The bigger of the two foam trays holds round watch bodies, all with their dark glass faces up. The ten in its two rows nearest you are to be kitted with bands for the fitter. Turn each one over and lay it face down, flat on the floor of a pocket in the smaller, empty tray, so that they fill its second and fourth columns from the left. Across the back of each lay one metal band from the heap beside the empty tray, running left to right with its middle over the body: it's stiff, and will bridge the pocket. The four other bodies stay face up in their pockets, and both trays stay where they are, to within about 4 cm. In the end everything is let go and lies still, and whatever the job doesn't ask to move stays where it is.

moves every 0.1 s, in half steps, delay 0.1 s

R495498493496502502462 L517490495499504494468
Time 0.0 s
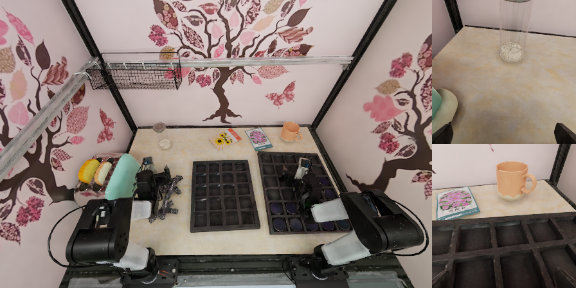C550 R593677362512529595599501487094 L428678362485538591598496518093

R493496487493506505462 L535478492497508487468
R486492476489510507480 L554462487498512477484
R486490470485514509500 L568450486497514472500
R486498463481518510500 L574454485495516468500
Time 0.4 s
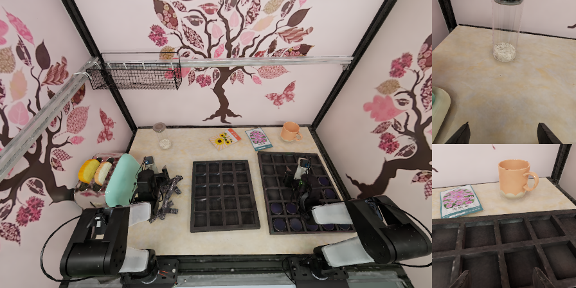C550 R590675359512532594599503487056 L434673360492538592599489513062

R490504461476522511500 L575460484491516467500
R492508460473524511500 L576468482489516466500
R494506459473524511500 L578468481488518464500
R497510456473524511500 L579470479488518464500
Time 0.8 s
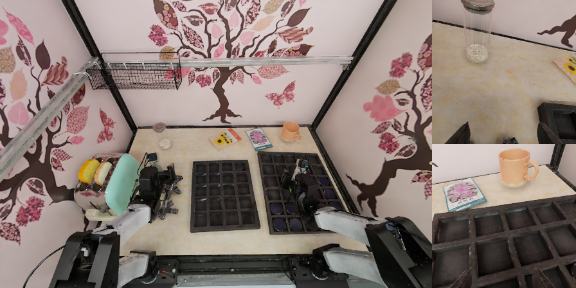C550 R586674354515542590598508480056 L446666358506540591597475504062

R497510453472526509500 L582468479489518463500
R495510452472526509500 L585470478489518463500
R494506454475526508500 L585468478492518462500
R499504453475526508500 L583468480493518461500
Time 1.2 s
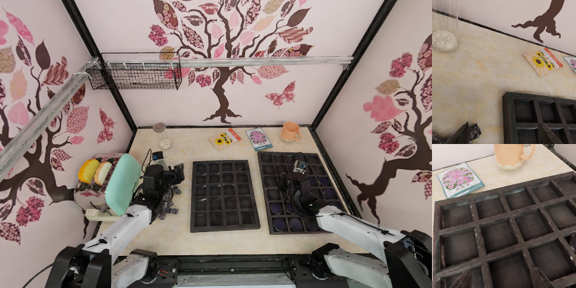C550 R582674348518553583595510472056 L459663355522542588591459497062

R499504453475526508500 L585468481493518461500
R498502452478526508500 L588468481494518459500
R496502451478526508500 L589466482494518459500
R496502451478526508500 L589466482497518459500
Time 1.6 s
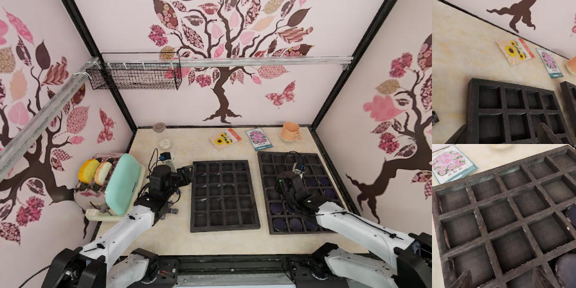C550 R578675342521564574592512463056 L473661351538542582582444491062

R499502450478526508500 L588464484498518458500
R498504452478526505500 L590464488500518456500
R499510450476524504500 L590470488498518458500
R499510450476524504500 L591474486498518458500
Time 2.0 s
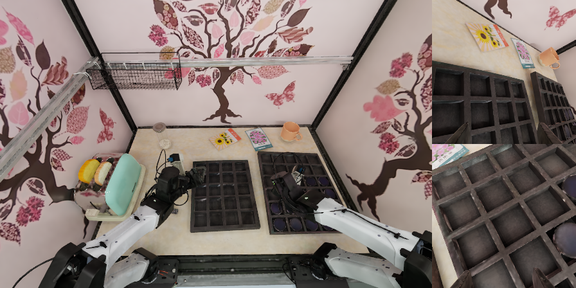C550 R574676336522573565588514454056 L487659347553536577569429486062

R498510449478524505500 L589472485500518456500
R492510450477522507500 L588472484500518456500
R489512450477522507500 L586474483500518456500
R489514450475520508500 L586474480500518456500
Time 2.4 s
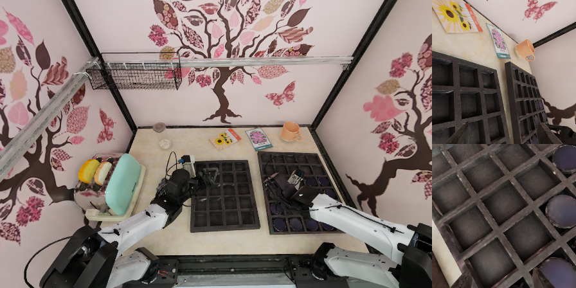C550 R572677330525580555583513445056 L501658345566527570553417482062

R489516447475520508500 L586472480498520455500
R490518448475520508500 L586470480498520455500
R489520453477518507500 L583466480500518456500
R495514462482514503500 L561464485503514464500
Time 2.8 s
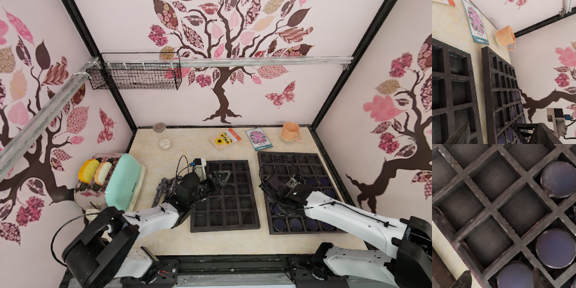C550 R568680324523586545577512437056 L515660341576519562536409483062

R498514470486512501500 L553456489505512465500
R499512476490510500500 L546452494505510468500
R501512480490508500500 L549458494506510471500
R502512481491506498500 L546462494504510473500
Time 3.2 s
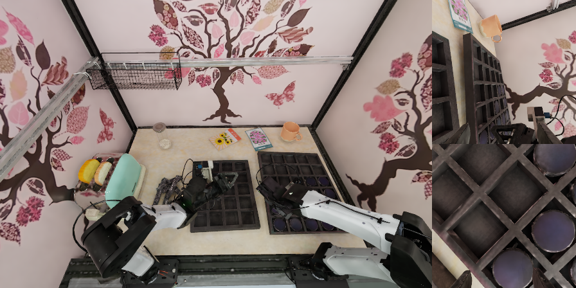C550 R567683321522589540574511433056 L522658339581510558524405482062

R505508484493504497500 L531464497505506478500
R506508487494502495500 L525466497505506481500
R507508488495500493500 L524468496505506484500
R509508489495500493500 L528472497505506484500
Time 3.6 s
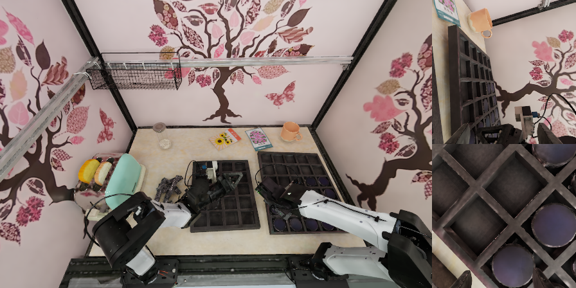C550 R566683321522590538572511432056 L526656338583504556517403482062

R510510488495500493500 L527478496504506485500
R510512488495500493500 L527478496504506485500
R511514486494500492500 L525478497504506485500
R513512487494500492500 L520476498504504488500
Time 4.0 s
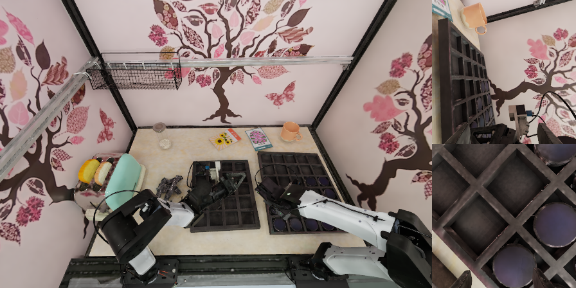C550 R566684321522590539572512432056 L529656338584501554513402482062

R512508489495500493500 L513478500503504490500
R513506487495500493500 L508478499503502493500
R513506487495500493500 L507480501503502493500
R513506487495500493500 L507482501505502494500
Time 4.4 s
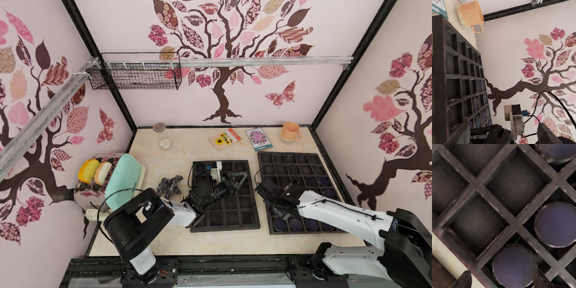C550 R566685321522590538572512432056 L530656337585500553511402482062

R512504489495500493500 L507482501505502494500
R510502490495500493500 L507486501504502495500
R508502494497500495500 L504494498
R505500497 L503500497
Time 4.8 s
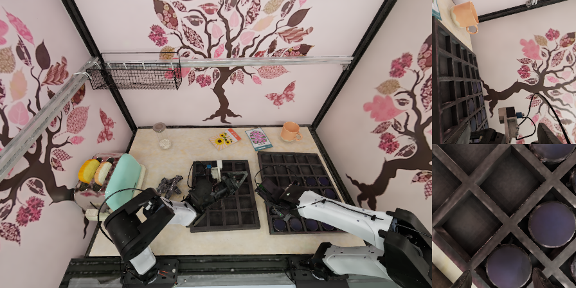C550 R567685319524590536573508432056 L530653338585496553508402480062

hold
hold
hold
hold
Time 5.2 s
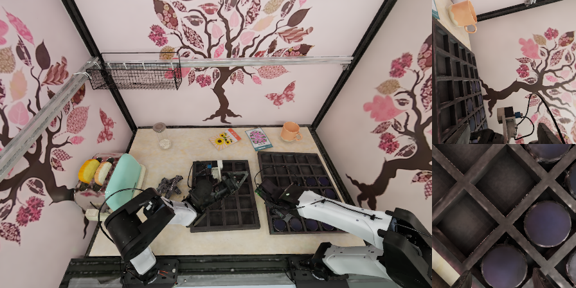C550 R567686319525590536573507432056 L531653337585496553508402480062

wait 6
R497508500
R497516497
R497520497503502500500
R500520497
R501516498
R502514501
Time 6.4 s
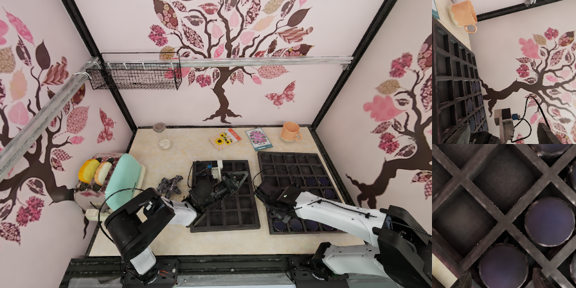C550 R567688318525590536573507432056 L531653337585496553508402480062

R502512501
R500514500
R501514498
R501514498
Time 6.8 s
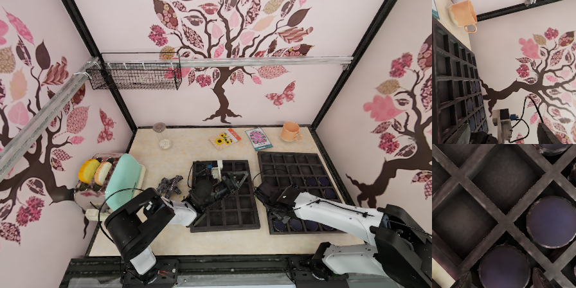C550 R567689318525590536572508431056 L531653337585496553508402480062

R503514500
R503514500
R503512500
R503510500
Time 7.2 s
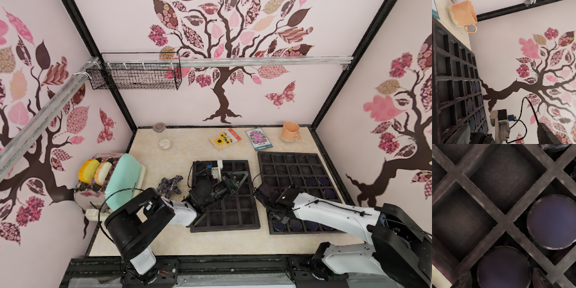C550 R567690318525590536572508431056 L531653337585496553508402480062

R503508500
R503506500
R504506498
R504506498
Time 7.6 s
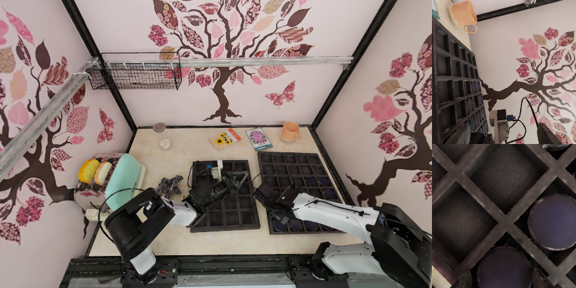C550 R567691318525590537572508431056 L531653337585496553508402480062

R504504498
hold
hold
hold
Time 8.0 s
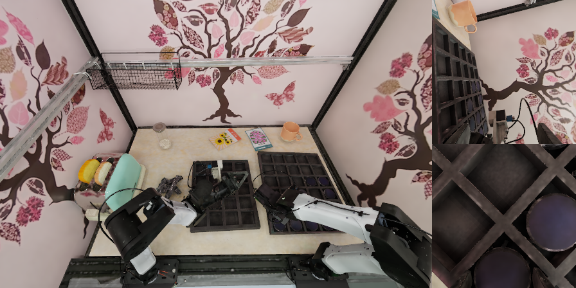C550 R567691318525590537572508431056 L531653337585496553508402480062

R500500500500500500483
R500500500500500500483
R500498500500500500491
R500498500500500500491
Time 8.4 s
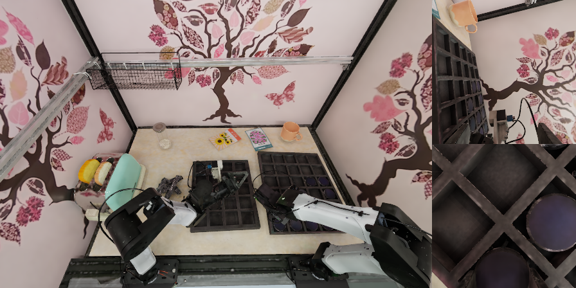C550 R567691318525590537572508431048 L531653337585496553508402480062

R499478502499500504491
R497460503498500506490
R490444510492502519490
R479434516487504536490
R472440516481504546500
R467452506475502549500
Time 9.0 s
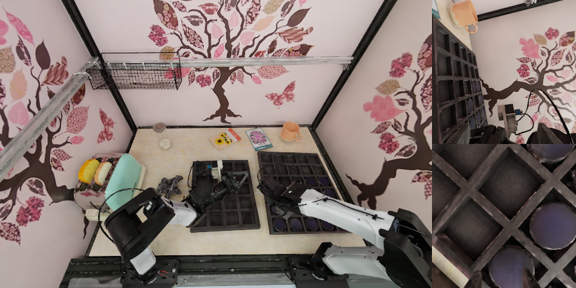C550 R567683322517593534567515427038 L531653337585496553508402480062

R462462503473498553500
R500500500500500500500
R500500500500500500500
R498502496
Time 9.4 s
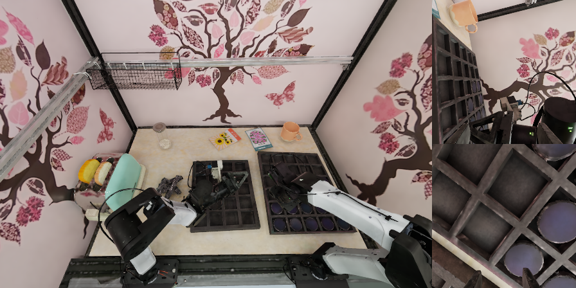C550 R566681323509595528564516425038 L531653337585496553508402480062

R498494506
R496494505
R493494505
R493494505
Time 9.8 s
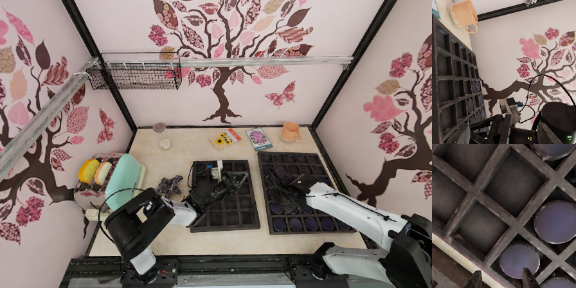C550 R567681323509595528564516424038 L531653337585496553508402480062

R494498498504496495518
R493502489507494488518
R497508482510490478510
R502514476510490472500
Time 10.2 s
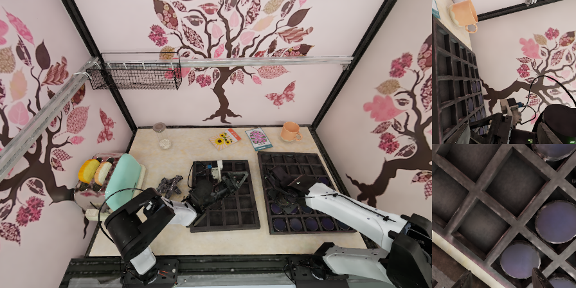C550 R565681322512594531567515427055 L531653337585496553508402480062

R509516479510494472500
R512516489508498481500
R513518493506500487500
R511518496505502491500
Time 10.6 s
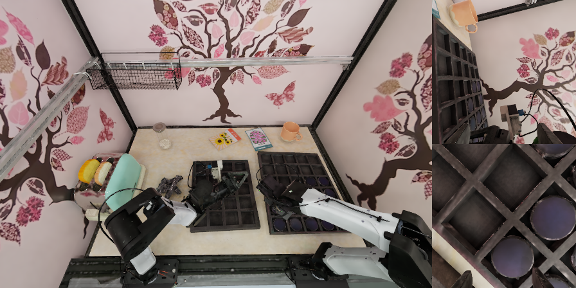C550 R566683319520592535571511430055 L531653337585496553508402480062

R505520497503500493500
R501520498503498493500
R501516498504498495500
R501510498
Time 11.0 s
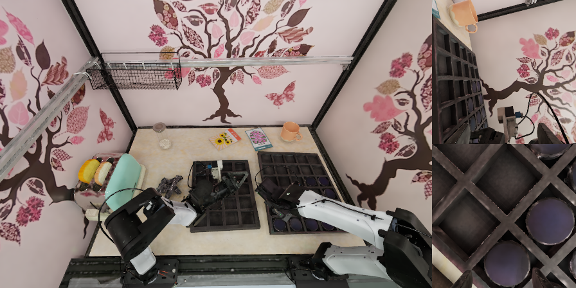C550 R567686319523591535571509431055 L531653337585496553508402480062

R501504498
hold
hold
hold
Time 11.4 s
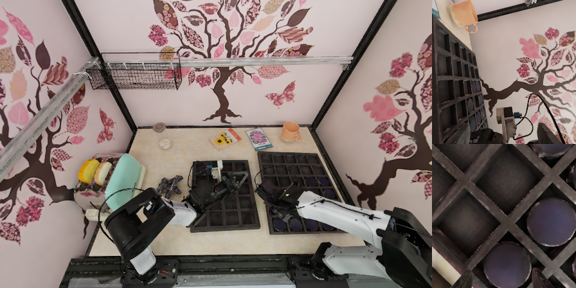C550 R567686319523590536571510431055 L531653337585496553508402480062

hold
hold
hold
hold
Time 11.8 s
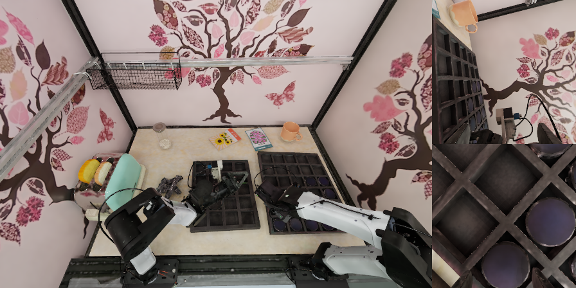C550 R567687319524590537572509431055 L531653337585496553508402480062

hold
R501508498498500499500
R503514497498498496500
R504516495
R503514497
R501512498
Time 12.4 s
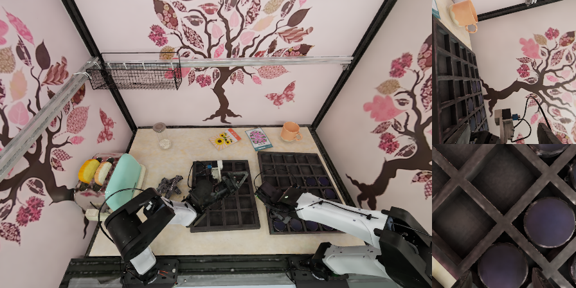C550 R567688318524590536572508431055 L531653337585496553508402480062

R499512502
R500512500
R500512500
R500512500
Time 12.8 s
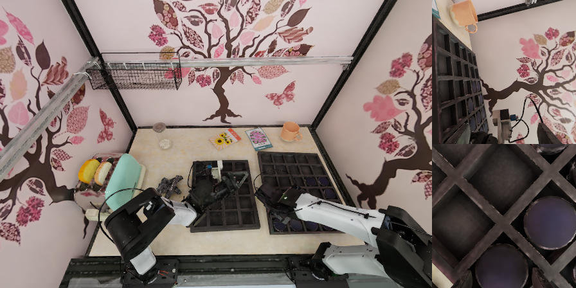C550 R567689318524590537572509431055 L531653337585496553508402480062

R500514500
R500514500
R500510500
R499506502
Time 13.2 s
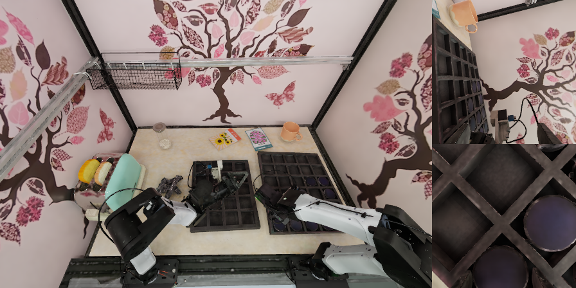C550 R567691318524590537572508431055 L531653337585496553508402480062

R500506500
R500506500
R501504498
hold
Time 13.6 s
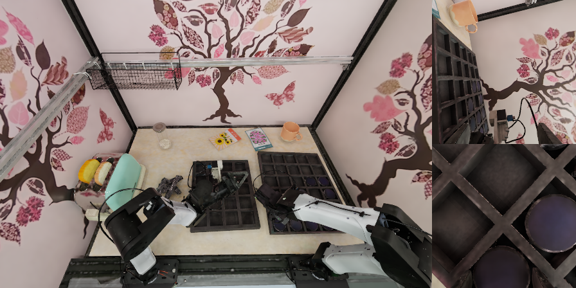C550 R567691318525590536572508431055 L531653337585496553508402480062

hold
hold
R501500498500500500483
R501500498500500500483
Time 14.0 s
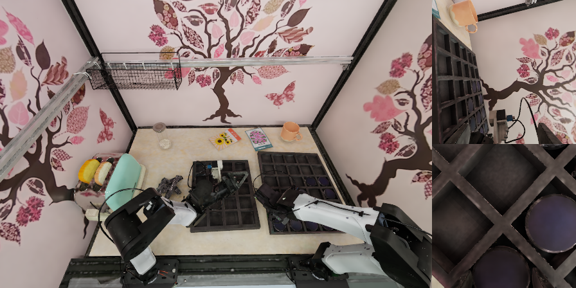C550 R567691318525590536572508431049 L531653337585496553508402480062

R501500498500500500491
R501500498500500500491
R501484498500500500491
R501466498
R501466498
R496470505
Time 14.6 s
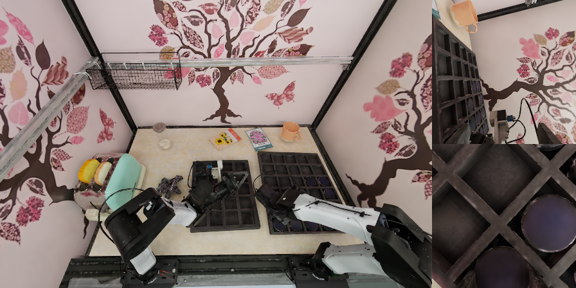C550 R568690317525590536572507431048 L531653337585496553508402480062

R496478505
R495484506
R495484506
R495484506
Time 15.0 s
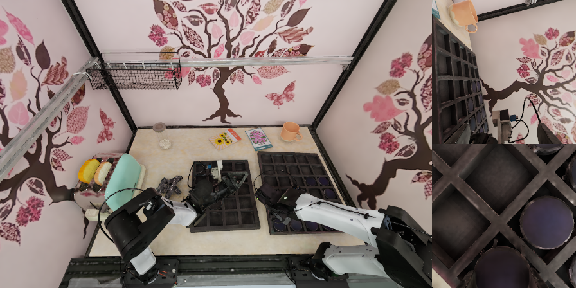C550 R568689317526590536572507431048 L531653337585496553508402480062

R495486506
R496490505
R497494503
R497498503
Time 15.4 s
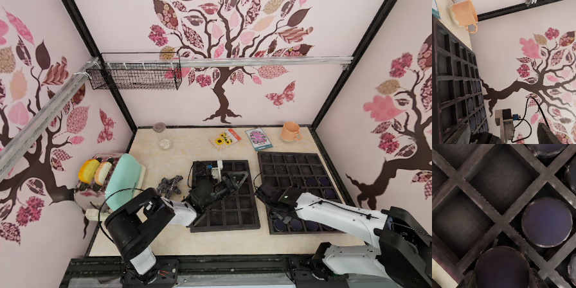C550 R568687318525590536572507431048 L531653337585496553508402480062

hold
hold
R495484506495502509490
R490470510492504519490
R481460513485506534490
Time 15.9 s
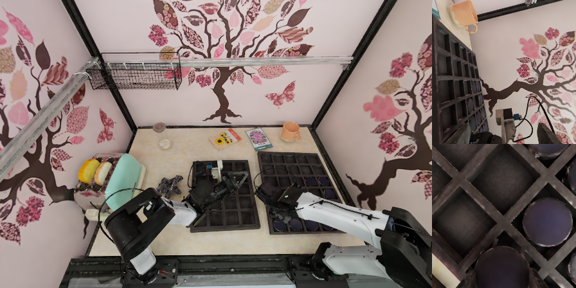C550 R567685319523590536571510430048 L531653337585496553508402480062

R478462511479504545490
R472470506474502548490
R466476501471498551490
R460478501470496556490
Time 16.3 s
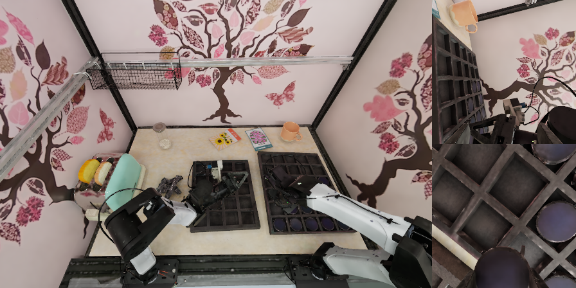C550 R566678324506595529563519424048 L531653337585496553508402480062

R458478502472498557490
R453476503472498560490
R449476505472496560490
R449476505472496560490
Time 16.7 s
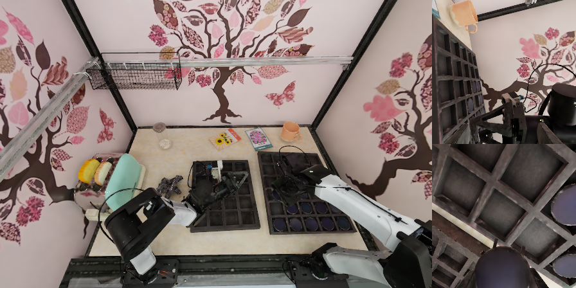C550 R563673327483597519553525419048 L531653337585496553508402480062

R449474505474496561490
R448470507475498562490
R450468508475498565490
R450466511475500565490
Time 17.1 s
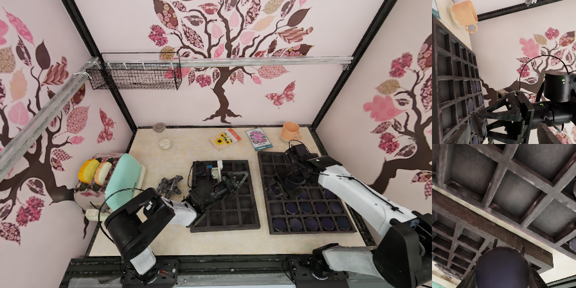C550 R560669330461591511544528415048 L531653337585496553508402480062

R450462511477500566490
R449458512477500566490
R449456512479502568490
R450454514479502568490
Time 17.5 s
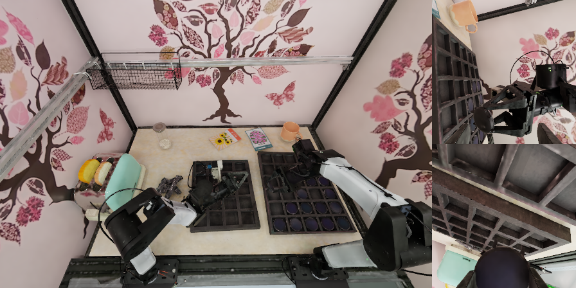C550 R556665333440580504533529410048 L531653337585496553508402480062

R453452513479504570490
R453448516479504570490
R452444518479504570490
R446442518479506570490
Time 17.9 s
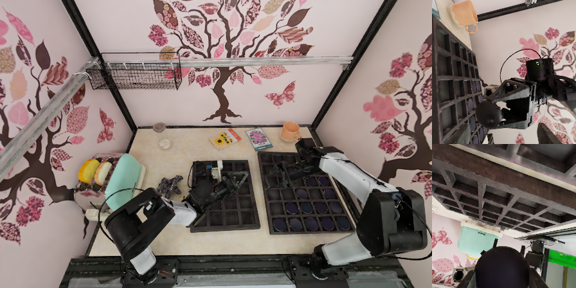C550 R552660336422562499522527406048 L531653337585496553508402480062

R441438519478508572490
R446448513483506556490
R454464506487504541490
R461478497489500530490
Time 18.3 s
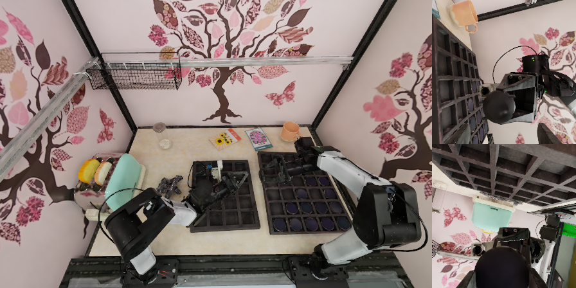C550 R546655339411545500513525404048 L531653337585496553508402480062

R465482492491498524490
R468480492495498522490
R469480493496498520490
R475480490496498520490
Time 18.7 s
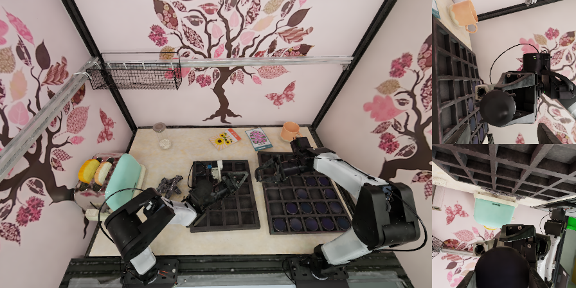C550 R542655339410543499511522403048 L531653337585496553508402480062

R481476492499498520490
R485478490499496520490
R488478490500496518490
R487480487499494517490
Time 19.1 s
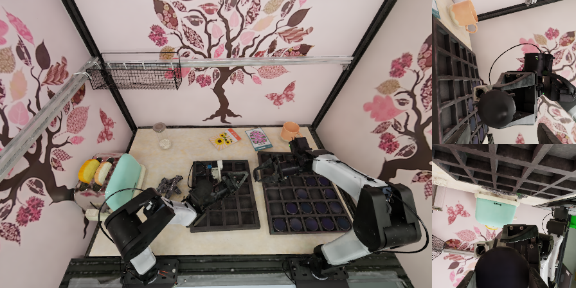C550 R541655339409542500510521403048 L531653337585496553508402480062

R487480487499494517490
R489480486499494517490
R490482487499494517490
R492484491499496514490
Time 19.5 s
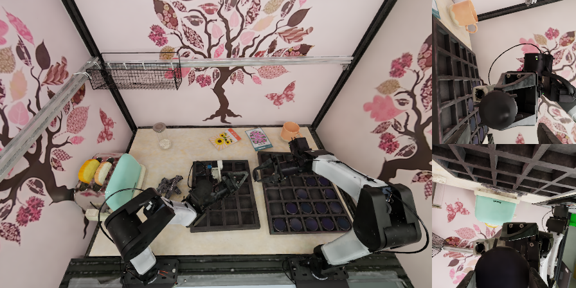C550 R541654338408539499510521403048 L531653337585496553508402480062

R494486495500498510490
R497490497
R498494499
hold
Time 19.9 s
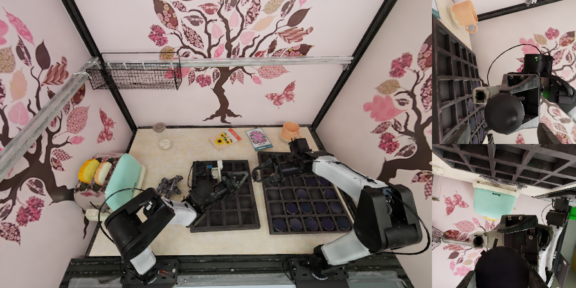C550 R540652338406535498510522403048 L531653337585496553508402480062

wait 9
L512498502
L522498505
L531500507
L532500511
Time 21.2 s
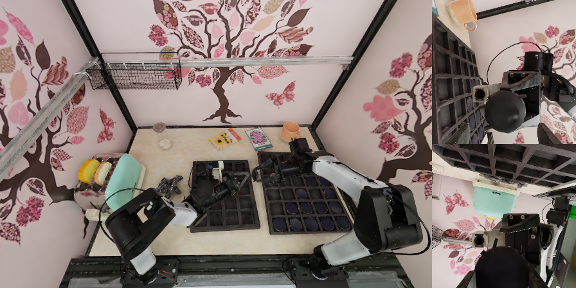C550 R540652338406534498510522403048 L533653337586496551508402480062

L526502513
L518500512
L517500514
L518500512
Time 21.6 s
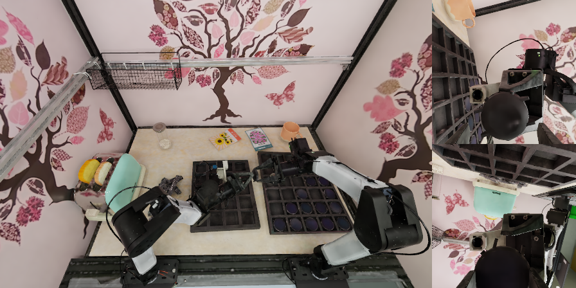C550 R540652338406534498510522403048 L536653337586496551508402480062

L521500512
L520500511
L514500511
L508500512
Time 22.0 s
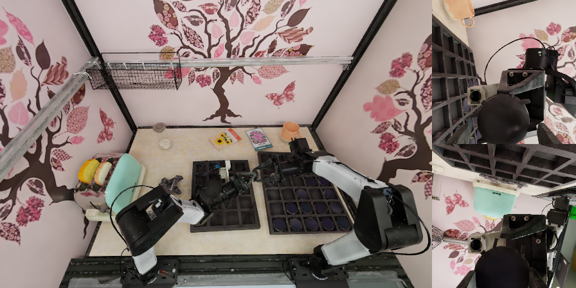C550 R540652338406535498510522403048 L539653337586496551507402480062

L504502511
L504500511
L505500509
L505500509
L504500508
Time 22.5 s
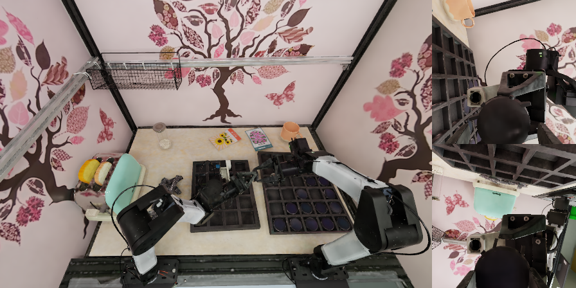C550 R540652338406535498510522403048 L539654338586496552508402480062

L502500504
hold
hold
hold
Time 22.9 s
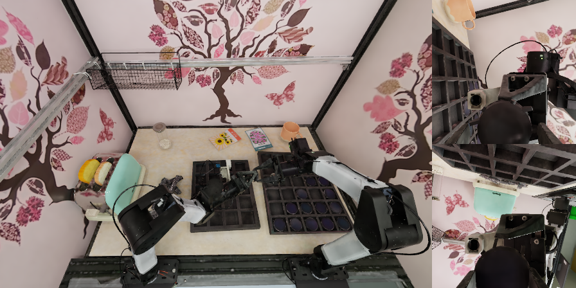C550 R540652338406535498510522403048 L539654339585497552508402480062

hold
L500500500500500500476
L500500500500500500476
L500500500500500500488
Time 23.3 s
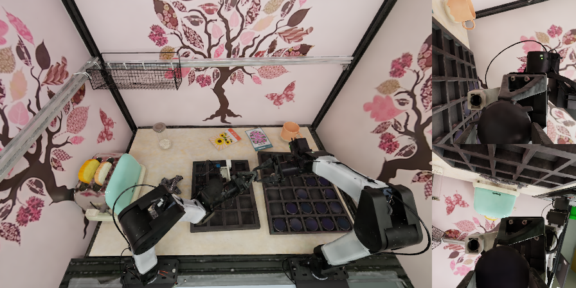C550 R540652338406535498510522403048 L539654339585496552508402480048

L500500500500500500491
L500500500500500500491
L500500500500500500491
R500500500500498500514
R500500500500498500508
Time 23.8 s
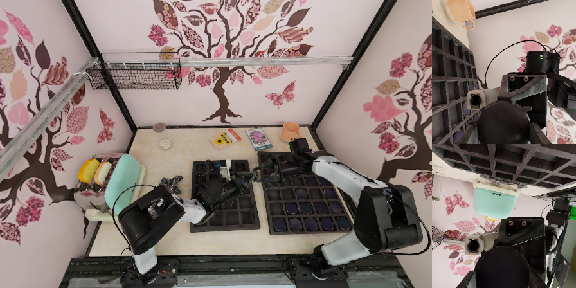C550 R540652338406535498510522403051 L539654339585497552508402480048

R518504500503498497505 L481500495500502503490
R537506502505498494500 L462498490502504507490
R546518491509496479500 L448504476502510520490
R548530479512494466500 L438502465505516532490
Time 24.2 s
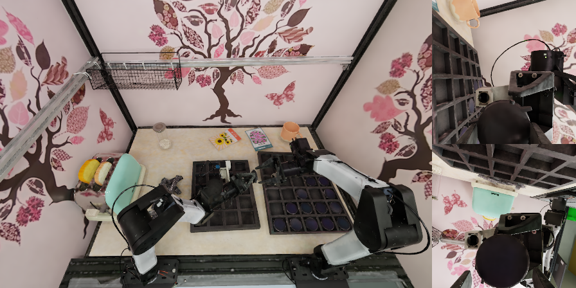C550 R543652337407537498511524404056 L536657338586502552514403482048

R539540465515490456500 L444498457507522539490
R537538461519488451500 L452512451505526545490
R536534459522488448500 L459536446500526551490
R534538455520488447500 L459554446496526556490
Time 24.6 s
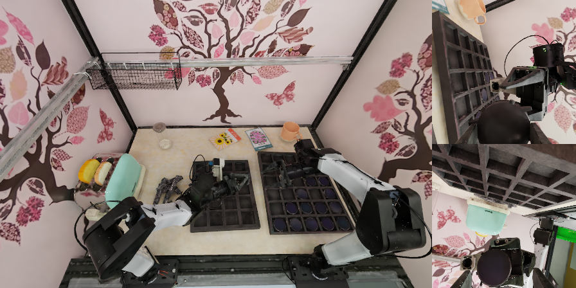C550 R548656333417555499520529406056 L529654333588515545529408475048

R532546454519490445500 L459554446497526557490
R534550455517492444500 L458544450499526556490
R536548459517492444500 L458530453501526552490
R537546463519492445500 L457526452501526550490
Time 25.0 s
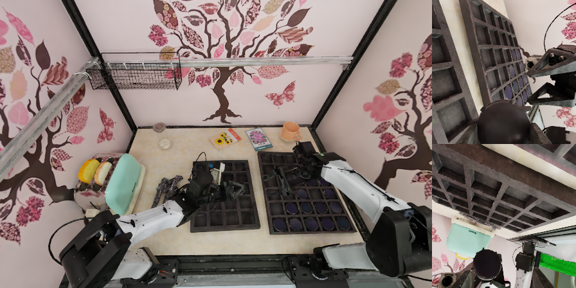C550 R550661326432573501533532411056 L523661326585540535551419471048

R539546468519494445500 L454528452501526550490
R542546467520496444500 L452530451500526551490
R541544472520496444500 L452528451500526551490
R543542476520498444500 L449524451500524551490
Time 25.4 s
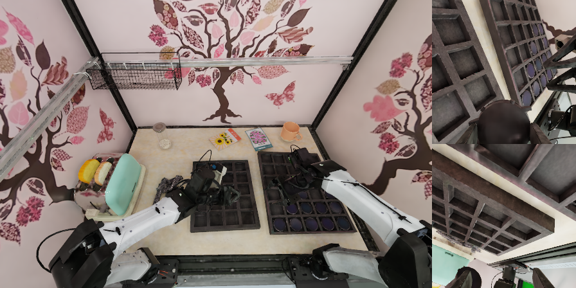C550 R553667318451587504547530417056 L517665321576560525565433464048

R545540477521500445500 L449524451502524551490
R546540478523500444500 L448522450502524551490
R548538479524502445500 L448522450502522551490
R548536482525502443500 L445522453502522551490
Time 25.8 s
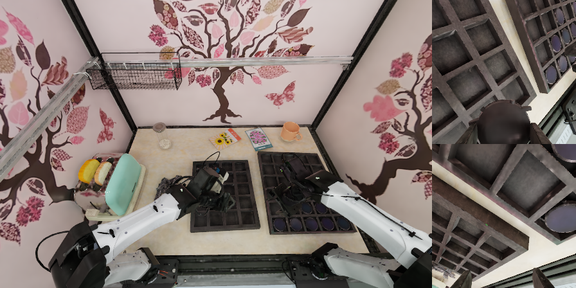C550 R556672312472596509559525423056 L511668315561577518575451455048

R548536485527504445500 L446524456501520552490
R548534485527504445500 L444526457503520554490
R550532486530504444500 L443532459501520555490
R550532489530504444500 L442536460501518555490
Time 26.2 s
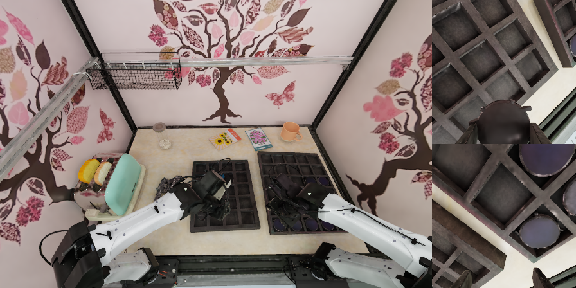C550 R559678306495598518569516429056 L506671309543589514578471444048

R549532491530504450500 L444536467501516552490
R548530495528506453500 L449532474501512547490
R545528498526508459500 L454526481500510538490
R539518506521508468500 L462518487500506528490
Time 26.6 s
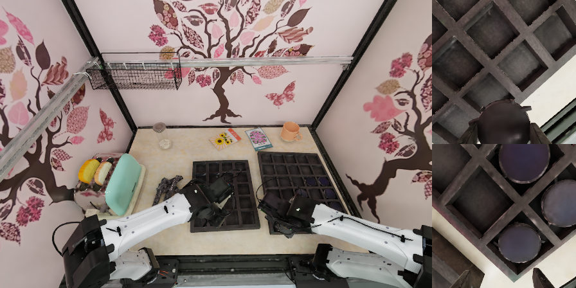C550 R562684301513595527574509433056 L501676304523597512577489437048

R534514509517508475500 L471516494500504518490
R530512511515508481500 L480514499500502513490
R524516509513504484500 L484516500500500510490
R522518508511504486500 L486520501500500510490
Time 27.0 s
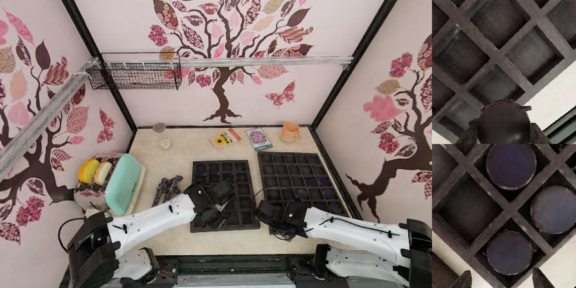C550 R565687301520593530573506432056 L498678304517598512576494435048

R519518508511502486500 L486520501500500510490
R518516510511502486500 L487520503499498507490
R517510511510502488500 L487516500499498507490
R517504511510502490500 L487512497
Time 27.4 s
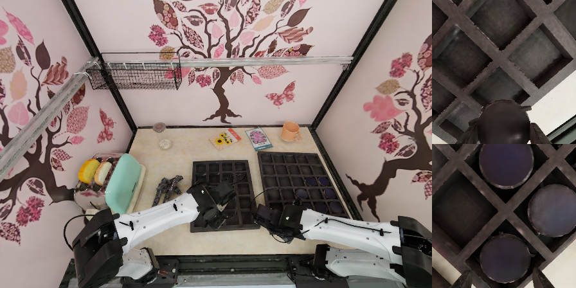C550 R565689300522592531573505432056 L499680305515598512575496434048

R517500511510502490500 L485510496
R520500511510502490500 L484508495
R520498511509502489500 L485508493
R520498511509502489500 L485510493
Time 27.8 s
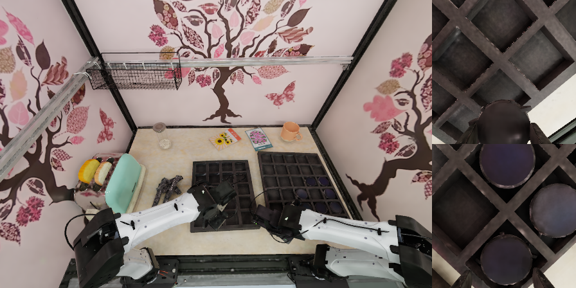C550 R565690301523592532573506432056 L499680306515598512575497434048

R515498510508502491500 L485510493
R513500506503502493500 L487508494
R509500502 L491502495
R506500499 L494500498
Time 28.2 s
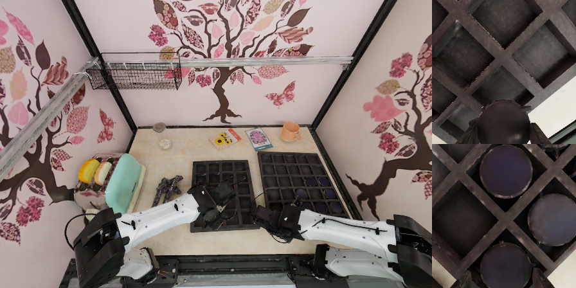C550 R566689302526590535573506431056 L497681305513598512575498434048

R504500498 L497500497
R504500498
hold
hold
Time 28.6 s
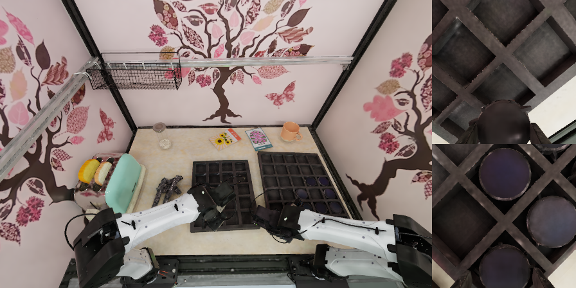C550 R567689302527590535573505431056 L497681305513599512575498434048

hold
hold
hold
L500506500
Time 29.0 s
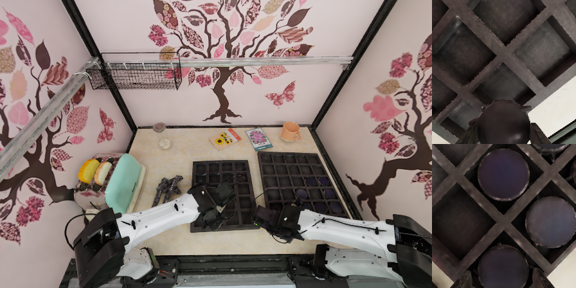C550 R567689302527590535573505431056 L497682305512599511576498435048

R501502498 L499512502500502497490
R501506498 L503516505
R501512498 L511514509
R500514500 L520510514501504496490
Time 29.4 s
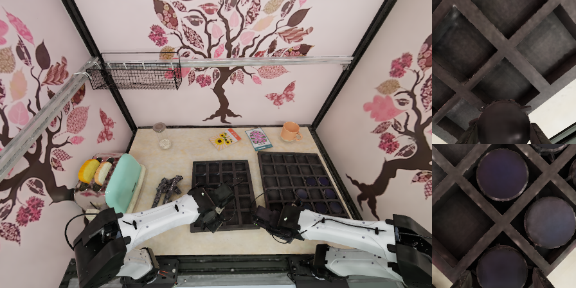C550 R568690302528590535573504431056 L496684304512599511576498435048

R496512502 L519514515
R492512504 L517518514
R492510504 L517514517
R492510504 L517512517502504494490
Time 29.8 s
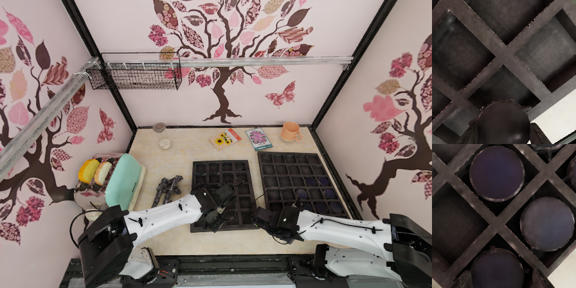C550 R568691301528590534573503431056 L497686305511599511576498435048

R492510504 L516512515501504496490
R492510504 L514510514
R492510504 L513512513
R492510504 L511510512
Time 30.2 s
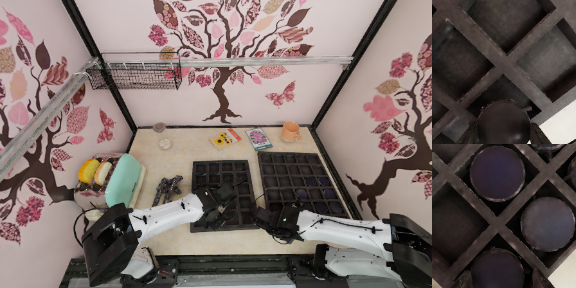C550 R568691301528590534573503431056 L498687306512599511576498435048

R492508504 L512508510
R492508504 L512506510
R492508504 L512506510
R492508504 L512508510
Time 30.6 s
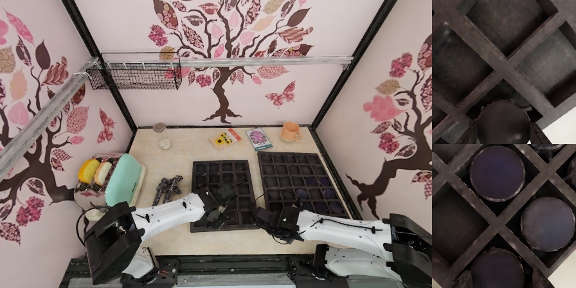C550 R568691301528590534573503431056 L498688307512599511576498435048

R492508504 L512508510
R492508504 L512508510
R492508504 L511508509
R492508504 L509512508
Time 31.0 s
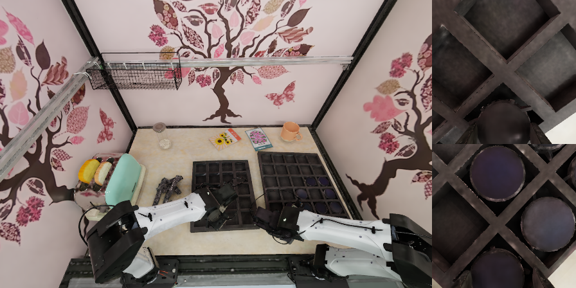C550 R568691301528590534573503431056 L499689307512599511576498435048

R492508504 L506514505
R492508504 L505514504
R492508504 L505510504
R492508504 L506508505
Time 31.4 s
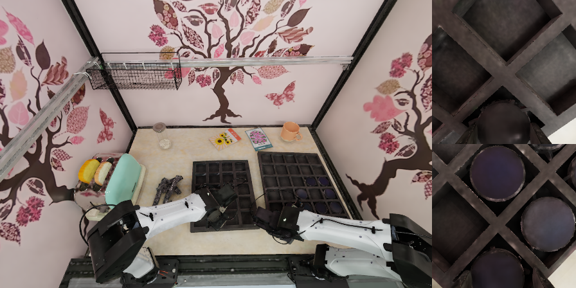C550 R568691301528590534573503431056 L499690307512599512576498435048

R492508504 L506506505
R492508504 L505506504
R492508504 L505506504
R492508504 L505506504
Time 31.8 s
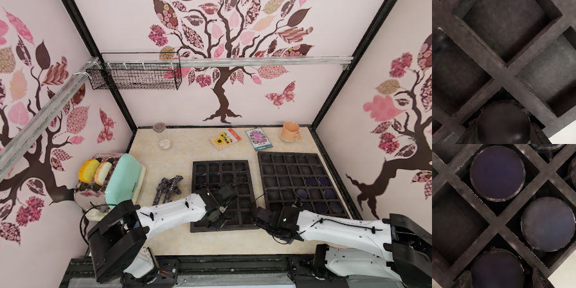C550 R568691301528590534573503431056 L499690308512599512575498434048

R492508504 L504504501
R492508504 L503502500
R492508504
R492508504
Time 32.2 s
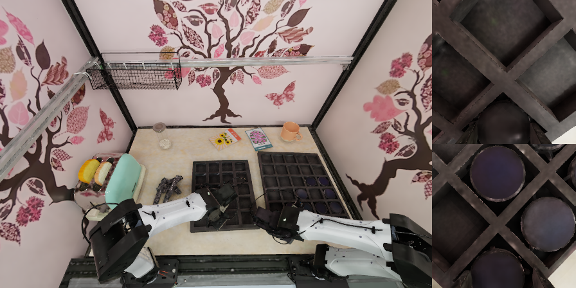C550 R568691301528590534573504431056 L500691308513599511575498434048

R492508504
R493508502
R496496502
R497484500
R496484502
R492486504
R492488504
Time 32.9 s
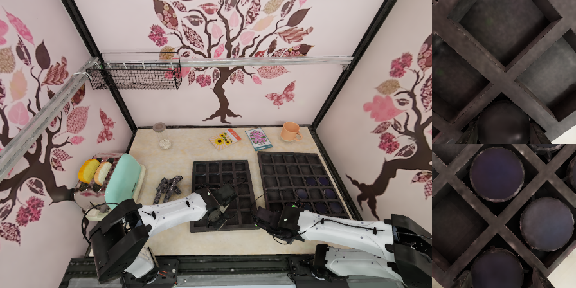C550 R568691301528590534573504431056 L500691308513599511575498433048

R492488504
R492488504
R492488504
R492488504
R492490504
R494494501
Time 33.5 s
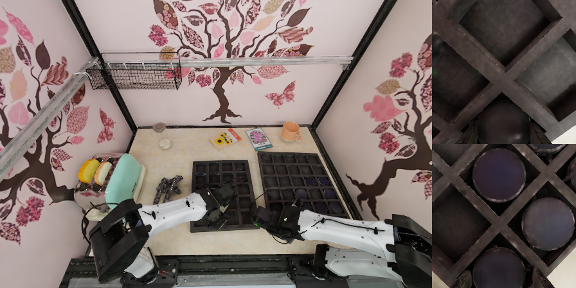C550 R568690302527590535572505431056 L500691308513599511575498433048

R497496500
hold
hold
hold
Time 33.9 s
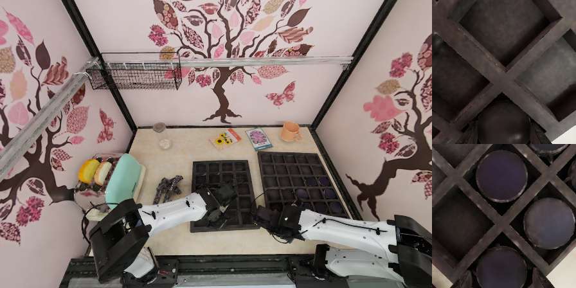C550 R568689302527590535573505431056 L500691308513599511575498433048

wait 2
R498502499
R498506499
R498512499
R500514500
R500516500
R501520498
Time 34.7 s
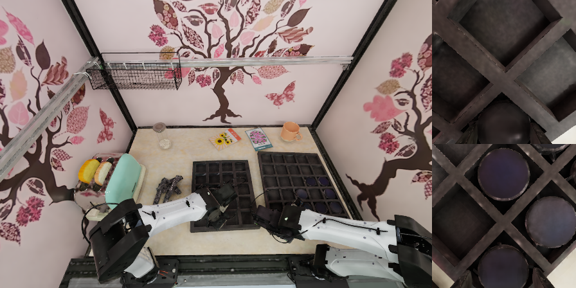C550 R567689302526590535573506431056 L500691308513599511575498433048

R505522497
R505520497
R507518495
R505516497
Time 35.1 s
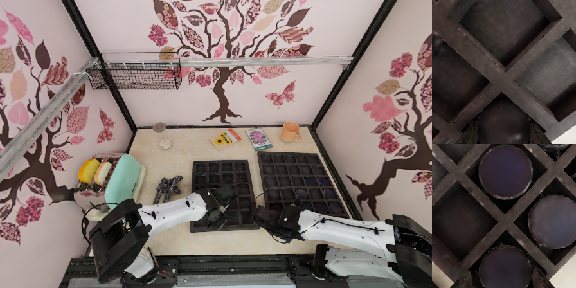C550 R566690302525590535573506431056 L500691308513599511575498433048

R507514495
R507514495
R505512497
R503506500
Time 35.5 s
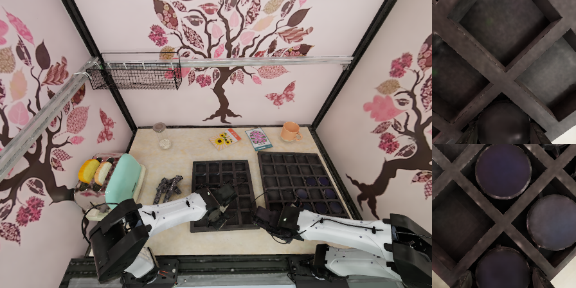C550 R567692302527590535573505431056 L500691308513599511575498433048

hold
hold
hold
hold
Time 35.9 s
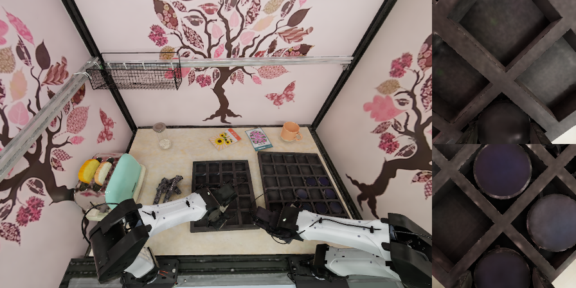C550 R567692302526590535573505431056 L500691308513599511575498433048

R501500498500500500483 L500494500500500500514
R501500498500500500483 L500488500500500500505
R501492498500500500491 L502484501
R501486498500500500491 L503482503
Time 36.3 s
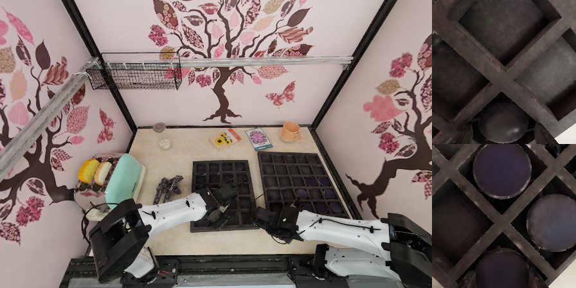C550 R567692302526590535573505431048 L499691308513599510575497433053

R500480500500500500491 L507478503
R500474500 L509476505
R496470502 L509472505
R495472503 L511472506504500495500
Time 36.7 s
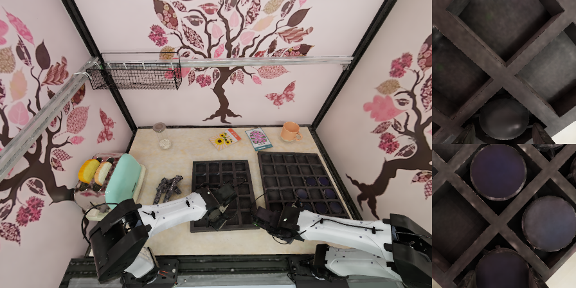C550 R568691301527590534573504431048 L499691307511599509575498434053

R496478502 L512474507505500494500
R496484502 L511476509505500494500
R496486502 L514478509505500494500
R495486503 L512480507505500494500
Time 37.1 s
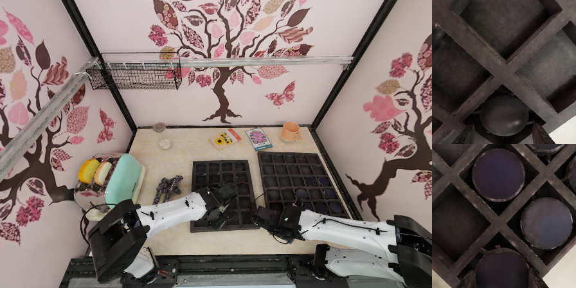C550 R568690301528590534573504431048 L499690307511599509575498434053

R493486505 L514480509505500494500
R495488503 L511482509504500495500
R496492502 L508488506
L503496503
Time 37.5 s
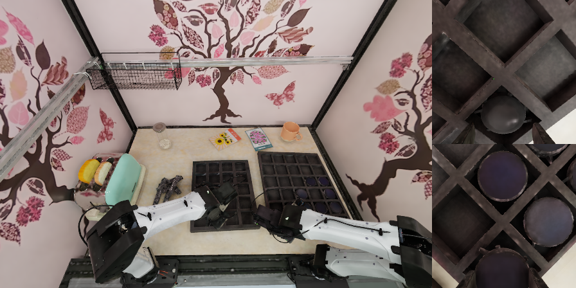C550 R567688302526590535573505431048 L500687308514598511575497433053

hold
hold
hold
hold
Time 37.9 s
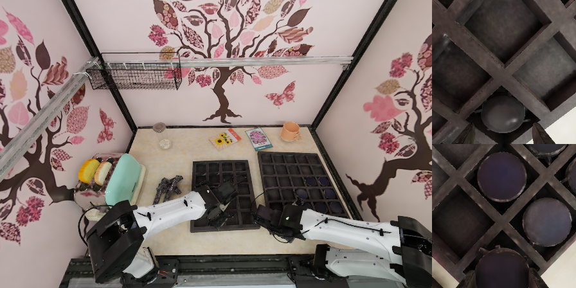C550 R567688302527590535573505431048 L500687308513599511575497433053

R494486508495502509490 L506484505500496490529
R490472515493502518490 L511468512500492482529
R485464524488504531490 L520456519498486467515
R483464527483502537490 L529454524497482456500
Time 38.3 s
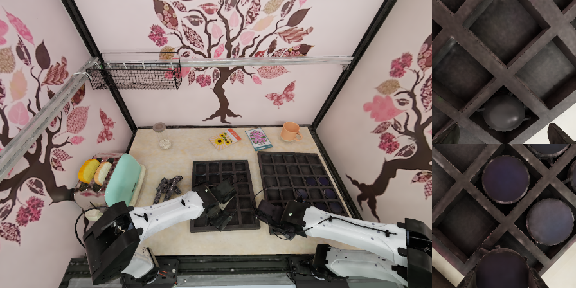C550 R566684304520592532569510428048 L500684309519598512576493436081

R479470526480500540490 L538458526496480451500
R471474526477496544490 L541464526496480448500
R464476525478494546490 L541474523493480448500
R460474527481494549490 L541476523493480445500
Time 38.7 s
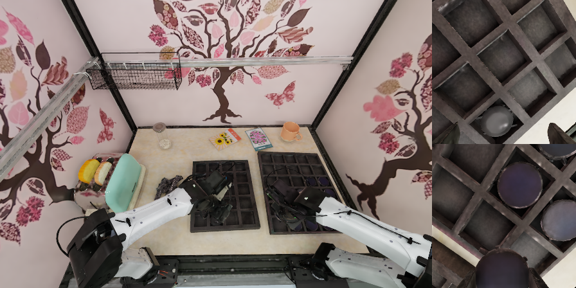C550 R566679310503597522561516422048 L504677314539591515580474445081

R456472529481494552490 L544472525494480444500
R455472530483496553490 L547468525495482442500
R454474532483496553490 L550462528497482441500
R454472532483496553490 L548460529497482441500
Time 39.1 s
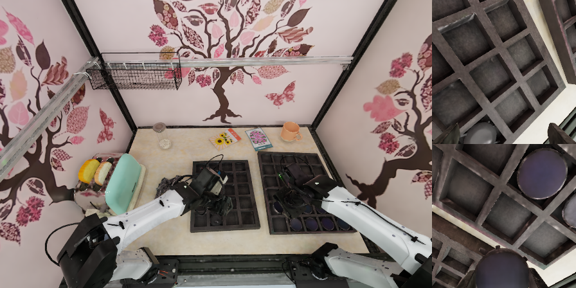C550 R563674315481597514553522418048 L509674318558579518577454455081

R452470533483496556490 L547458531498480439500
R454468535483498556490 L548454533501480439500
R454468535485498557490 L546450535501480439500
R455464533485498557490 L547444538502480437500
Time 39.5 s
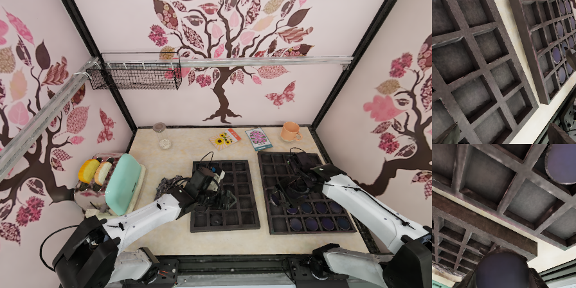C550 R559670321459591506543525413048 L514671322573564524568435466081

R455462533486500558490 L545442537502480437500
R457460534486500558490 L543444535502480437500
R457460534486502558490 L542448537502480437500
R457458537486502558490 L539450537501480439500
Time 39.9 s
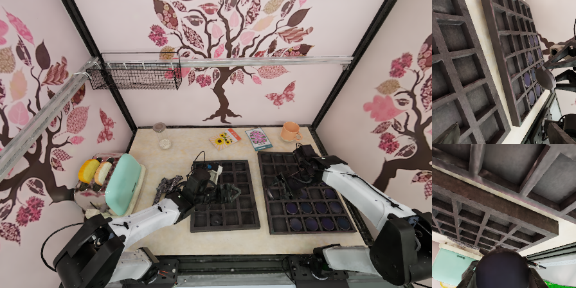C550 R556665327439579501533526409048 L519665327584543534552419474081

R458456536485504560490 L539446534504480438500
R460454537486504561490 L538440536505480437500
R458452536486504561490 L538436536506478438500
R458452536486504561490 L538436533506478438500
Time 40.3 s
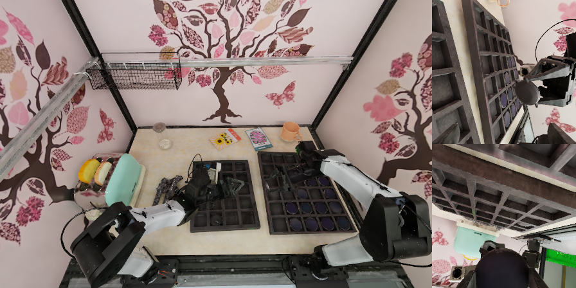C550 R552661332422563498523525406048 L525661333588522542533408481081

R455452533487506557490 L541442528506480445500
R458456530488506552490 L541450523505484455500
R460460527490506544490 L538454520506486464500
R465466523494504536490 L532452518510490469500
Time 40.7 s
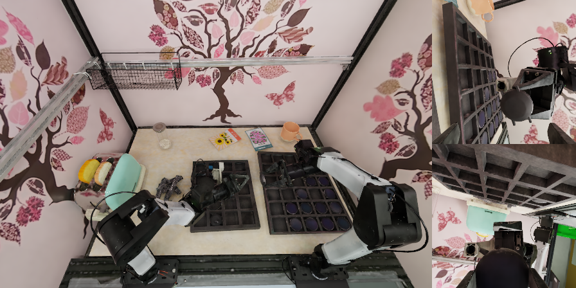C550 R547656336411546497515522404048 L532658336587507549517403484081

R468474518496502527490 L526462513510492478500
R467482509498500522490 L521476509507494485500
R469488503499498517490 L522484505506496489500
R472490500499498514490 L522490505506498492500
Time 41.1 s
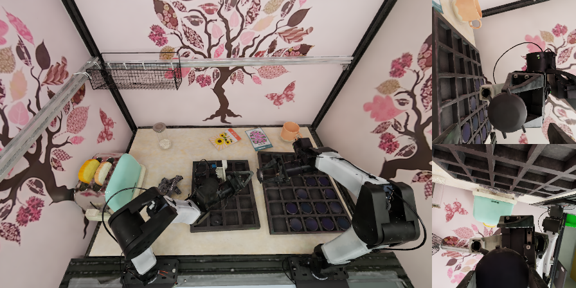C550 R544654338409541498512522403048 L535654338585500552511402482081

R473490499499498514490 L522494502505498494500
R473490496500498513490 L522496502504500495500
R477490494501498514490 L517496501504500495500
R481486495503498513490 L513498500
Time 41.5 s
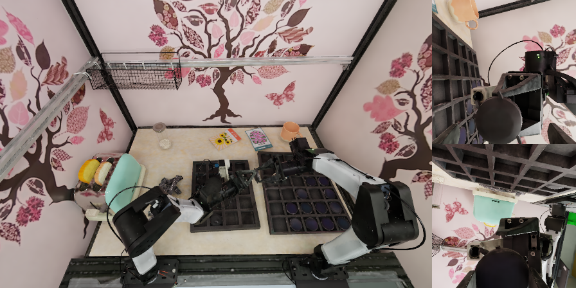C550 R541655338408540498511520403048 L538653339585498552510402481081

R487484497503498513490 L508504499
R488484496503498513490 L507506498
R489484494504496511490 L507506498
R489484494506496512490 L506506499
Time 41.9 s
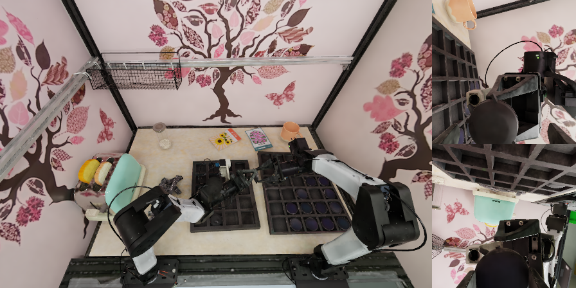C550 R541655338408539498510519402048 L539653339585498552510402481081

R491486495504496511490 L504500498
R494490495504498508490 L501492498
R497494497 L501490498
L500494500
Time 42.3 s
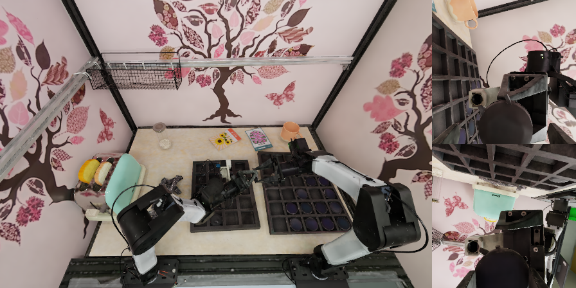C550 R540653337406535498511522403048 L539654339585497552509402481081

hold
hold
hold
hold
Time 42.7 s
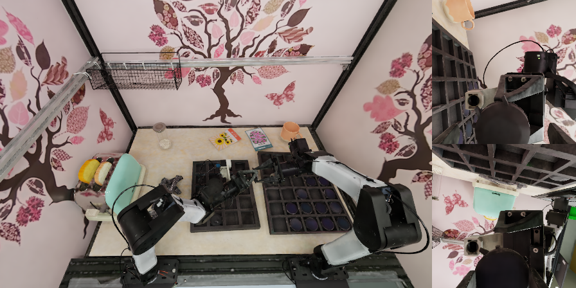C550 R540653338406535498511522403048 L539653339585496552508402480081

L500502500499500502460
L500502500500500500460
L500502500500500500477
L503502500500500500490
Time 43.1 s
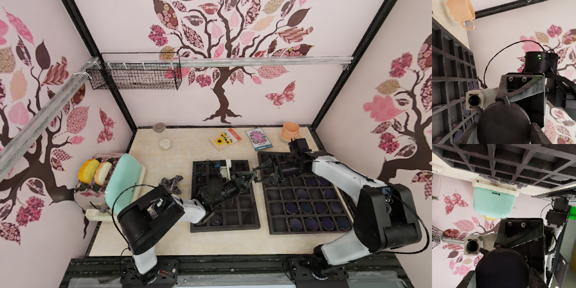C550 R540653338406535498511522403048 L539653339585496552508402480048

L501502498500500500491
L501502498500500500491
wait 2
R500502500498500499514
R502502501498500499508 L500500500
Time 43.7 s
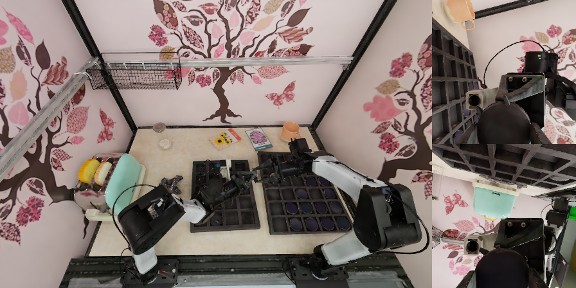C550 R540653338406535498511522403051 L539654339585496552508402480048

R520506501501498496505 L481502495499502504490
R539508503503498493500 L459500493501502508490
R552518499509496479500 L446508484502510523490
R561534495512494466500 L440508479505516535490
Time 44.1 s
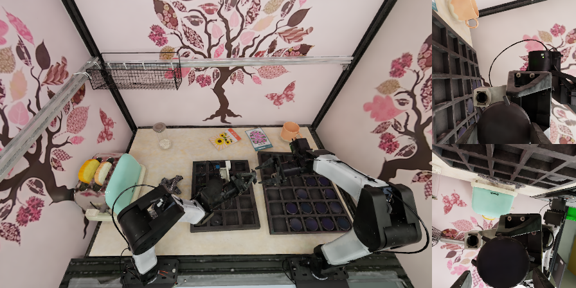C550 R543652338407536498512524404056 L536656338586501552512402482048

R556546481514490455500 L448508476507522542490
R555550477513488449500 L454524468506526549490
R553548476516488446500 L459546462501528555490
R553542479519488445500 L461556463499528558490
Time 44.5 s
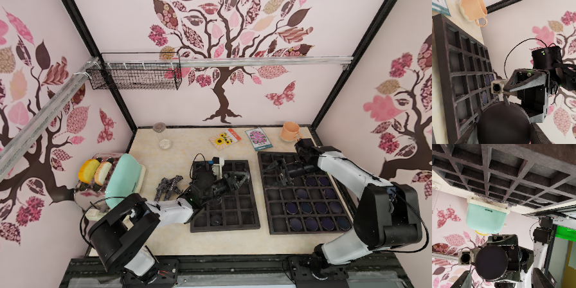C550 R550658335416554497521526406056 L528656336588515546528407477048

R555536480523488444500 L462550464499530558490
R555538480523490444500 L462538467503530557490
R556544479520490444500 L458532466504530555490
R554548475517490444500 L455534463503530554490
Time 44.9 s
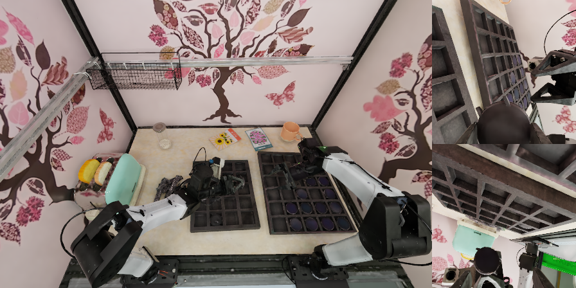C550 R556661332431573502531532411056 L523662333585539536549417473048

R556550479517490441500 L453536462501530555490
R556548481518490443500 L452534461501530555490
R558544485521488442500 L451532462503530554490
R559544488521490442500 L448530463503528554490
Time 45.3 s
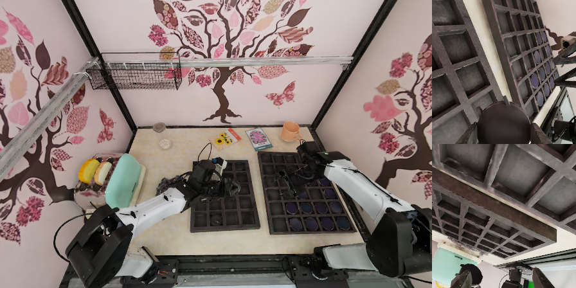C550 R562667327450587505543530415056 L519667330576559526565432464048

R560542490522490441500 L445530466503526554490
R560540492522490441500 L442532466501524555490
R562538494522492441500 L442536466501524555490
R565536496524492442500 L441542468500524557490
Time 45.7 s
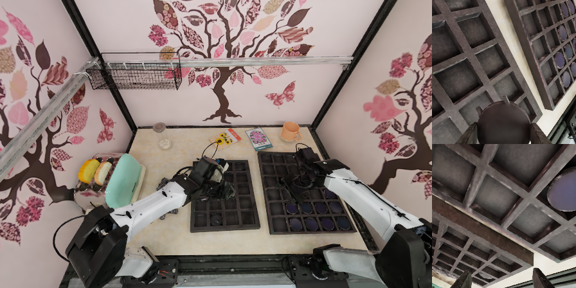C550 R567672323471595510555525420056 L512669327563575521575450456048

R565536496524492442500 L444544465499526558490
R565534499525494441500 L444542465499526558490
R564534501525494441500 L441538468499526558490
R564534503526494439500 L440538469499524558490
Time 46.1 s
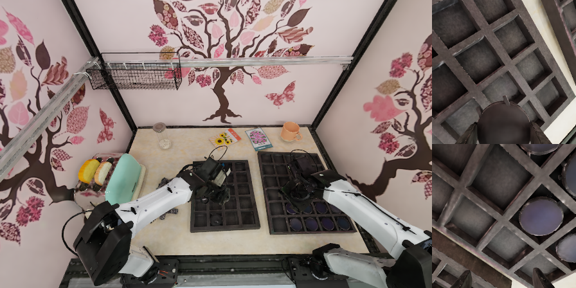C550 R573678319494598518566518427056 L507675324544589516579471446048

R563532505525496443500 L442540473497522554490
R558528508526498449500 L445538479496520549490
R552522512524502458500 L450532482497518542490
R543510517521504468500 L459520484498514532490
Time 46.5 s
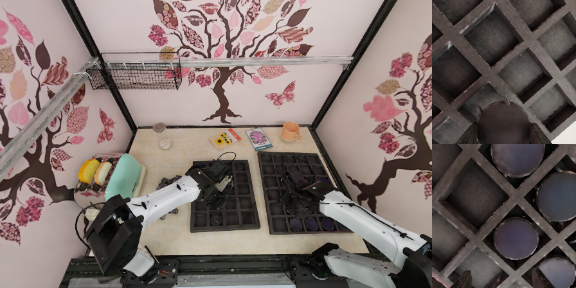C550 R579685316513596526573508432056 L501681322524596513578488439048

R535506518517504475500 L468514489498510522490
R527506517515504479500 L475512493497506516490
R523512513512504482500 L480516496497504513490
R522514510511504483500 L483518496496504512490
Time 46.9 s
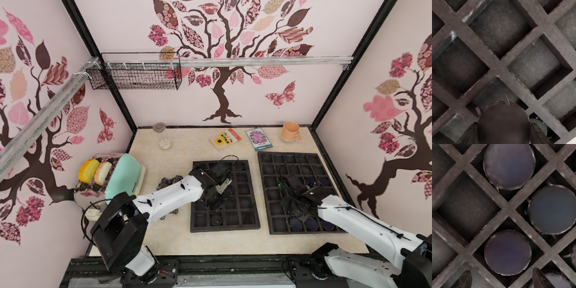C550 R581687317519593530573507432056 L499683322518598513577495436048

R522514510508504484500 L484518497497504510490
R522516510508504484500 L486516499498504509490
R520510511507504485500 L487510497498504506490
R521506509506504487500 L484506495498502506490
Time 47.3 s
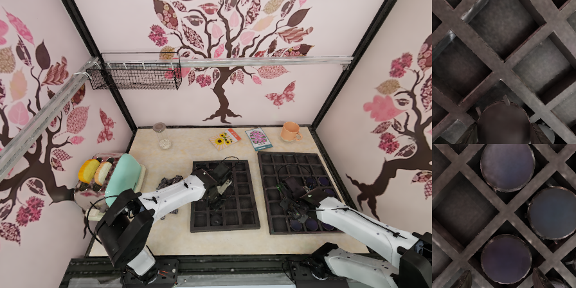C550 R582689317521593532573507432056 L499685323516598513576496435048

R518502510506504487500 L484504492495502506490
R519502508504504488500 L483506489495502506490
R521502506504504488500 L483506489495502506490
R519502505503504487500 L483504489495502506490
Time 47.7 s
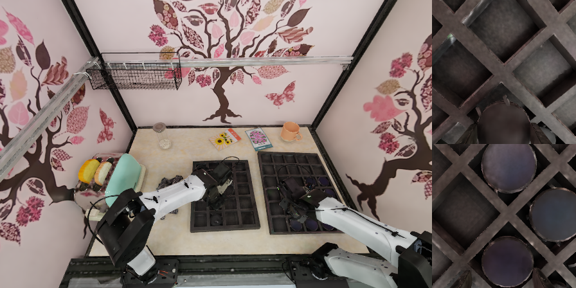C550 R582689318521592533573507432056 L499685324516598513576497435048

R517502504502504488500 L483504489495502506490
R513500503502502491500 L486504489495502506490
R507498503 L489504491
R503498503 L492502494
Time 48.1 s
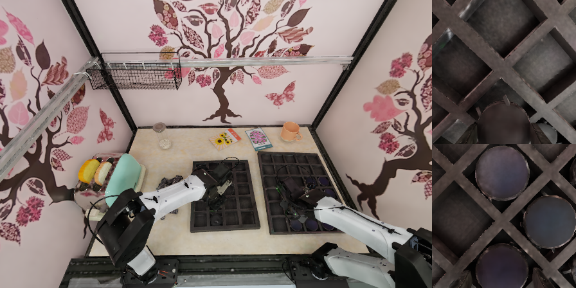C550 R584689318526591533573504432056 L498686322514598511575497434048

L495502496
hold
hold
hold
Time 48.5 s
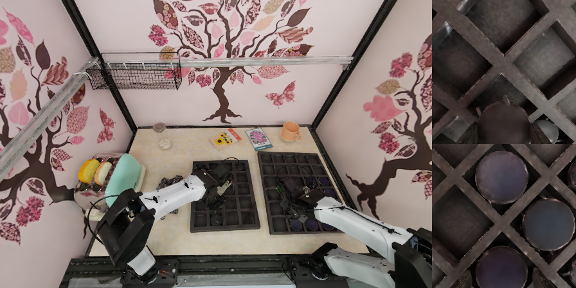C550 R584689319527590534573504431056 L497686322513599511575497434048

L501506506
R497502500502500501500 L501510511
R497504500 L503512513
R497504500 L505512517
R497504500 L509510515
R496504502 L509508515
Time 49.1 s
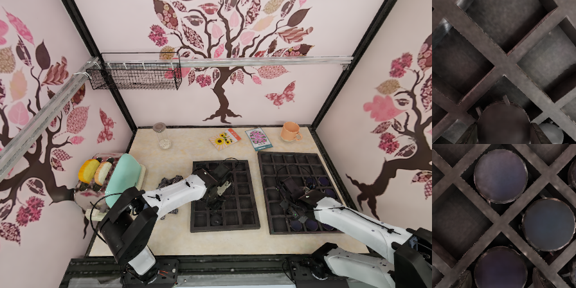C550 R584690319527590534573504431056 L497688323512599510575497434048

R497504500 L511506514
R497506500 L510504513
R497506500 L510504513
R497506500 L510504513
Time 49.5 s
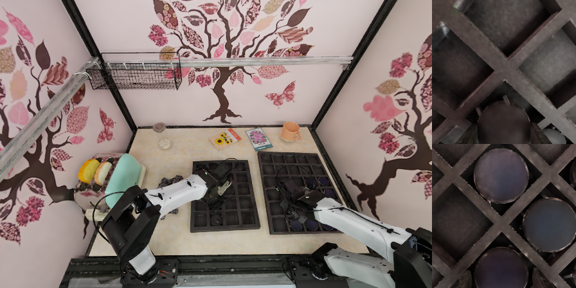C550 R584690319527590534573505431056 L497689323512599510575498434048

R497506500 L510504513
R497508500 L511504514
R497508500 L510506513
R497508500 L510508513
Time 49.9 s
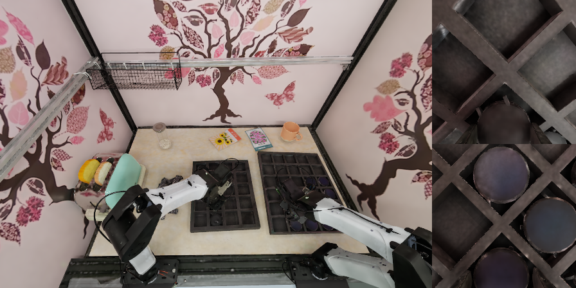C550 R584691319526590534573505431056 L497689323512599510575498434048

R497508500 L508510512
R497508500 L505512509
R497506500 L506510508
R497504500 L505510507
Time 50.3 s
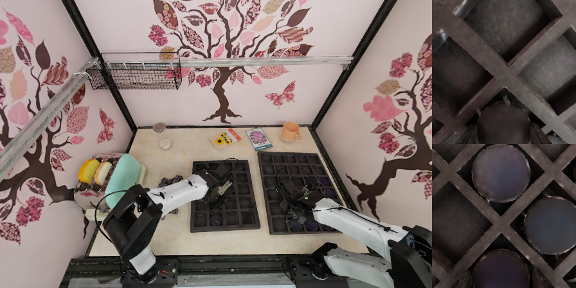C550 R584692319526590534573505431056 L498690324513599510575498434048

L503510505
L503510505
L503510505
L503510505
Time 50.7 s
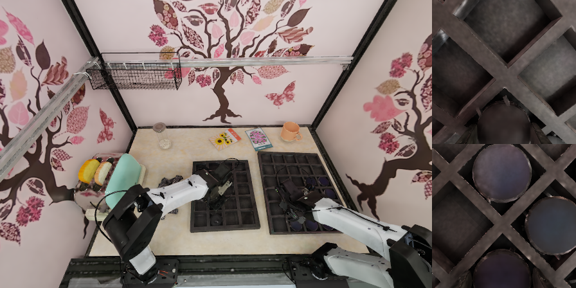C550 R584692319526590535573505431056 L498690324513599511575498434048

L502508504
hold
L502496501
L502496501
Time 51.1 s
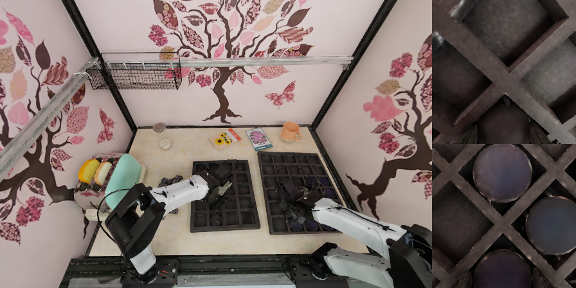C550 R584692319527590535573505431056 L498692324513599511575497434048

L502496501
L502496501
L502496501
L502496501
L502496501
L502496501
L502496501
R498500499499500502483 L502490501501498498514
R498500499499500502483 L500484503501498498505
R500492500500500500491 L500482503
R499484502502500501492 L498482506
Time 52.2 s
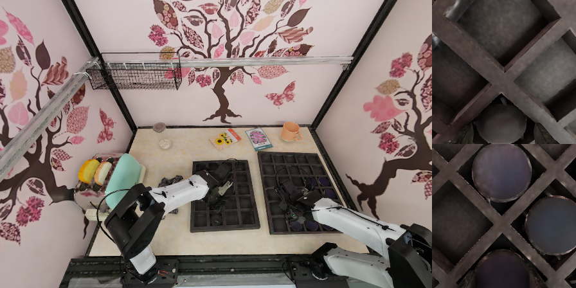C550 R584692319527590534573505431048 L498691324514599510575496434053

R499478502502500501492 L500478503
R499474502502500501492 L499476502
R496468505 L499476502
R495468506 L499478502
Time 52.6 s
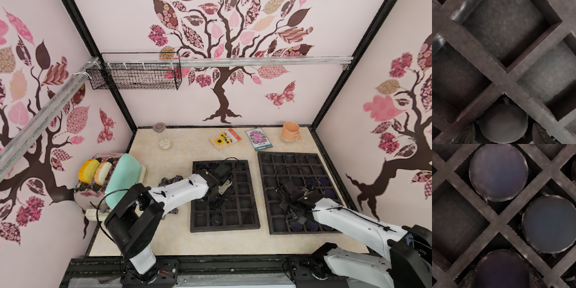C550 R584691318527590534573504431048 L499690325514599510575496434053

R495472506 L499478502
R497478507 L500480500
R497480507 L500480500
R497480507 L500480500
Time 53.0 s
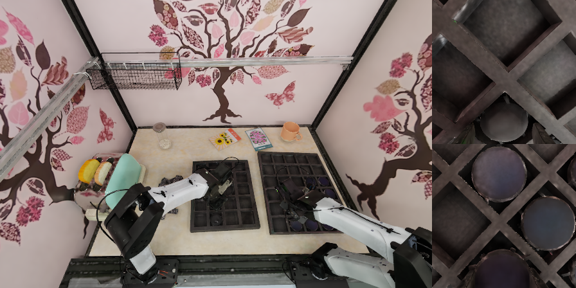C550 R584690318527590533573504431048 L498690325514599509575496434053

R495480509 L502480501
R495484509 L502482501
R497490507 L502490501
R497498503
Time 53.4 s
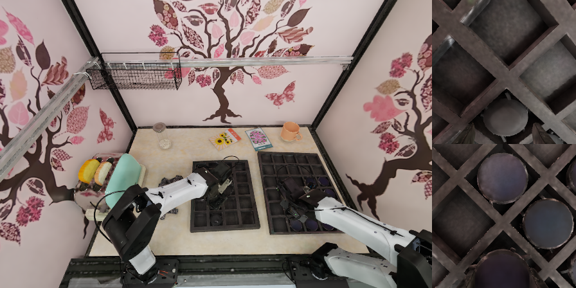C550 R584688319527590534573505431048 L498688325514598511575497434053

hold
hold
hold
hold
R492486506497502510490 L507486501498496490529
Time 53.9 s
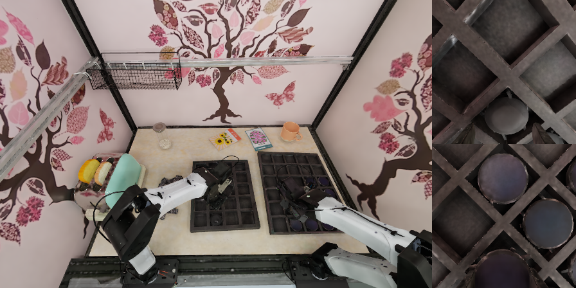C550 R584688319527590534573505431048 L498688325513598511576497435053

R484472510493502518490 L513470503498494480529
R473462514488504531490 L523456506498488467515
R470464512483506537490 L531450510498484455500
R465472505477504544490 L537454512496480448500
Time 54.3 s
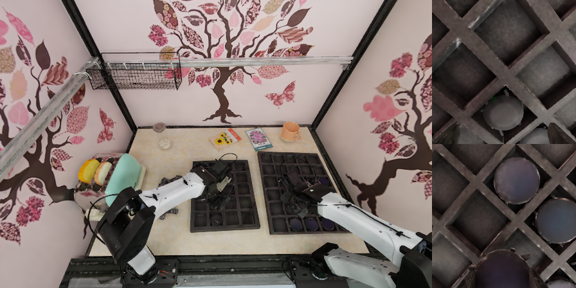C550 R580682323516593533568514428048 L500682326523597513578490438081

R460480501475502544490 L541466507493480445500
R457484499471500546490 L540474504491480444500
R454486499472500547490 L543476504491482444500
R452482502472500550490 L545470508495482442500
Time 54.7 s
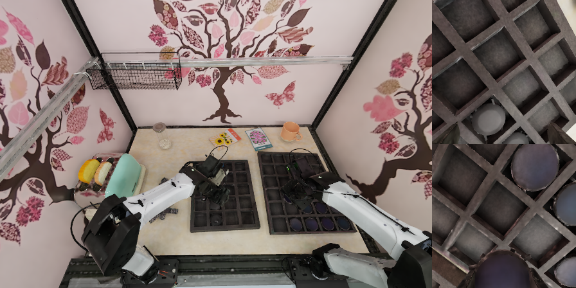C550 R575676325496597523561521423048 L504677327543589515580470449081

R452482502474500551490 L550464512497482441500
R451480504474500551490 L548460514498482439500
R449478502476502552490 L549458516498482439500
R448476504476502552490 L547456518498482439500
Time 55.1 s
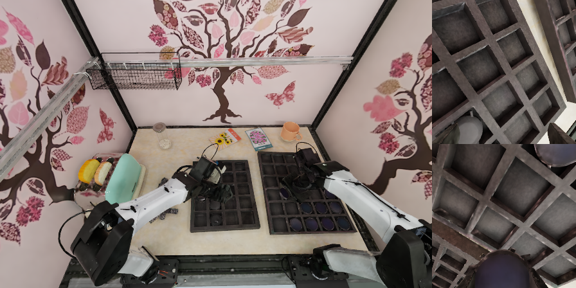C550 R570672328474595515552527419048 L509674328562576520576449459081

R448474504476502552490 L547452518499482438500
R449474505476502552490 L546450519502482437500
R448472507476504555490 L546446519502482437500
R448470507476504555490 L545440521503480436500
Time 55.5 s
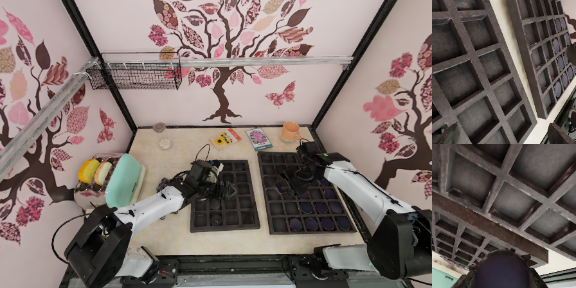C550 R564668331453588507543530415048 L514671330576559526565431469081

R448466507477506556490 L545436521505482437500
R447464508476506558490 L545434518506482435500
R448462510476508558490 L545434518508482437500
R450462511475508559490 L543440517506482438500
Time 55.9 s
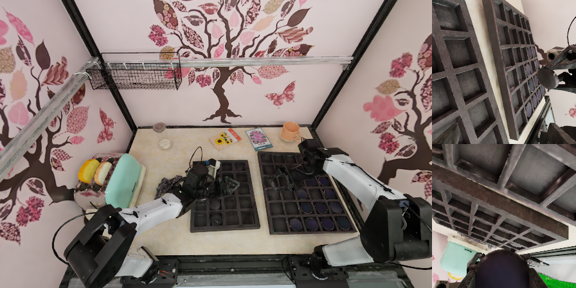C550 R558664334434575502533531411048 L520664333585537536547415476081

R450460511473508558490 L539446519505480440500
R449458512475508559490 L538444520505478440500
R447456514475510559490 L535440521506476438500
R446456513476510555490 L539444519507480447500
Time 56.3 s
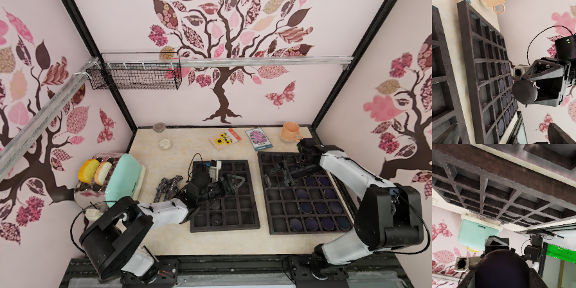C550 R552659336418558498522528407048 L527660335588517545527405482081

R449460512481508549490 L539452516507484457500
R454468509483506543490 L534458515508488465500
R461480504484504536490 L527460514510490472500
R466490498484502526490 L523466513511492480500
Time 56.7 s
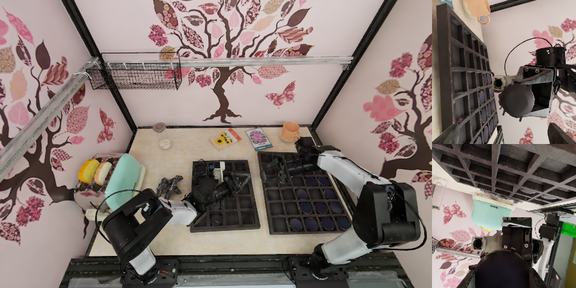C550 R546654339410543499513526404048 L533657337586504551514402484081

R470494496488500518490 L519476508509496486500
R472496493490500515490 L521484506508498491500
R474496491491498514490 L522492505508498494500
R478496490493498512490 L522496502507500495500
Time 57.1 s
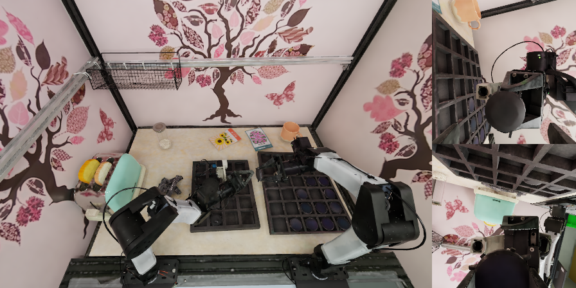C550 R543654339408540499511523403048 L536654338585500553510402483081

R476490491496498512490 L522498502505500497500
R480490489497498510490 L516496503505500497500
R486490489498498512490 L510498500505500497500
R492490488498498512490 L506504499
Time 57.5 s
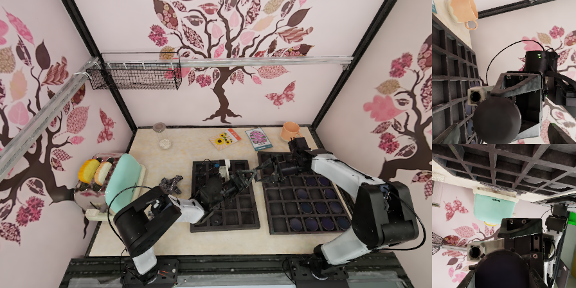C550 R540654339408539498511522403048 L538653339585498553509402482081

R493492489497498510490 L504506498
R494492488497498510490 L504506498
R494492488498498509490 L505504497
R494492488498496509490 L504502498
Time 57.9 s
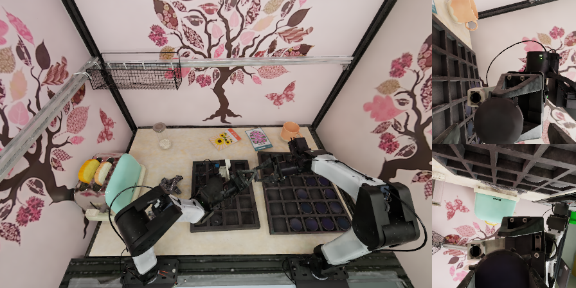C550 R540654338407538498510521403048 L539654339585499553509402482081

R495492493499498507490 L503496497
R495494496 L501494498
R497498497 L500496500
R500500500
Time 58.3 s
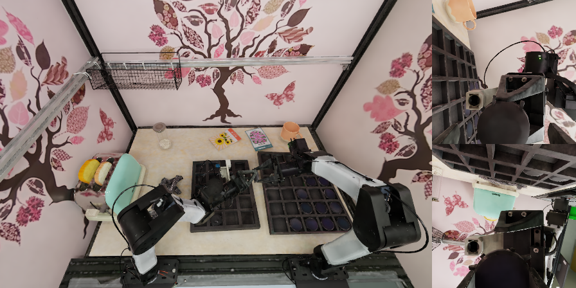C550 R540653338406535497511521403048 L539654339585496553508402481081

hold
hold
hold
L500502500500500503460
L500502500499500502460
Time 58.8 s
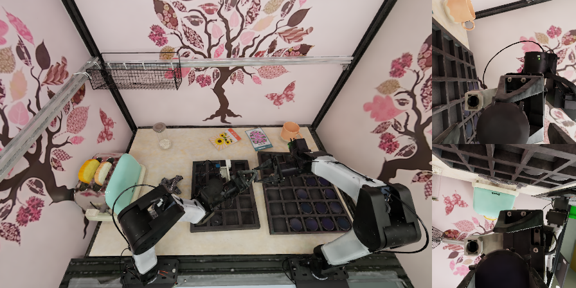C550 R539653338406534497511521403048 L539654339585496553508402480062

L500502500499500502477
L501502498500500500491
L501502498500500500492
L500502500500500500492
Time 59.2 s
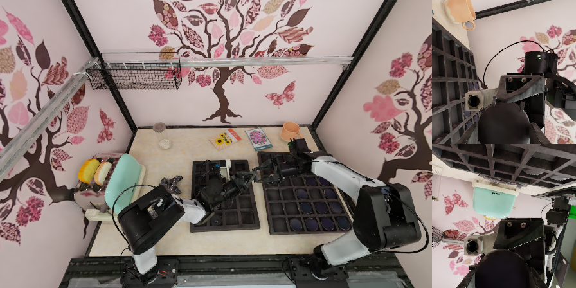C550 R539653338406534497511521403048 L539654339585496553508402480047

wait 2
R502502501501500498514
R502502501501500498509
R520506501502498494505 L481502498499502504490
R538508500503498493500 L461500494501504508490
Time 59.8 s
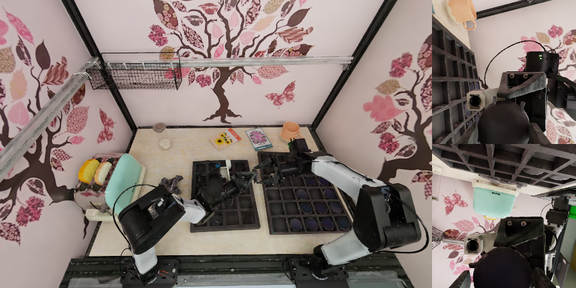C550 R540653337406534497511522403056 L539654339585497553509402480047

R552518490509496479500 L448506491501510521490
R557534477511492465500 L441504490505516532490
R552546462512488453500 L449504490506522541490
R551546456514486447500 L458518482503526547490
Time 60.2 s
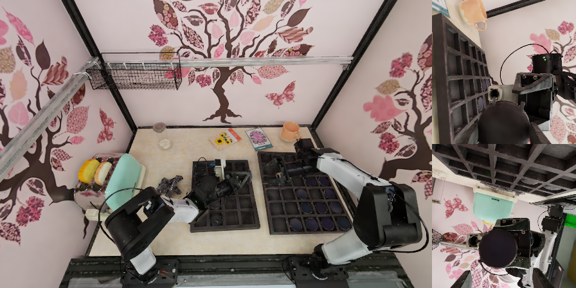C550 R547655336410544498515525404056 L531655340586507550520404478047

R549542455519486445500 L464536478500528551490
R551540456520488444500 L468538479498530553490
R551544454518488443500 L468530482501530552490
R553552453515490443500 L467526481502530551490
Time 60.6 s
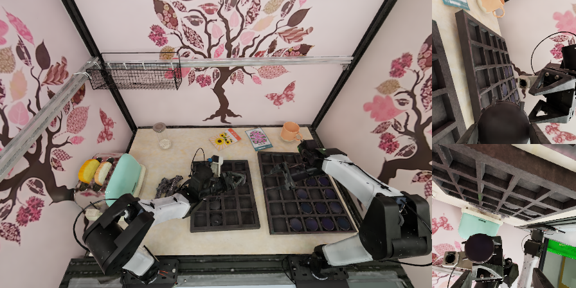C550 R553659331423564500526532409056 L525661339587529540541412475047

R552552455514490442500 L462526480502528551490
R551552456514488442500 L461528478500528551490
R551550459514488442500 L458526479500528551490
R554550459517490441500 L455524479500528551490
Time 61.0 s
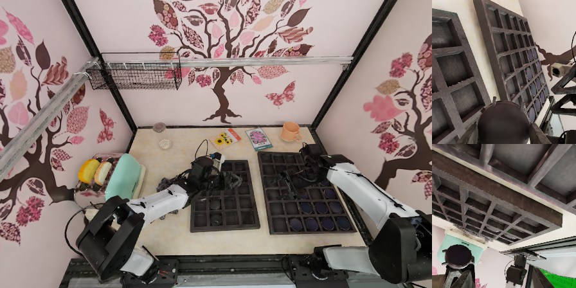C550 R559664324441580503538532413056 L520665338581550531559426468047

R557548461517490441500 L454526478500526551490
R559544465520492441500 L451532478498526553490
R558542473520492441500 L450540480497524554490
R558542473520492441500 L444544483496522556490
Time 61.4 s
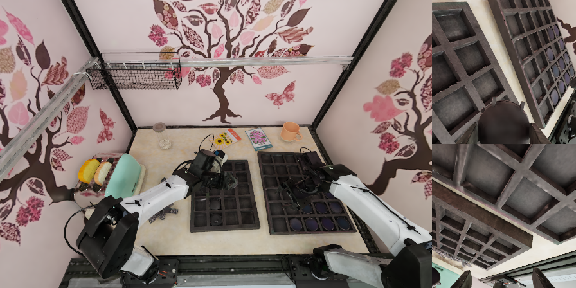C550 R564669316461592508551528419056 L516667337571567523569442457047

R560542474520494441500 L443544485496520556490
R563540476521496440500 L443540485496520556490
R565538478522498441500 L442536486497520557490
R565536481522500441500 L443536485497522557490
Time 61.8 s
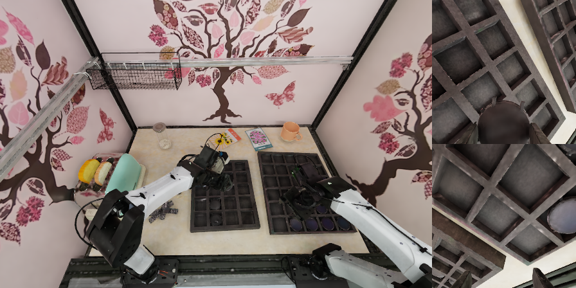C550 R570675310483598514563521426056 L509672338553583517577461449047

R566536482525500441500 L441536483497522557490
R567534485525502441500 L444538483497522557490
R564534488527502445500 L447538486497520552490
R559528494525504451500 L450534488498516547490
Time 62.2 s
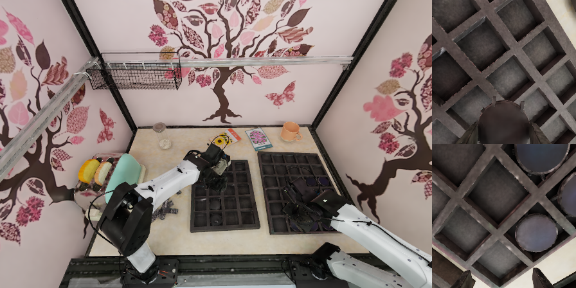C550 R576682304505598521572511431056 L503678338532594514578482440047

R552524499524506458500 L455528492497512539490
R543514507522506466500 L464518491499510530490
R535512511519508474500 L473514496498506522490
R528510513516508480500 L480512496497504516490
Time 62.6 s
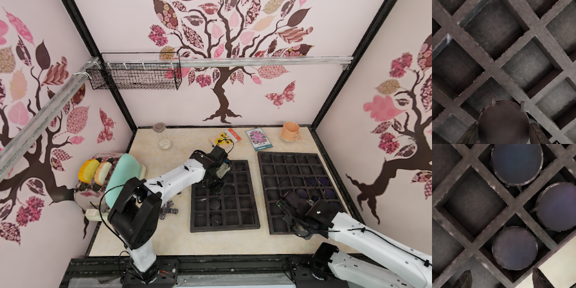C550 R580686302518594528574506433056 L499682338519597513576493435047

R524510512514506483500 L484514497496502512490
R522514508511504483500 L486514499495500509490
R522514508511502483500 L487514500497500507490
R522514508510502485500 L489512501497500507490
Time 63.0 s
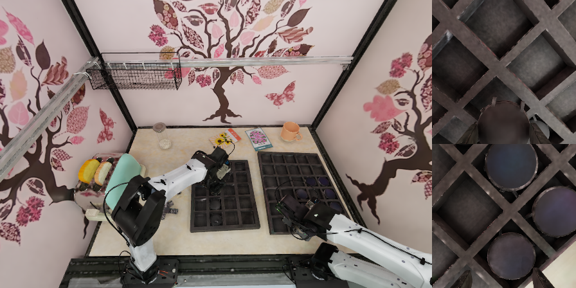C550 R581688302521593530573505432056 L498684338516598512575496434047

R521510509510502485500 L490508500498498506490
R518504510510504488500 L490504500
R517500511510504488500 L491498498
R518498510507502488500 L493498497
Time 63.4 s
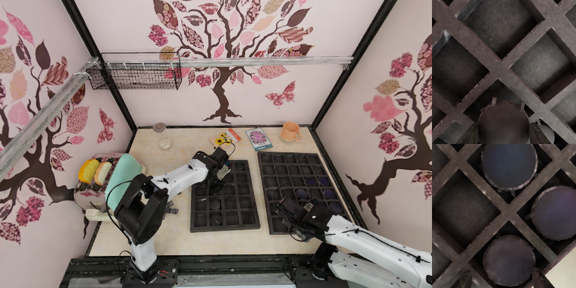C550 R581690302522593531573505432056 L498686339515598512575497434047

R519498508507502488500 L491498495
R519498508507502488500 L491498495
R516500505506502489500 L491498495
R512498504505502491500 L494498495
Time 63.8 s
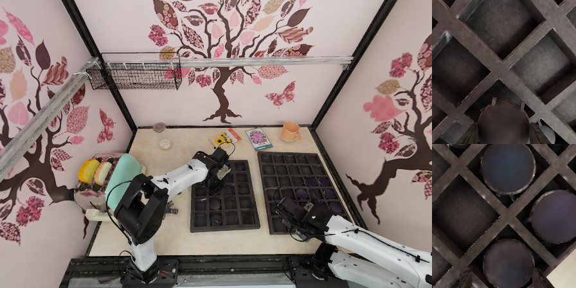C550 R583690302525591532573504432056 L498686339514598512575497434047

R506498505504500495500 L495498496
R503498503 L497498497
hold
hold
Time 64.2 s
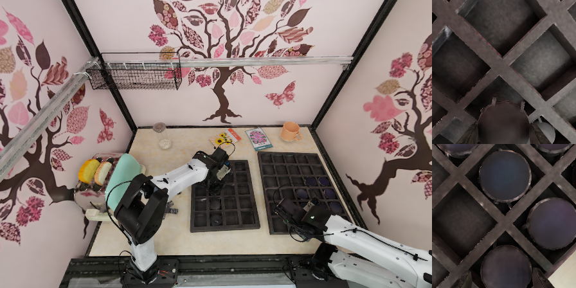C550 R584690303527590534573504432056 L497686338513599511575497434047

hold
hold
hold
hold
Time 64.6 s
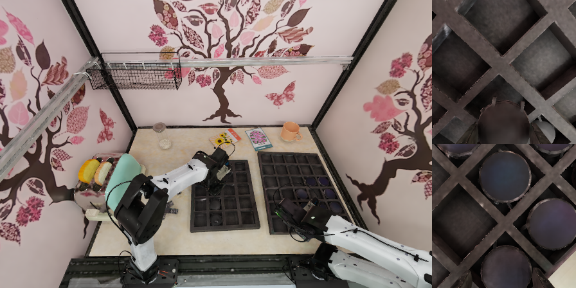C550 R583689303527590534573504432056 L497686338513599511575497434047

hold
R503502497 L499504504
R504504495 L498508509
R504506495 L498510512
R500504497 L500514513
R498504499 L503514513
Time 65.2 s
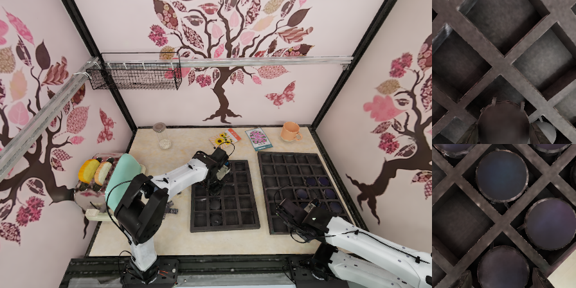C550 R584690302527590534573504432056 L497686339513599510575497434047

R497504500 L504512514
R497506500 L506510512
R498508499 L506508512
R498508499 L504510511
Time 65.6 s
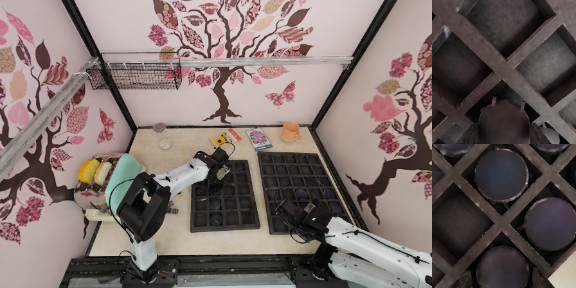C550 R584691302527590534573504432056 L497688339513599510575497434047

R498508499 L504510511
R497508500 L504510511
R497508500 L504510511
R497508500 L504510511
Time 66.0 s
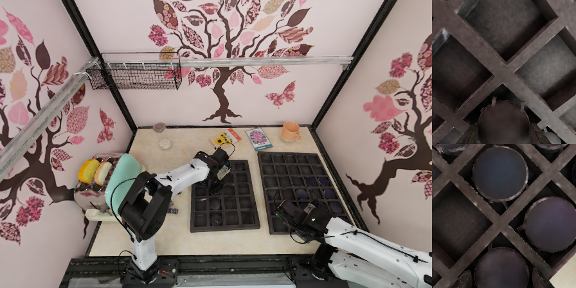C550 R584692302527590534573504432056 L497689340513599510575497434047

R497506500 L502510510
R497506500 L502514507
R497506500 L501516506
R498506499 L499516504
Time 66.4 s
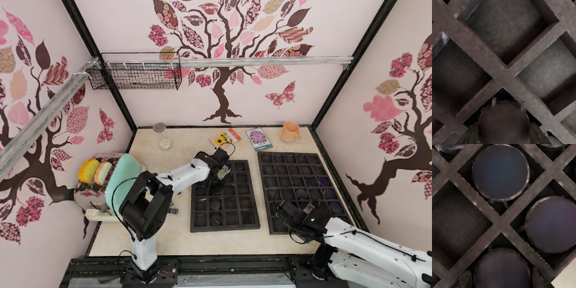C550 R584692302527590534573504432056 L498689341513598511575497434047

R498504499 L497516500
L496516499
L494516498
L495516496
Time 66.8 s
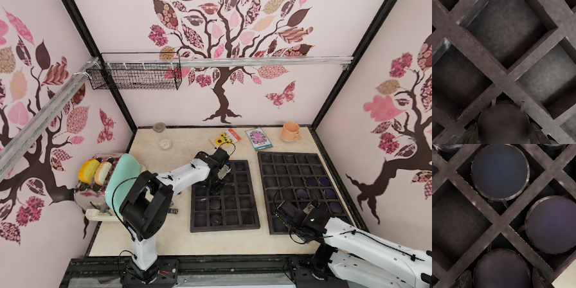C550 R584693302527590534573504432056 L498689341514598512575497434047

L495516496
L494516495
L495512496
L497506497
hold
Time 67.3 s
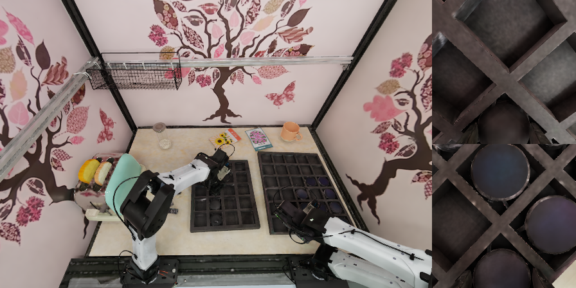C550 R584693302527590534573504432056 L498691341513599511576497435047

hold
hold
R499500502498500499483 L500492500500502500514
R499500502498500499483 L500486500500500500506
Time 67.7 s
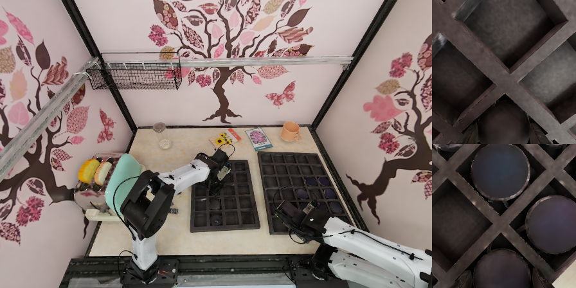C550 R584693302527590534573504432048 L498691341513599511575497434050

R499492502500500500491 L500484500
R499484502502500501492 L500480500
R499480502500500500492 L500478503
R499476502 L502474504
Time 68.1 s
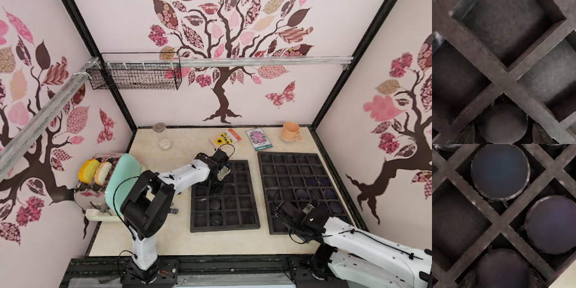C550 R584692302528590533573503432048 L498691340513599510575497434053

R497472503 L503472505
R499474502 L503472505
R500480500 L503474505
R500486500 L503476505
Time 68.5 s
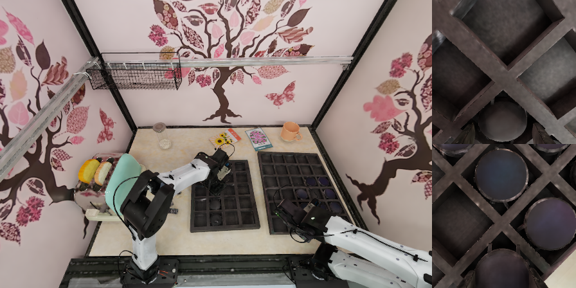C550 R584690302528590534573503432048 L498690340513599510575497434053

R499488502 L503476505
R497488503 L503478505
R497490503 L503480505
R499494502 L502484504
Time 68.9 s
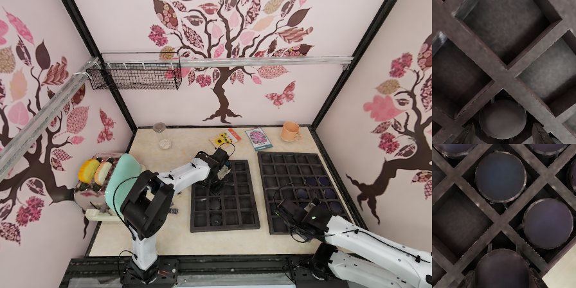C550 R584689302528590533573503432048 L498689341513599510575497434053

L500486503
L500488503
L502492501
hold
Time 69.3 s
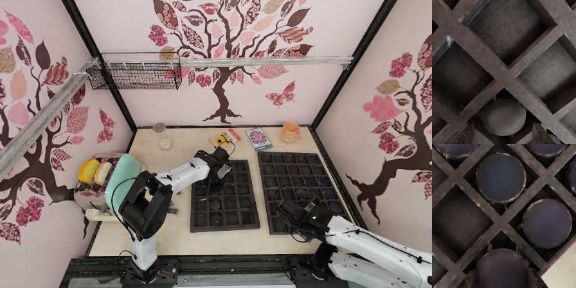C550 R584688302528590533573503432048 L498687341513599511575497434053

hold
hold
R492486506498502509490 L507486498499496489528
R484470513493504518490 L513472497498492480528
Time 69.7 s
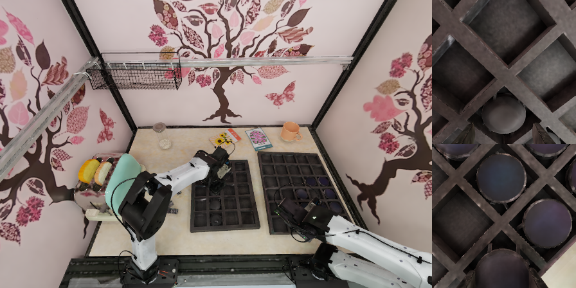C550 R584688302527590533573503432048 L498687341513599511575497434066

R473460524489506530490 L524460496498486465515
R469462526483506537490 L531458494495482455500
R464472525479502542490 L536468491493480448500
R458478523476498545490 L540476486492480447500
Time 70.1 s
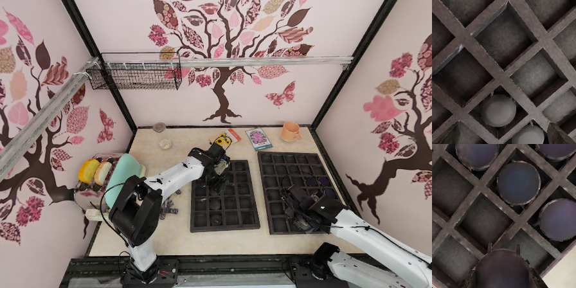C550 R580680308514595529566513426048 L500679341529595514579485440080

R451480522477496548490 L543480486490480446500
R447478524477496551490 L547476489493480442500
R444478527478498552490 L549470496494480441500
R444476527479500555490 L548468498495478439500
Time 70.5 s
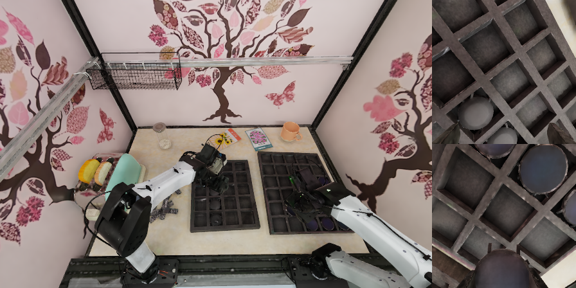C550 R575676313493598518559519422048 L505676339548586516579465450080

R444474527480500556490 L550464499495480439500
R444472527480500556490 L550462499495480439500
R443470529481502555490 L550458502498480439500
R442470530482502557490 L549456504499480438500
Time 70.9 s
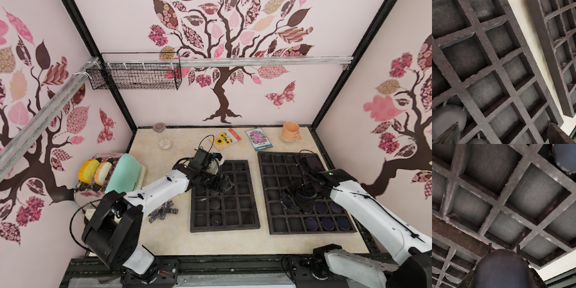C550 R569672319471595510550524417048 L510672338566572521573444461080

R443468529482504557490 L549454504499480438500
R445466530482504557490 L552450503499482438500
R445464530483504559490 L552446503502482437500
R445462530483504559490 L550442502503482436500
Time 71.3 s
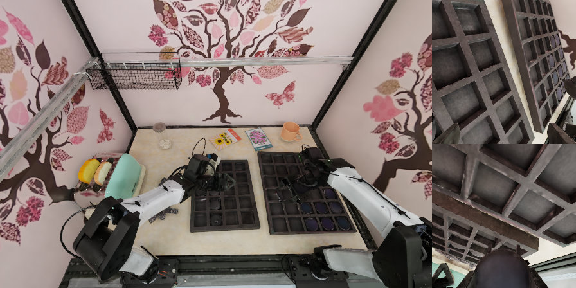C550 R563668324449586503541527413048 L514669338578554530562427472080

R446460531482506560490 L550440499503482436500
R446458531482506560490 L547436499505482437500
R447456534482508560490 L544432503506482435500
R447454534481510562490 L540438504506480438500
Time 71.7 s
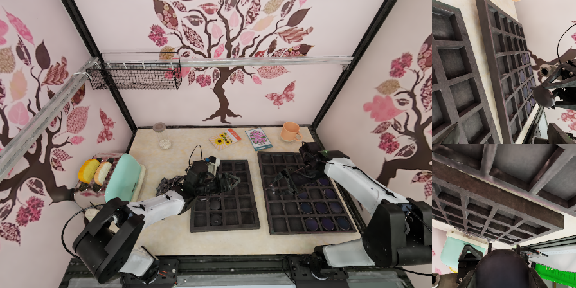C550 R557663330431572498531528409048 L521663337587532538542412477080

R447452534479512560490 L539446506504478438500
R447450537480512563490 L539452503502476440500
R447452537482512557490 L542454506503480448500
R448456532486510553490 L541460507504482457500
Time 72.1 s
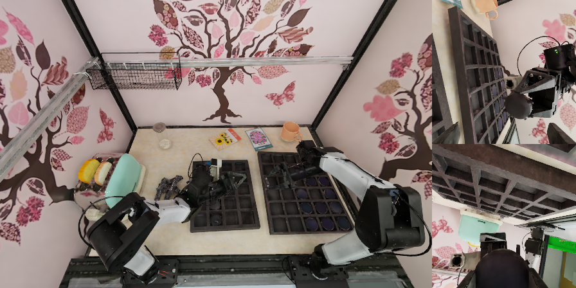C550 R550659334416554496520525405048 L529658337588511546522404481080

R453460529487508544490 L534466509505486465500
R461466520491506536490 L528470510506488474500
R466476511492504529490 L524474512505492481500
R471484504494502521490 L521480509506494487500
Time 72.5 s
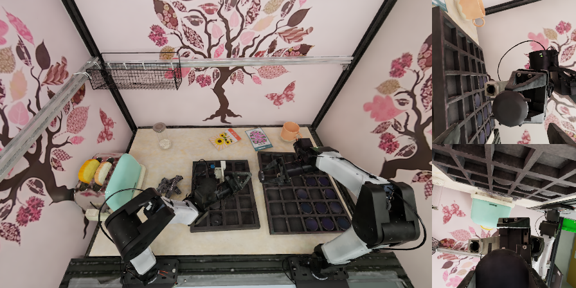C550 R545654338409542498513524404048 L534655338586501551512402482080

R473490499493500518490 L521492506505498491500
R474490497496500515490 L522502502504500495500
R477488494497500513490 L523506500
R477488494499500514490 L524506499
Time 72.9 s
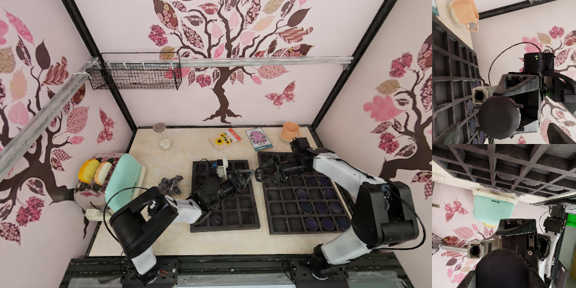C550 R542655339409540498512521403048 L536653339585499553510402481080

R481484492500498513490 L520508498
R487484494500498513490 L514510499
R491484495501498511490 L508510499
R494484495501498511490 L507508498
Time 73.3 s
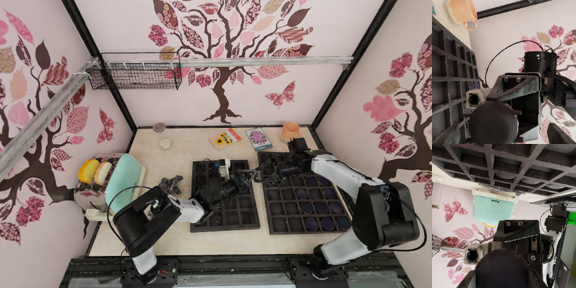C550 R540655338408540498511520403048 L538653339585498553510402481080

R495486493503498513490 L507508498
R495486493503498513490 L507510498
R495488493501498511490 L505506497
R497490495501498508490 L504500498
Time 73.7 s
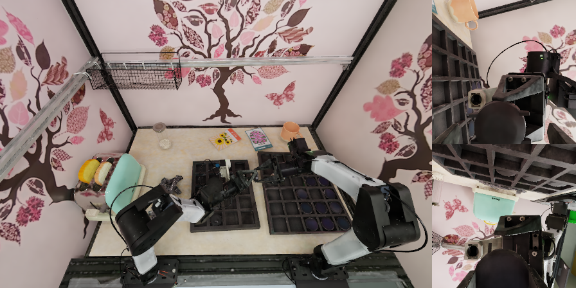C550 R540654338407537498511521403048 L539655339585499552510402481080

R497494497 L501492498
L500494500
hold
hold
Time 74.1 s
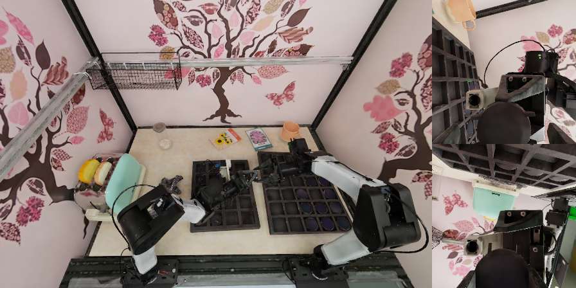C550 R540653338406535497511522403048 L539654339585497552508402480080

hold
hold
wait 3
L500504500500500500460
L500504500500500500460
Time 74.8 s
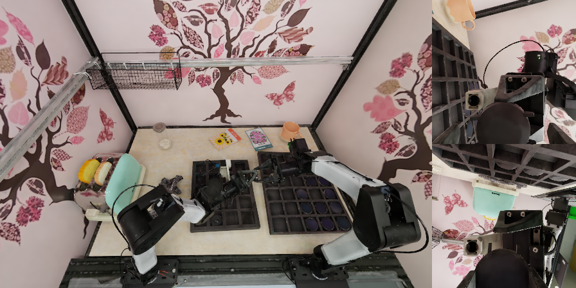C550 R540653338406535497511522403048 L539654339585497552508402480062

L500502500500500500477
L500502500500500500491
L500500500500500500492
L500502500500500500492
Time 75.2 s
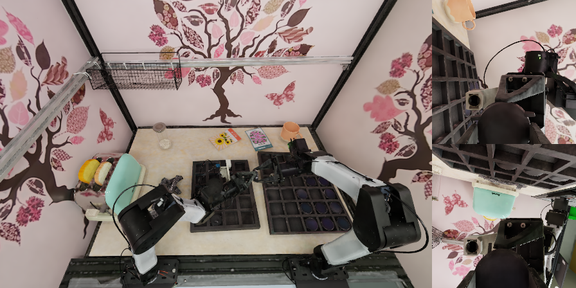C550 R540653338406535497511522403048 L539654339585496552508402480048

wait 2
R501500498498500499514
R503500500498500499509
R522502502501500496506 L480502499499502504490
R539506503502500494500 L461498497499502507490
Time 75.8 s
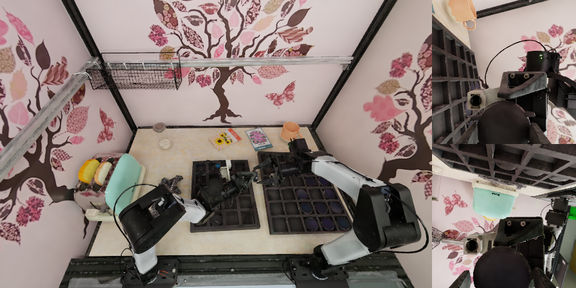C550 R540653337406535497511521403057 L539655339585497552509402480047

R558514498509496479500 L448506497501510521490
R571528496514492467500 L440506500503516534490
R571544486514488455500 L448508501507522542490
R570556477513486449500 L457522496504526549490
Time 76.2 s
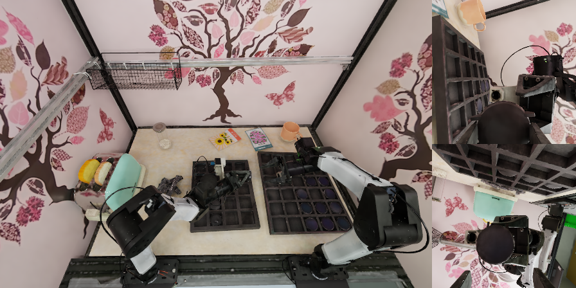C550 R548653337410544499514528405057 L530655341586507550520404480047

R568558473511486445500 L467534493503530554490
R570554474515486443500 L469534493503530554490
R571546476518486443500 L465532492503530554490
R573542477520486441500 L464532491501530552490
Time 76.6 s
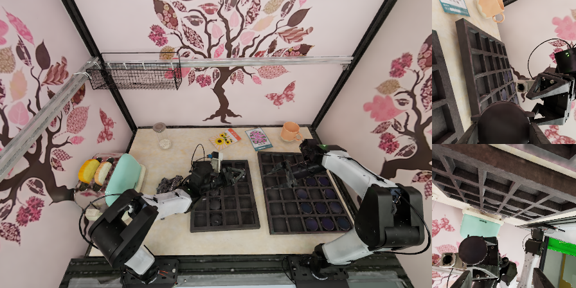C550 R556659334423563499526530408057 L525660344587528541541412476047

R574546475517488441500 L462530490501530552490
R575552474515488440500 L460530488500530554490
R577554475512490440500 L457530486500530554490
R577550478515490440500 L455534486500530554490
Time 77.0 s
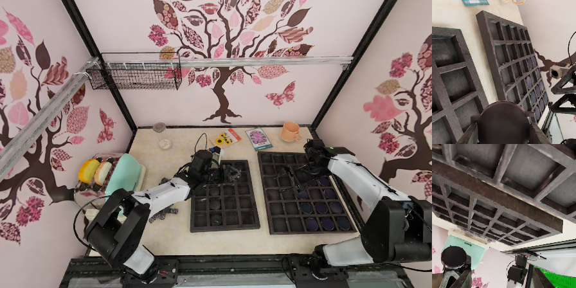C550 R564664330440580502538531413057 L520663346581548533558425468047

R579548482518488440500 L450544488497530554490
R579546485518488440500 L450554488495528557490
R580544488518488440500 L446556490493526559490
R578544489519488438500 L444550490496526559490
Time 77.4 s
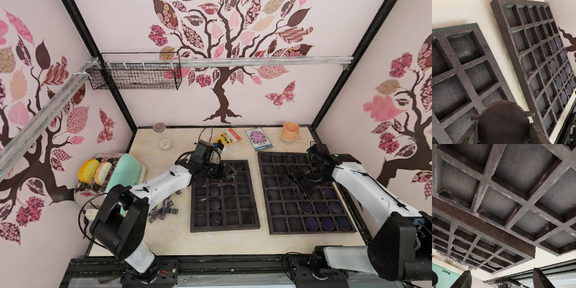C550 R574669326461592508549528417057 L516667348571567524570441459047

R580542490519488438500 L441544490496524559490
R580538493521488440500 L439542492496524559490
R581536496521488440500 L438542494496522559490
R581536496522490438500 L438542494496522559490
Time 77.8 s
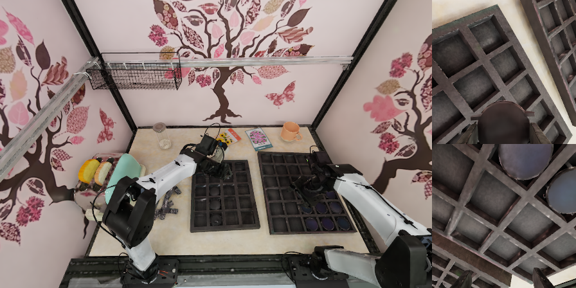C550 R582675322483598514560522423057 L510672350554582518577461449047

R582536497522490438500 L435544494495522557490
R584534498522490438500 L438542494495524557490
R580532503521492440500 L441542496494522555490
R571528508519492445500 L447538493495520547490
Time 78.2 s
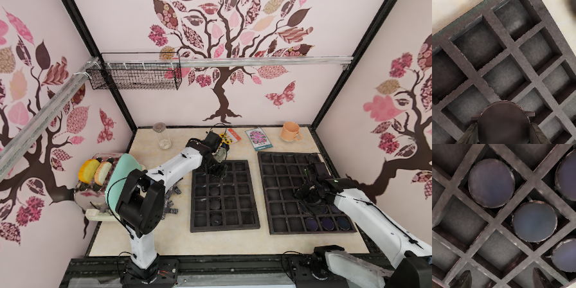C550 R590682318505597522568513428057 L503677354533593515579481442047

R562522512518494453500 L451532491494516542490
R553514514516496461500 L460524488495512532490
R543510514512498469500 L471518492494510523490
R533508517510498475500 L476516491495506516490
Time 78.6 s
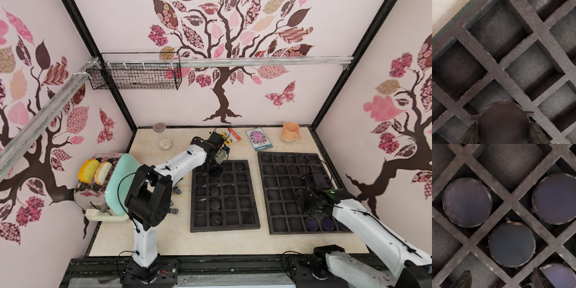C550 R596686317518594528572507431057 L498682355520597513577493437047

R530510514508500478500 L481516492494504513490
R527512511506500479500 L484518492494504511490
R526512509505500481500 L485518493494504511490
R525514510504500483500 L485518496495502509490
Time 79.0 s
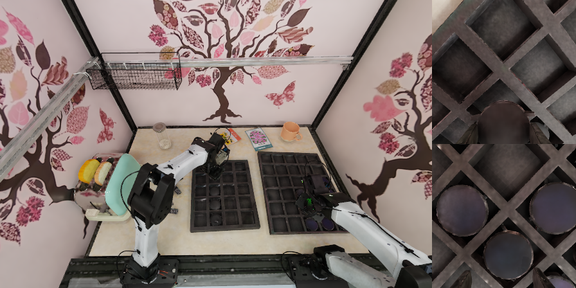C550 R597688318521593530573506432057 L497684355516598513576496435047

R524508509505502484500 L488512496495502506490
R522504510504502485500 L489504494496502505490
R522502508501502486500 L491500492
R522500508501502486500 L491500492
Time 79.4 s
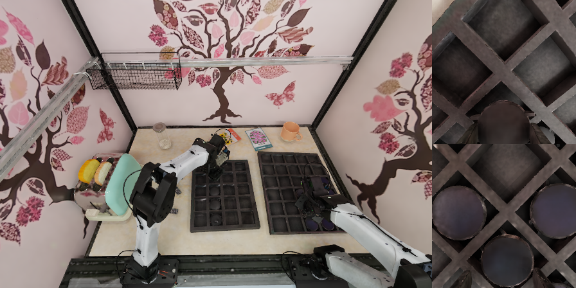C550 R597690318522592531573506432057 L497686356515598512576496435047

R522500505501502486500 L491500492
R522500505501502486500 L492500491
R519500502500502487500 L492500491
R514500501499502492500 L494500492
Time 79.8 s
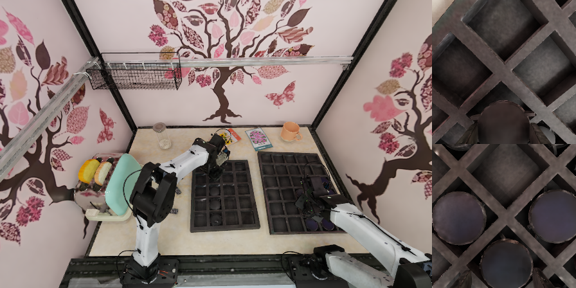C550 R599690319525591532573504432057 L497686355515598512575497434047

R509500502 L495500493
R504500501 L497500495
L498502496
hold
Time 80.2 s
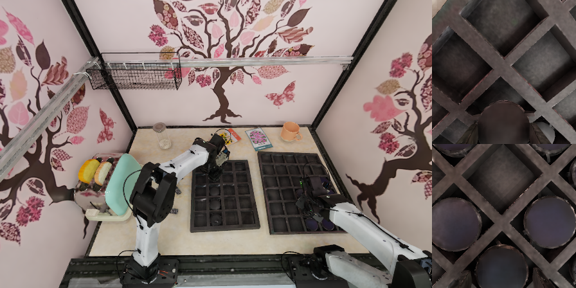C550 R600690319528591532573501432057 L496685355514598511575497434047

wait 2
L500506503
R499500502502500501500 L499512504
R499502502 L499514507
R499504502 L500514510
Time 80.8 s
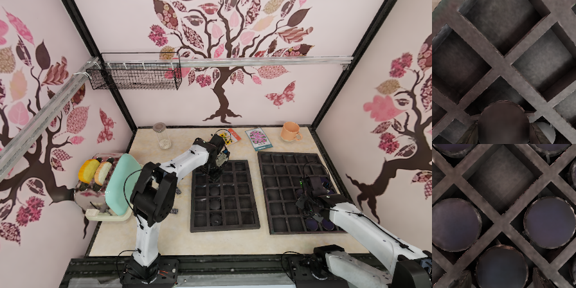C550 R600690319528591532573502432057 L496687354513599510575496434047

R499506502 L503510513
R500506500 L503508513
R500506500 L504506514
R500506500 L503502515
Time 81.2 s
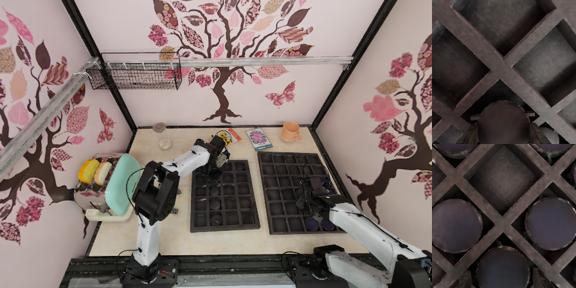C550 R600690319528590533573502432057 L496689355513599509575496434047

R498508499 L503502515
R498508499 L503502515
R498508499 L503502515
R500508500 L503502515
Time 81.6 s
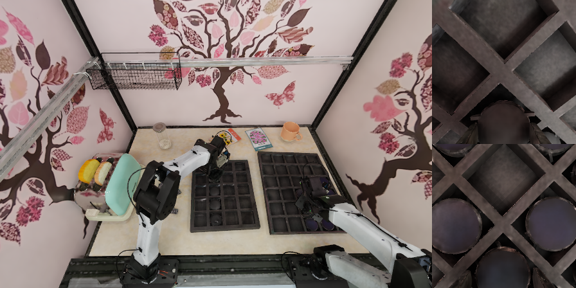C550 R600691319528590532573502432057 L496690355513599509575496434047

R500508500 L504502514
R498508499 L503504513
R498508499 L501506511
R500508500 L501508508
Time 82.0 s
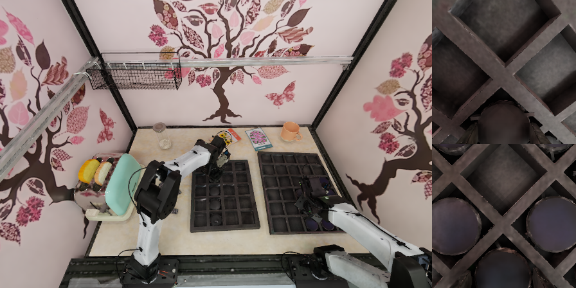C550 R600692319528590533573502432057 L497690356513599509575496434047

R500506500 L499508507
R498506499 L499508504
R498506499 L497508503
R500504497 L496508502
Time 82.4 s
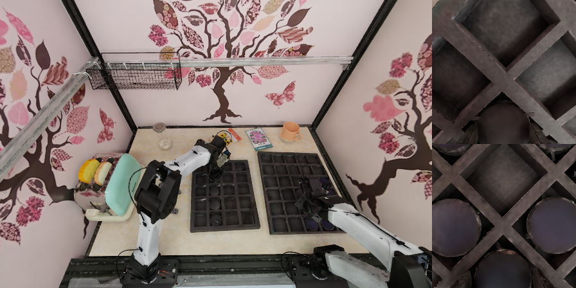C550 R600692319528590533573502432057 L497690357514599510575497434047

R500504497 L497508500
R498504496 L497508500
R497504497 L496508499
R497502497 L496508499
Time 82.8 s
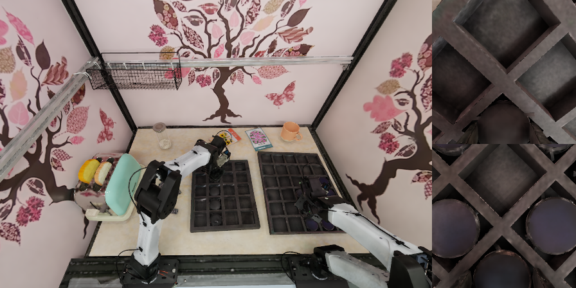C550 R600692319528590533573502432057 L497690357514598511575497434047

R497502497 L496506499
R497502497
R497502497
R497502497
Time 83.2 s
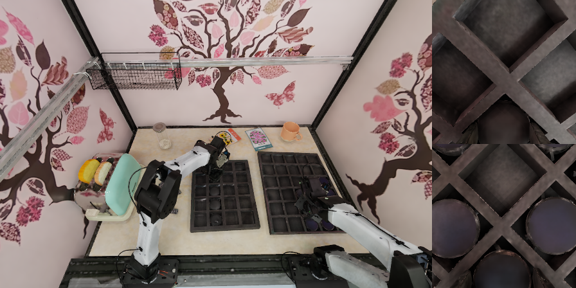C550 R600692319528590533573502432057 L497691357514599511575497434047

hold
R498502499500500500482 L500494500500500500514
R498502499500500500482 L500488500500500500506
R500492500500502500491 L500484500
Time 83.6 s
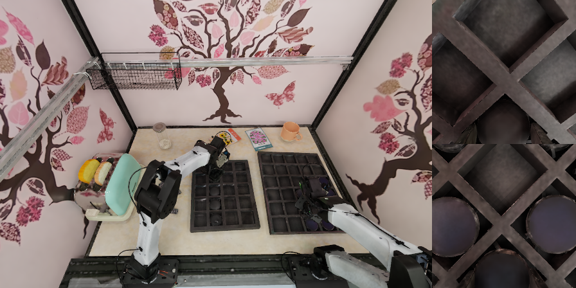C550 R600693319527590533573502432047 L497691357514598510575496434057

R503486500498502499492 L500482500
R502480501498502499492 L500478500
R500474503501502498492 L502476501
R501468506 L502472504
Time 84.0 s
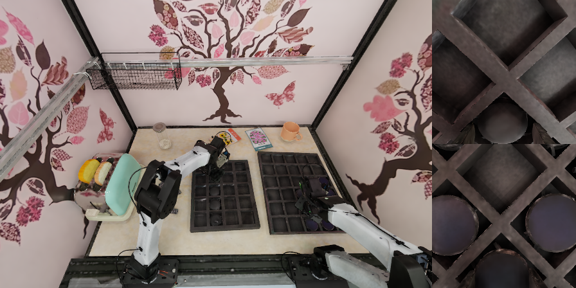C550 R600692318527591531573501432047 L497691356513599510575496434053

R502468507 L503472505
R502470510 L503472505
R502476510 L503474505
R502478510 L503476505
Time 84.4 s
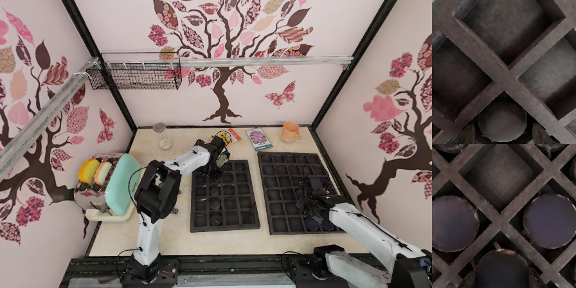C550 R600691318527591531573501432047 L497691356513599510575496434053

R502478510 L505476507
R502478510 L505476507
R502482510 L503478505
R502488510 L502484501
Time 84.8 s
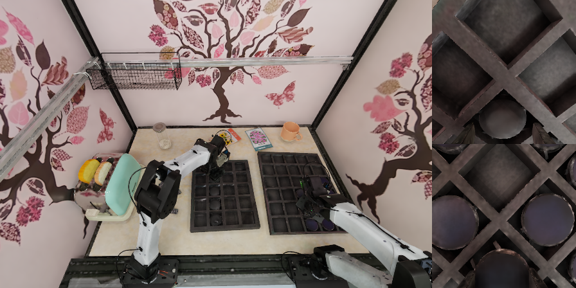C550 R600689318527591531573501431047 L497689357513599510575496434053

R502492507 L502488501
R502494507 L502490501
R502496504 L502488501
R502496504 L502490501
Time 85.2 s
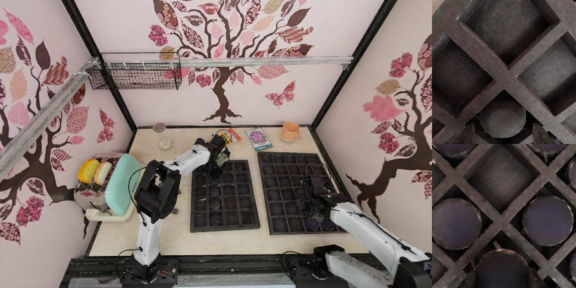C550 R600688319528591531572502431047 L497689357513599510575496434053

R503498503 L502492501
L502496501
hold
hold
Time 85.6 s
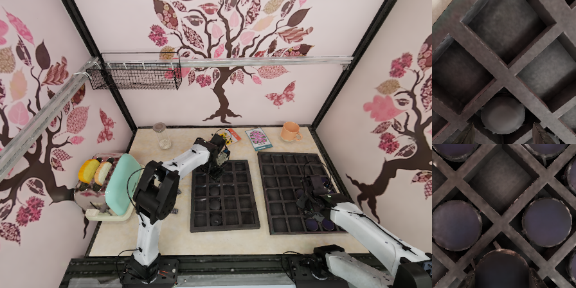C550 R600688319528591532572501431047 L497688357514598511575496434053

hold
R489486507498500509490 L507486495499496492528
R480472509493502518490 L513472490498492480528
R461464513488506531490 L523462485498486467515
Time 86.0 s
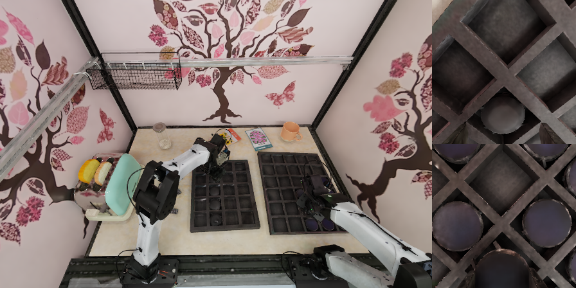C550 R600686320527590533572503431047 L497686357515598511575496434080

R448470507480508543490 L529458477497480456500
R440484498472508550490 L534468474495478449500
R435488491469508554490 L541474474493476445500
R431488490469508557490 L546476478491476444500
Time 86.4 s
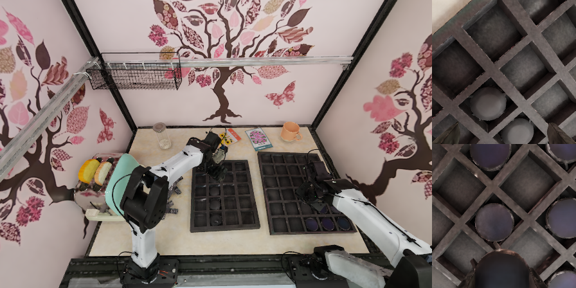C550 R593678326511595527568513428047 L500679353533593514579480442080

R428486490470508558490 L549474484493476442500
R428486490470508558490 L551470485494478441500
R425484491469508560490 L550466486495478439500
R425482493469508560490 L550464486496478438500
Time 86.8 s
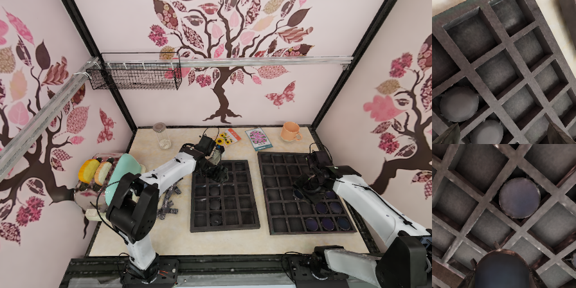C550 R585674328489598518561521423047 L505676348553583516578460452080

R425478493471508561490 L550460489496478438500
R424476495471510561490 L552458490498478436500
R423474494471510561490 L552454493499478438500
R423472497471510561490 L553452492499480438500
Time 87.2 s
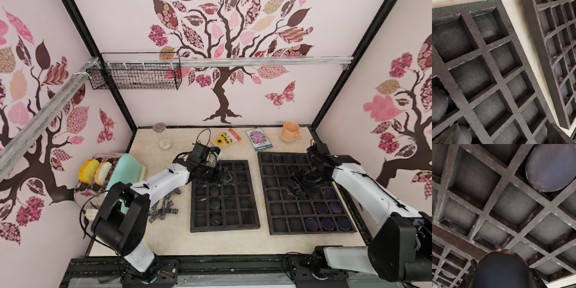C550 R577671331467594511551527419047 L510672345570568523571439463080

R423468497470510563490 L553448492501480439500
R424466498471510564490 L554446487502480437500
R423464499471510564490 L553444486502482437500
R425462501471510564490 L550440489503480436500
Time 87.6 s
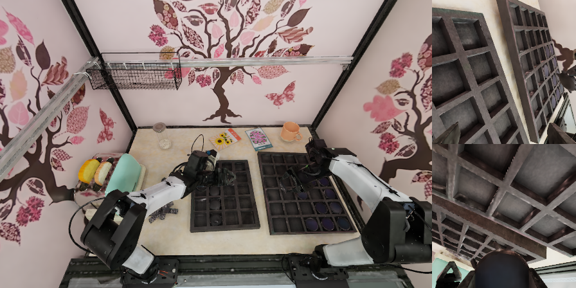C550 R568667333446584504541531414047 L516669342581550531558423473080

R425458503470512566490 L547434489503480436500
R427456505470512566490 L544432490506478435500
R427452505470512566490 L540428492506476435500
R425450506470512566490 L539430493506476435500
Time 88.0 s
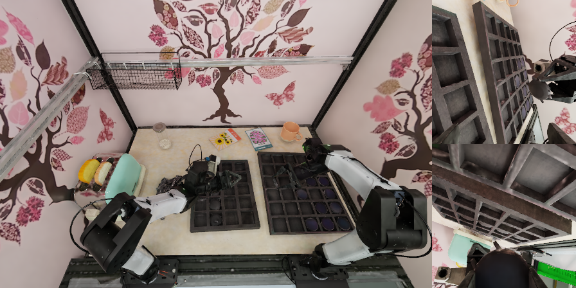C550 R560663336428569500529530409047 L523663339588527539538410479080

R424448511471512567490 L538438495505474437500
R423450509475510562490 L541456497502478447500
R427454508477508556490 L540466502503480458500
R436462502478506549490 L533470507504484467500
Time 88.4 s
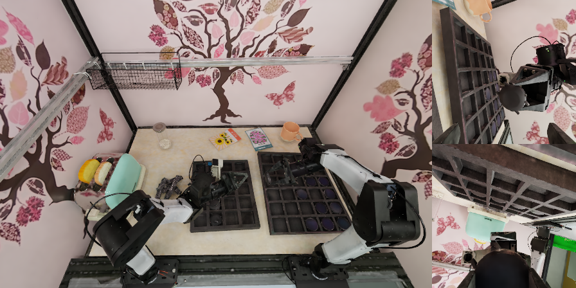C550 R551657339414551499518529406047 L531657337588507547518403481080

R450472498479506542490 L525474510503486474500
R459480493482504532490 L522478510504490480500
R466482491485502524490 L521484509504494485500
R469480488488500521490 L522492508503496490500
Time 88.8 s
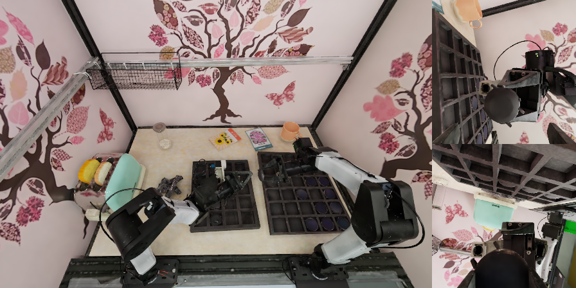C550 R545656340410543500512525404047 L534654338586500552511402481080

R470478486492498519490 L522500505502498494500
R473478483493498518490 L523502503
R473480483493496518490 L522506502
R478482482493496518490 L517510501
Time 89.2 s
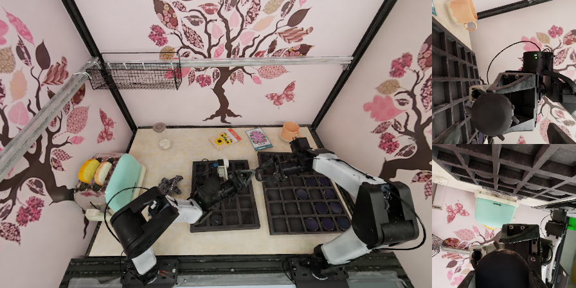C550 R542656340409542500511524404047 L537652339585498552510402480080

R483484483492496516490 L513512500
R488484480492496516490 L508512499
R488484480493496515490 L508512499
R489484478493496515490 L508512499
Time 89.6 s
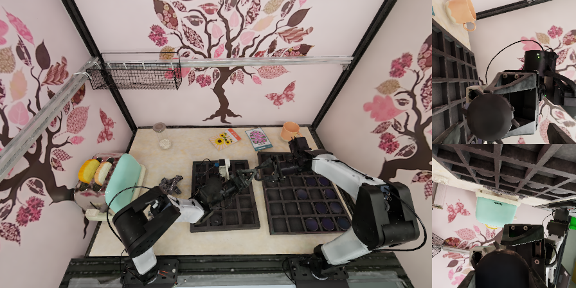C550 R541655340409541501510524403047 L538653339585498553510402480080

R489484478493494515490 L507512498
R491486482494494513490 L504508498
R494488488496496512490
R496492492497498507490 L500494500
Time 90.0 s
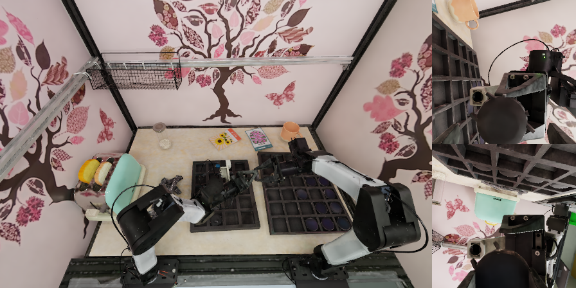C550 R540654339407537499511523403047 L539655339585498553510402481080

R498496493
R500498497
hold
L500504500
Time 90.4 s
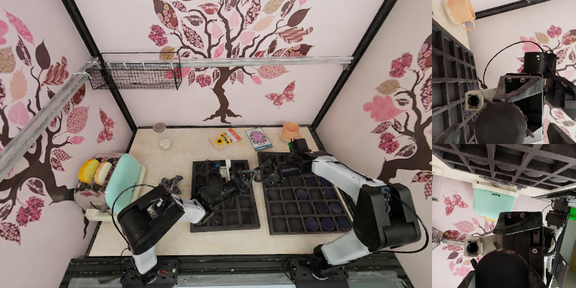C550 R540653338406535498511522403047 L539654339585496553508402480080

L500504500
L500504500
L500504500
hold
L500502500500500500460
L501502498500500500460
L501502498500500500477
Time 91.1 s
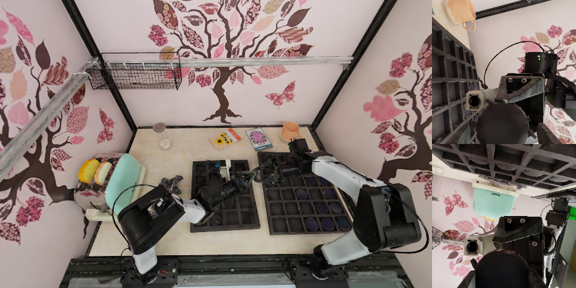C550 R540653338406535498511522403047 L539654339585497553508402480047

L501500498500500500492
L501500498500500500492
L501500498500500500492
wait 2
R502500501500500500514
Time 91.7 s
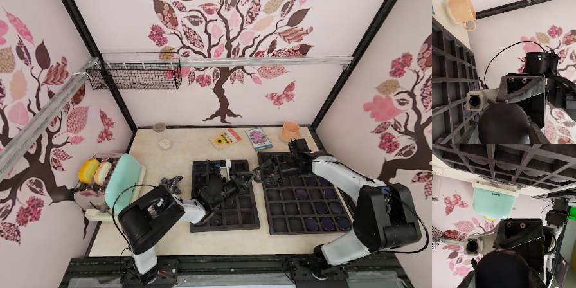C550 R540653338406535498511522403047 L539654339585497553508402480047

R502500501500500500510 L500500500
R520504501501500496506 L480502499500502503490
R540506502502498494500 L458500504501504508490
R557516490508494481500 L446508510502510523490
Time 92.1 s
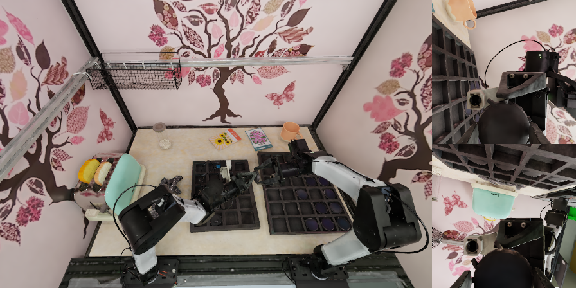C550 R541653337407535497511522403056 L538656338585499552510402481047

R569526484514492467500 L439504518503516534490
R569542469514488455500 L446504518507522542490
R567548459513486449500 L459514513506528549490
R568542457517486447500 L467524512505532551490
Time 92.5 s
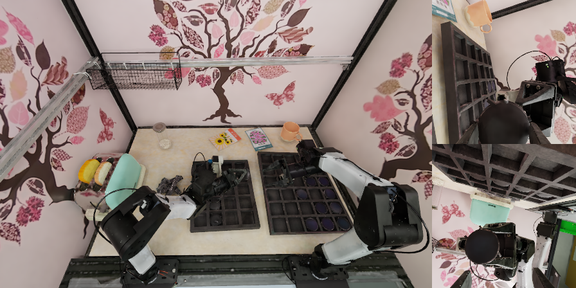C550 R551657334413550498517526405056 L528657344586513549525405480047

R568536457520486447500 L468528510504534552490
R568540457519486445500 L465530508503534554490
R568548455514486445500 L462528505503534554490
R569550456513486443500 L461524504503532554490
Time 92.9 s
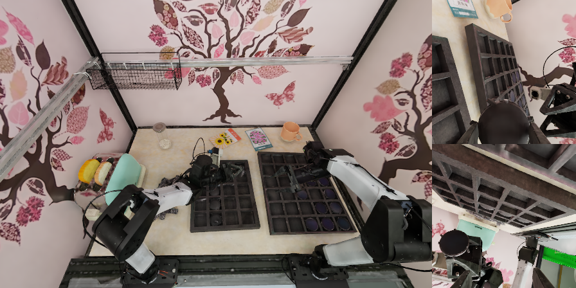C550 R559660329428569501529532410056 L524662349586534539546415475047

R572550458513488443500 L458528504503532554490
R574546460514488442500 L455536505500532554490
R574546462515488443500 L452548505497532554490
R573544464515488443500 L449554502495530557490
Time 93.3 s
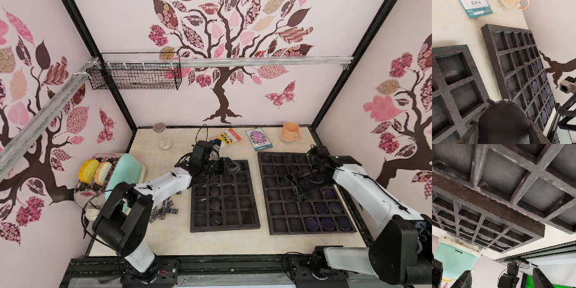C550 R568666322447585505541531414056 L519663355579553531561429465047

R575544465515488443500 L448552501493530556490
R574542470517488441500 L446546503496528556490
R574540472517486441500 L442542507496526556490
R574538475518488440500 L438542506496526556490
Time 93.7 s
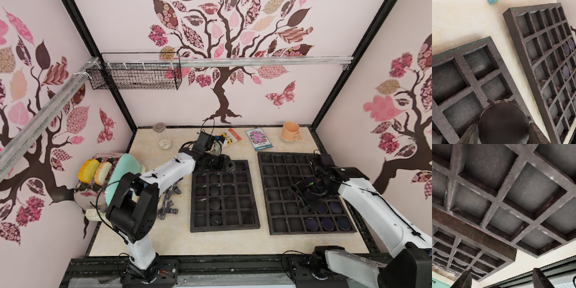C550 R576671315468594510552526419056 L514668358566571523572446457047

R576536477518488440500 L437542508495526557490
R577536475518488440500 L435542507495526557490
R577534478520490441500 L434540508495524557490
R579534479520490441500 L431542509495524557490
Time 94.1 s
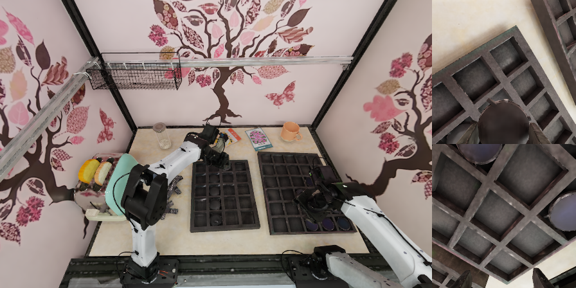C550 R584677309491598517562519424056 L509673364548586518578467447047

R579532482520490441500 L431540509495524557490
R562520494515494453500 L442530499493518543490
R557520497513494456500 L446528497491516539490
R552518499512496460500 L450526498492514535490
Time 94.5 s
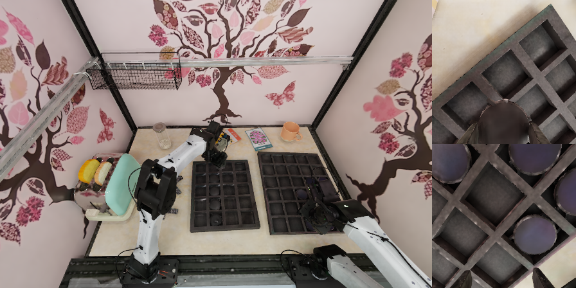C550 R592682305509596526569513429056 L503678367530594515578485440047

R551522495510496462500 L455526505493512533490
R547516497509496466500 L459524500493512528490
R537510505510498472500 L465522495491508521490
R531510507506498477500 L471518494491506514490
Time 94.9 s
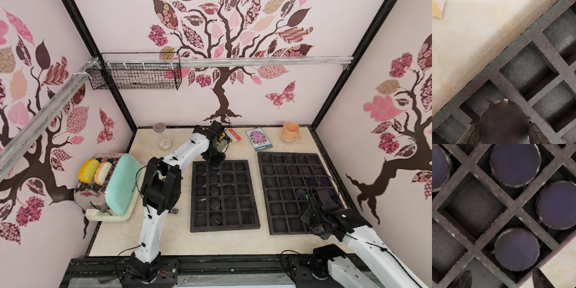C550 R596686302520593530571508430056 L499681370519597514577495436047

R525512507504498480500 L475516495492504509490
R522512508504500483500 L478516495492504509490
R521512506504500483500 L478518498494502508490
R521510506505500484500 L479518501492502506490
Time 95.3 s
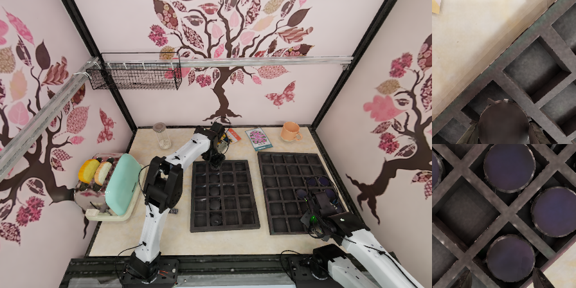C550 R598689302523592531572505431056 L498684371516598513576497435047

R519506508504500485500 L480512499493502505490
R518500510504502488500 L481506498495500503490
R515496510504502488500 L481502495495500503490
R516496508504502488500 L481500495495500503490
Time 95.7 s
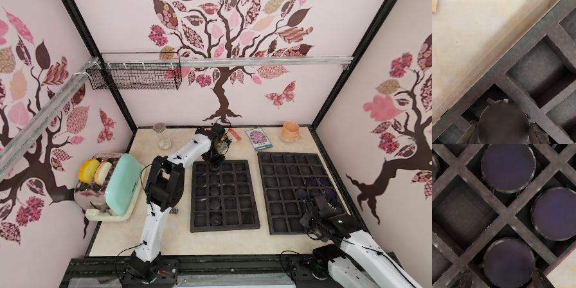C550 R598690302524592532573505432056 L498685371515598513575497434047

R516496505502502488500 L482500493493500502490
R516496505502502488500 L482500493493500502490
R513496506502502491500 L485500493493500502490
R510498503501500493500 L489500494
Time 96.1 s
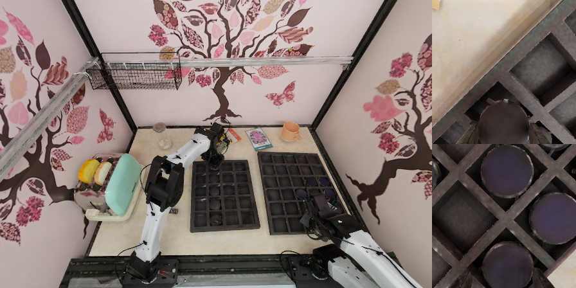C550 R599690303527590533572503431056 L496685372514598512575497434047

R504500501 L495502493
R503500500 L499502494
L501502496
hold
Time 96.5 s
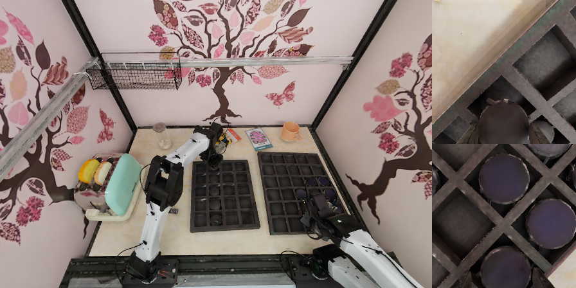C550 R600689303529590533572502431056 L495685371513599510575497434047

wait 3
R498504496 L503504503
R499508494 L503510505
R499508494 L504514508
R498504499 L504514511
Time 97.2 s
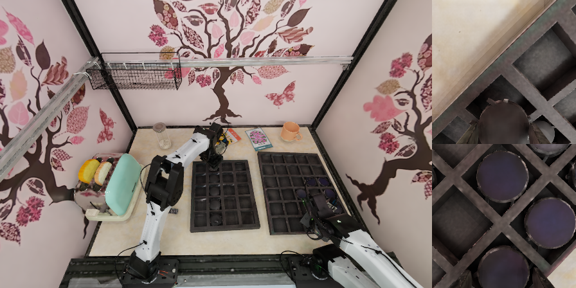C550 R601690302530590532573500431056 L495686371512599509575497434047

R499502502 L504510514
R497502503 L504506514
R497504503 L506502512
R497502503 L504504511
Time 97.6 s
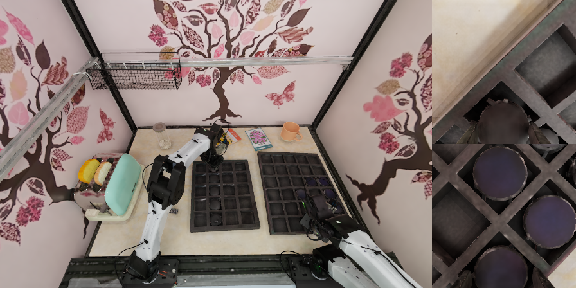C550 R601691302530590532573500431056 L496688371512599509575497434047

R497504503 L502504510
R497504503 L502504510
R499504502 L502506510
R497504503 L504506511
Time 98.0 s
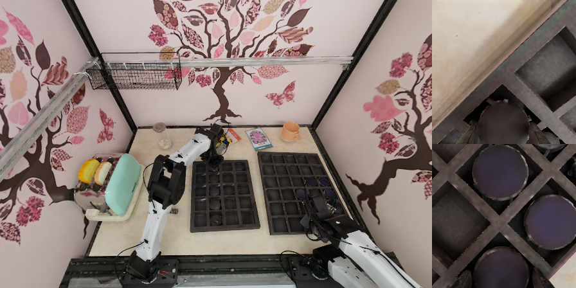C550 R601692302530590532573501431056 L496689372512599509575497434047

R499504502 L502506510
R499504502 L502506510
R499504502 L502510507
R497504503 L502514504
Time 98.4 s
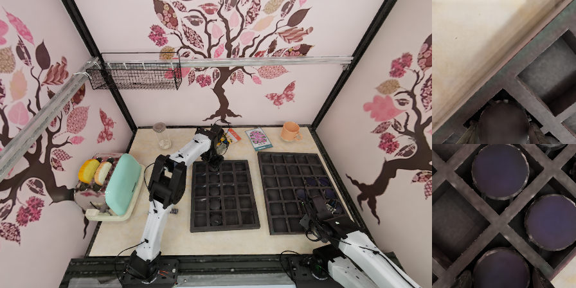C550 R601693302530590532573501431056 L496689373512599509575497434047

R497502503 L500514503
L498516499
L497514497
L497512497
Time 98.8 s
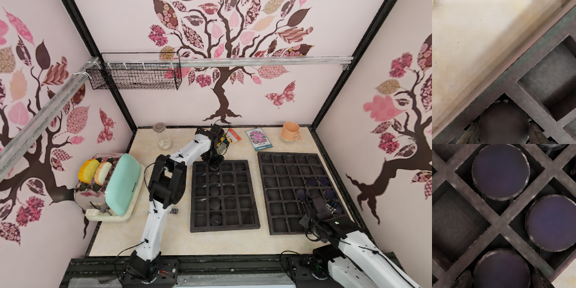C550 R601693302530590533573501431056 L497690373513599511575497434047

L497512497
L497512497
L498508499
hold
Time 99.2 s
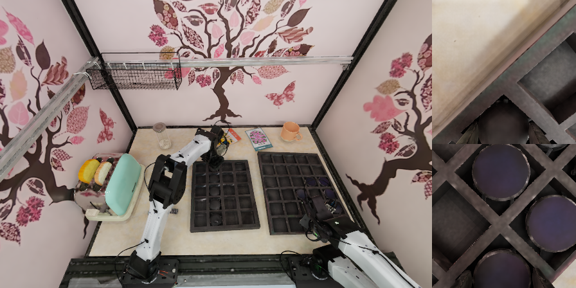C550 R601693302530590533573501431056 L496691373513599510575497434047

hold
R498502499499500502483 L500496500501500498514
R498500499499498502483 L500490500501500498507
R498494499499498502491 L500486500
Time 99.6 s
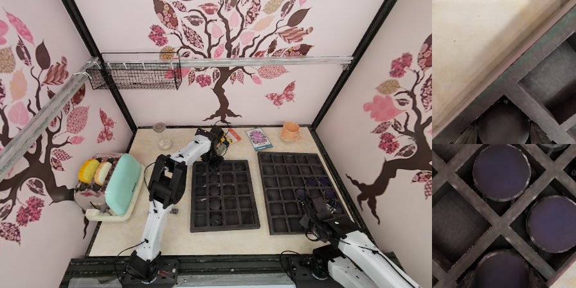C550 R601693303530590533573501431047 L497691373514598510575496434056

R498488499499500502492 L496484502
R498482499499498502492 L497480500
R498476499499498502492 L497478500
R499470502 L497476500
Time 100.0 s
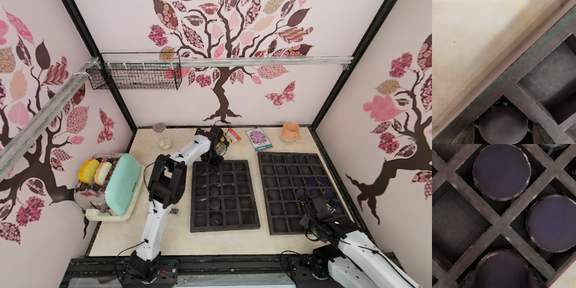C550 R600693302529590532573501432047 L497691373514598510575496434054

R497470503 L497474500
R499474504 L499474502
R500480503 L499474502
R500484503 L499476502
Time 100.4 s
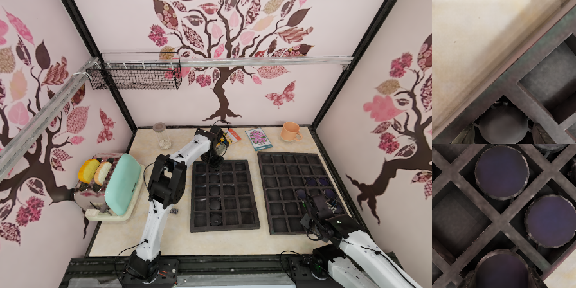C550 R600691302529590532573500432047 L497691373514598510575496434054

R499484504 L499476502
R499484504 L499476502
R501482506 L500476503
R499486504 L500480503
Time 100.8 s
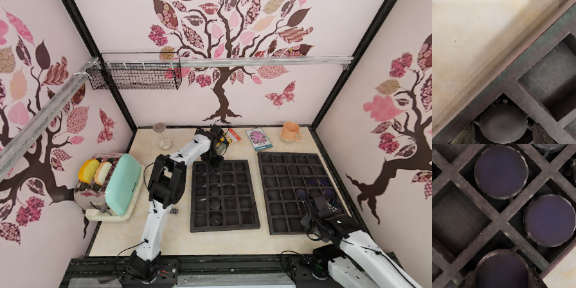C550 R600690302529590532573501432047 L496690373514599510575496434054

R500492503 L499486502
L500490500
L500492500
L502490501
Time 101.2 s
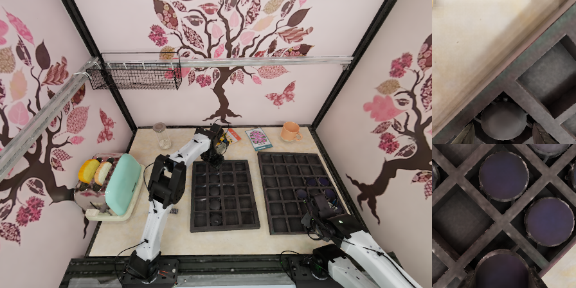C550 R600689302529590533574501432047 L496689373514599510575496434054

L502492501
L502492501
L500496500
hold
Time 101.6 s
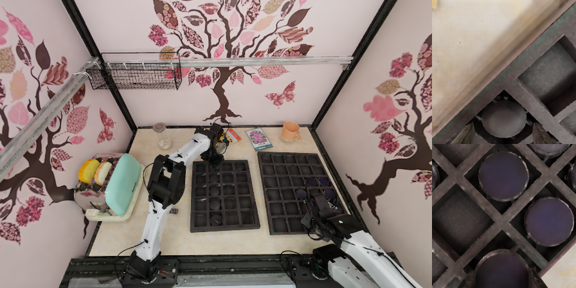C550 R600689302529590532574501432047 L496688373514598511575496434054

hold
hold
L500504497
hold
L500504497
L500504497
L500504497
L500504497
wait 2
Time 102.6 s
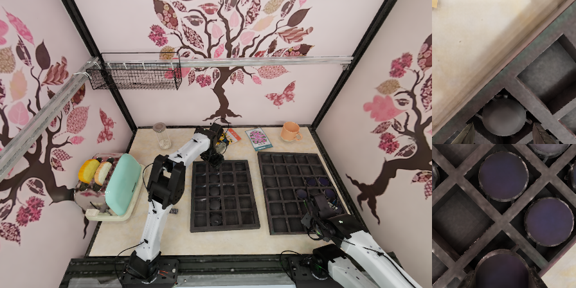C550 R600689302529590533574501432047 L496688373514598510575496434053

hold
hold
R489484507499502507490 L508486494499496492528
R481468513495504516490 L514470486500492482528
R465458521489508530490 L525458476498486467515
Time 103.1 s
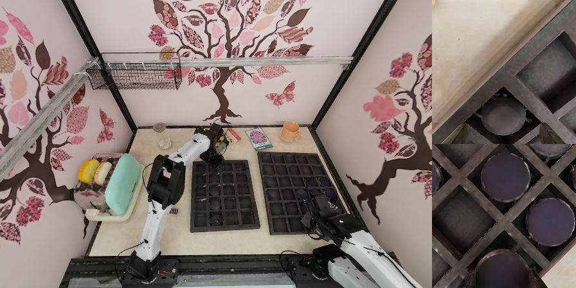C550 R599686304526590534573504432047 L496688371515598510575495434081

R454464522480508538490 L536450472499480453500
R445476517475506544490 L544450474500476446500
R439480515474508548490 L547456477498474442500
R437482514475508549490 L554458482498474439500
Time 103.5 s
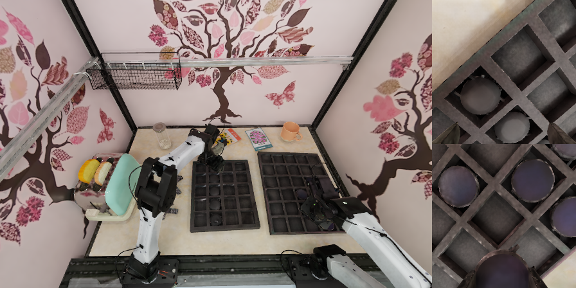C550 R593679311510596525568511428047 L499681364532594511579480441081

R435480514476508552490 L555458483498474439500
R432480514477510554490 L555456483499474438500
R432480514474510554490 L555452486501474436500
R430478513474510554490 L557448487501474436500
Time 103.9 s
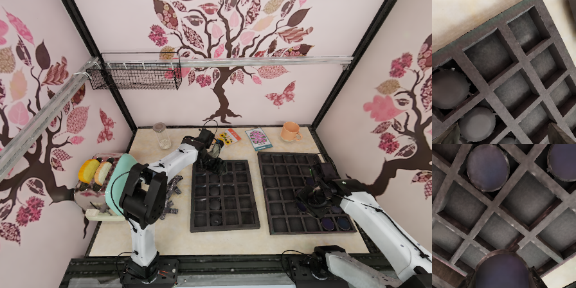C550 R585674317488598517561521424047 L504678357552584514578459452081

R430476513473510555490 L557446490501476436500
R429474512473510555490 L559442488502476434500
R429474512472510557490 L559442488503478436500
R427472513472512557490 L560438487503478436500
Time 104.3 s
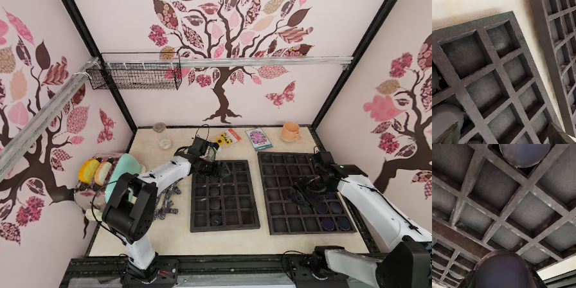C550 R576670322466593510552528419047 L509674352569569522571440464081

R429470514472512557490 L563432486503480436500
R427468513472512557490 L560430487505480434500
R429466514470512558490 L557426487505480434500
R429464514470512558490 L554426487505478434500
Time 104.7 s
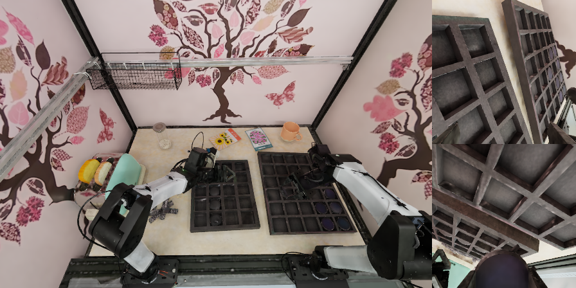C550 R568666328444583504541532414047 L515670346581550530558423474081

R429462517469512560490 L553420486507478434500
R429460517469512560490 L550418486507476434500
R428458519469512560490 L544414490509474435500
R428458519469512560490 L544412490510474434500
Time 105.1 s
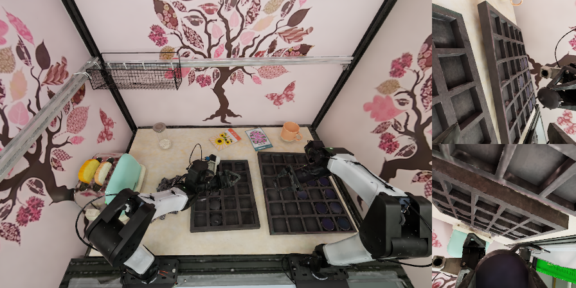C550 R559662333426567500529531409047 L522666340588530538539410480081

R427454523471512561490 L543412491509472432500
R442464515477508548490 L530432501506478448500
R443466510479506542490 L529450508504482460500
R446468510480506538490 L530462514504484467500
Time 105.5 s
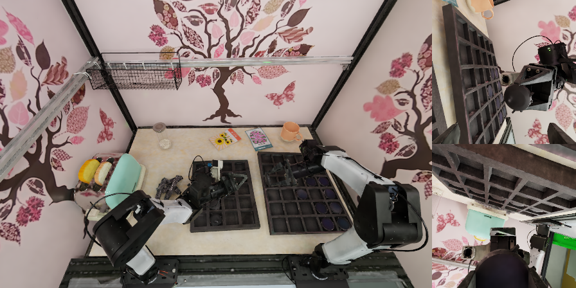C550 R552657337414551499518529406047 L529657336588508546519404480081

R444470509481504536490 L535474511503486471500
R452478505479504532490 L536480506503490477500
R458488497480502525490 L532476511504492483500
R465498489482502519490 L528472520505494484500
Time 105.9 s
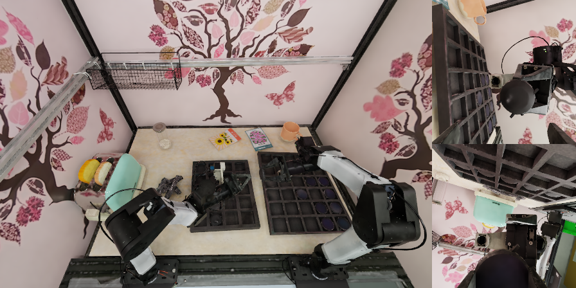C550 R546653340409541501512529405047 L533657336586502550513403482081

R467502483483500515490 L526478519504496488500
R470498483486498511490 L527488514503498490500
R471492484488498511490 L528494510503498493500
R473490483491498511490 L531496510502498494500
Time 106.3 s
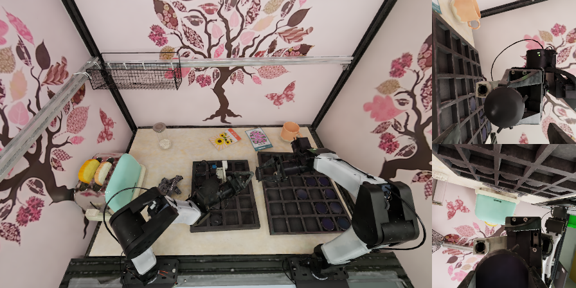C550 R543654340408539500511525404047 L536655337585500552511402481081

R477490481491498511490 L525494510502498494500
R484490479491498511490 L518494510502500494500
R488492480492498509490 L512498510
R489494478491496508490 L511502509
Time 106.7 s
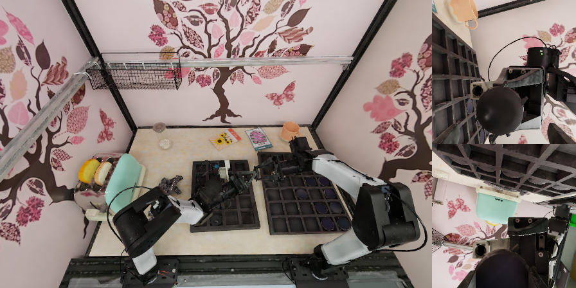C550 R541654340408539501510525404047 L538654338585499552510402480081

R489494478491496508490 L511502509
R489494478491496508490 L512502507
R491494480491496508490 L509500508
R496496486495498506490 L505494504
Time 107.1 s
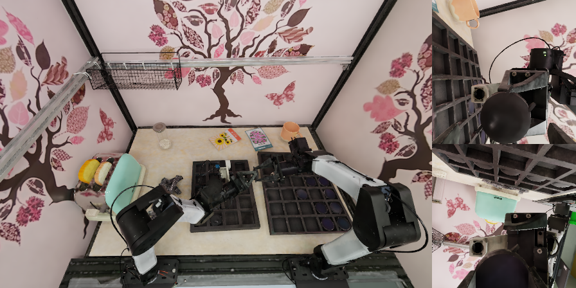C550 R540654338407537499510523403047 L539656338585499552511402481081

R498496493 L502490501
R498498496 L501490498
L500496500
hold
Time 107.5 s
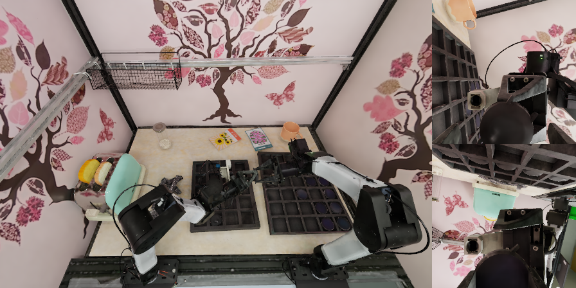C550 R540653337406535498510521403047 L539654339585497552509402480081

hold
hold
hold
L501502498500500500460
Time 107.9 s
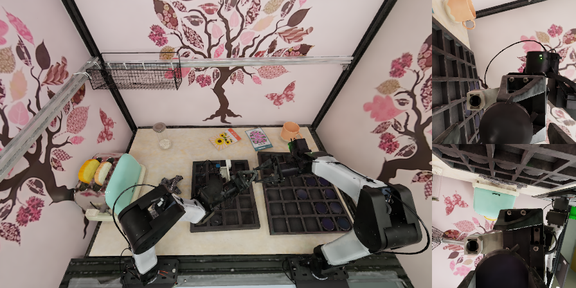C550 R540653337406535498510522403047 L539654339585497552508402480081

L503502500500500500460
L502502501500500500476
L502504501499498502492
L502504501499498502492
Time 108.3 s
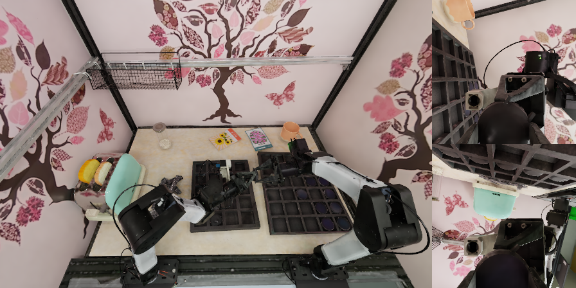C550 R540653338406535498510522403047 L539654339585496552508402480047

L502504501499498502492
L502504501
L502504501
L502504501
L502504501
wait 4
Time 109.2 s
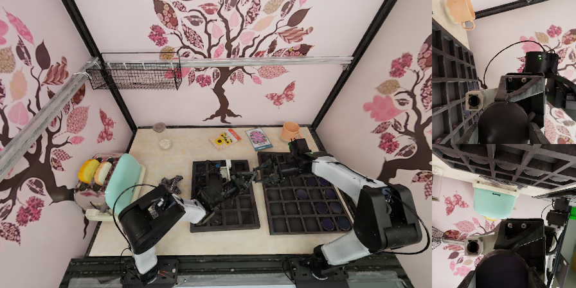C550 R540653338406535498510522403047 L539654339585496552508402480047

hold
hold
hold
R501500498500498500514
R501500498500498500510 L498504499
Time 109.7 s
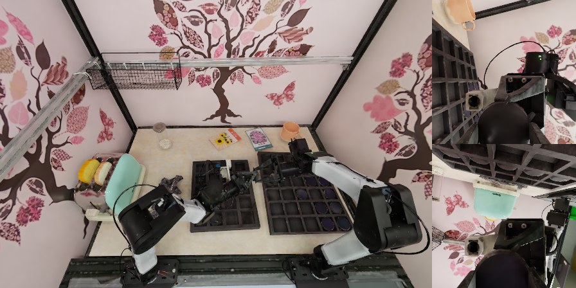C550 R540653338406535498510522403049 L539654339585497553508402480047

R520504501501498498506 L481504495499504504490
R540506504502498494500 L462496487503506505490
R564514503507496482500 L460498473506514518490
R581528499510494469500 L462496464509520530490
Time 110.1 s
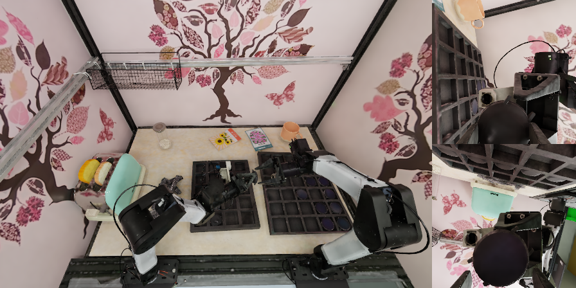C550 R543652338407536498512525404056 L537659338585505553515402484047

R586544483511492458500 L476492457511526537490
R587554473510488449500 L484506453510528542490
R588556468511486445500 L489524453508530548490
R588552471514486442500 L493530455505530551490
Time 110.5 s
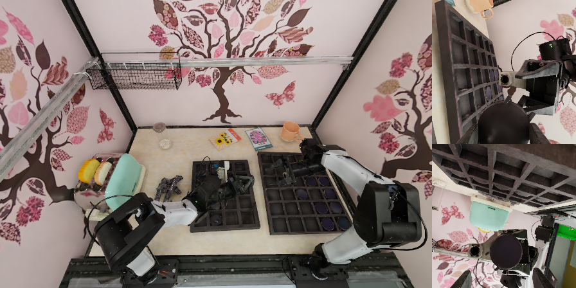C550 R554657336415552499519529406056 L534660333587520545532407480047

R590546472517486441500 L494522457506530549490
R591542474518486440500 L494514454508530548490
R592544472517486441500 L492516452508530548490
R594548470515488440500 L493518448508532548490
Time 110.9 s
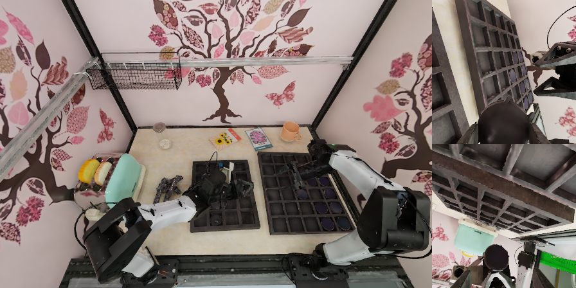C550 R565661334430571502532533411056 L533664329583542536552419475047

R596552467512488440500 L491520451506530549490
R596552470511488439500 L488518454505528548490
R600550475514488439500 L486516457506528546490
R600548478514488439500 L484522459505526548490
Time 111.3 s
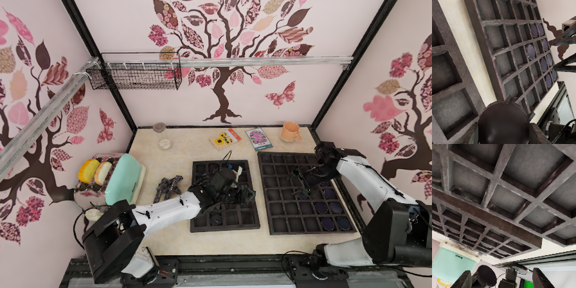C550 R576667329449586505544531416056 L534667322575561525566433465047

R602546480516490439500 L483530461505526551490
R602542482516490439500 L482536462504526552490
R604542484518490437500 L481540464503524554490
R605540488518490437500 L478538464503524554490
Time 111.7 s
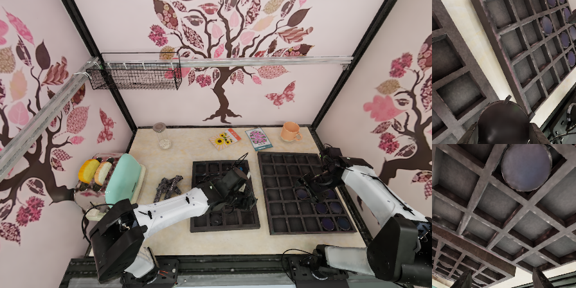C550 R587672325471595512555527421056 L534670317561577519575451455047

R607540489518490437500 L478536464502524551490
R607538492518490437500 L477536465502522551490
R607538492518490437500 L475536467501522552490
R606536493519492438500 L476536470502522551490
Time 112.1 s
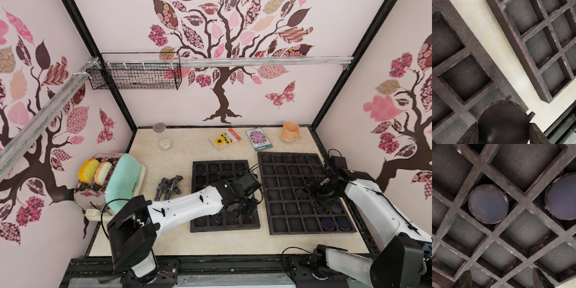C550 R598679321493598519565519426056 L533675312542590514579472446047

R585524500515494450500 L475526480501516540490
R579518505514496455500 L473526483501514534490
R571516508513496459500 L476524488500512531490
R570520503510498462500 L482524490500510528490
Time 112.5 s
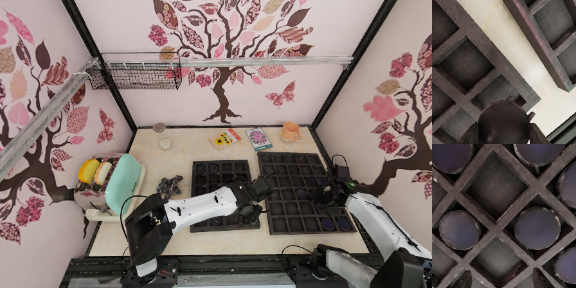C550 R606684320509596527571512431056 L532679309526596512578487439047

R564518501509498464500 L486522489500510526490
R553508504507500469500 L484516492499506517490
R545508505505502475500 L484514497498504512490
R539508506504504480500 L487514503498504509490
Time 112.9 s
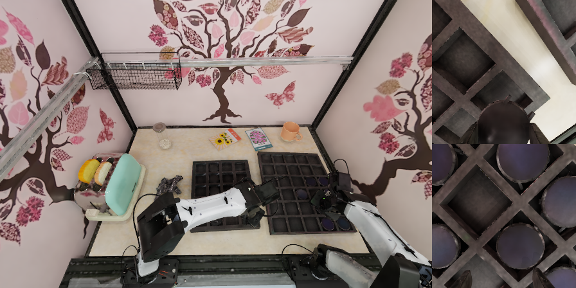C550 R611686319517594530574508433056 L532682308517598512577495436047

R536512503502504481500 L492518504499504507490
R534516499501504483500 L495520506499502507490
R534516499501506483500 L495518506
R536516501501506483500 L498516506499502504490
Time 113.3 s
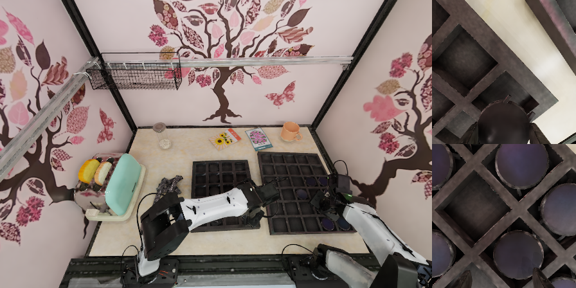C550 R612689319519593532575507434056 L531684308514598512576497435047

R533510501500506484500 L499510504
R531504500499506486500 L499506504
R528502500499506486500 L497502503
R528504497497506487500
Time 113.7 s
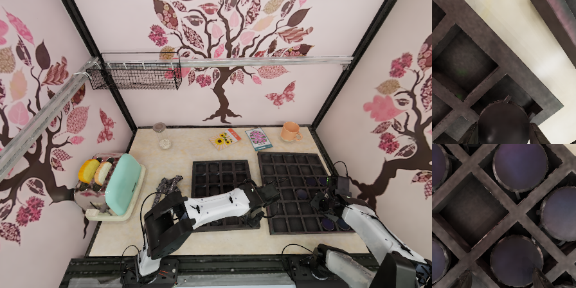C550 R613690320521592533575507434056 L531686309512599512576498435047

R528504497497506487500
R527504496497508487500
R522504495498506490500
R515502497498504493500
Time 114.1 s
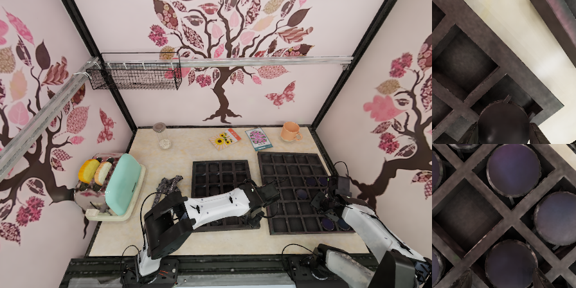C550 R615690319525591532574504433056 L531686309512599512576498434047

R508500499
hold
hold
hold
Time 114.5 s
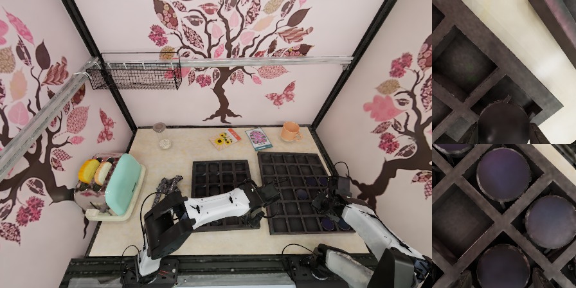C550 R616690319527591531573502432056 L532686309513598512575498434047

hold
R499500502 L503504500
R502500501503500500500 L504510501
L507512503
L507514503
R500502500 L507516503
R501502498 L508514506
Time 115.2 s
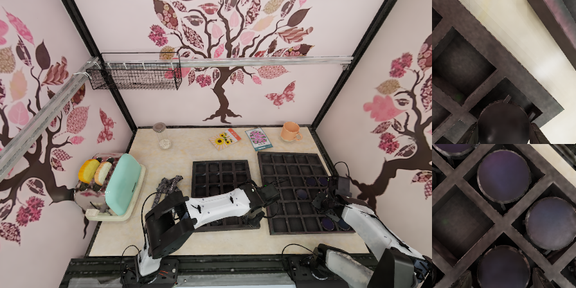C550 R616690319527591532573502432056 L532687309512598512575498434047

R501504498 L508510506
R500504500 L508510506
R499504502 L508508506
R497504503 L509508508
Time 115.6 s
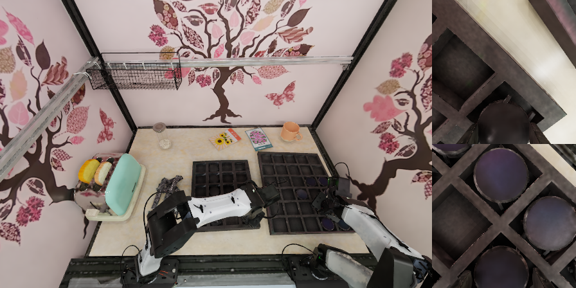C550 R617691319527591532573502432056 L532688309512599512575499434047

R499504502 L508508509
R499506502 L508508509
R499506502 L508506509
R497508500 L508506509
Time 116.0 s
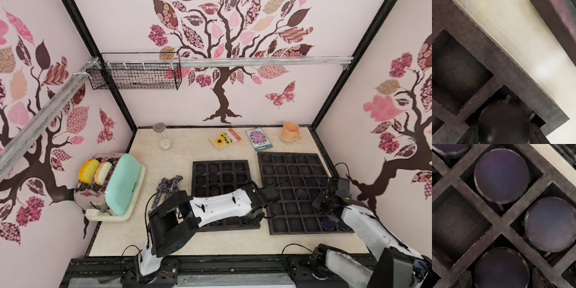C550 R617691319528590533573502432056 L533689310512599512575499434047

R497508500 L508508506
R497508500 L505512504
R497506500 L505512504
R497506500 L502512501
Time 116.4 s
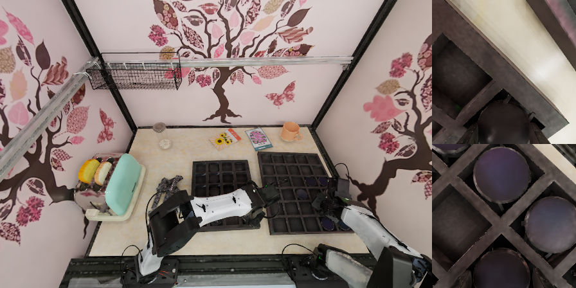C550 R617692319528590533573502432056 L534690310513598512575498434047

R497504500 L499512502
R497504500 L497512500
R497504500 L496512499
L496512499
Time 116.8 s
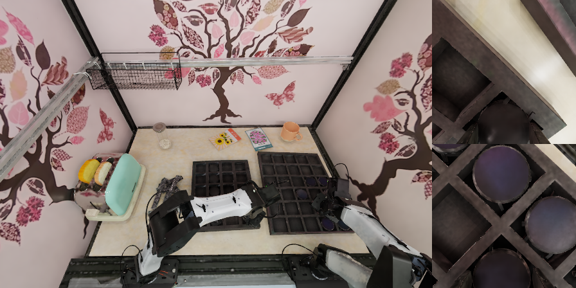C550 R617692319528591532573502432056 L534690310514598512575498434047

L496510499
L497508500
L497504500
hold
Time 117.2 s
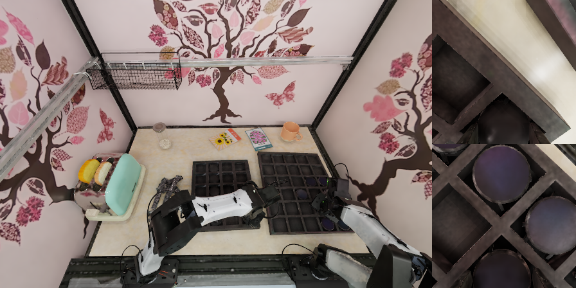C550 R617692319528591532573502432056 L534691310513599511575498434047

hold
hold
hold
R500500500499500502483 L500492500500500500514
R500500500499500502483 L500486500500500500507
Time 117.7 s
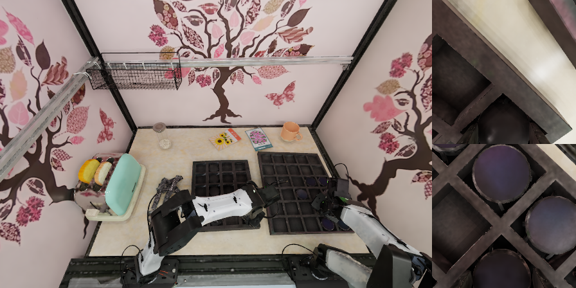C550 R617693319527591532573502432048 L534691310513599511575498434049

R500492500500500500491 L500484500
R500486500500500500492 L503482500
R500480500500500500492 L504478501
R500474500 L504474501
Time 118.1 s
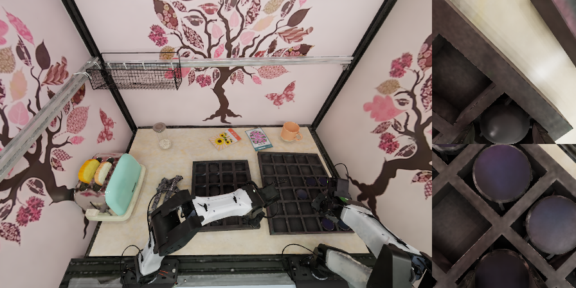C550 R617693319527591532573502432048 L533691310512599511575498434054

R500468503 L506472502
R502468504 L506472502
R502474504 L507474503
R503480505 L507476503
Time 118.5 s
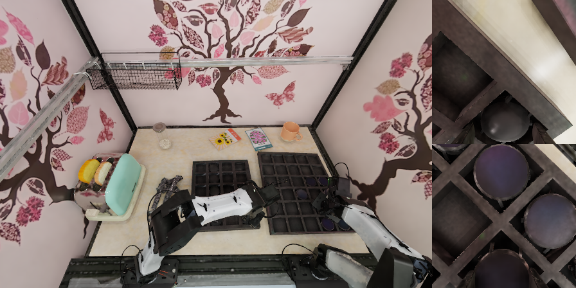C550 R616691319527591531573502432048 L533691310512599511575498434054

R503482505 L507476503
R503482505 L509476502
R503482505 L507476503
R503484505 L506480502
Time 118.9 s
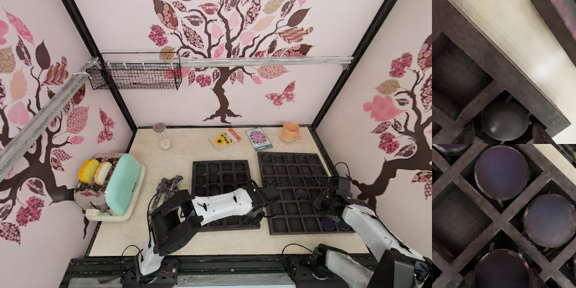C550 R616690319526591531573502432048 L534690310512599511575498434054

R503490505 L504484501
R502494504 L500488500
R503498503 L503488500
R503498503 L503490500
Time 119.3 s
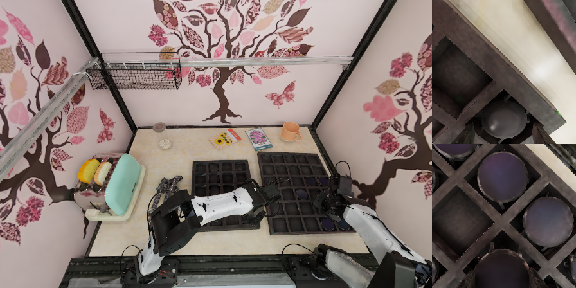C550 R616689319527591532573502432048 L534689310512599511575498434054

R503498503 L503492500
R500498503 L503496500
R502498504
R503498503
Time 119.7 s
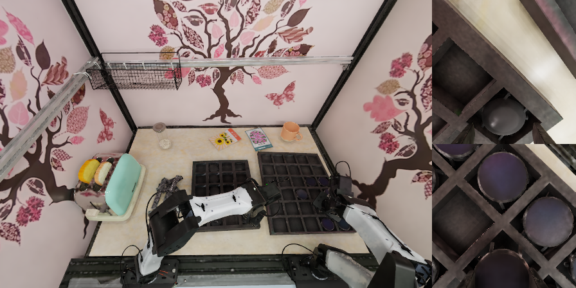C550 R616689319527591532573502432048 L534688310513598511575498434054

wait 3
R488486506497502507490 L499486504500496490528
R475472508495504516490 L497470510498492480528
R453464511489508530490 L493460518498486467515
R431470506480508543490 L493462525497480459500
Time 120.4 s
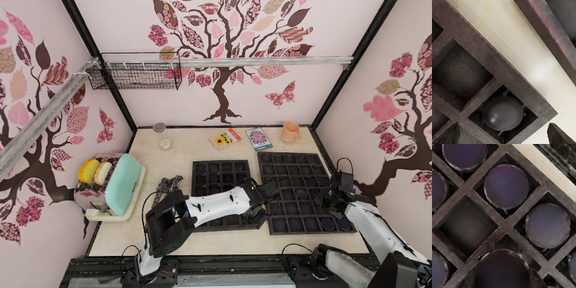C550 R616683323525591533572506431048 L533683311520597512576492436081

R416484496473508553490 L496470527497478453500
R409490488469510557490 L504476527495478449500
R406490486469512557490 L510478526494478447500
R403488486469512560490 L513474529496478445500
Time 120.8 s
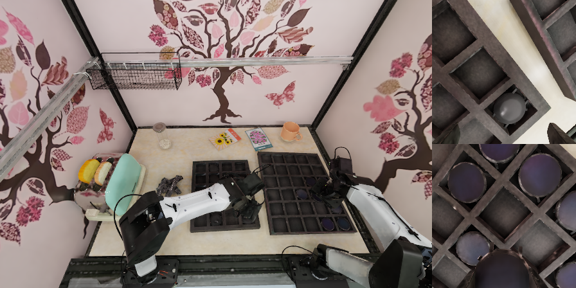C550 R606677327505597525567515427048 L530678315539591514580474445081

R403486486469512560490 L517470529497480443500
R403486486469512560490 L519466531497480443500
R402484487469510560490 L518464532498480442500
R401480489469510560490 L518464532497480441500
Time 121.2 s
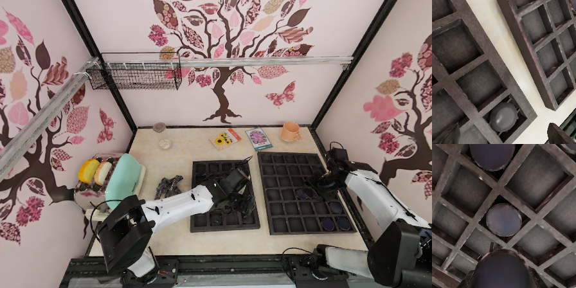C550 R595673330483597517559524423048 L529674319558579518577454455081

R402476490469510560490 L515462533498480439500
R402474490468512562490 L516458534498480439500
R402472490468512562490 L515452533501480439500
R401470492467512563490 L516448534501480439500
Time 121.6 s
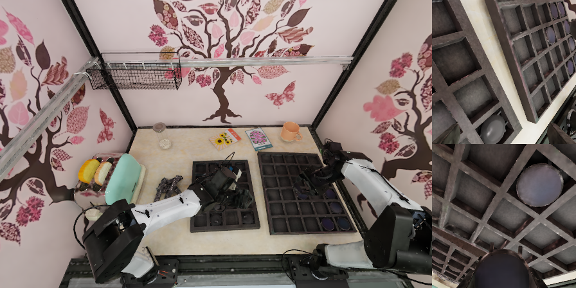C550 R584669333460591510548530418048 L529671323573563525568435465081

R401468492467510563490 L513446534502480437500
R401464495467510563490 L511444534502480437500
R401462495467510563490 L508442535502480437500
R403460496467512563490 L505436535503480436500
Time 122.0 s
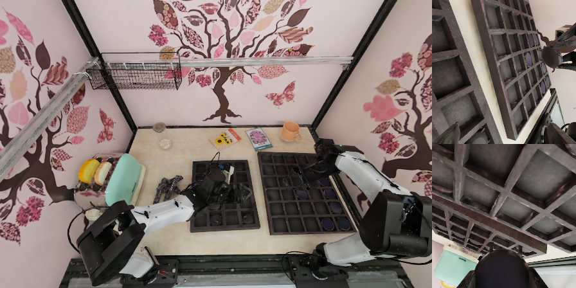C550 R572665335440580504537533413048 L529667327583544533553419474081

R403458496467512563490 L505436535503480436500
R406456498467512563490 L502442535502480437500
R405454503468512564490 L502452533501480439500
R407452510470512563490 L499454533501478442500
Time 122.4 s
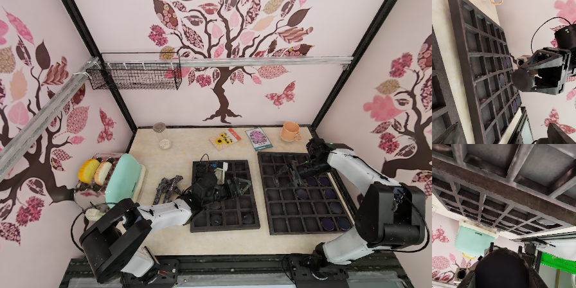C550 R560661337422563499526531408048 L530660332589521542532408478081

R429462504475510549490 L497462526503482456500
R436468502475508544490 L507464523505484463500
R443474497476508539490 L516472518504488470500
R442480492475506537490 L522484518503490474500
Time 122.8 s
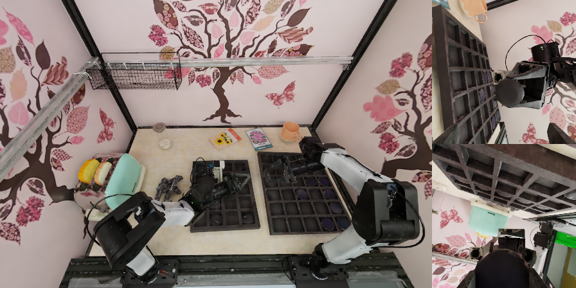C550 R551656340412548500516530406048 L531655336587505549516403481081

R449484490476504532490 L524486515502492478500
R458482489481502526490 L524482512504492483500
R466482488485502521490 L521484509504494485500
R468484482488500518490 L519492508503496490500
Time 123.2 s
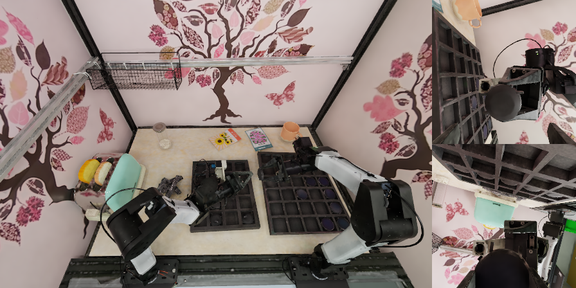C550 R545655340409542500512526404048 L535654337586500551511402481081

R471484479489498517490 L519500508502496494500
R471482479490498515490 L521504506
R474484479490498512490 L522506505
R479488478490498512490 L516510505
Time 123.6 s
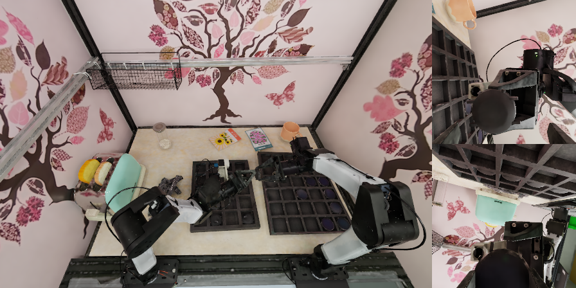C550 R542655340408540500511525404048 L538652338586497552509402480081

R484490479490496512490 L509512505
R489492478491496511490 L505512504
R491494477491496511490 L504512501
R491494477490496510490 L504512501
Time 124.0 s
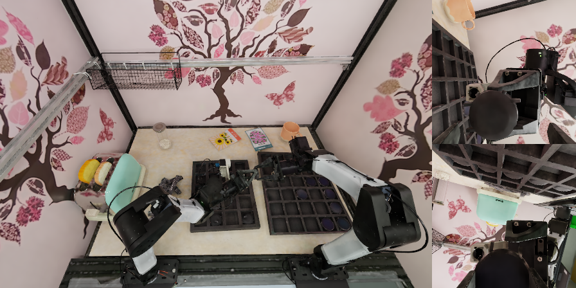C550 R541654340408540501510526404048 L538652339585497552509402480081

R491494477490494510490 L504512501
R492492481491496511490 L504510501
R495492483494496508490
R499496489496498505490 L500494500
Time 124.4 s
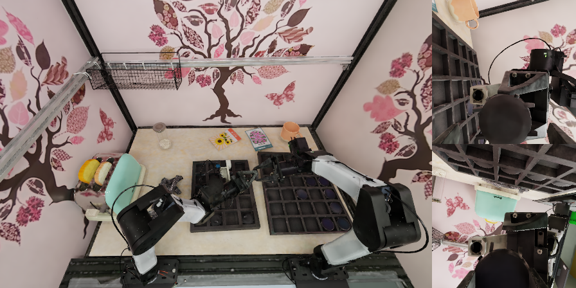C550 R540654338407536498510523403048 L539655339585499553510402481081

R499496494 L500492500
L500494500
hold
hold
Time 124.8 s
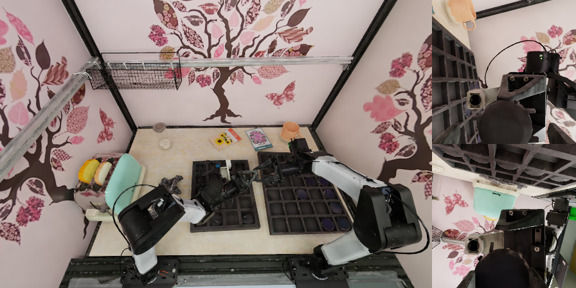C550 R540653338406535498511523403048 L539654339585497553508402480081

hold
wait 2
L500500500500500500460
L500502500500500500460
L500502500500500500477
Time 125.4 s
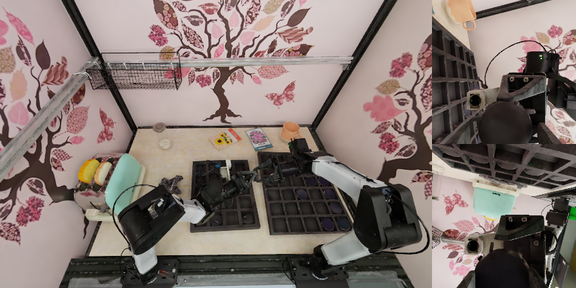C550 R540653338406535498511522403048 L539654339585496553508402480048

L502504501500500500491
L500504500500500500492
L500502500500500500492
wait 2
R502502501500500500514
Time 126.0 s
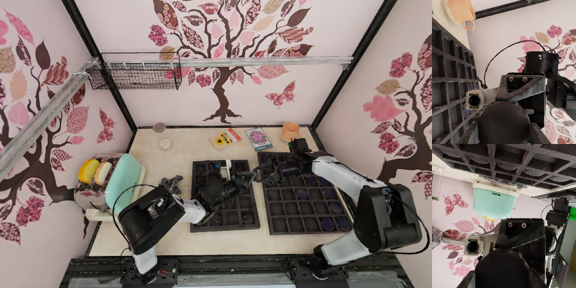C550 R540653338406535498511522403048 L539654339585496553508402480047

R502502501500500500509
R520504501500500497506 L483504496501502506490
R540508502501498496500 L465500492501504508490
R562514494504496483500 L463508485501510524490
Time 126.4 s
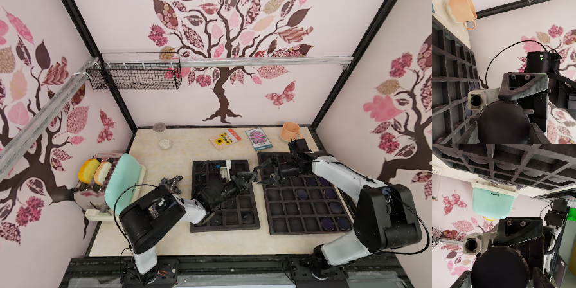C550 R541653336407536497512523403057 L539655338585498552509402481047

R577524488510494472500 L465510479504516537490
R580538472510490459500 L477510474506522543490
R581548460512488450500 L487526469505526551490
R584548457513486446500 L493538471504528555490
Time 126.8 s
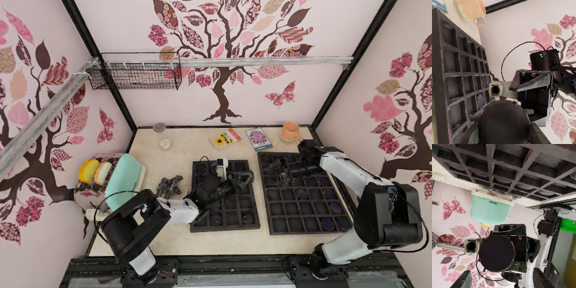C550 R552656335412547498517527405057 L534656336587512547524405479047

R587542457515486443500 L494538472503528557490
R588542455517486441500 L491534472504528555490
R589546454515486440500 L488532470504528555490
R592550451512488440500 L486532470504526555490
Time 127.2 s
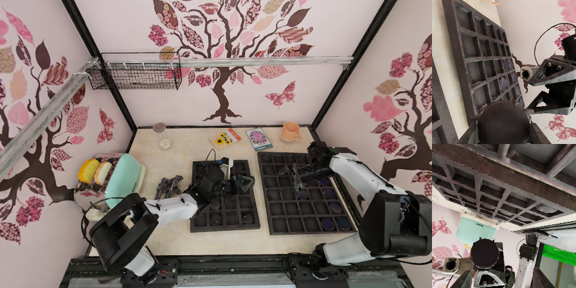C550 R563660330426567501529533410057 L535661334587534537545414474047

R593550452511488439500 L484532469504526555490
R593550455511488439500 L484530466503528554490
R594548458511488439500 L484528466503528554490
R595548459511488439500 L485532465501528555490
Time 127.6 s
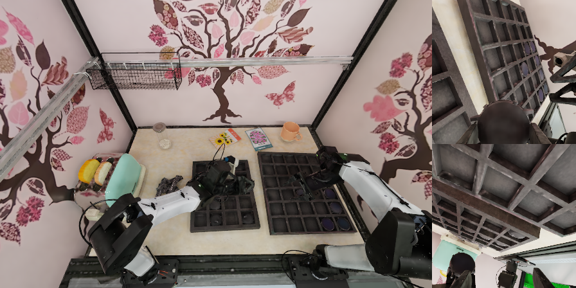C550 R574665323445583504542532415057 L534664332580553529560427467047

R598546461512490440500 L483540463502526558490
R599544464515490440500 L479552465499524561490
R601540468516490439500 L472556467498524563490
R601538471516490439500 L470552468498524563490
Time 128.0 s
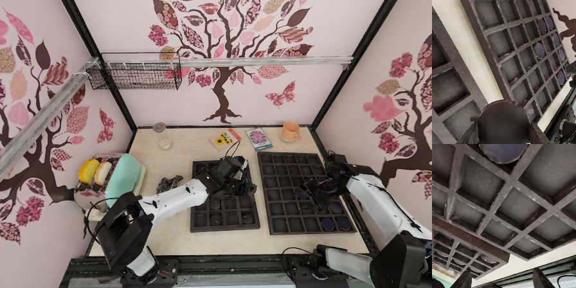C550 R585671316466594510553527420057 L535668329568570521571444458047

R602538472516490439500 L468548469499524561490
R604538474516490439500 L467546468499524561490
R604536474515490437500 L466546469499524561490
R604534476516490436500 L464546471499524561490
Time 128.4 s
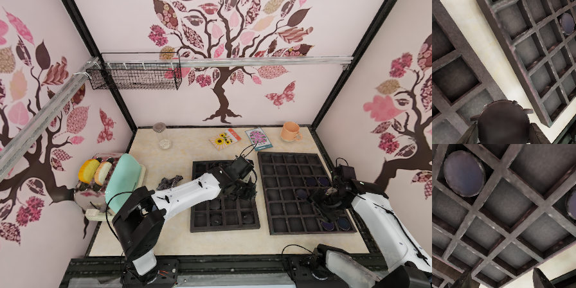C550 R597677309489598517563521425057 L535672327550585516578464449047

R602532480516490439500 L463544473500522560490
R581522489511494452500 L462534477499516548490
R573518492510494456500 L461532478499514543490
R567516497509496461500 L461528484498514540490
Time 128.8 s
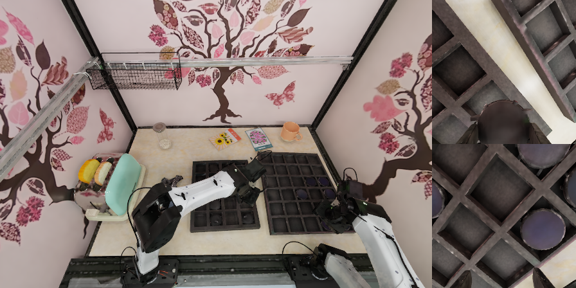C550 R606682305508596525570513430057 L534678324532594514579481441047

R563520492509498464500 L469526488498514537490
R559514494508498465500 L472524487498512534490
R547504502506500474500 L471518484497510526490
R540506504502500478500 L470518489498506522490
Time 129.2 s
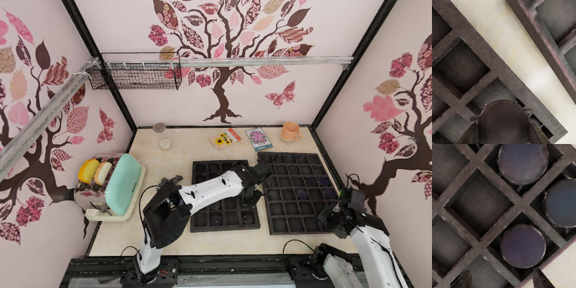C550 R611686303518594530573508432057 L533681324522597513577491437047

R535508505502502481500 L472516493496504517490
R533514501501504483500 L477520497497504516490
R530512501500504484500 L480522496496504515490
R532510502503506484500 L481520498496504515490
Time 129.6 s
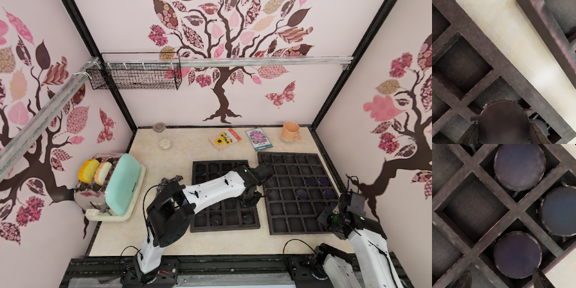C550 R613688303520593531575506434057 L532683325518597513577494437047

R532508502503506484500 L483518499497504513490
R530506501501506486500 L483512499498504512490
R529500503503506487500 L481506495497504510490
R527494504502508488500 L481502495498502509490
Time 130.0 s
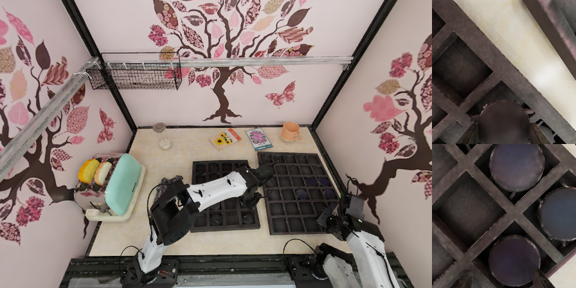C550 R614690303522592532575505434057 L533685325517598513577495436047

R523496503502508488500 L481502495498502509490
R522496502500506490500 L481502495498502509490
R522496502500508490500 L481502495498502509490
R520496501499506492500 L482502493497502507490
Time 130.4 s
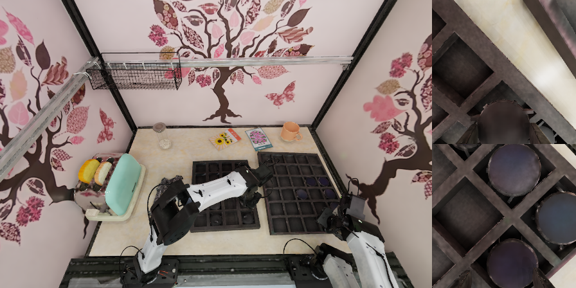C550 R615689304524591533575504433057 L532685325516598513576496436047

R513498500499506494500 L487502494497502507490
R508500499 L491500495
L495500496
hold
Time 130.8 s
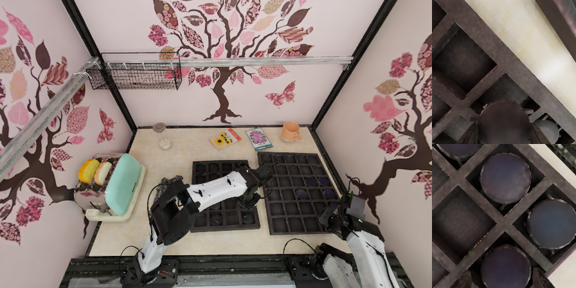C550 R617689304528591532573502432057 L530685324513599511576498435047

hold
hold
hold
R500504497 L505506504
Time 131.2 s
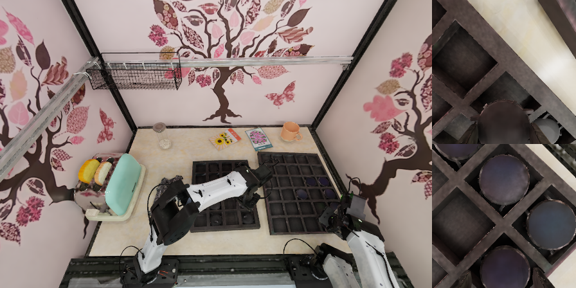C550 R617689304528591532573502432057 L530685324513599511576498435047

R499506494497500500500 L509510505
R498508496 L509512508
R497508497 L511510509
R498508499 L511506509
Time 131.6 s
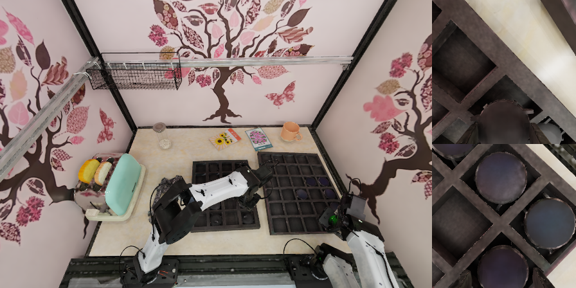C550 R617690303528591531572501431057 L531688324511599510576498435047

R498506499 L512504507
R500504500 L509502508
R499504502 L509502508
R499506502 L511504509
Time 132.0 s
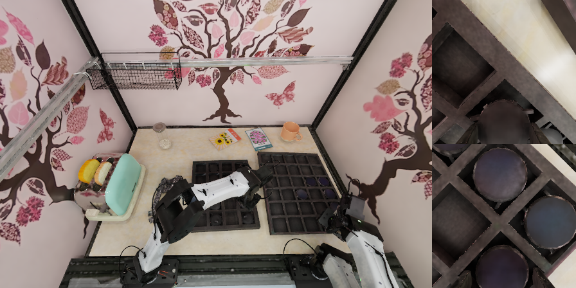C550 R617691303528591531572501431057 L531688325511599510576498435047

R499508502 L512504507
R500508500 L511504509
R500506500 L511504509
R499504502 L509504508
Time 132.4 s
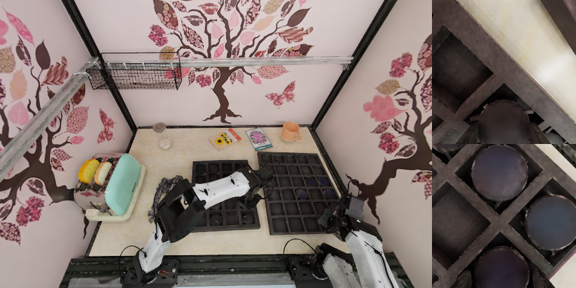C550 R617692303528591531572501431057 L532689325511599510576498435047

R499504502 L509504508
R499504502 L506508505
R500506500 L505512504
R499504502 L503512503
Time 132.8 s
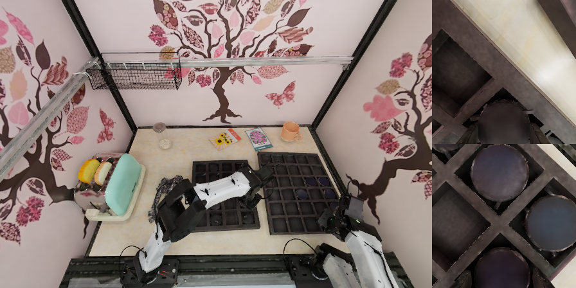C550 R617692303528591531572501431057 L533690326512599511576498434047

L500512500
L498512499
L497512497
L497512497
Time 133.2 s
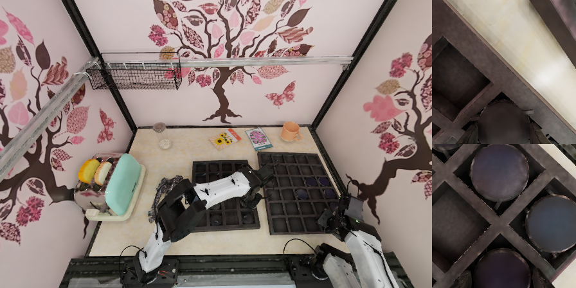C550 R617693303528591531572501431057 L533690326513598511575498434047

L497512497
L497508497
hold
hold
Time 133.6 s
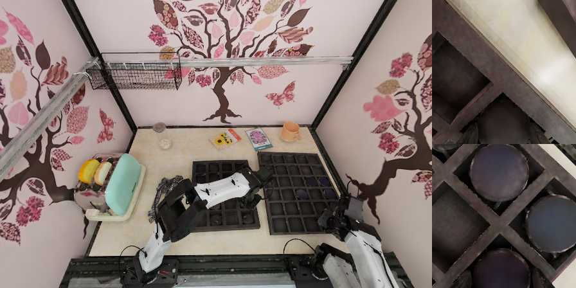C550 R617693303528591531572501431057 L533691326513599511576498434047

hold
hold
hold
R500500500500500500482 L500492500500502500514
R500500500500500500482 L500486500500502500506
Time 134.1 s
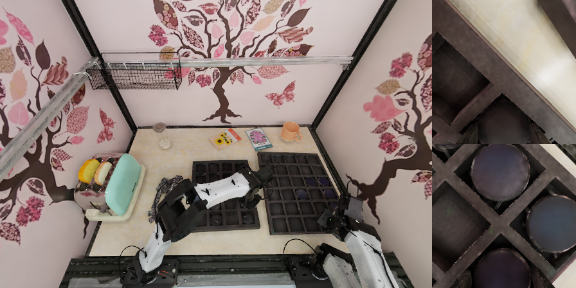C550 R617693303528591531573501431048 L533691326513599511575498434050

R500492500500500500491 L500484500
R500486500502500501492 L503482497
R500480500502500501492 L503480497
R500476500500500500492 L504476498
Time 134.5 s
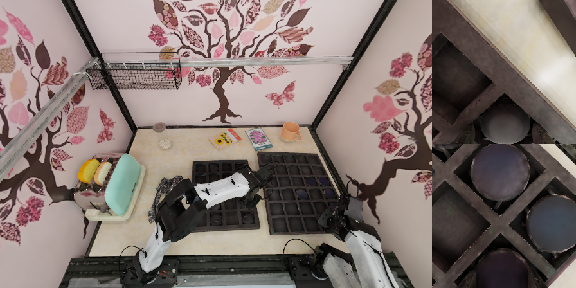C550 R617693303528591530573501431047 L532691326512599512575499434053

R500472500 L506472499
R502470504 L507472501
R502476504 L507474501
R502480504 L507476501
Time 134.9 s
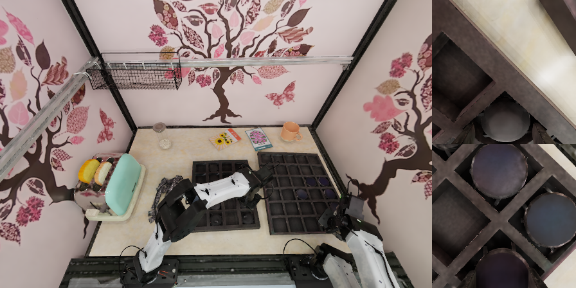C550 R617691302527592529573500431047 L532691326512599512575499434053

R502482504 L507478501
R502484504 L507478501
R502484504 L507478501
R503484503 L506480499
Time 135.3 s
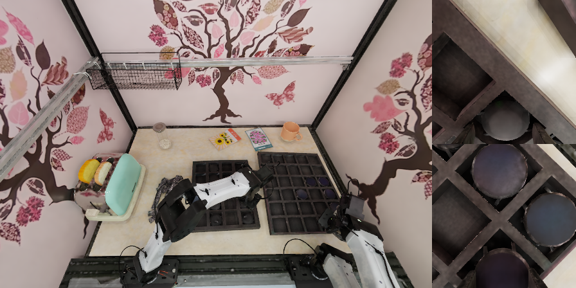C550 R617691302527592529573500431047 L533690326512599512575499434053

R503486503 L504484498
R503490503 L501488498
R502496501 L503490500
L503490500
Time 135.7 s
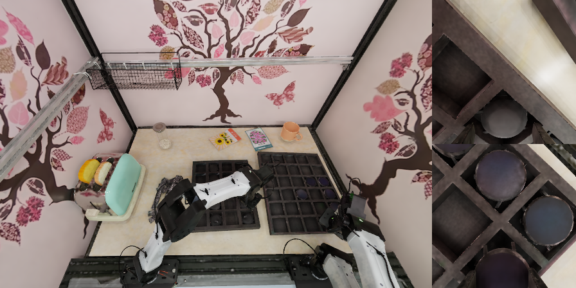C550 R617689302528591530573501431047 L533689326512599511575498434053

L503488503
L503490503
L502492501
hold
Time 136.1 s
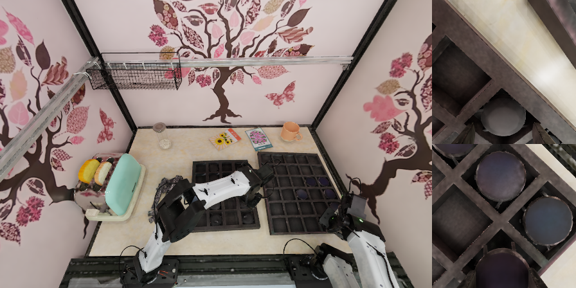C550 R617689302528591531573501431047 L533688326513598511575498434053

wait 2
L498504499
L498504499
L498504499
L498504499
L498504499
L498504499
hold
R489484507498502509490 L497488500498496490528
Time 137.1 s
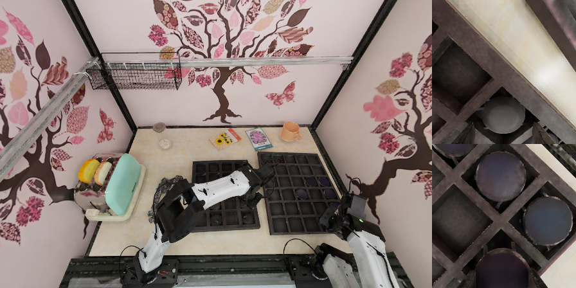C550 R617689302528591531573501431047 L533687326513598511575498434053

R479470514496504515490 L496474505498490480528
R455460523490506528490 L494462508498484467515
R433468523484508541490 L499454514500480456500
R419478517478512552490 L505456519499476448500
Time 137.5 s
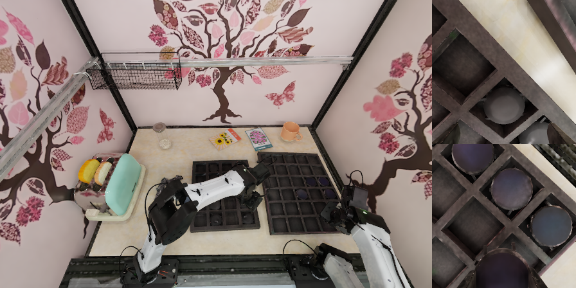C550 R614681308522593530572505431047 L530683326522597511577489437080

R413482512476516555490 L512460520499476445500
R408482508475516557490 L518464522497476443500
R406480508475516557490 L521462522498476442500
R406480508473516558490 L522460523500476440500
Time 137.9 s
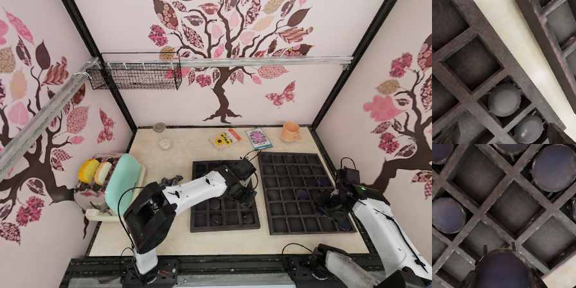C550 R603676314500598520566515427047 L529679327543589513579470447080

R404480507472516560490 L522456523500476440500
R404478507472514560490 L523452526499476438500
R402476506472514560490 L523448526499478438500
R402474506471514561490 L520448526501478436500
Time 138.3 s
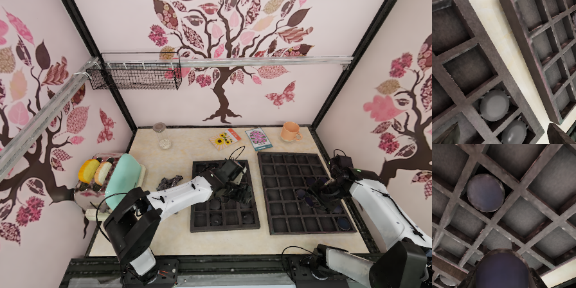C550 R592672321477597513557524421047 L528675328562577518575449458080

R401472507469514560490 L520444526502478437500
R403470509468512562490 L520440526502478437500
R403468509470512563490 L519436528503478436500
R403466509470512563490 L516434528503476436500
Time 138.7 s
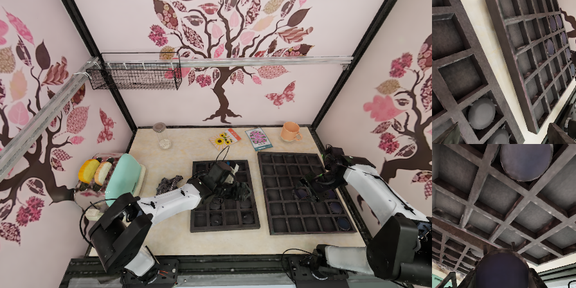C550 R581668326455589507546530416047 L529671330576560525565431467080

R401462507468512562490 L513432529503476436500
R402458510468512562490 L513428529505476434500
R403456511468514562490 L510424529506478433500
R405456513467514563490 L506422528507478434500
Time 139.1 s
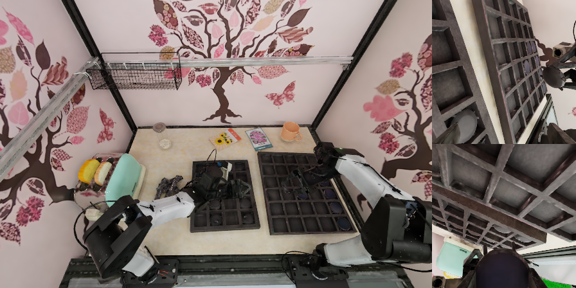C550 R569664331435576502535532412047 L529667332585540534549416476080

R405456515467514563490 L506422528507476434500
R406454521468512564490 L506426528506476435500
R410452522471512561490 L504438527504476438500
R432460514475510549490 L501452521504480451500
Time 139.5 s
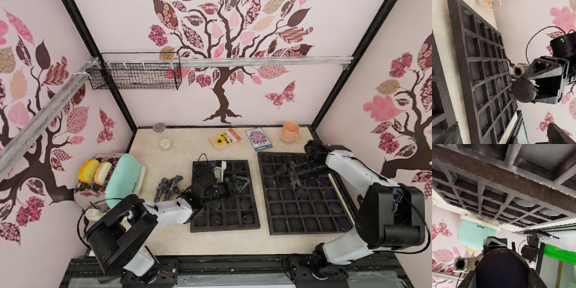C550 R556659336418558498523529407047 L530660335588517544528406480080

R438462509477510544490 L512456517504484460500
R442466507480508538490 L521460515505488465500
R443472503479506535490 L527470514504488473500
R450480498479504532490 L525474517505490475500
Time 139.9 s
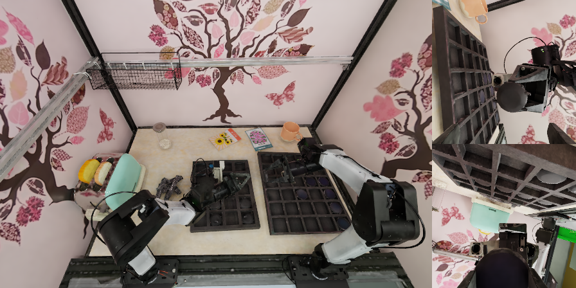C550 R548655339411546500515529406047 L532657336587505549516403482080

R459486490480504525490 L523472516506490479500
R467490486484502520490 L521474515505492484500
R468490482486500517490 L521482512504494488500
R472486480487498516490 L521486512503496490500
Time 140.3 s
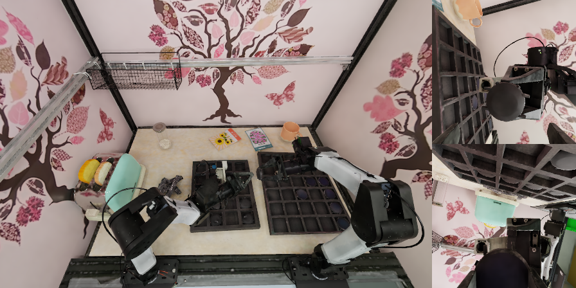C550 R544655340409541500512526404047 L535655337586500551512402481080

R474484479489498514490 L521492512503496493500
R472484477490498512490 L522496510503496493500
R478488477490498512490 L518494510503498493500
R483488476491498511490 L512496507502498494500
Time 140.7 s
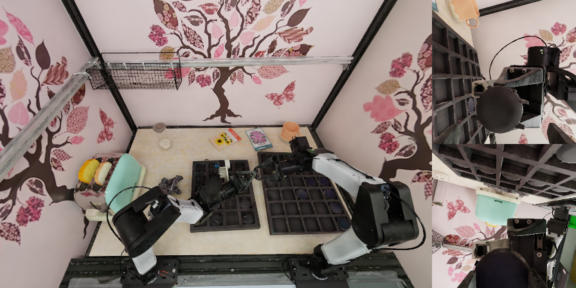C550 R541654340408540500511525404047 L538655338586500551511402481080

R491490480491498511490 L506494508502496494500
R492492478491496511490 L505494507502496494500
R492494475490496510490 L505494507502498494500
R493494474490496510490 L505494507502498494500
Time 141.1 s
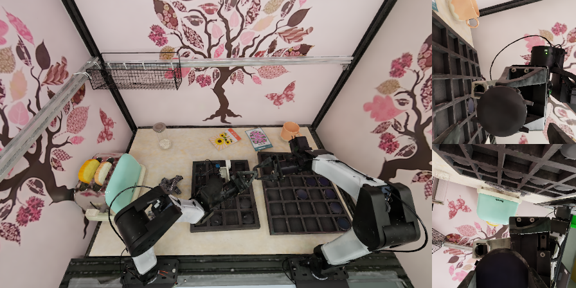C550 R541654340408539501510525404047 L539655338586500552511402481080

R493494477492496509490 L503494505502498494500
R494492485495496506490 L503496503
R496494492496498505490 L502496501
R498498496
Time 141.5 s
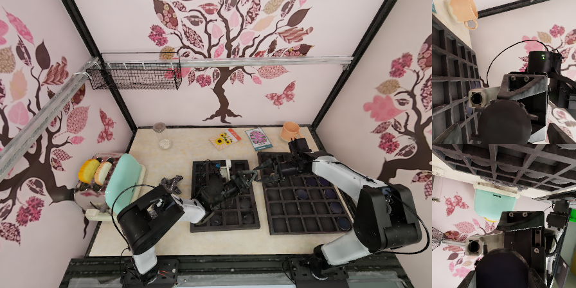C550 R540653338407535498511523403047 L539654339585497552509402481080

hold
hold
hold
hold
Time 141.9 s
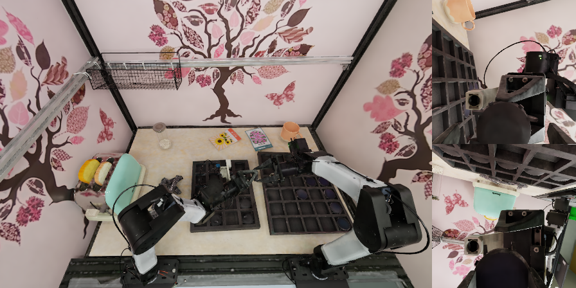C550 R540653338406535498511523403047 L539654339585496552508402480080

hold
L500502500500500500460
L500502500500500500460
L500502500500500500477
L500502500500500500492
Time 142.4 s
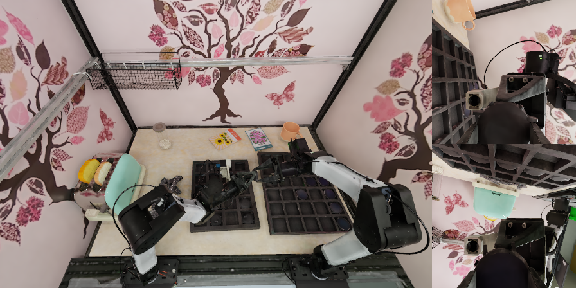C550 R540653338406535498511522403047 L539654339585496552508402480047

L500502500500500500492
L500502500500500500492
hold
hold
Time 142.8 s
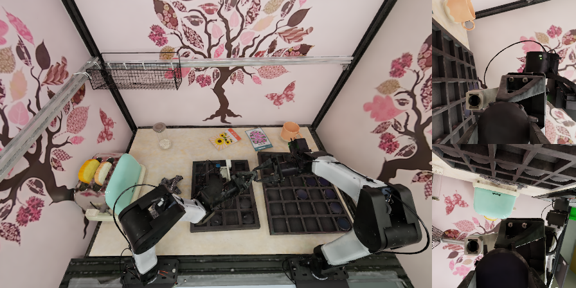C550 R540653338406535498510523403047 L539654339585496552508402480047

R503500500500500500514
R503500500500500500510
R522504502500498497506 L484502497499502504490
R542506503502498494500 L467498493501504508490
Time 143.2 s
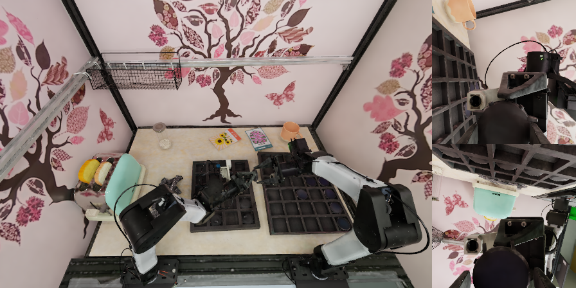C550 R540653337406535497511521403056 L539654339585497552508402480047

R563512502507496485500 L464506491501510521490
R578522499512494476500 L464508491505514532490
R584536488513490464500 L478510490507520539490
R587544478514486455500 L487522484506524546490
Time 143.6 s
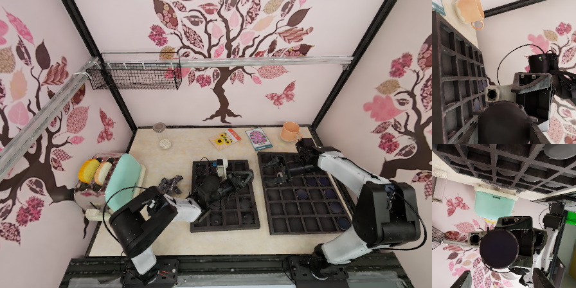C550 R550653338409541500512526404056 L534656339586506550518404480047

R590548475515484450500 L494528485504526549490
R593550475514482447500 L496526486505528551490
R595548475514482447500 L494524485505528551490
R595544475516482446500 L493526484504528552490
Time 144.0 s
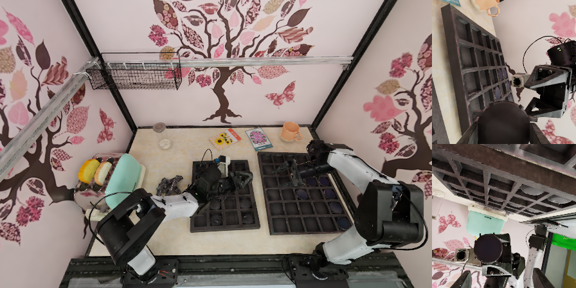C550 R562659335419559499522529407056 L534660339588526541537410476047

R597540476517482444500 L491528482504526552490
R598536474518482443500 L488528483502526551490
R601538474518482443500 L485528483502526551490
R602542472515482443500 L484530482502526551490
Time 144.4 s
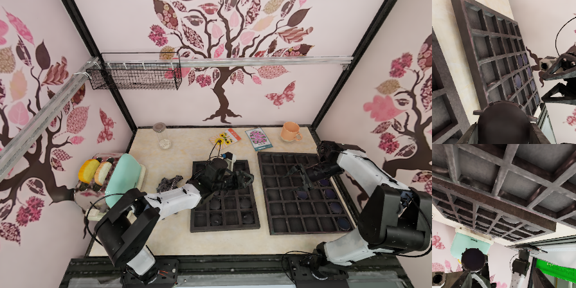C550 R575663333435576503534532411056 L534663339583545533554422470047

R604546471513484443500 L483536483501526552490
R604544476514484442500 L481548482500526554490
R606542481515484443500 L480554481497524557490
R608540485517484441500 L477552481497524557490
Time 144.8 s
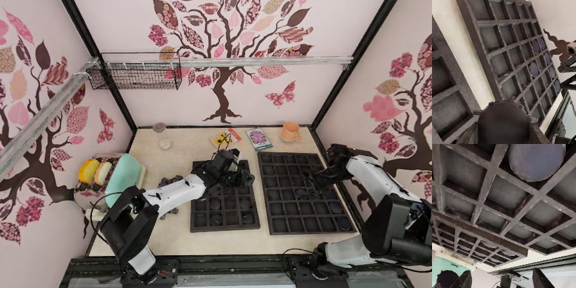C550 R588669328454589505545529415056 L534666340574562525566436462047

R609540486517484441500 L478546480499524556490
R611538487517484441500 L478544480499524556490
R613536488518484440500 L476544478499524556490
R614534490518484440500 L474544479497524557490
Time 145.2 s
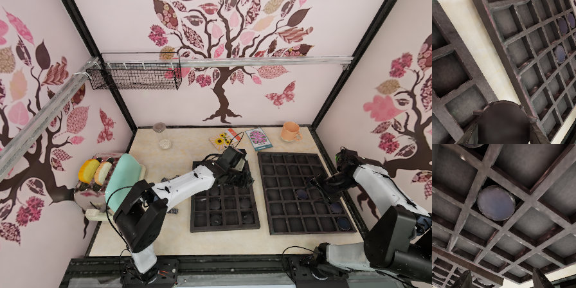C550 R601674324475596511555524420056 L534670340560577520575453454047

R614532492518484440500 L471542479497524557490
R615530495518484440500 L470542480497524557490
R615530498518484440500 L467542481497522557490
R612528498517486441500 L465542482497522557490
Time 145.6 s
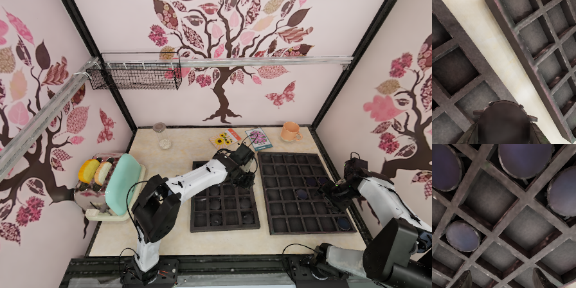C550 R613680321495598519564517425056 L534675340543589516579472445047

R591516505514488452500 L464534481496516546490
R582514510513490456500 L464532484496516540490
R575512509512490460500 L464530487495514537490
R570514506510494462500 L472528490498512534490
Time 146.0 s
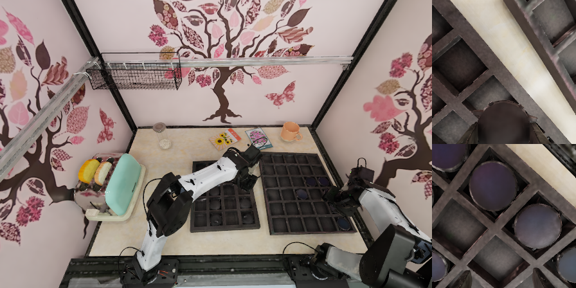C550 R622685319509596525570511429056 L532679340528595514578486439047

R566510505508494465500 L475526490498512532490
R556500510508496471500 L474518484495510525490
R548500511505498475500 L476516488495508519490
R542504508505500478500 L476514491495504516490
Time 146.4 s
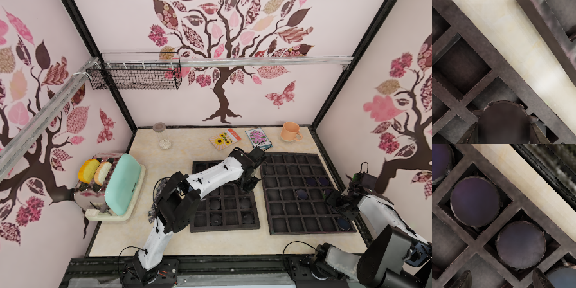C550 R627687319517594529572508432056 L532682340520597513577493436047

R537508505502500481500 L479518494494504513490
R536512503501500483500 L483520496494504513490
R536510503501502483500 L483520496496504512490
R536512503501502483500 L484518497496504512490
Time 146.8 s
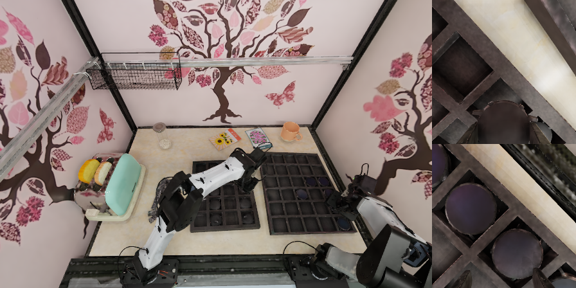C550 R628689320519593531574507433056 L532685341517598513576495435047

R533510501500502484500 L484512495497502510490
R530506501499502486500 L485506493497502507490
R529502503497502487500 L484502492497502507490
R527500501497504487500 L484502492497502507490
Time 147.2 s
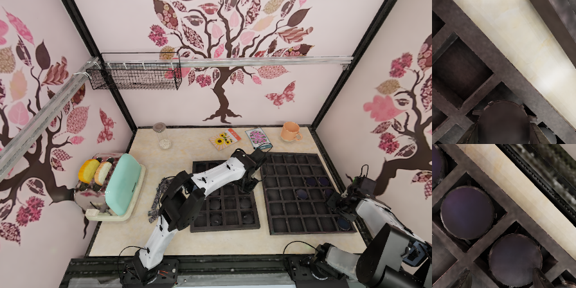C550 R629690320521593532574507433056 L532686341516598513576496435047

R526502500496504489500 L485502490497502507490
R526500500497504487500 L484502492497502507490
R523500500498502490500 L484502492497502507490
R517498501499502492500 L486502491496502505490
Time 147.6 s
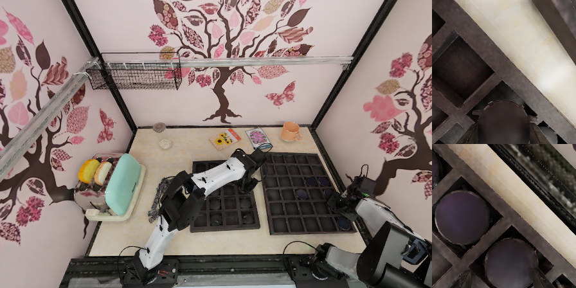C550 R631691320524592531574503432056 L531686341515598512576497435047

R510498500 L492500494
R504498501 L495500496
L497500497
hold
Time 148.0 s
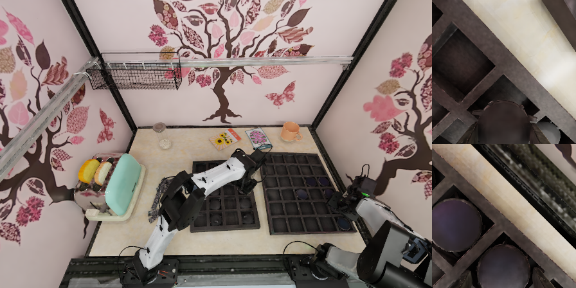C550 R633690320527592530573501432056 L530687340513599511575497434047

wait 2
R499500502 L502502501
R502500501 L503508505
L505510507
R502502501 L505512509
L507514511
R500502503 L508516512
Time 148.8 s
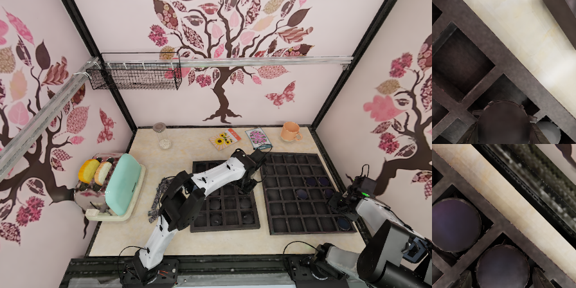C550 R633691320526592530573501432056 L530687340513599511575497434047

R500504503 L510514513
R502504501 L511510514
R500506500 L513508516
R498506499 L513506516
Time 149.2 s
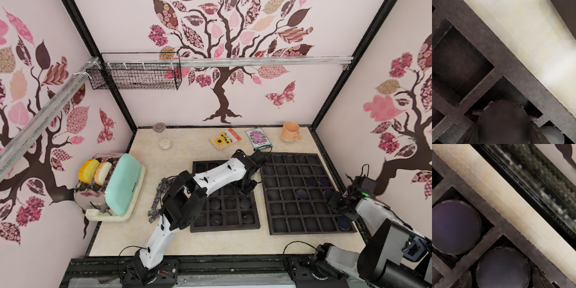C550 R633691320527592530573501432056 L530689340512599510575498434047

R498508499 L512508517
R497510497 L510510516
R497512497 L511510514
R495512496 L509510515
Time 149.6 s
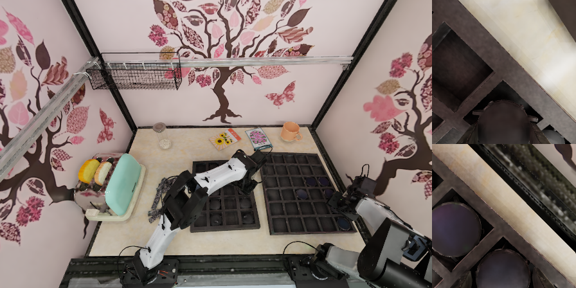C550 R633691320527591530573501432056 L531690341512599510575498434047

R495512496 L508510512
R497510497 L507512511
R497508497 L505514509
R497506497 L504514508
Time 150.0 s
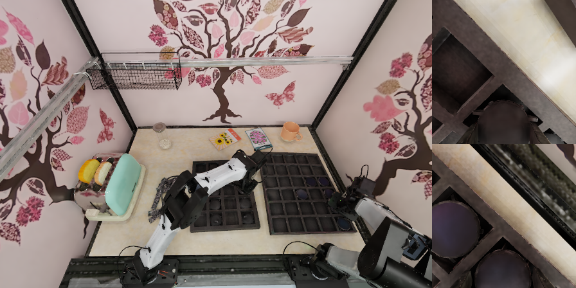C550 R633692320527591530573501432056 L531690341513599511575497434047

R497506497 L502514507
R495506496 L501514506
R497506497 L501514506
R498504499 L501514506
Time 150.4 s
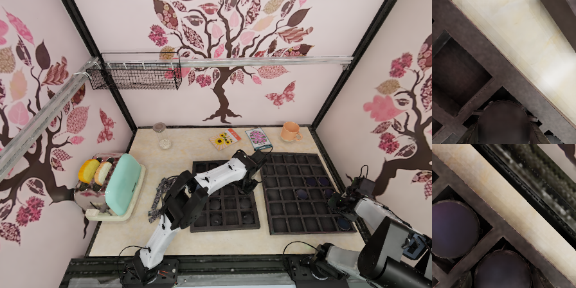C550 R633693320527592530573501432056 L532690342514598511575497434047

L499514504
L500510503
L500504500
hold
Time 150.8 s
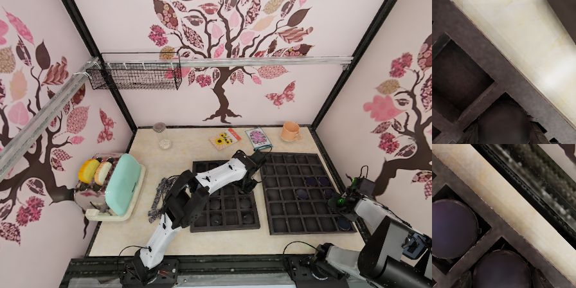C550 R633693320527592530573501432056 L531691342513598511575497434047

hold
hold
hold
hold
R498500499499502502483 L500494500499500502514
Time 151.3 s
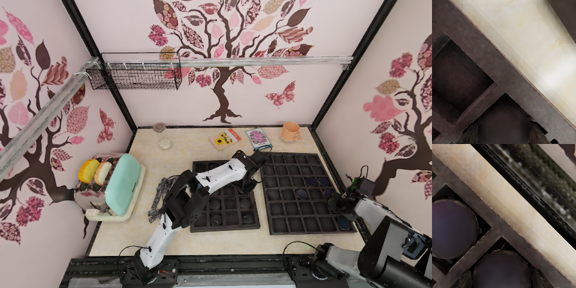C550 R633693320527592530573501432056 L531691342514598511575497434047

R498498499499502502483 L500486500499500502506
R498492499500502500491 L500484500
R498486499500500500492 L499484502
R498480499500500500492 L499484502
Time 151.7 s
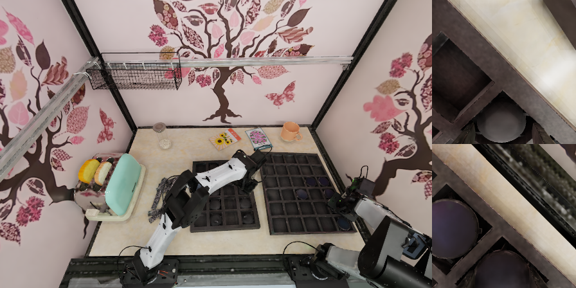C550 R633693320526592530573501432048 L532691342514599510575496434053

R498474499499500502492 L499482502
R500468503 L500482503
R502468504 L500482503
R503472505 L500484503
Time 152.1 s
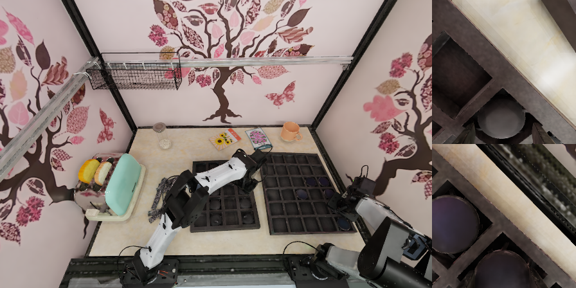C550 R632692319525593528573501432048 L532689342514599510575496434053

R503476505 L500488503
R503478505 L500490503
R503478505 L500488503
R503478505 L500490503
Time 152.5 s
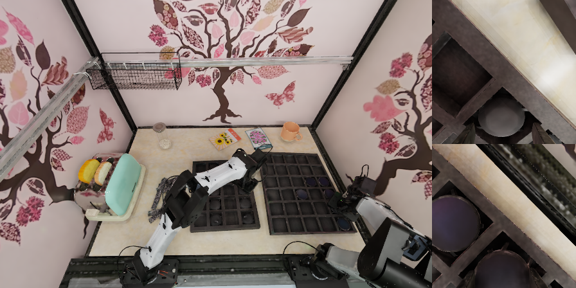C550 R632691319525593528573501432048 L532689342513599510575496434053

R505482507 L500492503
R505488507 L499496502
R503496505
hold
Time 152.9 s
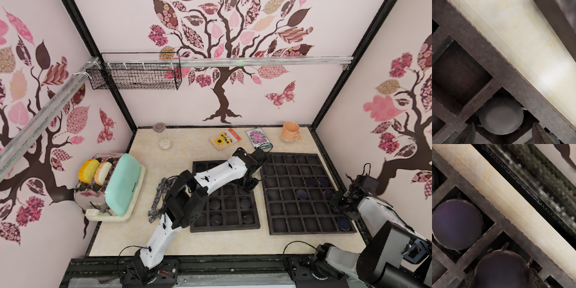C550 R633689319525592529573501432048 L532688342514599510575496434053

hold
R503498503
R503498503
hold
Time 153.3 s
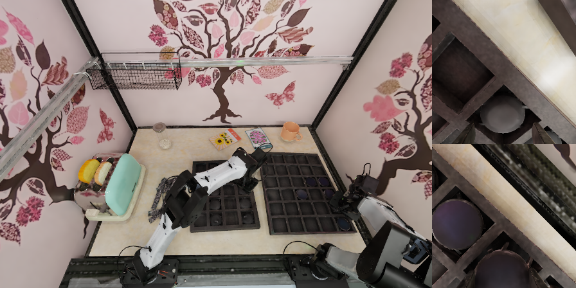C550 R633689319525592529573502432048 L531688342513599510575497434053

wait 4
R488486506501502506490 L500484500500496490529
R474472507497504513490 L500470500502492481529
R450464508491508526490 L498460496501486467515
R425466506485508537490 L499442494501480454500
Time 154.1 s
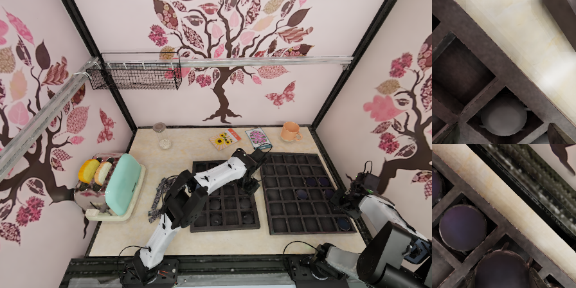C550 R632684322524592530572504431048 L530690341515598510576495436081

R409476498478510546490 L510426498503476446500
R398490489473512553490 L519422502505476440500
R393496483469514557490 L523430500505478437500
R390494483469514557490 L523440498502478437500
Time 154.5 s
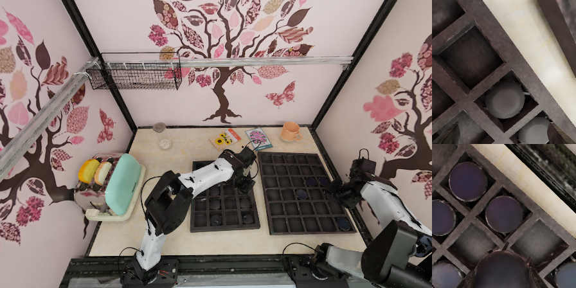C550 R621677327508597525569513428048 L528683340534593513581479445081

R392490484470514558490 L521440499502478437500
R390488486470514558490 L524434502503478436500
R390486486469514557490 L524430502505478434500
R389484487469514557490 L524426502506478435500
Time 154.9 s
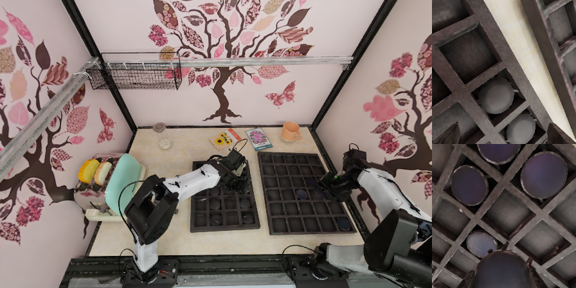C550 R608674330486598517561522424048 L527680339552583518580459456081

R389482487469514557490 L523424503506478435500
R390480486469514557490 L523422503507480434500
R392476487469514557490 L520422504507480434500
R391474489468514559490 L517420504507480434500
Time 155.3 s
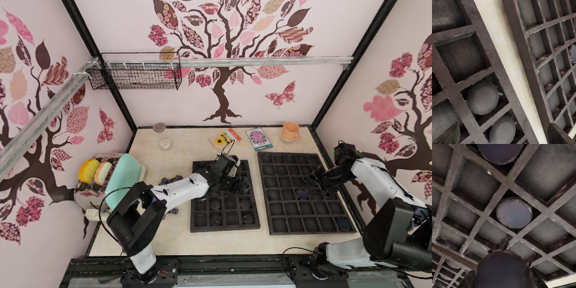C550 R594670332465593510552528419048 L528676338568569526573441466081

R392472490468512559490 L517416504507480434500
R392470490468512559490 L515412504509480432500
R394468491468512559490 L513410503510480434500
R393466493468514559490 L510408503511480432500
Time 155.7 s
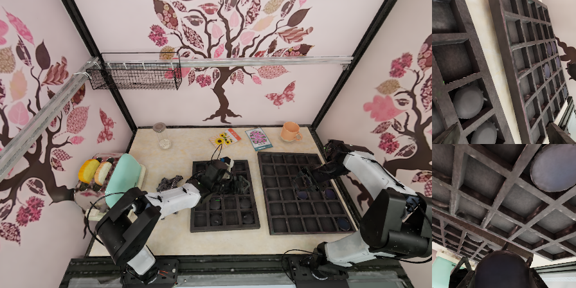C550 R581666334445583505541532415048 L528673337578552535561425475081

R393464495468514559490 L509406502511480432500
R394462497465514559490 L507404501513478433500
R398460502468512559490 L507400498513478433500
R401458505468514559490 L504400498513478433500
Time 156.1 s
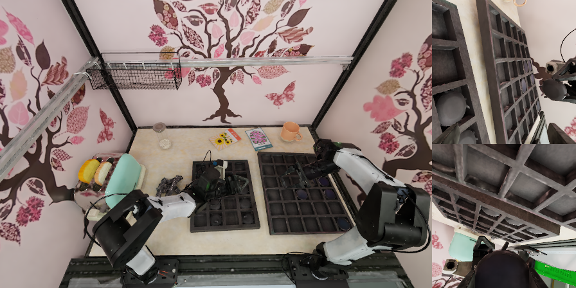C550 R567662336427568500530532410048 L528668338583532545544412482081

R401458507469514557490 L505404497513478433500
R405460505470512556490 L503416497512478438500
R429472502473510545490 L501434496509484451500
R438480496474508538490 L508444496509488461500
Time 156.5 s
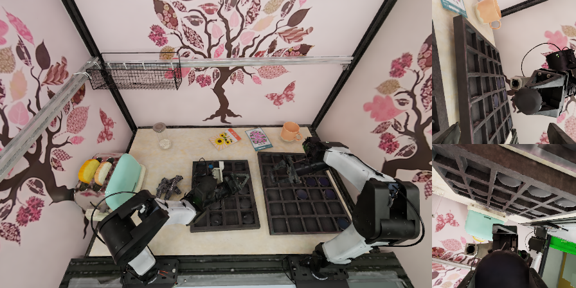C550 R554656339414551499520532407048 L530660338583511554524404483081

R445486494474508533490 L517448498509490466500
R445488491476506529490 L523458498508492471500
R451488491477504528490 L523460498507494475500
R468486489482504522490 L513454500508496478500
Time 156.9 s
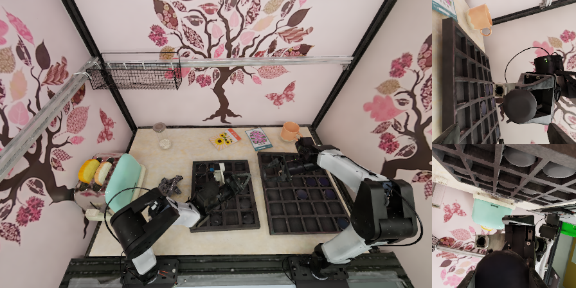C550 R547656340410543499514527405048 L534659338581503558516403484081

R472484487488502518490 L513454500510498482500
R475486483489500514490 L515462497509500486500
R471486479490498512490 L519470495507500488500
R472488477490498512490 L521474494506502489500
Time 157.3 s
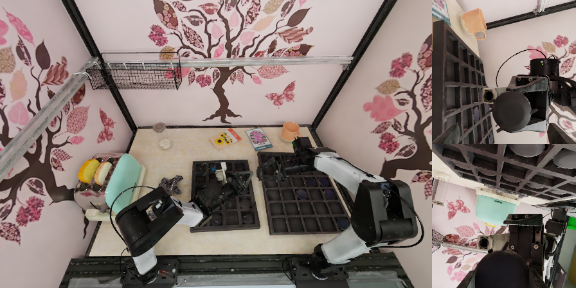C550 R544654341408540500511526404048 L536657339580499560513402482081

R473490476488498511490 L519476495506502489500
R475492477488498511490 L519474495506502489500
R481492479490498510490 L515476494505502491500
R486494479490498510490 L509474492505502491500
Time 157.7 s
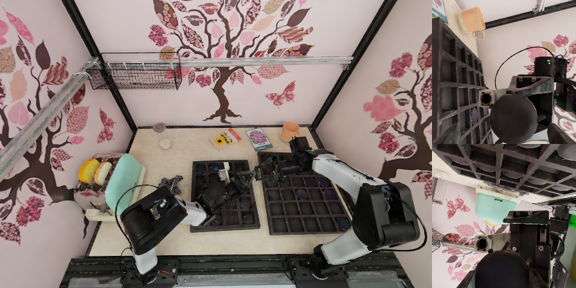C550 R541654340408539500511525404048 L538657340580499560512402482081

R491494480491498508490 L503476493505502491500
R492496478491496508490 L503478493505502491500
R493496477491496508490 L503478493506502492500
R493498477491496508490 L503478493506502492500
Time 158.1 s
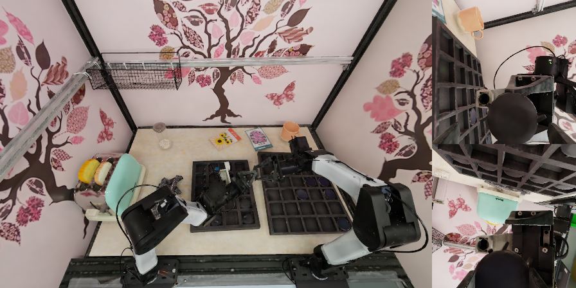C550 R540654340408538501510525404048 L539656340580498560511402482081

R494498479491496508490 L503480493505502494500
R496496486493496505490 L501484496504502495500
R498496493 L500490497
R501498496 L498492499
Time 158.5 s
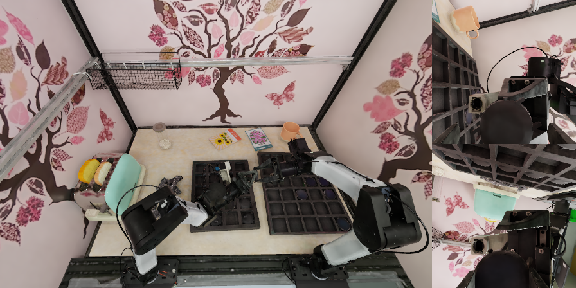C550 R540653338407536498511522403048 L539654339580495559509402480081

L498496499
hold
hold
R499500504
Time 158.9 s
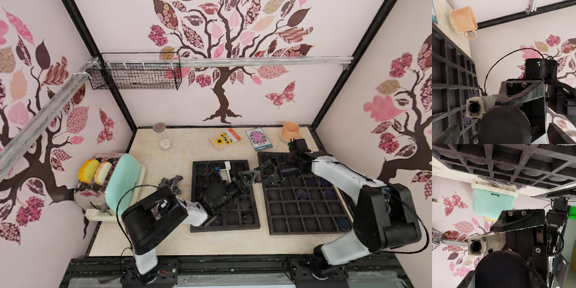C550 R540653337406535497511521403048 L539654339580495559509402480081

R501498506
R501500506
R499500504
hold
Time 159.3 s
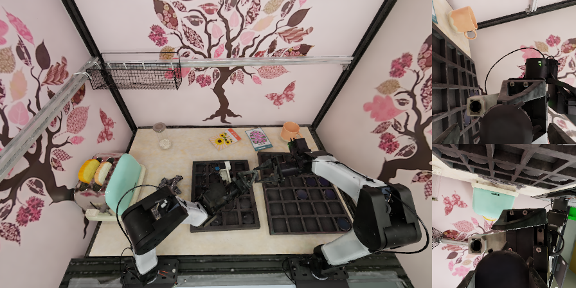C550 R540653337406535497511522403048 L539654339580495559509402480081

hold
hold
L501500498500500500460
L501500498500500500460
L501500498500500500477
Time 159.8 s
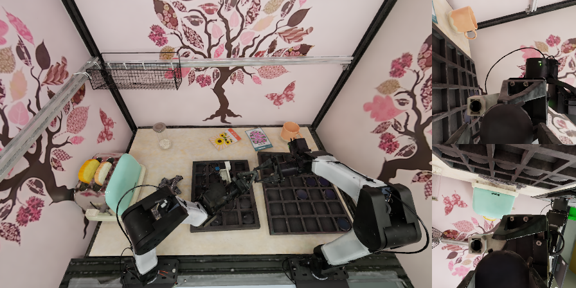C550 R540653337407536497511522403048 L539654339580494559508403479048

L500504500499498502491
L500504500499498502492
L500504500499500502492
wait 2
R500502500500500500514
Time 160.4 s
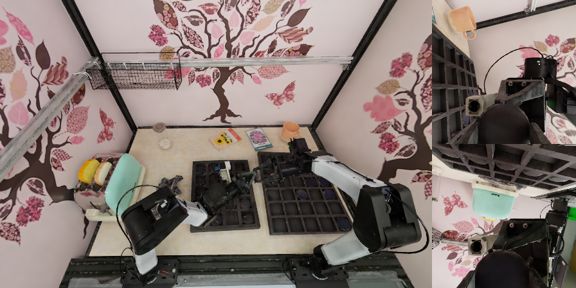C550 R540653337407536497511522403048 L539654339580494559508403479047

R502502501500500500509
R523504500501500498505 L483502499499502504490
R544508500501500496500 L466498498501502506490
R567514490505496484500 L465500502505508517490
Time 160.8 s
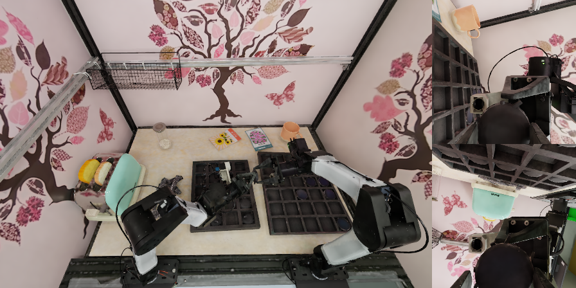C550 R541653338407536497512522403056 L538656338581498559511402482047

R583520480510494475500 L471502510506514528490
R587528463513488464500 L484512513508520538490
R589536451513486456500 L495522509507524545490
R590540447512484450500 L505524509508526548490
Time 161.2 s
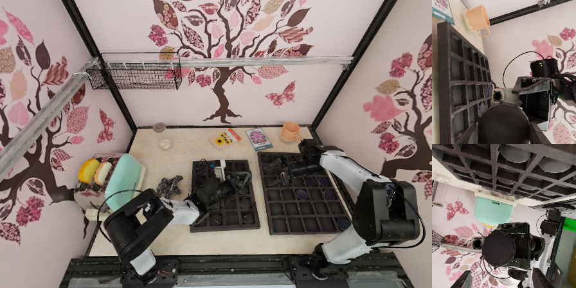C550 R553656337411546500514527405056 L532657340583510555524405480047

R591538445514482447500 L507526511508526548490
R594532445519480445500 L504526511506526549490
R595528443519480445500 L501528511506526549490
R596530442517482444500 L500526510506526549490
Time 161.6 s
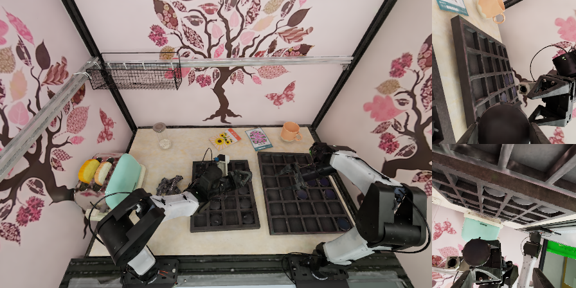C550 R566661333424564501525531408056 L533661342584529545543413476047

R598536440513482443500 L500526510506526549490
R597540437510482444500 L497528510506526549490
R599540439510482444500 L496532512505526551490
R599540439510482444500 L494544513504526552490
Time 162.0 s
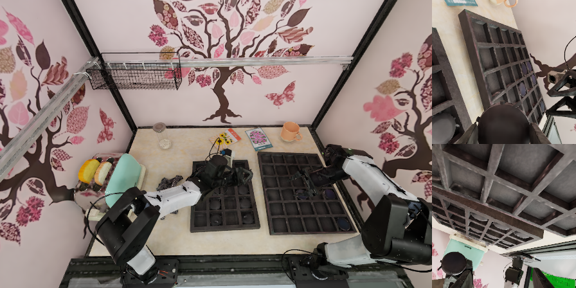C550 R579665327441580504536532412056 L533662344581545538557425467047

R602538441513482443500 L491556514500524554490
R601536446513482443500 L488560511500524554490
R603536450514482442500 L486558514500524554490
R603534452514482442500 L485554516501522555490
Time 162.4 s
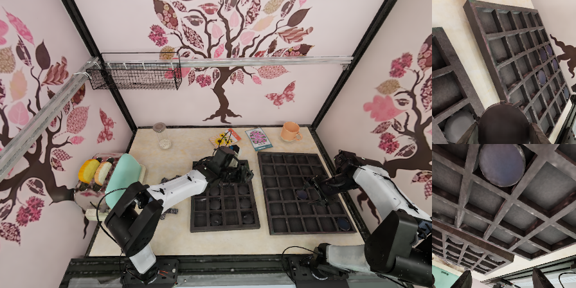C550 R592670320460591509547528416056 L534666346572563529569440459047

R605534454514482442500 L485552519503522554490
R607532458514482442500 L482552516501522555490
R605532459513480443500 L481554513501522555490
R605532459511480442500 L481554513501522555490
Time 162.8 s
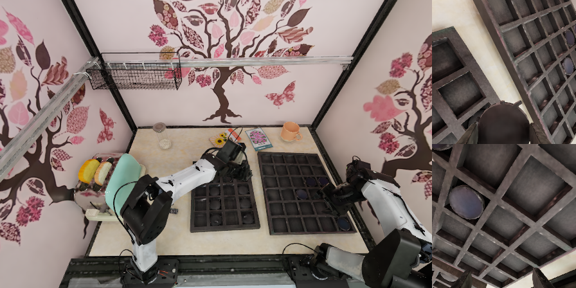C550 R606675315481597516557524421056 L533670350559577525576458451047

R606532462512482440500 L481556510500522557490
R604532464512482440500 L481558510499524556490
R602528467513482443500 L481558510499522556490
R580518478508484455500 L479550506499518543490
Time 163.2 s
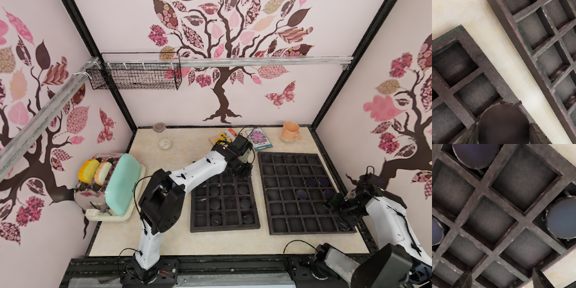C550 R618681308502597523565516425056 L533674353542588521579476443047

R571516483506486458500 L478548505498514540490
R563516486506486461500 L479546506497514536490
R558518483503490464500 L486544514499512533490
R556514481504492467500 L487544510499512530490
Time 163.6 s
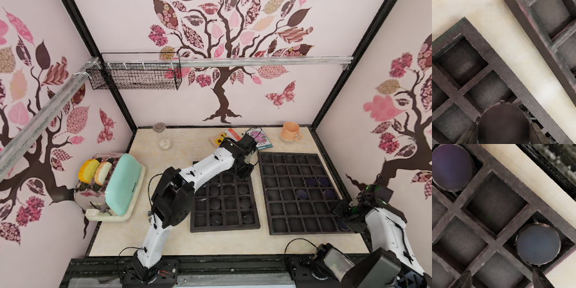C550 R626685306514595528570510429056 L531678355530593519578488438047

R544504490501494473500 L485540503498508524490
R536506491500494477500 L487536503498506519490
R529510493500496482500 L491534508497504513490
R526514490498498483500 L494534511498504512490
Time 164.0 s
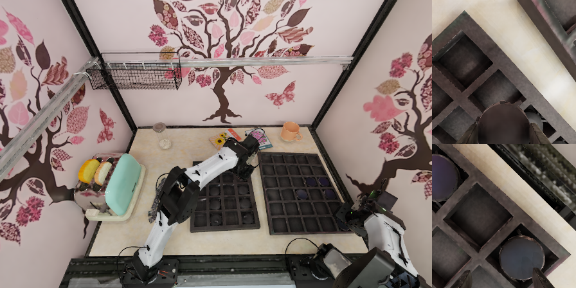C550 R630686306520593530572507431056 L530680355523596519577494436047

R524516489497498485500 L496536512498504509490
R524514489499500486500 L496538512498504509490
R524516489499500486500 L494536513498502509490
R520514488497500487500 L497532513499502507490
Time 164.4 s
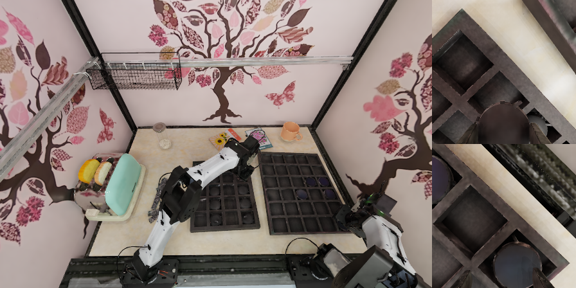C550 R631689305523592532573506432056 L530683355522596518576495435047

R518508491496500489500 L497526510499502507490
R516504490496500489500 L497522510501502506490
R516502490496502489500 L498520509
R514502489495502491500 L497522510
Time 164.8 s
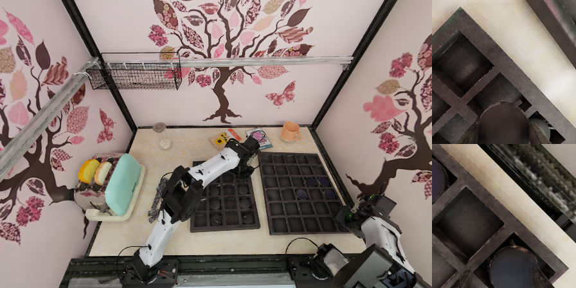C550 R632689305524592532573505432056 L530684355521596518576496435047

R513502487495502491500 L498520509
R512502489496502492500 L498518509
R508500491497502495500 L499512504
R505498497 L500502503
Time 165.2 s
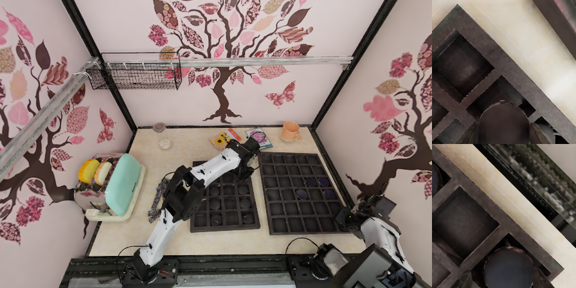C550 R633690304526592531573502432056 L530687356519597517575497434047

R503498500 L500498503
hold
hold
hold
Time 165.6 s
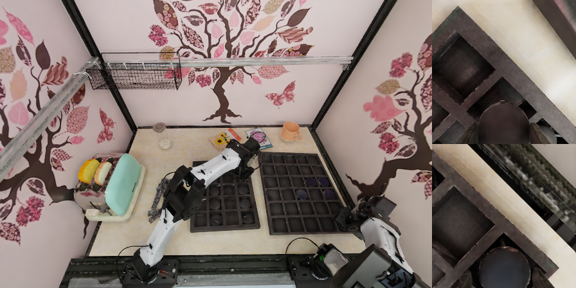C550 R633690304527591530573501432056 L530686356519597518575497434047

hold
R500500500 L500504503
R503502497 L502508507
R501504498 L502512510
R501504498 L502512510
R498506499 L501510508
R497508497 L501506508
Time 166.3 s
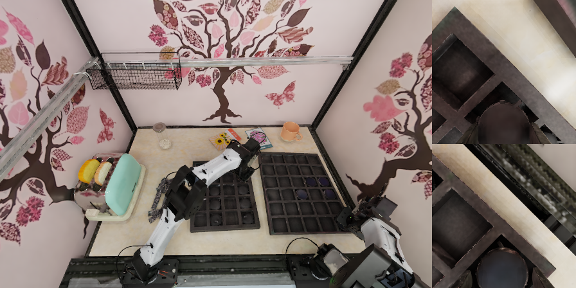C550 R634690304528591530573500431056 L531688357519597517575497434047

R497510497 L501504508
R497512497 L501504508
R497512497 L500504510
R497512497 L500506510
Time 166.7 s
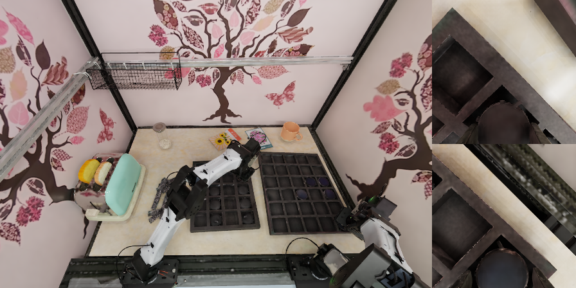C550 R634690304528591530573500432056 L531689358519597517575497434047

R497512497 L500506510
R497512497 L502506510
R497512497 L501506508
R497514497 L501506506
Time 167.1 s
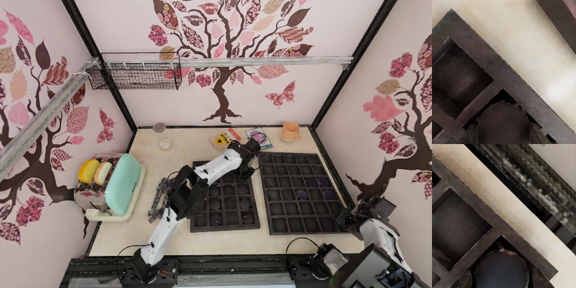C550 R634691304529591531573500432056 L532690358519597517575497434047

R497514497 L499508504
R497514497 L497512503
R497510497 L496512502
R497510497 L496512502
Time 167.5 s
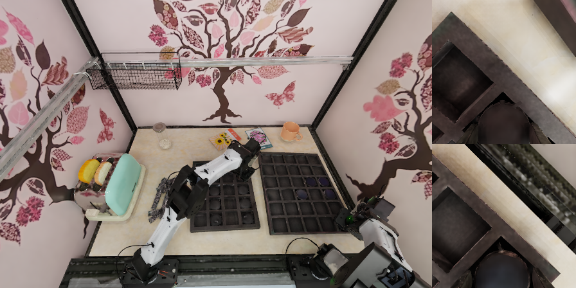C550 R634692304528591531573500432056 L532690359519597518575497434047

R497508497 L496512502
R495508496 L497510500
R495508496 L497510500
R497506497 L497508500
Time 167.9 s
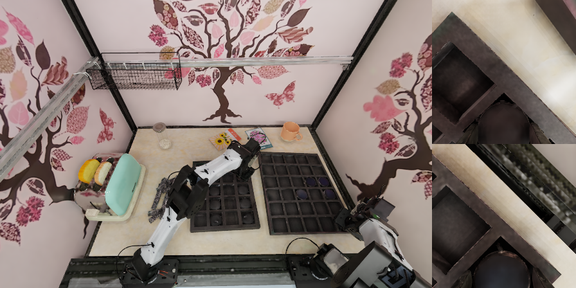C550 R634693303528591530573500431056 L532691359519597518575498434047

L498504499
L497504497
L498504499
hold
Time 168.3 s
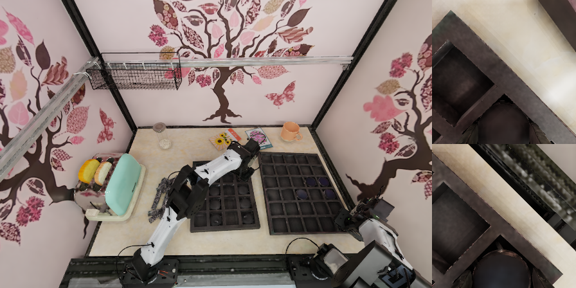C550 R634693303528591530573500431056 L532692359519597518575497434047

hold
hold
R499498502500500500483 L498492499497498500514
R500498500500500500483 L498486499497498500506
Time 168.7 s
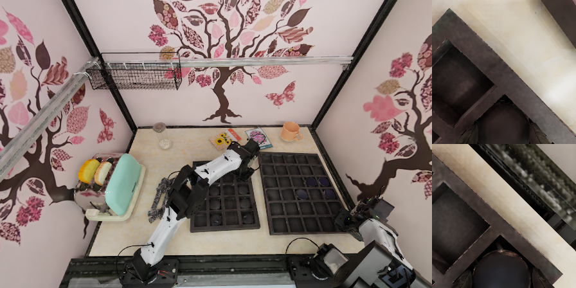C550 R634693303528591530573500431048 L531692359519597518575497434050

R500492500500500500491 L498484499
R500486500500500500492 L497486497
R500480500500500500492 L500484497
R500474500 L500482497
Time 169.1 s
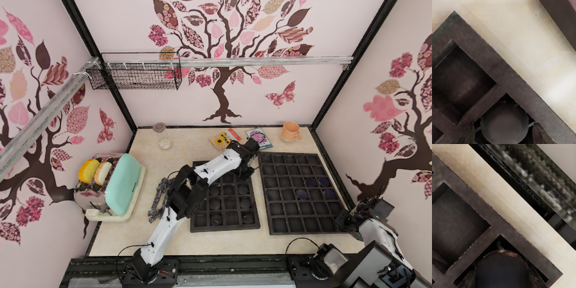C550 R633693303527592529573500431048 L531690359519596518575497434053

R503468503 L501484496
R505468504 L499488494
R505474504 L499490494
R505480504 L498492496
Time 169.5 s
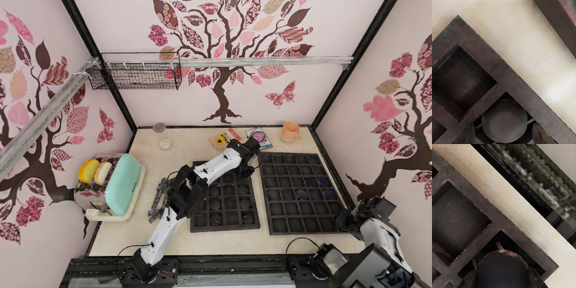C550 R633691302526592529573501431048 L531689359519597518575497434053

R506482505 L501492496
R506484505 L501494498
R506486505 L500498497
R505490504 L498502496
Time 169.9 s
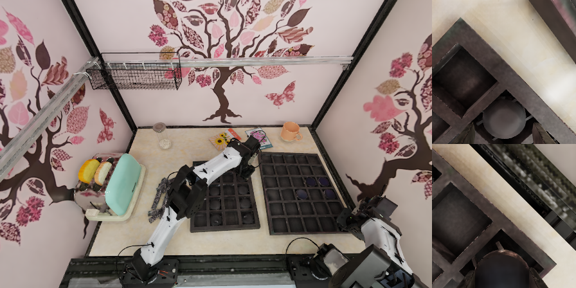C550 R633689303527592529573500431048 L532687359519597518575497434053

R503494503 L498504496
L500504497
hold
hold
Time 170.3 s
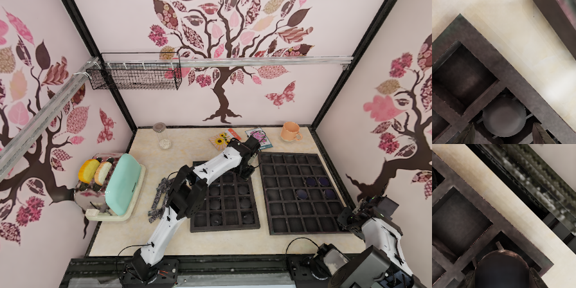C550 R634689303527592529573500431048 L531688359519597517575497434053

hold
R487486507498502506490 L501486496502496491528
R473472511496502515490 L500472490502492481528
R451462519491506526490 L500458484502486468515
R430468520485510537490 L506426487507480454500
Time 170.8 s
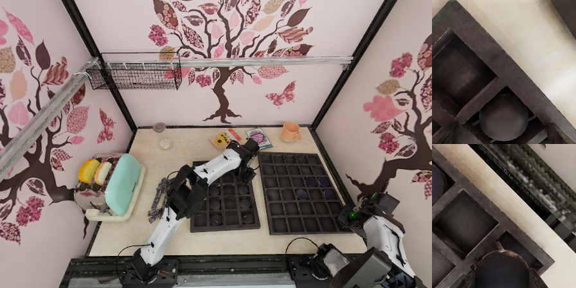C550 R632683306525592530573503432048 L530690356520597516577494437080

R409480516481514546490 L509420489509478445500
R402488510477518551490 L515416497511476439500
R400490506474520554490 L523414500513476436500
R400488509474522554490 L526414503515476435500
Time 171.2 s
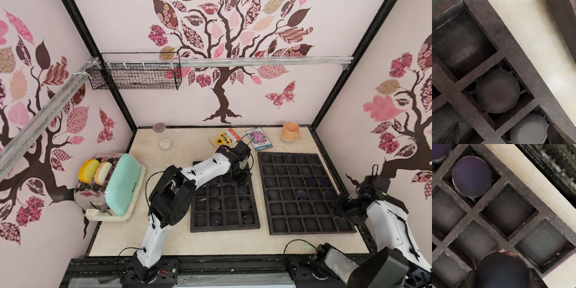C550 R620678312507597523571511430048 L527686351537591518582477448080

R400486509474522554490 L527414501515476435500
R397484509474520554490 L524414502515476435500
R396482511474520554490 L524412502515476435500
R396480511473518555490 L522408502515476435500
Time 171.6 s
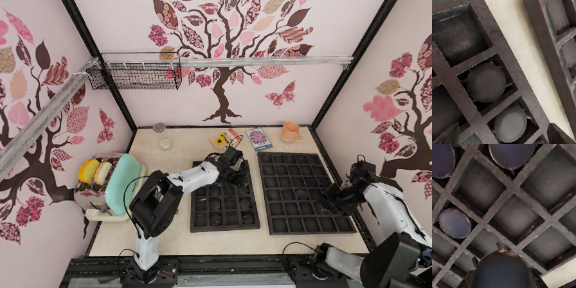C550 R608674318486598515563521425048 L528682348555580525581458459080

R396480511473518555490 L522406502517476434500
R396478511471518554490 L520404504517476434500
R394476509471518554490 L519402502517476434500
R395474512470518556490 L518400500517476434500
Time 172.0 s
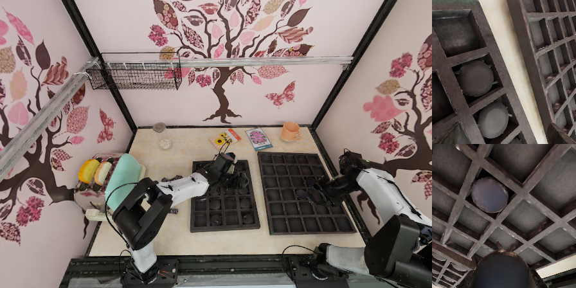C550 R594670323465593508553527420048 L528679345567565535574440469080

R396472514470518556490 L518398497519478433500
R396470514470516556490 L517396495519478433500
R396468514470516556490 L515394494520476434500
R396466514469516557490 L513392493520476434500
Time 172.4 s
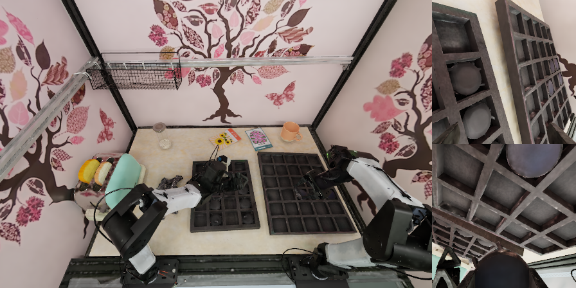C550 R581666328445583503542531415048 L528675343576548544561424478080

R398466515469516557490 L509390492520474434500
R398464518469516557490 L505388494520472434500
R398462518469514557490 L501388493521472432500
R400462525470514556490 L498386493521470432500
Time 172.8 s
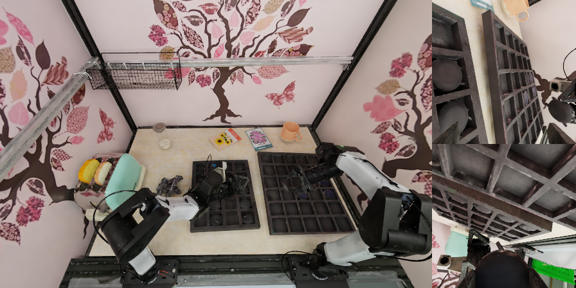C550 R567662332427568499531531410048 L529669340579529554544412483080

R400462527470514556490 L496390492520470431500
R406462527473514553490 L496402492517470434500
R431468519477512544490 L493422497513476449500
R439472515480512538490 L500434503513480459500
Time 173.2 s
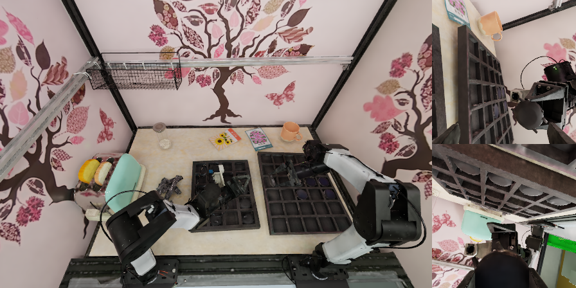C550 R554657336414551498520530407048 L531661337576507564523404483080

R443480510479510532490 L506438505512484466500
R442486505479506529490 L513448503511486470500
R449488500480504528490 L518448500510490475500
R458490497482504522490 L519446502510492478500
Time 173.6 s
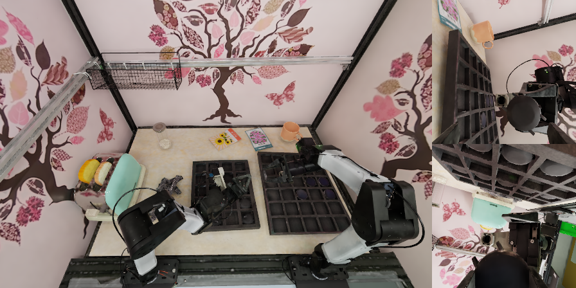C550 R547654339409542499514528405048 L534660338573500569515403484080

R465492492485502516490 L516450505512492482500
R469494488487502513490 L515458507511494486500
R470492486490500512490 L515464504509496489500
R473492483491500511490 L514466501509498489500
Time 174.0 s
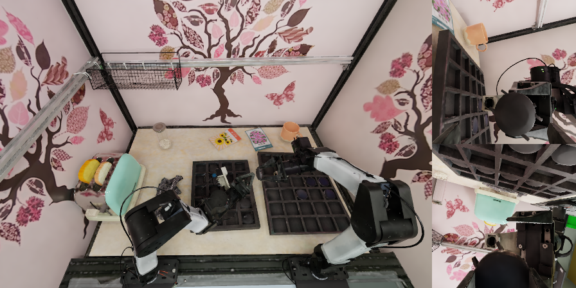C550 R543654340408539499511525404048 L537658339571497570512402483080

R473490483492498509490 L516466500509498489500
R477492484492498509490 L513472500508498491500
R483494483491498508490 L508470499508498491500
R488496483491498508490 L503466500508498491500
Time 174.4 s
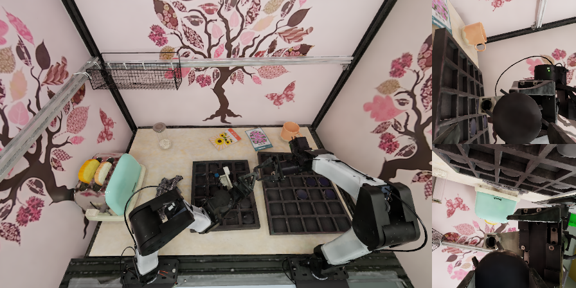C550 R541654340408538500511525404048 L539658339571496570512402482080

R491498482492498506490 L501468498508498491500
R492498481492498506490 L500468497509498492500
R491498480492496506490 L500468497509498492500
R493498484492496506490 L501470498508500494500
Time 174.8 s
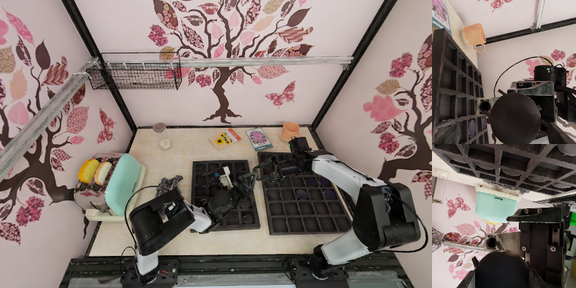C550 R540654339407538499510523403048 L539657339570495571511402482080

R496496489495498506490 L500476500507500495500
R499500492 L498482499505500497500
R499502494 L498486499
L498490499
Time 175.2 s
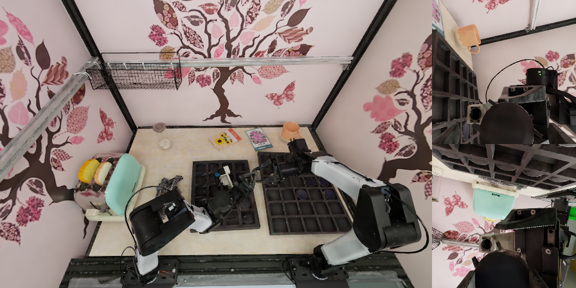C550 R539654337406535497511521403048 L539654339570491571508402480080

L498494499
L498494499
L498494499
L498494499
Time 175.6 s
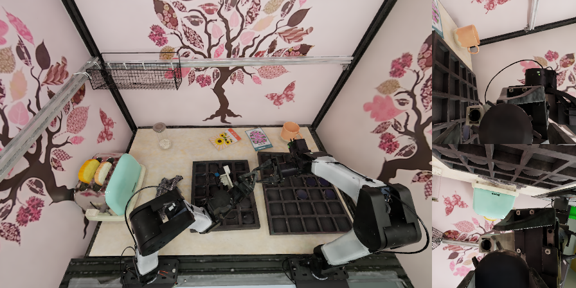C550 R539653337406535497511521403048 L539654339570491571509403479080

hold
hold
hold
L500504500
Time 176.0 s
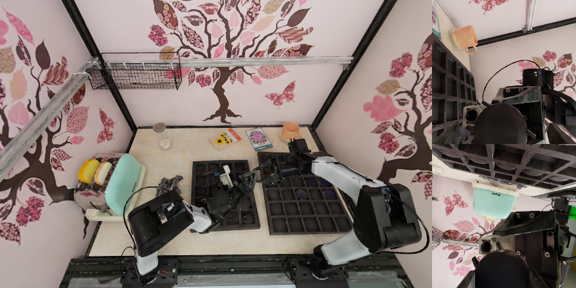C550 R539653337406535498511522403048 L539653339570490571508403479080

L500504500
L500504500
L500504500
L500504500499500502460
L500504500499500502460
L500504500499500502477
L503502500500500500491
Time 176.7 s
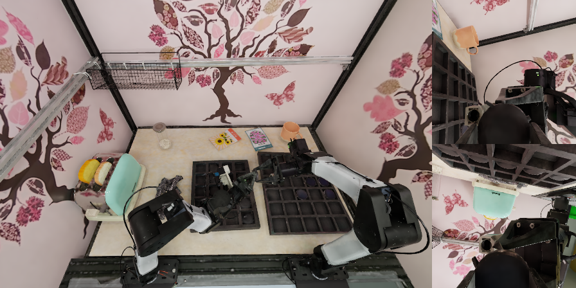C550 R539653337406534497511522403048 L539654339570491571509403479048

L503500500500500500491
L503500500500500500491
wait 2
R502502501500500497514 L501500498
R502502501500500497509
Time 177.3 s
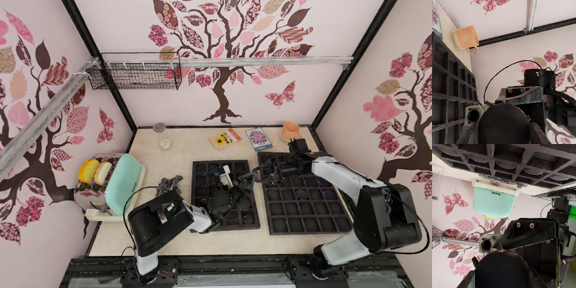C550 R539653337406534497511522403050 L539654339570491571509403479048

R523504503502498494506 L484502500500502503490
R543504507505498491500 L467502502501504506490
R560506505512494479500 L461510510500508518490
R570514503518490468500 L466514519502514533490
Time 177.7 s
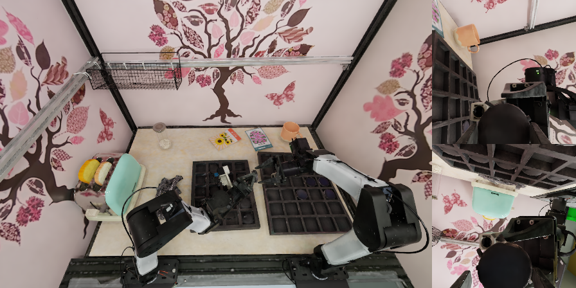C550 R544652339407537499511525404057 L536654339571493570511403479048

R566522492521484458500 L479522526503518541490
R564524485521480452500 L490534522502522548490
R562526484519480451500 L501540521501526550490
R564524485520480450500 L505540519501526550490
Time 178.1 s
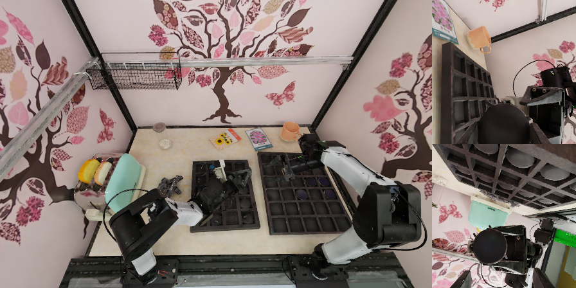C550 R552653338416555499523534409057 L533657344576507565529407477048

R565522486522482451500 L504536521501526550490
R567516487525482451500 L502536520501526550490
R566508489528482450500 L499534520501526550490
R566504492529482449500 L496536520501524550490
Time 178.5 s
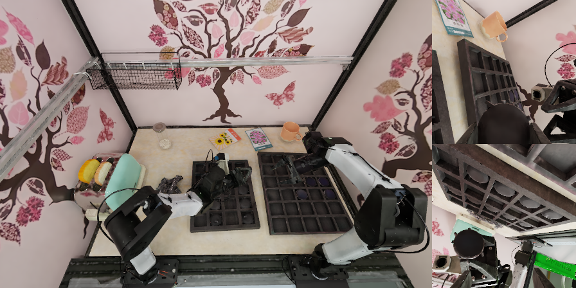C550 R560656337431572500539537416057 L533661348579524557546416472048

R566504495529482449500 L494538521500524551490
R568506496527482447500 L492542522500524551490
R569506497527482447500 L491550524498524553490
R571506498527482447500 L490562522497524554490
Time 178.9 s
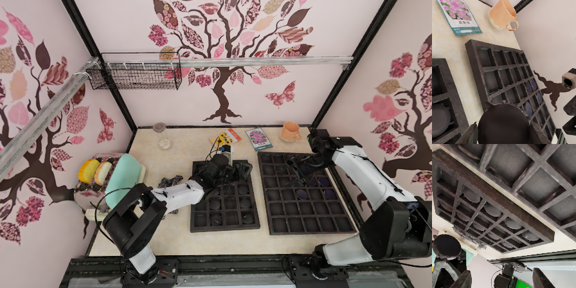C550 R568656336449585507553538425057 L534660353577539550560429463048

R571506498527484447500 L488572521493522556490
R571510498527484447500 L485574519493522556490
R568514499527482447500 L484568520493522556490
R568512501527482447500 L481566523494522555490
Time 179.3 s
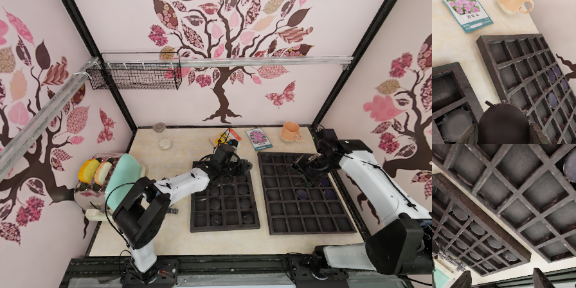C550 R577656334468593516567534434057 L534665357570557542571445456048

R567510506527482447500 L478566524496520556490
R568506509529482446500 L474568525496518556490
R569506510529482446500 L471568526495518557490
R569506510530482447500 L470568527495518557490
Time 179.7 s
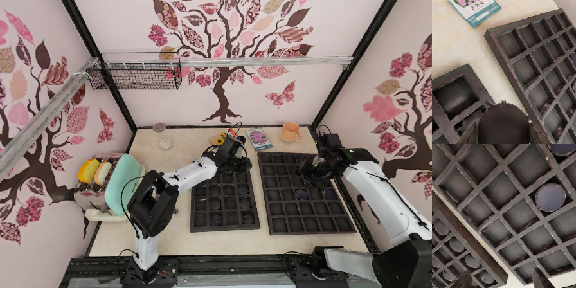C550 R585658332487596526579526444057 L535669362560571536576463446048

R570506513531484446500 L470568527495518557490
R570504516531484446500 L466572526495516557490
R565504519532484448500 L465576523494514555490
R558502521528486453500 L465576521492512551490
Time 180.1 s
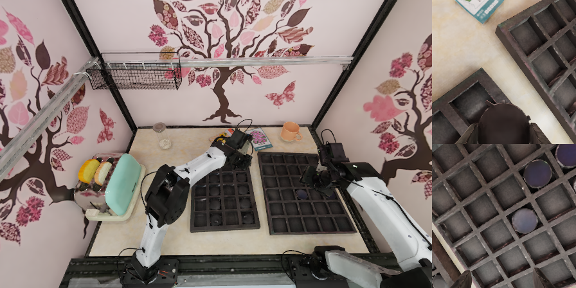C550 R594660331505592539588515454057 L534674368546582533577482439048

R551500523524490461500 L467570515492510545490
R541496523520492470500 L470558509492508535490
R532500524515496476500 L472552503493504525490
R526504519512498482500 L475548503493502518490
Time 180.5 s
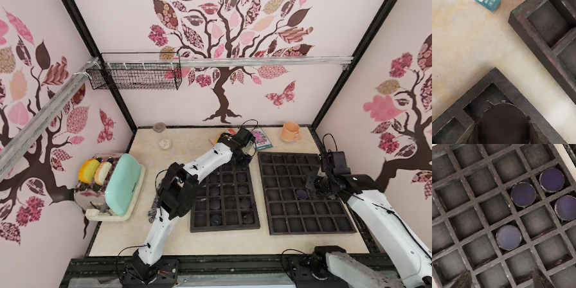C550 R598662332514587547591506460057 L532679371534589531575494435048

R525508517511500483500 L481546505494500513490
R523508513510500485500 L485548509494500511490
R521506515510500485500 L487546510494498511490
R520504516510500488500 L487544513495498509490
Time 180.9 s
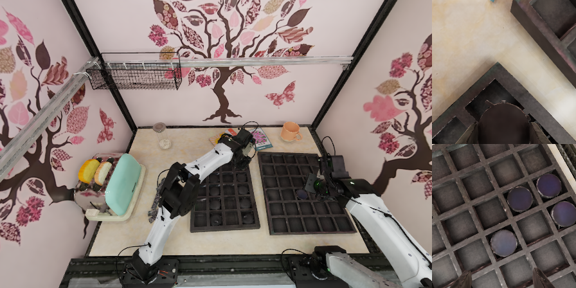C550 R600664332517586549592503462057 L531682371532590530574496433048

R519500515509502489500 L487538510494498508490
R516496515508502491500 L485532506495496506490
R514492514508502491500 L485528506495496506490
R516494513506502492500 L485528506495496506490
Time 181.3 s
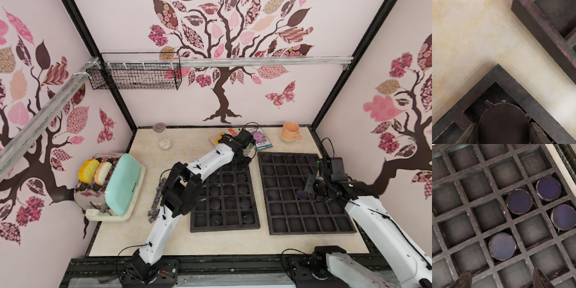C550 R600665332518585550593502462057 L532683372532590530574496433048

R515494510505502491500 L485528506495496506490
R515496510503504493500 L485528506495496506490
R512496507502504494500 L485526503495496506490
R508498506 L487518503496496505490
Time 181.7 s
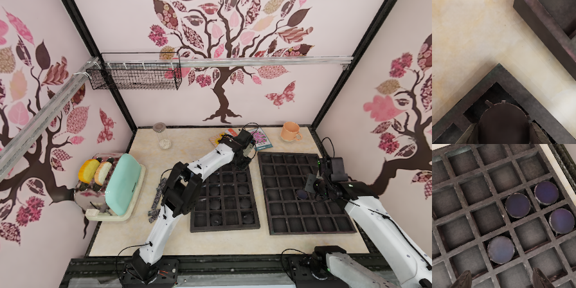C550 R601664333520583552593501462057 L531686372530591529575497434048

R505500504 L492508501
R503502503
hold
hold
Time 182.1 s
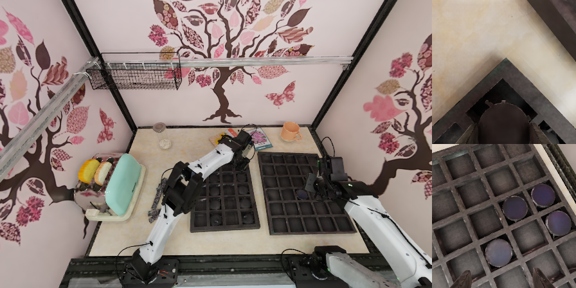C550 R602665334522583551592500461057 L529687372528592528575497434048

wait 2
L502500504
L504502508
L504506511
L504510511
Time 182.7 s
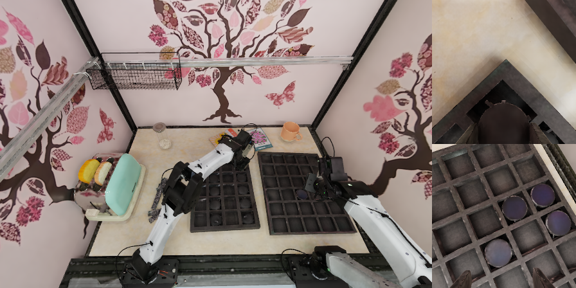C550 R602665334522583551592500461057 L530686373529591529575497434048

L501516508
L501516506
L501514506
L502510504
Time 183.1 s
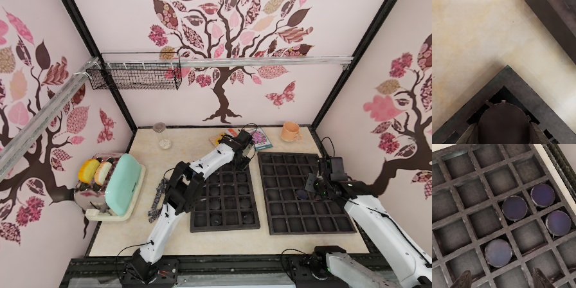C550 R602665334522583551592500461057 L530688374528591529575497434048

L502508504
L502510504
L501510506
L502512504
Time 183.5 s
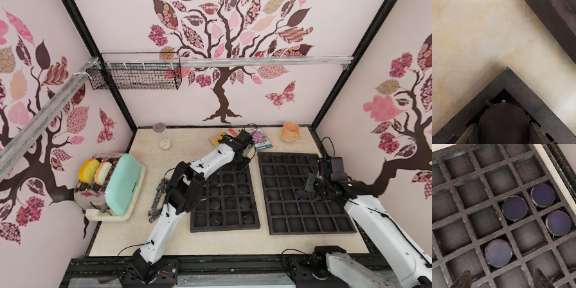C550 R602665334522583551592500461057 L531689374528591529575497434048

L502512504
L500512503
L500512503
L499514502
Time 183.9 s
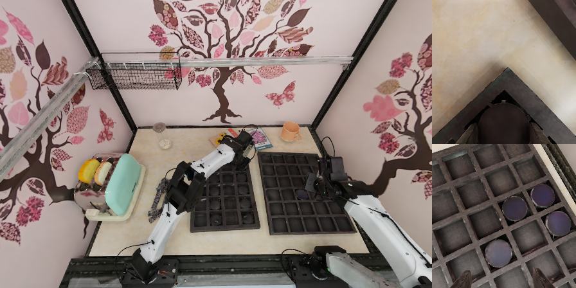C550 R602665334522583551592500461057 L531690374528592528575497434048

L500514503
L499514502
L498514499
L498516499
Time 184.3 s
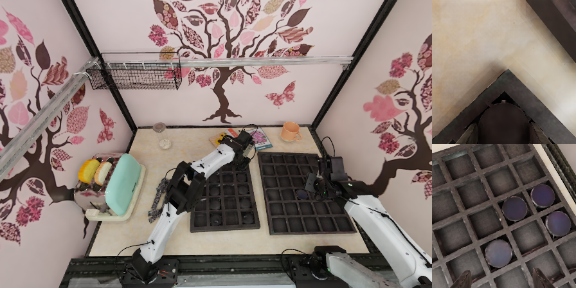C550 R602664334522583551592500461057 L531689375528591529575497434048

L498516499
L497516500
L498514499
L500510500
L500506500
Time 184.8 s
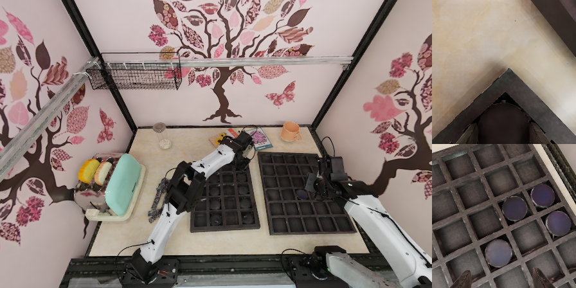C550 R602665334522583551592500461057 L531691375528591529576497435048

L500504500
hold
hold
hold
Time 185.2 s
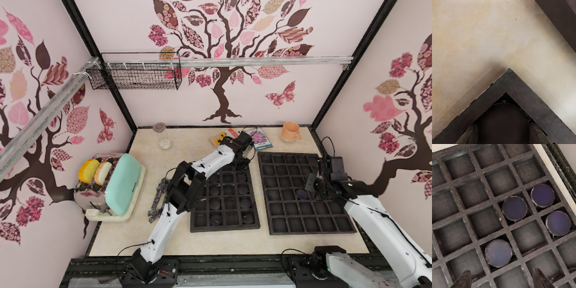C550 R602665334522583551592500461057 L531692375528592529576497435048

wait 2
L500492500500502500514
L500486500500502500506
L500478500
L503472497
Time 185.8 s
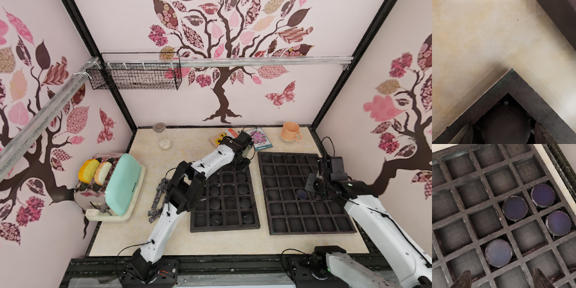C550 R602665334522583551592500461057 L530691375528592529576497435053

L503474497
L501482496
L501488493
L501488493
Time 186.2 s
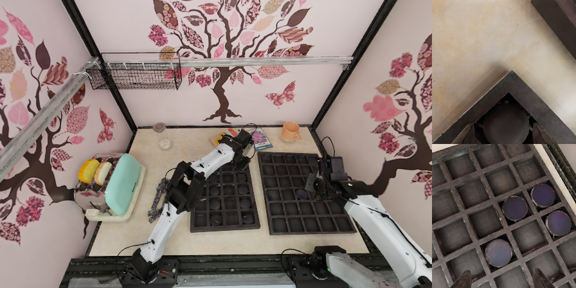C550 R602665334522583551592500461057 L531689375528591529576497435053

L502488494
L501488496
L503488497
L504488498
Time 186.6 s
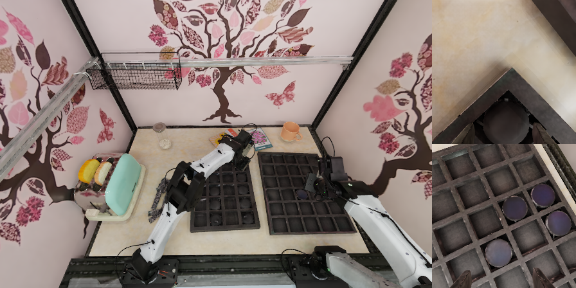C550 R602665334522583551592500461057 L530689375528592528576498435053

L504492498
L504492498
L503494500
L503494500
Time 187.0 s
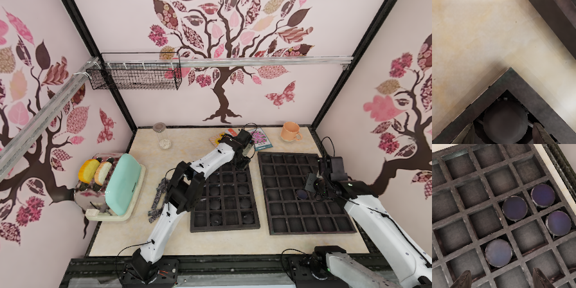C550 R602665334522583551592500461057 L530689375528592528575497434053

L503494500
L503496500
L503496500
L503496500
L500496500
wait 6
L497476497501498498485
L491456495501498498485
L467448481500492500492
L447444467500488500500
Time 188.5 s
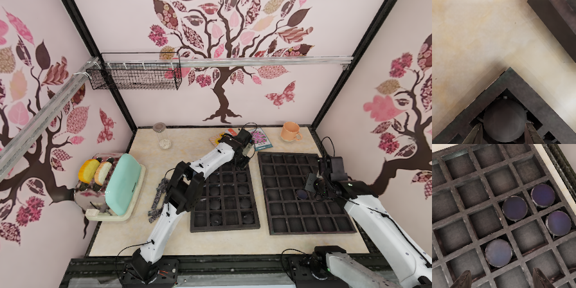C550 R602665334522583551592500461057 L530686374528592529575497434039

L426456458500484500500
L420468466501480498500
L419482473503478497500
L419490476504478498500
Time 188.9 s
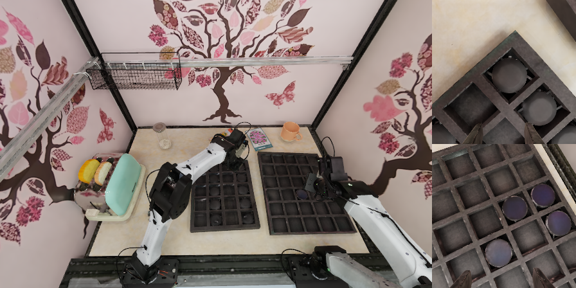C550 R602665334522583551592500461057 L518679365526592528579496438039

L421494474504478498500
L423490474504478498500
L422488475506478499500
L421488474506476499500
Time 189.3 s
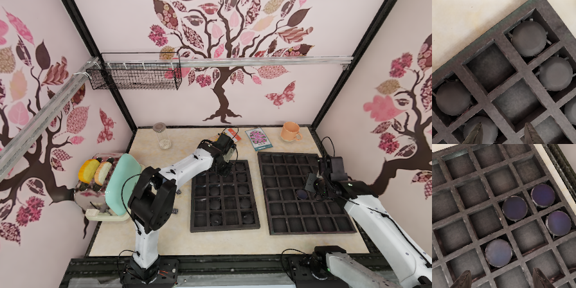C550 R602665334522583551592500461057 L506678358525592530583496445039

L419490473504476501500
L417492472504476501500
L417494472504476501500
L416496467502476501500
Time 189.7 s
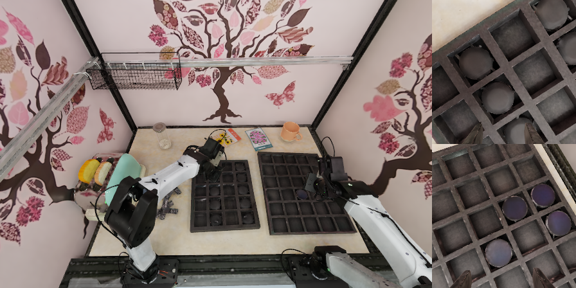C550 R602665334522583551592500461057 L494676351523592533588496452039

L416498467502478501500
L416498467502478501500
L415500465500478503500
L417500463500478503500
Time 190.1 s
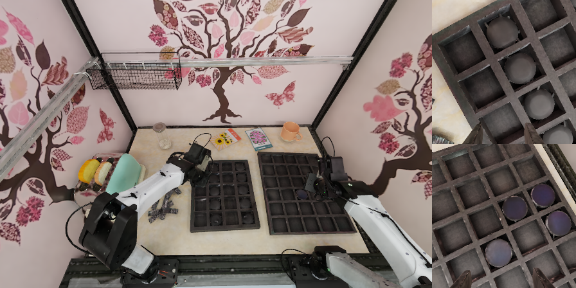C550 R602665334522583551592500461057 L481674345520591536592496460039

L419502463499478504500
L419504460497480503500
L422506460496480505500
L423508458493482505500
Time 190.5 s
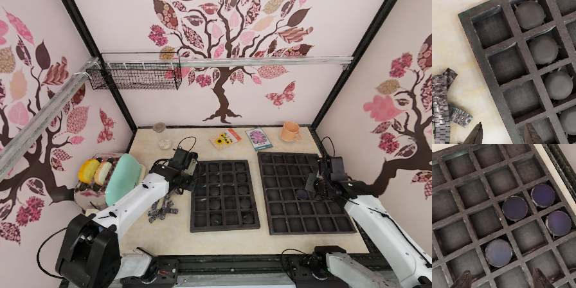C550 R602665334522583551592500461057 L470672339518590540595495469039

L430510459493484505500
L433512459493486505500
L434512457492488506500
L436512455491490505500
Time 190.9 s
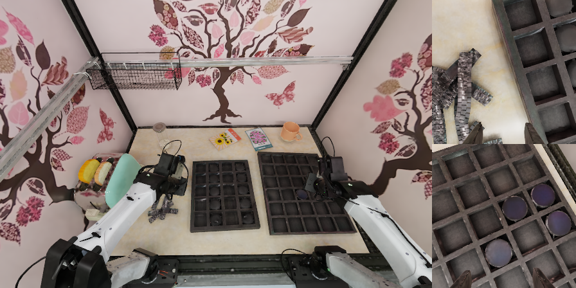C550 R602665334522583551592500461057 L459671334513590543597496477039

L436510455491490505500
L440512454490490502500
L459516464490496502500
L465516467490496502500
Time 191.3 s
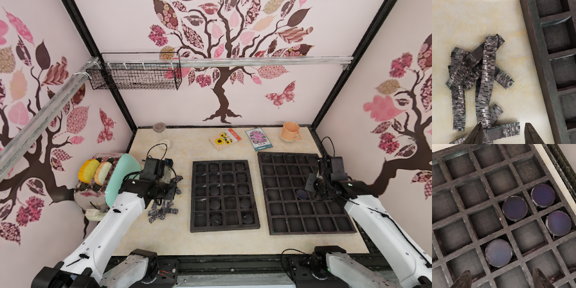C550 R602665334522583551592500461057 L450670329510589544599497484039

L471518469489498501500
L467516468489496501500
L474514471492496501500
L479514475492498501500
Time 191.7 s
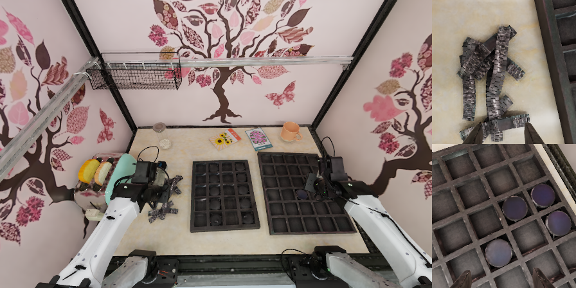C550 R602665334522583551592500461057 L445670327508590544599497487039

L483516476490498500500
L482516478490498500500
L484516479490498500500
L484514479492498501500
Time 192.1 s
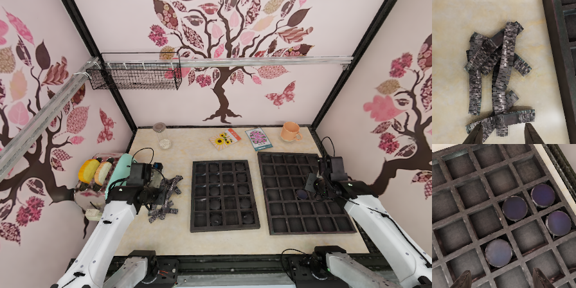C550 R602665334522583551592500461057 L442670325508590544599497488039

L485514480492498501500
L490516481492500501500
L494516485490500500500
L499516486491500498500
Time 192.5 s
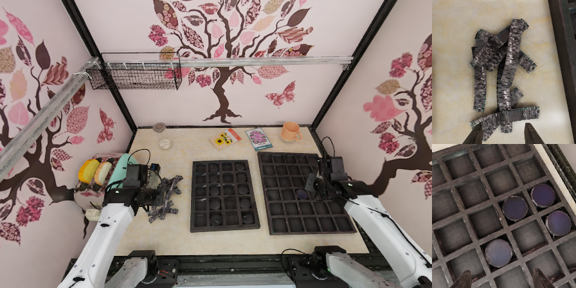C550 R602665334522583551592500461057 L441670324507590544599498489039

L499516489491500498500
L499516489491500498500
L499516489493500499500
L498514490493500499500
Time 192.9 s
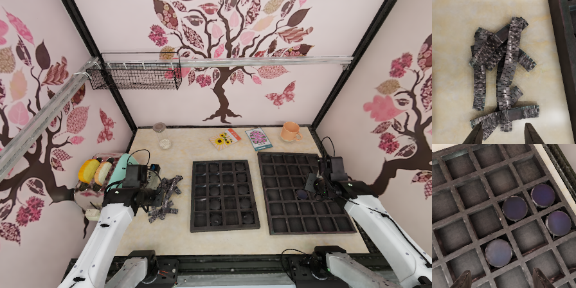C550 R602665334522583551592500461057 L441670323507590543599497489039

L498510493494500501500
L500506497
hold
hold
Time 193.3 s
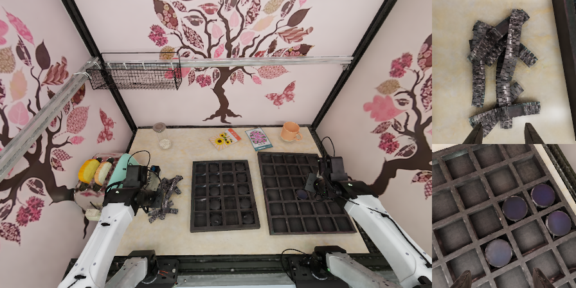C550 R602665334522583551592500461057 L440672322507591541599497489039

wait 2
L507510516500504500500
L515522535500508500500
L521528550500512500500
L523524555506514499500
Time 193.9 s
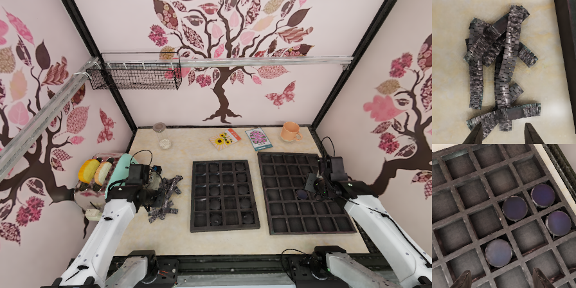C550 R602665334522583551592500461057 L442676325508593536599496486039

L521514553510512500500
L518504551513510500500
L514498537511508499500
L509498533508506499500
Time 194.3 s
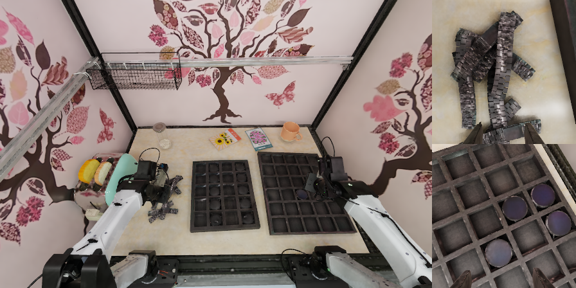C550 R602665334522583551592500461057 L444679330510593536598497482039

L510496532508506499500
L513498531508508499500
L515496533508508499500
L513494534510508498500
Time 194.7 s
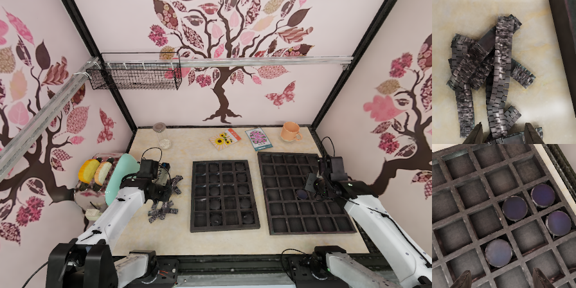C550 R602665334522583551592500461057 L445681332510593536598497480039

L513494534508508499500
L510490532510506498500
L510486529510506498500
L507480526510504498500
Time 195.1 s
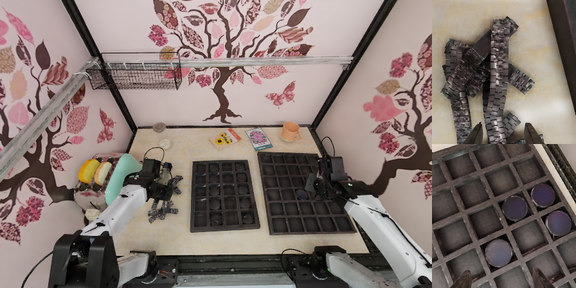C550 R602665334522583551592500461057 L446683333511593535597497478039

L507480523510502498500
L505480522508502499500
L505480522508502499500
L505484519508502499500
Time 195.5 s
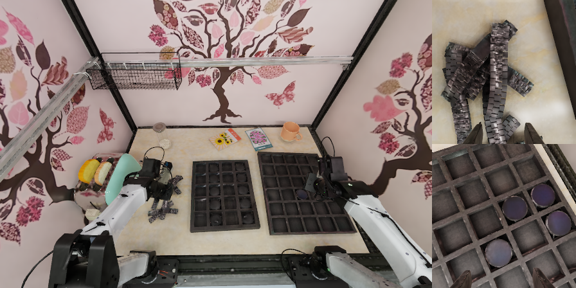C550 R602665334522583551592500461057 L446682335512592537597497477039

L504492511
L505498504
hold
hold
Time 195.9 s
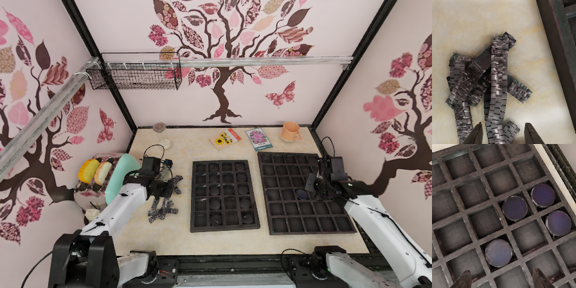C550 R602665334522583551592500461057 L447681336512591539597497476039

hold
hold
L500514510
L502526520
L504542529503500500500
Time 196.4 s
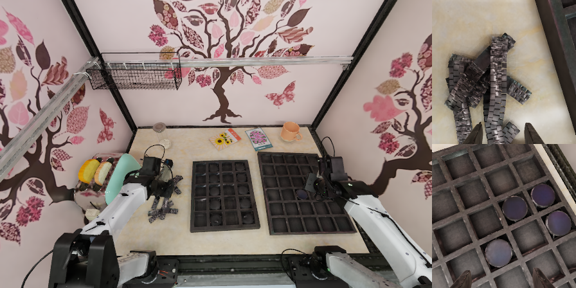C550 R602665334522583551592500461057 L447682337512591538597497476039

L506546533
L504538527
L504536521
L502534517
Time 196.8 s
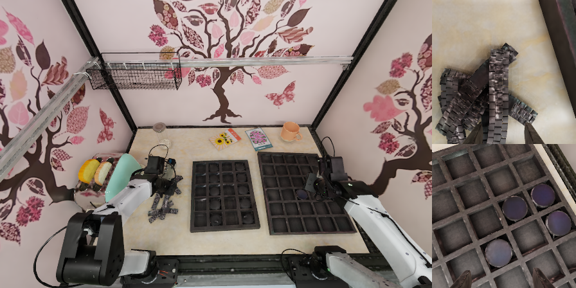C550 R602665334522583551592500461057 L448687343513591540597497475039

L501528508
L499528504
L499526502
L500528500
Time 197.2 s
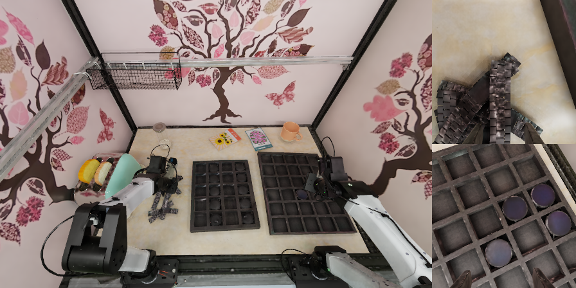C550 R602665334522583551592500461057 L448690346513590541597498475039

L498530499
L498528499
L497528497
L498524496
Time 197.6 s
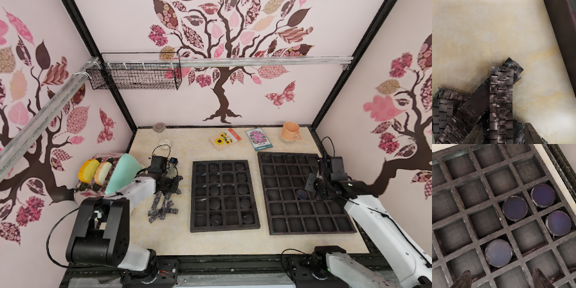C550 R602665334522583551592500461057 L448693347513590541597498475039

L498518493
L498516490
L497514487
L497514487
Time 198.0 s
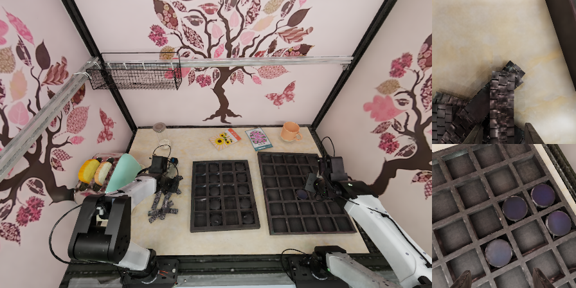C550 R602665334522583551592500461057 L448693348513590542597498475039

L497514485
L497514487
L498510490
L498506496
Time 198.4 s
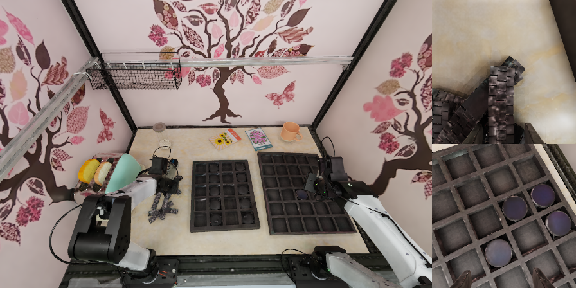C550 R602665334522583551592500461057 L448695347513591540597497475039

hold
hold
hold
L498500499501500498473
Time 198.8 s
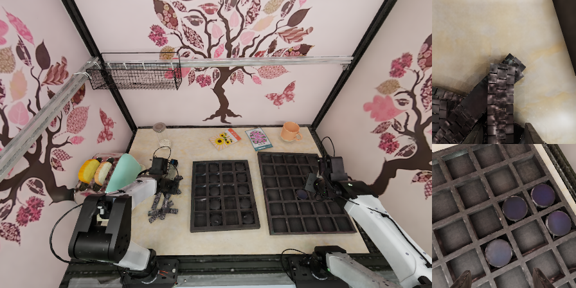C550 R602665334522583551592500461057 L448695347513591540597497476039

L500500500501500498473
L500500500500500500486
L501498498500502500491
L501500498500500500491
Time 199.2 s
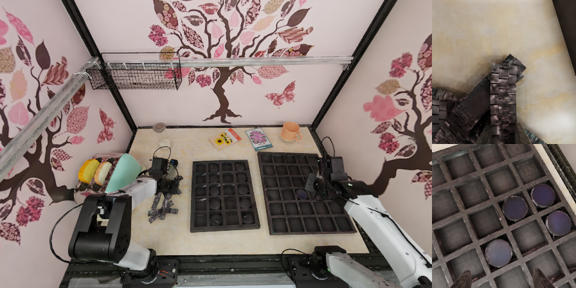C550 R602665334522583551592500461057 L448695347513591540597497476021

L501500498500500500491
L501478498
L498456499
L507424495500504500490
L517392498503508500490
L541396494506516499490
L561418482503524500490
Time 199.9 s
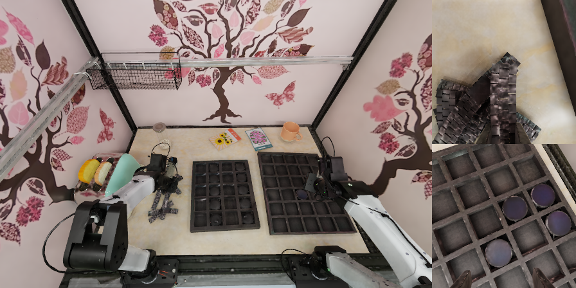C550 R602665334522583551592500461057 L449684346514590541597497474021

L576454464497532500490
L578472461496534502490
L578472468502534501490
L580470472506534499490
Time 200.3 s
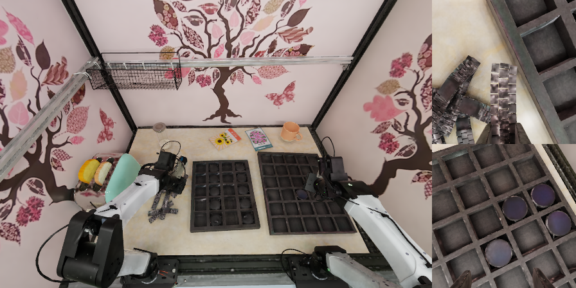C550 R602665334522583551592500461056 L462682340520592534591496459021

L580470475508534499490
L580472475507534498490
L580474475506534499490
L580476475506534499490
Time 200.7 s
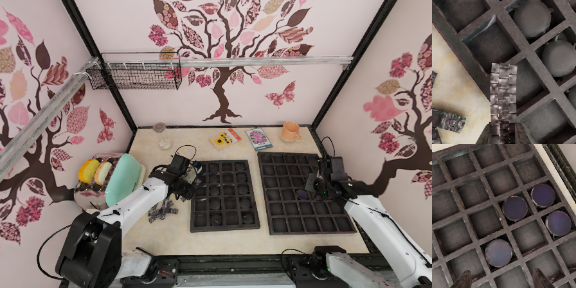C550 R602665334522583551592500461056 L475681334525592530582496443021

L581474476506534499490
L583476480507534498490
L583480480506534499490
L583484480506536499490
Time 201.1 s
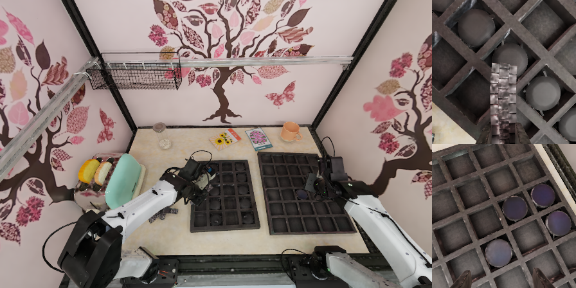C550 R602665334522583551592500461056 L487680328530592525571496429021

L586484480506536499490
L588482481505536497490
L589482479505536497490
L589482479505534497490
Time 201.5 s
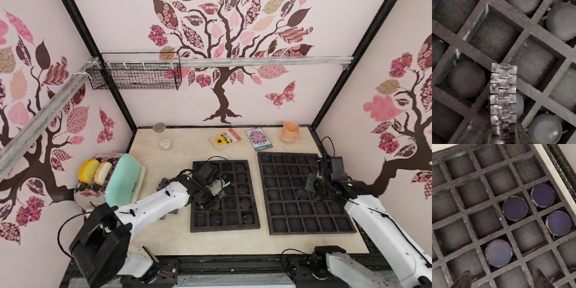C550 R602665334522583551592500461056 L500681323533593518557496418021

L590482478505536497490
L590484478505536497490
L589486477505536497490
L587486475504536495490
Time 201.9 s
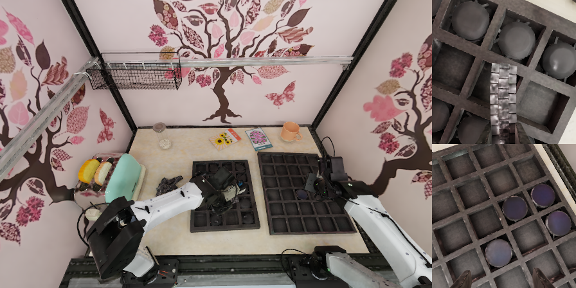C550 R602665334522583551592500461056 L513681318536593512542496409021

L588488474504536495490
L588490474503536497490
L564490482503526497490
L557496484503524497490
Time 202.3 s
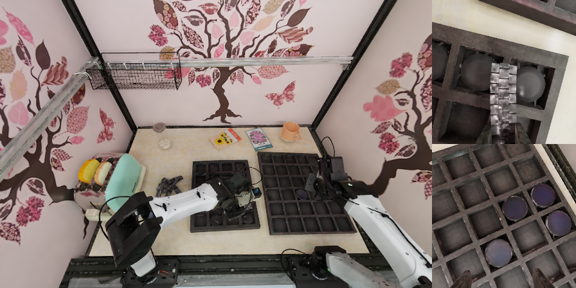C550 R602665334522583551592500461056 L526682314538592506526496404021

L550500486503522497490
L554502487504524498490
L547508489504520495490
L538508492504516495490
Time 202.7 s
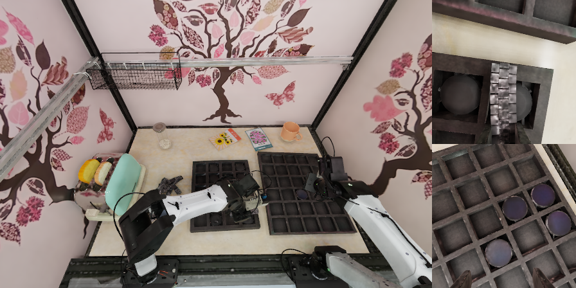C550 R602665334522583551592500461056 L531685311537593502518495402021

L530506498505512494490
L527504501505510494490
L523506503505508494490
L519508502504506495490
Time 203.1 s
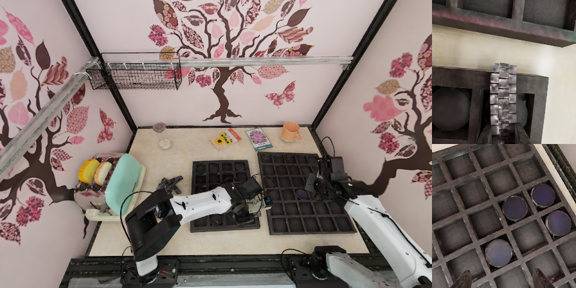C550 R602665334522583551592500461056 L533688311537593502515496401021

L516512503504506495490
L513516500503506497490
L508514499501506498490
L510506498503506497490
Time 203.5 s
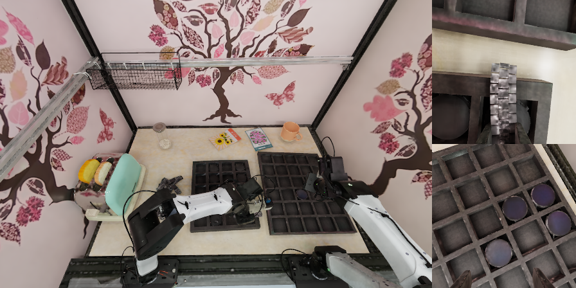C550 R602665334522583551592500461056 L534690311538593502515496401021

L510500498503506497490
L511498499503506497490
L511496499503506497490
L510496500503506497490
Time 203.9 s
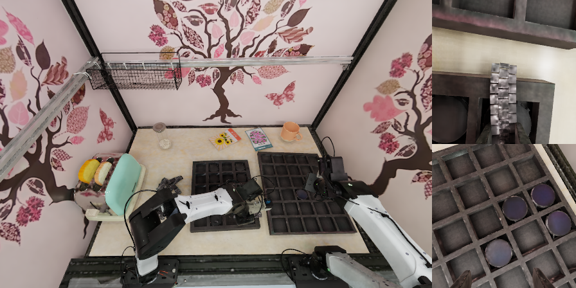C550 R602665334522583551592500461056 L534690311538592502514496401021

L508496499
L507498501
L504498501
L504498501
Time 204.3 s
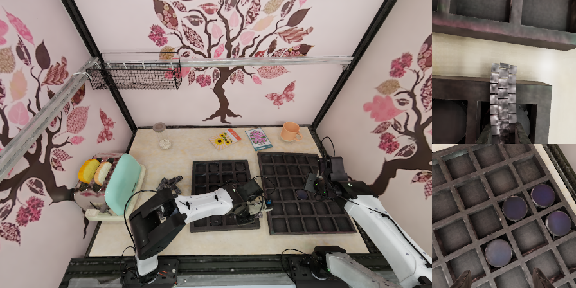C550 R602665334522583551592500461056 L534690311539592502512497401021

L504498501
L503496503
L503496503
L503496503
L503496503
L503496503
L502496501
hold
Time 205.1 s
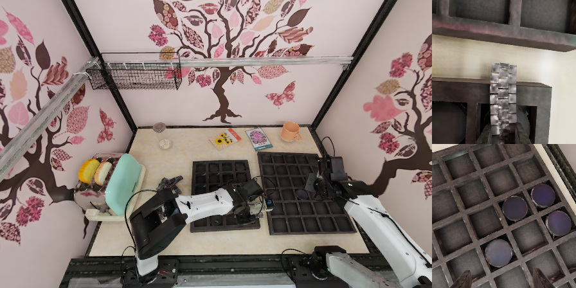C550 R602665334522583551592500461056 L535690311539592502512497401021

hold
hold
L500500500500498500518
L500498500498498499518
L500476500500498500513
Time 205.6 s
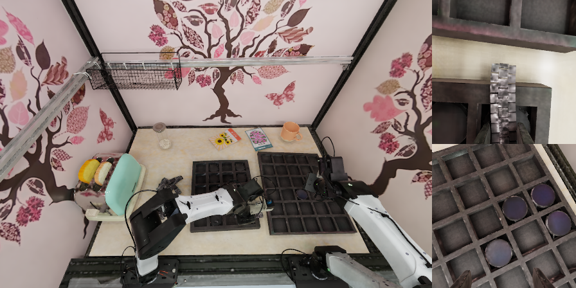C550 R602665334522583551592500461056 L535690311539592502512497401038

L498456499
L477442507499496502500
L449436512499492502500
L422448517499490502500
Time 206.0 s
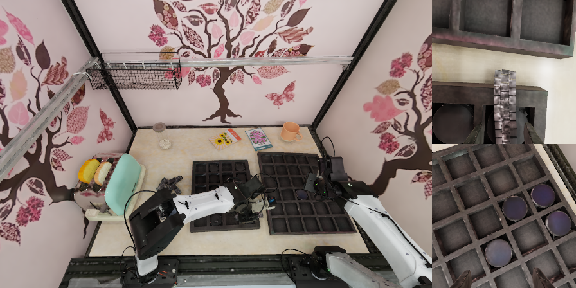C550 R602665334522583551592500461056 L535685311540592502512497401038

L406460527499488502500
L396486524496488505500
L394504519497488507500
L398510515495490506500
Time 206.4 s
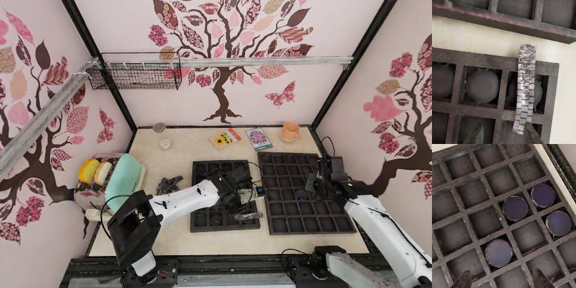C550 R602665334522583551592500461056 L522679318541591506521497402038

L401506517497490503500
L405502518499492502500
L405500518499492502500
L406502517499492502500
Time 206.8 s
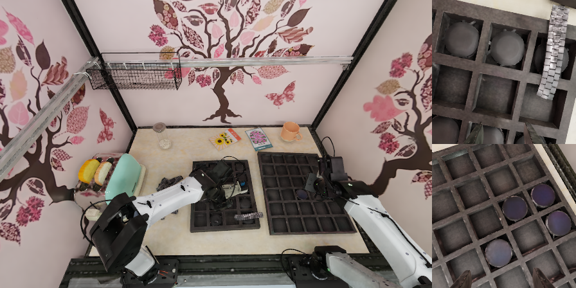C550 R602665334522583551592500461056 L508679323540591509528497404038

L406504514497492503500
L406506511497492503500
L409506511497494503500
L407506510496494502500
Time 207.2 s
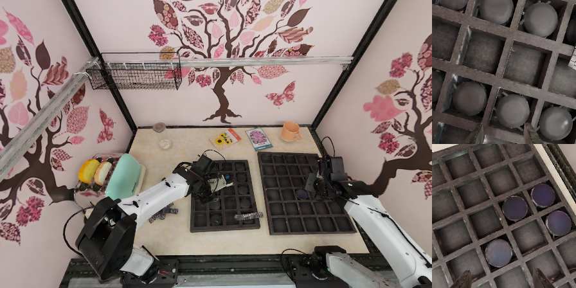C550 R602665334522583551592500461056 L495679329539591513536498407038

L408506508496494502500
L410506506496494502500
L411508505496494502500
L415508503494496501500
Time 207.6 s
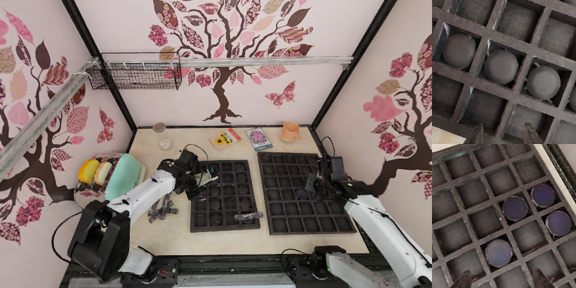C550 R602665334522583551592500461056 L481679335538591516542498409038

L416508502494496501500
L423506499494496501500
L429506499494496501500
L435506501496498499500
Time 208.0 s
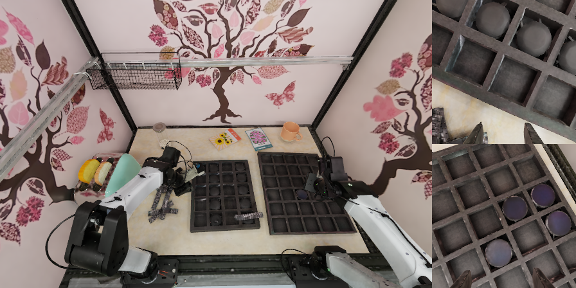C550 R602665334522583551592500461056 L468679339537591518548498412038

L438506504494498498500
L441506506494498498500
L442506507494496498500
L444506506494496498500
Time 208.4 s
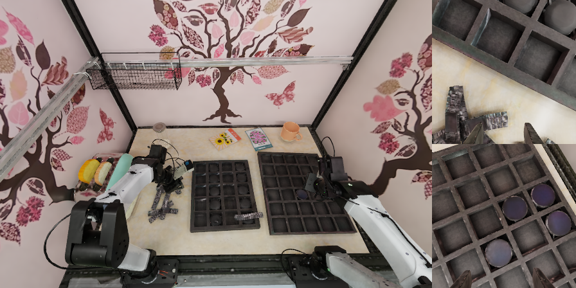C550 R602665334522583551592500461056 L457679342536591520552498415038

L444506506494496498500
L463504498494500498500
L468504495494500498500
L474504494494500498500
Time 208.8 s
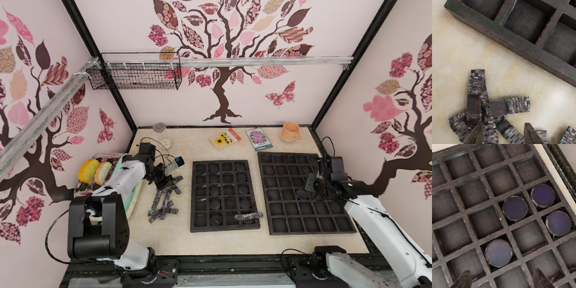C550 R602665334522583551592500461056 L449679346535591522555499416038

L470504496494498498500
L474506494493498497500
L481506492493498497500
L485506490493500497500
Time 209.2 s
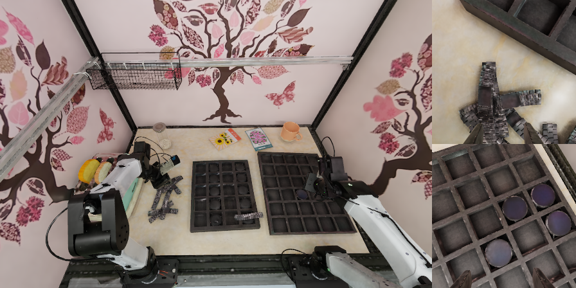C550 R602665334522583551592500461056 L444679347534591523557500418038

L485506490493500497500
L485504490494498495500
L485504490494498495500
L488504490494498495500
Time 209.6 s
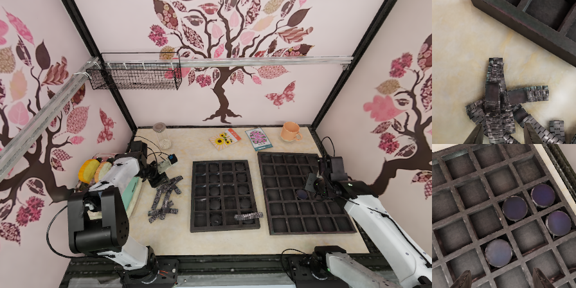C550 R602665334522583551592500461056 L442679348534591524558500418038

L493506489493500497500
L497506487493500497500
L500506484493502497500
L501504483493500497500
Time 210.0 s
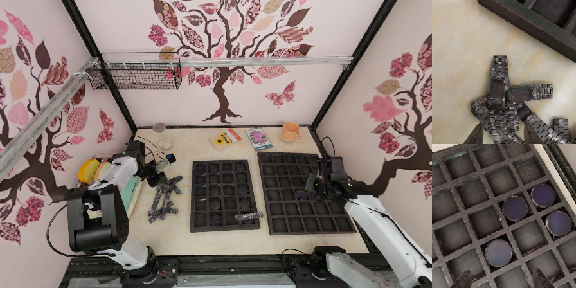C550 R602665334522583551592500461056 L441679349534591524558500418038

L500504484493500497500
L501504486493500497500
L500504487495500496500
L502504491
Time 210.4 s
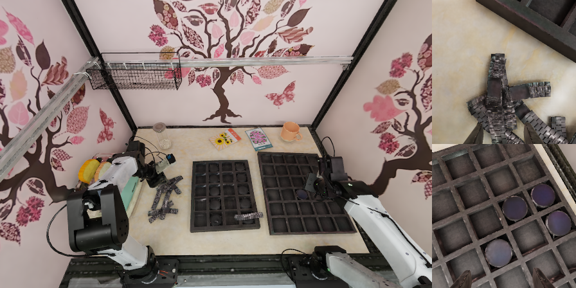C550 R602665334522583551592500461056 L440680348535591522558498418038

L502502494
L502502494
L501504496
L501504496
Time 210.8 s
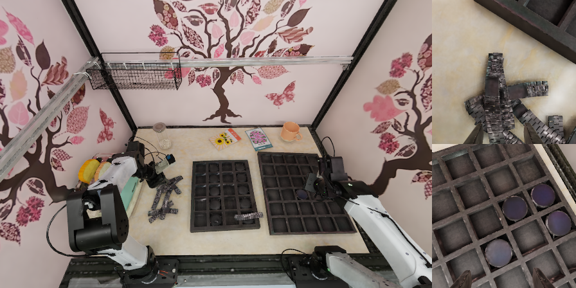C550 R602665334522583551592500461056 L441680347536591522558497418038

L500504497
L500504497
L500504497
hold
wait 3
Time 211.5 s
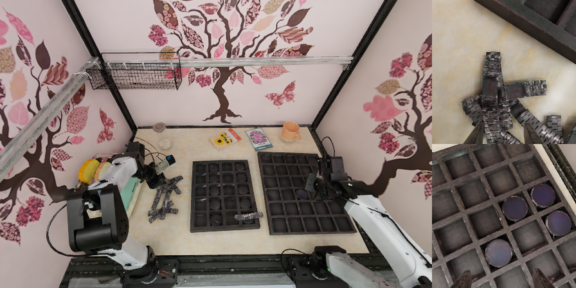C550 R602665334522583551592500461056 L441680347536591521558496418038

hold
L506510505499502502500
L512522510497504503500
L519536515496504505500
L520544519495504506500
L519544521495504509500
L514540521497502510500
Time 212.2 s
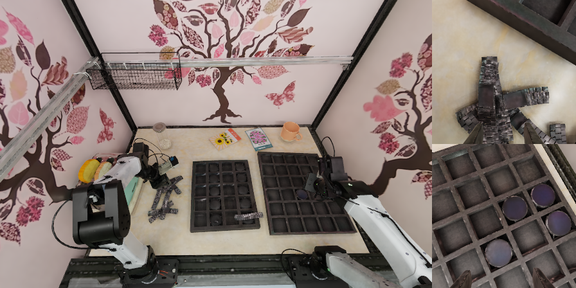C550 R602665334522583551592500461056 L444686348537591517554494416038

L507538523500500510500
L501534524501498508500
L498526519499496507500
L496524515499496507500
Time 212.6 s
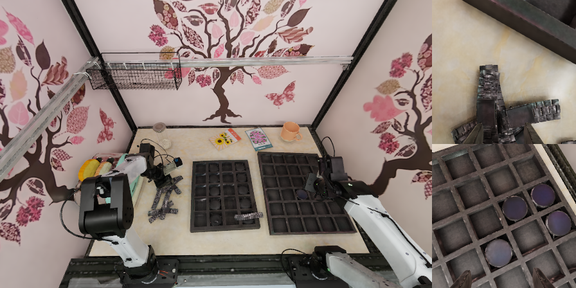C550 R602665334522583551592500461056 L445691351535592516553495416038

L497522513499496507500
L497524513499496507500
L497520510498496506500
L497520510498496506500
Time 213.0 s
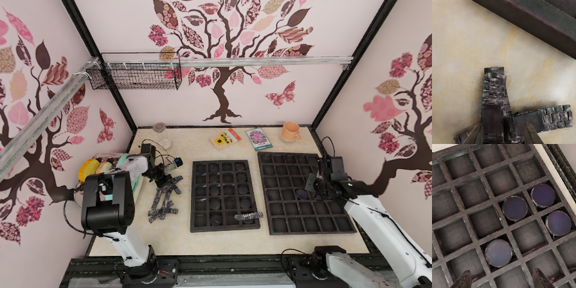C550 R602665334522583551592500461056 L445693352535592517554495416038

L497520510
L496522512
L496520512
L495514509
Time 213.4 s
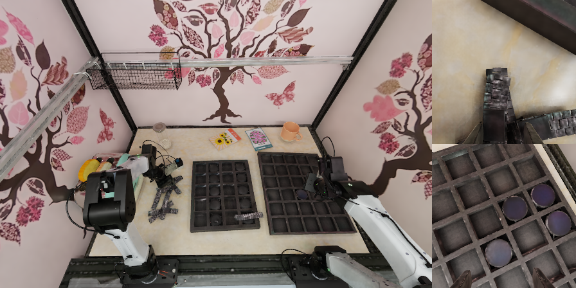C550 R602665334522583551592500461056 L445695353535592517554495416038

L497510507
L497506507
L498506506
L497506507
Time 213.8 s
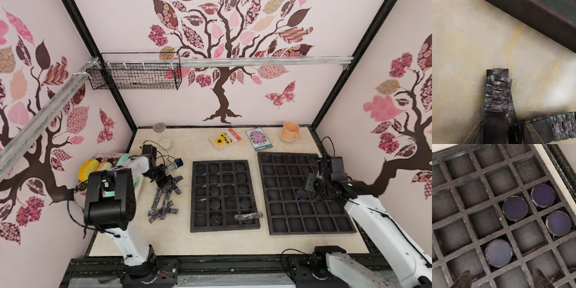C550 R602665334522583551592500461056 L445695353534592517554495416038

L496506505
L496506505
L496504505
L495504506
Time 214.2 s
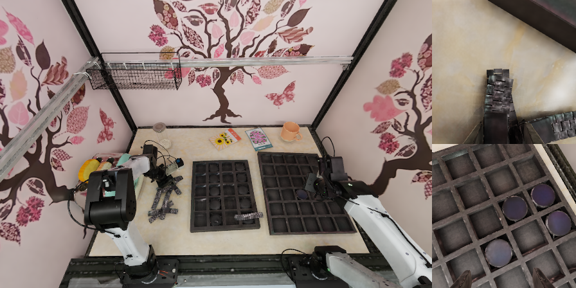C550 R602665334522583551592500461056 L445696353533593516555495417038

L496504505
L496504505
L497504500
L497504500
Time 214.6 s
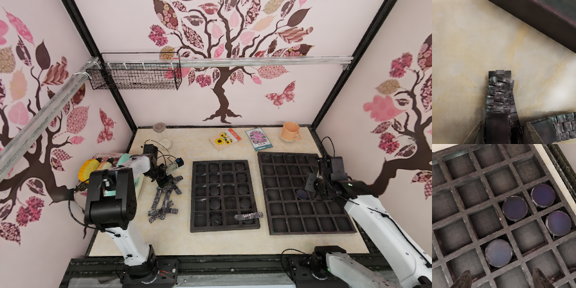C550 R602665334522583551592500461056 L445696354533593517555496417038

L497502500
L497502500
L497502500
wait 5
L498504499
L498506499
L498506499
L497508497
L498508496
L499508492
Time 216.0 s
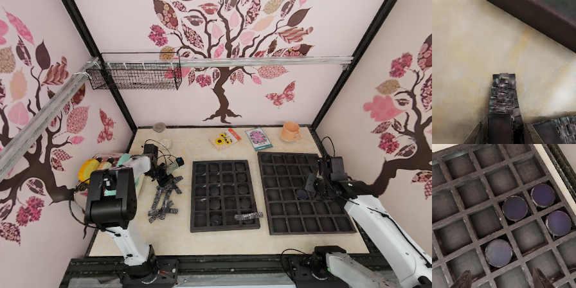C550 R602665334522583551592500461056 L445696356533593519555498416038

L500506487
L501506486494500498500
L500506484494500498500
L501506486494500498500
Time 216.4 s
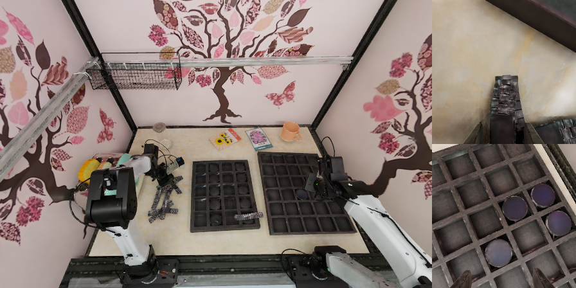C550 R602665334522583551592500461056 L445696356533593519555498416038

L501506486
L500504487
L500504490
L500504490
L500504490
L500504490
L500504490
L500504490
L500504490
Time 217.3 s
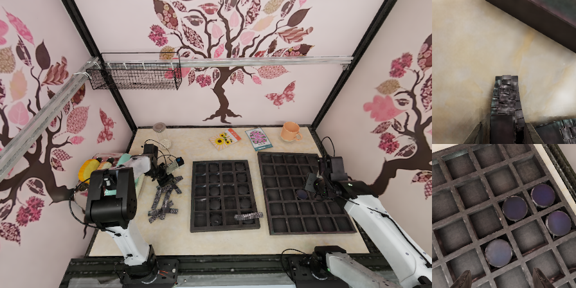C550 R602665334522583551592500461056 L445696356533592519555498416038

L500504490
L500504490
L499486489
L500468487
L495440475497502497500
L490412461499502494500
L491402464506502492500
L498396477513502490500
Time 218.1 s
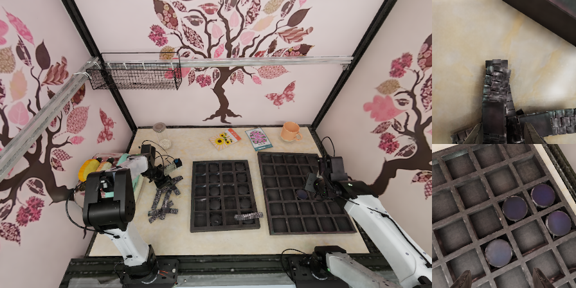C550 R602665334522583551592500461056 L441692349533594514556492418038

L510418498518504491500
L518438507516504490500
L520450516516504490500
L519452521518504491500
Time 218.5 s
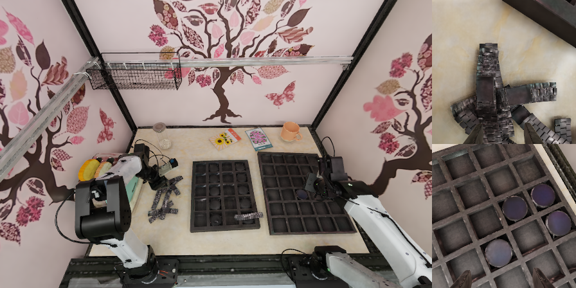C550 R602665334522583551592500461056 L440688346533594513556492417038

L519450524518504491500
L518450525520504491500
L518452525519504492500
L514462524515502494500
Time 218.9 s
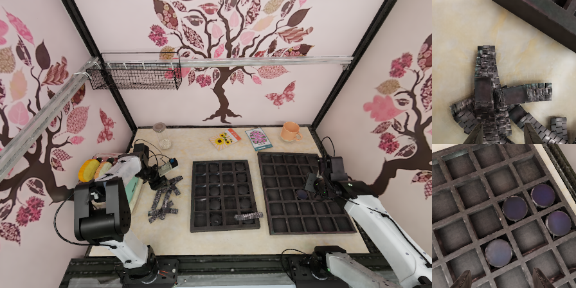C550 R602665334522583551592500461056 L441685347535592516555494417038

L509476520511502496500
L503490513
L501498506
hold
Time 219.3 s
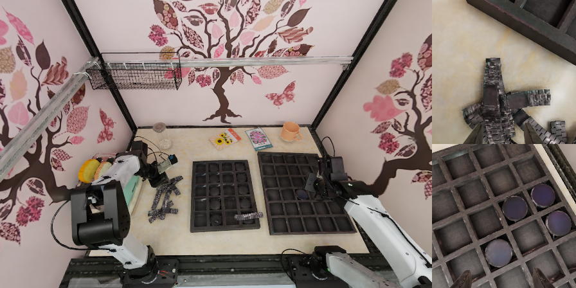C550 R602665334522583551592500461056 L442682349537591519555496416038

hold
hold
L502514507493498499500
L508528512484498497500
L513544516477498497500
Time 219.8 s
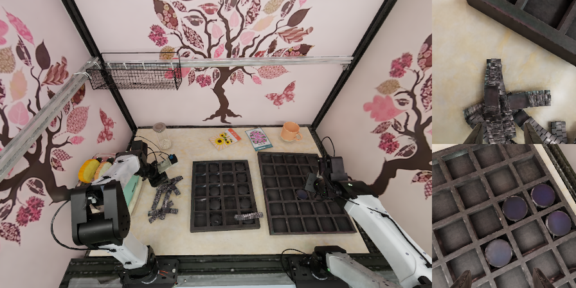C550 R602665334522583551592500461056 L442681351537591520554497416038

L517560511468496495500
L516562503468494495500
L510554500473494496500
L507538495480494496500
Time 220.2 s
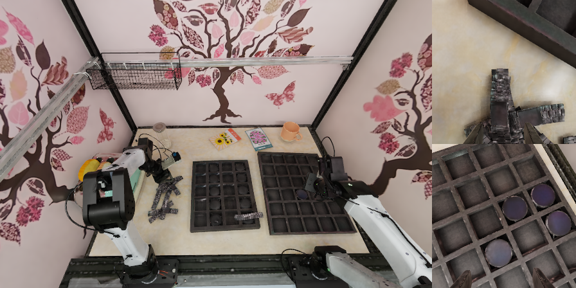C550 R602665334522583551592500461056 L444688355539592511554487417038

L505534494484496497500
L505534494486496499500
L504536495488496498500
L503534493488498498500
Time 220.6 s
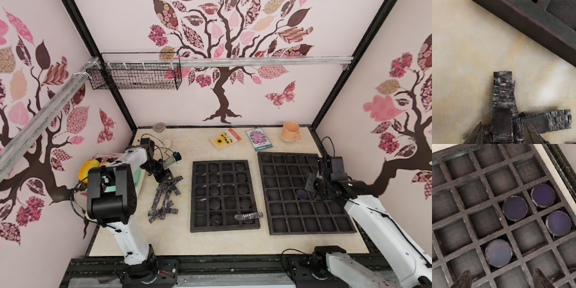C550 R602665334522583551592500461056 L444691355539592509555484418038

L501532496490498500500
L501534498490498500500
L500538500493498499500
L500536500493498499500
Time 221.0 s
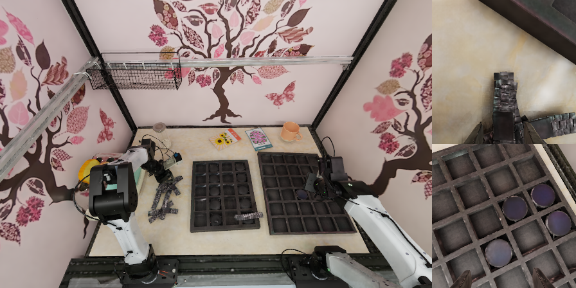C550 R602665334522583551592500461056 L444693356539592508555484418038

L500530497493498499500
L501526493491498498500
L502524491490498500500
L501522493493498499500
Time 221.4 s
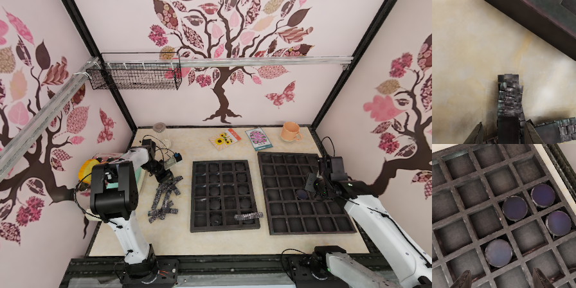C550 R602665334522583551592500461056 L444694357539592508555484418038

L501522493493498499500
L501520493493498499500
L501512493494498501500
L499506494
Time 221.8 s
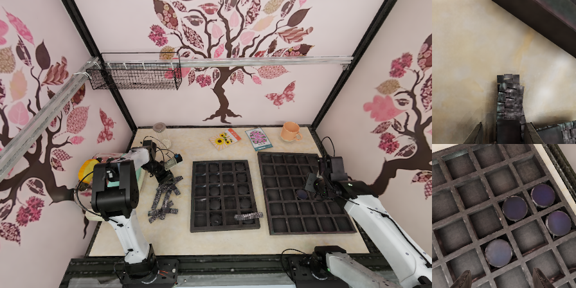C550 R602665334522583551592500461056 L444696356540592506555482418038

L499506494
L499506494
L499506494
L499504494
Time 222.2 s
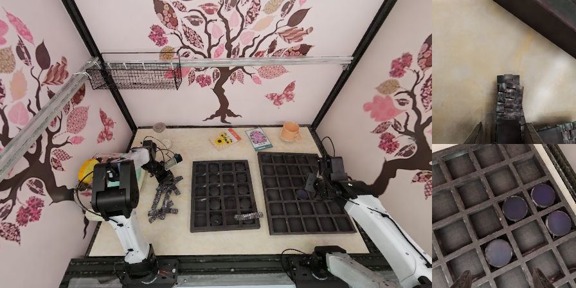C550 R602665334522583551592500461056 L445696356540592506555482419038

L499504494
L499504494
L499504494
L498504496
L498504496
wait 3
L498498499500500500473
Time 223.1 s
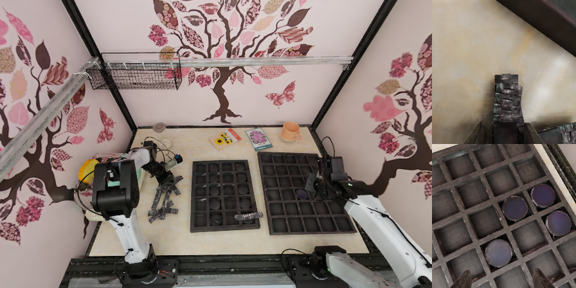C550 R602665334522583551592500461056 L445697355539592505555481419038

L497498500500500500473
L499498502500500500486
L499498502500500500486
L500498500500500500486
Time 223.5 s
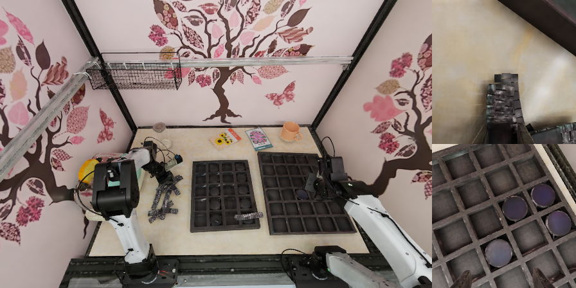C550 R602665334522583551592500461056 L445697355539592505555481419026

L499476502
L499454502
L502418501
L503386505
L527382499508504499490
L549392488510506498490
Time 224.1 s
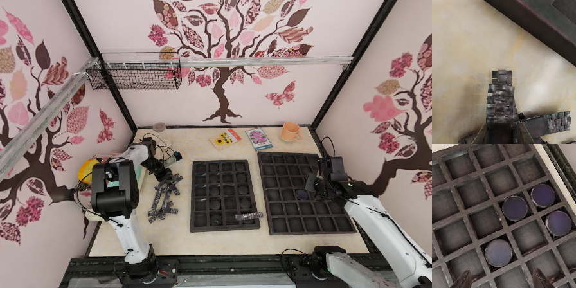C550 R602665334522583551592500461056 L444687356539592504555480419026

L573424474507510498490
L584448473505512497490
L583466474507510498490
L581476473507508498490
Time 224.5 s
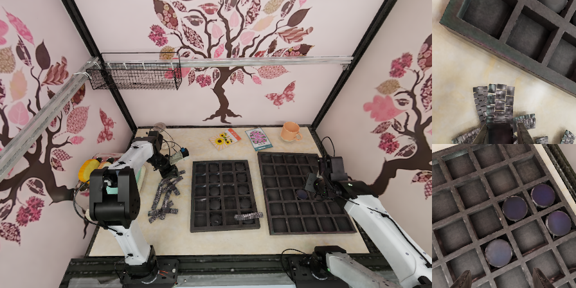C550 R602665334522583551592500461056 L457680351539592501548481415026

L579478479510508498490
L580476488514508499490
L580476490515508497490
L580476490515508497490
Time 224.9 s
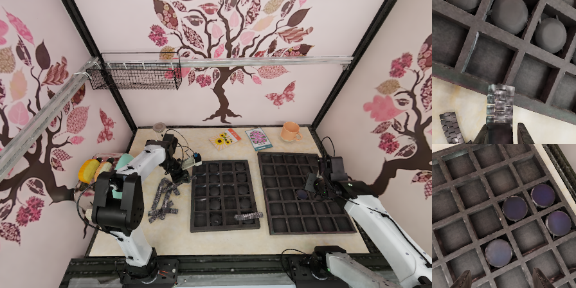C550 R602665334522583551592500461056 L470680346538592498542481411026

L582478492515508497490
L582478492517506495490
L582478492517506495490
L582476492515506494490
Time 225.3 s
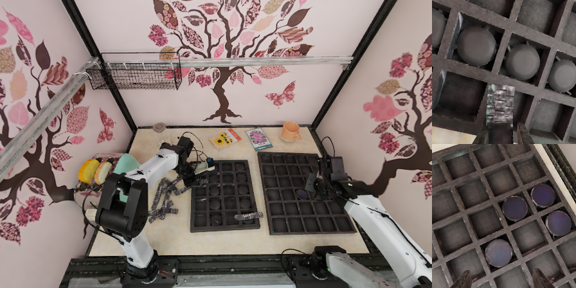C550 R602665334522583551592500461056 L483681341538593497535483408026

L582474494515506494490
L585474494516506493490
L586476495516508493490
L588476497516508493490
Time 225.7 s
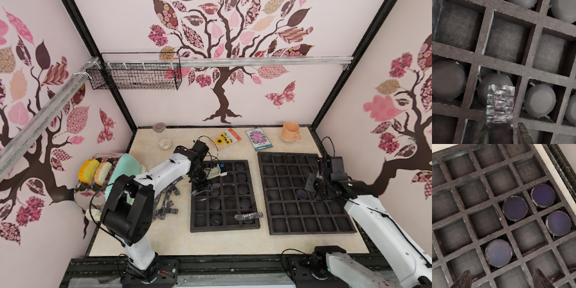C550 R602665334522583551592500461056 L496681337537593496528485405026

L589478498515508491490
L591478502515506491490
L594482504515506491490
L594484502513508493490
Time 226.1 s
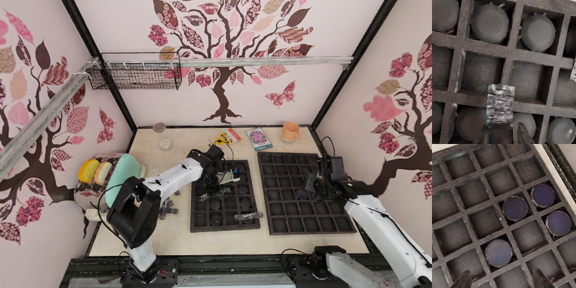C550 R602665334522583551592500461056 L508680332537593497521488403026

L595484500512508492490
L595482500513508490490
L597482501513508490490
L598482500513508490490
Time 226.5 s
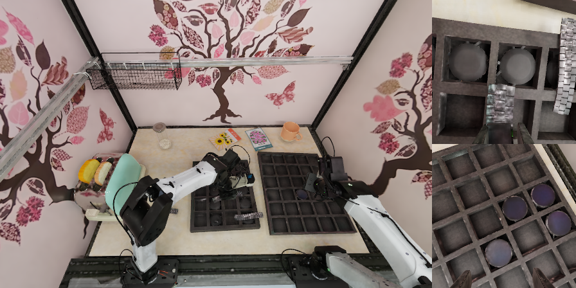C550 R602665334522583551592500461056 L521681329537593496514490402026

L595486500513508490490
L584488501510506490490
L571488504510504490490
L559492510510502490490
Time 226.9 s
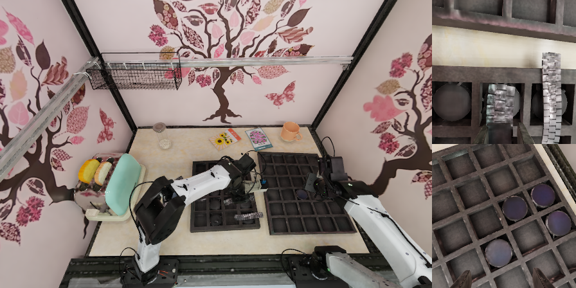C550 R602665334522583551592500461056 L532682326537593496508492401026

L548496511510500490490
L544498513509500489490
L540496514509500489490
L534496515509500489490
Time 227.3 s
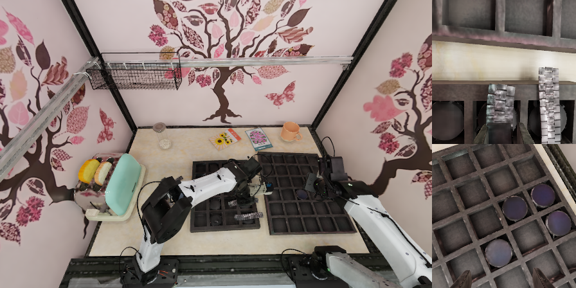C550 R602665334522583551592500461056 L536685325537593496507493400026

L530496517509500489490
L526498516508500491490
L523504513506498489490
L521504512505498491490
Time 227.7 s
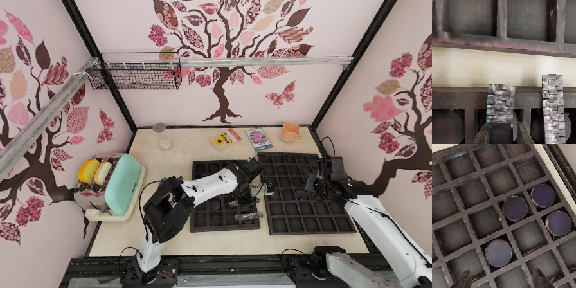C550 R602665334522583551592500461056 L537686325538592497507494400026

L518500510505500491490
L518496510505500494490
L518494510505500494490
L516494508505500494490
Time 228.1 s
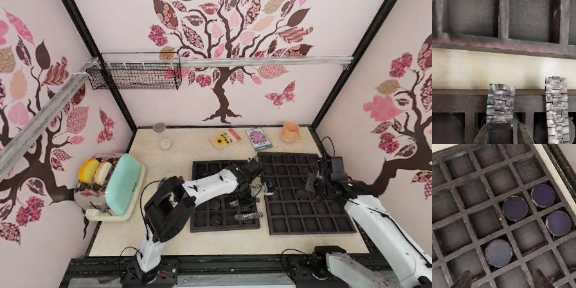C550 R602665334522583551592500461056 L537687326538592498507495400026

L516494508505500494490
L516492508503500493490
L512494507
L509494505
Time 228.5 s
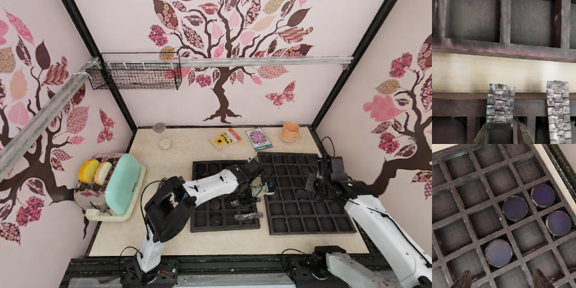C550 R602665334522583551592500461056 L539687326540592499507496400026

L506496502
L503496500
hold
hold
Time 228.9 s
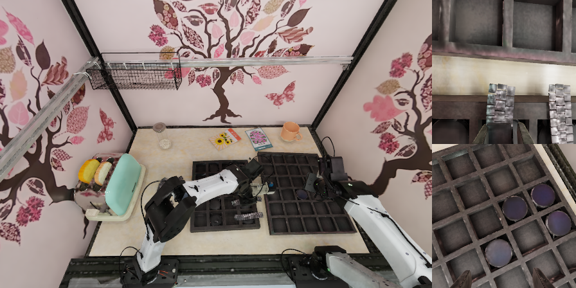C550 R602665334522583551592500461056 L539686327541591499507496400026

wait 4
L501502498500502500490
L501510496500504500490
L501514496500506500490
L501520496500506500490
L498526493499506502490
L496524492500506503490
L494522492499506504490
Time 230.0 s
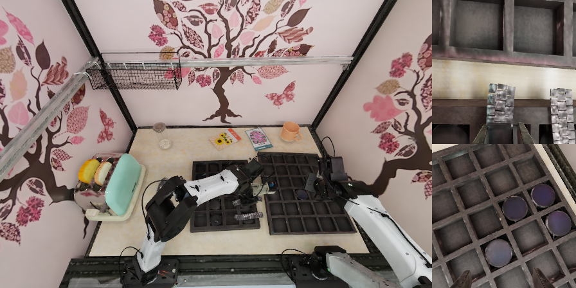C550 R602665334522583551592500461056 L540687327542591499507496400026

L492520491499506504490
L494518492499506504490
L494516492500504503490
L494514492
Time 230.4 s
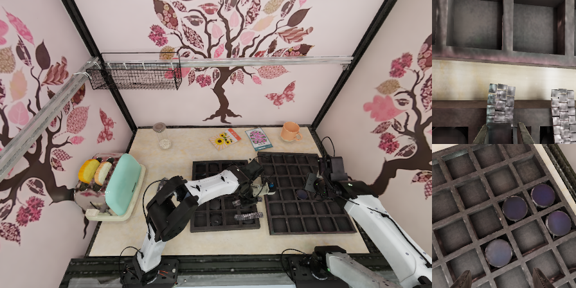C550 R602665334522583551592500461056 L540688327542591499506496400026

L494514492
L495508496
hold
hold
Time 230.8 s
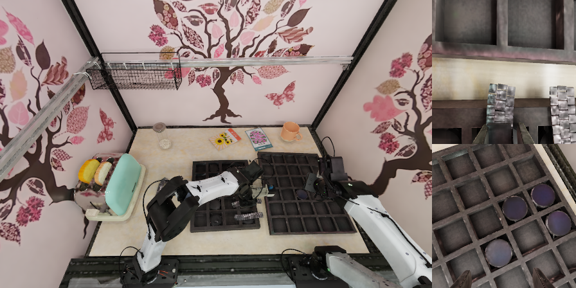C550 R602665334522583551592500461056 L540690326541591498504496400026

hold
hold
hold
hold
L499498502499500502514
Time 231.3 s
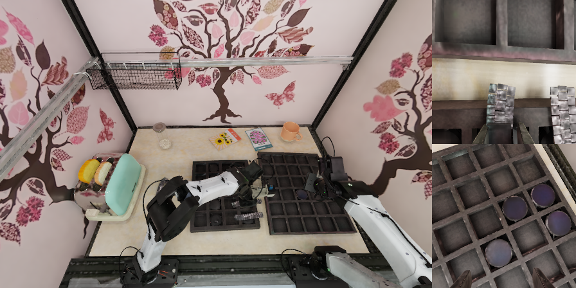C550 R602665334522583551592500461056 L540690326541591498504496400026

L499498502499500502514
L499476502500500500511
L500456500
L478438498
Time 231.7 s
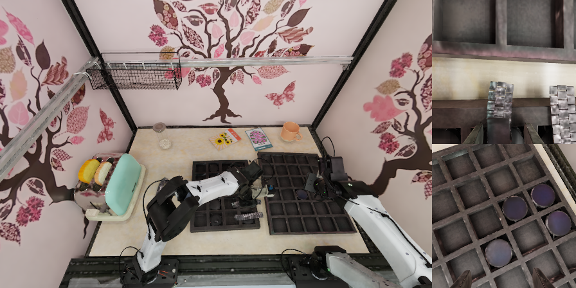C550 R602665334522583551592500461056 L539690326540592498504496400038

L458426497502500501500
L432432491
L414442489502498501500
L402464487
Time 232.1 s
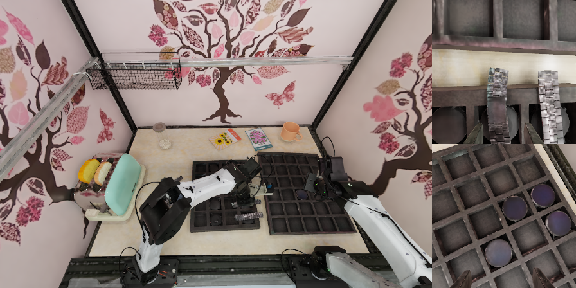C550 R602665334522583551592500461056 L532682325539592498504497400038

L403478486499498504500
L408484487
L410482486500500503500
L410480486
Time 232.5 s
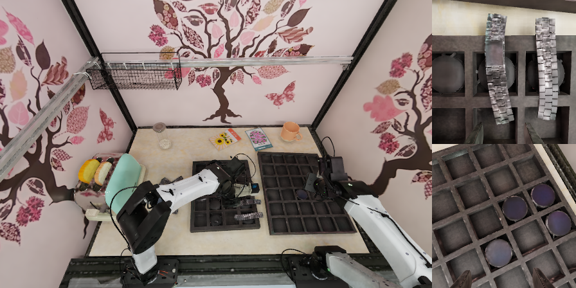C550 R602665334522583551592500461056 L517682323536593498506495400038

L413480486502500501500
L412484485
L412486485500502503500
L410488484
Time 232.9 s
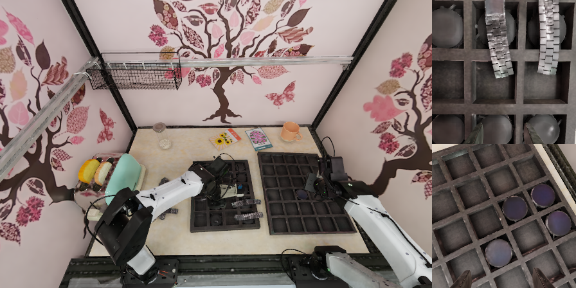C550 R602665334522583551592500461056 L503681322534594499508496400038

L411488482499502502500
L410488478
L411490476499504502500
L412490475499504502500
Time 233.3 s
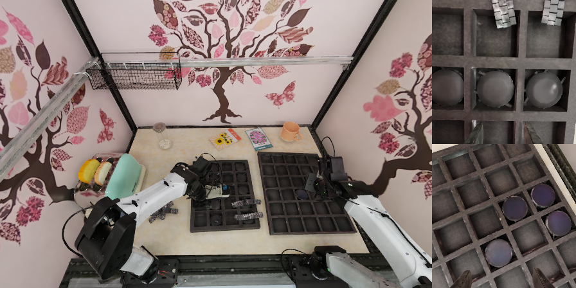C550 R602665334522583551592500461056 L489681321533594500510496401038

L414492476497504503500
L413492473
L415494472497504503500
L417494469497506503500
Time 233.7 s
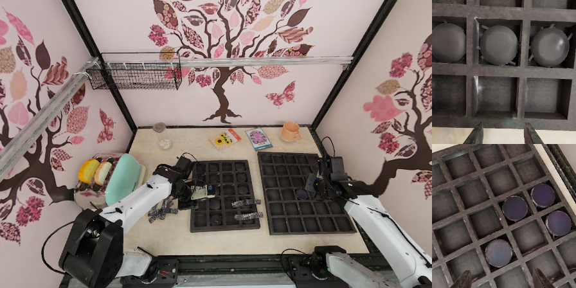C550 R602665334522583551592500461056 L474681320531595501511498401038

L422494470497506503500
L426494471497506503500
L429496470496506502500
L434496470496506502500
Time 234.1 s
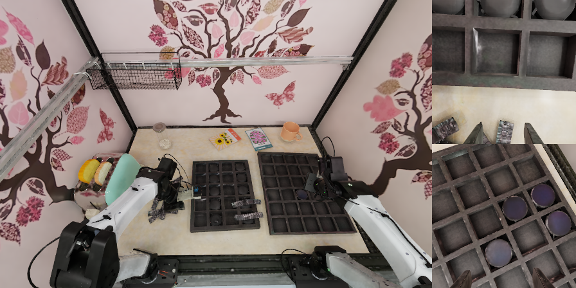C550 R602665334522583551592500461056 L462681319529596502512498401038

L436496471496506502500
L438496468496506502500
L438496468496506502500
L438496468496506502500
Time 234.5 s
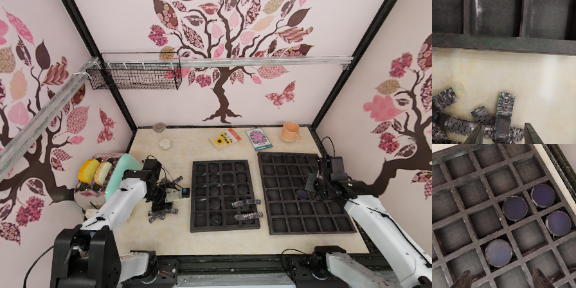C550 R602665334522583551592500461056 L451681318528596502513499401038

L440496469495506503500
L460496470493508502500
L464496471493508502500
L467496474493506502500
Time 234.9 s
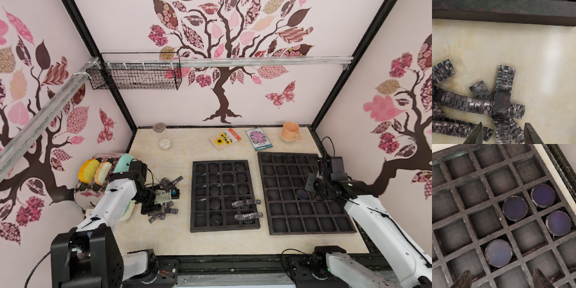C550 R602665334522583551592500461056 L443681317527596502512499401038

L463496475493502502500
L471496479493502502500
L475496480493504502500
L480494481493504502500
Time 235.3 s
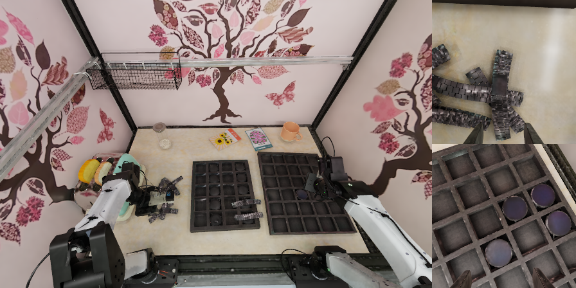C550 R602665334522583551592500461056 L438682315527596502511499401038

L478494482493502502500
L480492484
L480492484
L481490485
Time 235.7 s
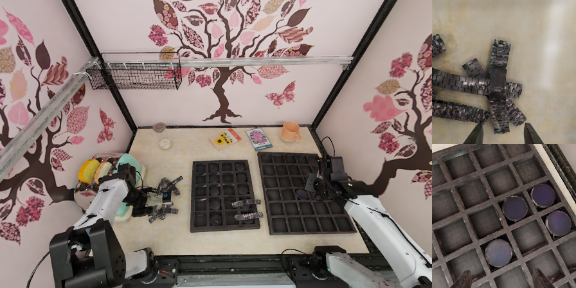C550 R602665334522583551592500461056 L435682315526596501511498401038

L489490486
L493490487
L499490486
L499490486
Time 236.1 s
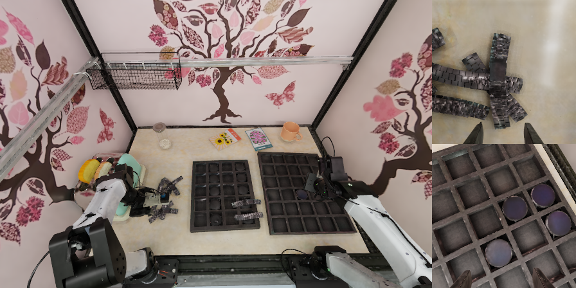C550 R602665334522583551592500461056 L434682315526597501510499401038

L497490487
L497490487
L497492487
L499496489
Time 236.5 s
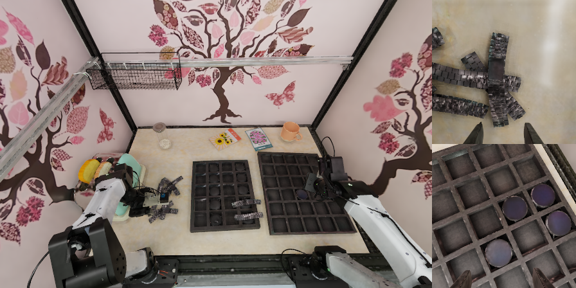C550 R602665334522583551592500461056 L433681314526597500510497401038

L501498493
hold
hold
hold
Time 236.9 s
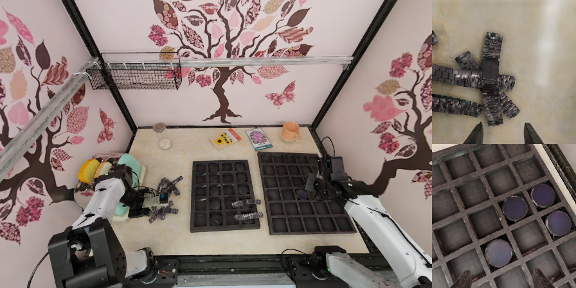C550 R602665334522583551592500461056 L434681313526596498511495401038

hold
L512508502502500504500
L524518499502498507500
L533530498502498510500
L538538495501494508500
L530540501501492508500
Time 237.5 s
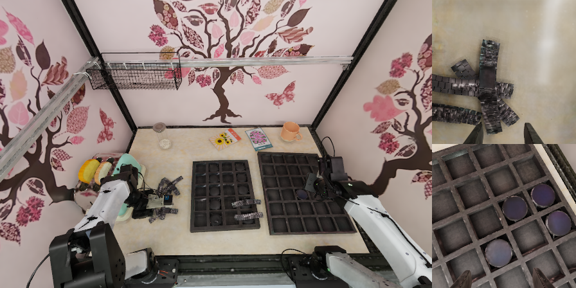C550 R602665334522583551592500461056 L438684312523597497508495400038

L524540509502490510500
L512538517504490508500
L502538523503490505500
L498530519503492503500
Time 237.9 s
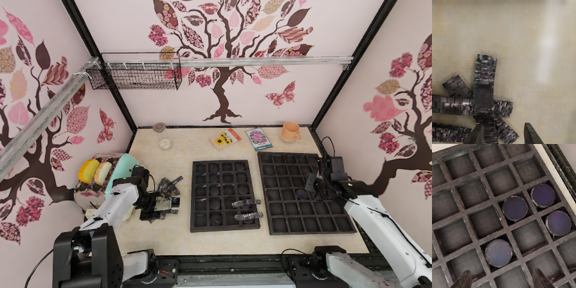C550 R602665334522583551592500461056 L441688313520598498510496401038

L499530514
L500528513
L500530510
L499526507
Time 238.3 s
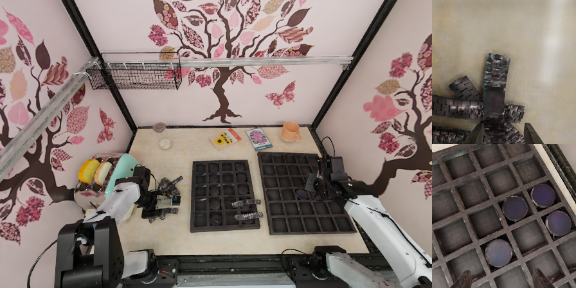C550 R602665334522583551592500461056 L440691315519598499511497401038

L499526507
L499526507
L501528506
L501526506
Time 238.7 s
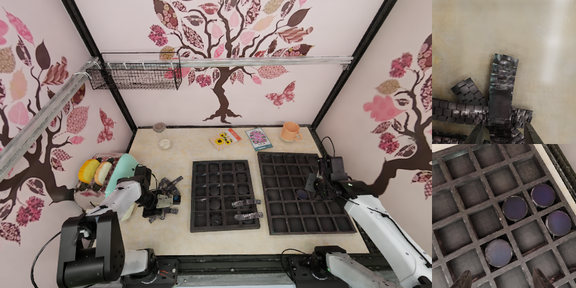C550 R602665334522583551592500461056 L440693317519598499511497401038

L502522501
L501518498
L503516497
L503514497
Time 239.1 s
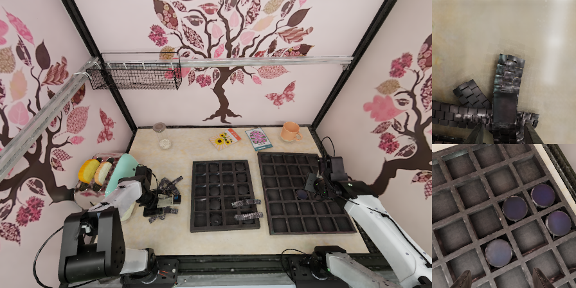C550 R602665334522583551592500461056 L440694318519598500511498401038

L502514494
L502514494
L502512494
L501508498
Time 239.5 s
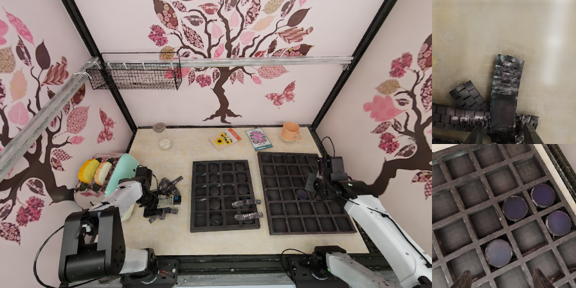C550 R602665334522583551592500461056 L440695317519598499511497401038

hold
hold
hold
hold
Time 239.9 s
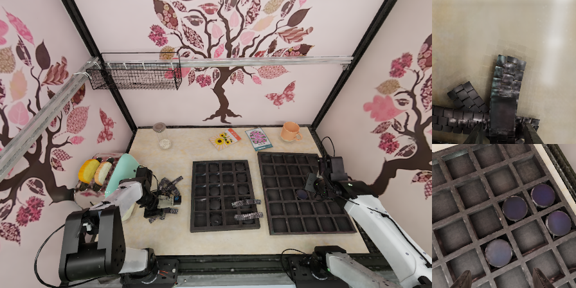C550 R602665334522583551592500461056 L440696317519598500512497401038

L501500498498500499473
L501500498498500499473
L501500498498500499486
L501500498498500499487
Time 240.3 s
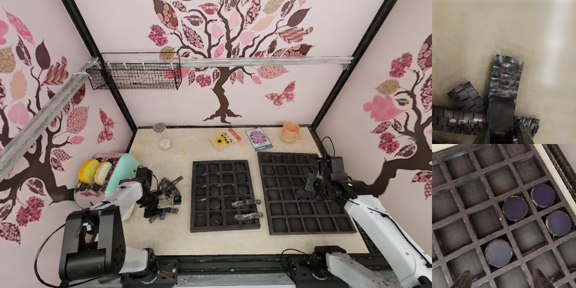C550 R602665334522583551592500461056 L440696317519598500512497401025

L501500498498500499487
hold
L501476498
L501454498
L507418498
L513388503
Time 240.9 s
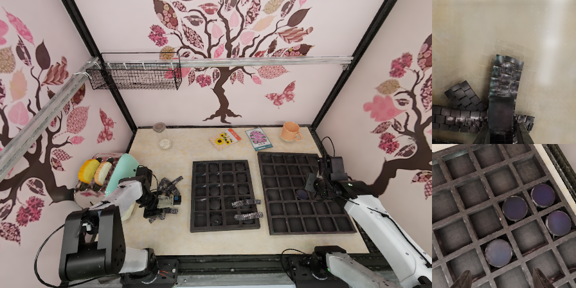C550 R602665334522583551592500461056 L440693317519598497512494401025

L537396496
L559418484
L580454472495500496490
L583470474
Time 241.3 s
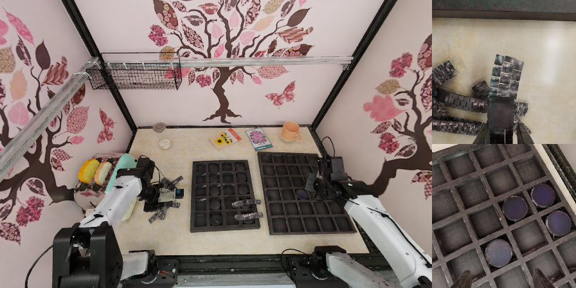C550 R602665334522583551592500461056 L448680317519598498509496400025

L584476486501494496490
L586478493504492495490
L586480495507492495490
L588480499508490494490
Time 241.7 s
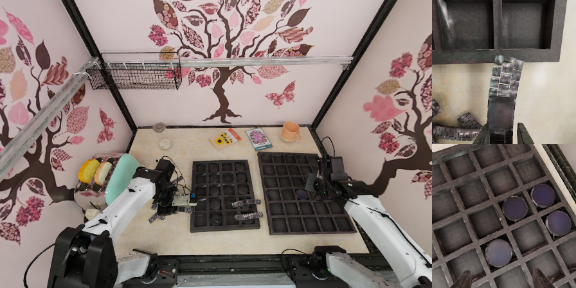C550 R602665334522583551592500461056 L462680312519598493506492400025

L590482504511490493490
L592482508512488492490
L595484513512490492490
L595486516510490490490
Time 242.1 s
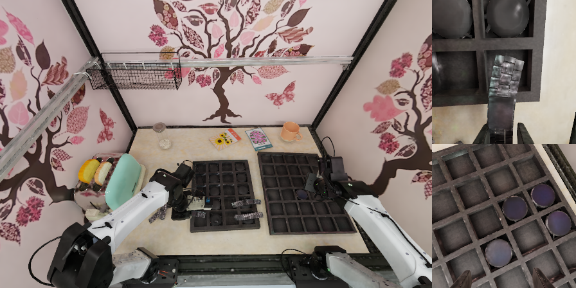C550 R602665334522583551592500461056 L476680308520598493505492400025

L596486519510490490490
L597488517512490492490
L591494518513490490490
L583498518513492490490
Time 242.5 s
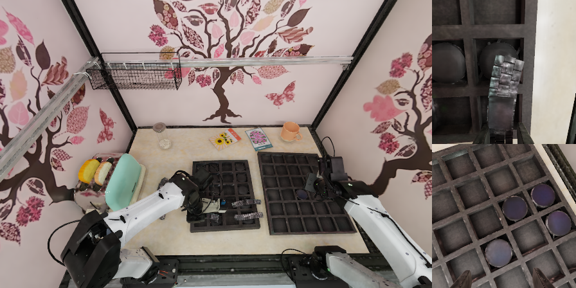C550 R602665334522583551592500461056 L489682306520598493505491400025

L568498521512492489490
L554502526513492490490
L544504525513494490490
L535504523512496492490
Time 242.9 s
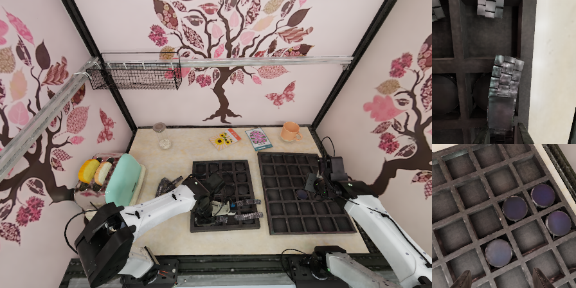C550 R602665334522583551592500461056 L496685306521598494507492401025

L528506520512496492490
L520508519511498493490
L516508515508498494490
L511510514507500495490
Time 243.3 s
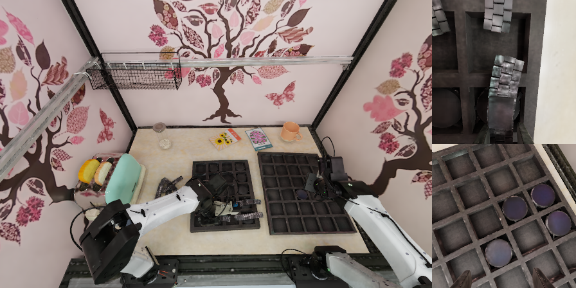C550 R602665334522583551592500461056 L498687307522597495508493401025

L510512513508500494490
L510508513508500494490
L511502512508500494490
L514494514508500494490
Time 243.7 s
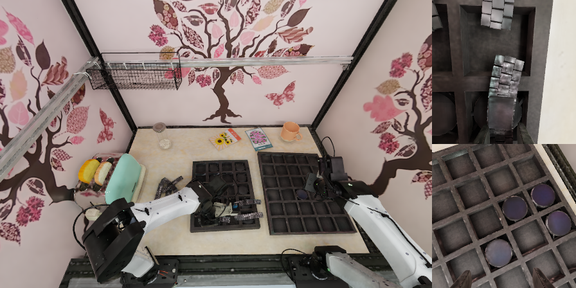C550 R602665334522583551592500461056 L498690307522597495509493401025

L511492514508500494490
L511492512507500495490
L511492512507500495490
L510494510505500497490
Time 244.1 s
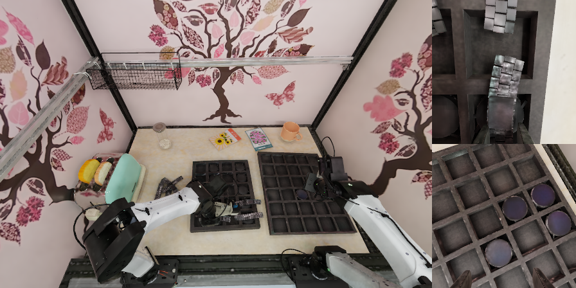C550 R602665334522583551592500461056 L498690308523597496508494401025

L506494508
L503494505
L502494504
L503496503
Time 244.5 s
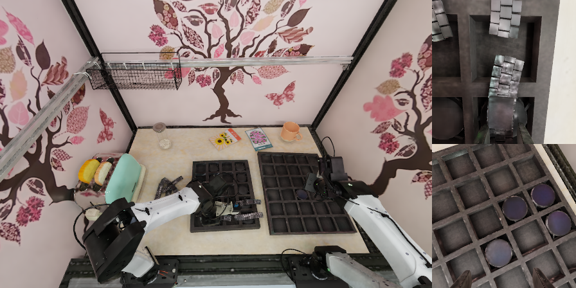C550 R602665334522583551592500461056 L499690308523597498508495400025

L503496503
L503494503
L503496503
L503496503
L503496503
L502496501
L502496501
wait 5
L500498500500500500514
L500498500500500500514
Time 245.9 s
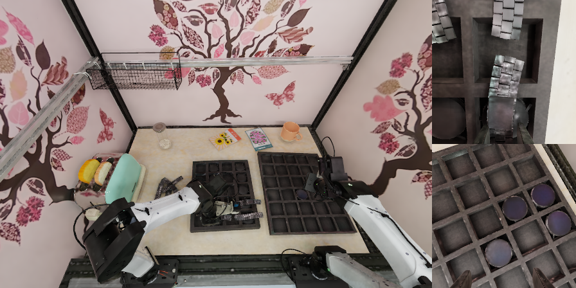C550 R602665334522583551592500461056 L499689309524597498509496400027

L500478500500500500511
L498458499
L479444504500488500500
L457444506500476500500
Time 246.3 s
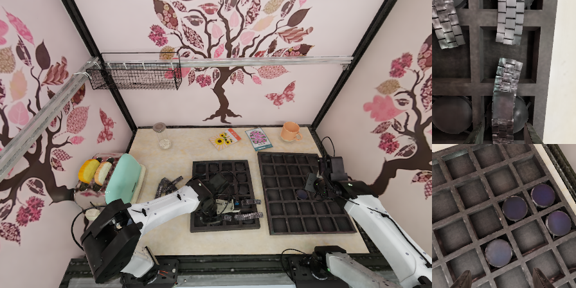C550 R602665334522583551592500461056 L501683310526596500509498400038

L430466507497462500500
L413488515496452502500
L408510515494448501500
L404526510492448504500
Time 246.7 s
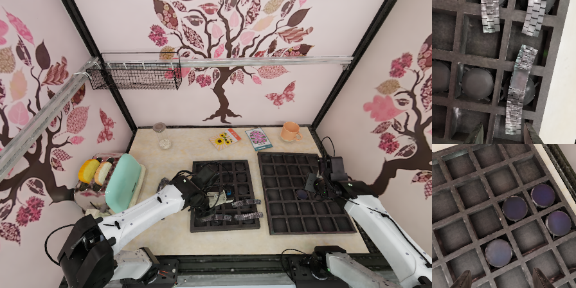C550 R602665334522583551592500461056 L491676313530595509529500404038

L409526511493448502500
L413524515496448499500
L416522517498448499500
L418522518498448499500
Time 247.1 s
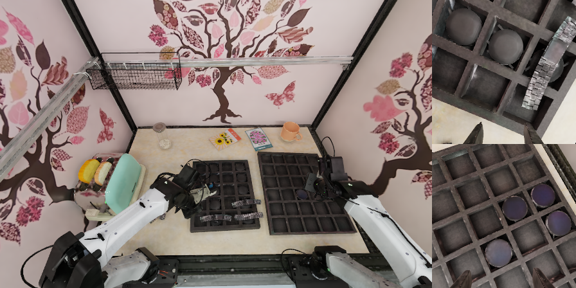C550 R602665334522583551592500461056 L477677316527595516554498416038

L420520520500450497500
L418520521500450497500
L418520521501450498500
L421520521501450498500
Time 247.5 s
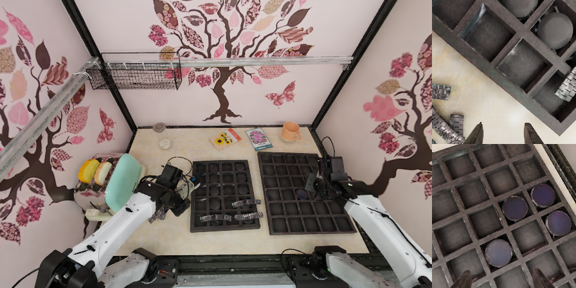C550 R602665334522583551592500461056 L464678320524594524575498433038

L422522519501450498500
L421522521503450497500
L424520521503452497500
L427518520503452497500
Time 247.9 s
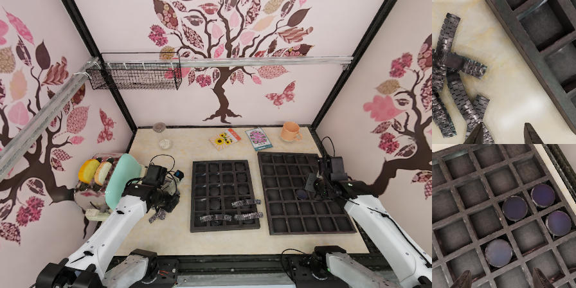C550 R602665334522583551592500461056 L452679323518593532590498455038

L431518519504456498500
L436520515503460500500
L454520509500470500500
L461518510500474500500
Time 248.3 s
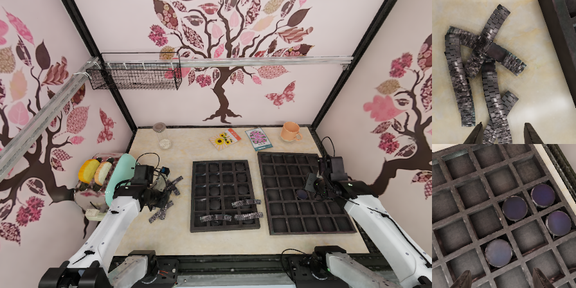C550 R602665334522583551592500461056 L442679326512592538597498475038

L462520508500476500500
L461520507498476499500
L468522505498480499500
L475524503496484499500
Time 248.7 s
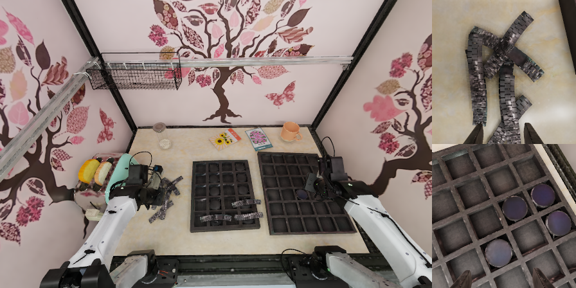C550 R602665334522583551592500461056 L438679328509591541599497485038

L477524502497486500500
L476524501496484499500
L474522500497484500500
L474524500496484499500
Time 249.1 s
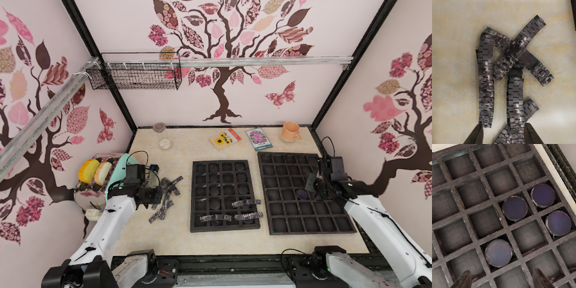C550 R602665334522583551592500461056 L435679329507591542600497491038

L479524501496488499500
L484524497496490499500
L490520497496494502500
L493520497496496502500
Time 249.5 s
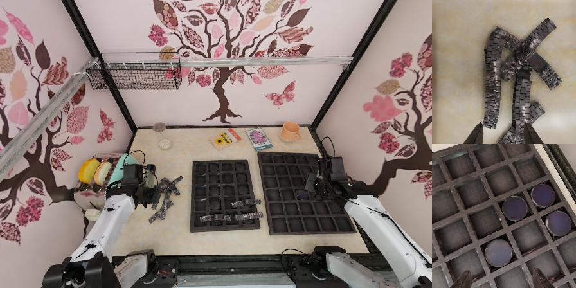C550 R602665334522583551592500461056 L434679329506591542600496495038

L493520497
L494520495
L494518495
L497514495
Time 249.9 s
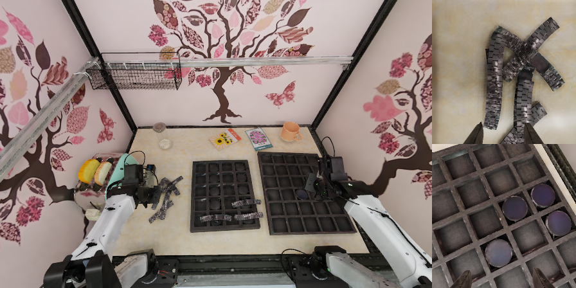C550 R602665334522583551592500461056 L433681329505591541600497496038

L496506499
hold
hold
hold
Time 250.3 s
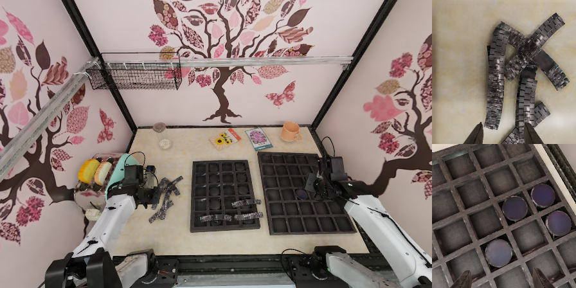C550 R602665334522583551592500461056 L433682329504591541600497497038

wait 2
L500510513501502498500
L499520527501504498500
L499530546503508500500
L498534560506510499500
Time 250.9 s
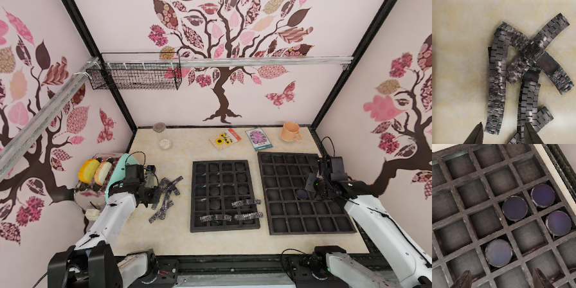C550 R602665334522583551592500461056 L432685331504592539600497497038

L498530566510512500500
L499520568513512500500
L500504560516512500500
L501498555516510500500
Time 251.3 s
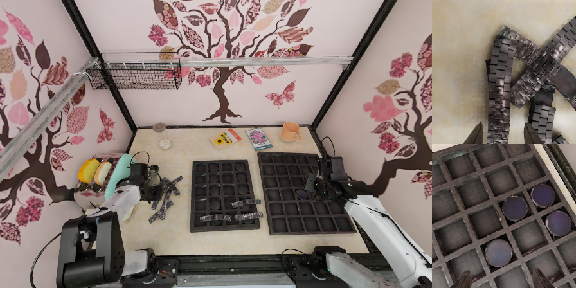C550 R602665334522583551592500461056 L431693337505593537600497494038

L501496550514508499500
L503494541511508499500
L502496535511506499500
L503494534511506499500
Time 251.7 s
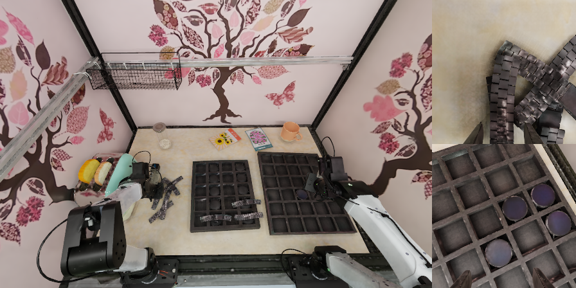C550 R602665334522583551592500461056 L431695340505592540600497493038

L502498533508506499500
L504496527507506498500
L503498525507506498500
L503498525507506498500
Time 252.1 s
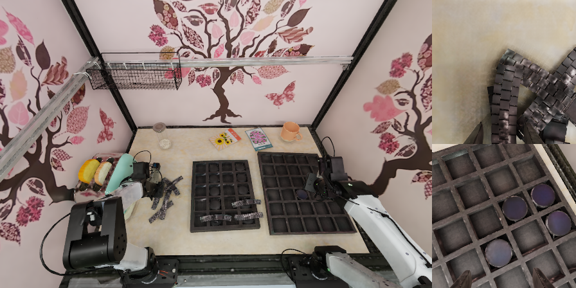C550 R602665334522583551592500461056 L430697343505591541600497493038

L503502525504506498500
L502504520503506500500
L503502515
L504502508
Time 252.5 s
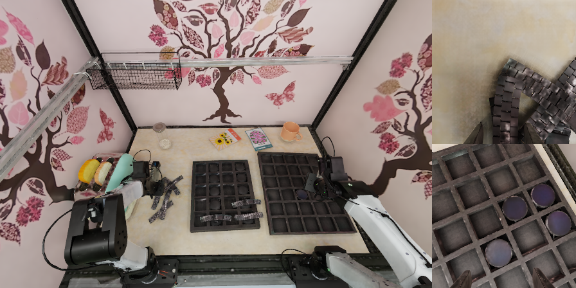C550 R602665334522583551592500461056 L430697345506590543600497493038

L503502505
L505502504
L505502504
L505502504
L504502501
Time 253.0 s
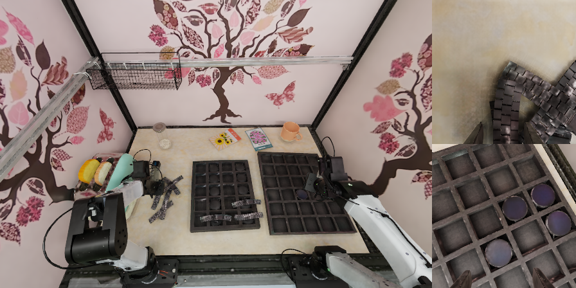C550 R602665334522583551592500461056 L430697346506590544600497492038

L504502498
L503502497
L503502497
L503502497
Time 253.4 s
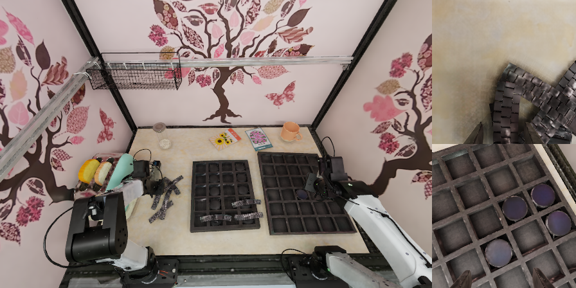C550 R602665334522583551592500461056 L430697346506590544600498491038

L503502497
L503502497
hold
L503502497
L500502497498500499473
L500502497498500499473
L500502497498500499486
L498500499500500500491
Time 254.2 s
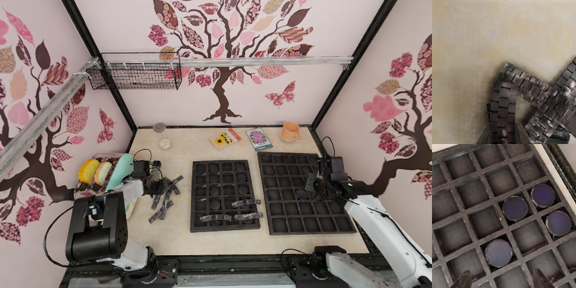C550 R602665334522583551592500461056 L431697346507590543599497490022

L498500499500500500491
L500500497500500500491
L500478497
L498456499
L503422500
L506388505504502501490
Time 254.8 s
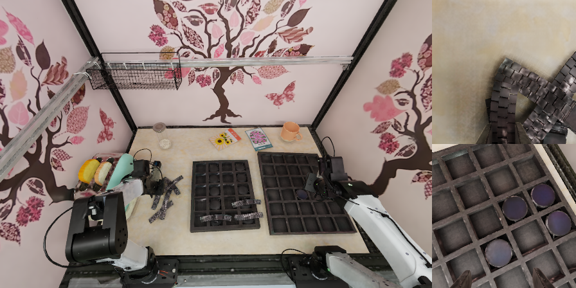C550 R602665334522583551592500461056 L431696344508592539599495490022

L530386511509510502490
L552404509509520502490
L575442499504528501490
L582462494502530501490
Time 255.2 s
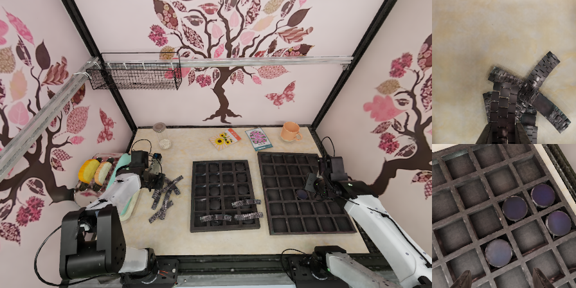C550 R602665334522583551592500461056 L438683345511591539598496482022

L583464503507530501490
L584462511513530500490
L584460517514532499490
L586460518515532497490
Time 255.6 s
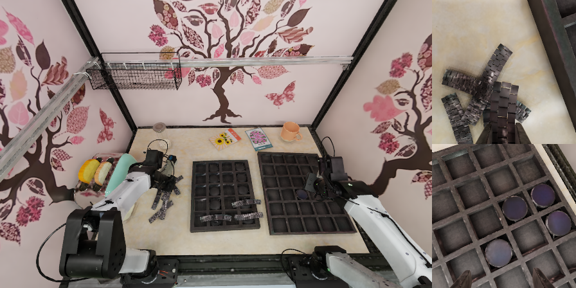C550 R602665334522583551592500461056 L451683342517593533593495465022

L586462521515532497490
L589468518514532496490
L590474516511532496490
L593476516509532495490
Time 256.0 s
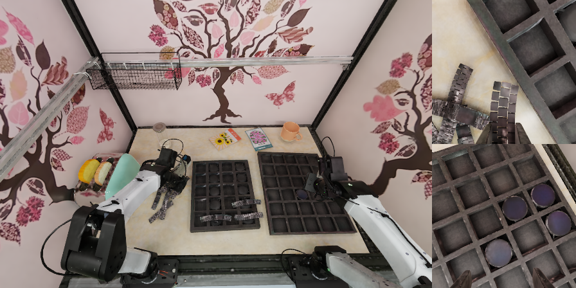C550 R602665334522583551592500461056 L464681342523592531586496448022

L594476517509532495490
L594474517511532493490
L594474514511532493490
L594476514511532493490
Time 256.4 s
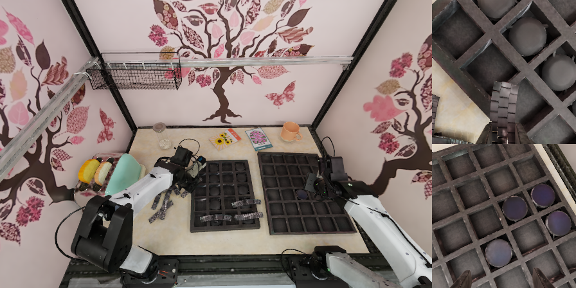C550 R602665334522583551592500461056 L478681342528592526575496434022

L597476514509534495490
L598476513508534494490
L598476513508534494490
L598478510509534492490
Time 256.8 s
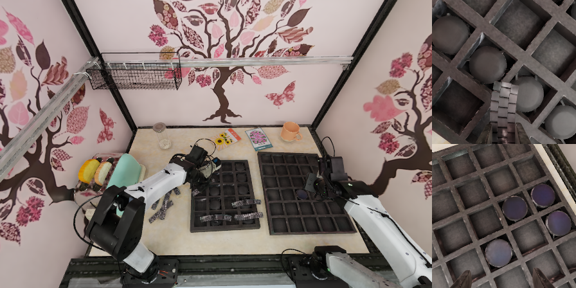C550 R602665334522583551592500461056 L492681343532592520562496422022

L597480507508534491490
L597480507506534492490
L597478507506534492490
L600478507506536492490
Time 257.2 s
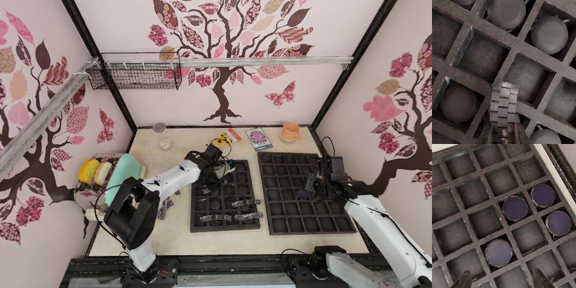C550 R602665334522583551592500461056 L506681343535592514547496412022

L598480503505536491490
L598482503505536491490
L597486499503536493490
L597488499503536493490
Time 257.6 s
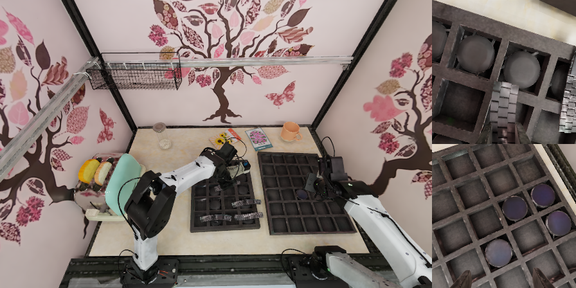C550 R602665334522583551592500461056 L520682344538592508530496405022

L569486497503526493490
L562492496503522493490
L554494497502520494490
L562496504502520491490
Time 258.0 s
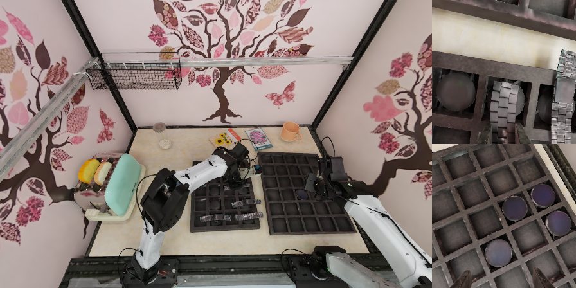C550 R602665334522583551592500461056 L529684343538592503518495402022

L553502502502518491490
L541506497502514491490
L530504498502510491490
L529498503505506491490
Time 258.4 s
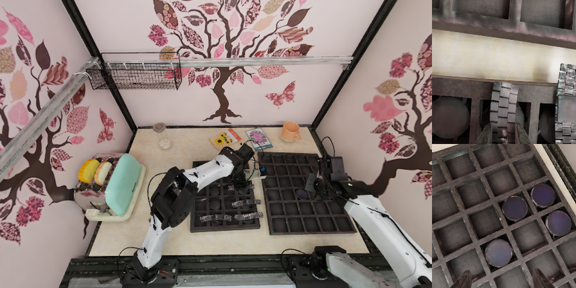C550 R602665334522583551592500461056 L533688342538593499511494401022

L528496507506504489490
L528498507506504489490
L525502507506504489490
L522506505503502490490
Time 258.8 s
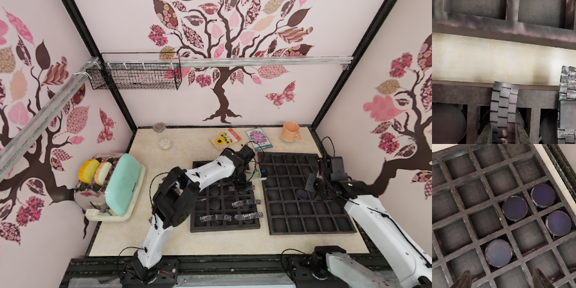C550 R602665334522583551592500461056 L534689343538592499510495401022

L519506502502502491490
L517502501502502491490
L517496501502502491490
L517494501502502491490
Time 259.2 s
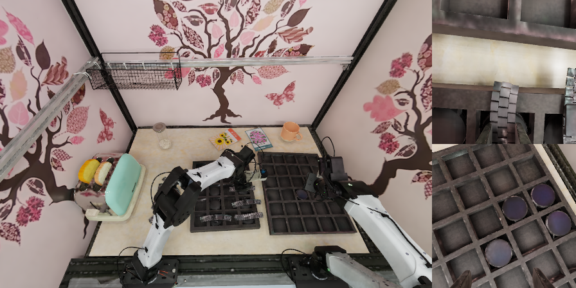C550 R602665334522583551592500461056 L535690343539592499510495401022

L516492503502502491490
L516492503502502491490
L514494501503502493490
L510496500
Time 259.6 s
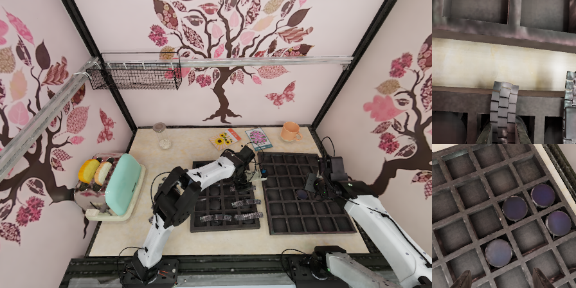C550 R602665334522583551592500461056 L536690343541591500510495401022

L506496499
L504494501
L503492503
L502494501
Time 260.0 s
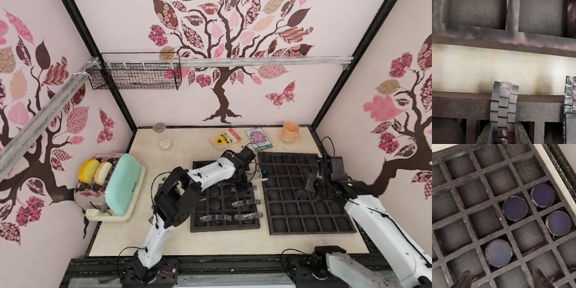C550 R602665334522583551592500461056 L537690343542591500509496400022

L500494500
L500494500
L500494500
L500494500
L499494502
L499494502
L499494502
L499496502
L499494502
L499494502500500500518
L499494502500500500518
L499472502500500500513
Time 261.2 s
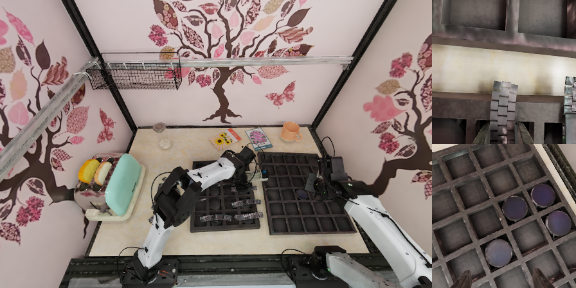C550 R602665334522583551592500461056 L537690343542591500509496400038

L499452502
L480436496501490498500
L459430490501482498500
L432448479500470500500
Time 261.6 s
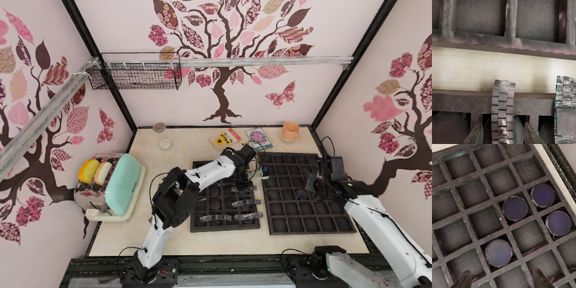C550 R602665334522583551592500461056 L536683342543590501510496401038

L415474477497462503500
L406504483498456506500
L410514494499452504500
L412514498502452504500
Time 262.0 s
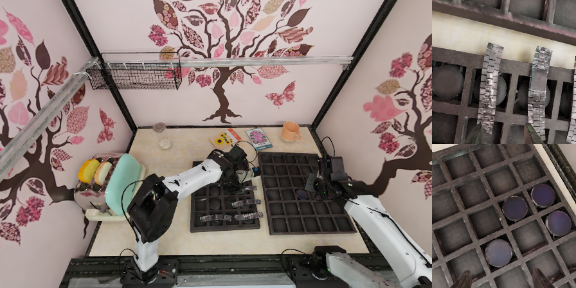C550 R602665334522583551592500461056 L522679335541591506526494404038

L416506499504452501500
L416502502506452499500
L416504502506452499500
L415506500504452501500
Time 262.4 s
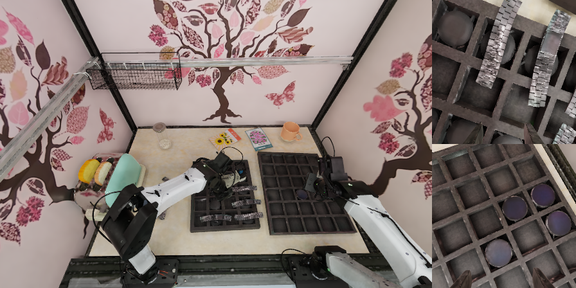C550 R602665334522583551592500461056 L509679331539591514545495411038

L414510497503452503500
L411510495503452503500
L410510494503452503500
L408510492502450501500
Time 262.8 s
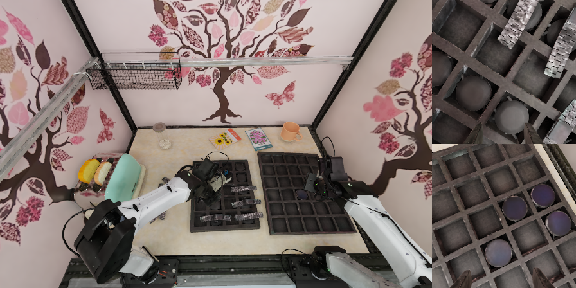C550 R602665334522583551592500461056 L495679328535591523562496422038

L408512492502452501500
L409514491500452503500
L408514490502452504500
L409514488501454506500
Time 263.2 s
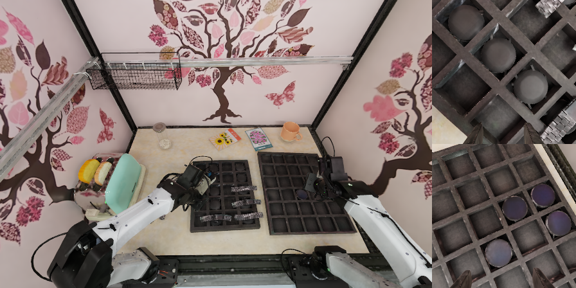C550 R602665334522583551592500461056 L483679324531590530577495437038

L407516484498454506500
L409518482496456505500
L411520479495458506500
L415520477494460508500
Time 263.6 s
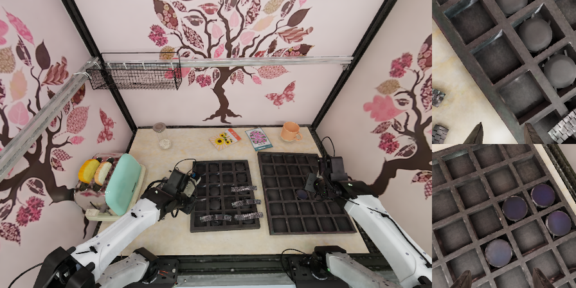C550 R602665334522583551592500461056 L470679322525590537588495454038

L420520478494462508500
L421520477494464508500
L421522474494464508500
L421520474492464506500
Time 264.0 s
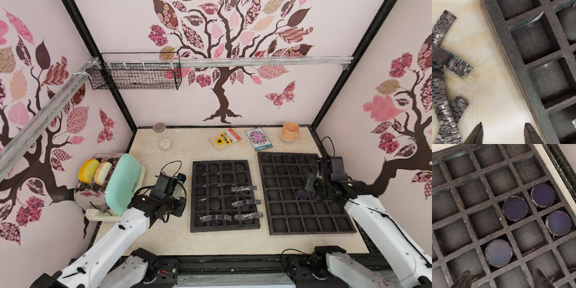C550 R602665334522583551592500461056 L460680319518590541595495469038

L425520475492466506500
L444520480492474506500
L452520479492478506500
L454520481492480506500
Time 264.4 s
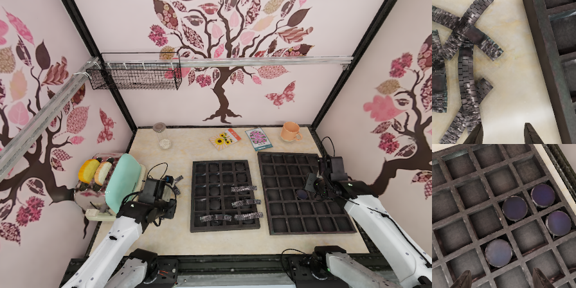C550 R602665334522583551592500461056 L452680317513590542598495481038

L451518481493478505500
L460518483493482505500
L466518485493486505500
L470518486491488505500
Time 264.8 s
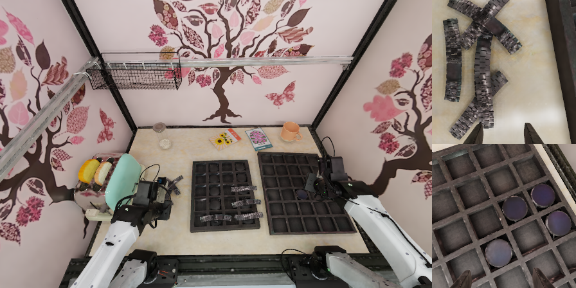C550 R602665334522583551592500461056 L446680315509590544599495490038

L470518486491490505500
L473516486493490505500
L473516486493490505500
L476516485493492505500
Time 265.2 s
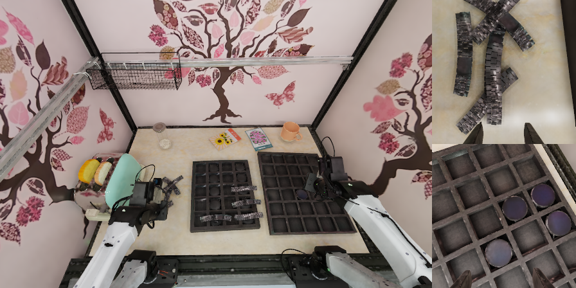C550 R602665334522583551592500461056 L443681315506590544600495496038

L480516486493494505500
L486516489492496504500
L490516490492498504500
L491516492492498504500
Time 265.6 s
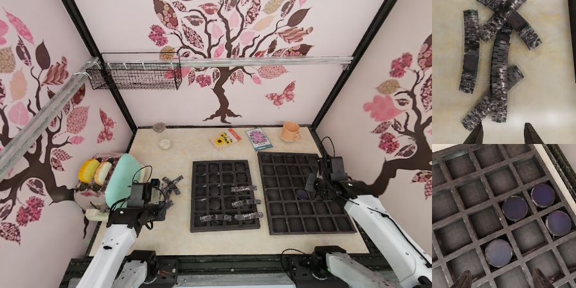C550 R602665334522583551592500461056 L442681314505590543600496498038

L491516492493498505500
L491516492493498505500
L492514494495498503500
L493508497
L494504498
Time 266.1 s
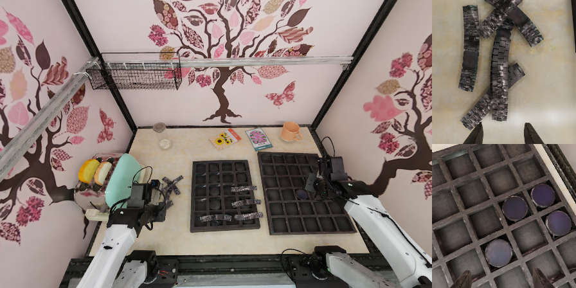C550 R602665334522583551592500461056 L441682313505591542600496498038

L496502499
hold
hold
hold
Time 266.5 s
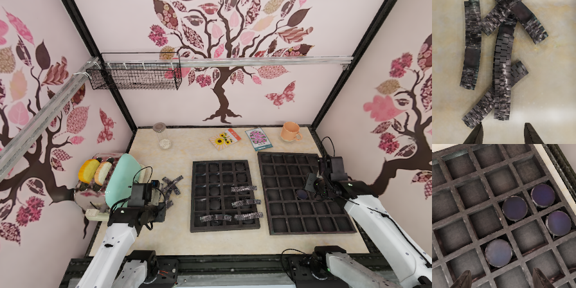C550 R602665334522583551592500461056 L441683313504591541600497498038

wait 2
L501516514
L501534527
L500544538503498500500
L499542546507498501500
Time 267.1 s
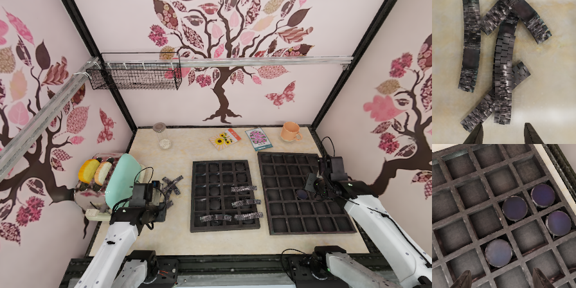C550 R602665334522583551592500461056 L441688314503593538600497498038

L500528551513498500500
L501510547517498498500
L502506545514498499500
L501508537511498499500
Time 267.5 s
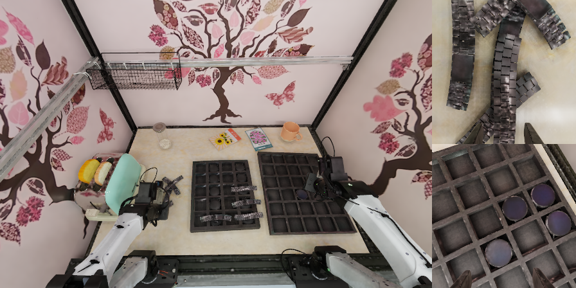C550 R602665334522583551592500461056 L440693318503592539600498499038

L503510531510498498500
L503508525508498499500
L502506523507498498500
L502506523507498498500
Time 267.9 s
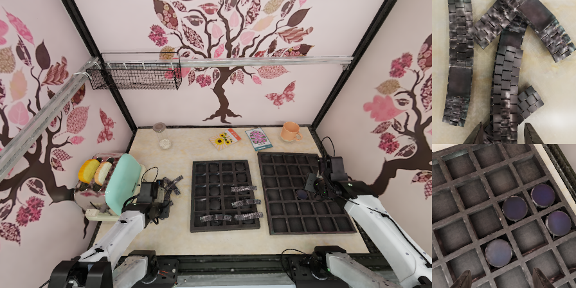C550 R602665334522583551592500461056 L440696321503592540600498498038

L504508521505498497500
L502510520
L502504517
L503500513
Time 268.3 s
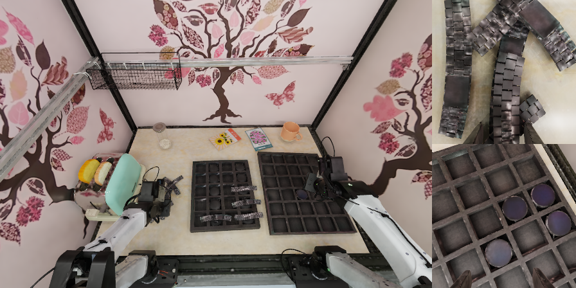C550 R602665334522583551592500461056 L440698323503591541600498498038

L502500510
L502500507
L503500505
L502502504
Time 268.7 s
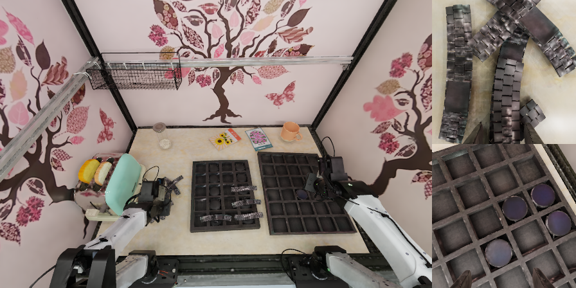C550 R602665334522583551592500461056 L440697323503591542600498498038

L503502503
hold
hold
hold
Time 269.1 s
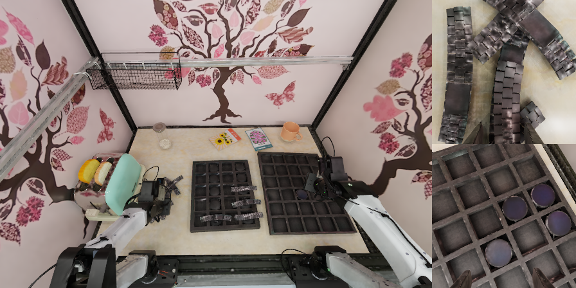C550 R602665334522583551592500461056 L440697324503591542600497499038

hold
L503498500
L506496499
L506496499
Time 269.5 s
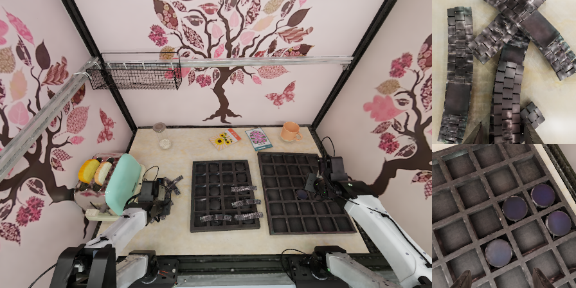C550 R602665334522583551592500461056 L440697324503591542600497500038

L506496499
L503496500
L503496500
L503496500
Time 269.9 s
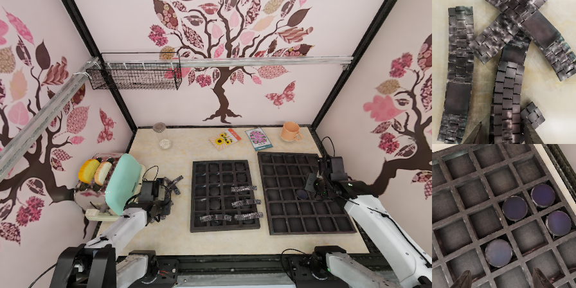C550 R602665334522583551592500461056 L440697324503591542600496501038

L503496500
L503496500
L503496500
L501496498
L500496500
L500496500
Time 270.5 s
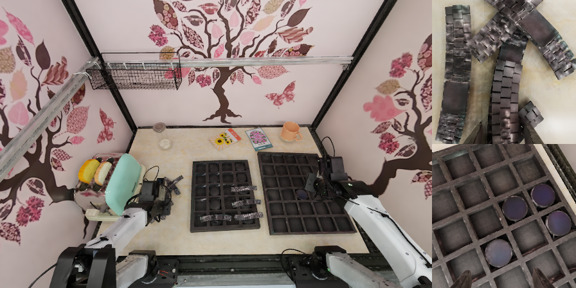C550 R602665334522583551592500461056 L441697323503591542600496500038

L500496503
L500496503
L500496503
hold
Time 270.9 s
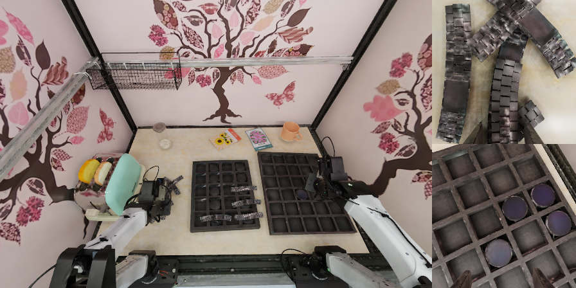C550 R602665334522583551592500461056 L441697323503591541600496500038

hold
L500498503
L500498503
L500496503
L502494504
L502496504
L500496503
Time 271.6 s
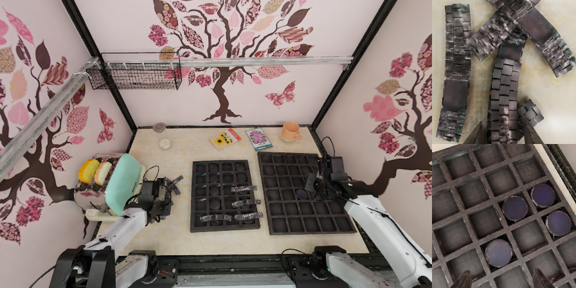C550 R602665334522583551592500461056 L441697323503591541600496500038

hold
hold
hold
hold
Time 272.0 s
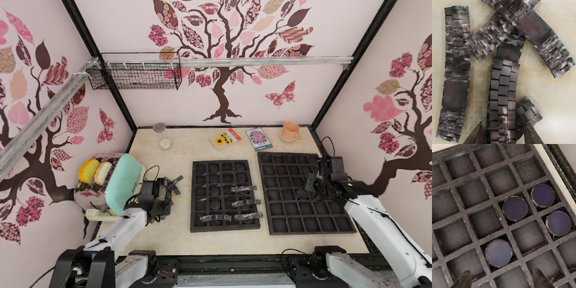C550 R602665334522583551592500461056 L441697323503591542600496500038

L499498502502500501473
L499498502502500501473
L499498502502500501486
L499500502502500501491
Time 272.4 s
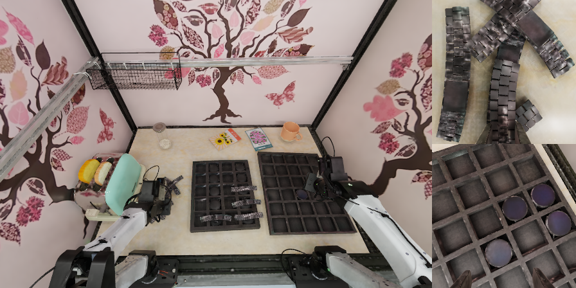C550 R602665334522583551592500461056 L441697323503591542600496500021

L499500502502500501491
L499500502502500501491
L499478502
L499454502
L505422504500502500490
L510402503497504500490
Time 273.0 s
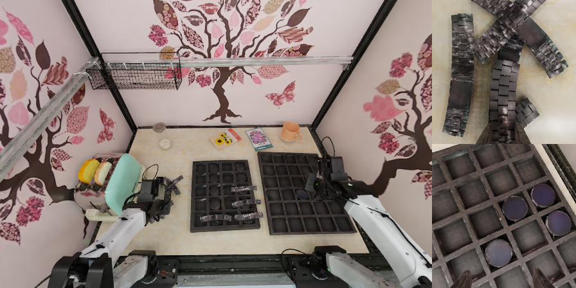C550 R602665334522583551592500461056 L441690325503589545600497500021

L534422502493516502490
L554452500489526501490
L570486500485534503490
L575500507485536503490
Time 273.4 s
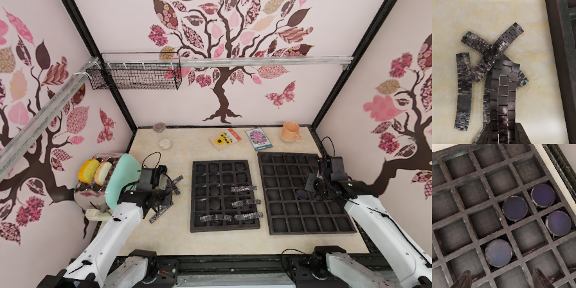C550 R602665334522583551592500461056 L449677328508589545599497488021

L580504516489538501490
L581500524494540501490
L583500528497540500490
L586500534498542499490
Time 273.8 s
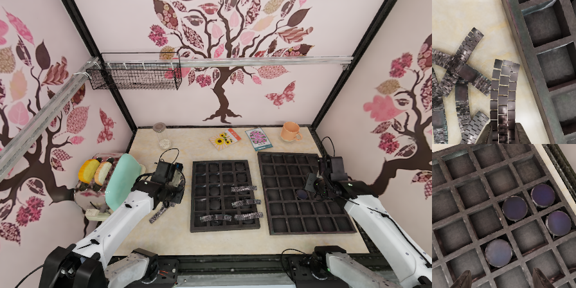C550 R602665334522583551592500461056 L461678331514591538595498469021

L589500536500542497490
L591498538500544497490
L592498536501544496490
L595498536501546496490
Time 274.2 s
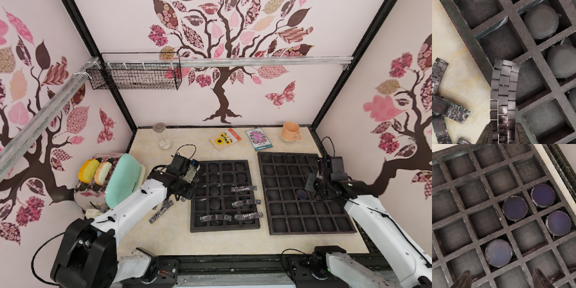C550 R602665334522583551592500461056 L474678337521592533586498450021

L593502534501546496490
L593502534500546497490
L593504532500546497490
L593504532498546496490
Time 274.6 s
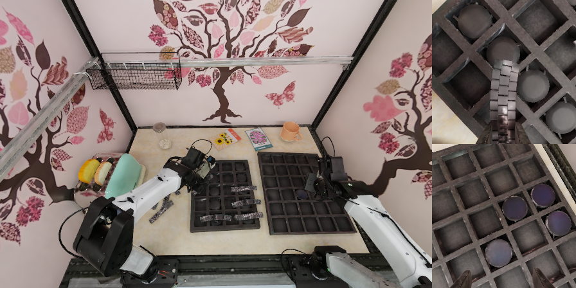C550 R602665334522583551592500461056 L488677343528591529574499432021

L591508525497546497490
L589512524494548498490
L589514518493548499490
L587516517492548501490
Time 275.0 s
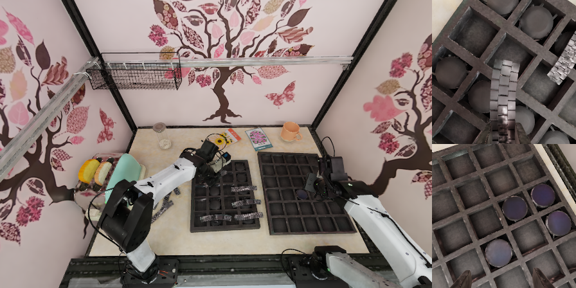C550 R602665334522583551592500461056 L502677350534591524558500418021

L587516514492548501490
L586518511492548501490
L583522508492548501490
L582526507490548502490
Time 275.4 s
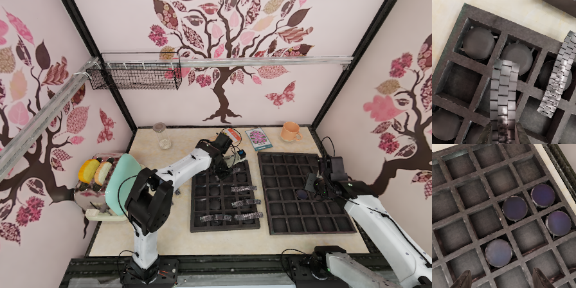C550 R602665334522583551592500461056 L517677356538591517539501408021

L573534505487546503490
L564540501487542503490
L548542492487536503490
L531548484487528503490
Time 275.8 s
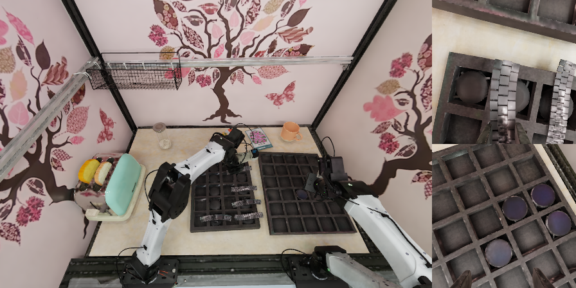C550 R602665334522583551592500461056 L528679361539591510521501402021

L521548484486520501490
L515546484487516500490
L513542487490512500490
L510538488490510500490
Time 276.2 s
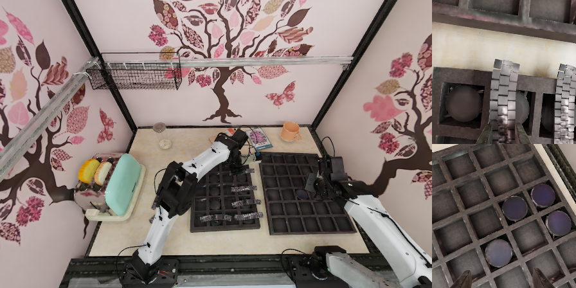C550 R602665334522583551592500461056 L530683360538592505514500401021

L510536488491508498490
L510540488491508498490
L509542489491506498490
L507544488490506497490
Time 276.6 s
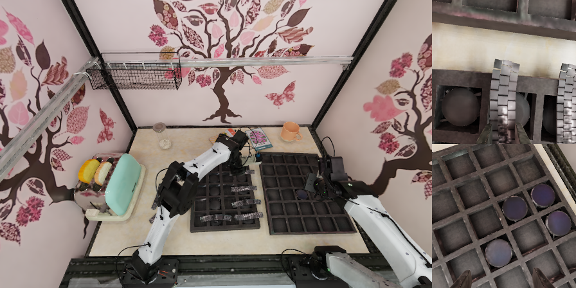C550 R602665334522583551592500461056 L531684361539592505513500401021

L506542487488506498490
L504540485488506498490
L503538484488504498490
L504534485490504500490
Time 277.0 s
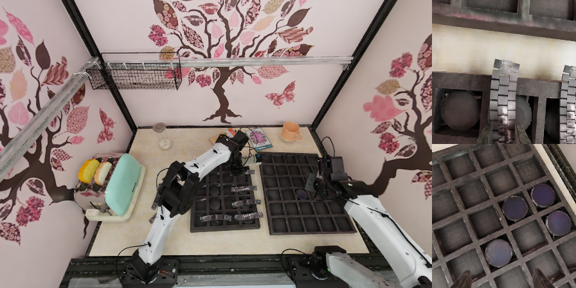C550 R602665334522583551592500461056 L531685361539592505512500401021

L503534484490504500490
L501530486490504500490
L502522488493504499490
L502510494
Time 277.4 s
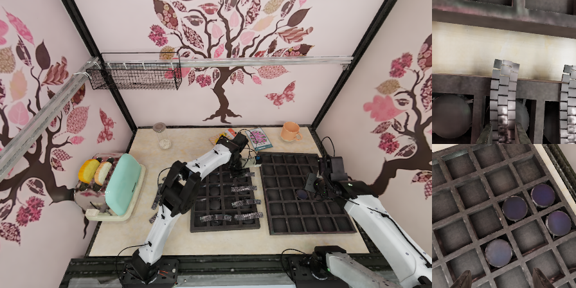C550 R602665334522583551592500461056 L531689359539592501511496401021

hold
hold
hold
hold
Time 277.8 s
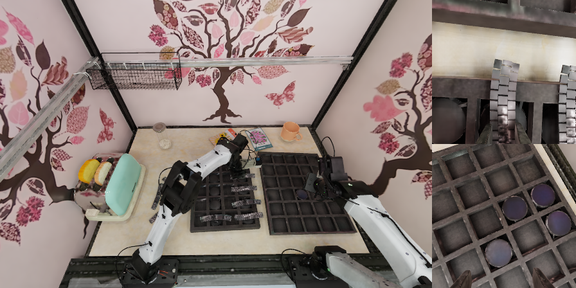C550 R602665334522583551592500461056 L532690359540592500510495401021

L499498502500498500518
L499496502500498500518
L499474502500498500513
L497452500
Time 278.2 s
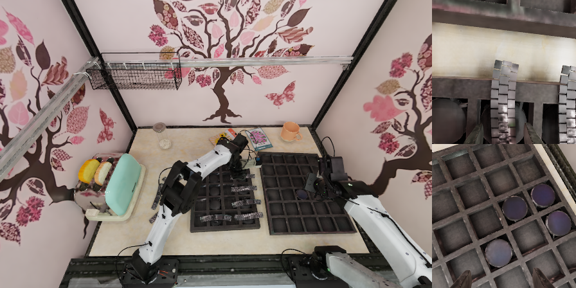C550 R602665334522583551592500461056 L532690359540592500510495401038

L478436498500484500500
L461428497503470500500
L439438489502456501500
L431440496506446499500
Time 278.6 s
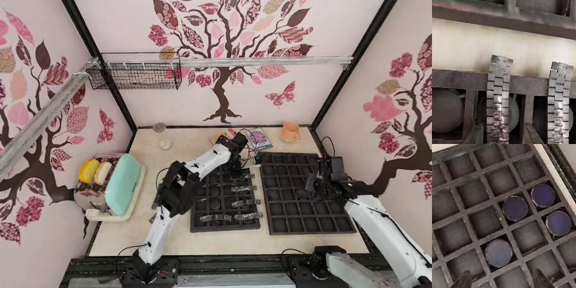C550 R602665334522583551592500461056 L528686355538592499517492402038

L427448510510440498500
L424462518510436498500
L425470519511434499500
L427472520511434499500
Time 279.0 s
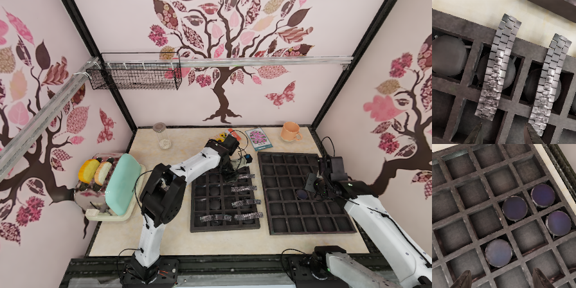C550 R602665334522583551592500461056 L517683352536593508542492410038

L428470519513434497500
L427468520514432499500
L424468521514432499500
L425470519513432500500
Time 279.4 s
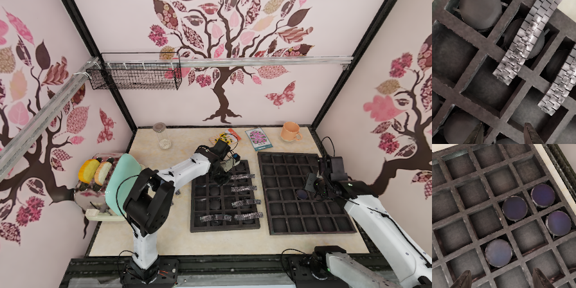C550 R602665334522583551592500461056 L506683350531593519566494425038

L422472517513432500500
L421474515513432500500
L417476513513432500500
L416476514513432500500
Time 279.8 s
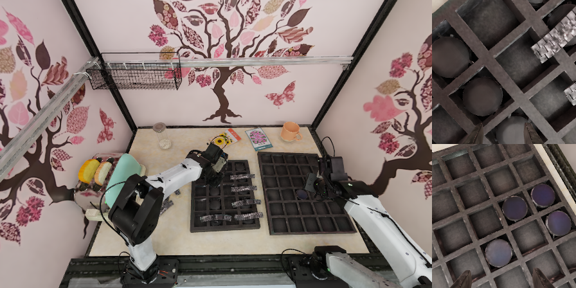C550 R602665334522583551592500461056 L496683348523593527584495446038

L415476513513432500500
L416476512512432502500
L414476510512432502500
L414478507512432502500
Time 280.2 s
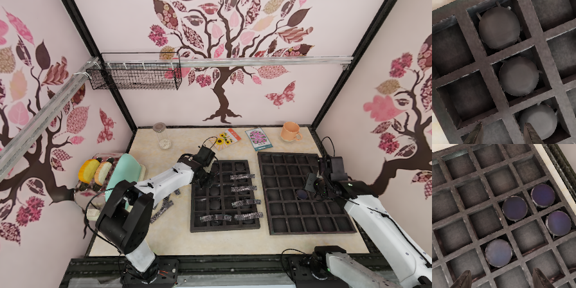C550 R602665334522583551592500461056 L486683347514593533596495472038

L412480503512434504500
L412480503512434504500
L416480502511438506500
L418482500509440505500
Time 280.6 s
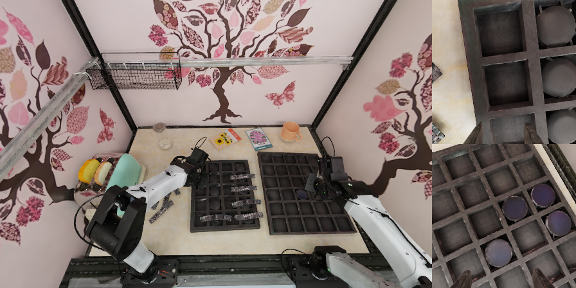C550 R602665334522583551592500461056 L476683347505593537600495499038

L419482496508442506500
L418484493506444508500
L421484493506446508500
L419484491506446508500
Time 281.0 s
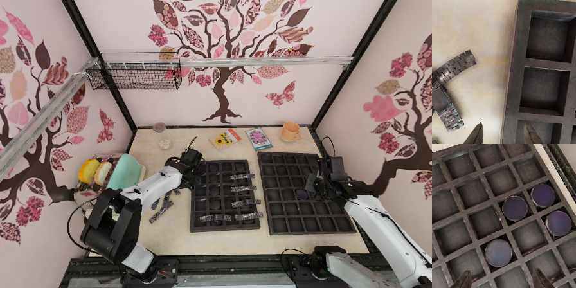C550 R602665334522583551592500461056 L467683346496593537597495523038

L419486488506448508500
L419486488505448509500
L420484487505448509500
L422484488505448509500
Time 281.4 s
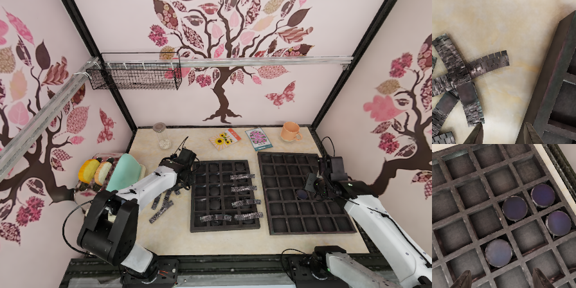C550 R602665334522583551592500461056 L459684345488593535590496543038

L438484488505460509500
L442484489505464509500
L446484487504466511500
L443484487504466511500
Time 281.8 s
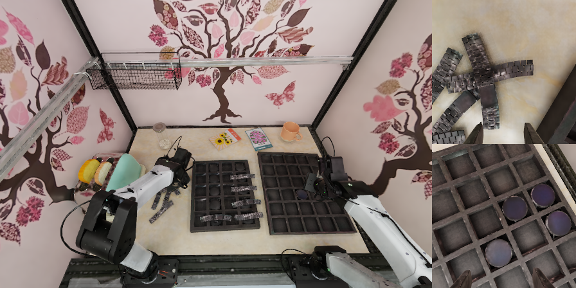C550 R602665334522583551592500461056 L454684344483593532582496557038

L448482488506472512500
L452482489506474512500
L455484489504476511500
L454484491504476511500
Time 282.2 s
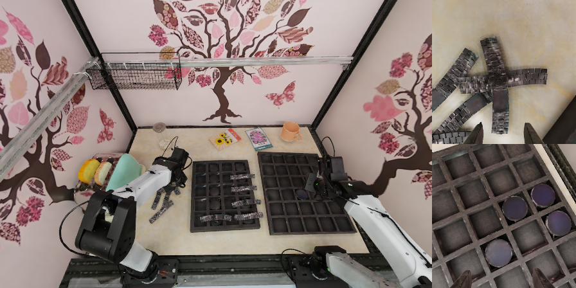C550 R602665334522583551592500461056 L450684344479593531577496564038

L452484489504476511500
L456482490504478511500
L462484490504482511500
L469484490503486513500
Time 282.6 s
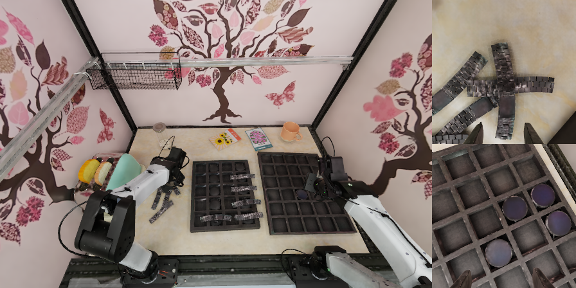C550 R602665334522583551592500461056 L448684344478593530572495569038

L471482492503488513500
L471482492503490513500
L472482493503490513500
L477484494504492511500
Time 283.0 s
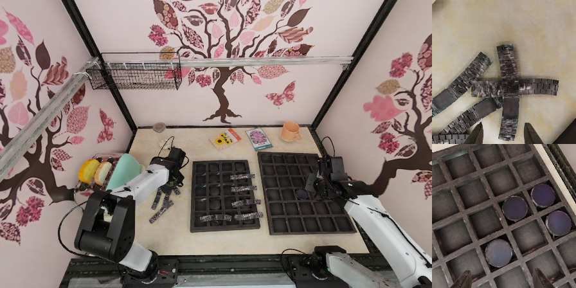C550 R602665334522583551592500461056 L446684343475592529570497571038

L484486497504494508500
L490492500
L496498499
hold
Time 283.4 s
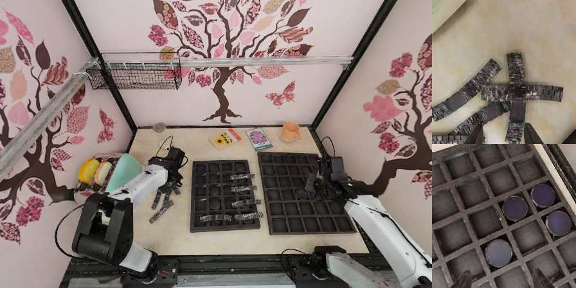C550 R602665334522583551592500461056 L444682343470591530568498573038

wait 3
L501516506497502495500
L500530510494502492500
L500544513490502490500
L507558513487506487500
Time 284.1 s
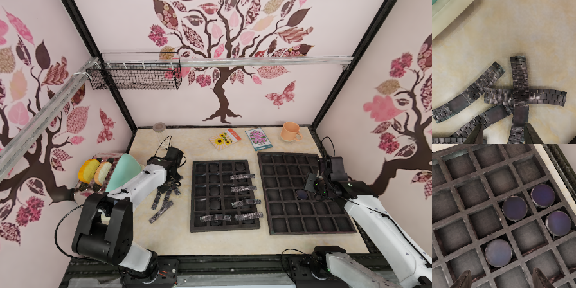C550 R602665334522583551592500461056 L442683343470591528566499575038

L512558517490508487500
L515550520493508489500
L514538514495508491500
L516536513495508493500
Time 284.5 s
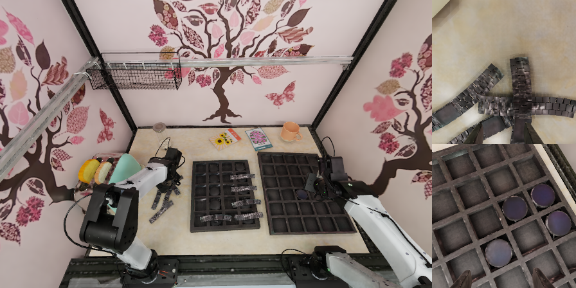C550 R602665334522583551592500461056 L442689345473593525567499574038

L514534514497506495500
L513534513497506495500
L512530510497506495500
L512528510497506495500
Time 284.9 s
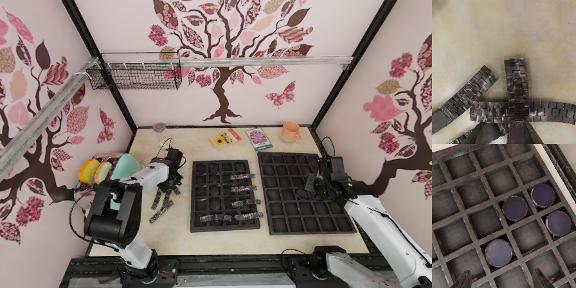C550 R602665334522583551592500461056 L442692346474593525567499574038

L512528510497506495500
L512534510497506495500
L512530510497506495500
L511526509497506495500
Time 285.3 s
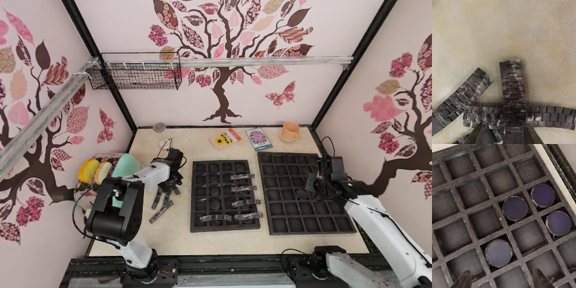C550 R602665334522583551592500461056 L443694348474593526567498574038

L510522503495506496500
L509520502495506496500
L509518502495506496500
L509518502495506496500
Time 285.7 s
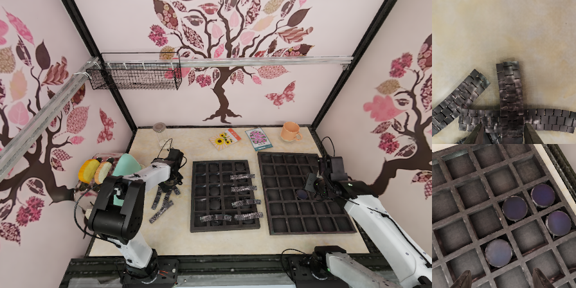C550 R602665334522583551592500461056 L443695348475593526567498574038

L507516501495504496500
L507508501
L504502501
hold
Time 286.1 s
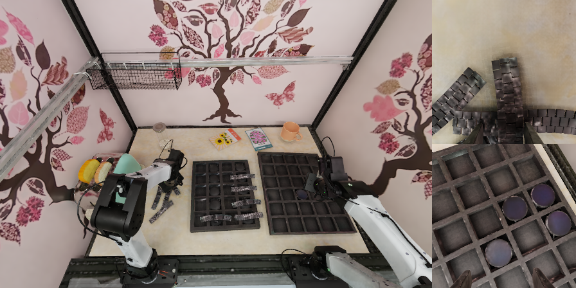C550 R602665334522583551592500461056 L444697348476594524569499573038

hold
hold
L503500503501500498473
L503500503501500498473
L502500501500500500486
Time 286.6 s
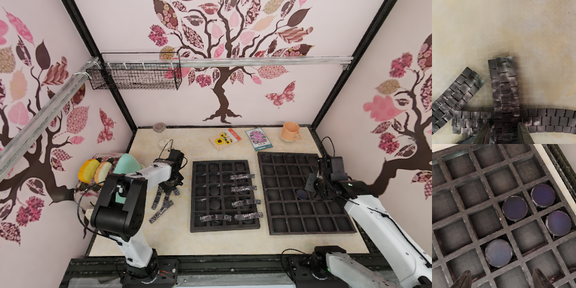C550 R602665334522583551592500461056 L444697348476594524569499573026

L500500500500500500486
L502500501500500500486
L502478501
L500456500
L505420504500504500490
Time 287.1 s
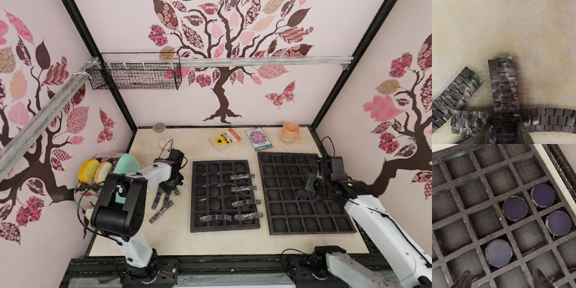C550 R602665334522583551592500461056 L444696349477594524569498572026

L507392503502506501490
L526392506505522504490
L543410504503536505490
L555446499500548510490
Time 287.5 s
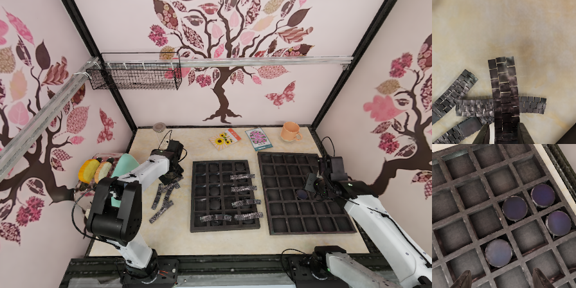C550 R602665334522583551592500461056 L448682352480594528574495568026

L563466502497554510490
L561474508500556510490
L561476516504556508490
L563482520504556508490
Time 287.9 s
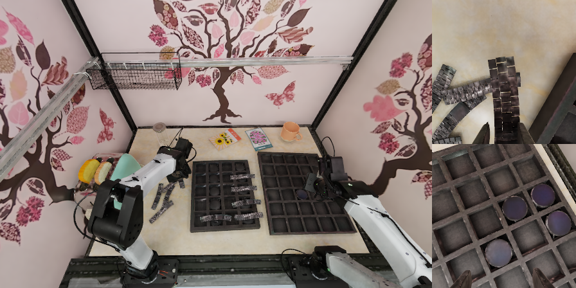C550 R602665334522583551592500461056 L458680352485594530589500545026

L567486526506556508490
L568486530506558508490
L570486531508558506490
L570484531508558506490
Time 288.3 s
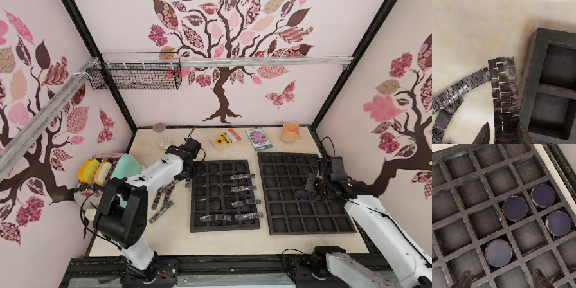C550 R602665334522583551592500461056 L467680354491594533598503519026

L572484532509558505490
L573484531509558505490
L573484531509558505490
L576484531510558503490
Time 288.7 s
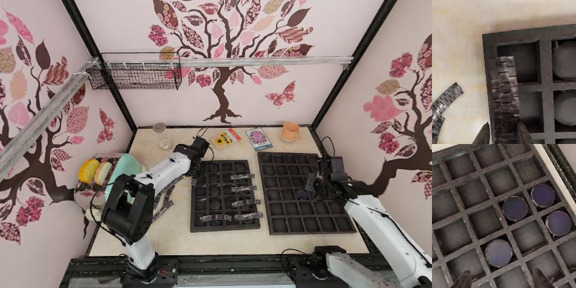C550 R602665334522583551592500461056 L477680357499594535599504491026

L576484531510558503490
L577484529512558502490
L578484530512558502490
L578484530512558502490
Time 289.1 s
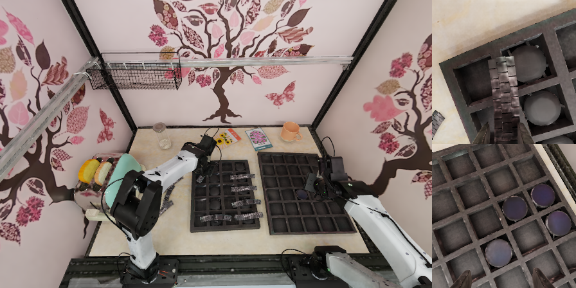C550 R602665334522583551592500461056 L488680360508593535593506464026

L580484529512560502490
L580484529511560499490
L579484526511560499490
L581484527511560499490
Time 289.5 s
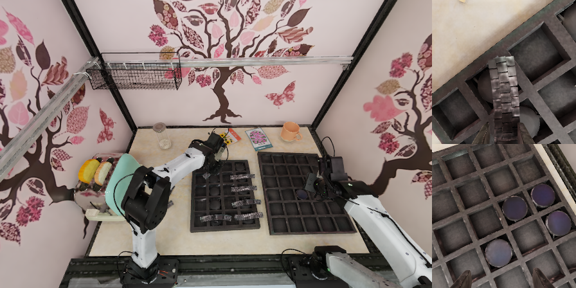C550 R602665334522583551592500461056 L498681364516593533580507440026

L581484524511560499490
L582484520511560499490
L580488516508560499490
L580488513508560499490
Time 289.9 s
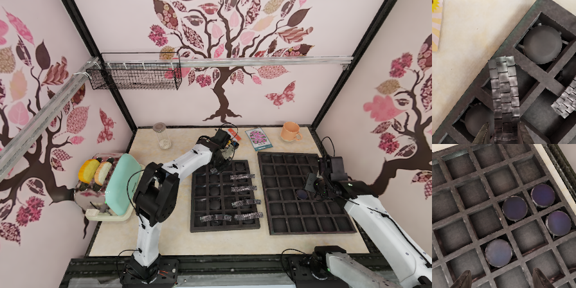C550 R602665334522583551592500461056 L509680369526592531560510421026

L578490512508562499490
L575492509508562499490
L576494508506562499490
L575502507506560499490
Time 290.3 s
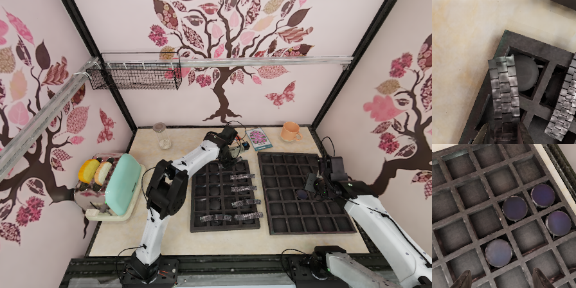C550 R602665334522583551592500461056 L520680373534591525536513407026

L568506501506556499490
L552510493503546500490
L539514490500534500490
L529514490501524498490
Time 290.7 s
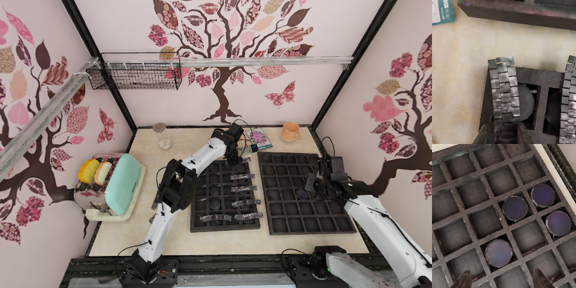C550 R602665334522583551592500461056 L528683376538591519514514402026

L525514492501518498490
L522512492503516497490
L521512494501512496490
L518510497502508494490
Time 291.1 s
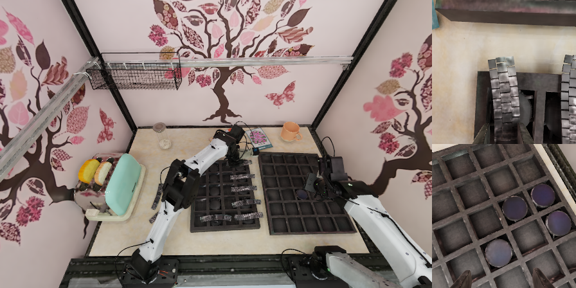C550 R602665334522583551592500461056 L529686375538591516508514401026

L518512497502506494490
L517516498502506494490
L515514497501506496490
L515508497501504496490
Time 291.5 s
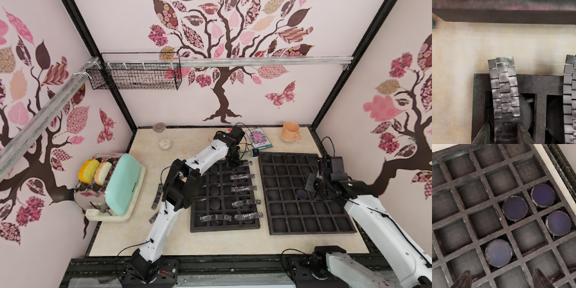C550 R602665334522583551592500461056 L530688375539591516507514401026

L514506496
L514504496
L512504494
L513504493
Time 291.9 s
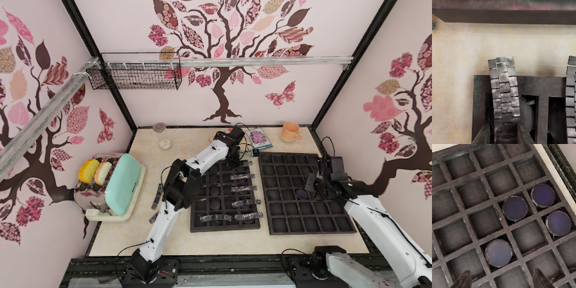C550 R602665334522583551592500461056 L530688375539591516507515401026

L511502493
L508498496
L506498499
hold
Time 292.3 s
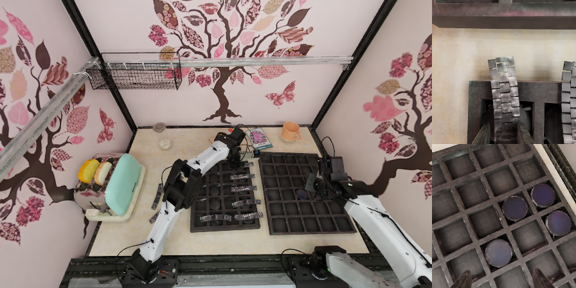C550 R602665334522583551592500461056 L531689375541590516506514401026

hold
hold
hold
L497500500500500500514
L497498500500500500513
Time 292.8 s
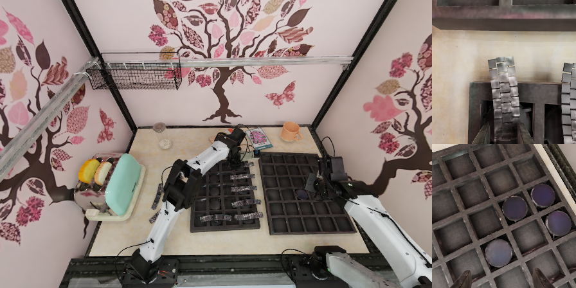C550 R602665334522583551592500461056 L532689375541590516506514401028

L497476500500500500510
L497456500
L478440492499496502500
L459432487499490502500
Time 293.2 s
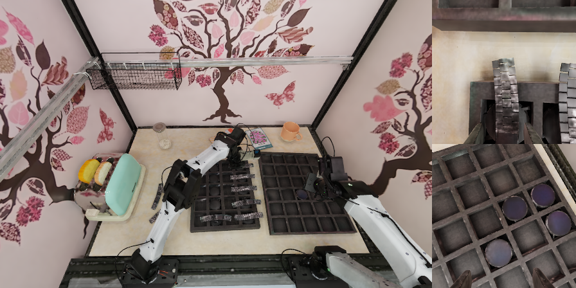C550 R602665334522583551592500461056 L532686375541590516506515401038

L432446473495484503500
L415444472496478505500
L406446480499472502500
L408454490502470501500
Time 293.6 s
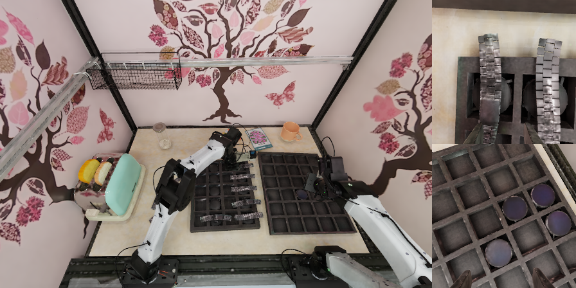C550 R602665334522583551592500461056 L521684368537592512511508401038

L409466491503470503500
L411472492503470503500
L411472489503470503500
L409470491503470503500
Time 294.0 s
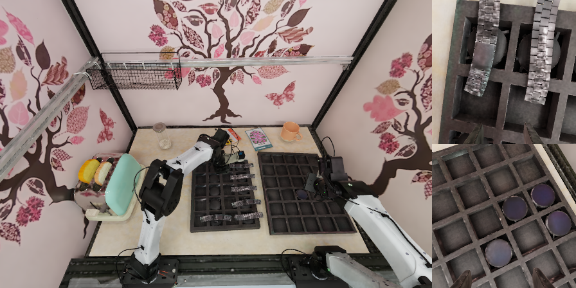C550 R602665334522583551592500461056 L508684363534593512523505403038

L411468492506470502500
L409472491505470504500
L409476488503470503500
L409478488502470504500
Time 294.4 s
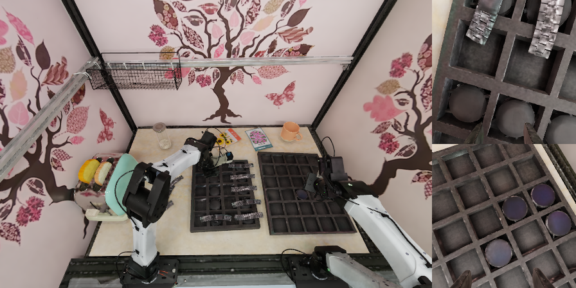C550 R602665334522583551592500461056 L494684359531594514535503406038

L409478485502470504500
L409480485502470504500
L409480482501472506500
L407482481501472506500
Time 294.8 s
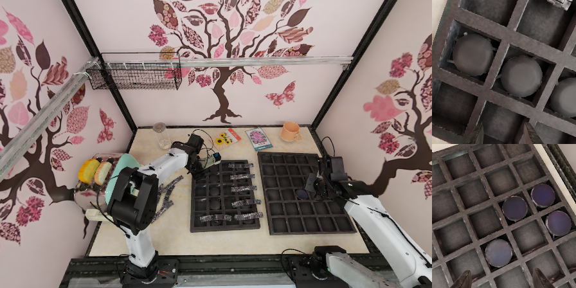C550 R602665334522583551592500461056 L481684355528595515547500412038

L410484481499472504500
L412486478499474504500
L417486479499476504500
L422486478498476506500
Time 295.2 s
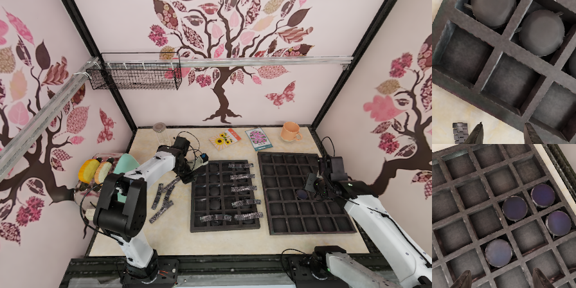C550 R602665334522583551592500461056 L468685352525595516557499418038

L425486478498478506500
L428488475496480505500
L426490471496480505500
L429490470495480506500
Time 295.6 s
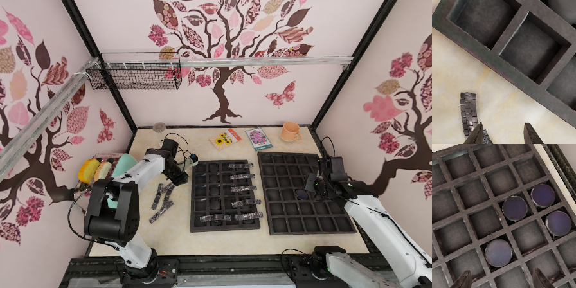C550 R602665334522583551592500461056 L458685349523596517566497425038

L449488477496486505500
L455488479496490505500
L458490479496492505500
L456490475496490505500
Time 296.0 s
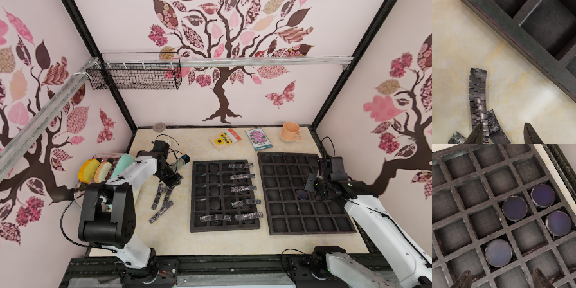C550 R602665334522583551592500461056 L451685348522596517571496429038

L462488477496492505500
L468488479499494504500
L472488480499494504500
L472488480499494504500
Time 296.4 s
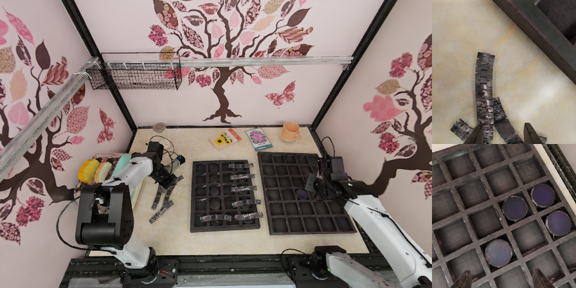C550 R602665334522583551592500461056 L447686346521596516573495432038

L473486483499494504500
L471488484499494504500
L474488484497496503500
L480488484
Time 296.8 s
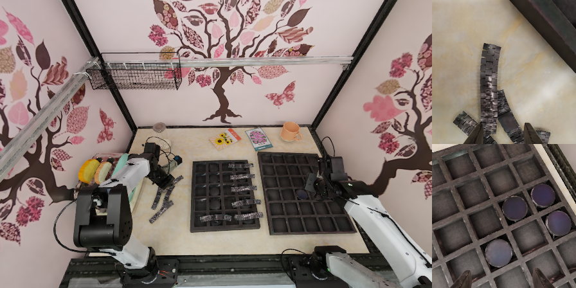C550 R602665334522583551592500461056 L444685345520596517575496434038

L487488484
L490488487
L492488488
L492488488
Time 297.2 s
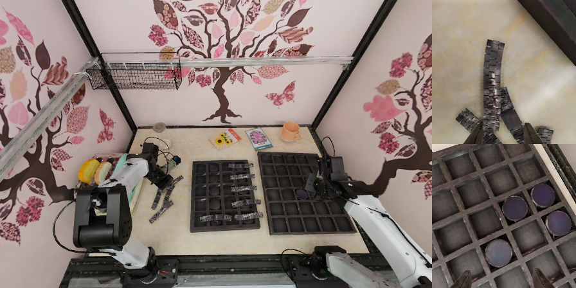C550 R602665334522583551592500461056 L443685345520596517575496434038

L492488488
L493488489
L494492492
L497498495
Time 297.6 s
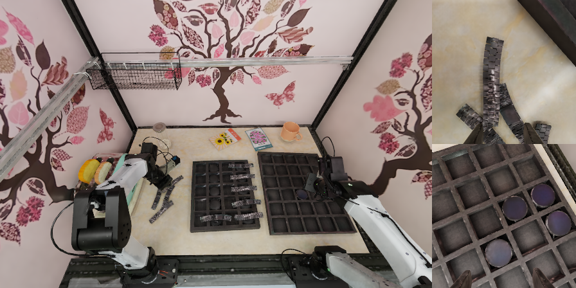C550 R602665334522583551592500461056 L443684344520596517575496434038

L495502496
hold
hold
hold
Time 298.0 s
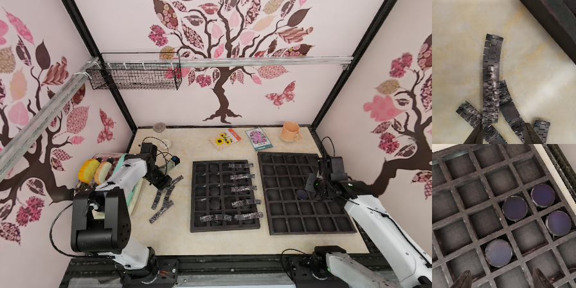C550 R602665334522583551592500461056 L443684344519597516575496435038

hold
hold
L507516513497500503500
L515534525496500505500
L521548535493500505500
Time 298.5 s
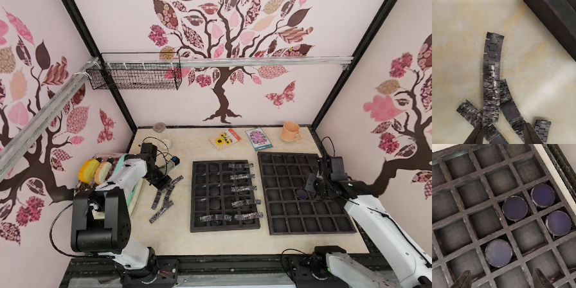C550 R602665334522583551592500461056 L442685343518597515576496435038

L521552540495500503500
L519542546499498504500
L513522541
L510518539
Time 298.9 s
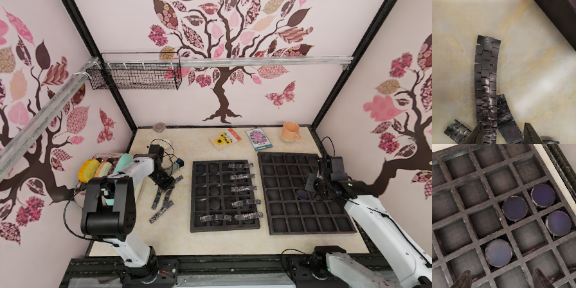C550 R602665334522583551592500461056 L445693346516598510575495434038

L508518535
L506522533
L507520529
L507516526
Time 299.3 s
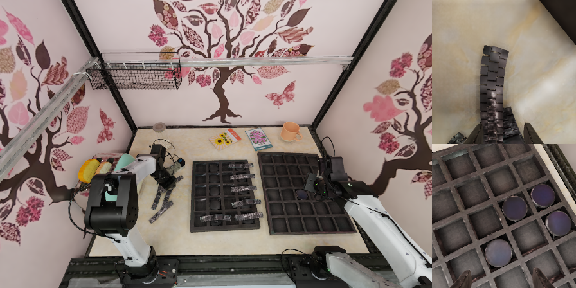C550 R602665334522583551592500461056 L445695348515598511575496434038

L507516526
L506518528
L506520528
L505516525
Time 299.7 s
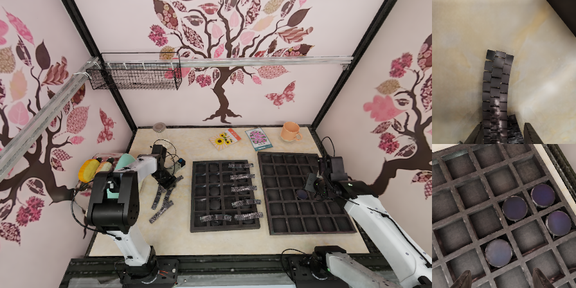C550 R602665334522583551592500461056 L445697349515598511575496434038

L505510522
L506506521
L506506518
L506506518
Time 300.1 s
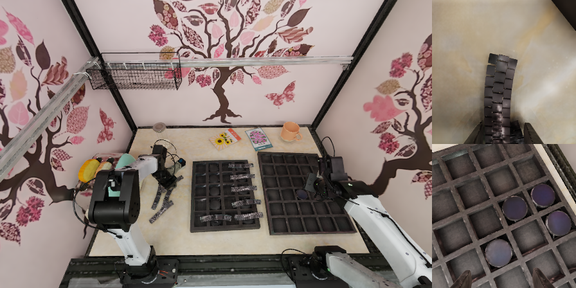C550 R602665334522583551592500461056 L445698350515598512575496434038

L507504513
L506502508
L503502503
hold
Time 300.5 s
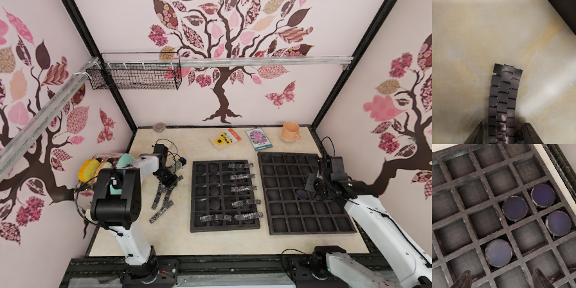C550 R602665334522583551592500461056 L445698352515598513576496435038

hold
hold
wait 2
L500500500500500500474
L500500500500500500474
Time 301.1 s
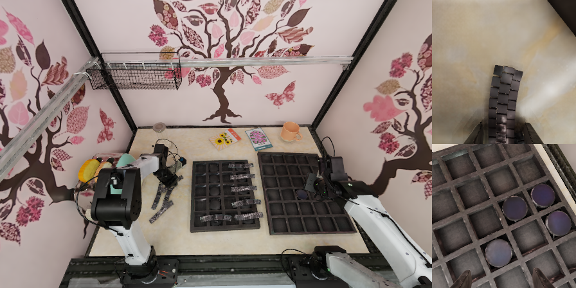C550 R602665334522583551592500461056 L445699352515598513576496435026

L500500500500500500486
L500500500500502500490
L500500500500500500490
L500500500500502500490
L500478500
L500458500
L500422500
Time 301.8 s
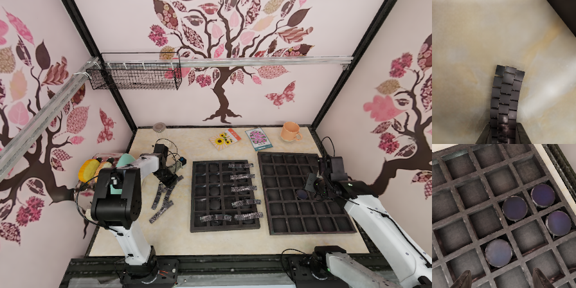C550 R602665334522583551592500461056 L445697353515598513576497435022

L501394496
L520390482501508498490
L539396468501516498490
L559430450498524499490
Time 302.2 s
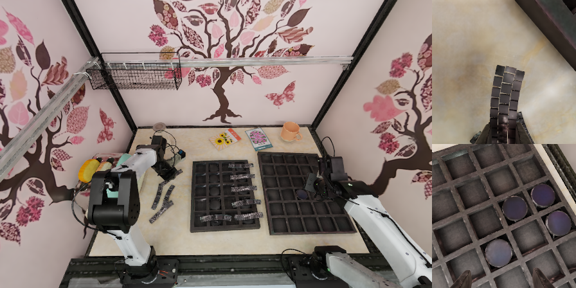C550 R602665334522583551592500461056 L447684355516598515575498433022

L572456440497530497490
L575472442498532499490
L574482441500532497490
L574488441501532496490
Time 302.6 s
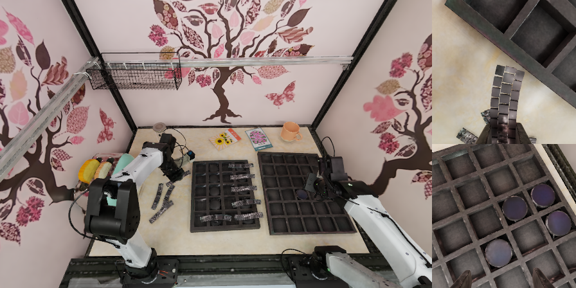C550 R602665334522583551592500461056 L459679348517598511563497423022

L571490444501530496490
L573488448502530494490
L574488450503532493490
L576490448503532493490
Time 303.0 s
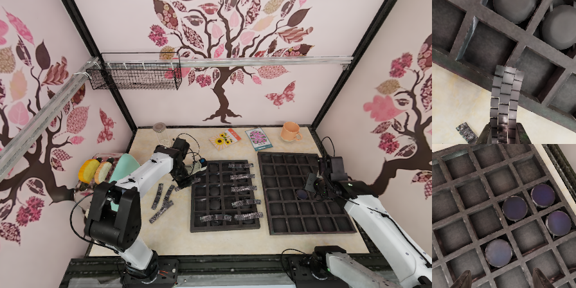C550 R602665334522583551592500461056 L471680341519598507550496414022

L576492448503532493490
L576492454503532493490
L576492454505530491490
L575496455503530490490
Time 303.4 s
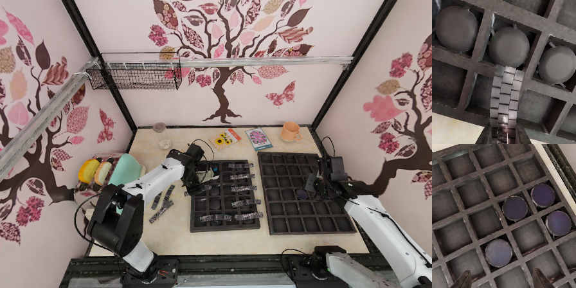C550 R602665334522583551592500461056 L483681334520598504535496407022

L573500454502530491490
L549496468502520491490
L544506471501518493490
L540516473499518494490
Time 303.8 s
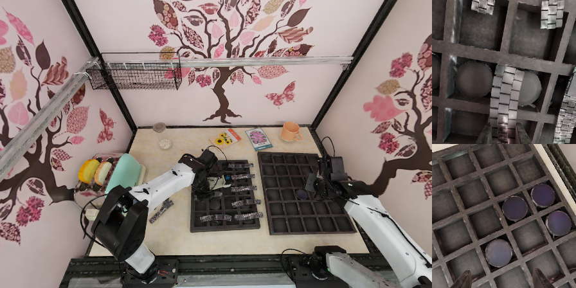C550 R602665334522583551592500461056 L493681329523597502523497403022

L540522473499518494490
L531532474498516496490
L519532480498510496490
L510530488498506496490
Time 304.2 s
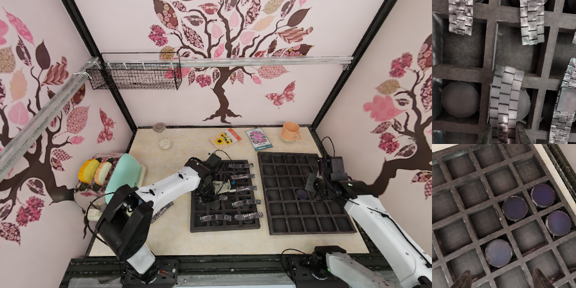C550 R602665334522583551592500461056 L498684326524597501517497401022

L510524490498506496490
L509522492498506496490
L508522491498506496490
L504522488498504496490
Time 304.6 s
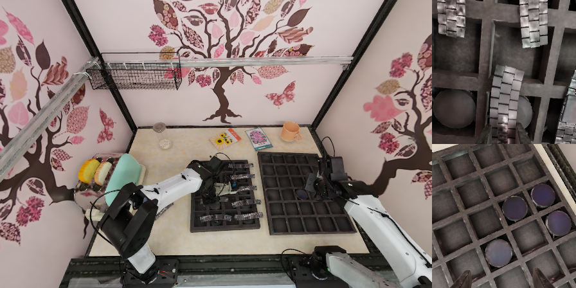C550 R602665334522583551592500461056 L498687327524597501516497401022

L504524488498504496490
L504518488498504496490
L503512490498504496490
L503506490498504496490
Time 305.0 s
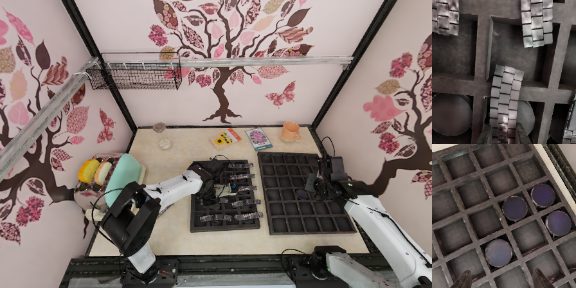C550 R602665334522583551592500461056 L498690326524597502516498401022

L503504490497504497490
L503504487497504497490
L503504487497504497490
L502504488
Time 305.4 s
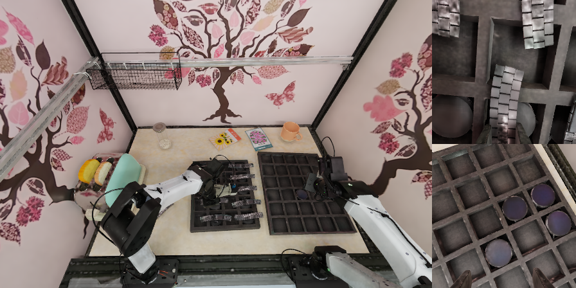C550 R602665334522583551592500461056 L498690326524597501516497401022

L501500493
hold
hold
hold
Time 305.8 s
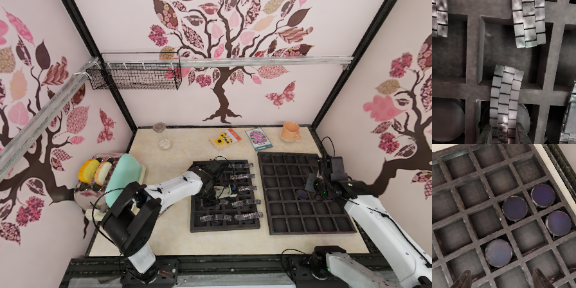C550 R602665334522583551592500461056 L499691325525597500515496401022

hold
L500498500500500500517
L500498500500500500517
L500476500500500500513
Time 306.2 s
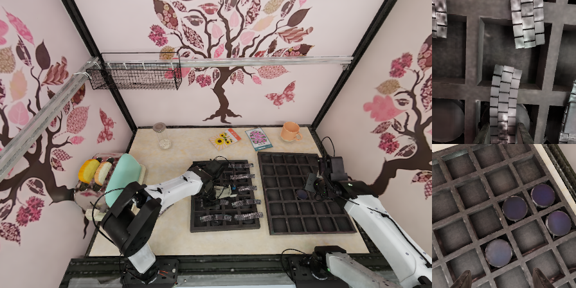C550 R602665334522583551592500461056 L499691325525597500514496401037

L500456500
L480438502501488498500
L462424505503476497500
L437440505501462498500
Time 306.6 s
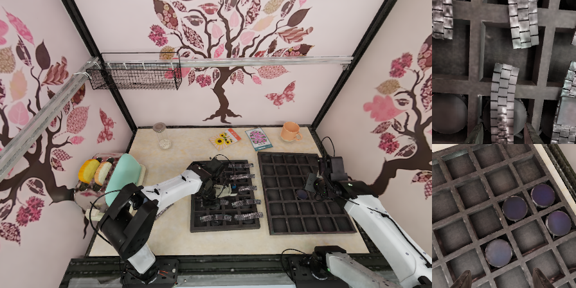C550 R602665334522583551592500461056 L498685325527596502516497401038

L417464504499450502500
L406492498493444505500
L403508496492442506500
L403508501495440506500
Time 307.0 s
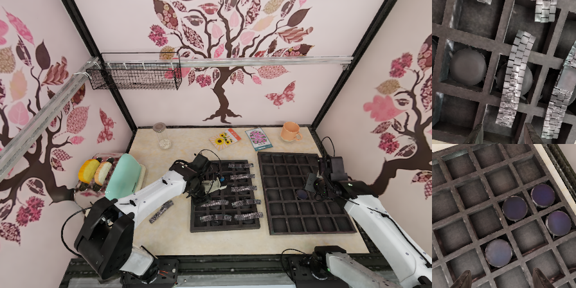C550 R602665334522583551592500461056 L485680325527596506538495408038

L405504505498440506500
L406502508501440506500
L407502510502440504500
L406506508501440506500
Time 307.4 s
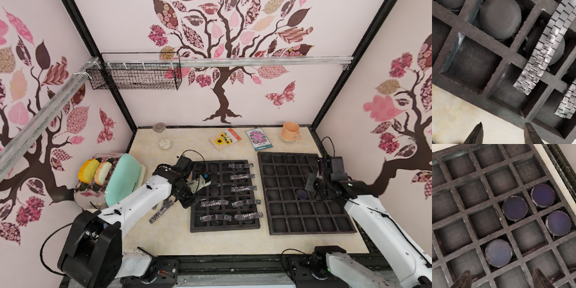C550 R602665334522583551592500461056 L471681324523596512563494422038

L406506508501442506500
L407504510502442507500
L406504508503442505500
L408504508503442505500
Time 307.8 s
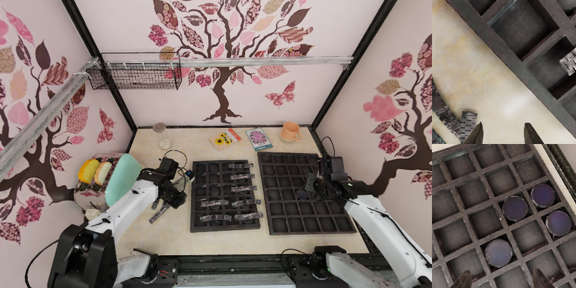C550 R602665334522583551592500461056 L458682324519597517582494443038

L408504508501444506500
L414504507501448506500
L420504507501452506500
L441504503501464506500
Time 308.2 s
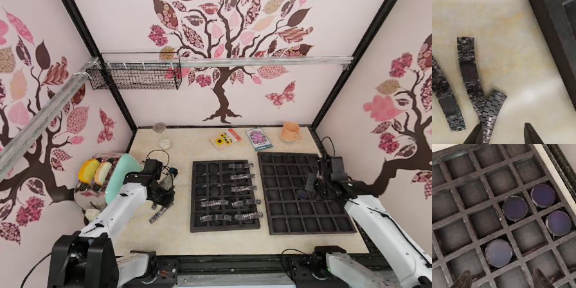C550 R602665334522583551592500461056 L445683325513597521594494466038

L449502502501468506500
L453502503501470506500
L452502502501470506500
L458502502501474506500
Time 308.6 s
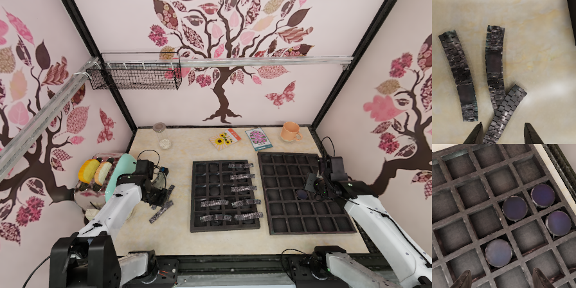C550 R602665334522583551592500461056 L440683325511597523597495478038

L463502501501478506500
L466502501501480506500
L466502501501480506500
L466502501501480506500
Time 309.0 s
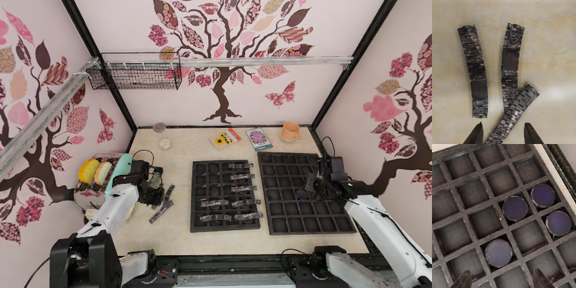C550 R602665334522583551592500461056 L436684325509597524599494485038

L466502501499480504500
L469502500499482504500
L474502500498486506500
L482502500498490506500
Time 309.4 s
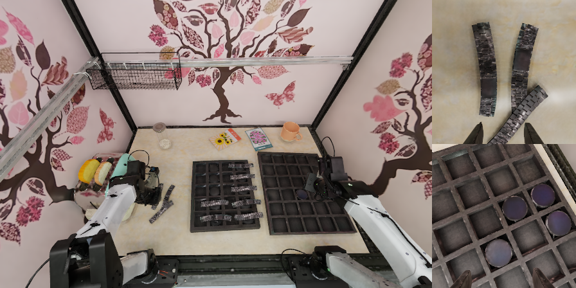C550 R602665334522583551592500461056 L434684325508597524599494490038

L484502500498492506500
L484502500498492506500
L484502500498492506500
L486502501499492504500
L489502501500494503500
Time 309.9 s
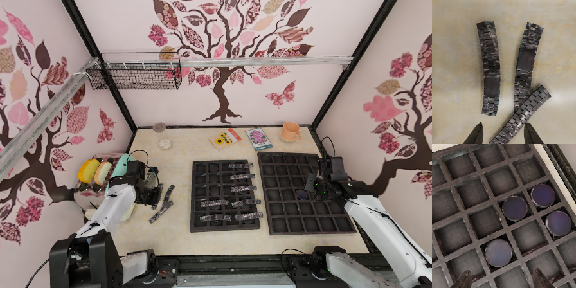C550 R602665334522583551592500461056 L433684325506597524600496493038

L493500502
hold
hold
hold
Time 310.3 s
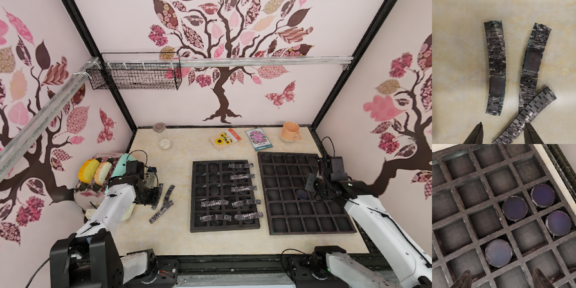C550 R602665334522583551592500461056 L432684325505597524600497495038

hold
L500516513
L500534526
L498548537
L498548540
L498540537
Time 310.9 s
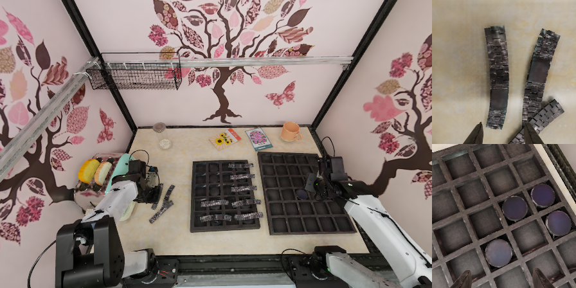C550 R602665334522583551592500461056 L431690329505597522600496495038

L500524528
L502520523
L502518520
L503522515
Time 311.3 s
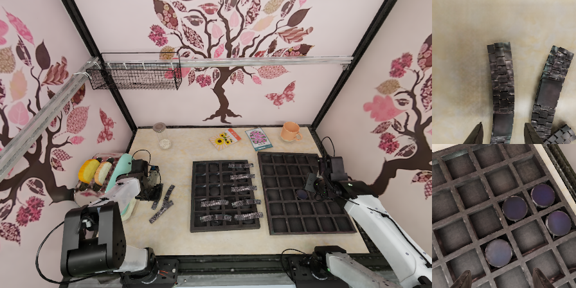C550 R602665334522583551592500461056 L430694334504597524600497495038

L503520513
L502516510
L502516510
L502516510
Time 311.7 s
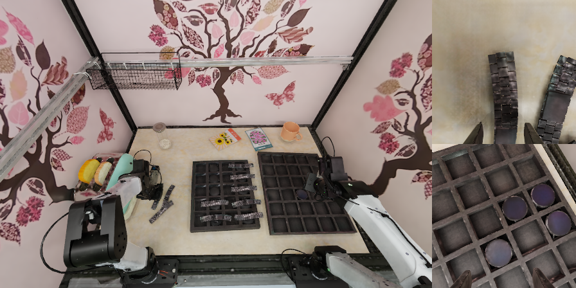C550 R602665334522583551592500461056 L430696335504597525600497496038

L504518508
L503512505
L505506504
L506504499
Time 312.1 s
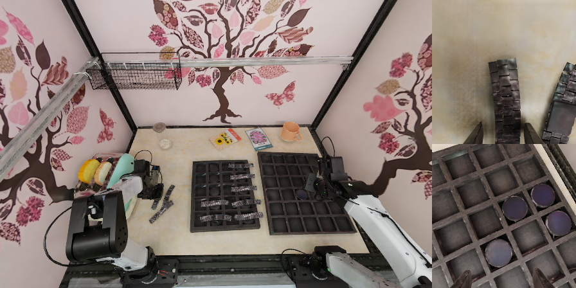C550 R602665334522583551592500461056 L429698337504597525600497496038

L506504499
L505504497
L505504497
L505504497
L504504495
L504504495
L503502497
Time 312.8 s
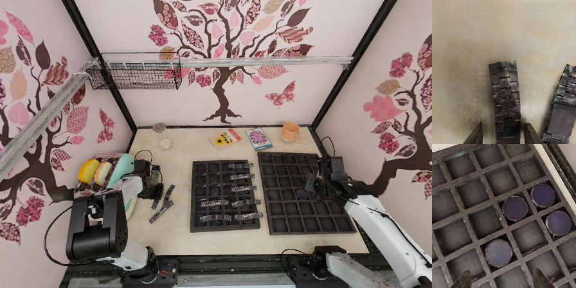C550 R602665334522583551592500461056 L430699336504597525600497495038

hold
hold
hold
L500500500500500500473
L500500500500500500473
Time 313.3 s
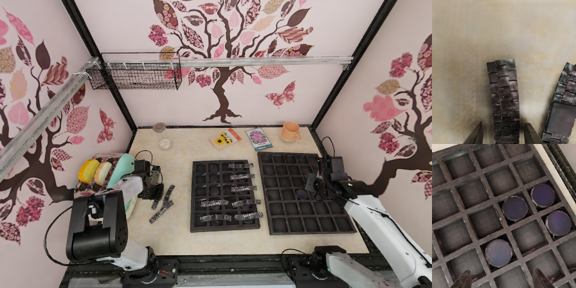C550 R602665334522583551592500461056 L430699336504597524600497495026

L500500500500500500486
L500500500499500502487
L500500500500500500487
L500478500
L500456500
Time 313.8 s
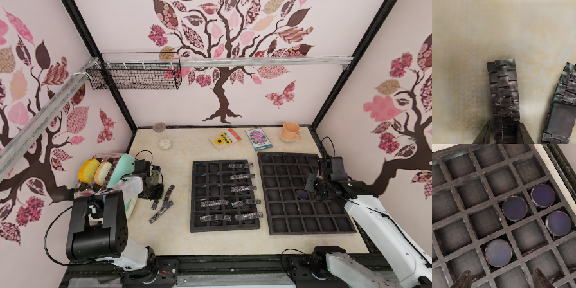C550 R602665334522583551592500461056 L430699336504597524600497495026

L502418501
L503382505503502500490
L525380510506516499490
L550400502503530500490
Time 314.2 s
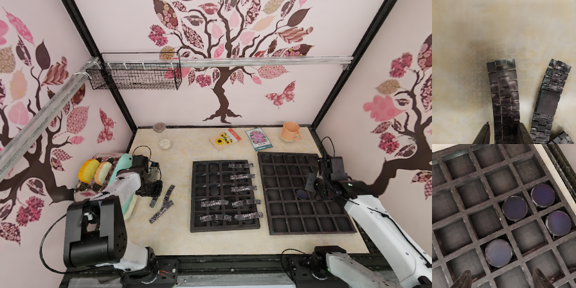C550 R602665334522583551592500461056 L430686338504597525600497494026

L573442490497544500490
L581464486496550499490
L583472493500554497490
L583472503505554497490
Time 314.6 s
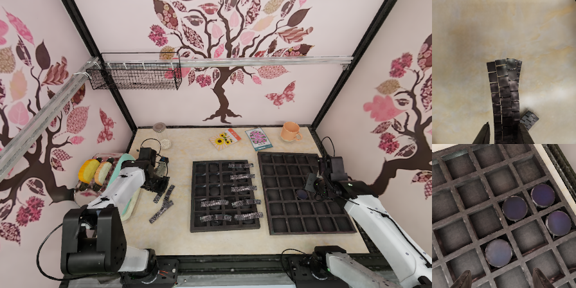C550 R602665334522583551592500461056 L442681336509598520596497472026

L585472510507556495490
L586476511507556495490
L587478514505556497490
L588484512504556495490
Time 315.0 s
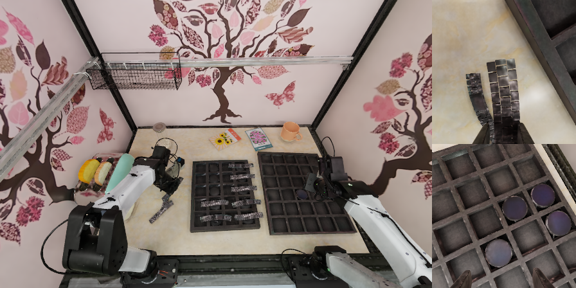C550 R602665334522583551592500461056 L455680337515597518584497446026

L588484509504556495490
L588484509504556495490
L588484509505558494490
L589484511503558493490
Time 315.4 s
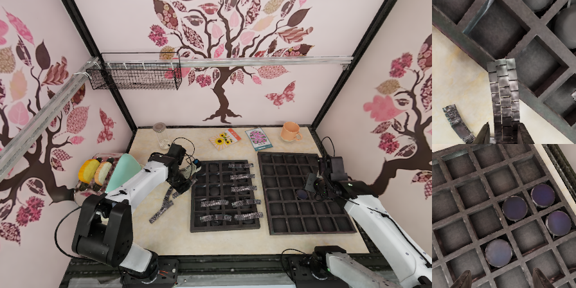C550 R602665334522583551592500461056 L468680338519597513566497425026

L589486508503558493490
L590486506503558493490
L591488505502558494490
L591488505501558493490
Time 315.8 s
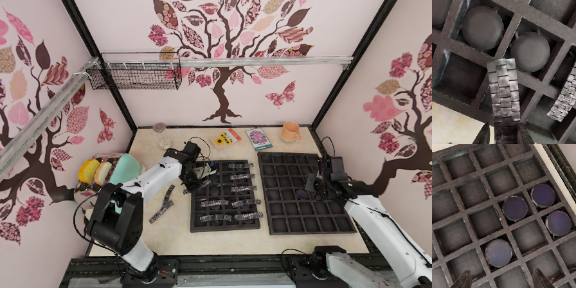C550 R602665334522583551592500461056 L482681340522597507543497410026

L584496504501554493490
L571500501501550493490
L558502498501542493490
L543506501501532493490
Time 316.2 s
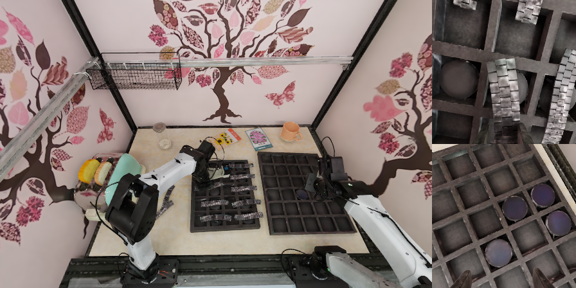C550 R602665334522583551592500461056 L493683341524597502520497402026

L532508502501522493490
L526510503501516493490
L523506503501512493490
L520506504502510491490
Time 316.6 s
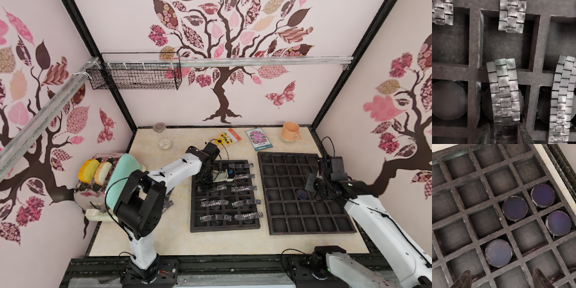C550 R602665334522583551592500461056 L496686340523597499512496401026

L517506504502508491490
L513510503499506492490
L511516499498506493490
L508514496498506493490
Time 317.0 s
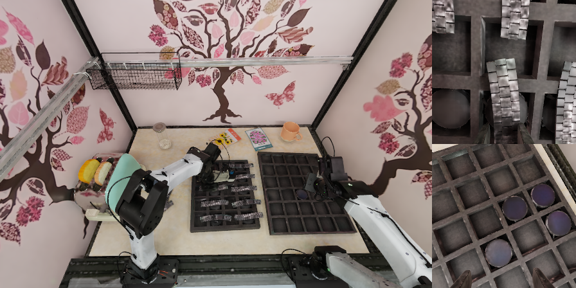C550 R602665334522583551592500461056 L497688341524597500511497401026

L508506496498506493490
L510500498498506493490
L510496498498504493490
L510496498498504493490
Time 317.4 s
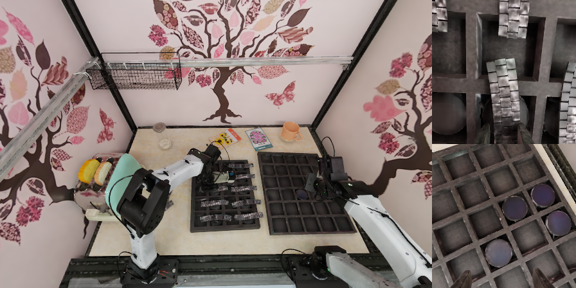C550 R602665334522583551592500461056 L497689341524597499511497401026

L510496498499504494490
L507496498499504494490
L506498499
hold
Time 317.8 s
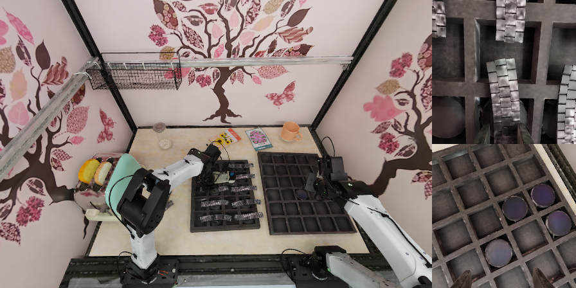C550 R602665334522583551592500461056 L498689341526596498509496400026

hold
hold
hold
hold
L499498502500500500514
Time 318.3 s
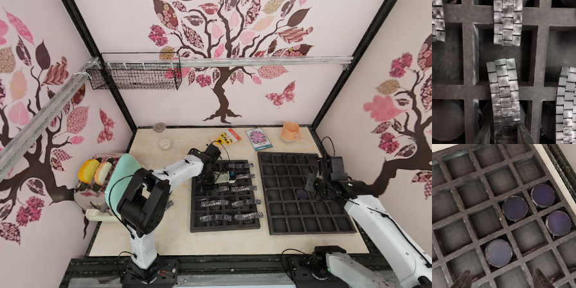C550 R602665334522583551592500461056 L498689341527596498508496400026

L497498500500500500514
L500476500500500500511
L500456500
L481438492502492501500
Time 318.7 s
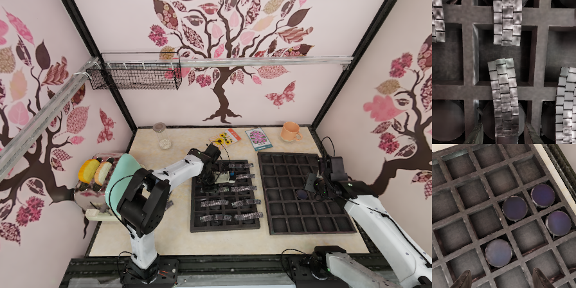C550 R602665334522583551592500461056 L498688341527596498508496400038

L461430484502484501500
L437442467502476501500
L416460460500468503500
L407486456497464503500
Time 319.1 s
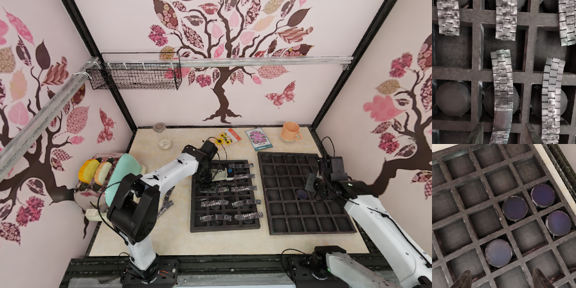C550 R602665334522583551592500461056 L492680338529596502514497401038

L409498460496462505500
L413500465499462504500
L416498467502462504500
L416496470505462504500
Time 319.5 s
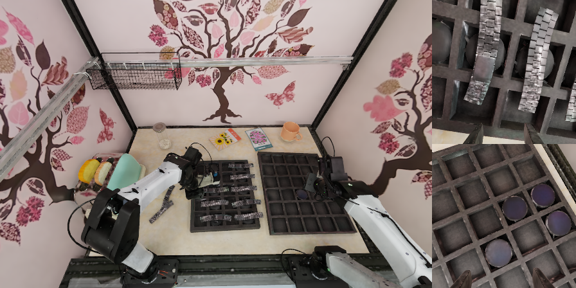C550 R602665334522583551592500461056 L479681329527596502531493405038

L416498473506464505500
L415500472506464505500
L415502472503464505500
L414502469503464505500
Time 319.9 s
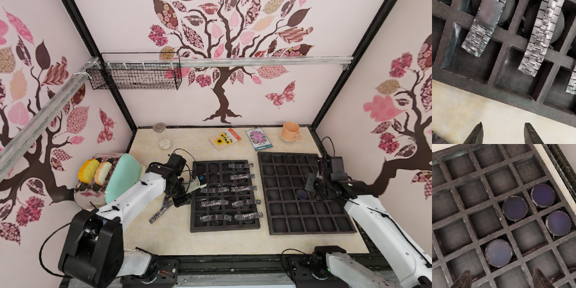C550 R602665334522583551592500461056 L466682323526596507547494412038

L414502469503464505500
L415504465501466506500
L418504462501466506500
L422506463499470507500
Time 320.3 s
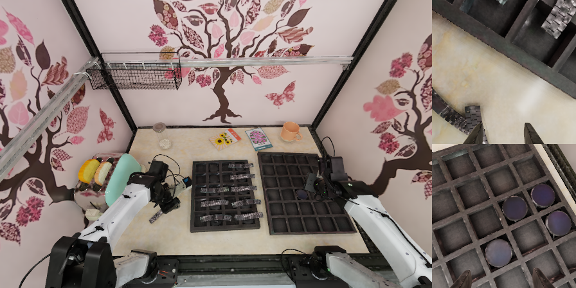C550 R602665334522583551592500461056 L454682319525596514562495422038

L429506460498474506500
L450504470498484506500
L456504472498488506500
L463506473498490506500
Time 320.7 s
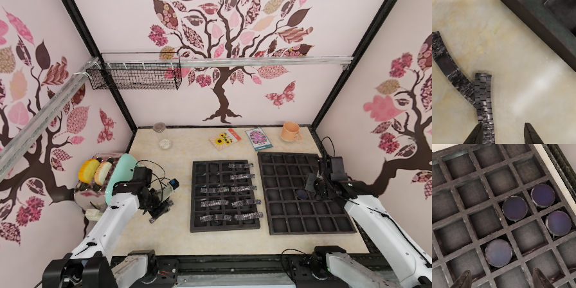C550 R602665334522583551592500461056 L445682316522596517571496430038

L460506473498488506500
L469504475496490505500
L474502479496492505500
L475502480496494505500
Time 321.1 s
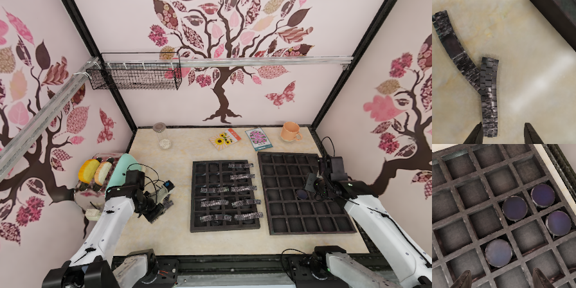C550 R602665334522583551592500461056 L441683313521596518575496434038

L476504478497494503500
L476504478497494503500
L479504478497494503500
L484502482497494503500
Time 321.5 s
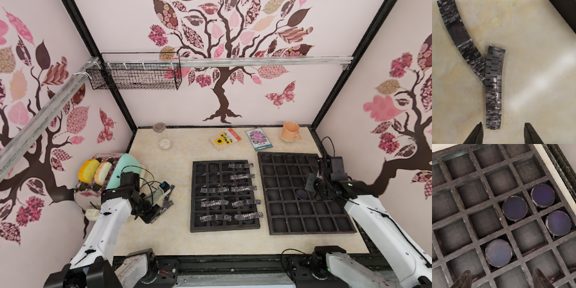C550 R602665334522583551592500461056 L437683312519596518578496437038

L490502484
L494502485
L496502486
L496500486
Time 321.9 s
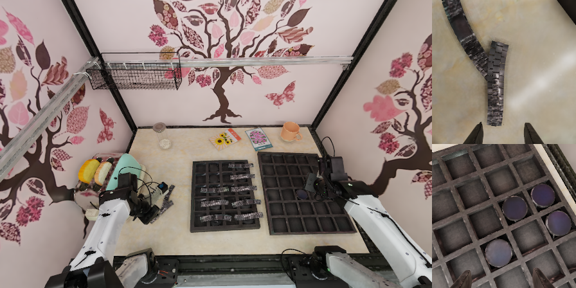C550 R602665334522583551592500461056 L436683311519596519578496438038

L494500488
L496500489
L496502492
L497502495
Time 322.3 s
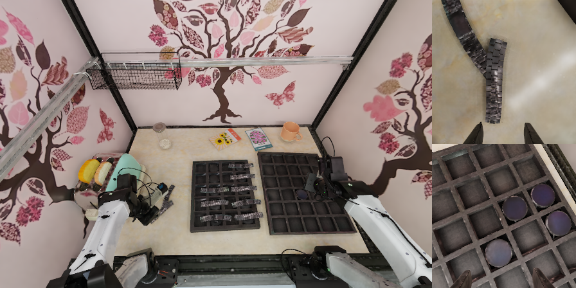C550 R602665334522583551592500461056 L436683310519596518579496438038

L497502497
hold
hold
hold
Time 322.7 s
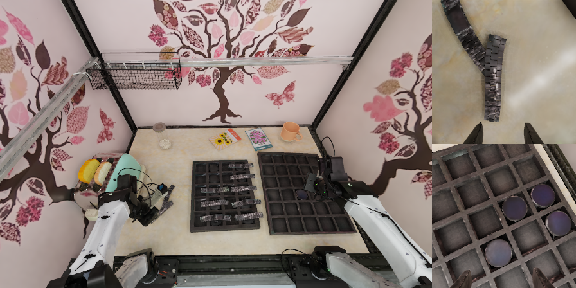C550 R602665334522583551592500461056 L436684310518597518579496439038

hold
L505512507503502500500
L511524509504502498500
L516534513505504497500
L516534521508504496500
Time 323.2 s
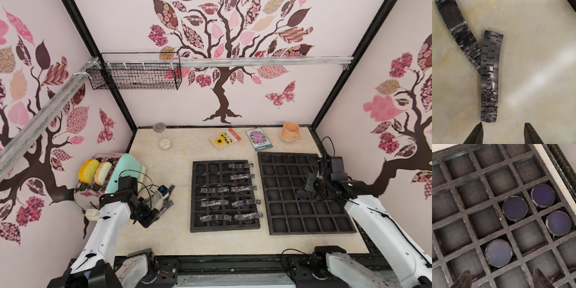C550 R602665334522583551592500461056 L437687308518597516578496438038

L514532530508502496500
L512530533508500496500
L508526535507500495500
L505524535507498495500
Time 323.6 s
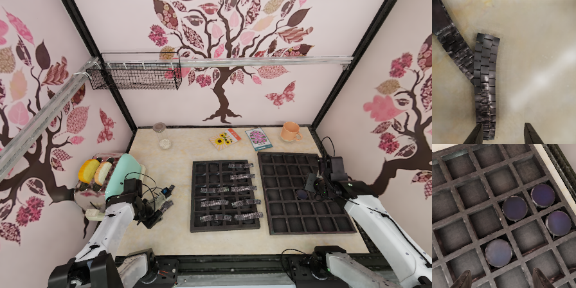C550 R602665334522583551592500461056 L438692310519597517577496437038

L506514531507498495500
L506512528507498495500
L508512525507500495500
L508516522504500495500
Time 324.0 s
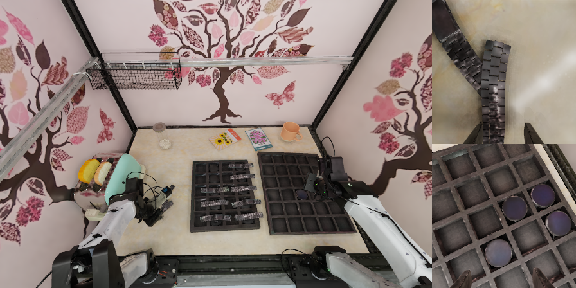C550 R602665334522583551592500461056 L437695313518597518577497437038

L509512518502500494500
L508510519502500494500
L508510519504500495500
L506512521504500495500
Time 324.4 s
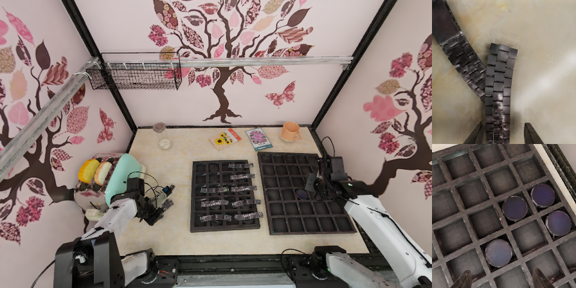C550 R602665334522583551592500461056 L436697314518597518577497437038

L508510519505500494500
L509506515502500494500
L510504510502500494500
L511502509502500494500
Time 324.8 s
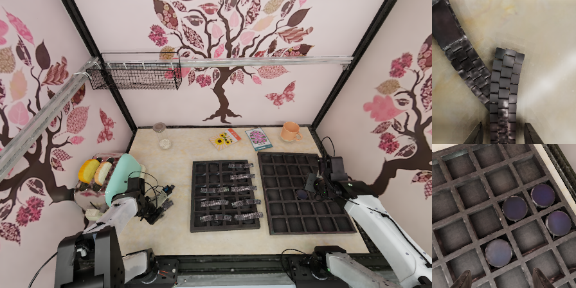C550 R602665334522583551592500461056 L436698315518597518577498437038

L511500509502500494500
L512502507502500494500
L509502505
L507500503
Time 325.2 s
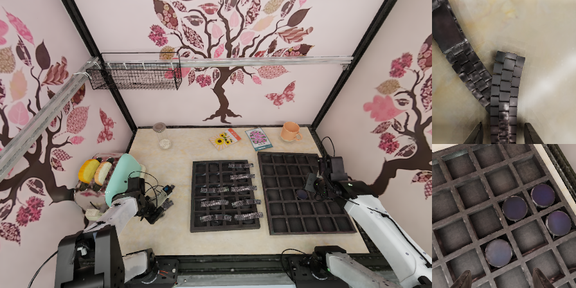C550 R602665334522583551592500461056 L437698316519596519577497437038

L504500501
hold
hold
hold
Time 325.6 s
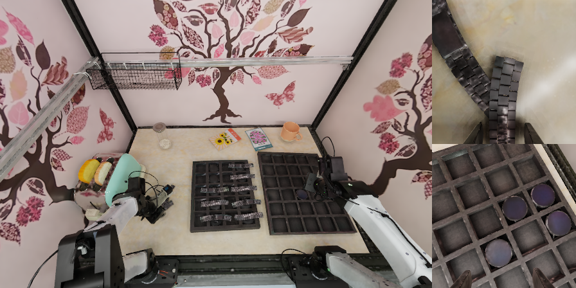C550 R602665334522583551592500461056 L437698317521596520578496437038

hold
L500500500500500500473
L500500500500500500473
L500500500500500500486
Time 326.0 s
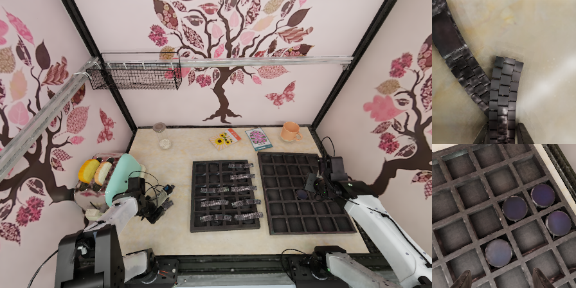C550 R602665334522583551592500461056 L437698317521596520578496437022

L500500500500500500490
L500500500500500500490
L500500500500500500490
L500478500
L500456500
L500418503
L500386510
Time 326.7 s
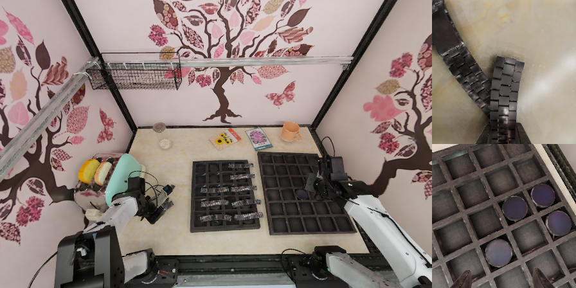C550 R602665334522583551592500461056 L438695316521596518578495437022

L519392521502508501490
L540414520497514500490
L560450521492520501490
L564472526492522501490
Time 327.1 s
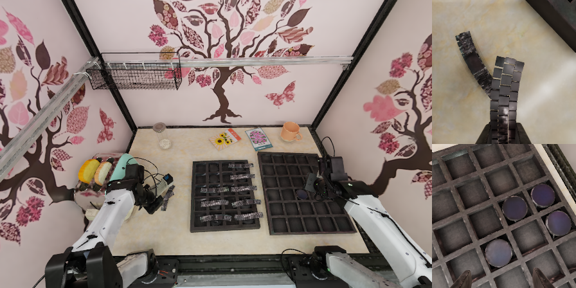C550 R602665334522583551592500461056 L443680322523595520572498430022

L562484535493520502490
L557486547499520504490
L558484555502520504490
L560484559505522504490
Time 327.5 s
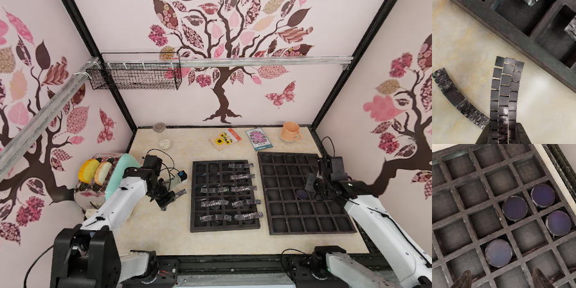C550 R602665334522583551592500461056 L455680326526596511561493421022

L559484564507522503490
L559486564507522503490
L561486565507522503490
L564488565507524503490
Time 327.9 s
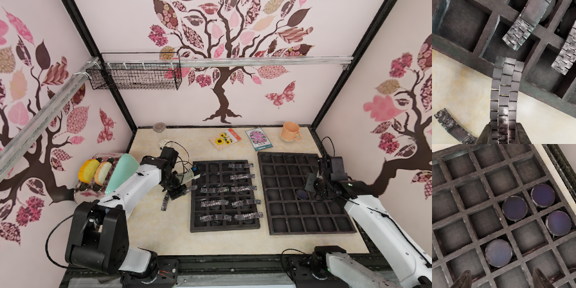C550 R602665334522583551592500461056 L466680334527596507550492413022

L565488563507526503490
L563490562507526503490
L563490559507528503490
L563492556506530502490
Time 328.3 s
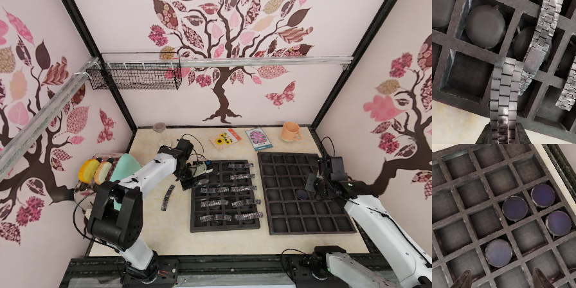C550 R602665334522583551592500461056 L478680344528596505538494408022

L564494555505530504490
L565498553505530504490
L559506545503530503490
L549510538503526503490
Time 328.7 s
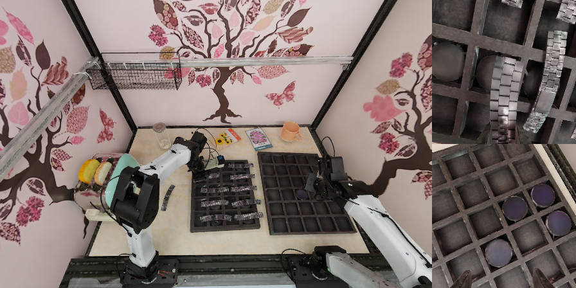C550 R602665334522583551592500461056 L490681353528596503525496403022

L537510530502522501490
L525514520502516501490
L516516515502514501490
L510516510502510501490
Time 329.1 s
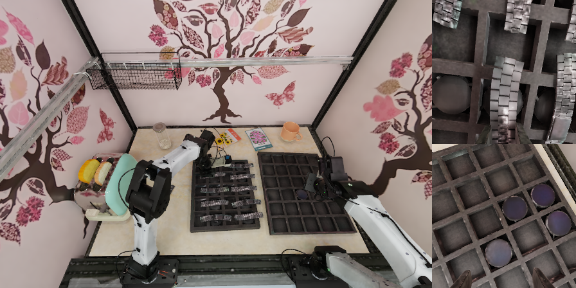C550 R602665334522583551592500461056 L494685356527596500517495402022

L510512513503508500490
L510508513504508498490
L508508512506506499490
L507510513507506498490
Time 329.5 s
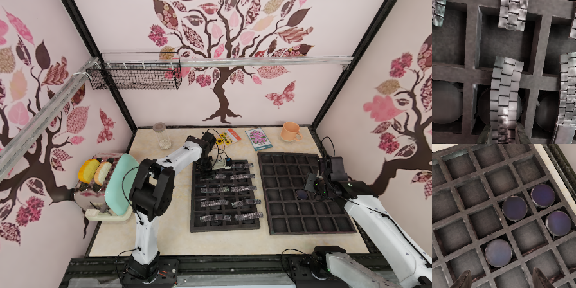C550 R602665334522583551592500461056 L495688356526597498516494401022

L507514511504506498490
L502516507
L500514503
L500510503
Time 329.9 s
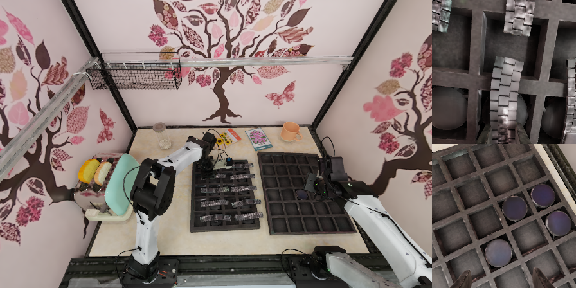C550 R602665334522583551592500461056 L495689357527596500515495401022

L502506501
L500504503
L500504503
L502504501
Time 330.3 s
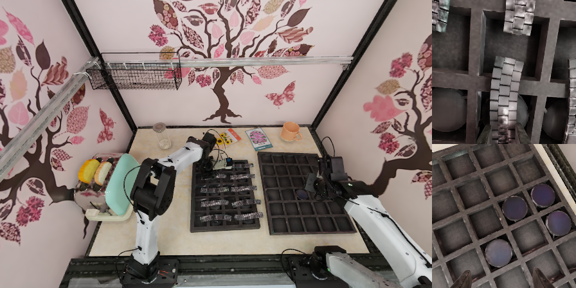C550 R602665334522583551592500461056 L495689357527596499514495401022

hold
hold
hold
hold
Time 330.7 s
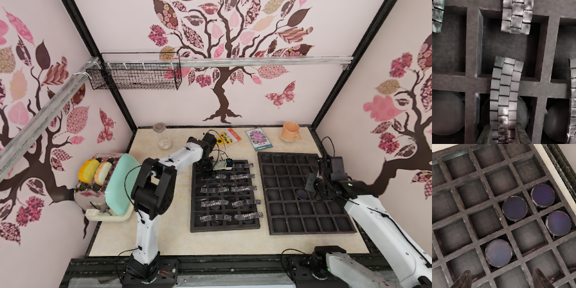C550 R602665334522583551592500461056 L496690357527596499513495401022

L500498503500498500518
L499496502500498500518
L499476502500498500512
L499454502
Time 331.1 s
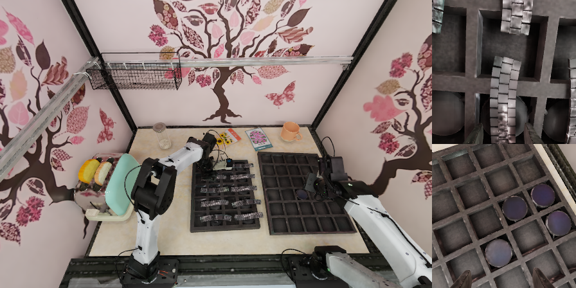C550 R602665334522583551592500461056 L496690357527596499513495401038

L484438492503486500500
L462432477503474497500
L438446460501460496500
L421456454504450495500
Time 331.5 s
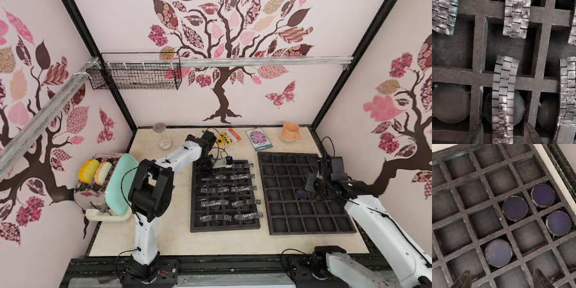C550 R602665334522583551592500461056 L493684354528596501519495402038

L416472460505442494500
L421484467508440494500
L423490474509440495500
L424490477512438494500
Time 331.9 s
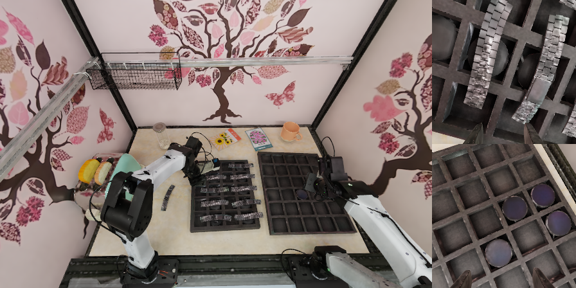C550 R602665334522583551592500461056 L480683344529595507544493410038

L420490478514438496500
L420490478514438499500
L417490479514438499500
L417492479513438500500
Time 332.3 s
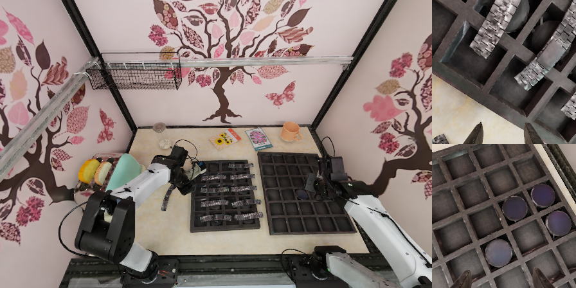C550 R602665334522583551592500461056 L469683338528594517567494426038

L415496475513438500500
L415496475513438500500
L416498473513440500500
L421498477512444502500
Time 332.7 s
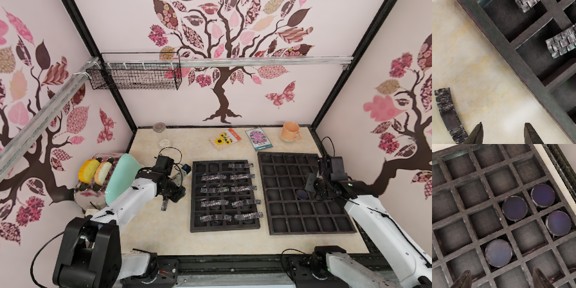C550 R602665334522583551592500461056 L457684331523593527585494447038

L442496486510458503500
L449498490507464503500
L454498491507466503500
L452500486507468503500
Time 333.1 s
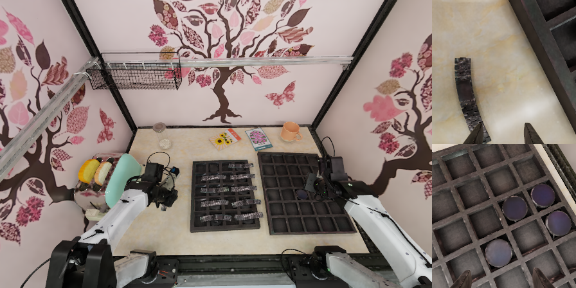C550 R602665334522583551592500461056 L450684328519593533593494463038

L458498489507472503500
L465496492507476503500
L468496495506478505500
L468498495506480505500
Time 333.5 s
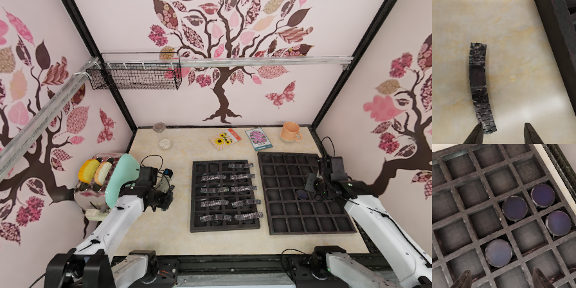C550 R602665334522583551592500461056 L446684326516592535596494472038

L467498493506480505500
L465500492506480505500
L469498493506482505500
L475498495505484507500
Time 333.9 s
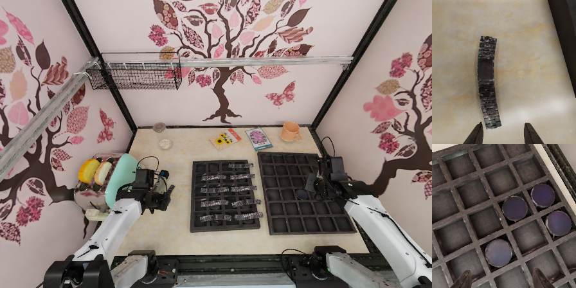C550 R602665334522583551592500461056 L444685324515592537597494477038

L480498499505488507500
L483498499505490507500
L484498500505490507500
L484498500505490507500
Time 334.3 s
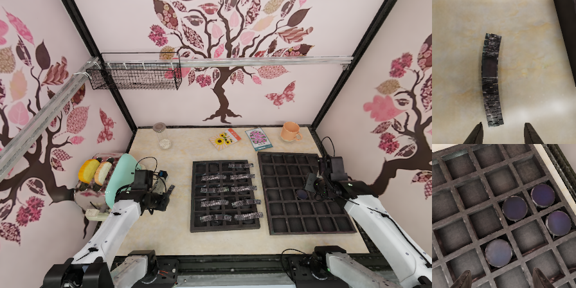C550 R602665334522583551592500461056 L443685324514592537598494479038

L483496502505492507500
L487496503505494504500
L490498502503496503500
L494500501
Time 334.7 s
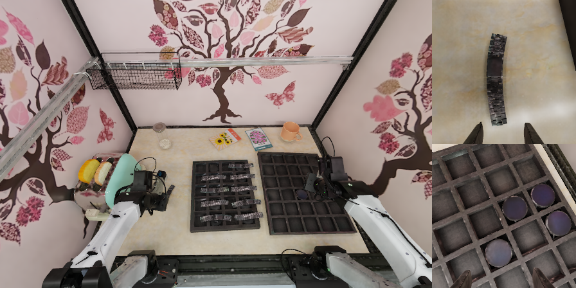C550 R602665334522583551592500461056 L442684324511591539598496482038

hold
hold
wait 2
L503516513
L504534527
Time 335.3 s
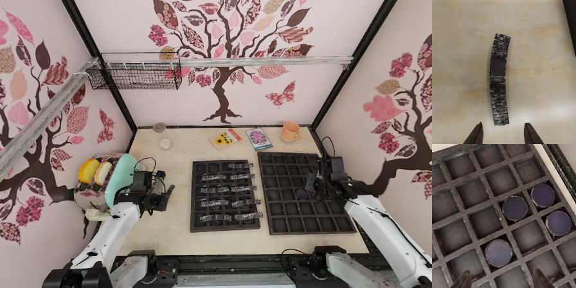C550 R602665334522583551592500461056 L441684325510591540598497482038

L505548535
L507550539497500500500
L506538541
L505522535
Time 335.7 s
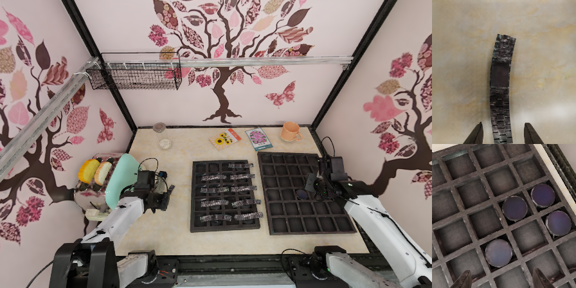C550 R602665334522583551592500461056 L441693328510593537599496484038

L506516531
L505516525
L506520521
L506518515
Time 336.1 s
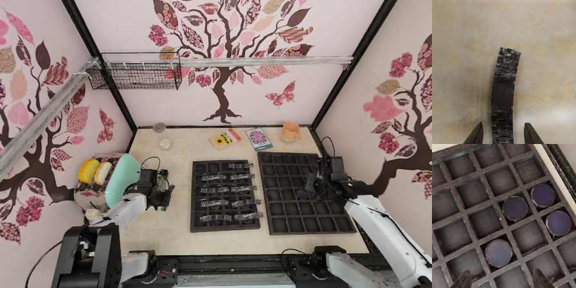C550 R602665334522583551592500461056 L441695332510592539599496484038

L506516512
L506518512
L505520509
L505520509
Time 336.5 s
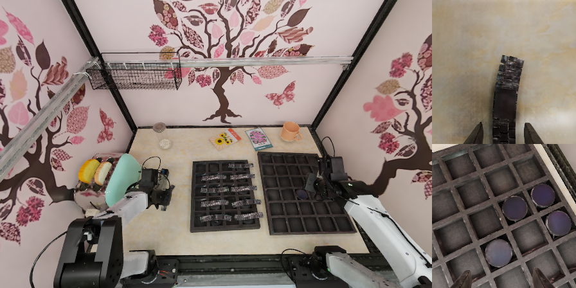C550 R602665334522583551592500461056 L441697334509591539599497484038

L505514507
L506512502
L507508501
L506508499
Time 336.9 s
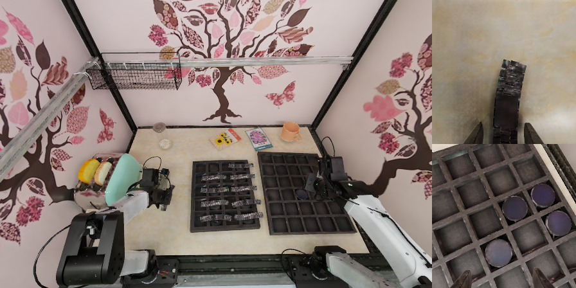C550 R602665334522583551592500461056 L441698335509591540599497484038

L507510498
L505510497
L505508497
L504504498
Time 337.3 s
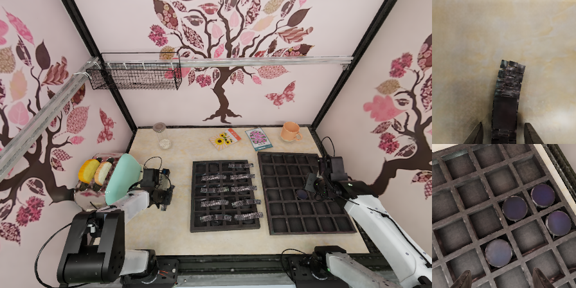C550 R602665334522583551592500461056 L441698335510592539599497484038

hold
hold
hold
hold
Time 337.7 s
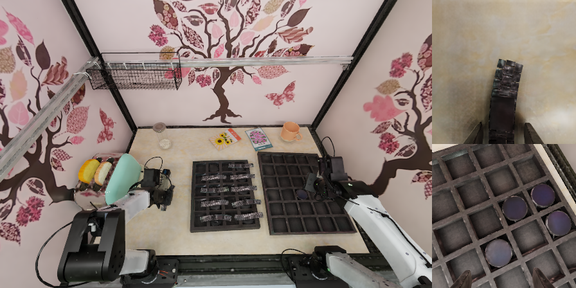C550 R602665334522583551592500461056 L442699335510592539599496483038

L500500500500500500473
L500500500500500500473
L500500500500500500486
L500500500500500500486
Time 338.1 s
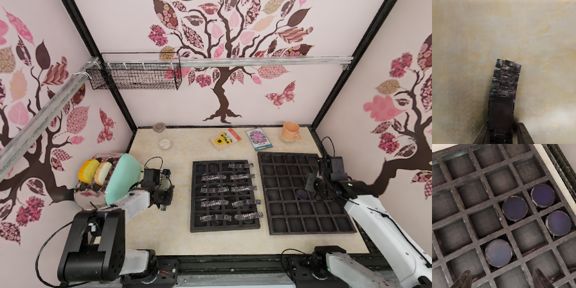C550 R602665334522583551592500461056 L442699335510592539599496483026

L500500500500500500487
L500480500
L500458500
L500422500
L501390506
L516386518504512501490
L533404519500524500490
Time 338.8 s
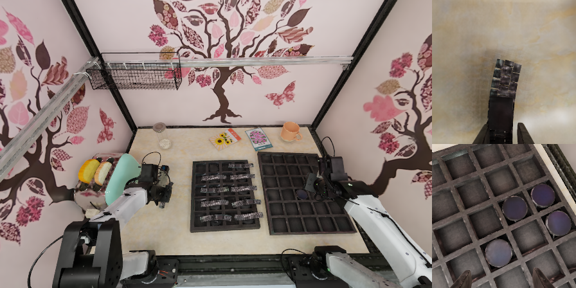C550 R602665334522583551592500461056 L442686337510591541598497483026

L553444520494538501490
L565468525494546501490
L573486531493552499490
L576488536497556497490
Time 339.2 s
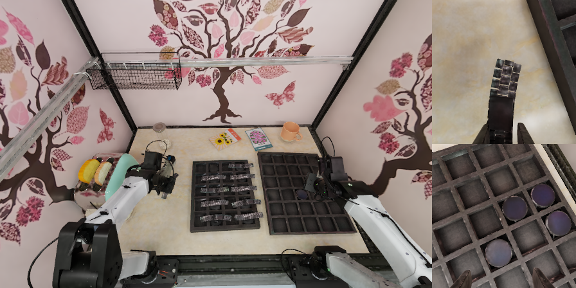C550 R602665334522583551592500461056 L450680342515592536594498465026

L577482545503556497490
L577480547504558495490
L580480547504558495490
L580482547504560495490
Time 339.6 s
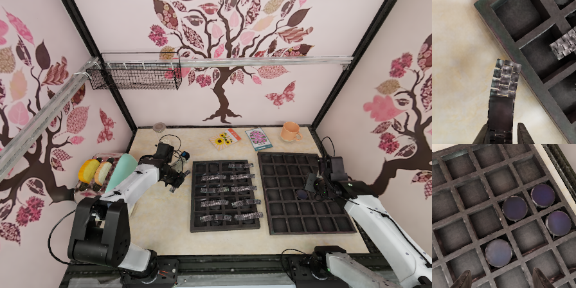C550 R602665334522583551592500461056 L461680350524593529582497442026

L580484544504560495490
L580484542502560494490
L578486540502560494490
L579486539499560494490
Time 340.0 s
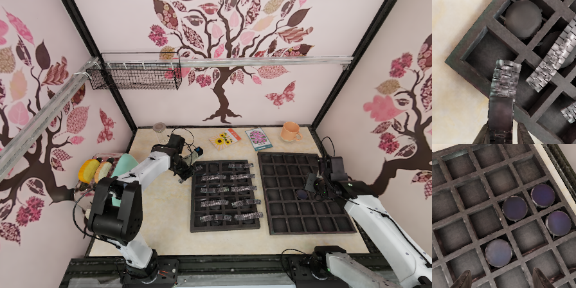C550 R602665334522583551592500461056 L472680359531592523563498423026

L580488534499560494490
L582488533499560494490
L578492527498560493490
L577494526497560495490
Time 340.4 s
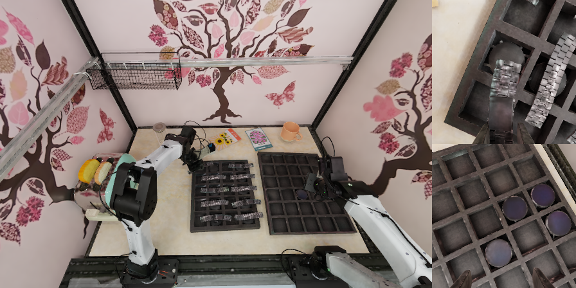C550 R602665334522583551592500461056 L484680367536592514540499408026

L554494510495544493490
L546500504494540495490
L542504498492538494490
L545508505495536493490
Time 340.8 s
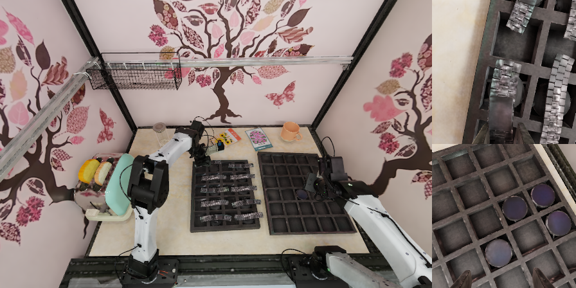C550 R602665334522583551592500461056 L491682373538592507522498402026

L537516499495530493490
L526516490495522493490
L519512490495516493490
L515506494496512492490
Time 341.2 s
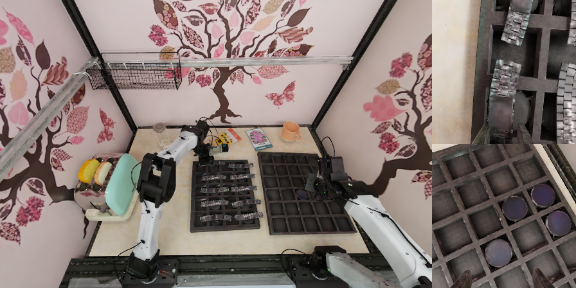C550 R602665334522583551592500461056 L495686374538593503512498401026

L515506497496510492490
L517506495496508492490
L514508496498508490490
L514508496499508492490
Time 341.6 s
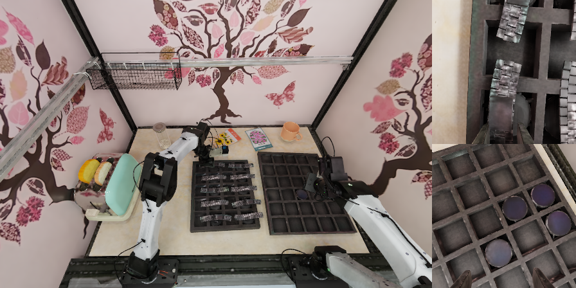C550 R602665334522583551592500461056 L495688374538593501511497401026

L513506493499508492490
L512504492496506492490
L512502489495506493490
L513500490496506492490
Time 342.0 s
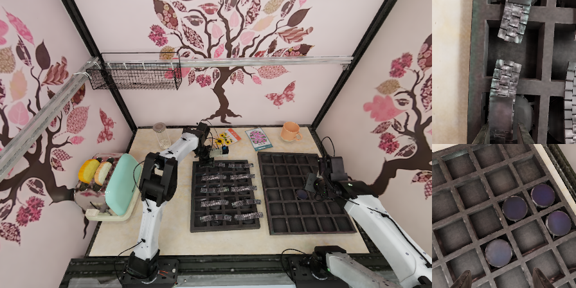C550 R602665334522583551592500461056 L495689374538592502510498401026

L512500492496506492490
L510500490495506493490
L510500490495506493490
L506500492495504496490
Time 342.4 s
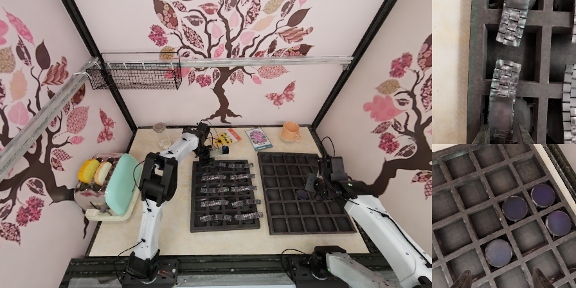C550 R602665334522583551592500461056 L496689374540592500508497400026

L504498495
L503494500
L502494501
L500494503
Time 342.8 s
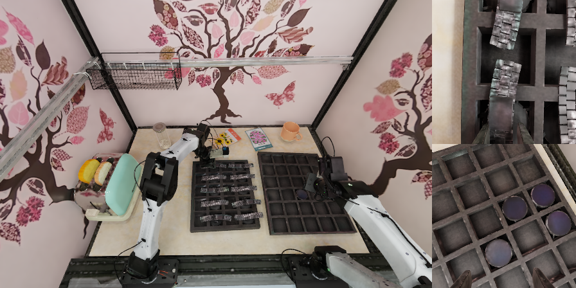C550 R602665334522583551592500461056 L497690373541591499507495400026

L500496503
hold
hold
hold
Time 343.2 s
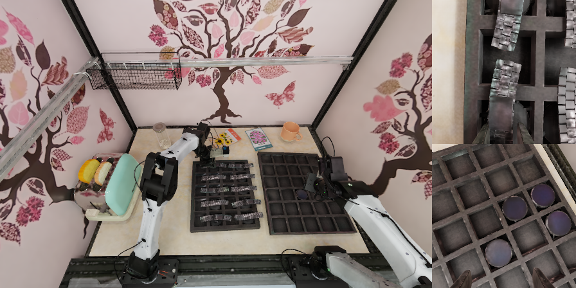C550 R602665334522583551592500461056 L497689373541591499507496400026

hold
L499500502500500500514
L499500502500500500514
L499480502500498500511
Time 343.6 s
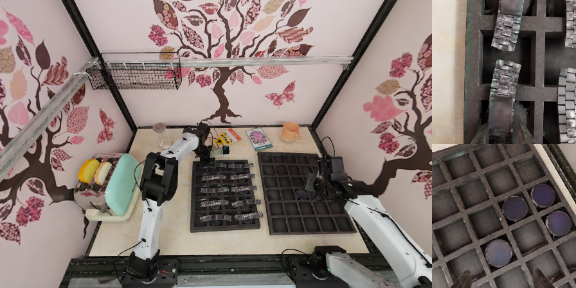C550 R602665334522583551592500461056 L497689374542591499507496400038

L498460499
L501432480
L502412463
L505410440
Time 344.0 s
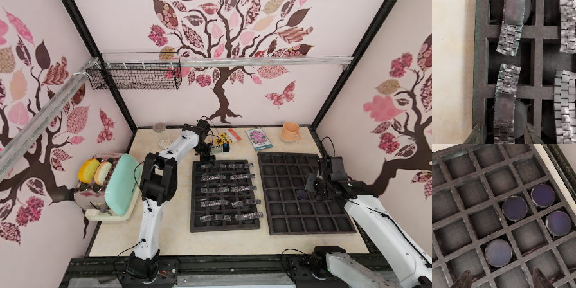C550 R602665334522583551592500461056 L497684373541591498507495400038

L508400429
L508404424504498498500
L505422421
L503436423
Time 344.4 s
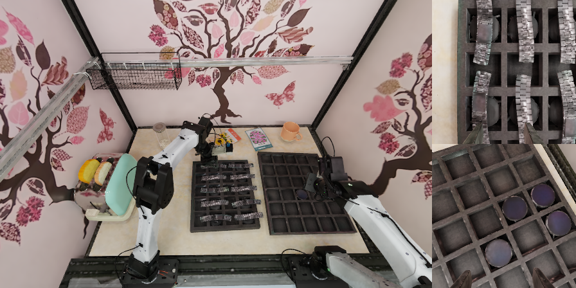C550 R602665334522583551592500461056 L500671362542591499504497400038

L502442424
L502440424500494503500
L501436426502494501500
L500438428503494503500
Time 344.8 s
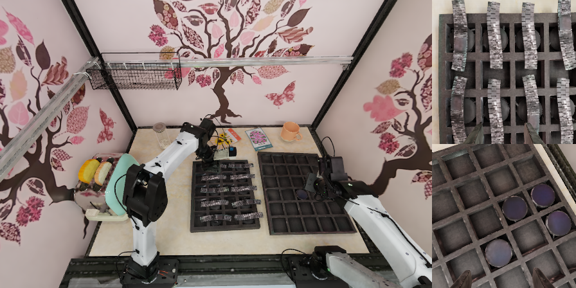C550 R602665334522583551592500461056 L503663351543590497503496400038

L496444429502494504500
L494452438501492506500
L490460446501492506500
L486474463501492506500
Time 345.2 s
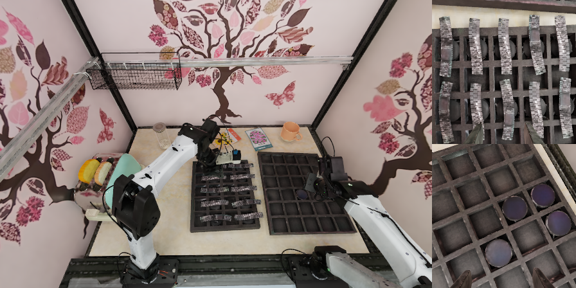C550 R602665334522583551592500461056 L505655341543590497502495400038

L482486478501492506500
L482492490502492504500
L482496493502492504500
L483494496502492504500
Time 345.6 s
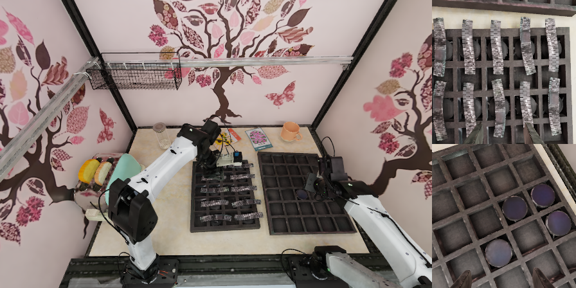C550 R602665334522583551592500461056 L505654339543590496503494400038

L483492496505492504500
L486490499505494504500
L493492499
L497496503
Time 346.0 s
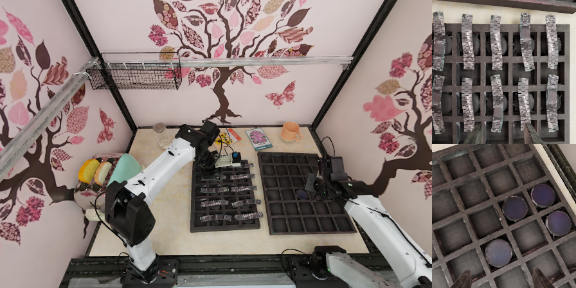C550 R602665334522583551592500461056 L503653338541591498505496400038

hold
hold
hold
hold
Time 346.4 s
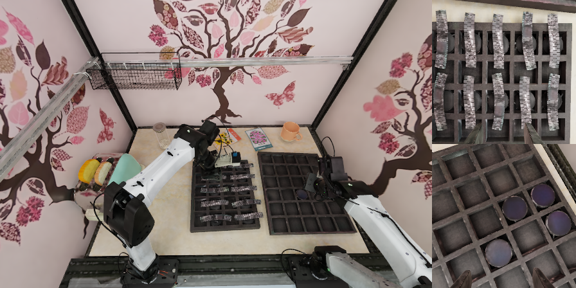C550 R602665334522583551592500461056 L503653338541591499506496400038

hold
hold
hold
hold
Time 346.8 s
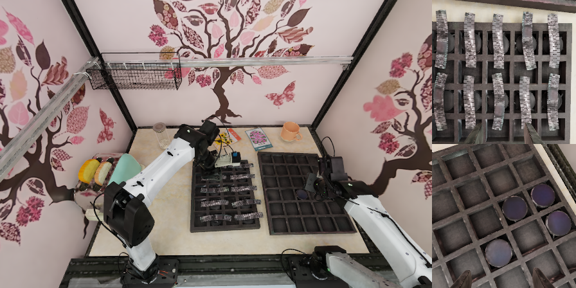C550 R602665334522583551592500461056 L503653338541591499506496400038

hold
hold
hold
hold
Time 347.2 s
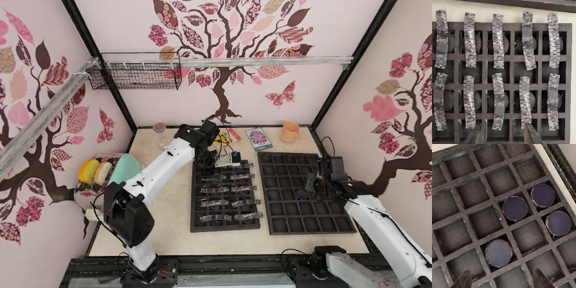C550 R602665334522583551592500461056 L503653338541591499506496400038

hold
hold
hold
hold
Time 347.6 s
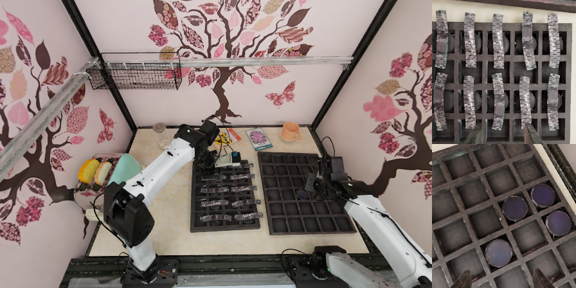C550 R602665334522583551592500461056 L503653338541591499506496400038

done
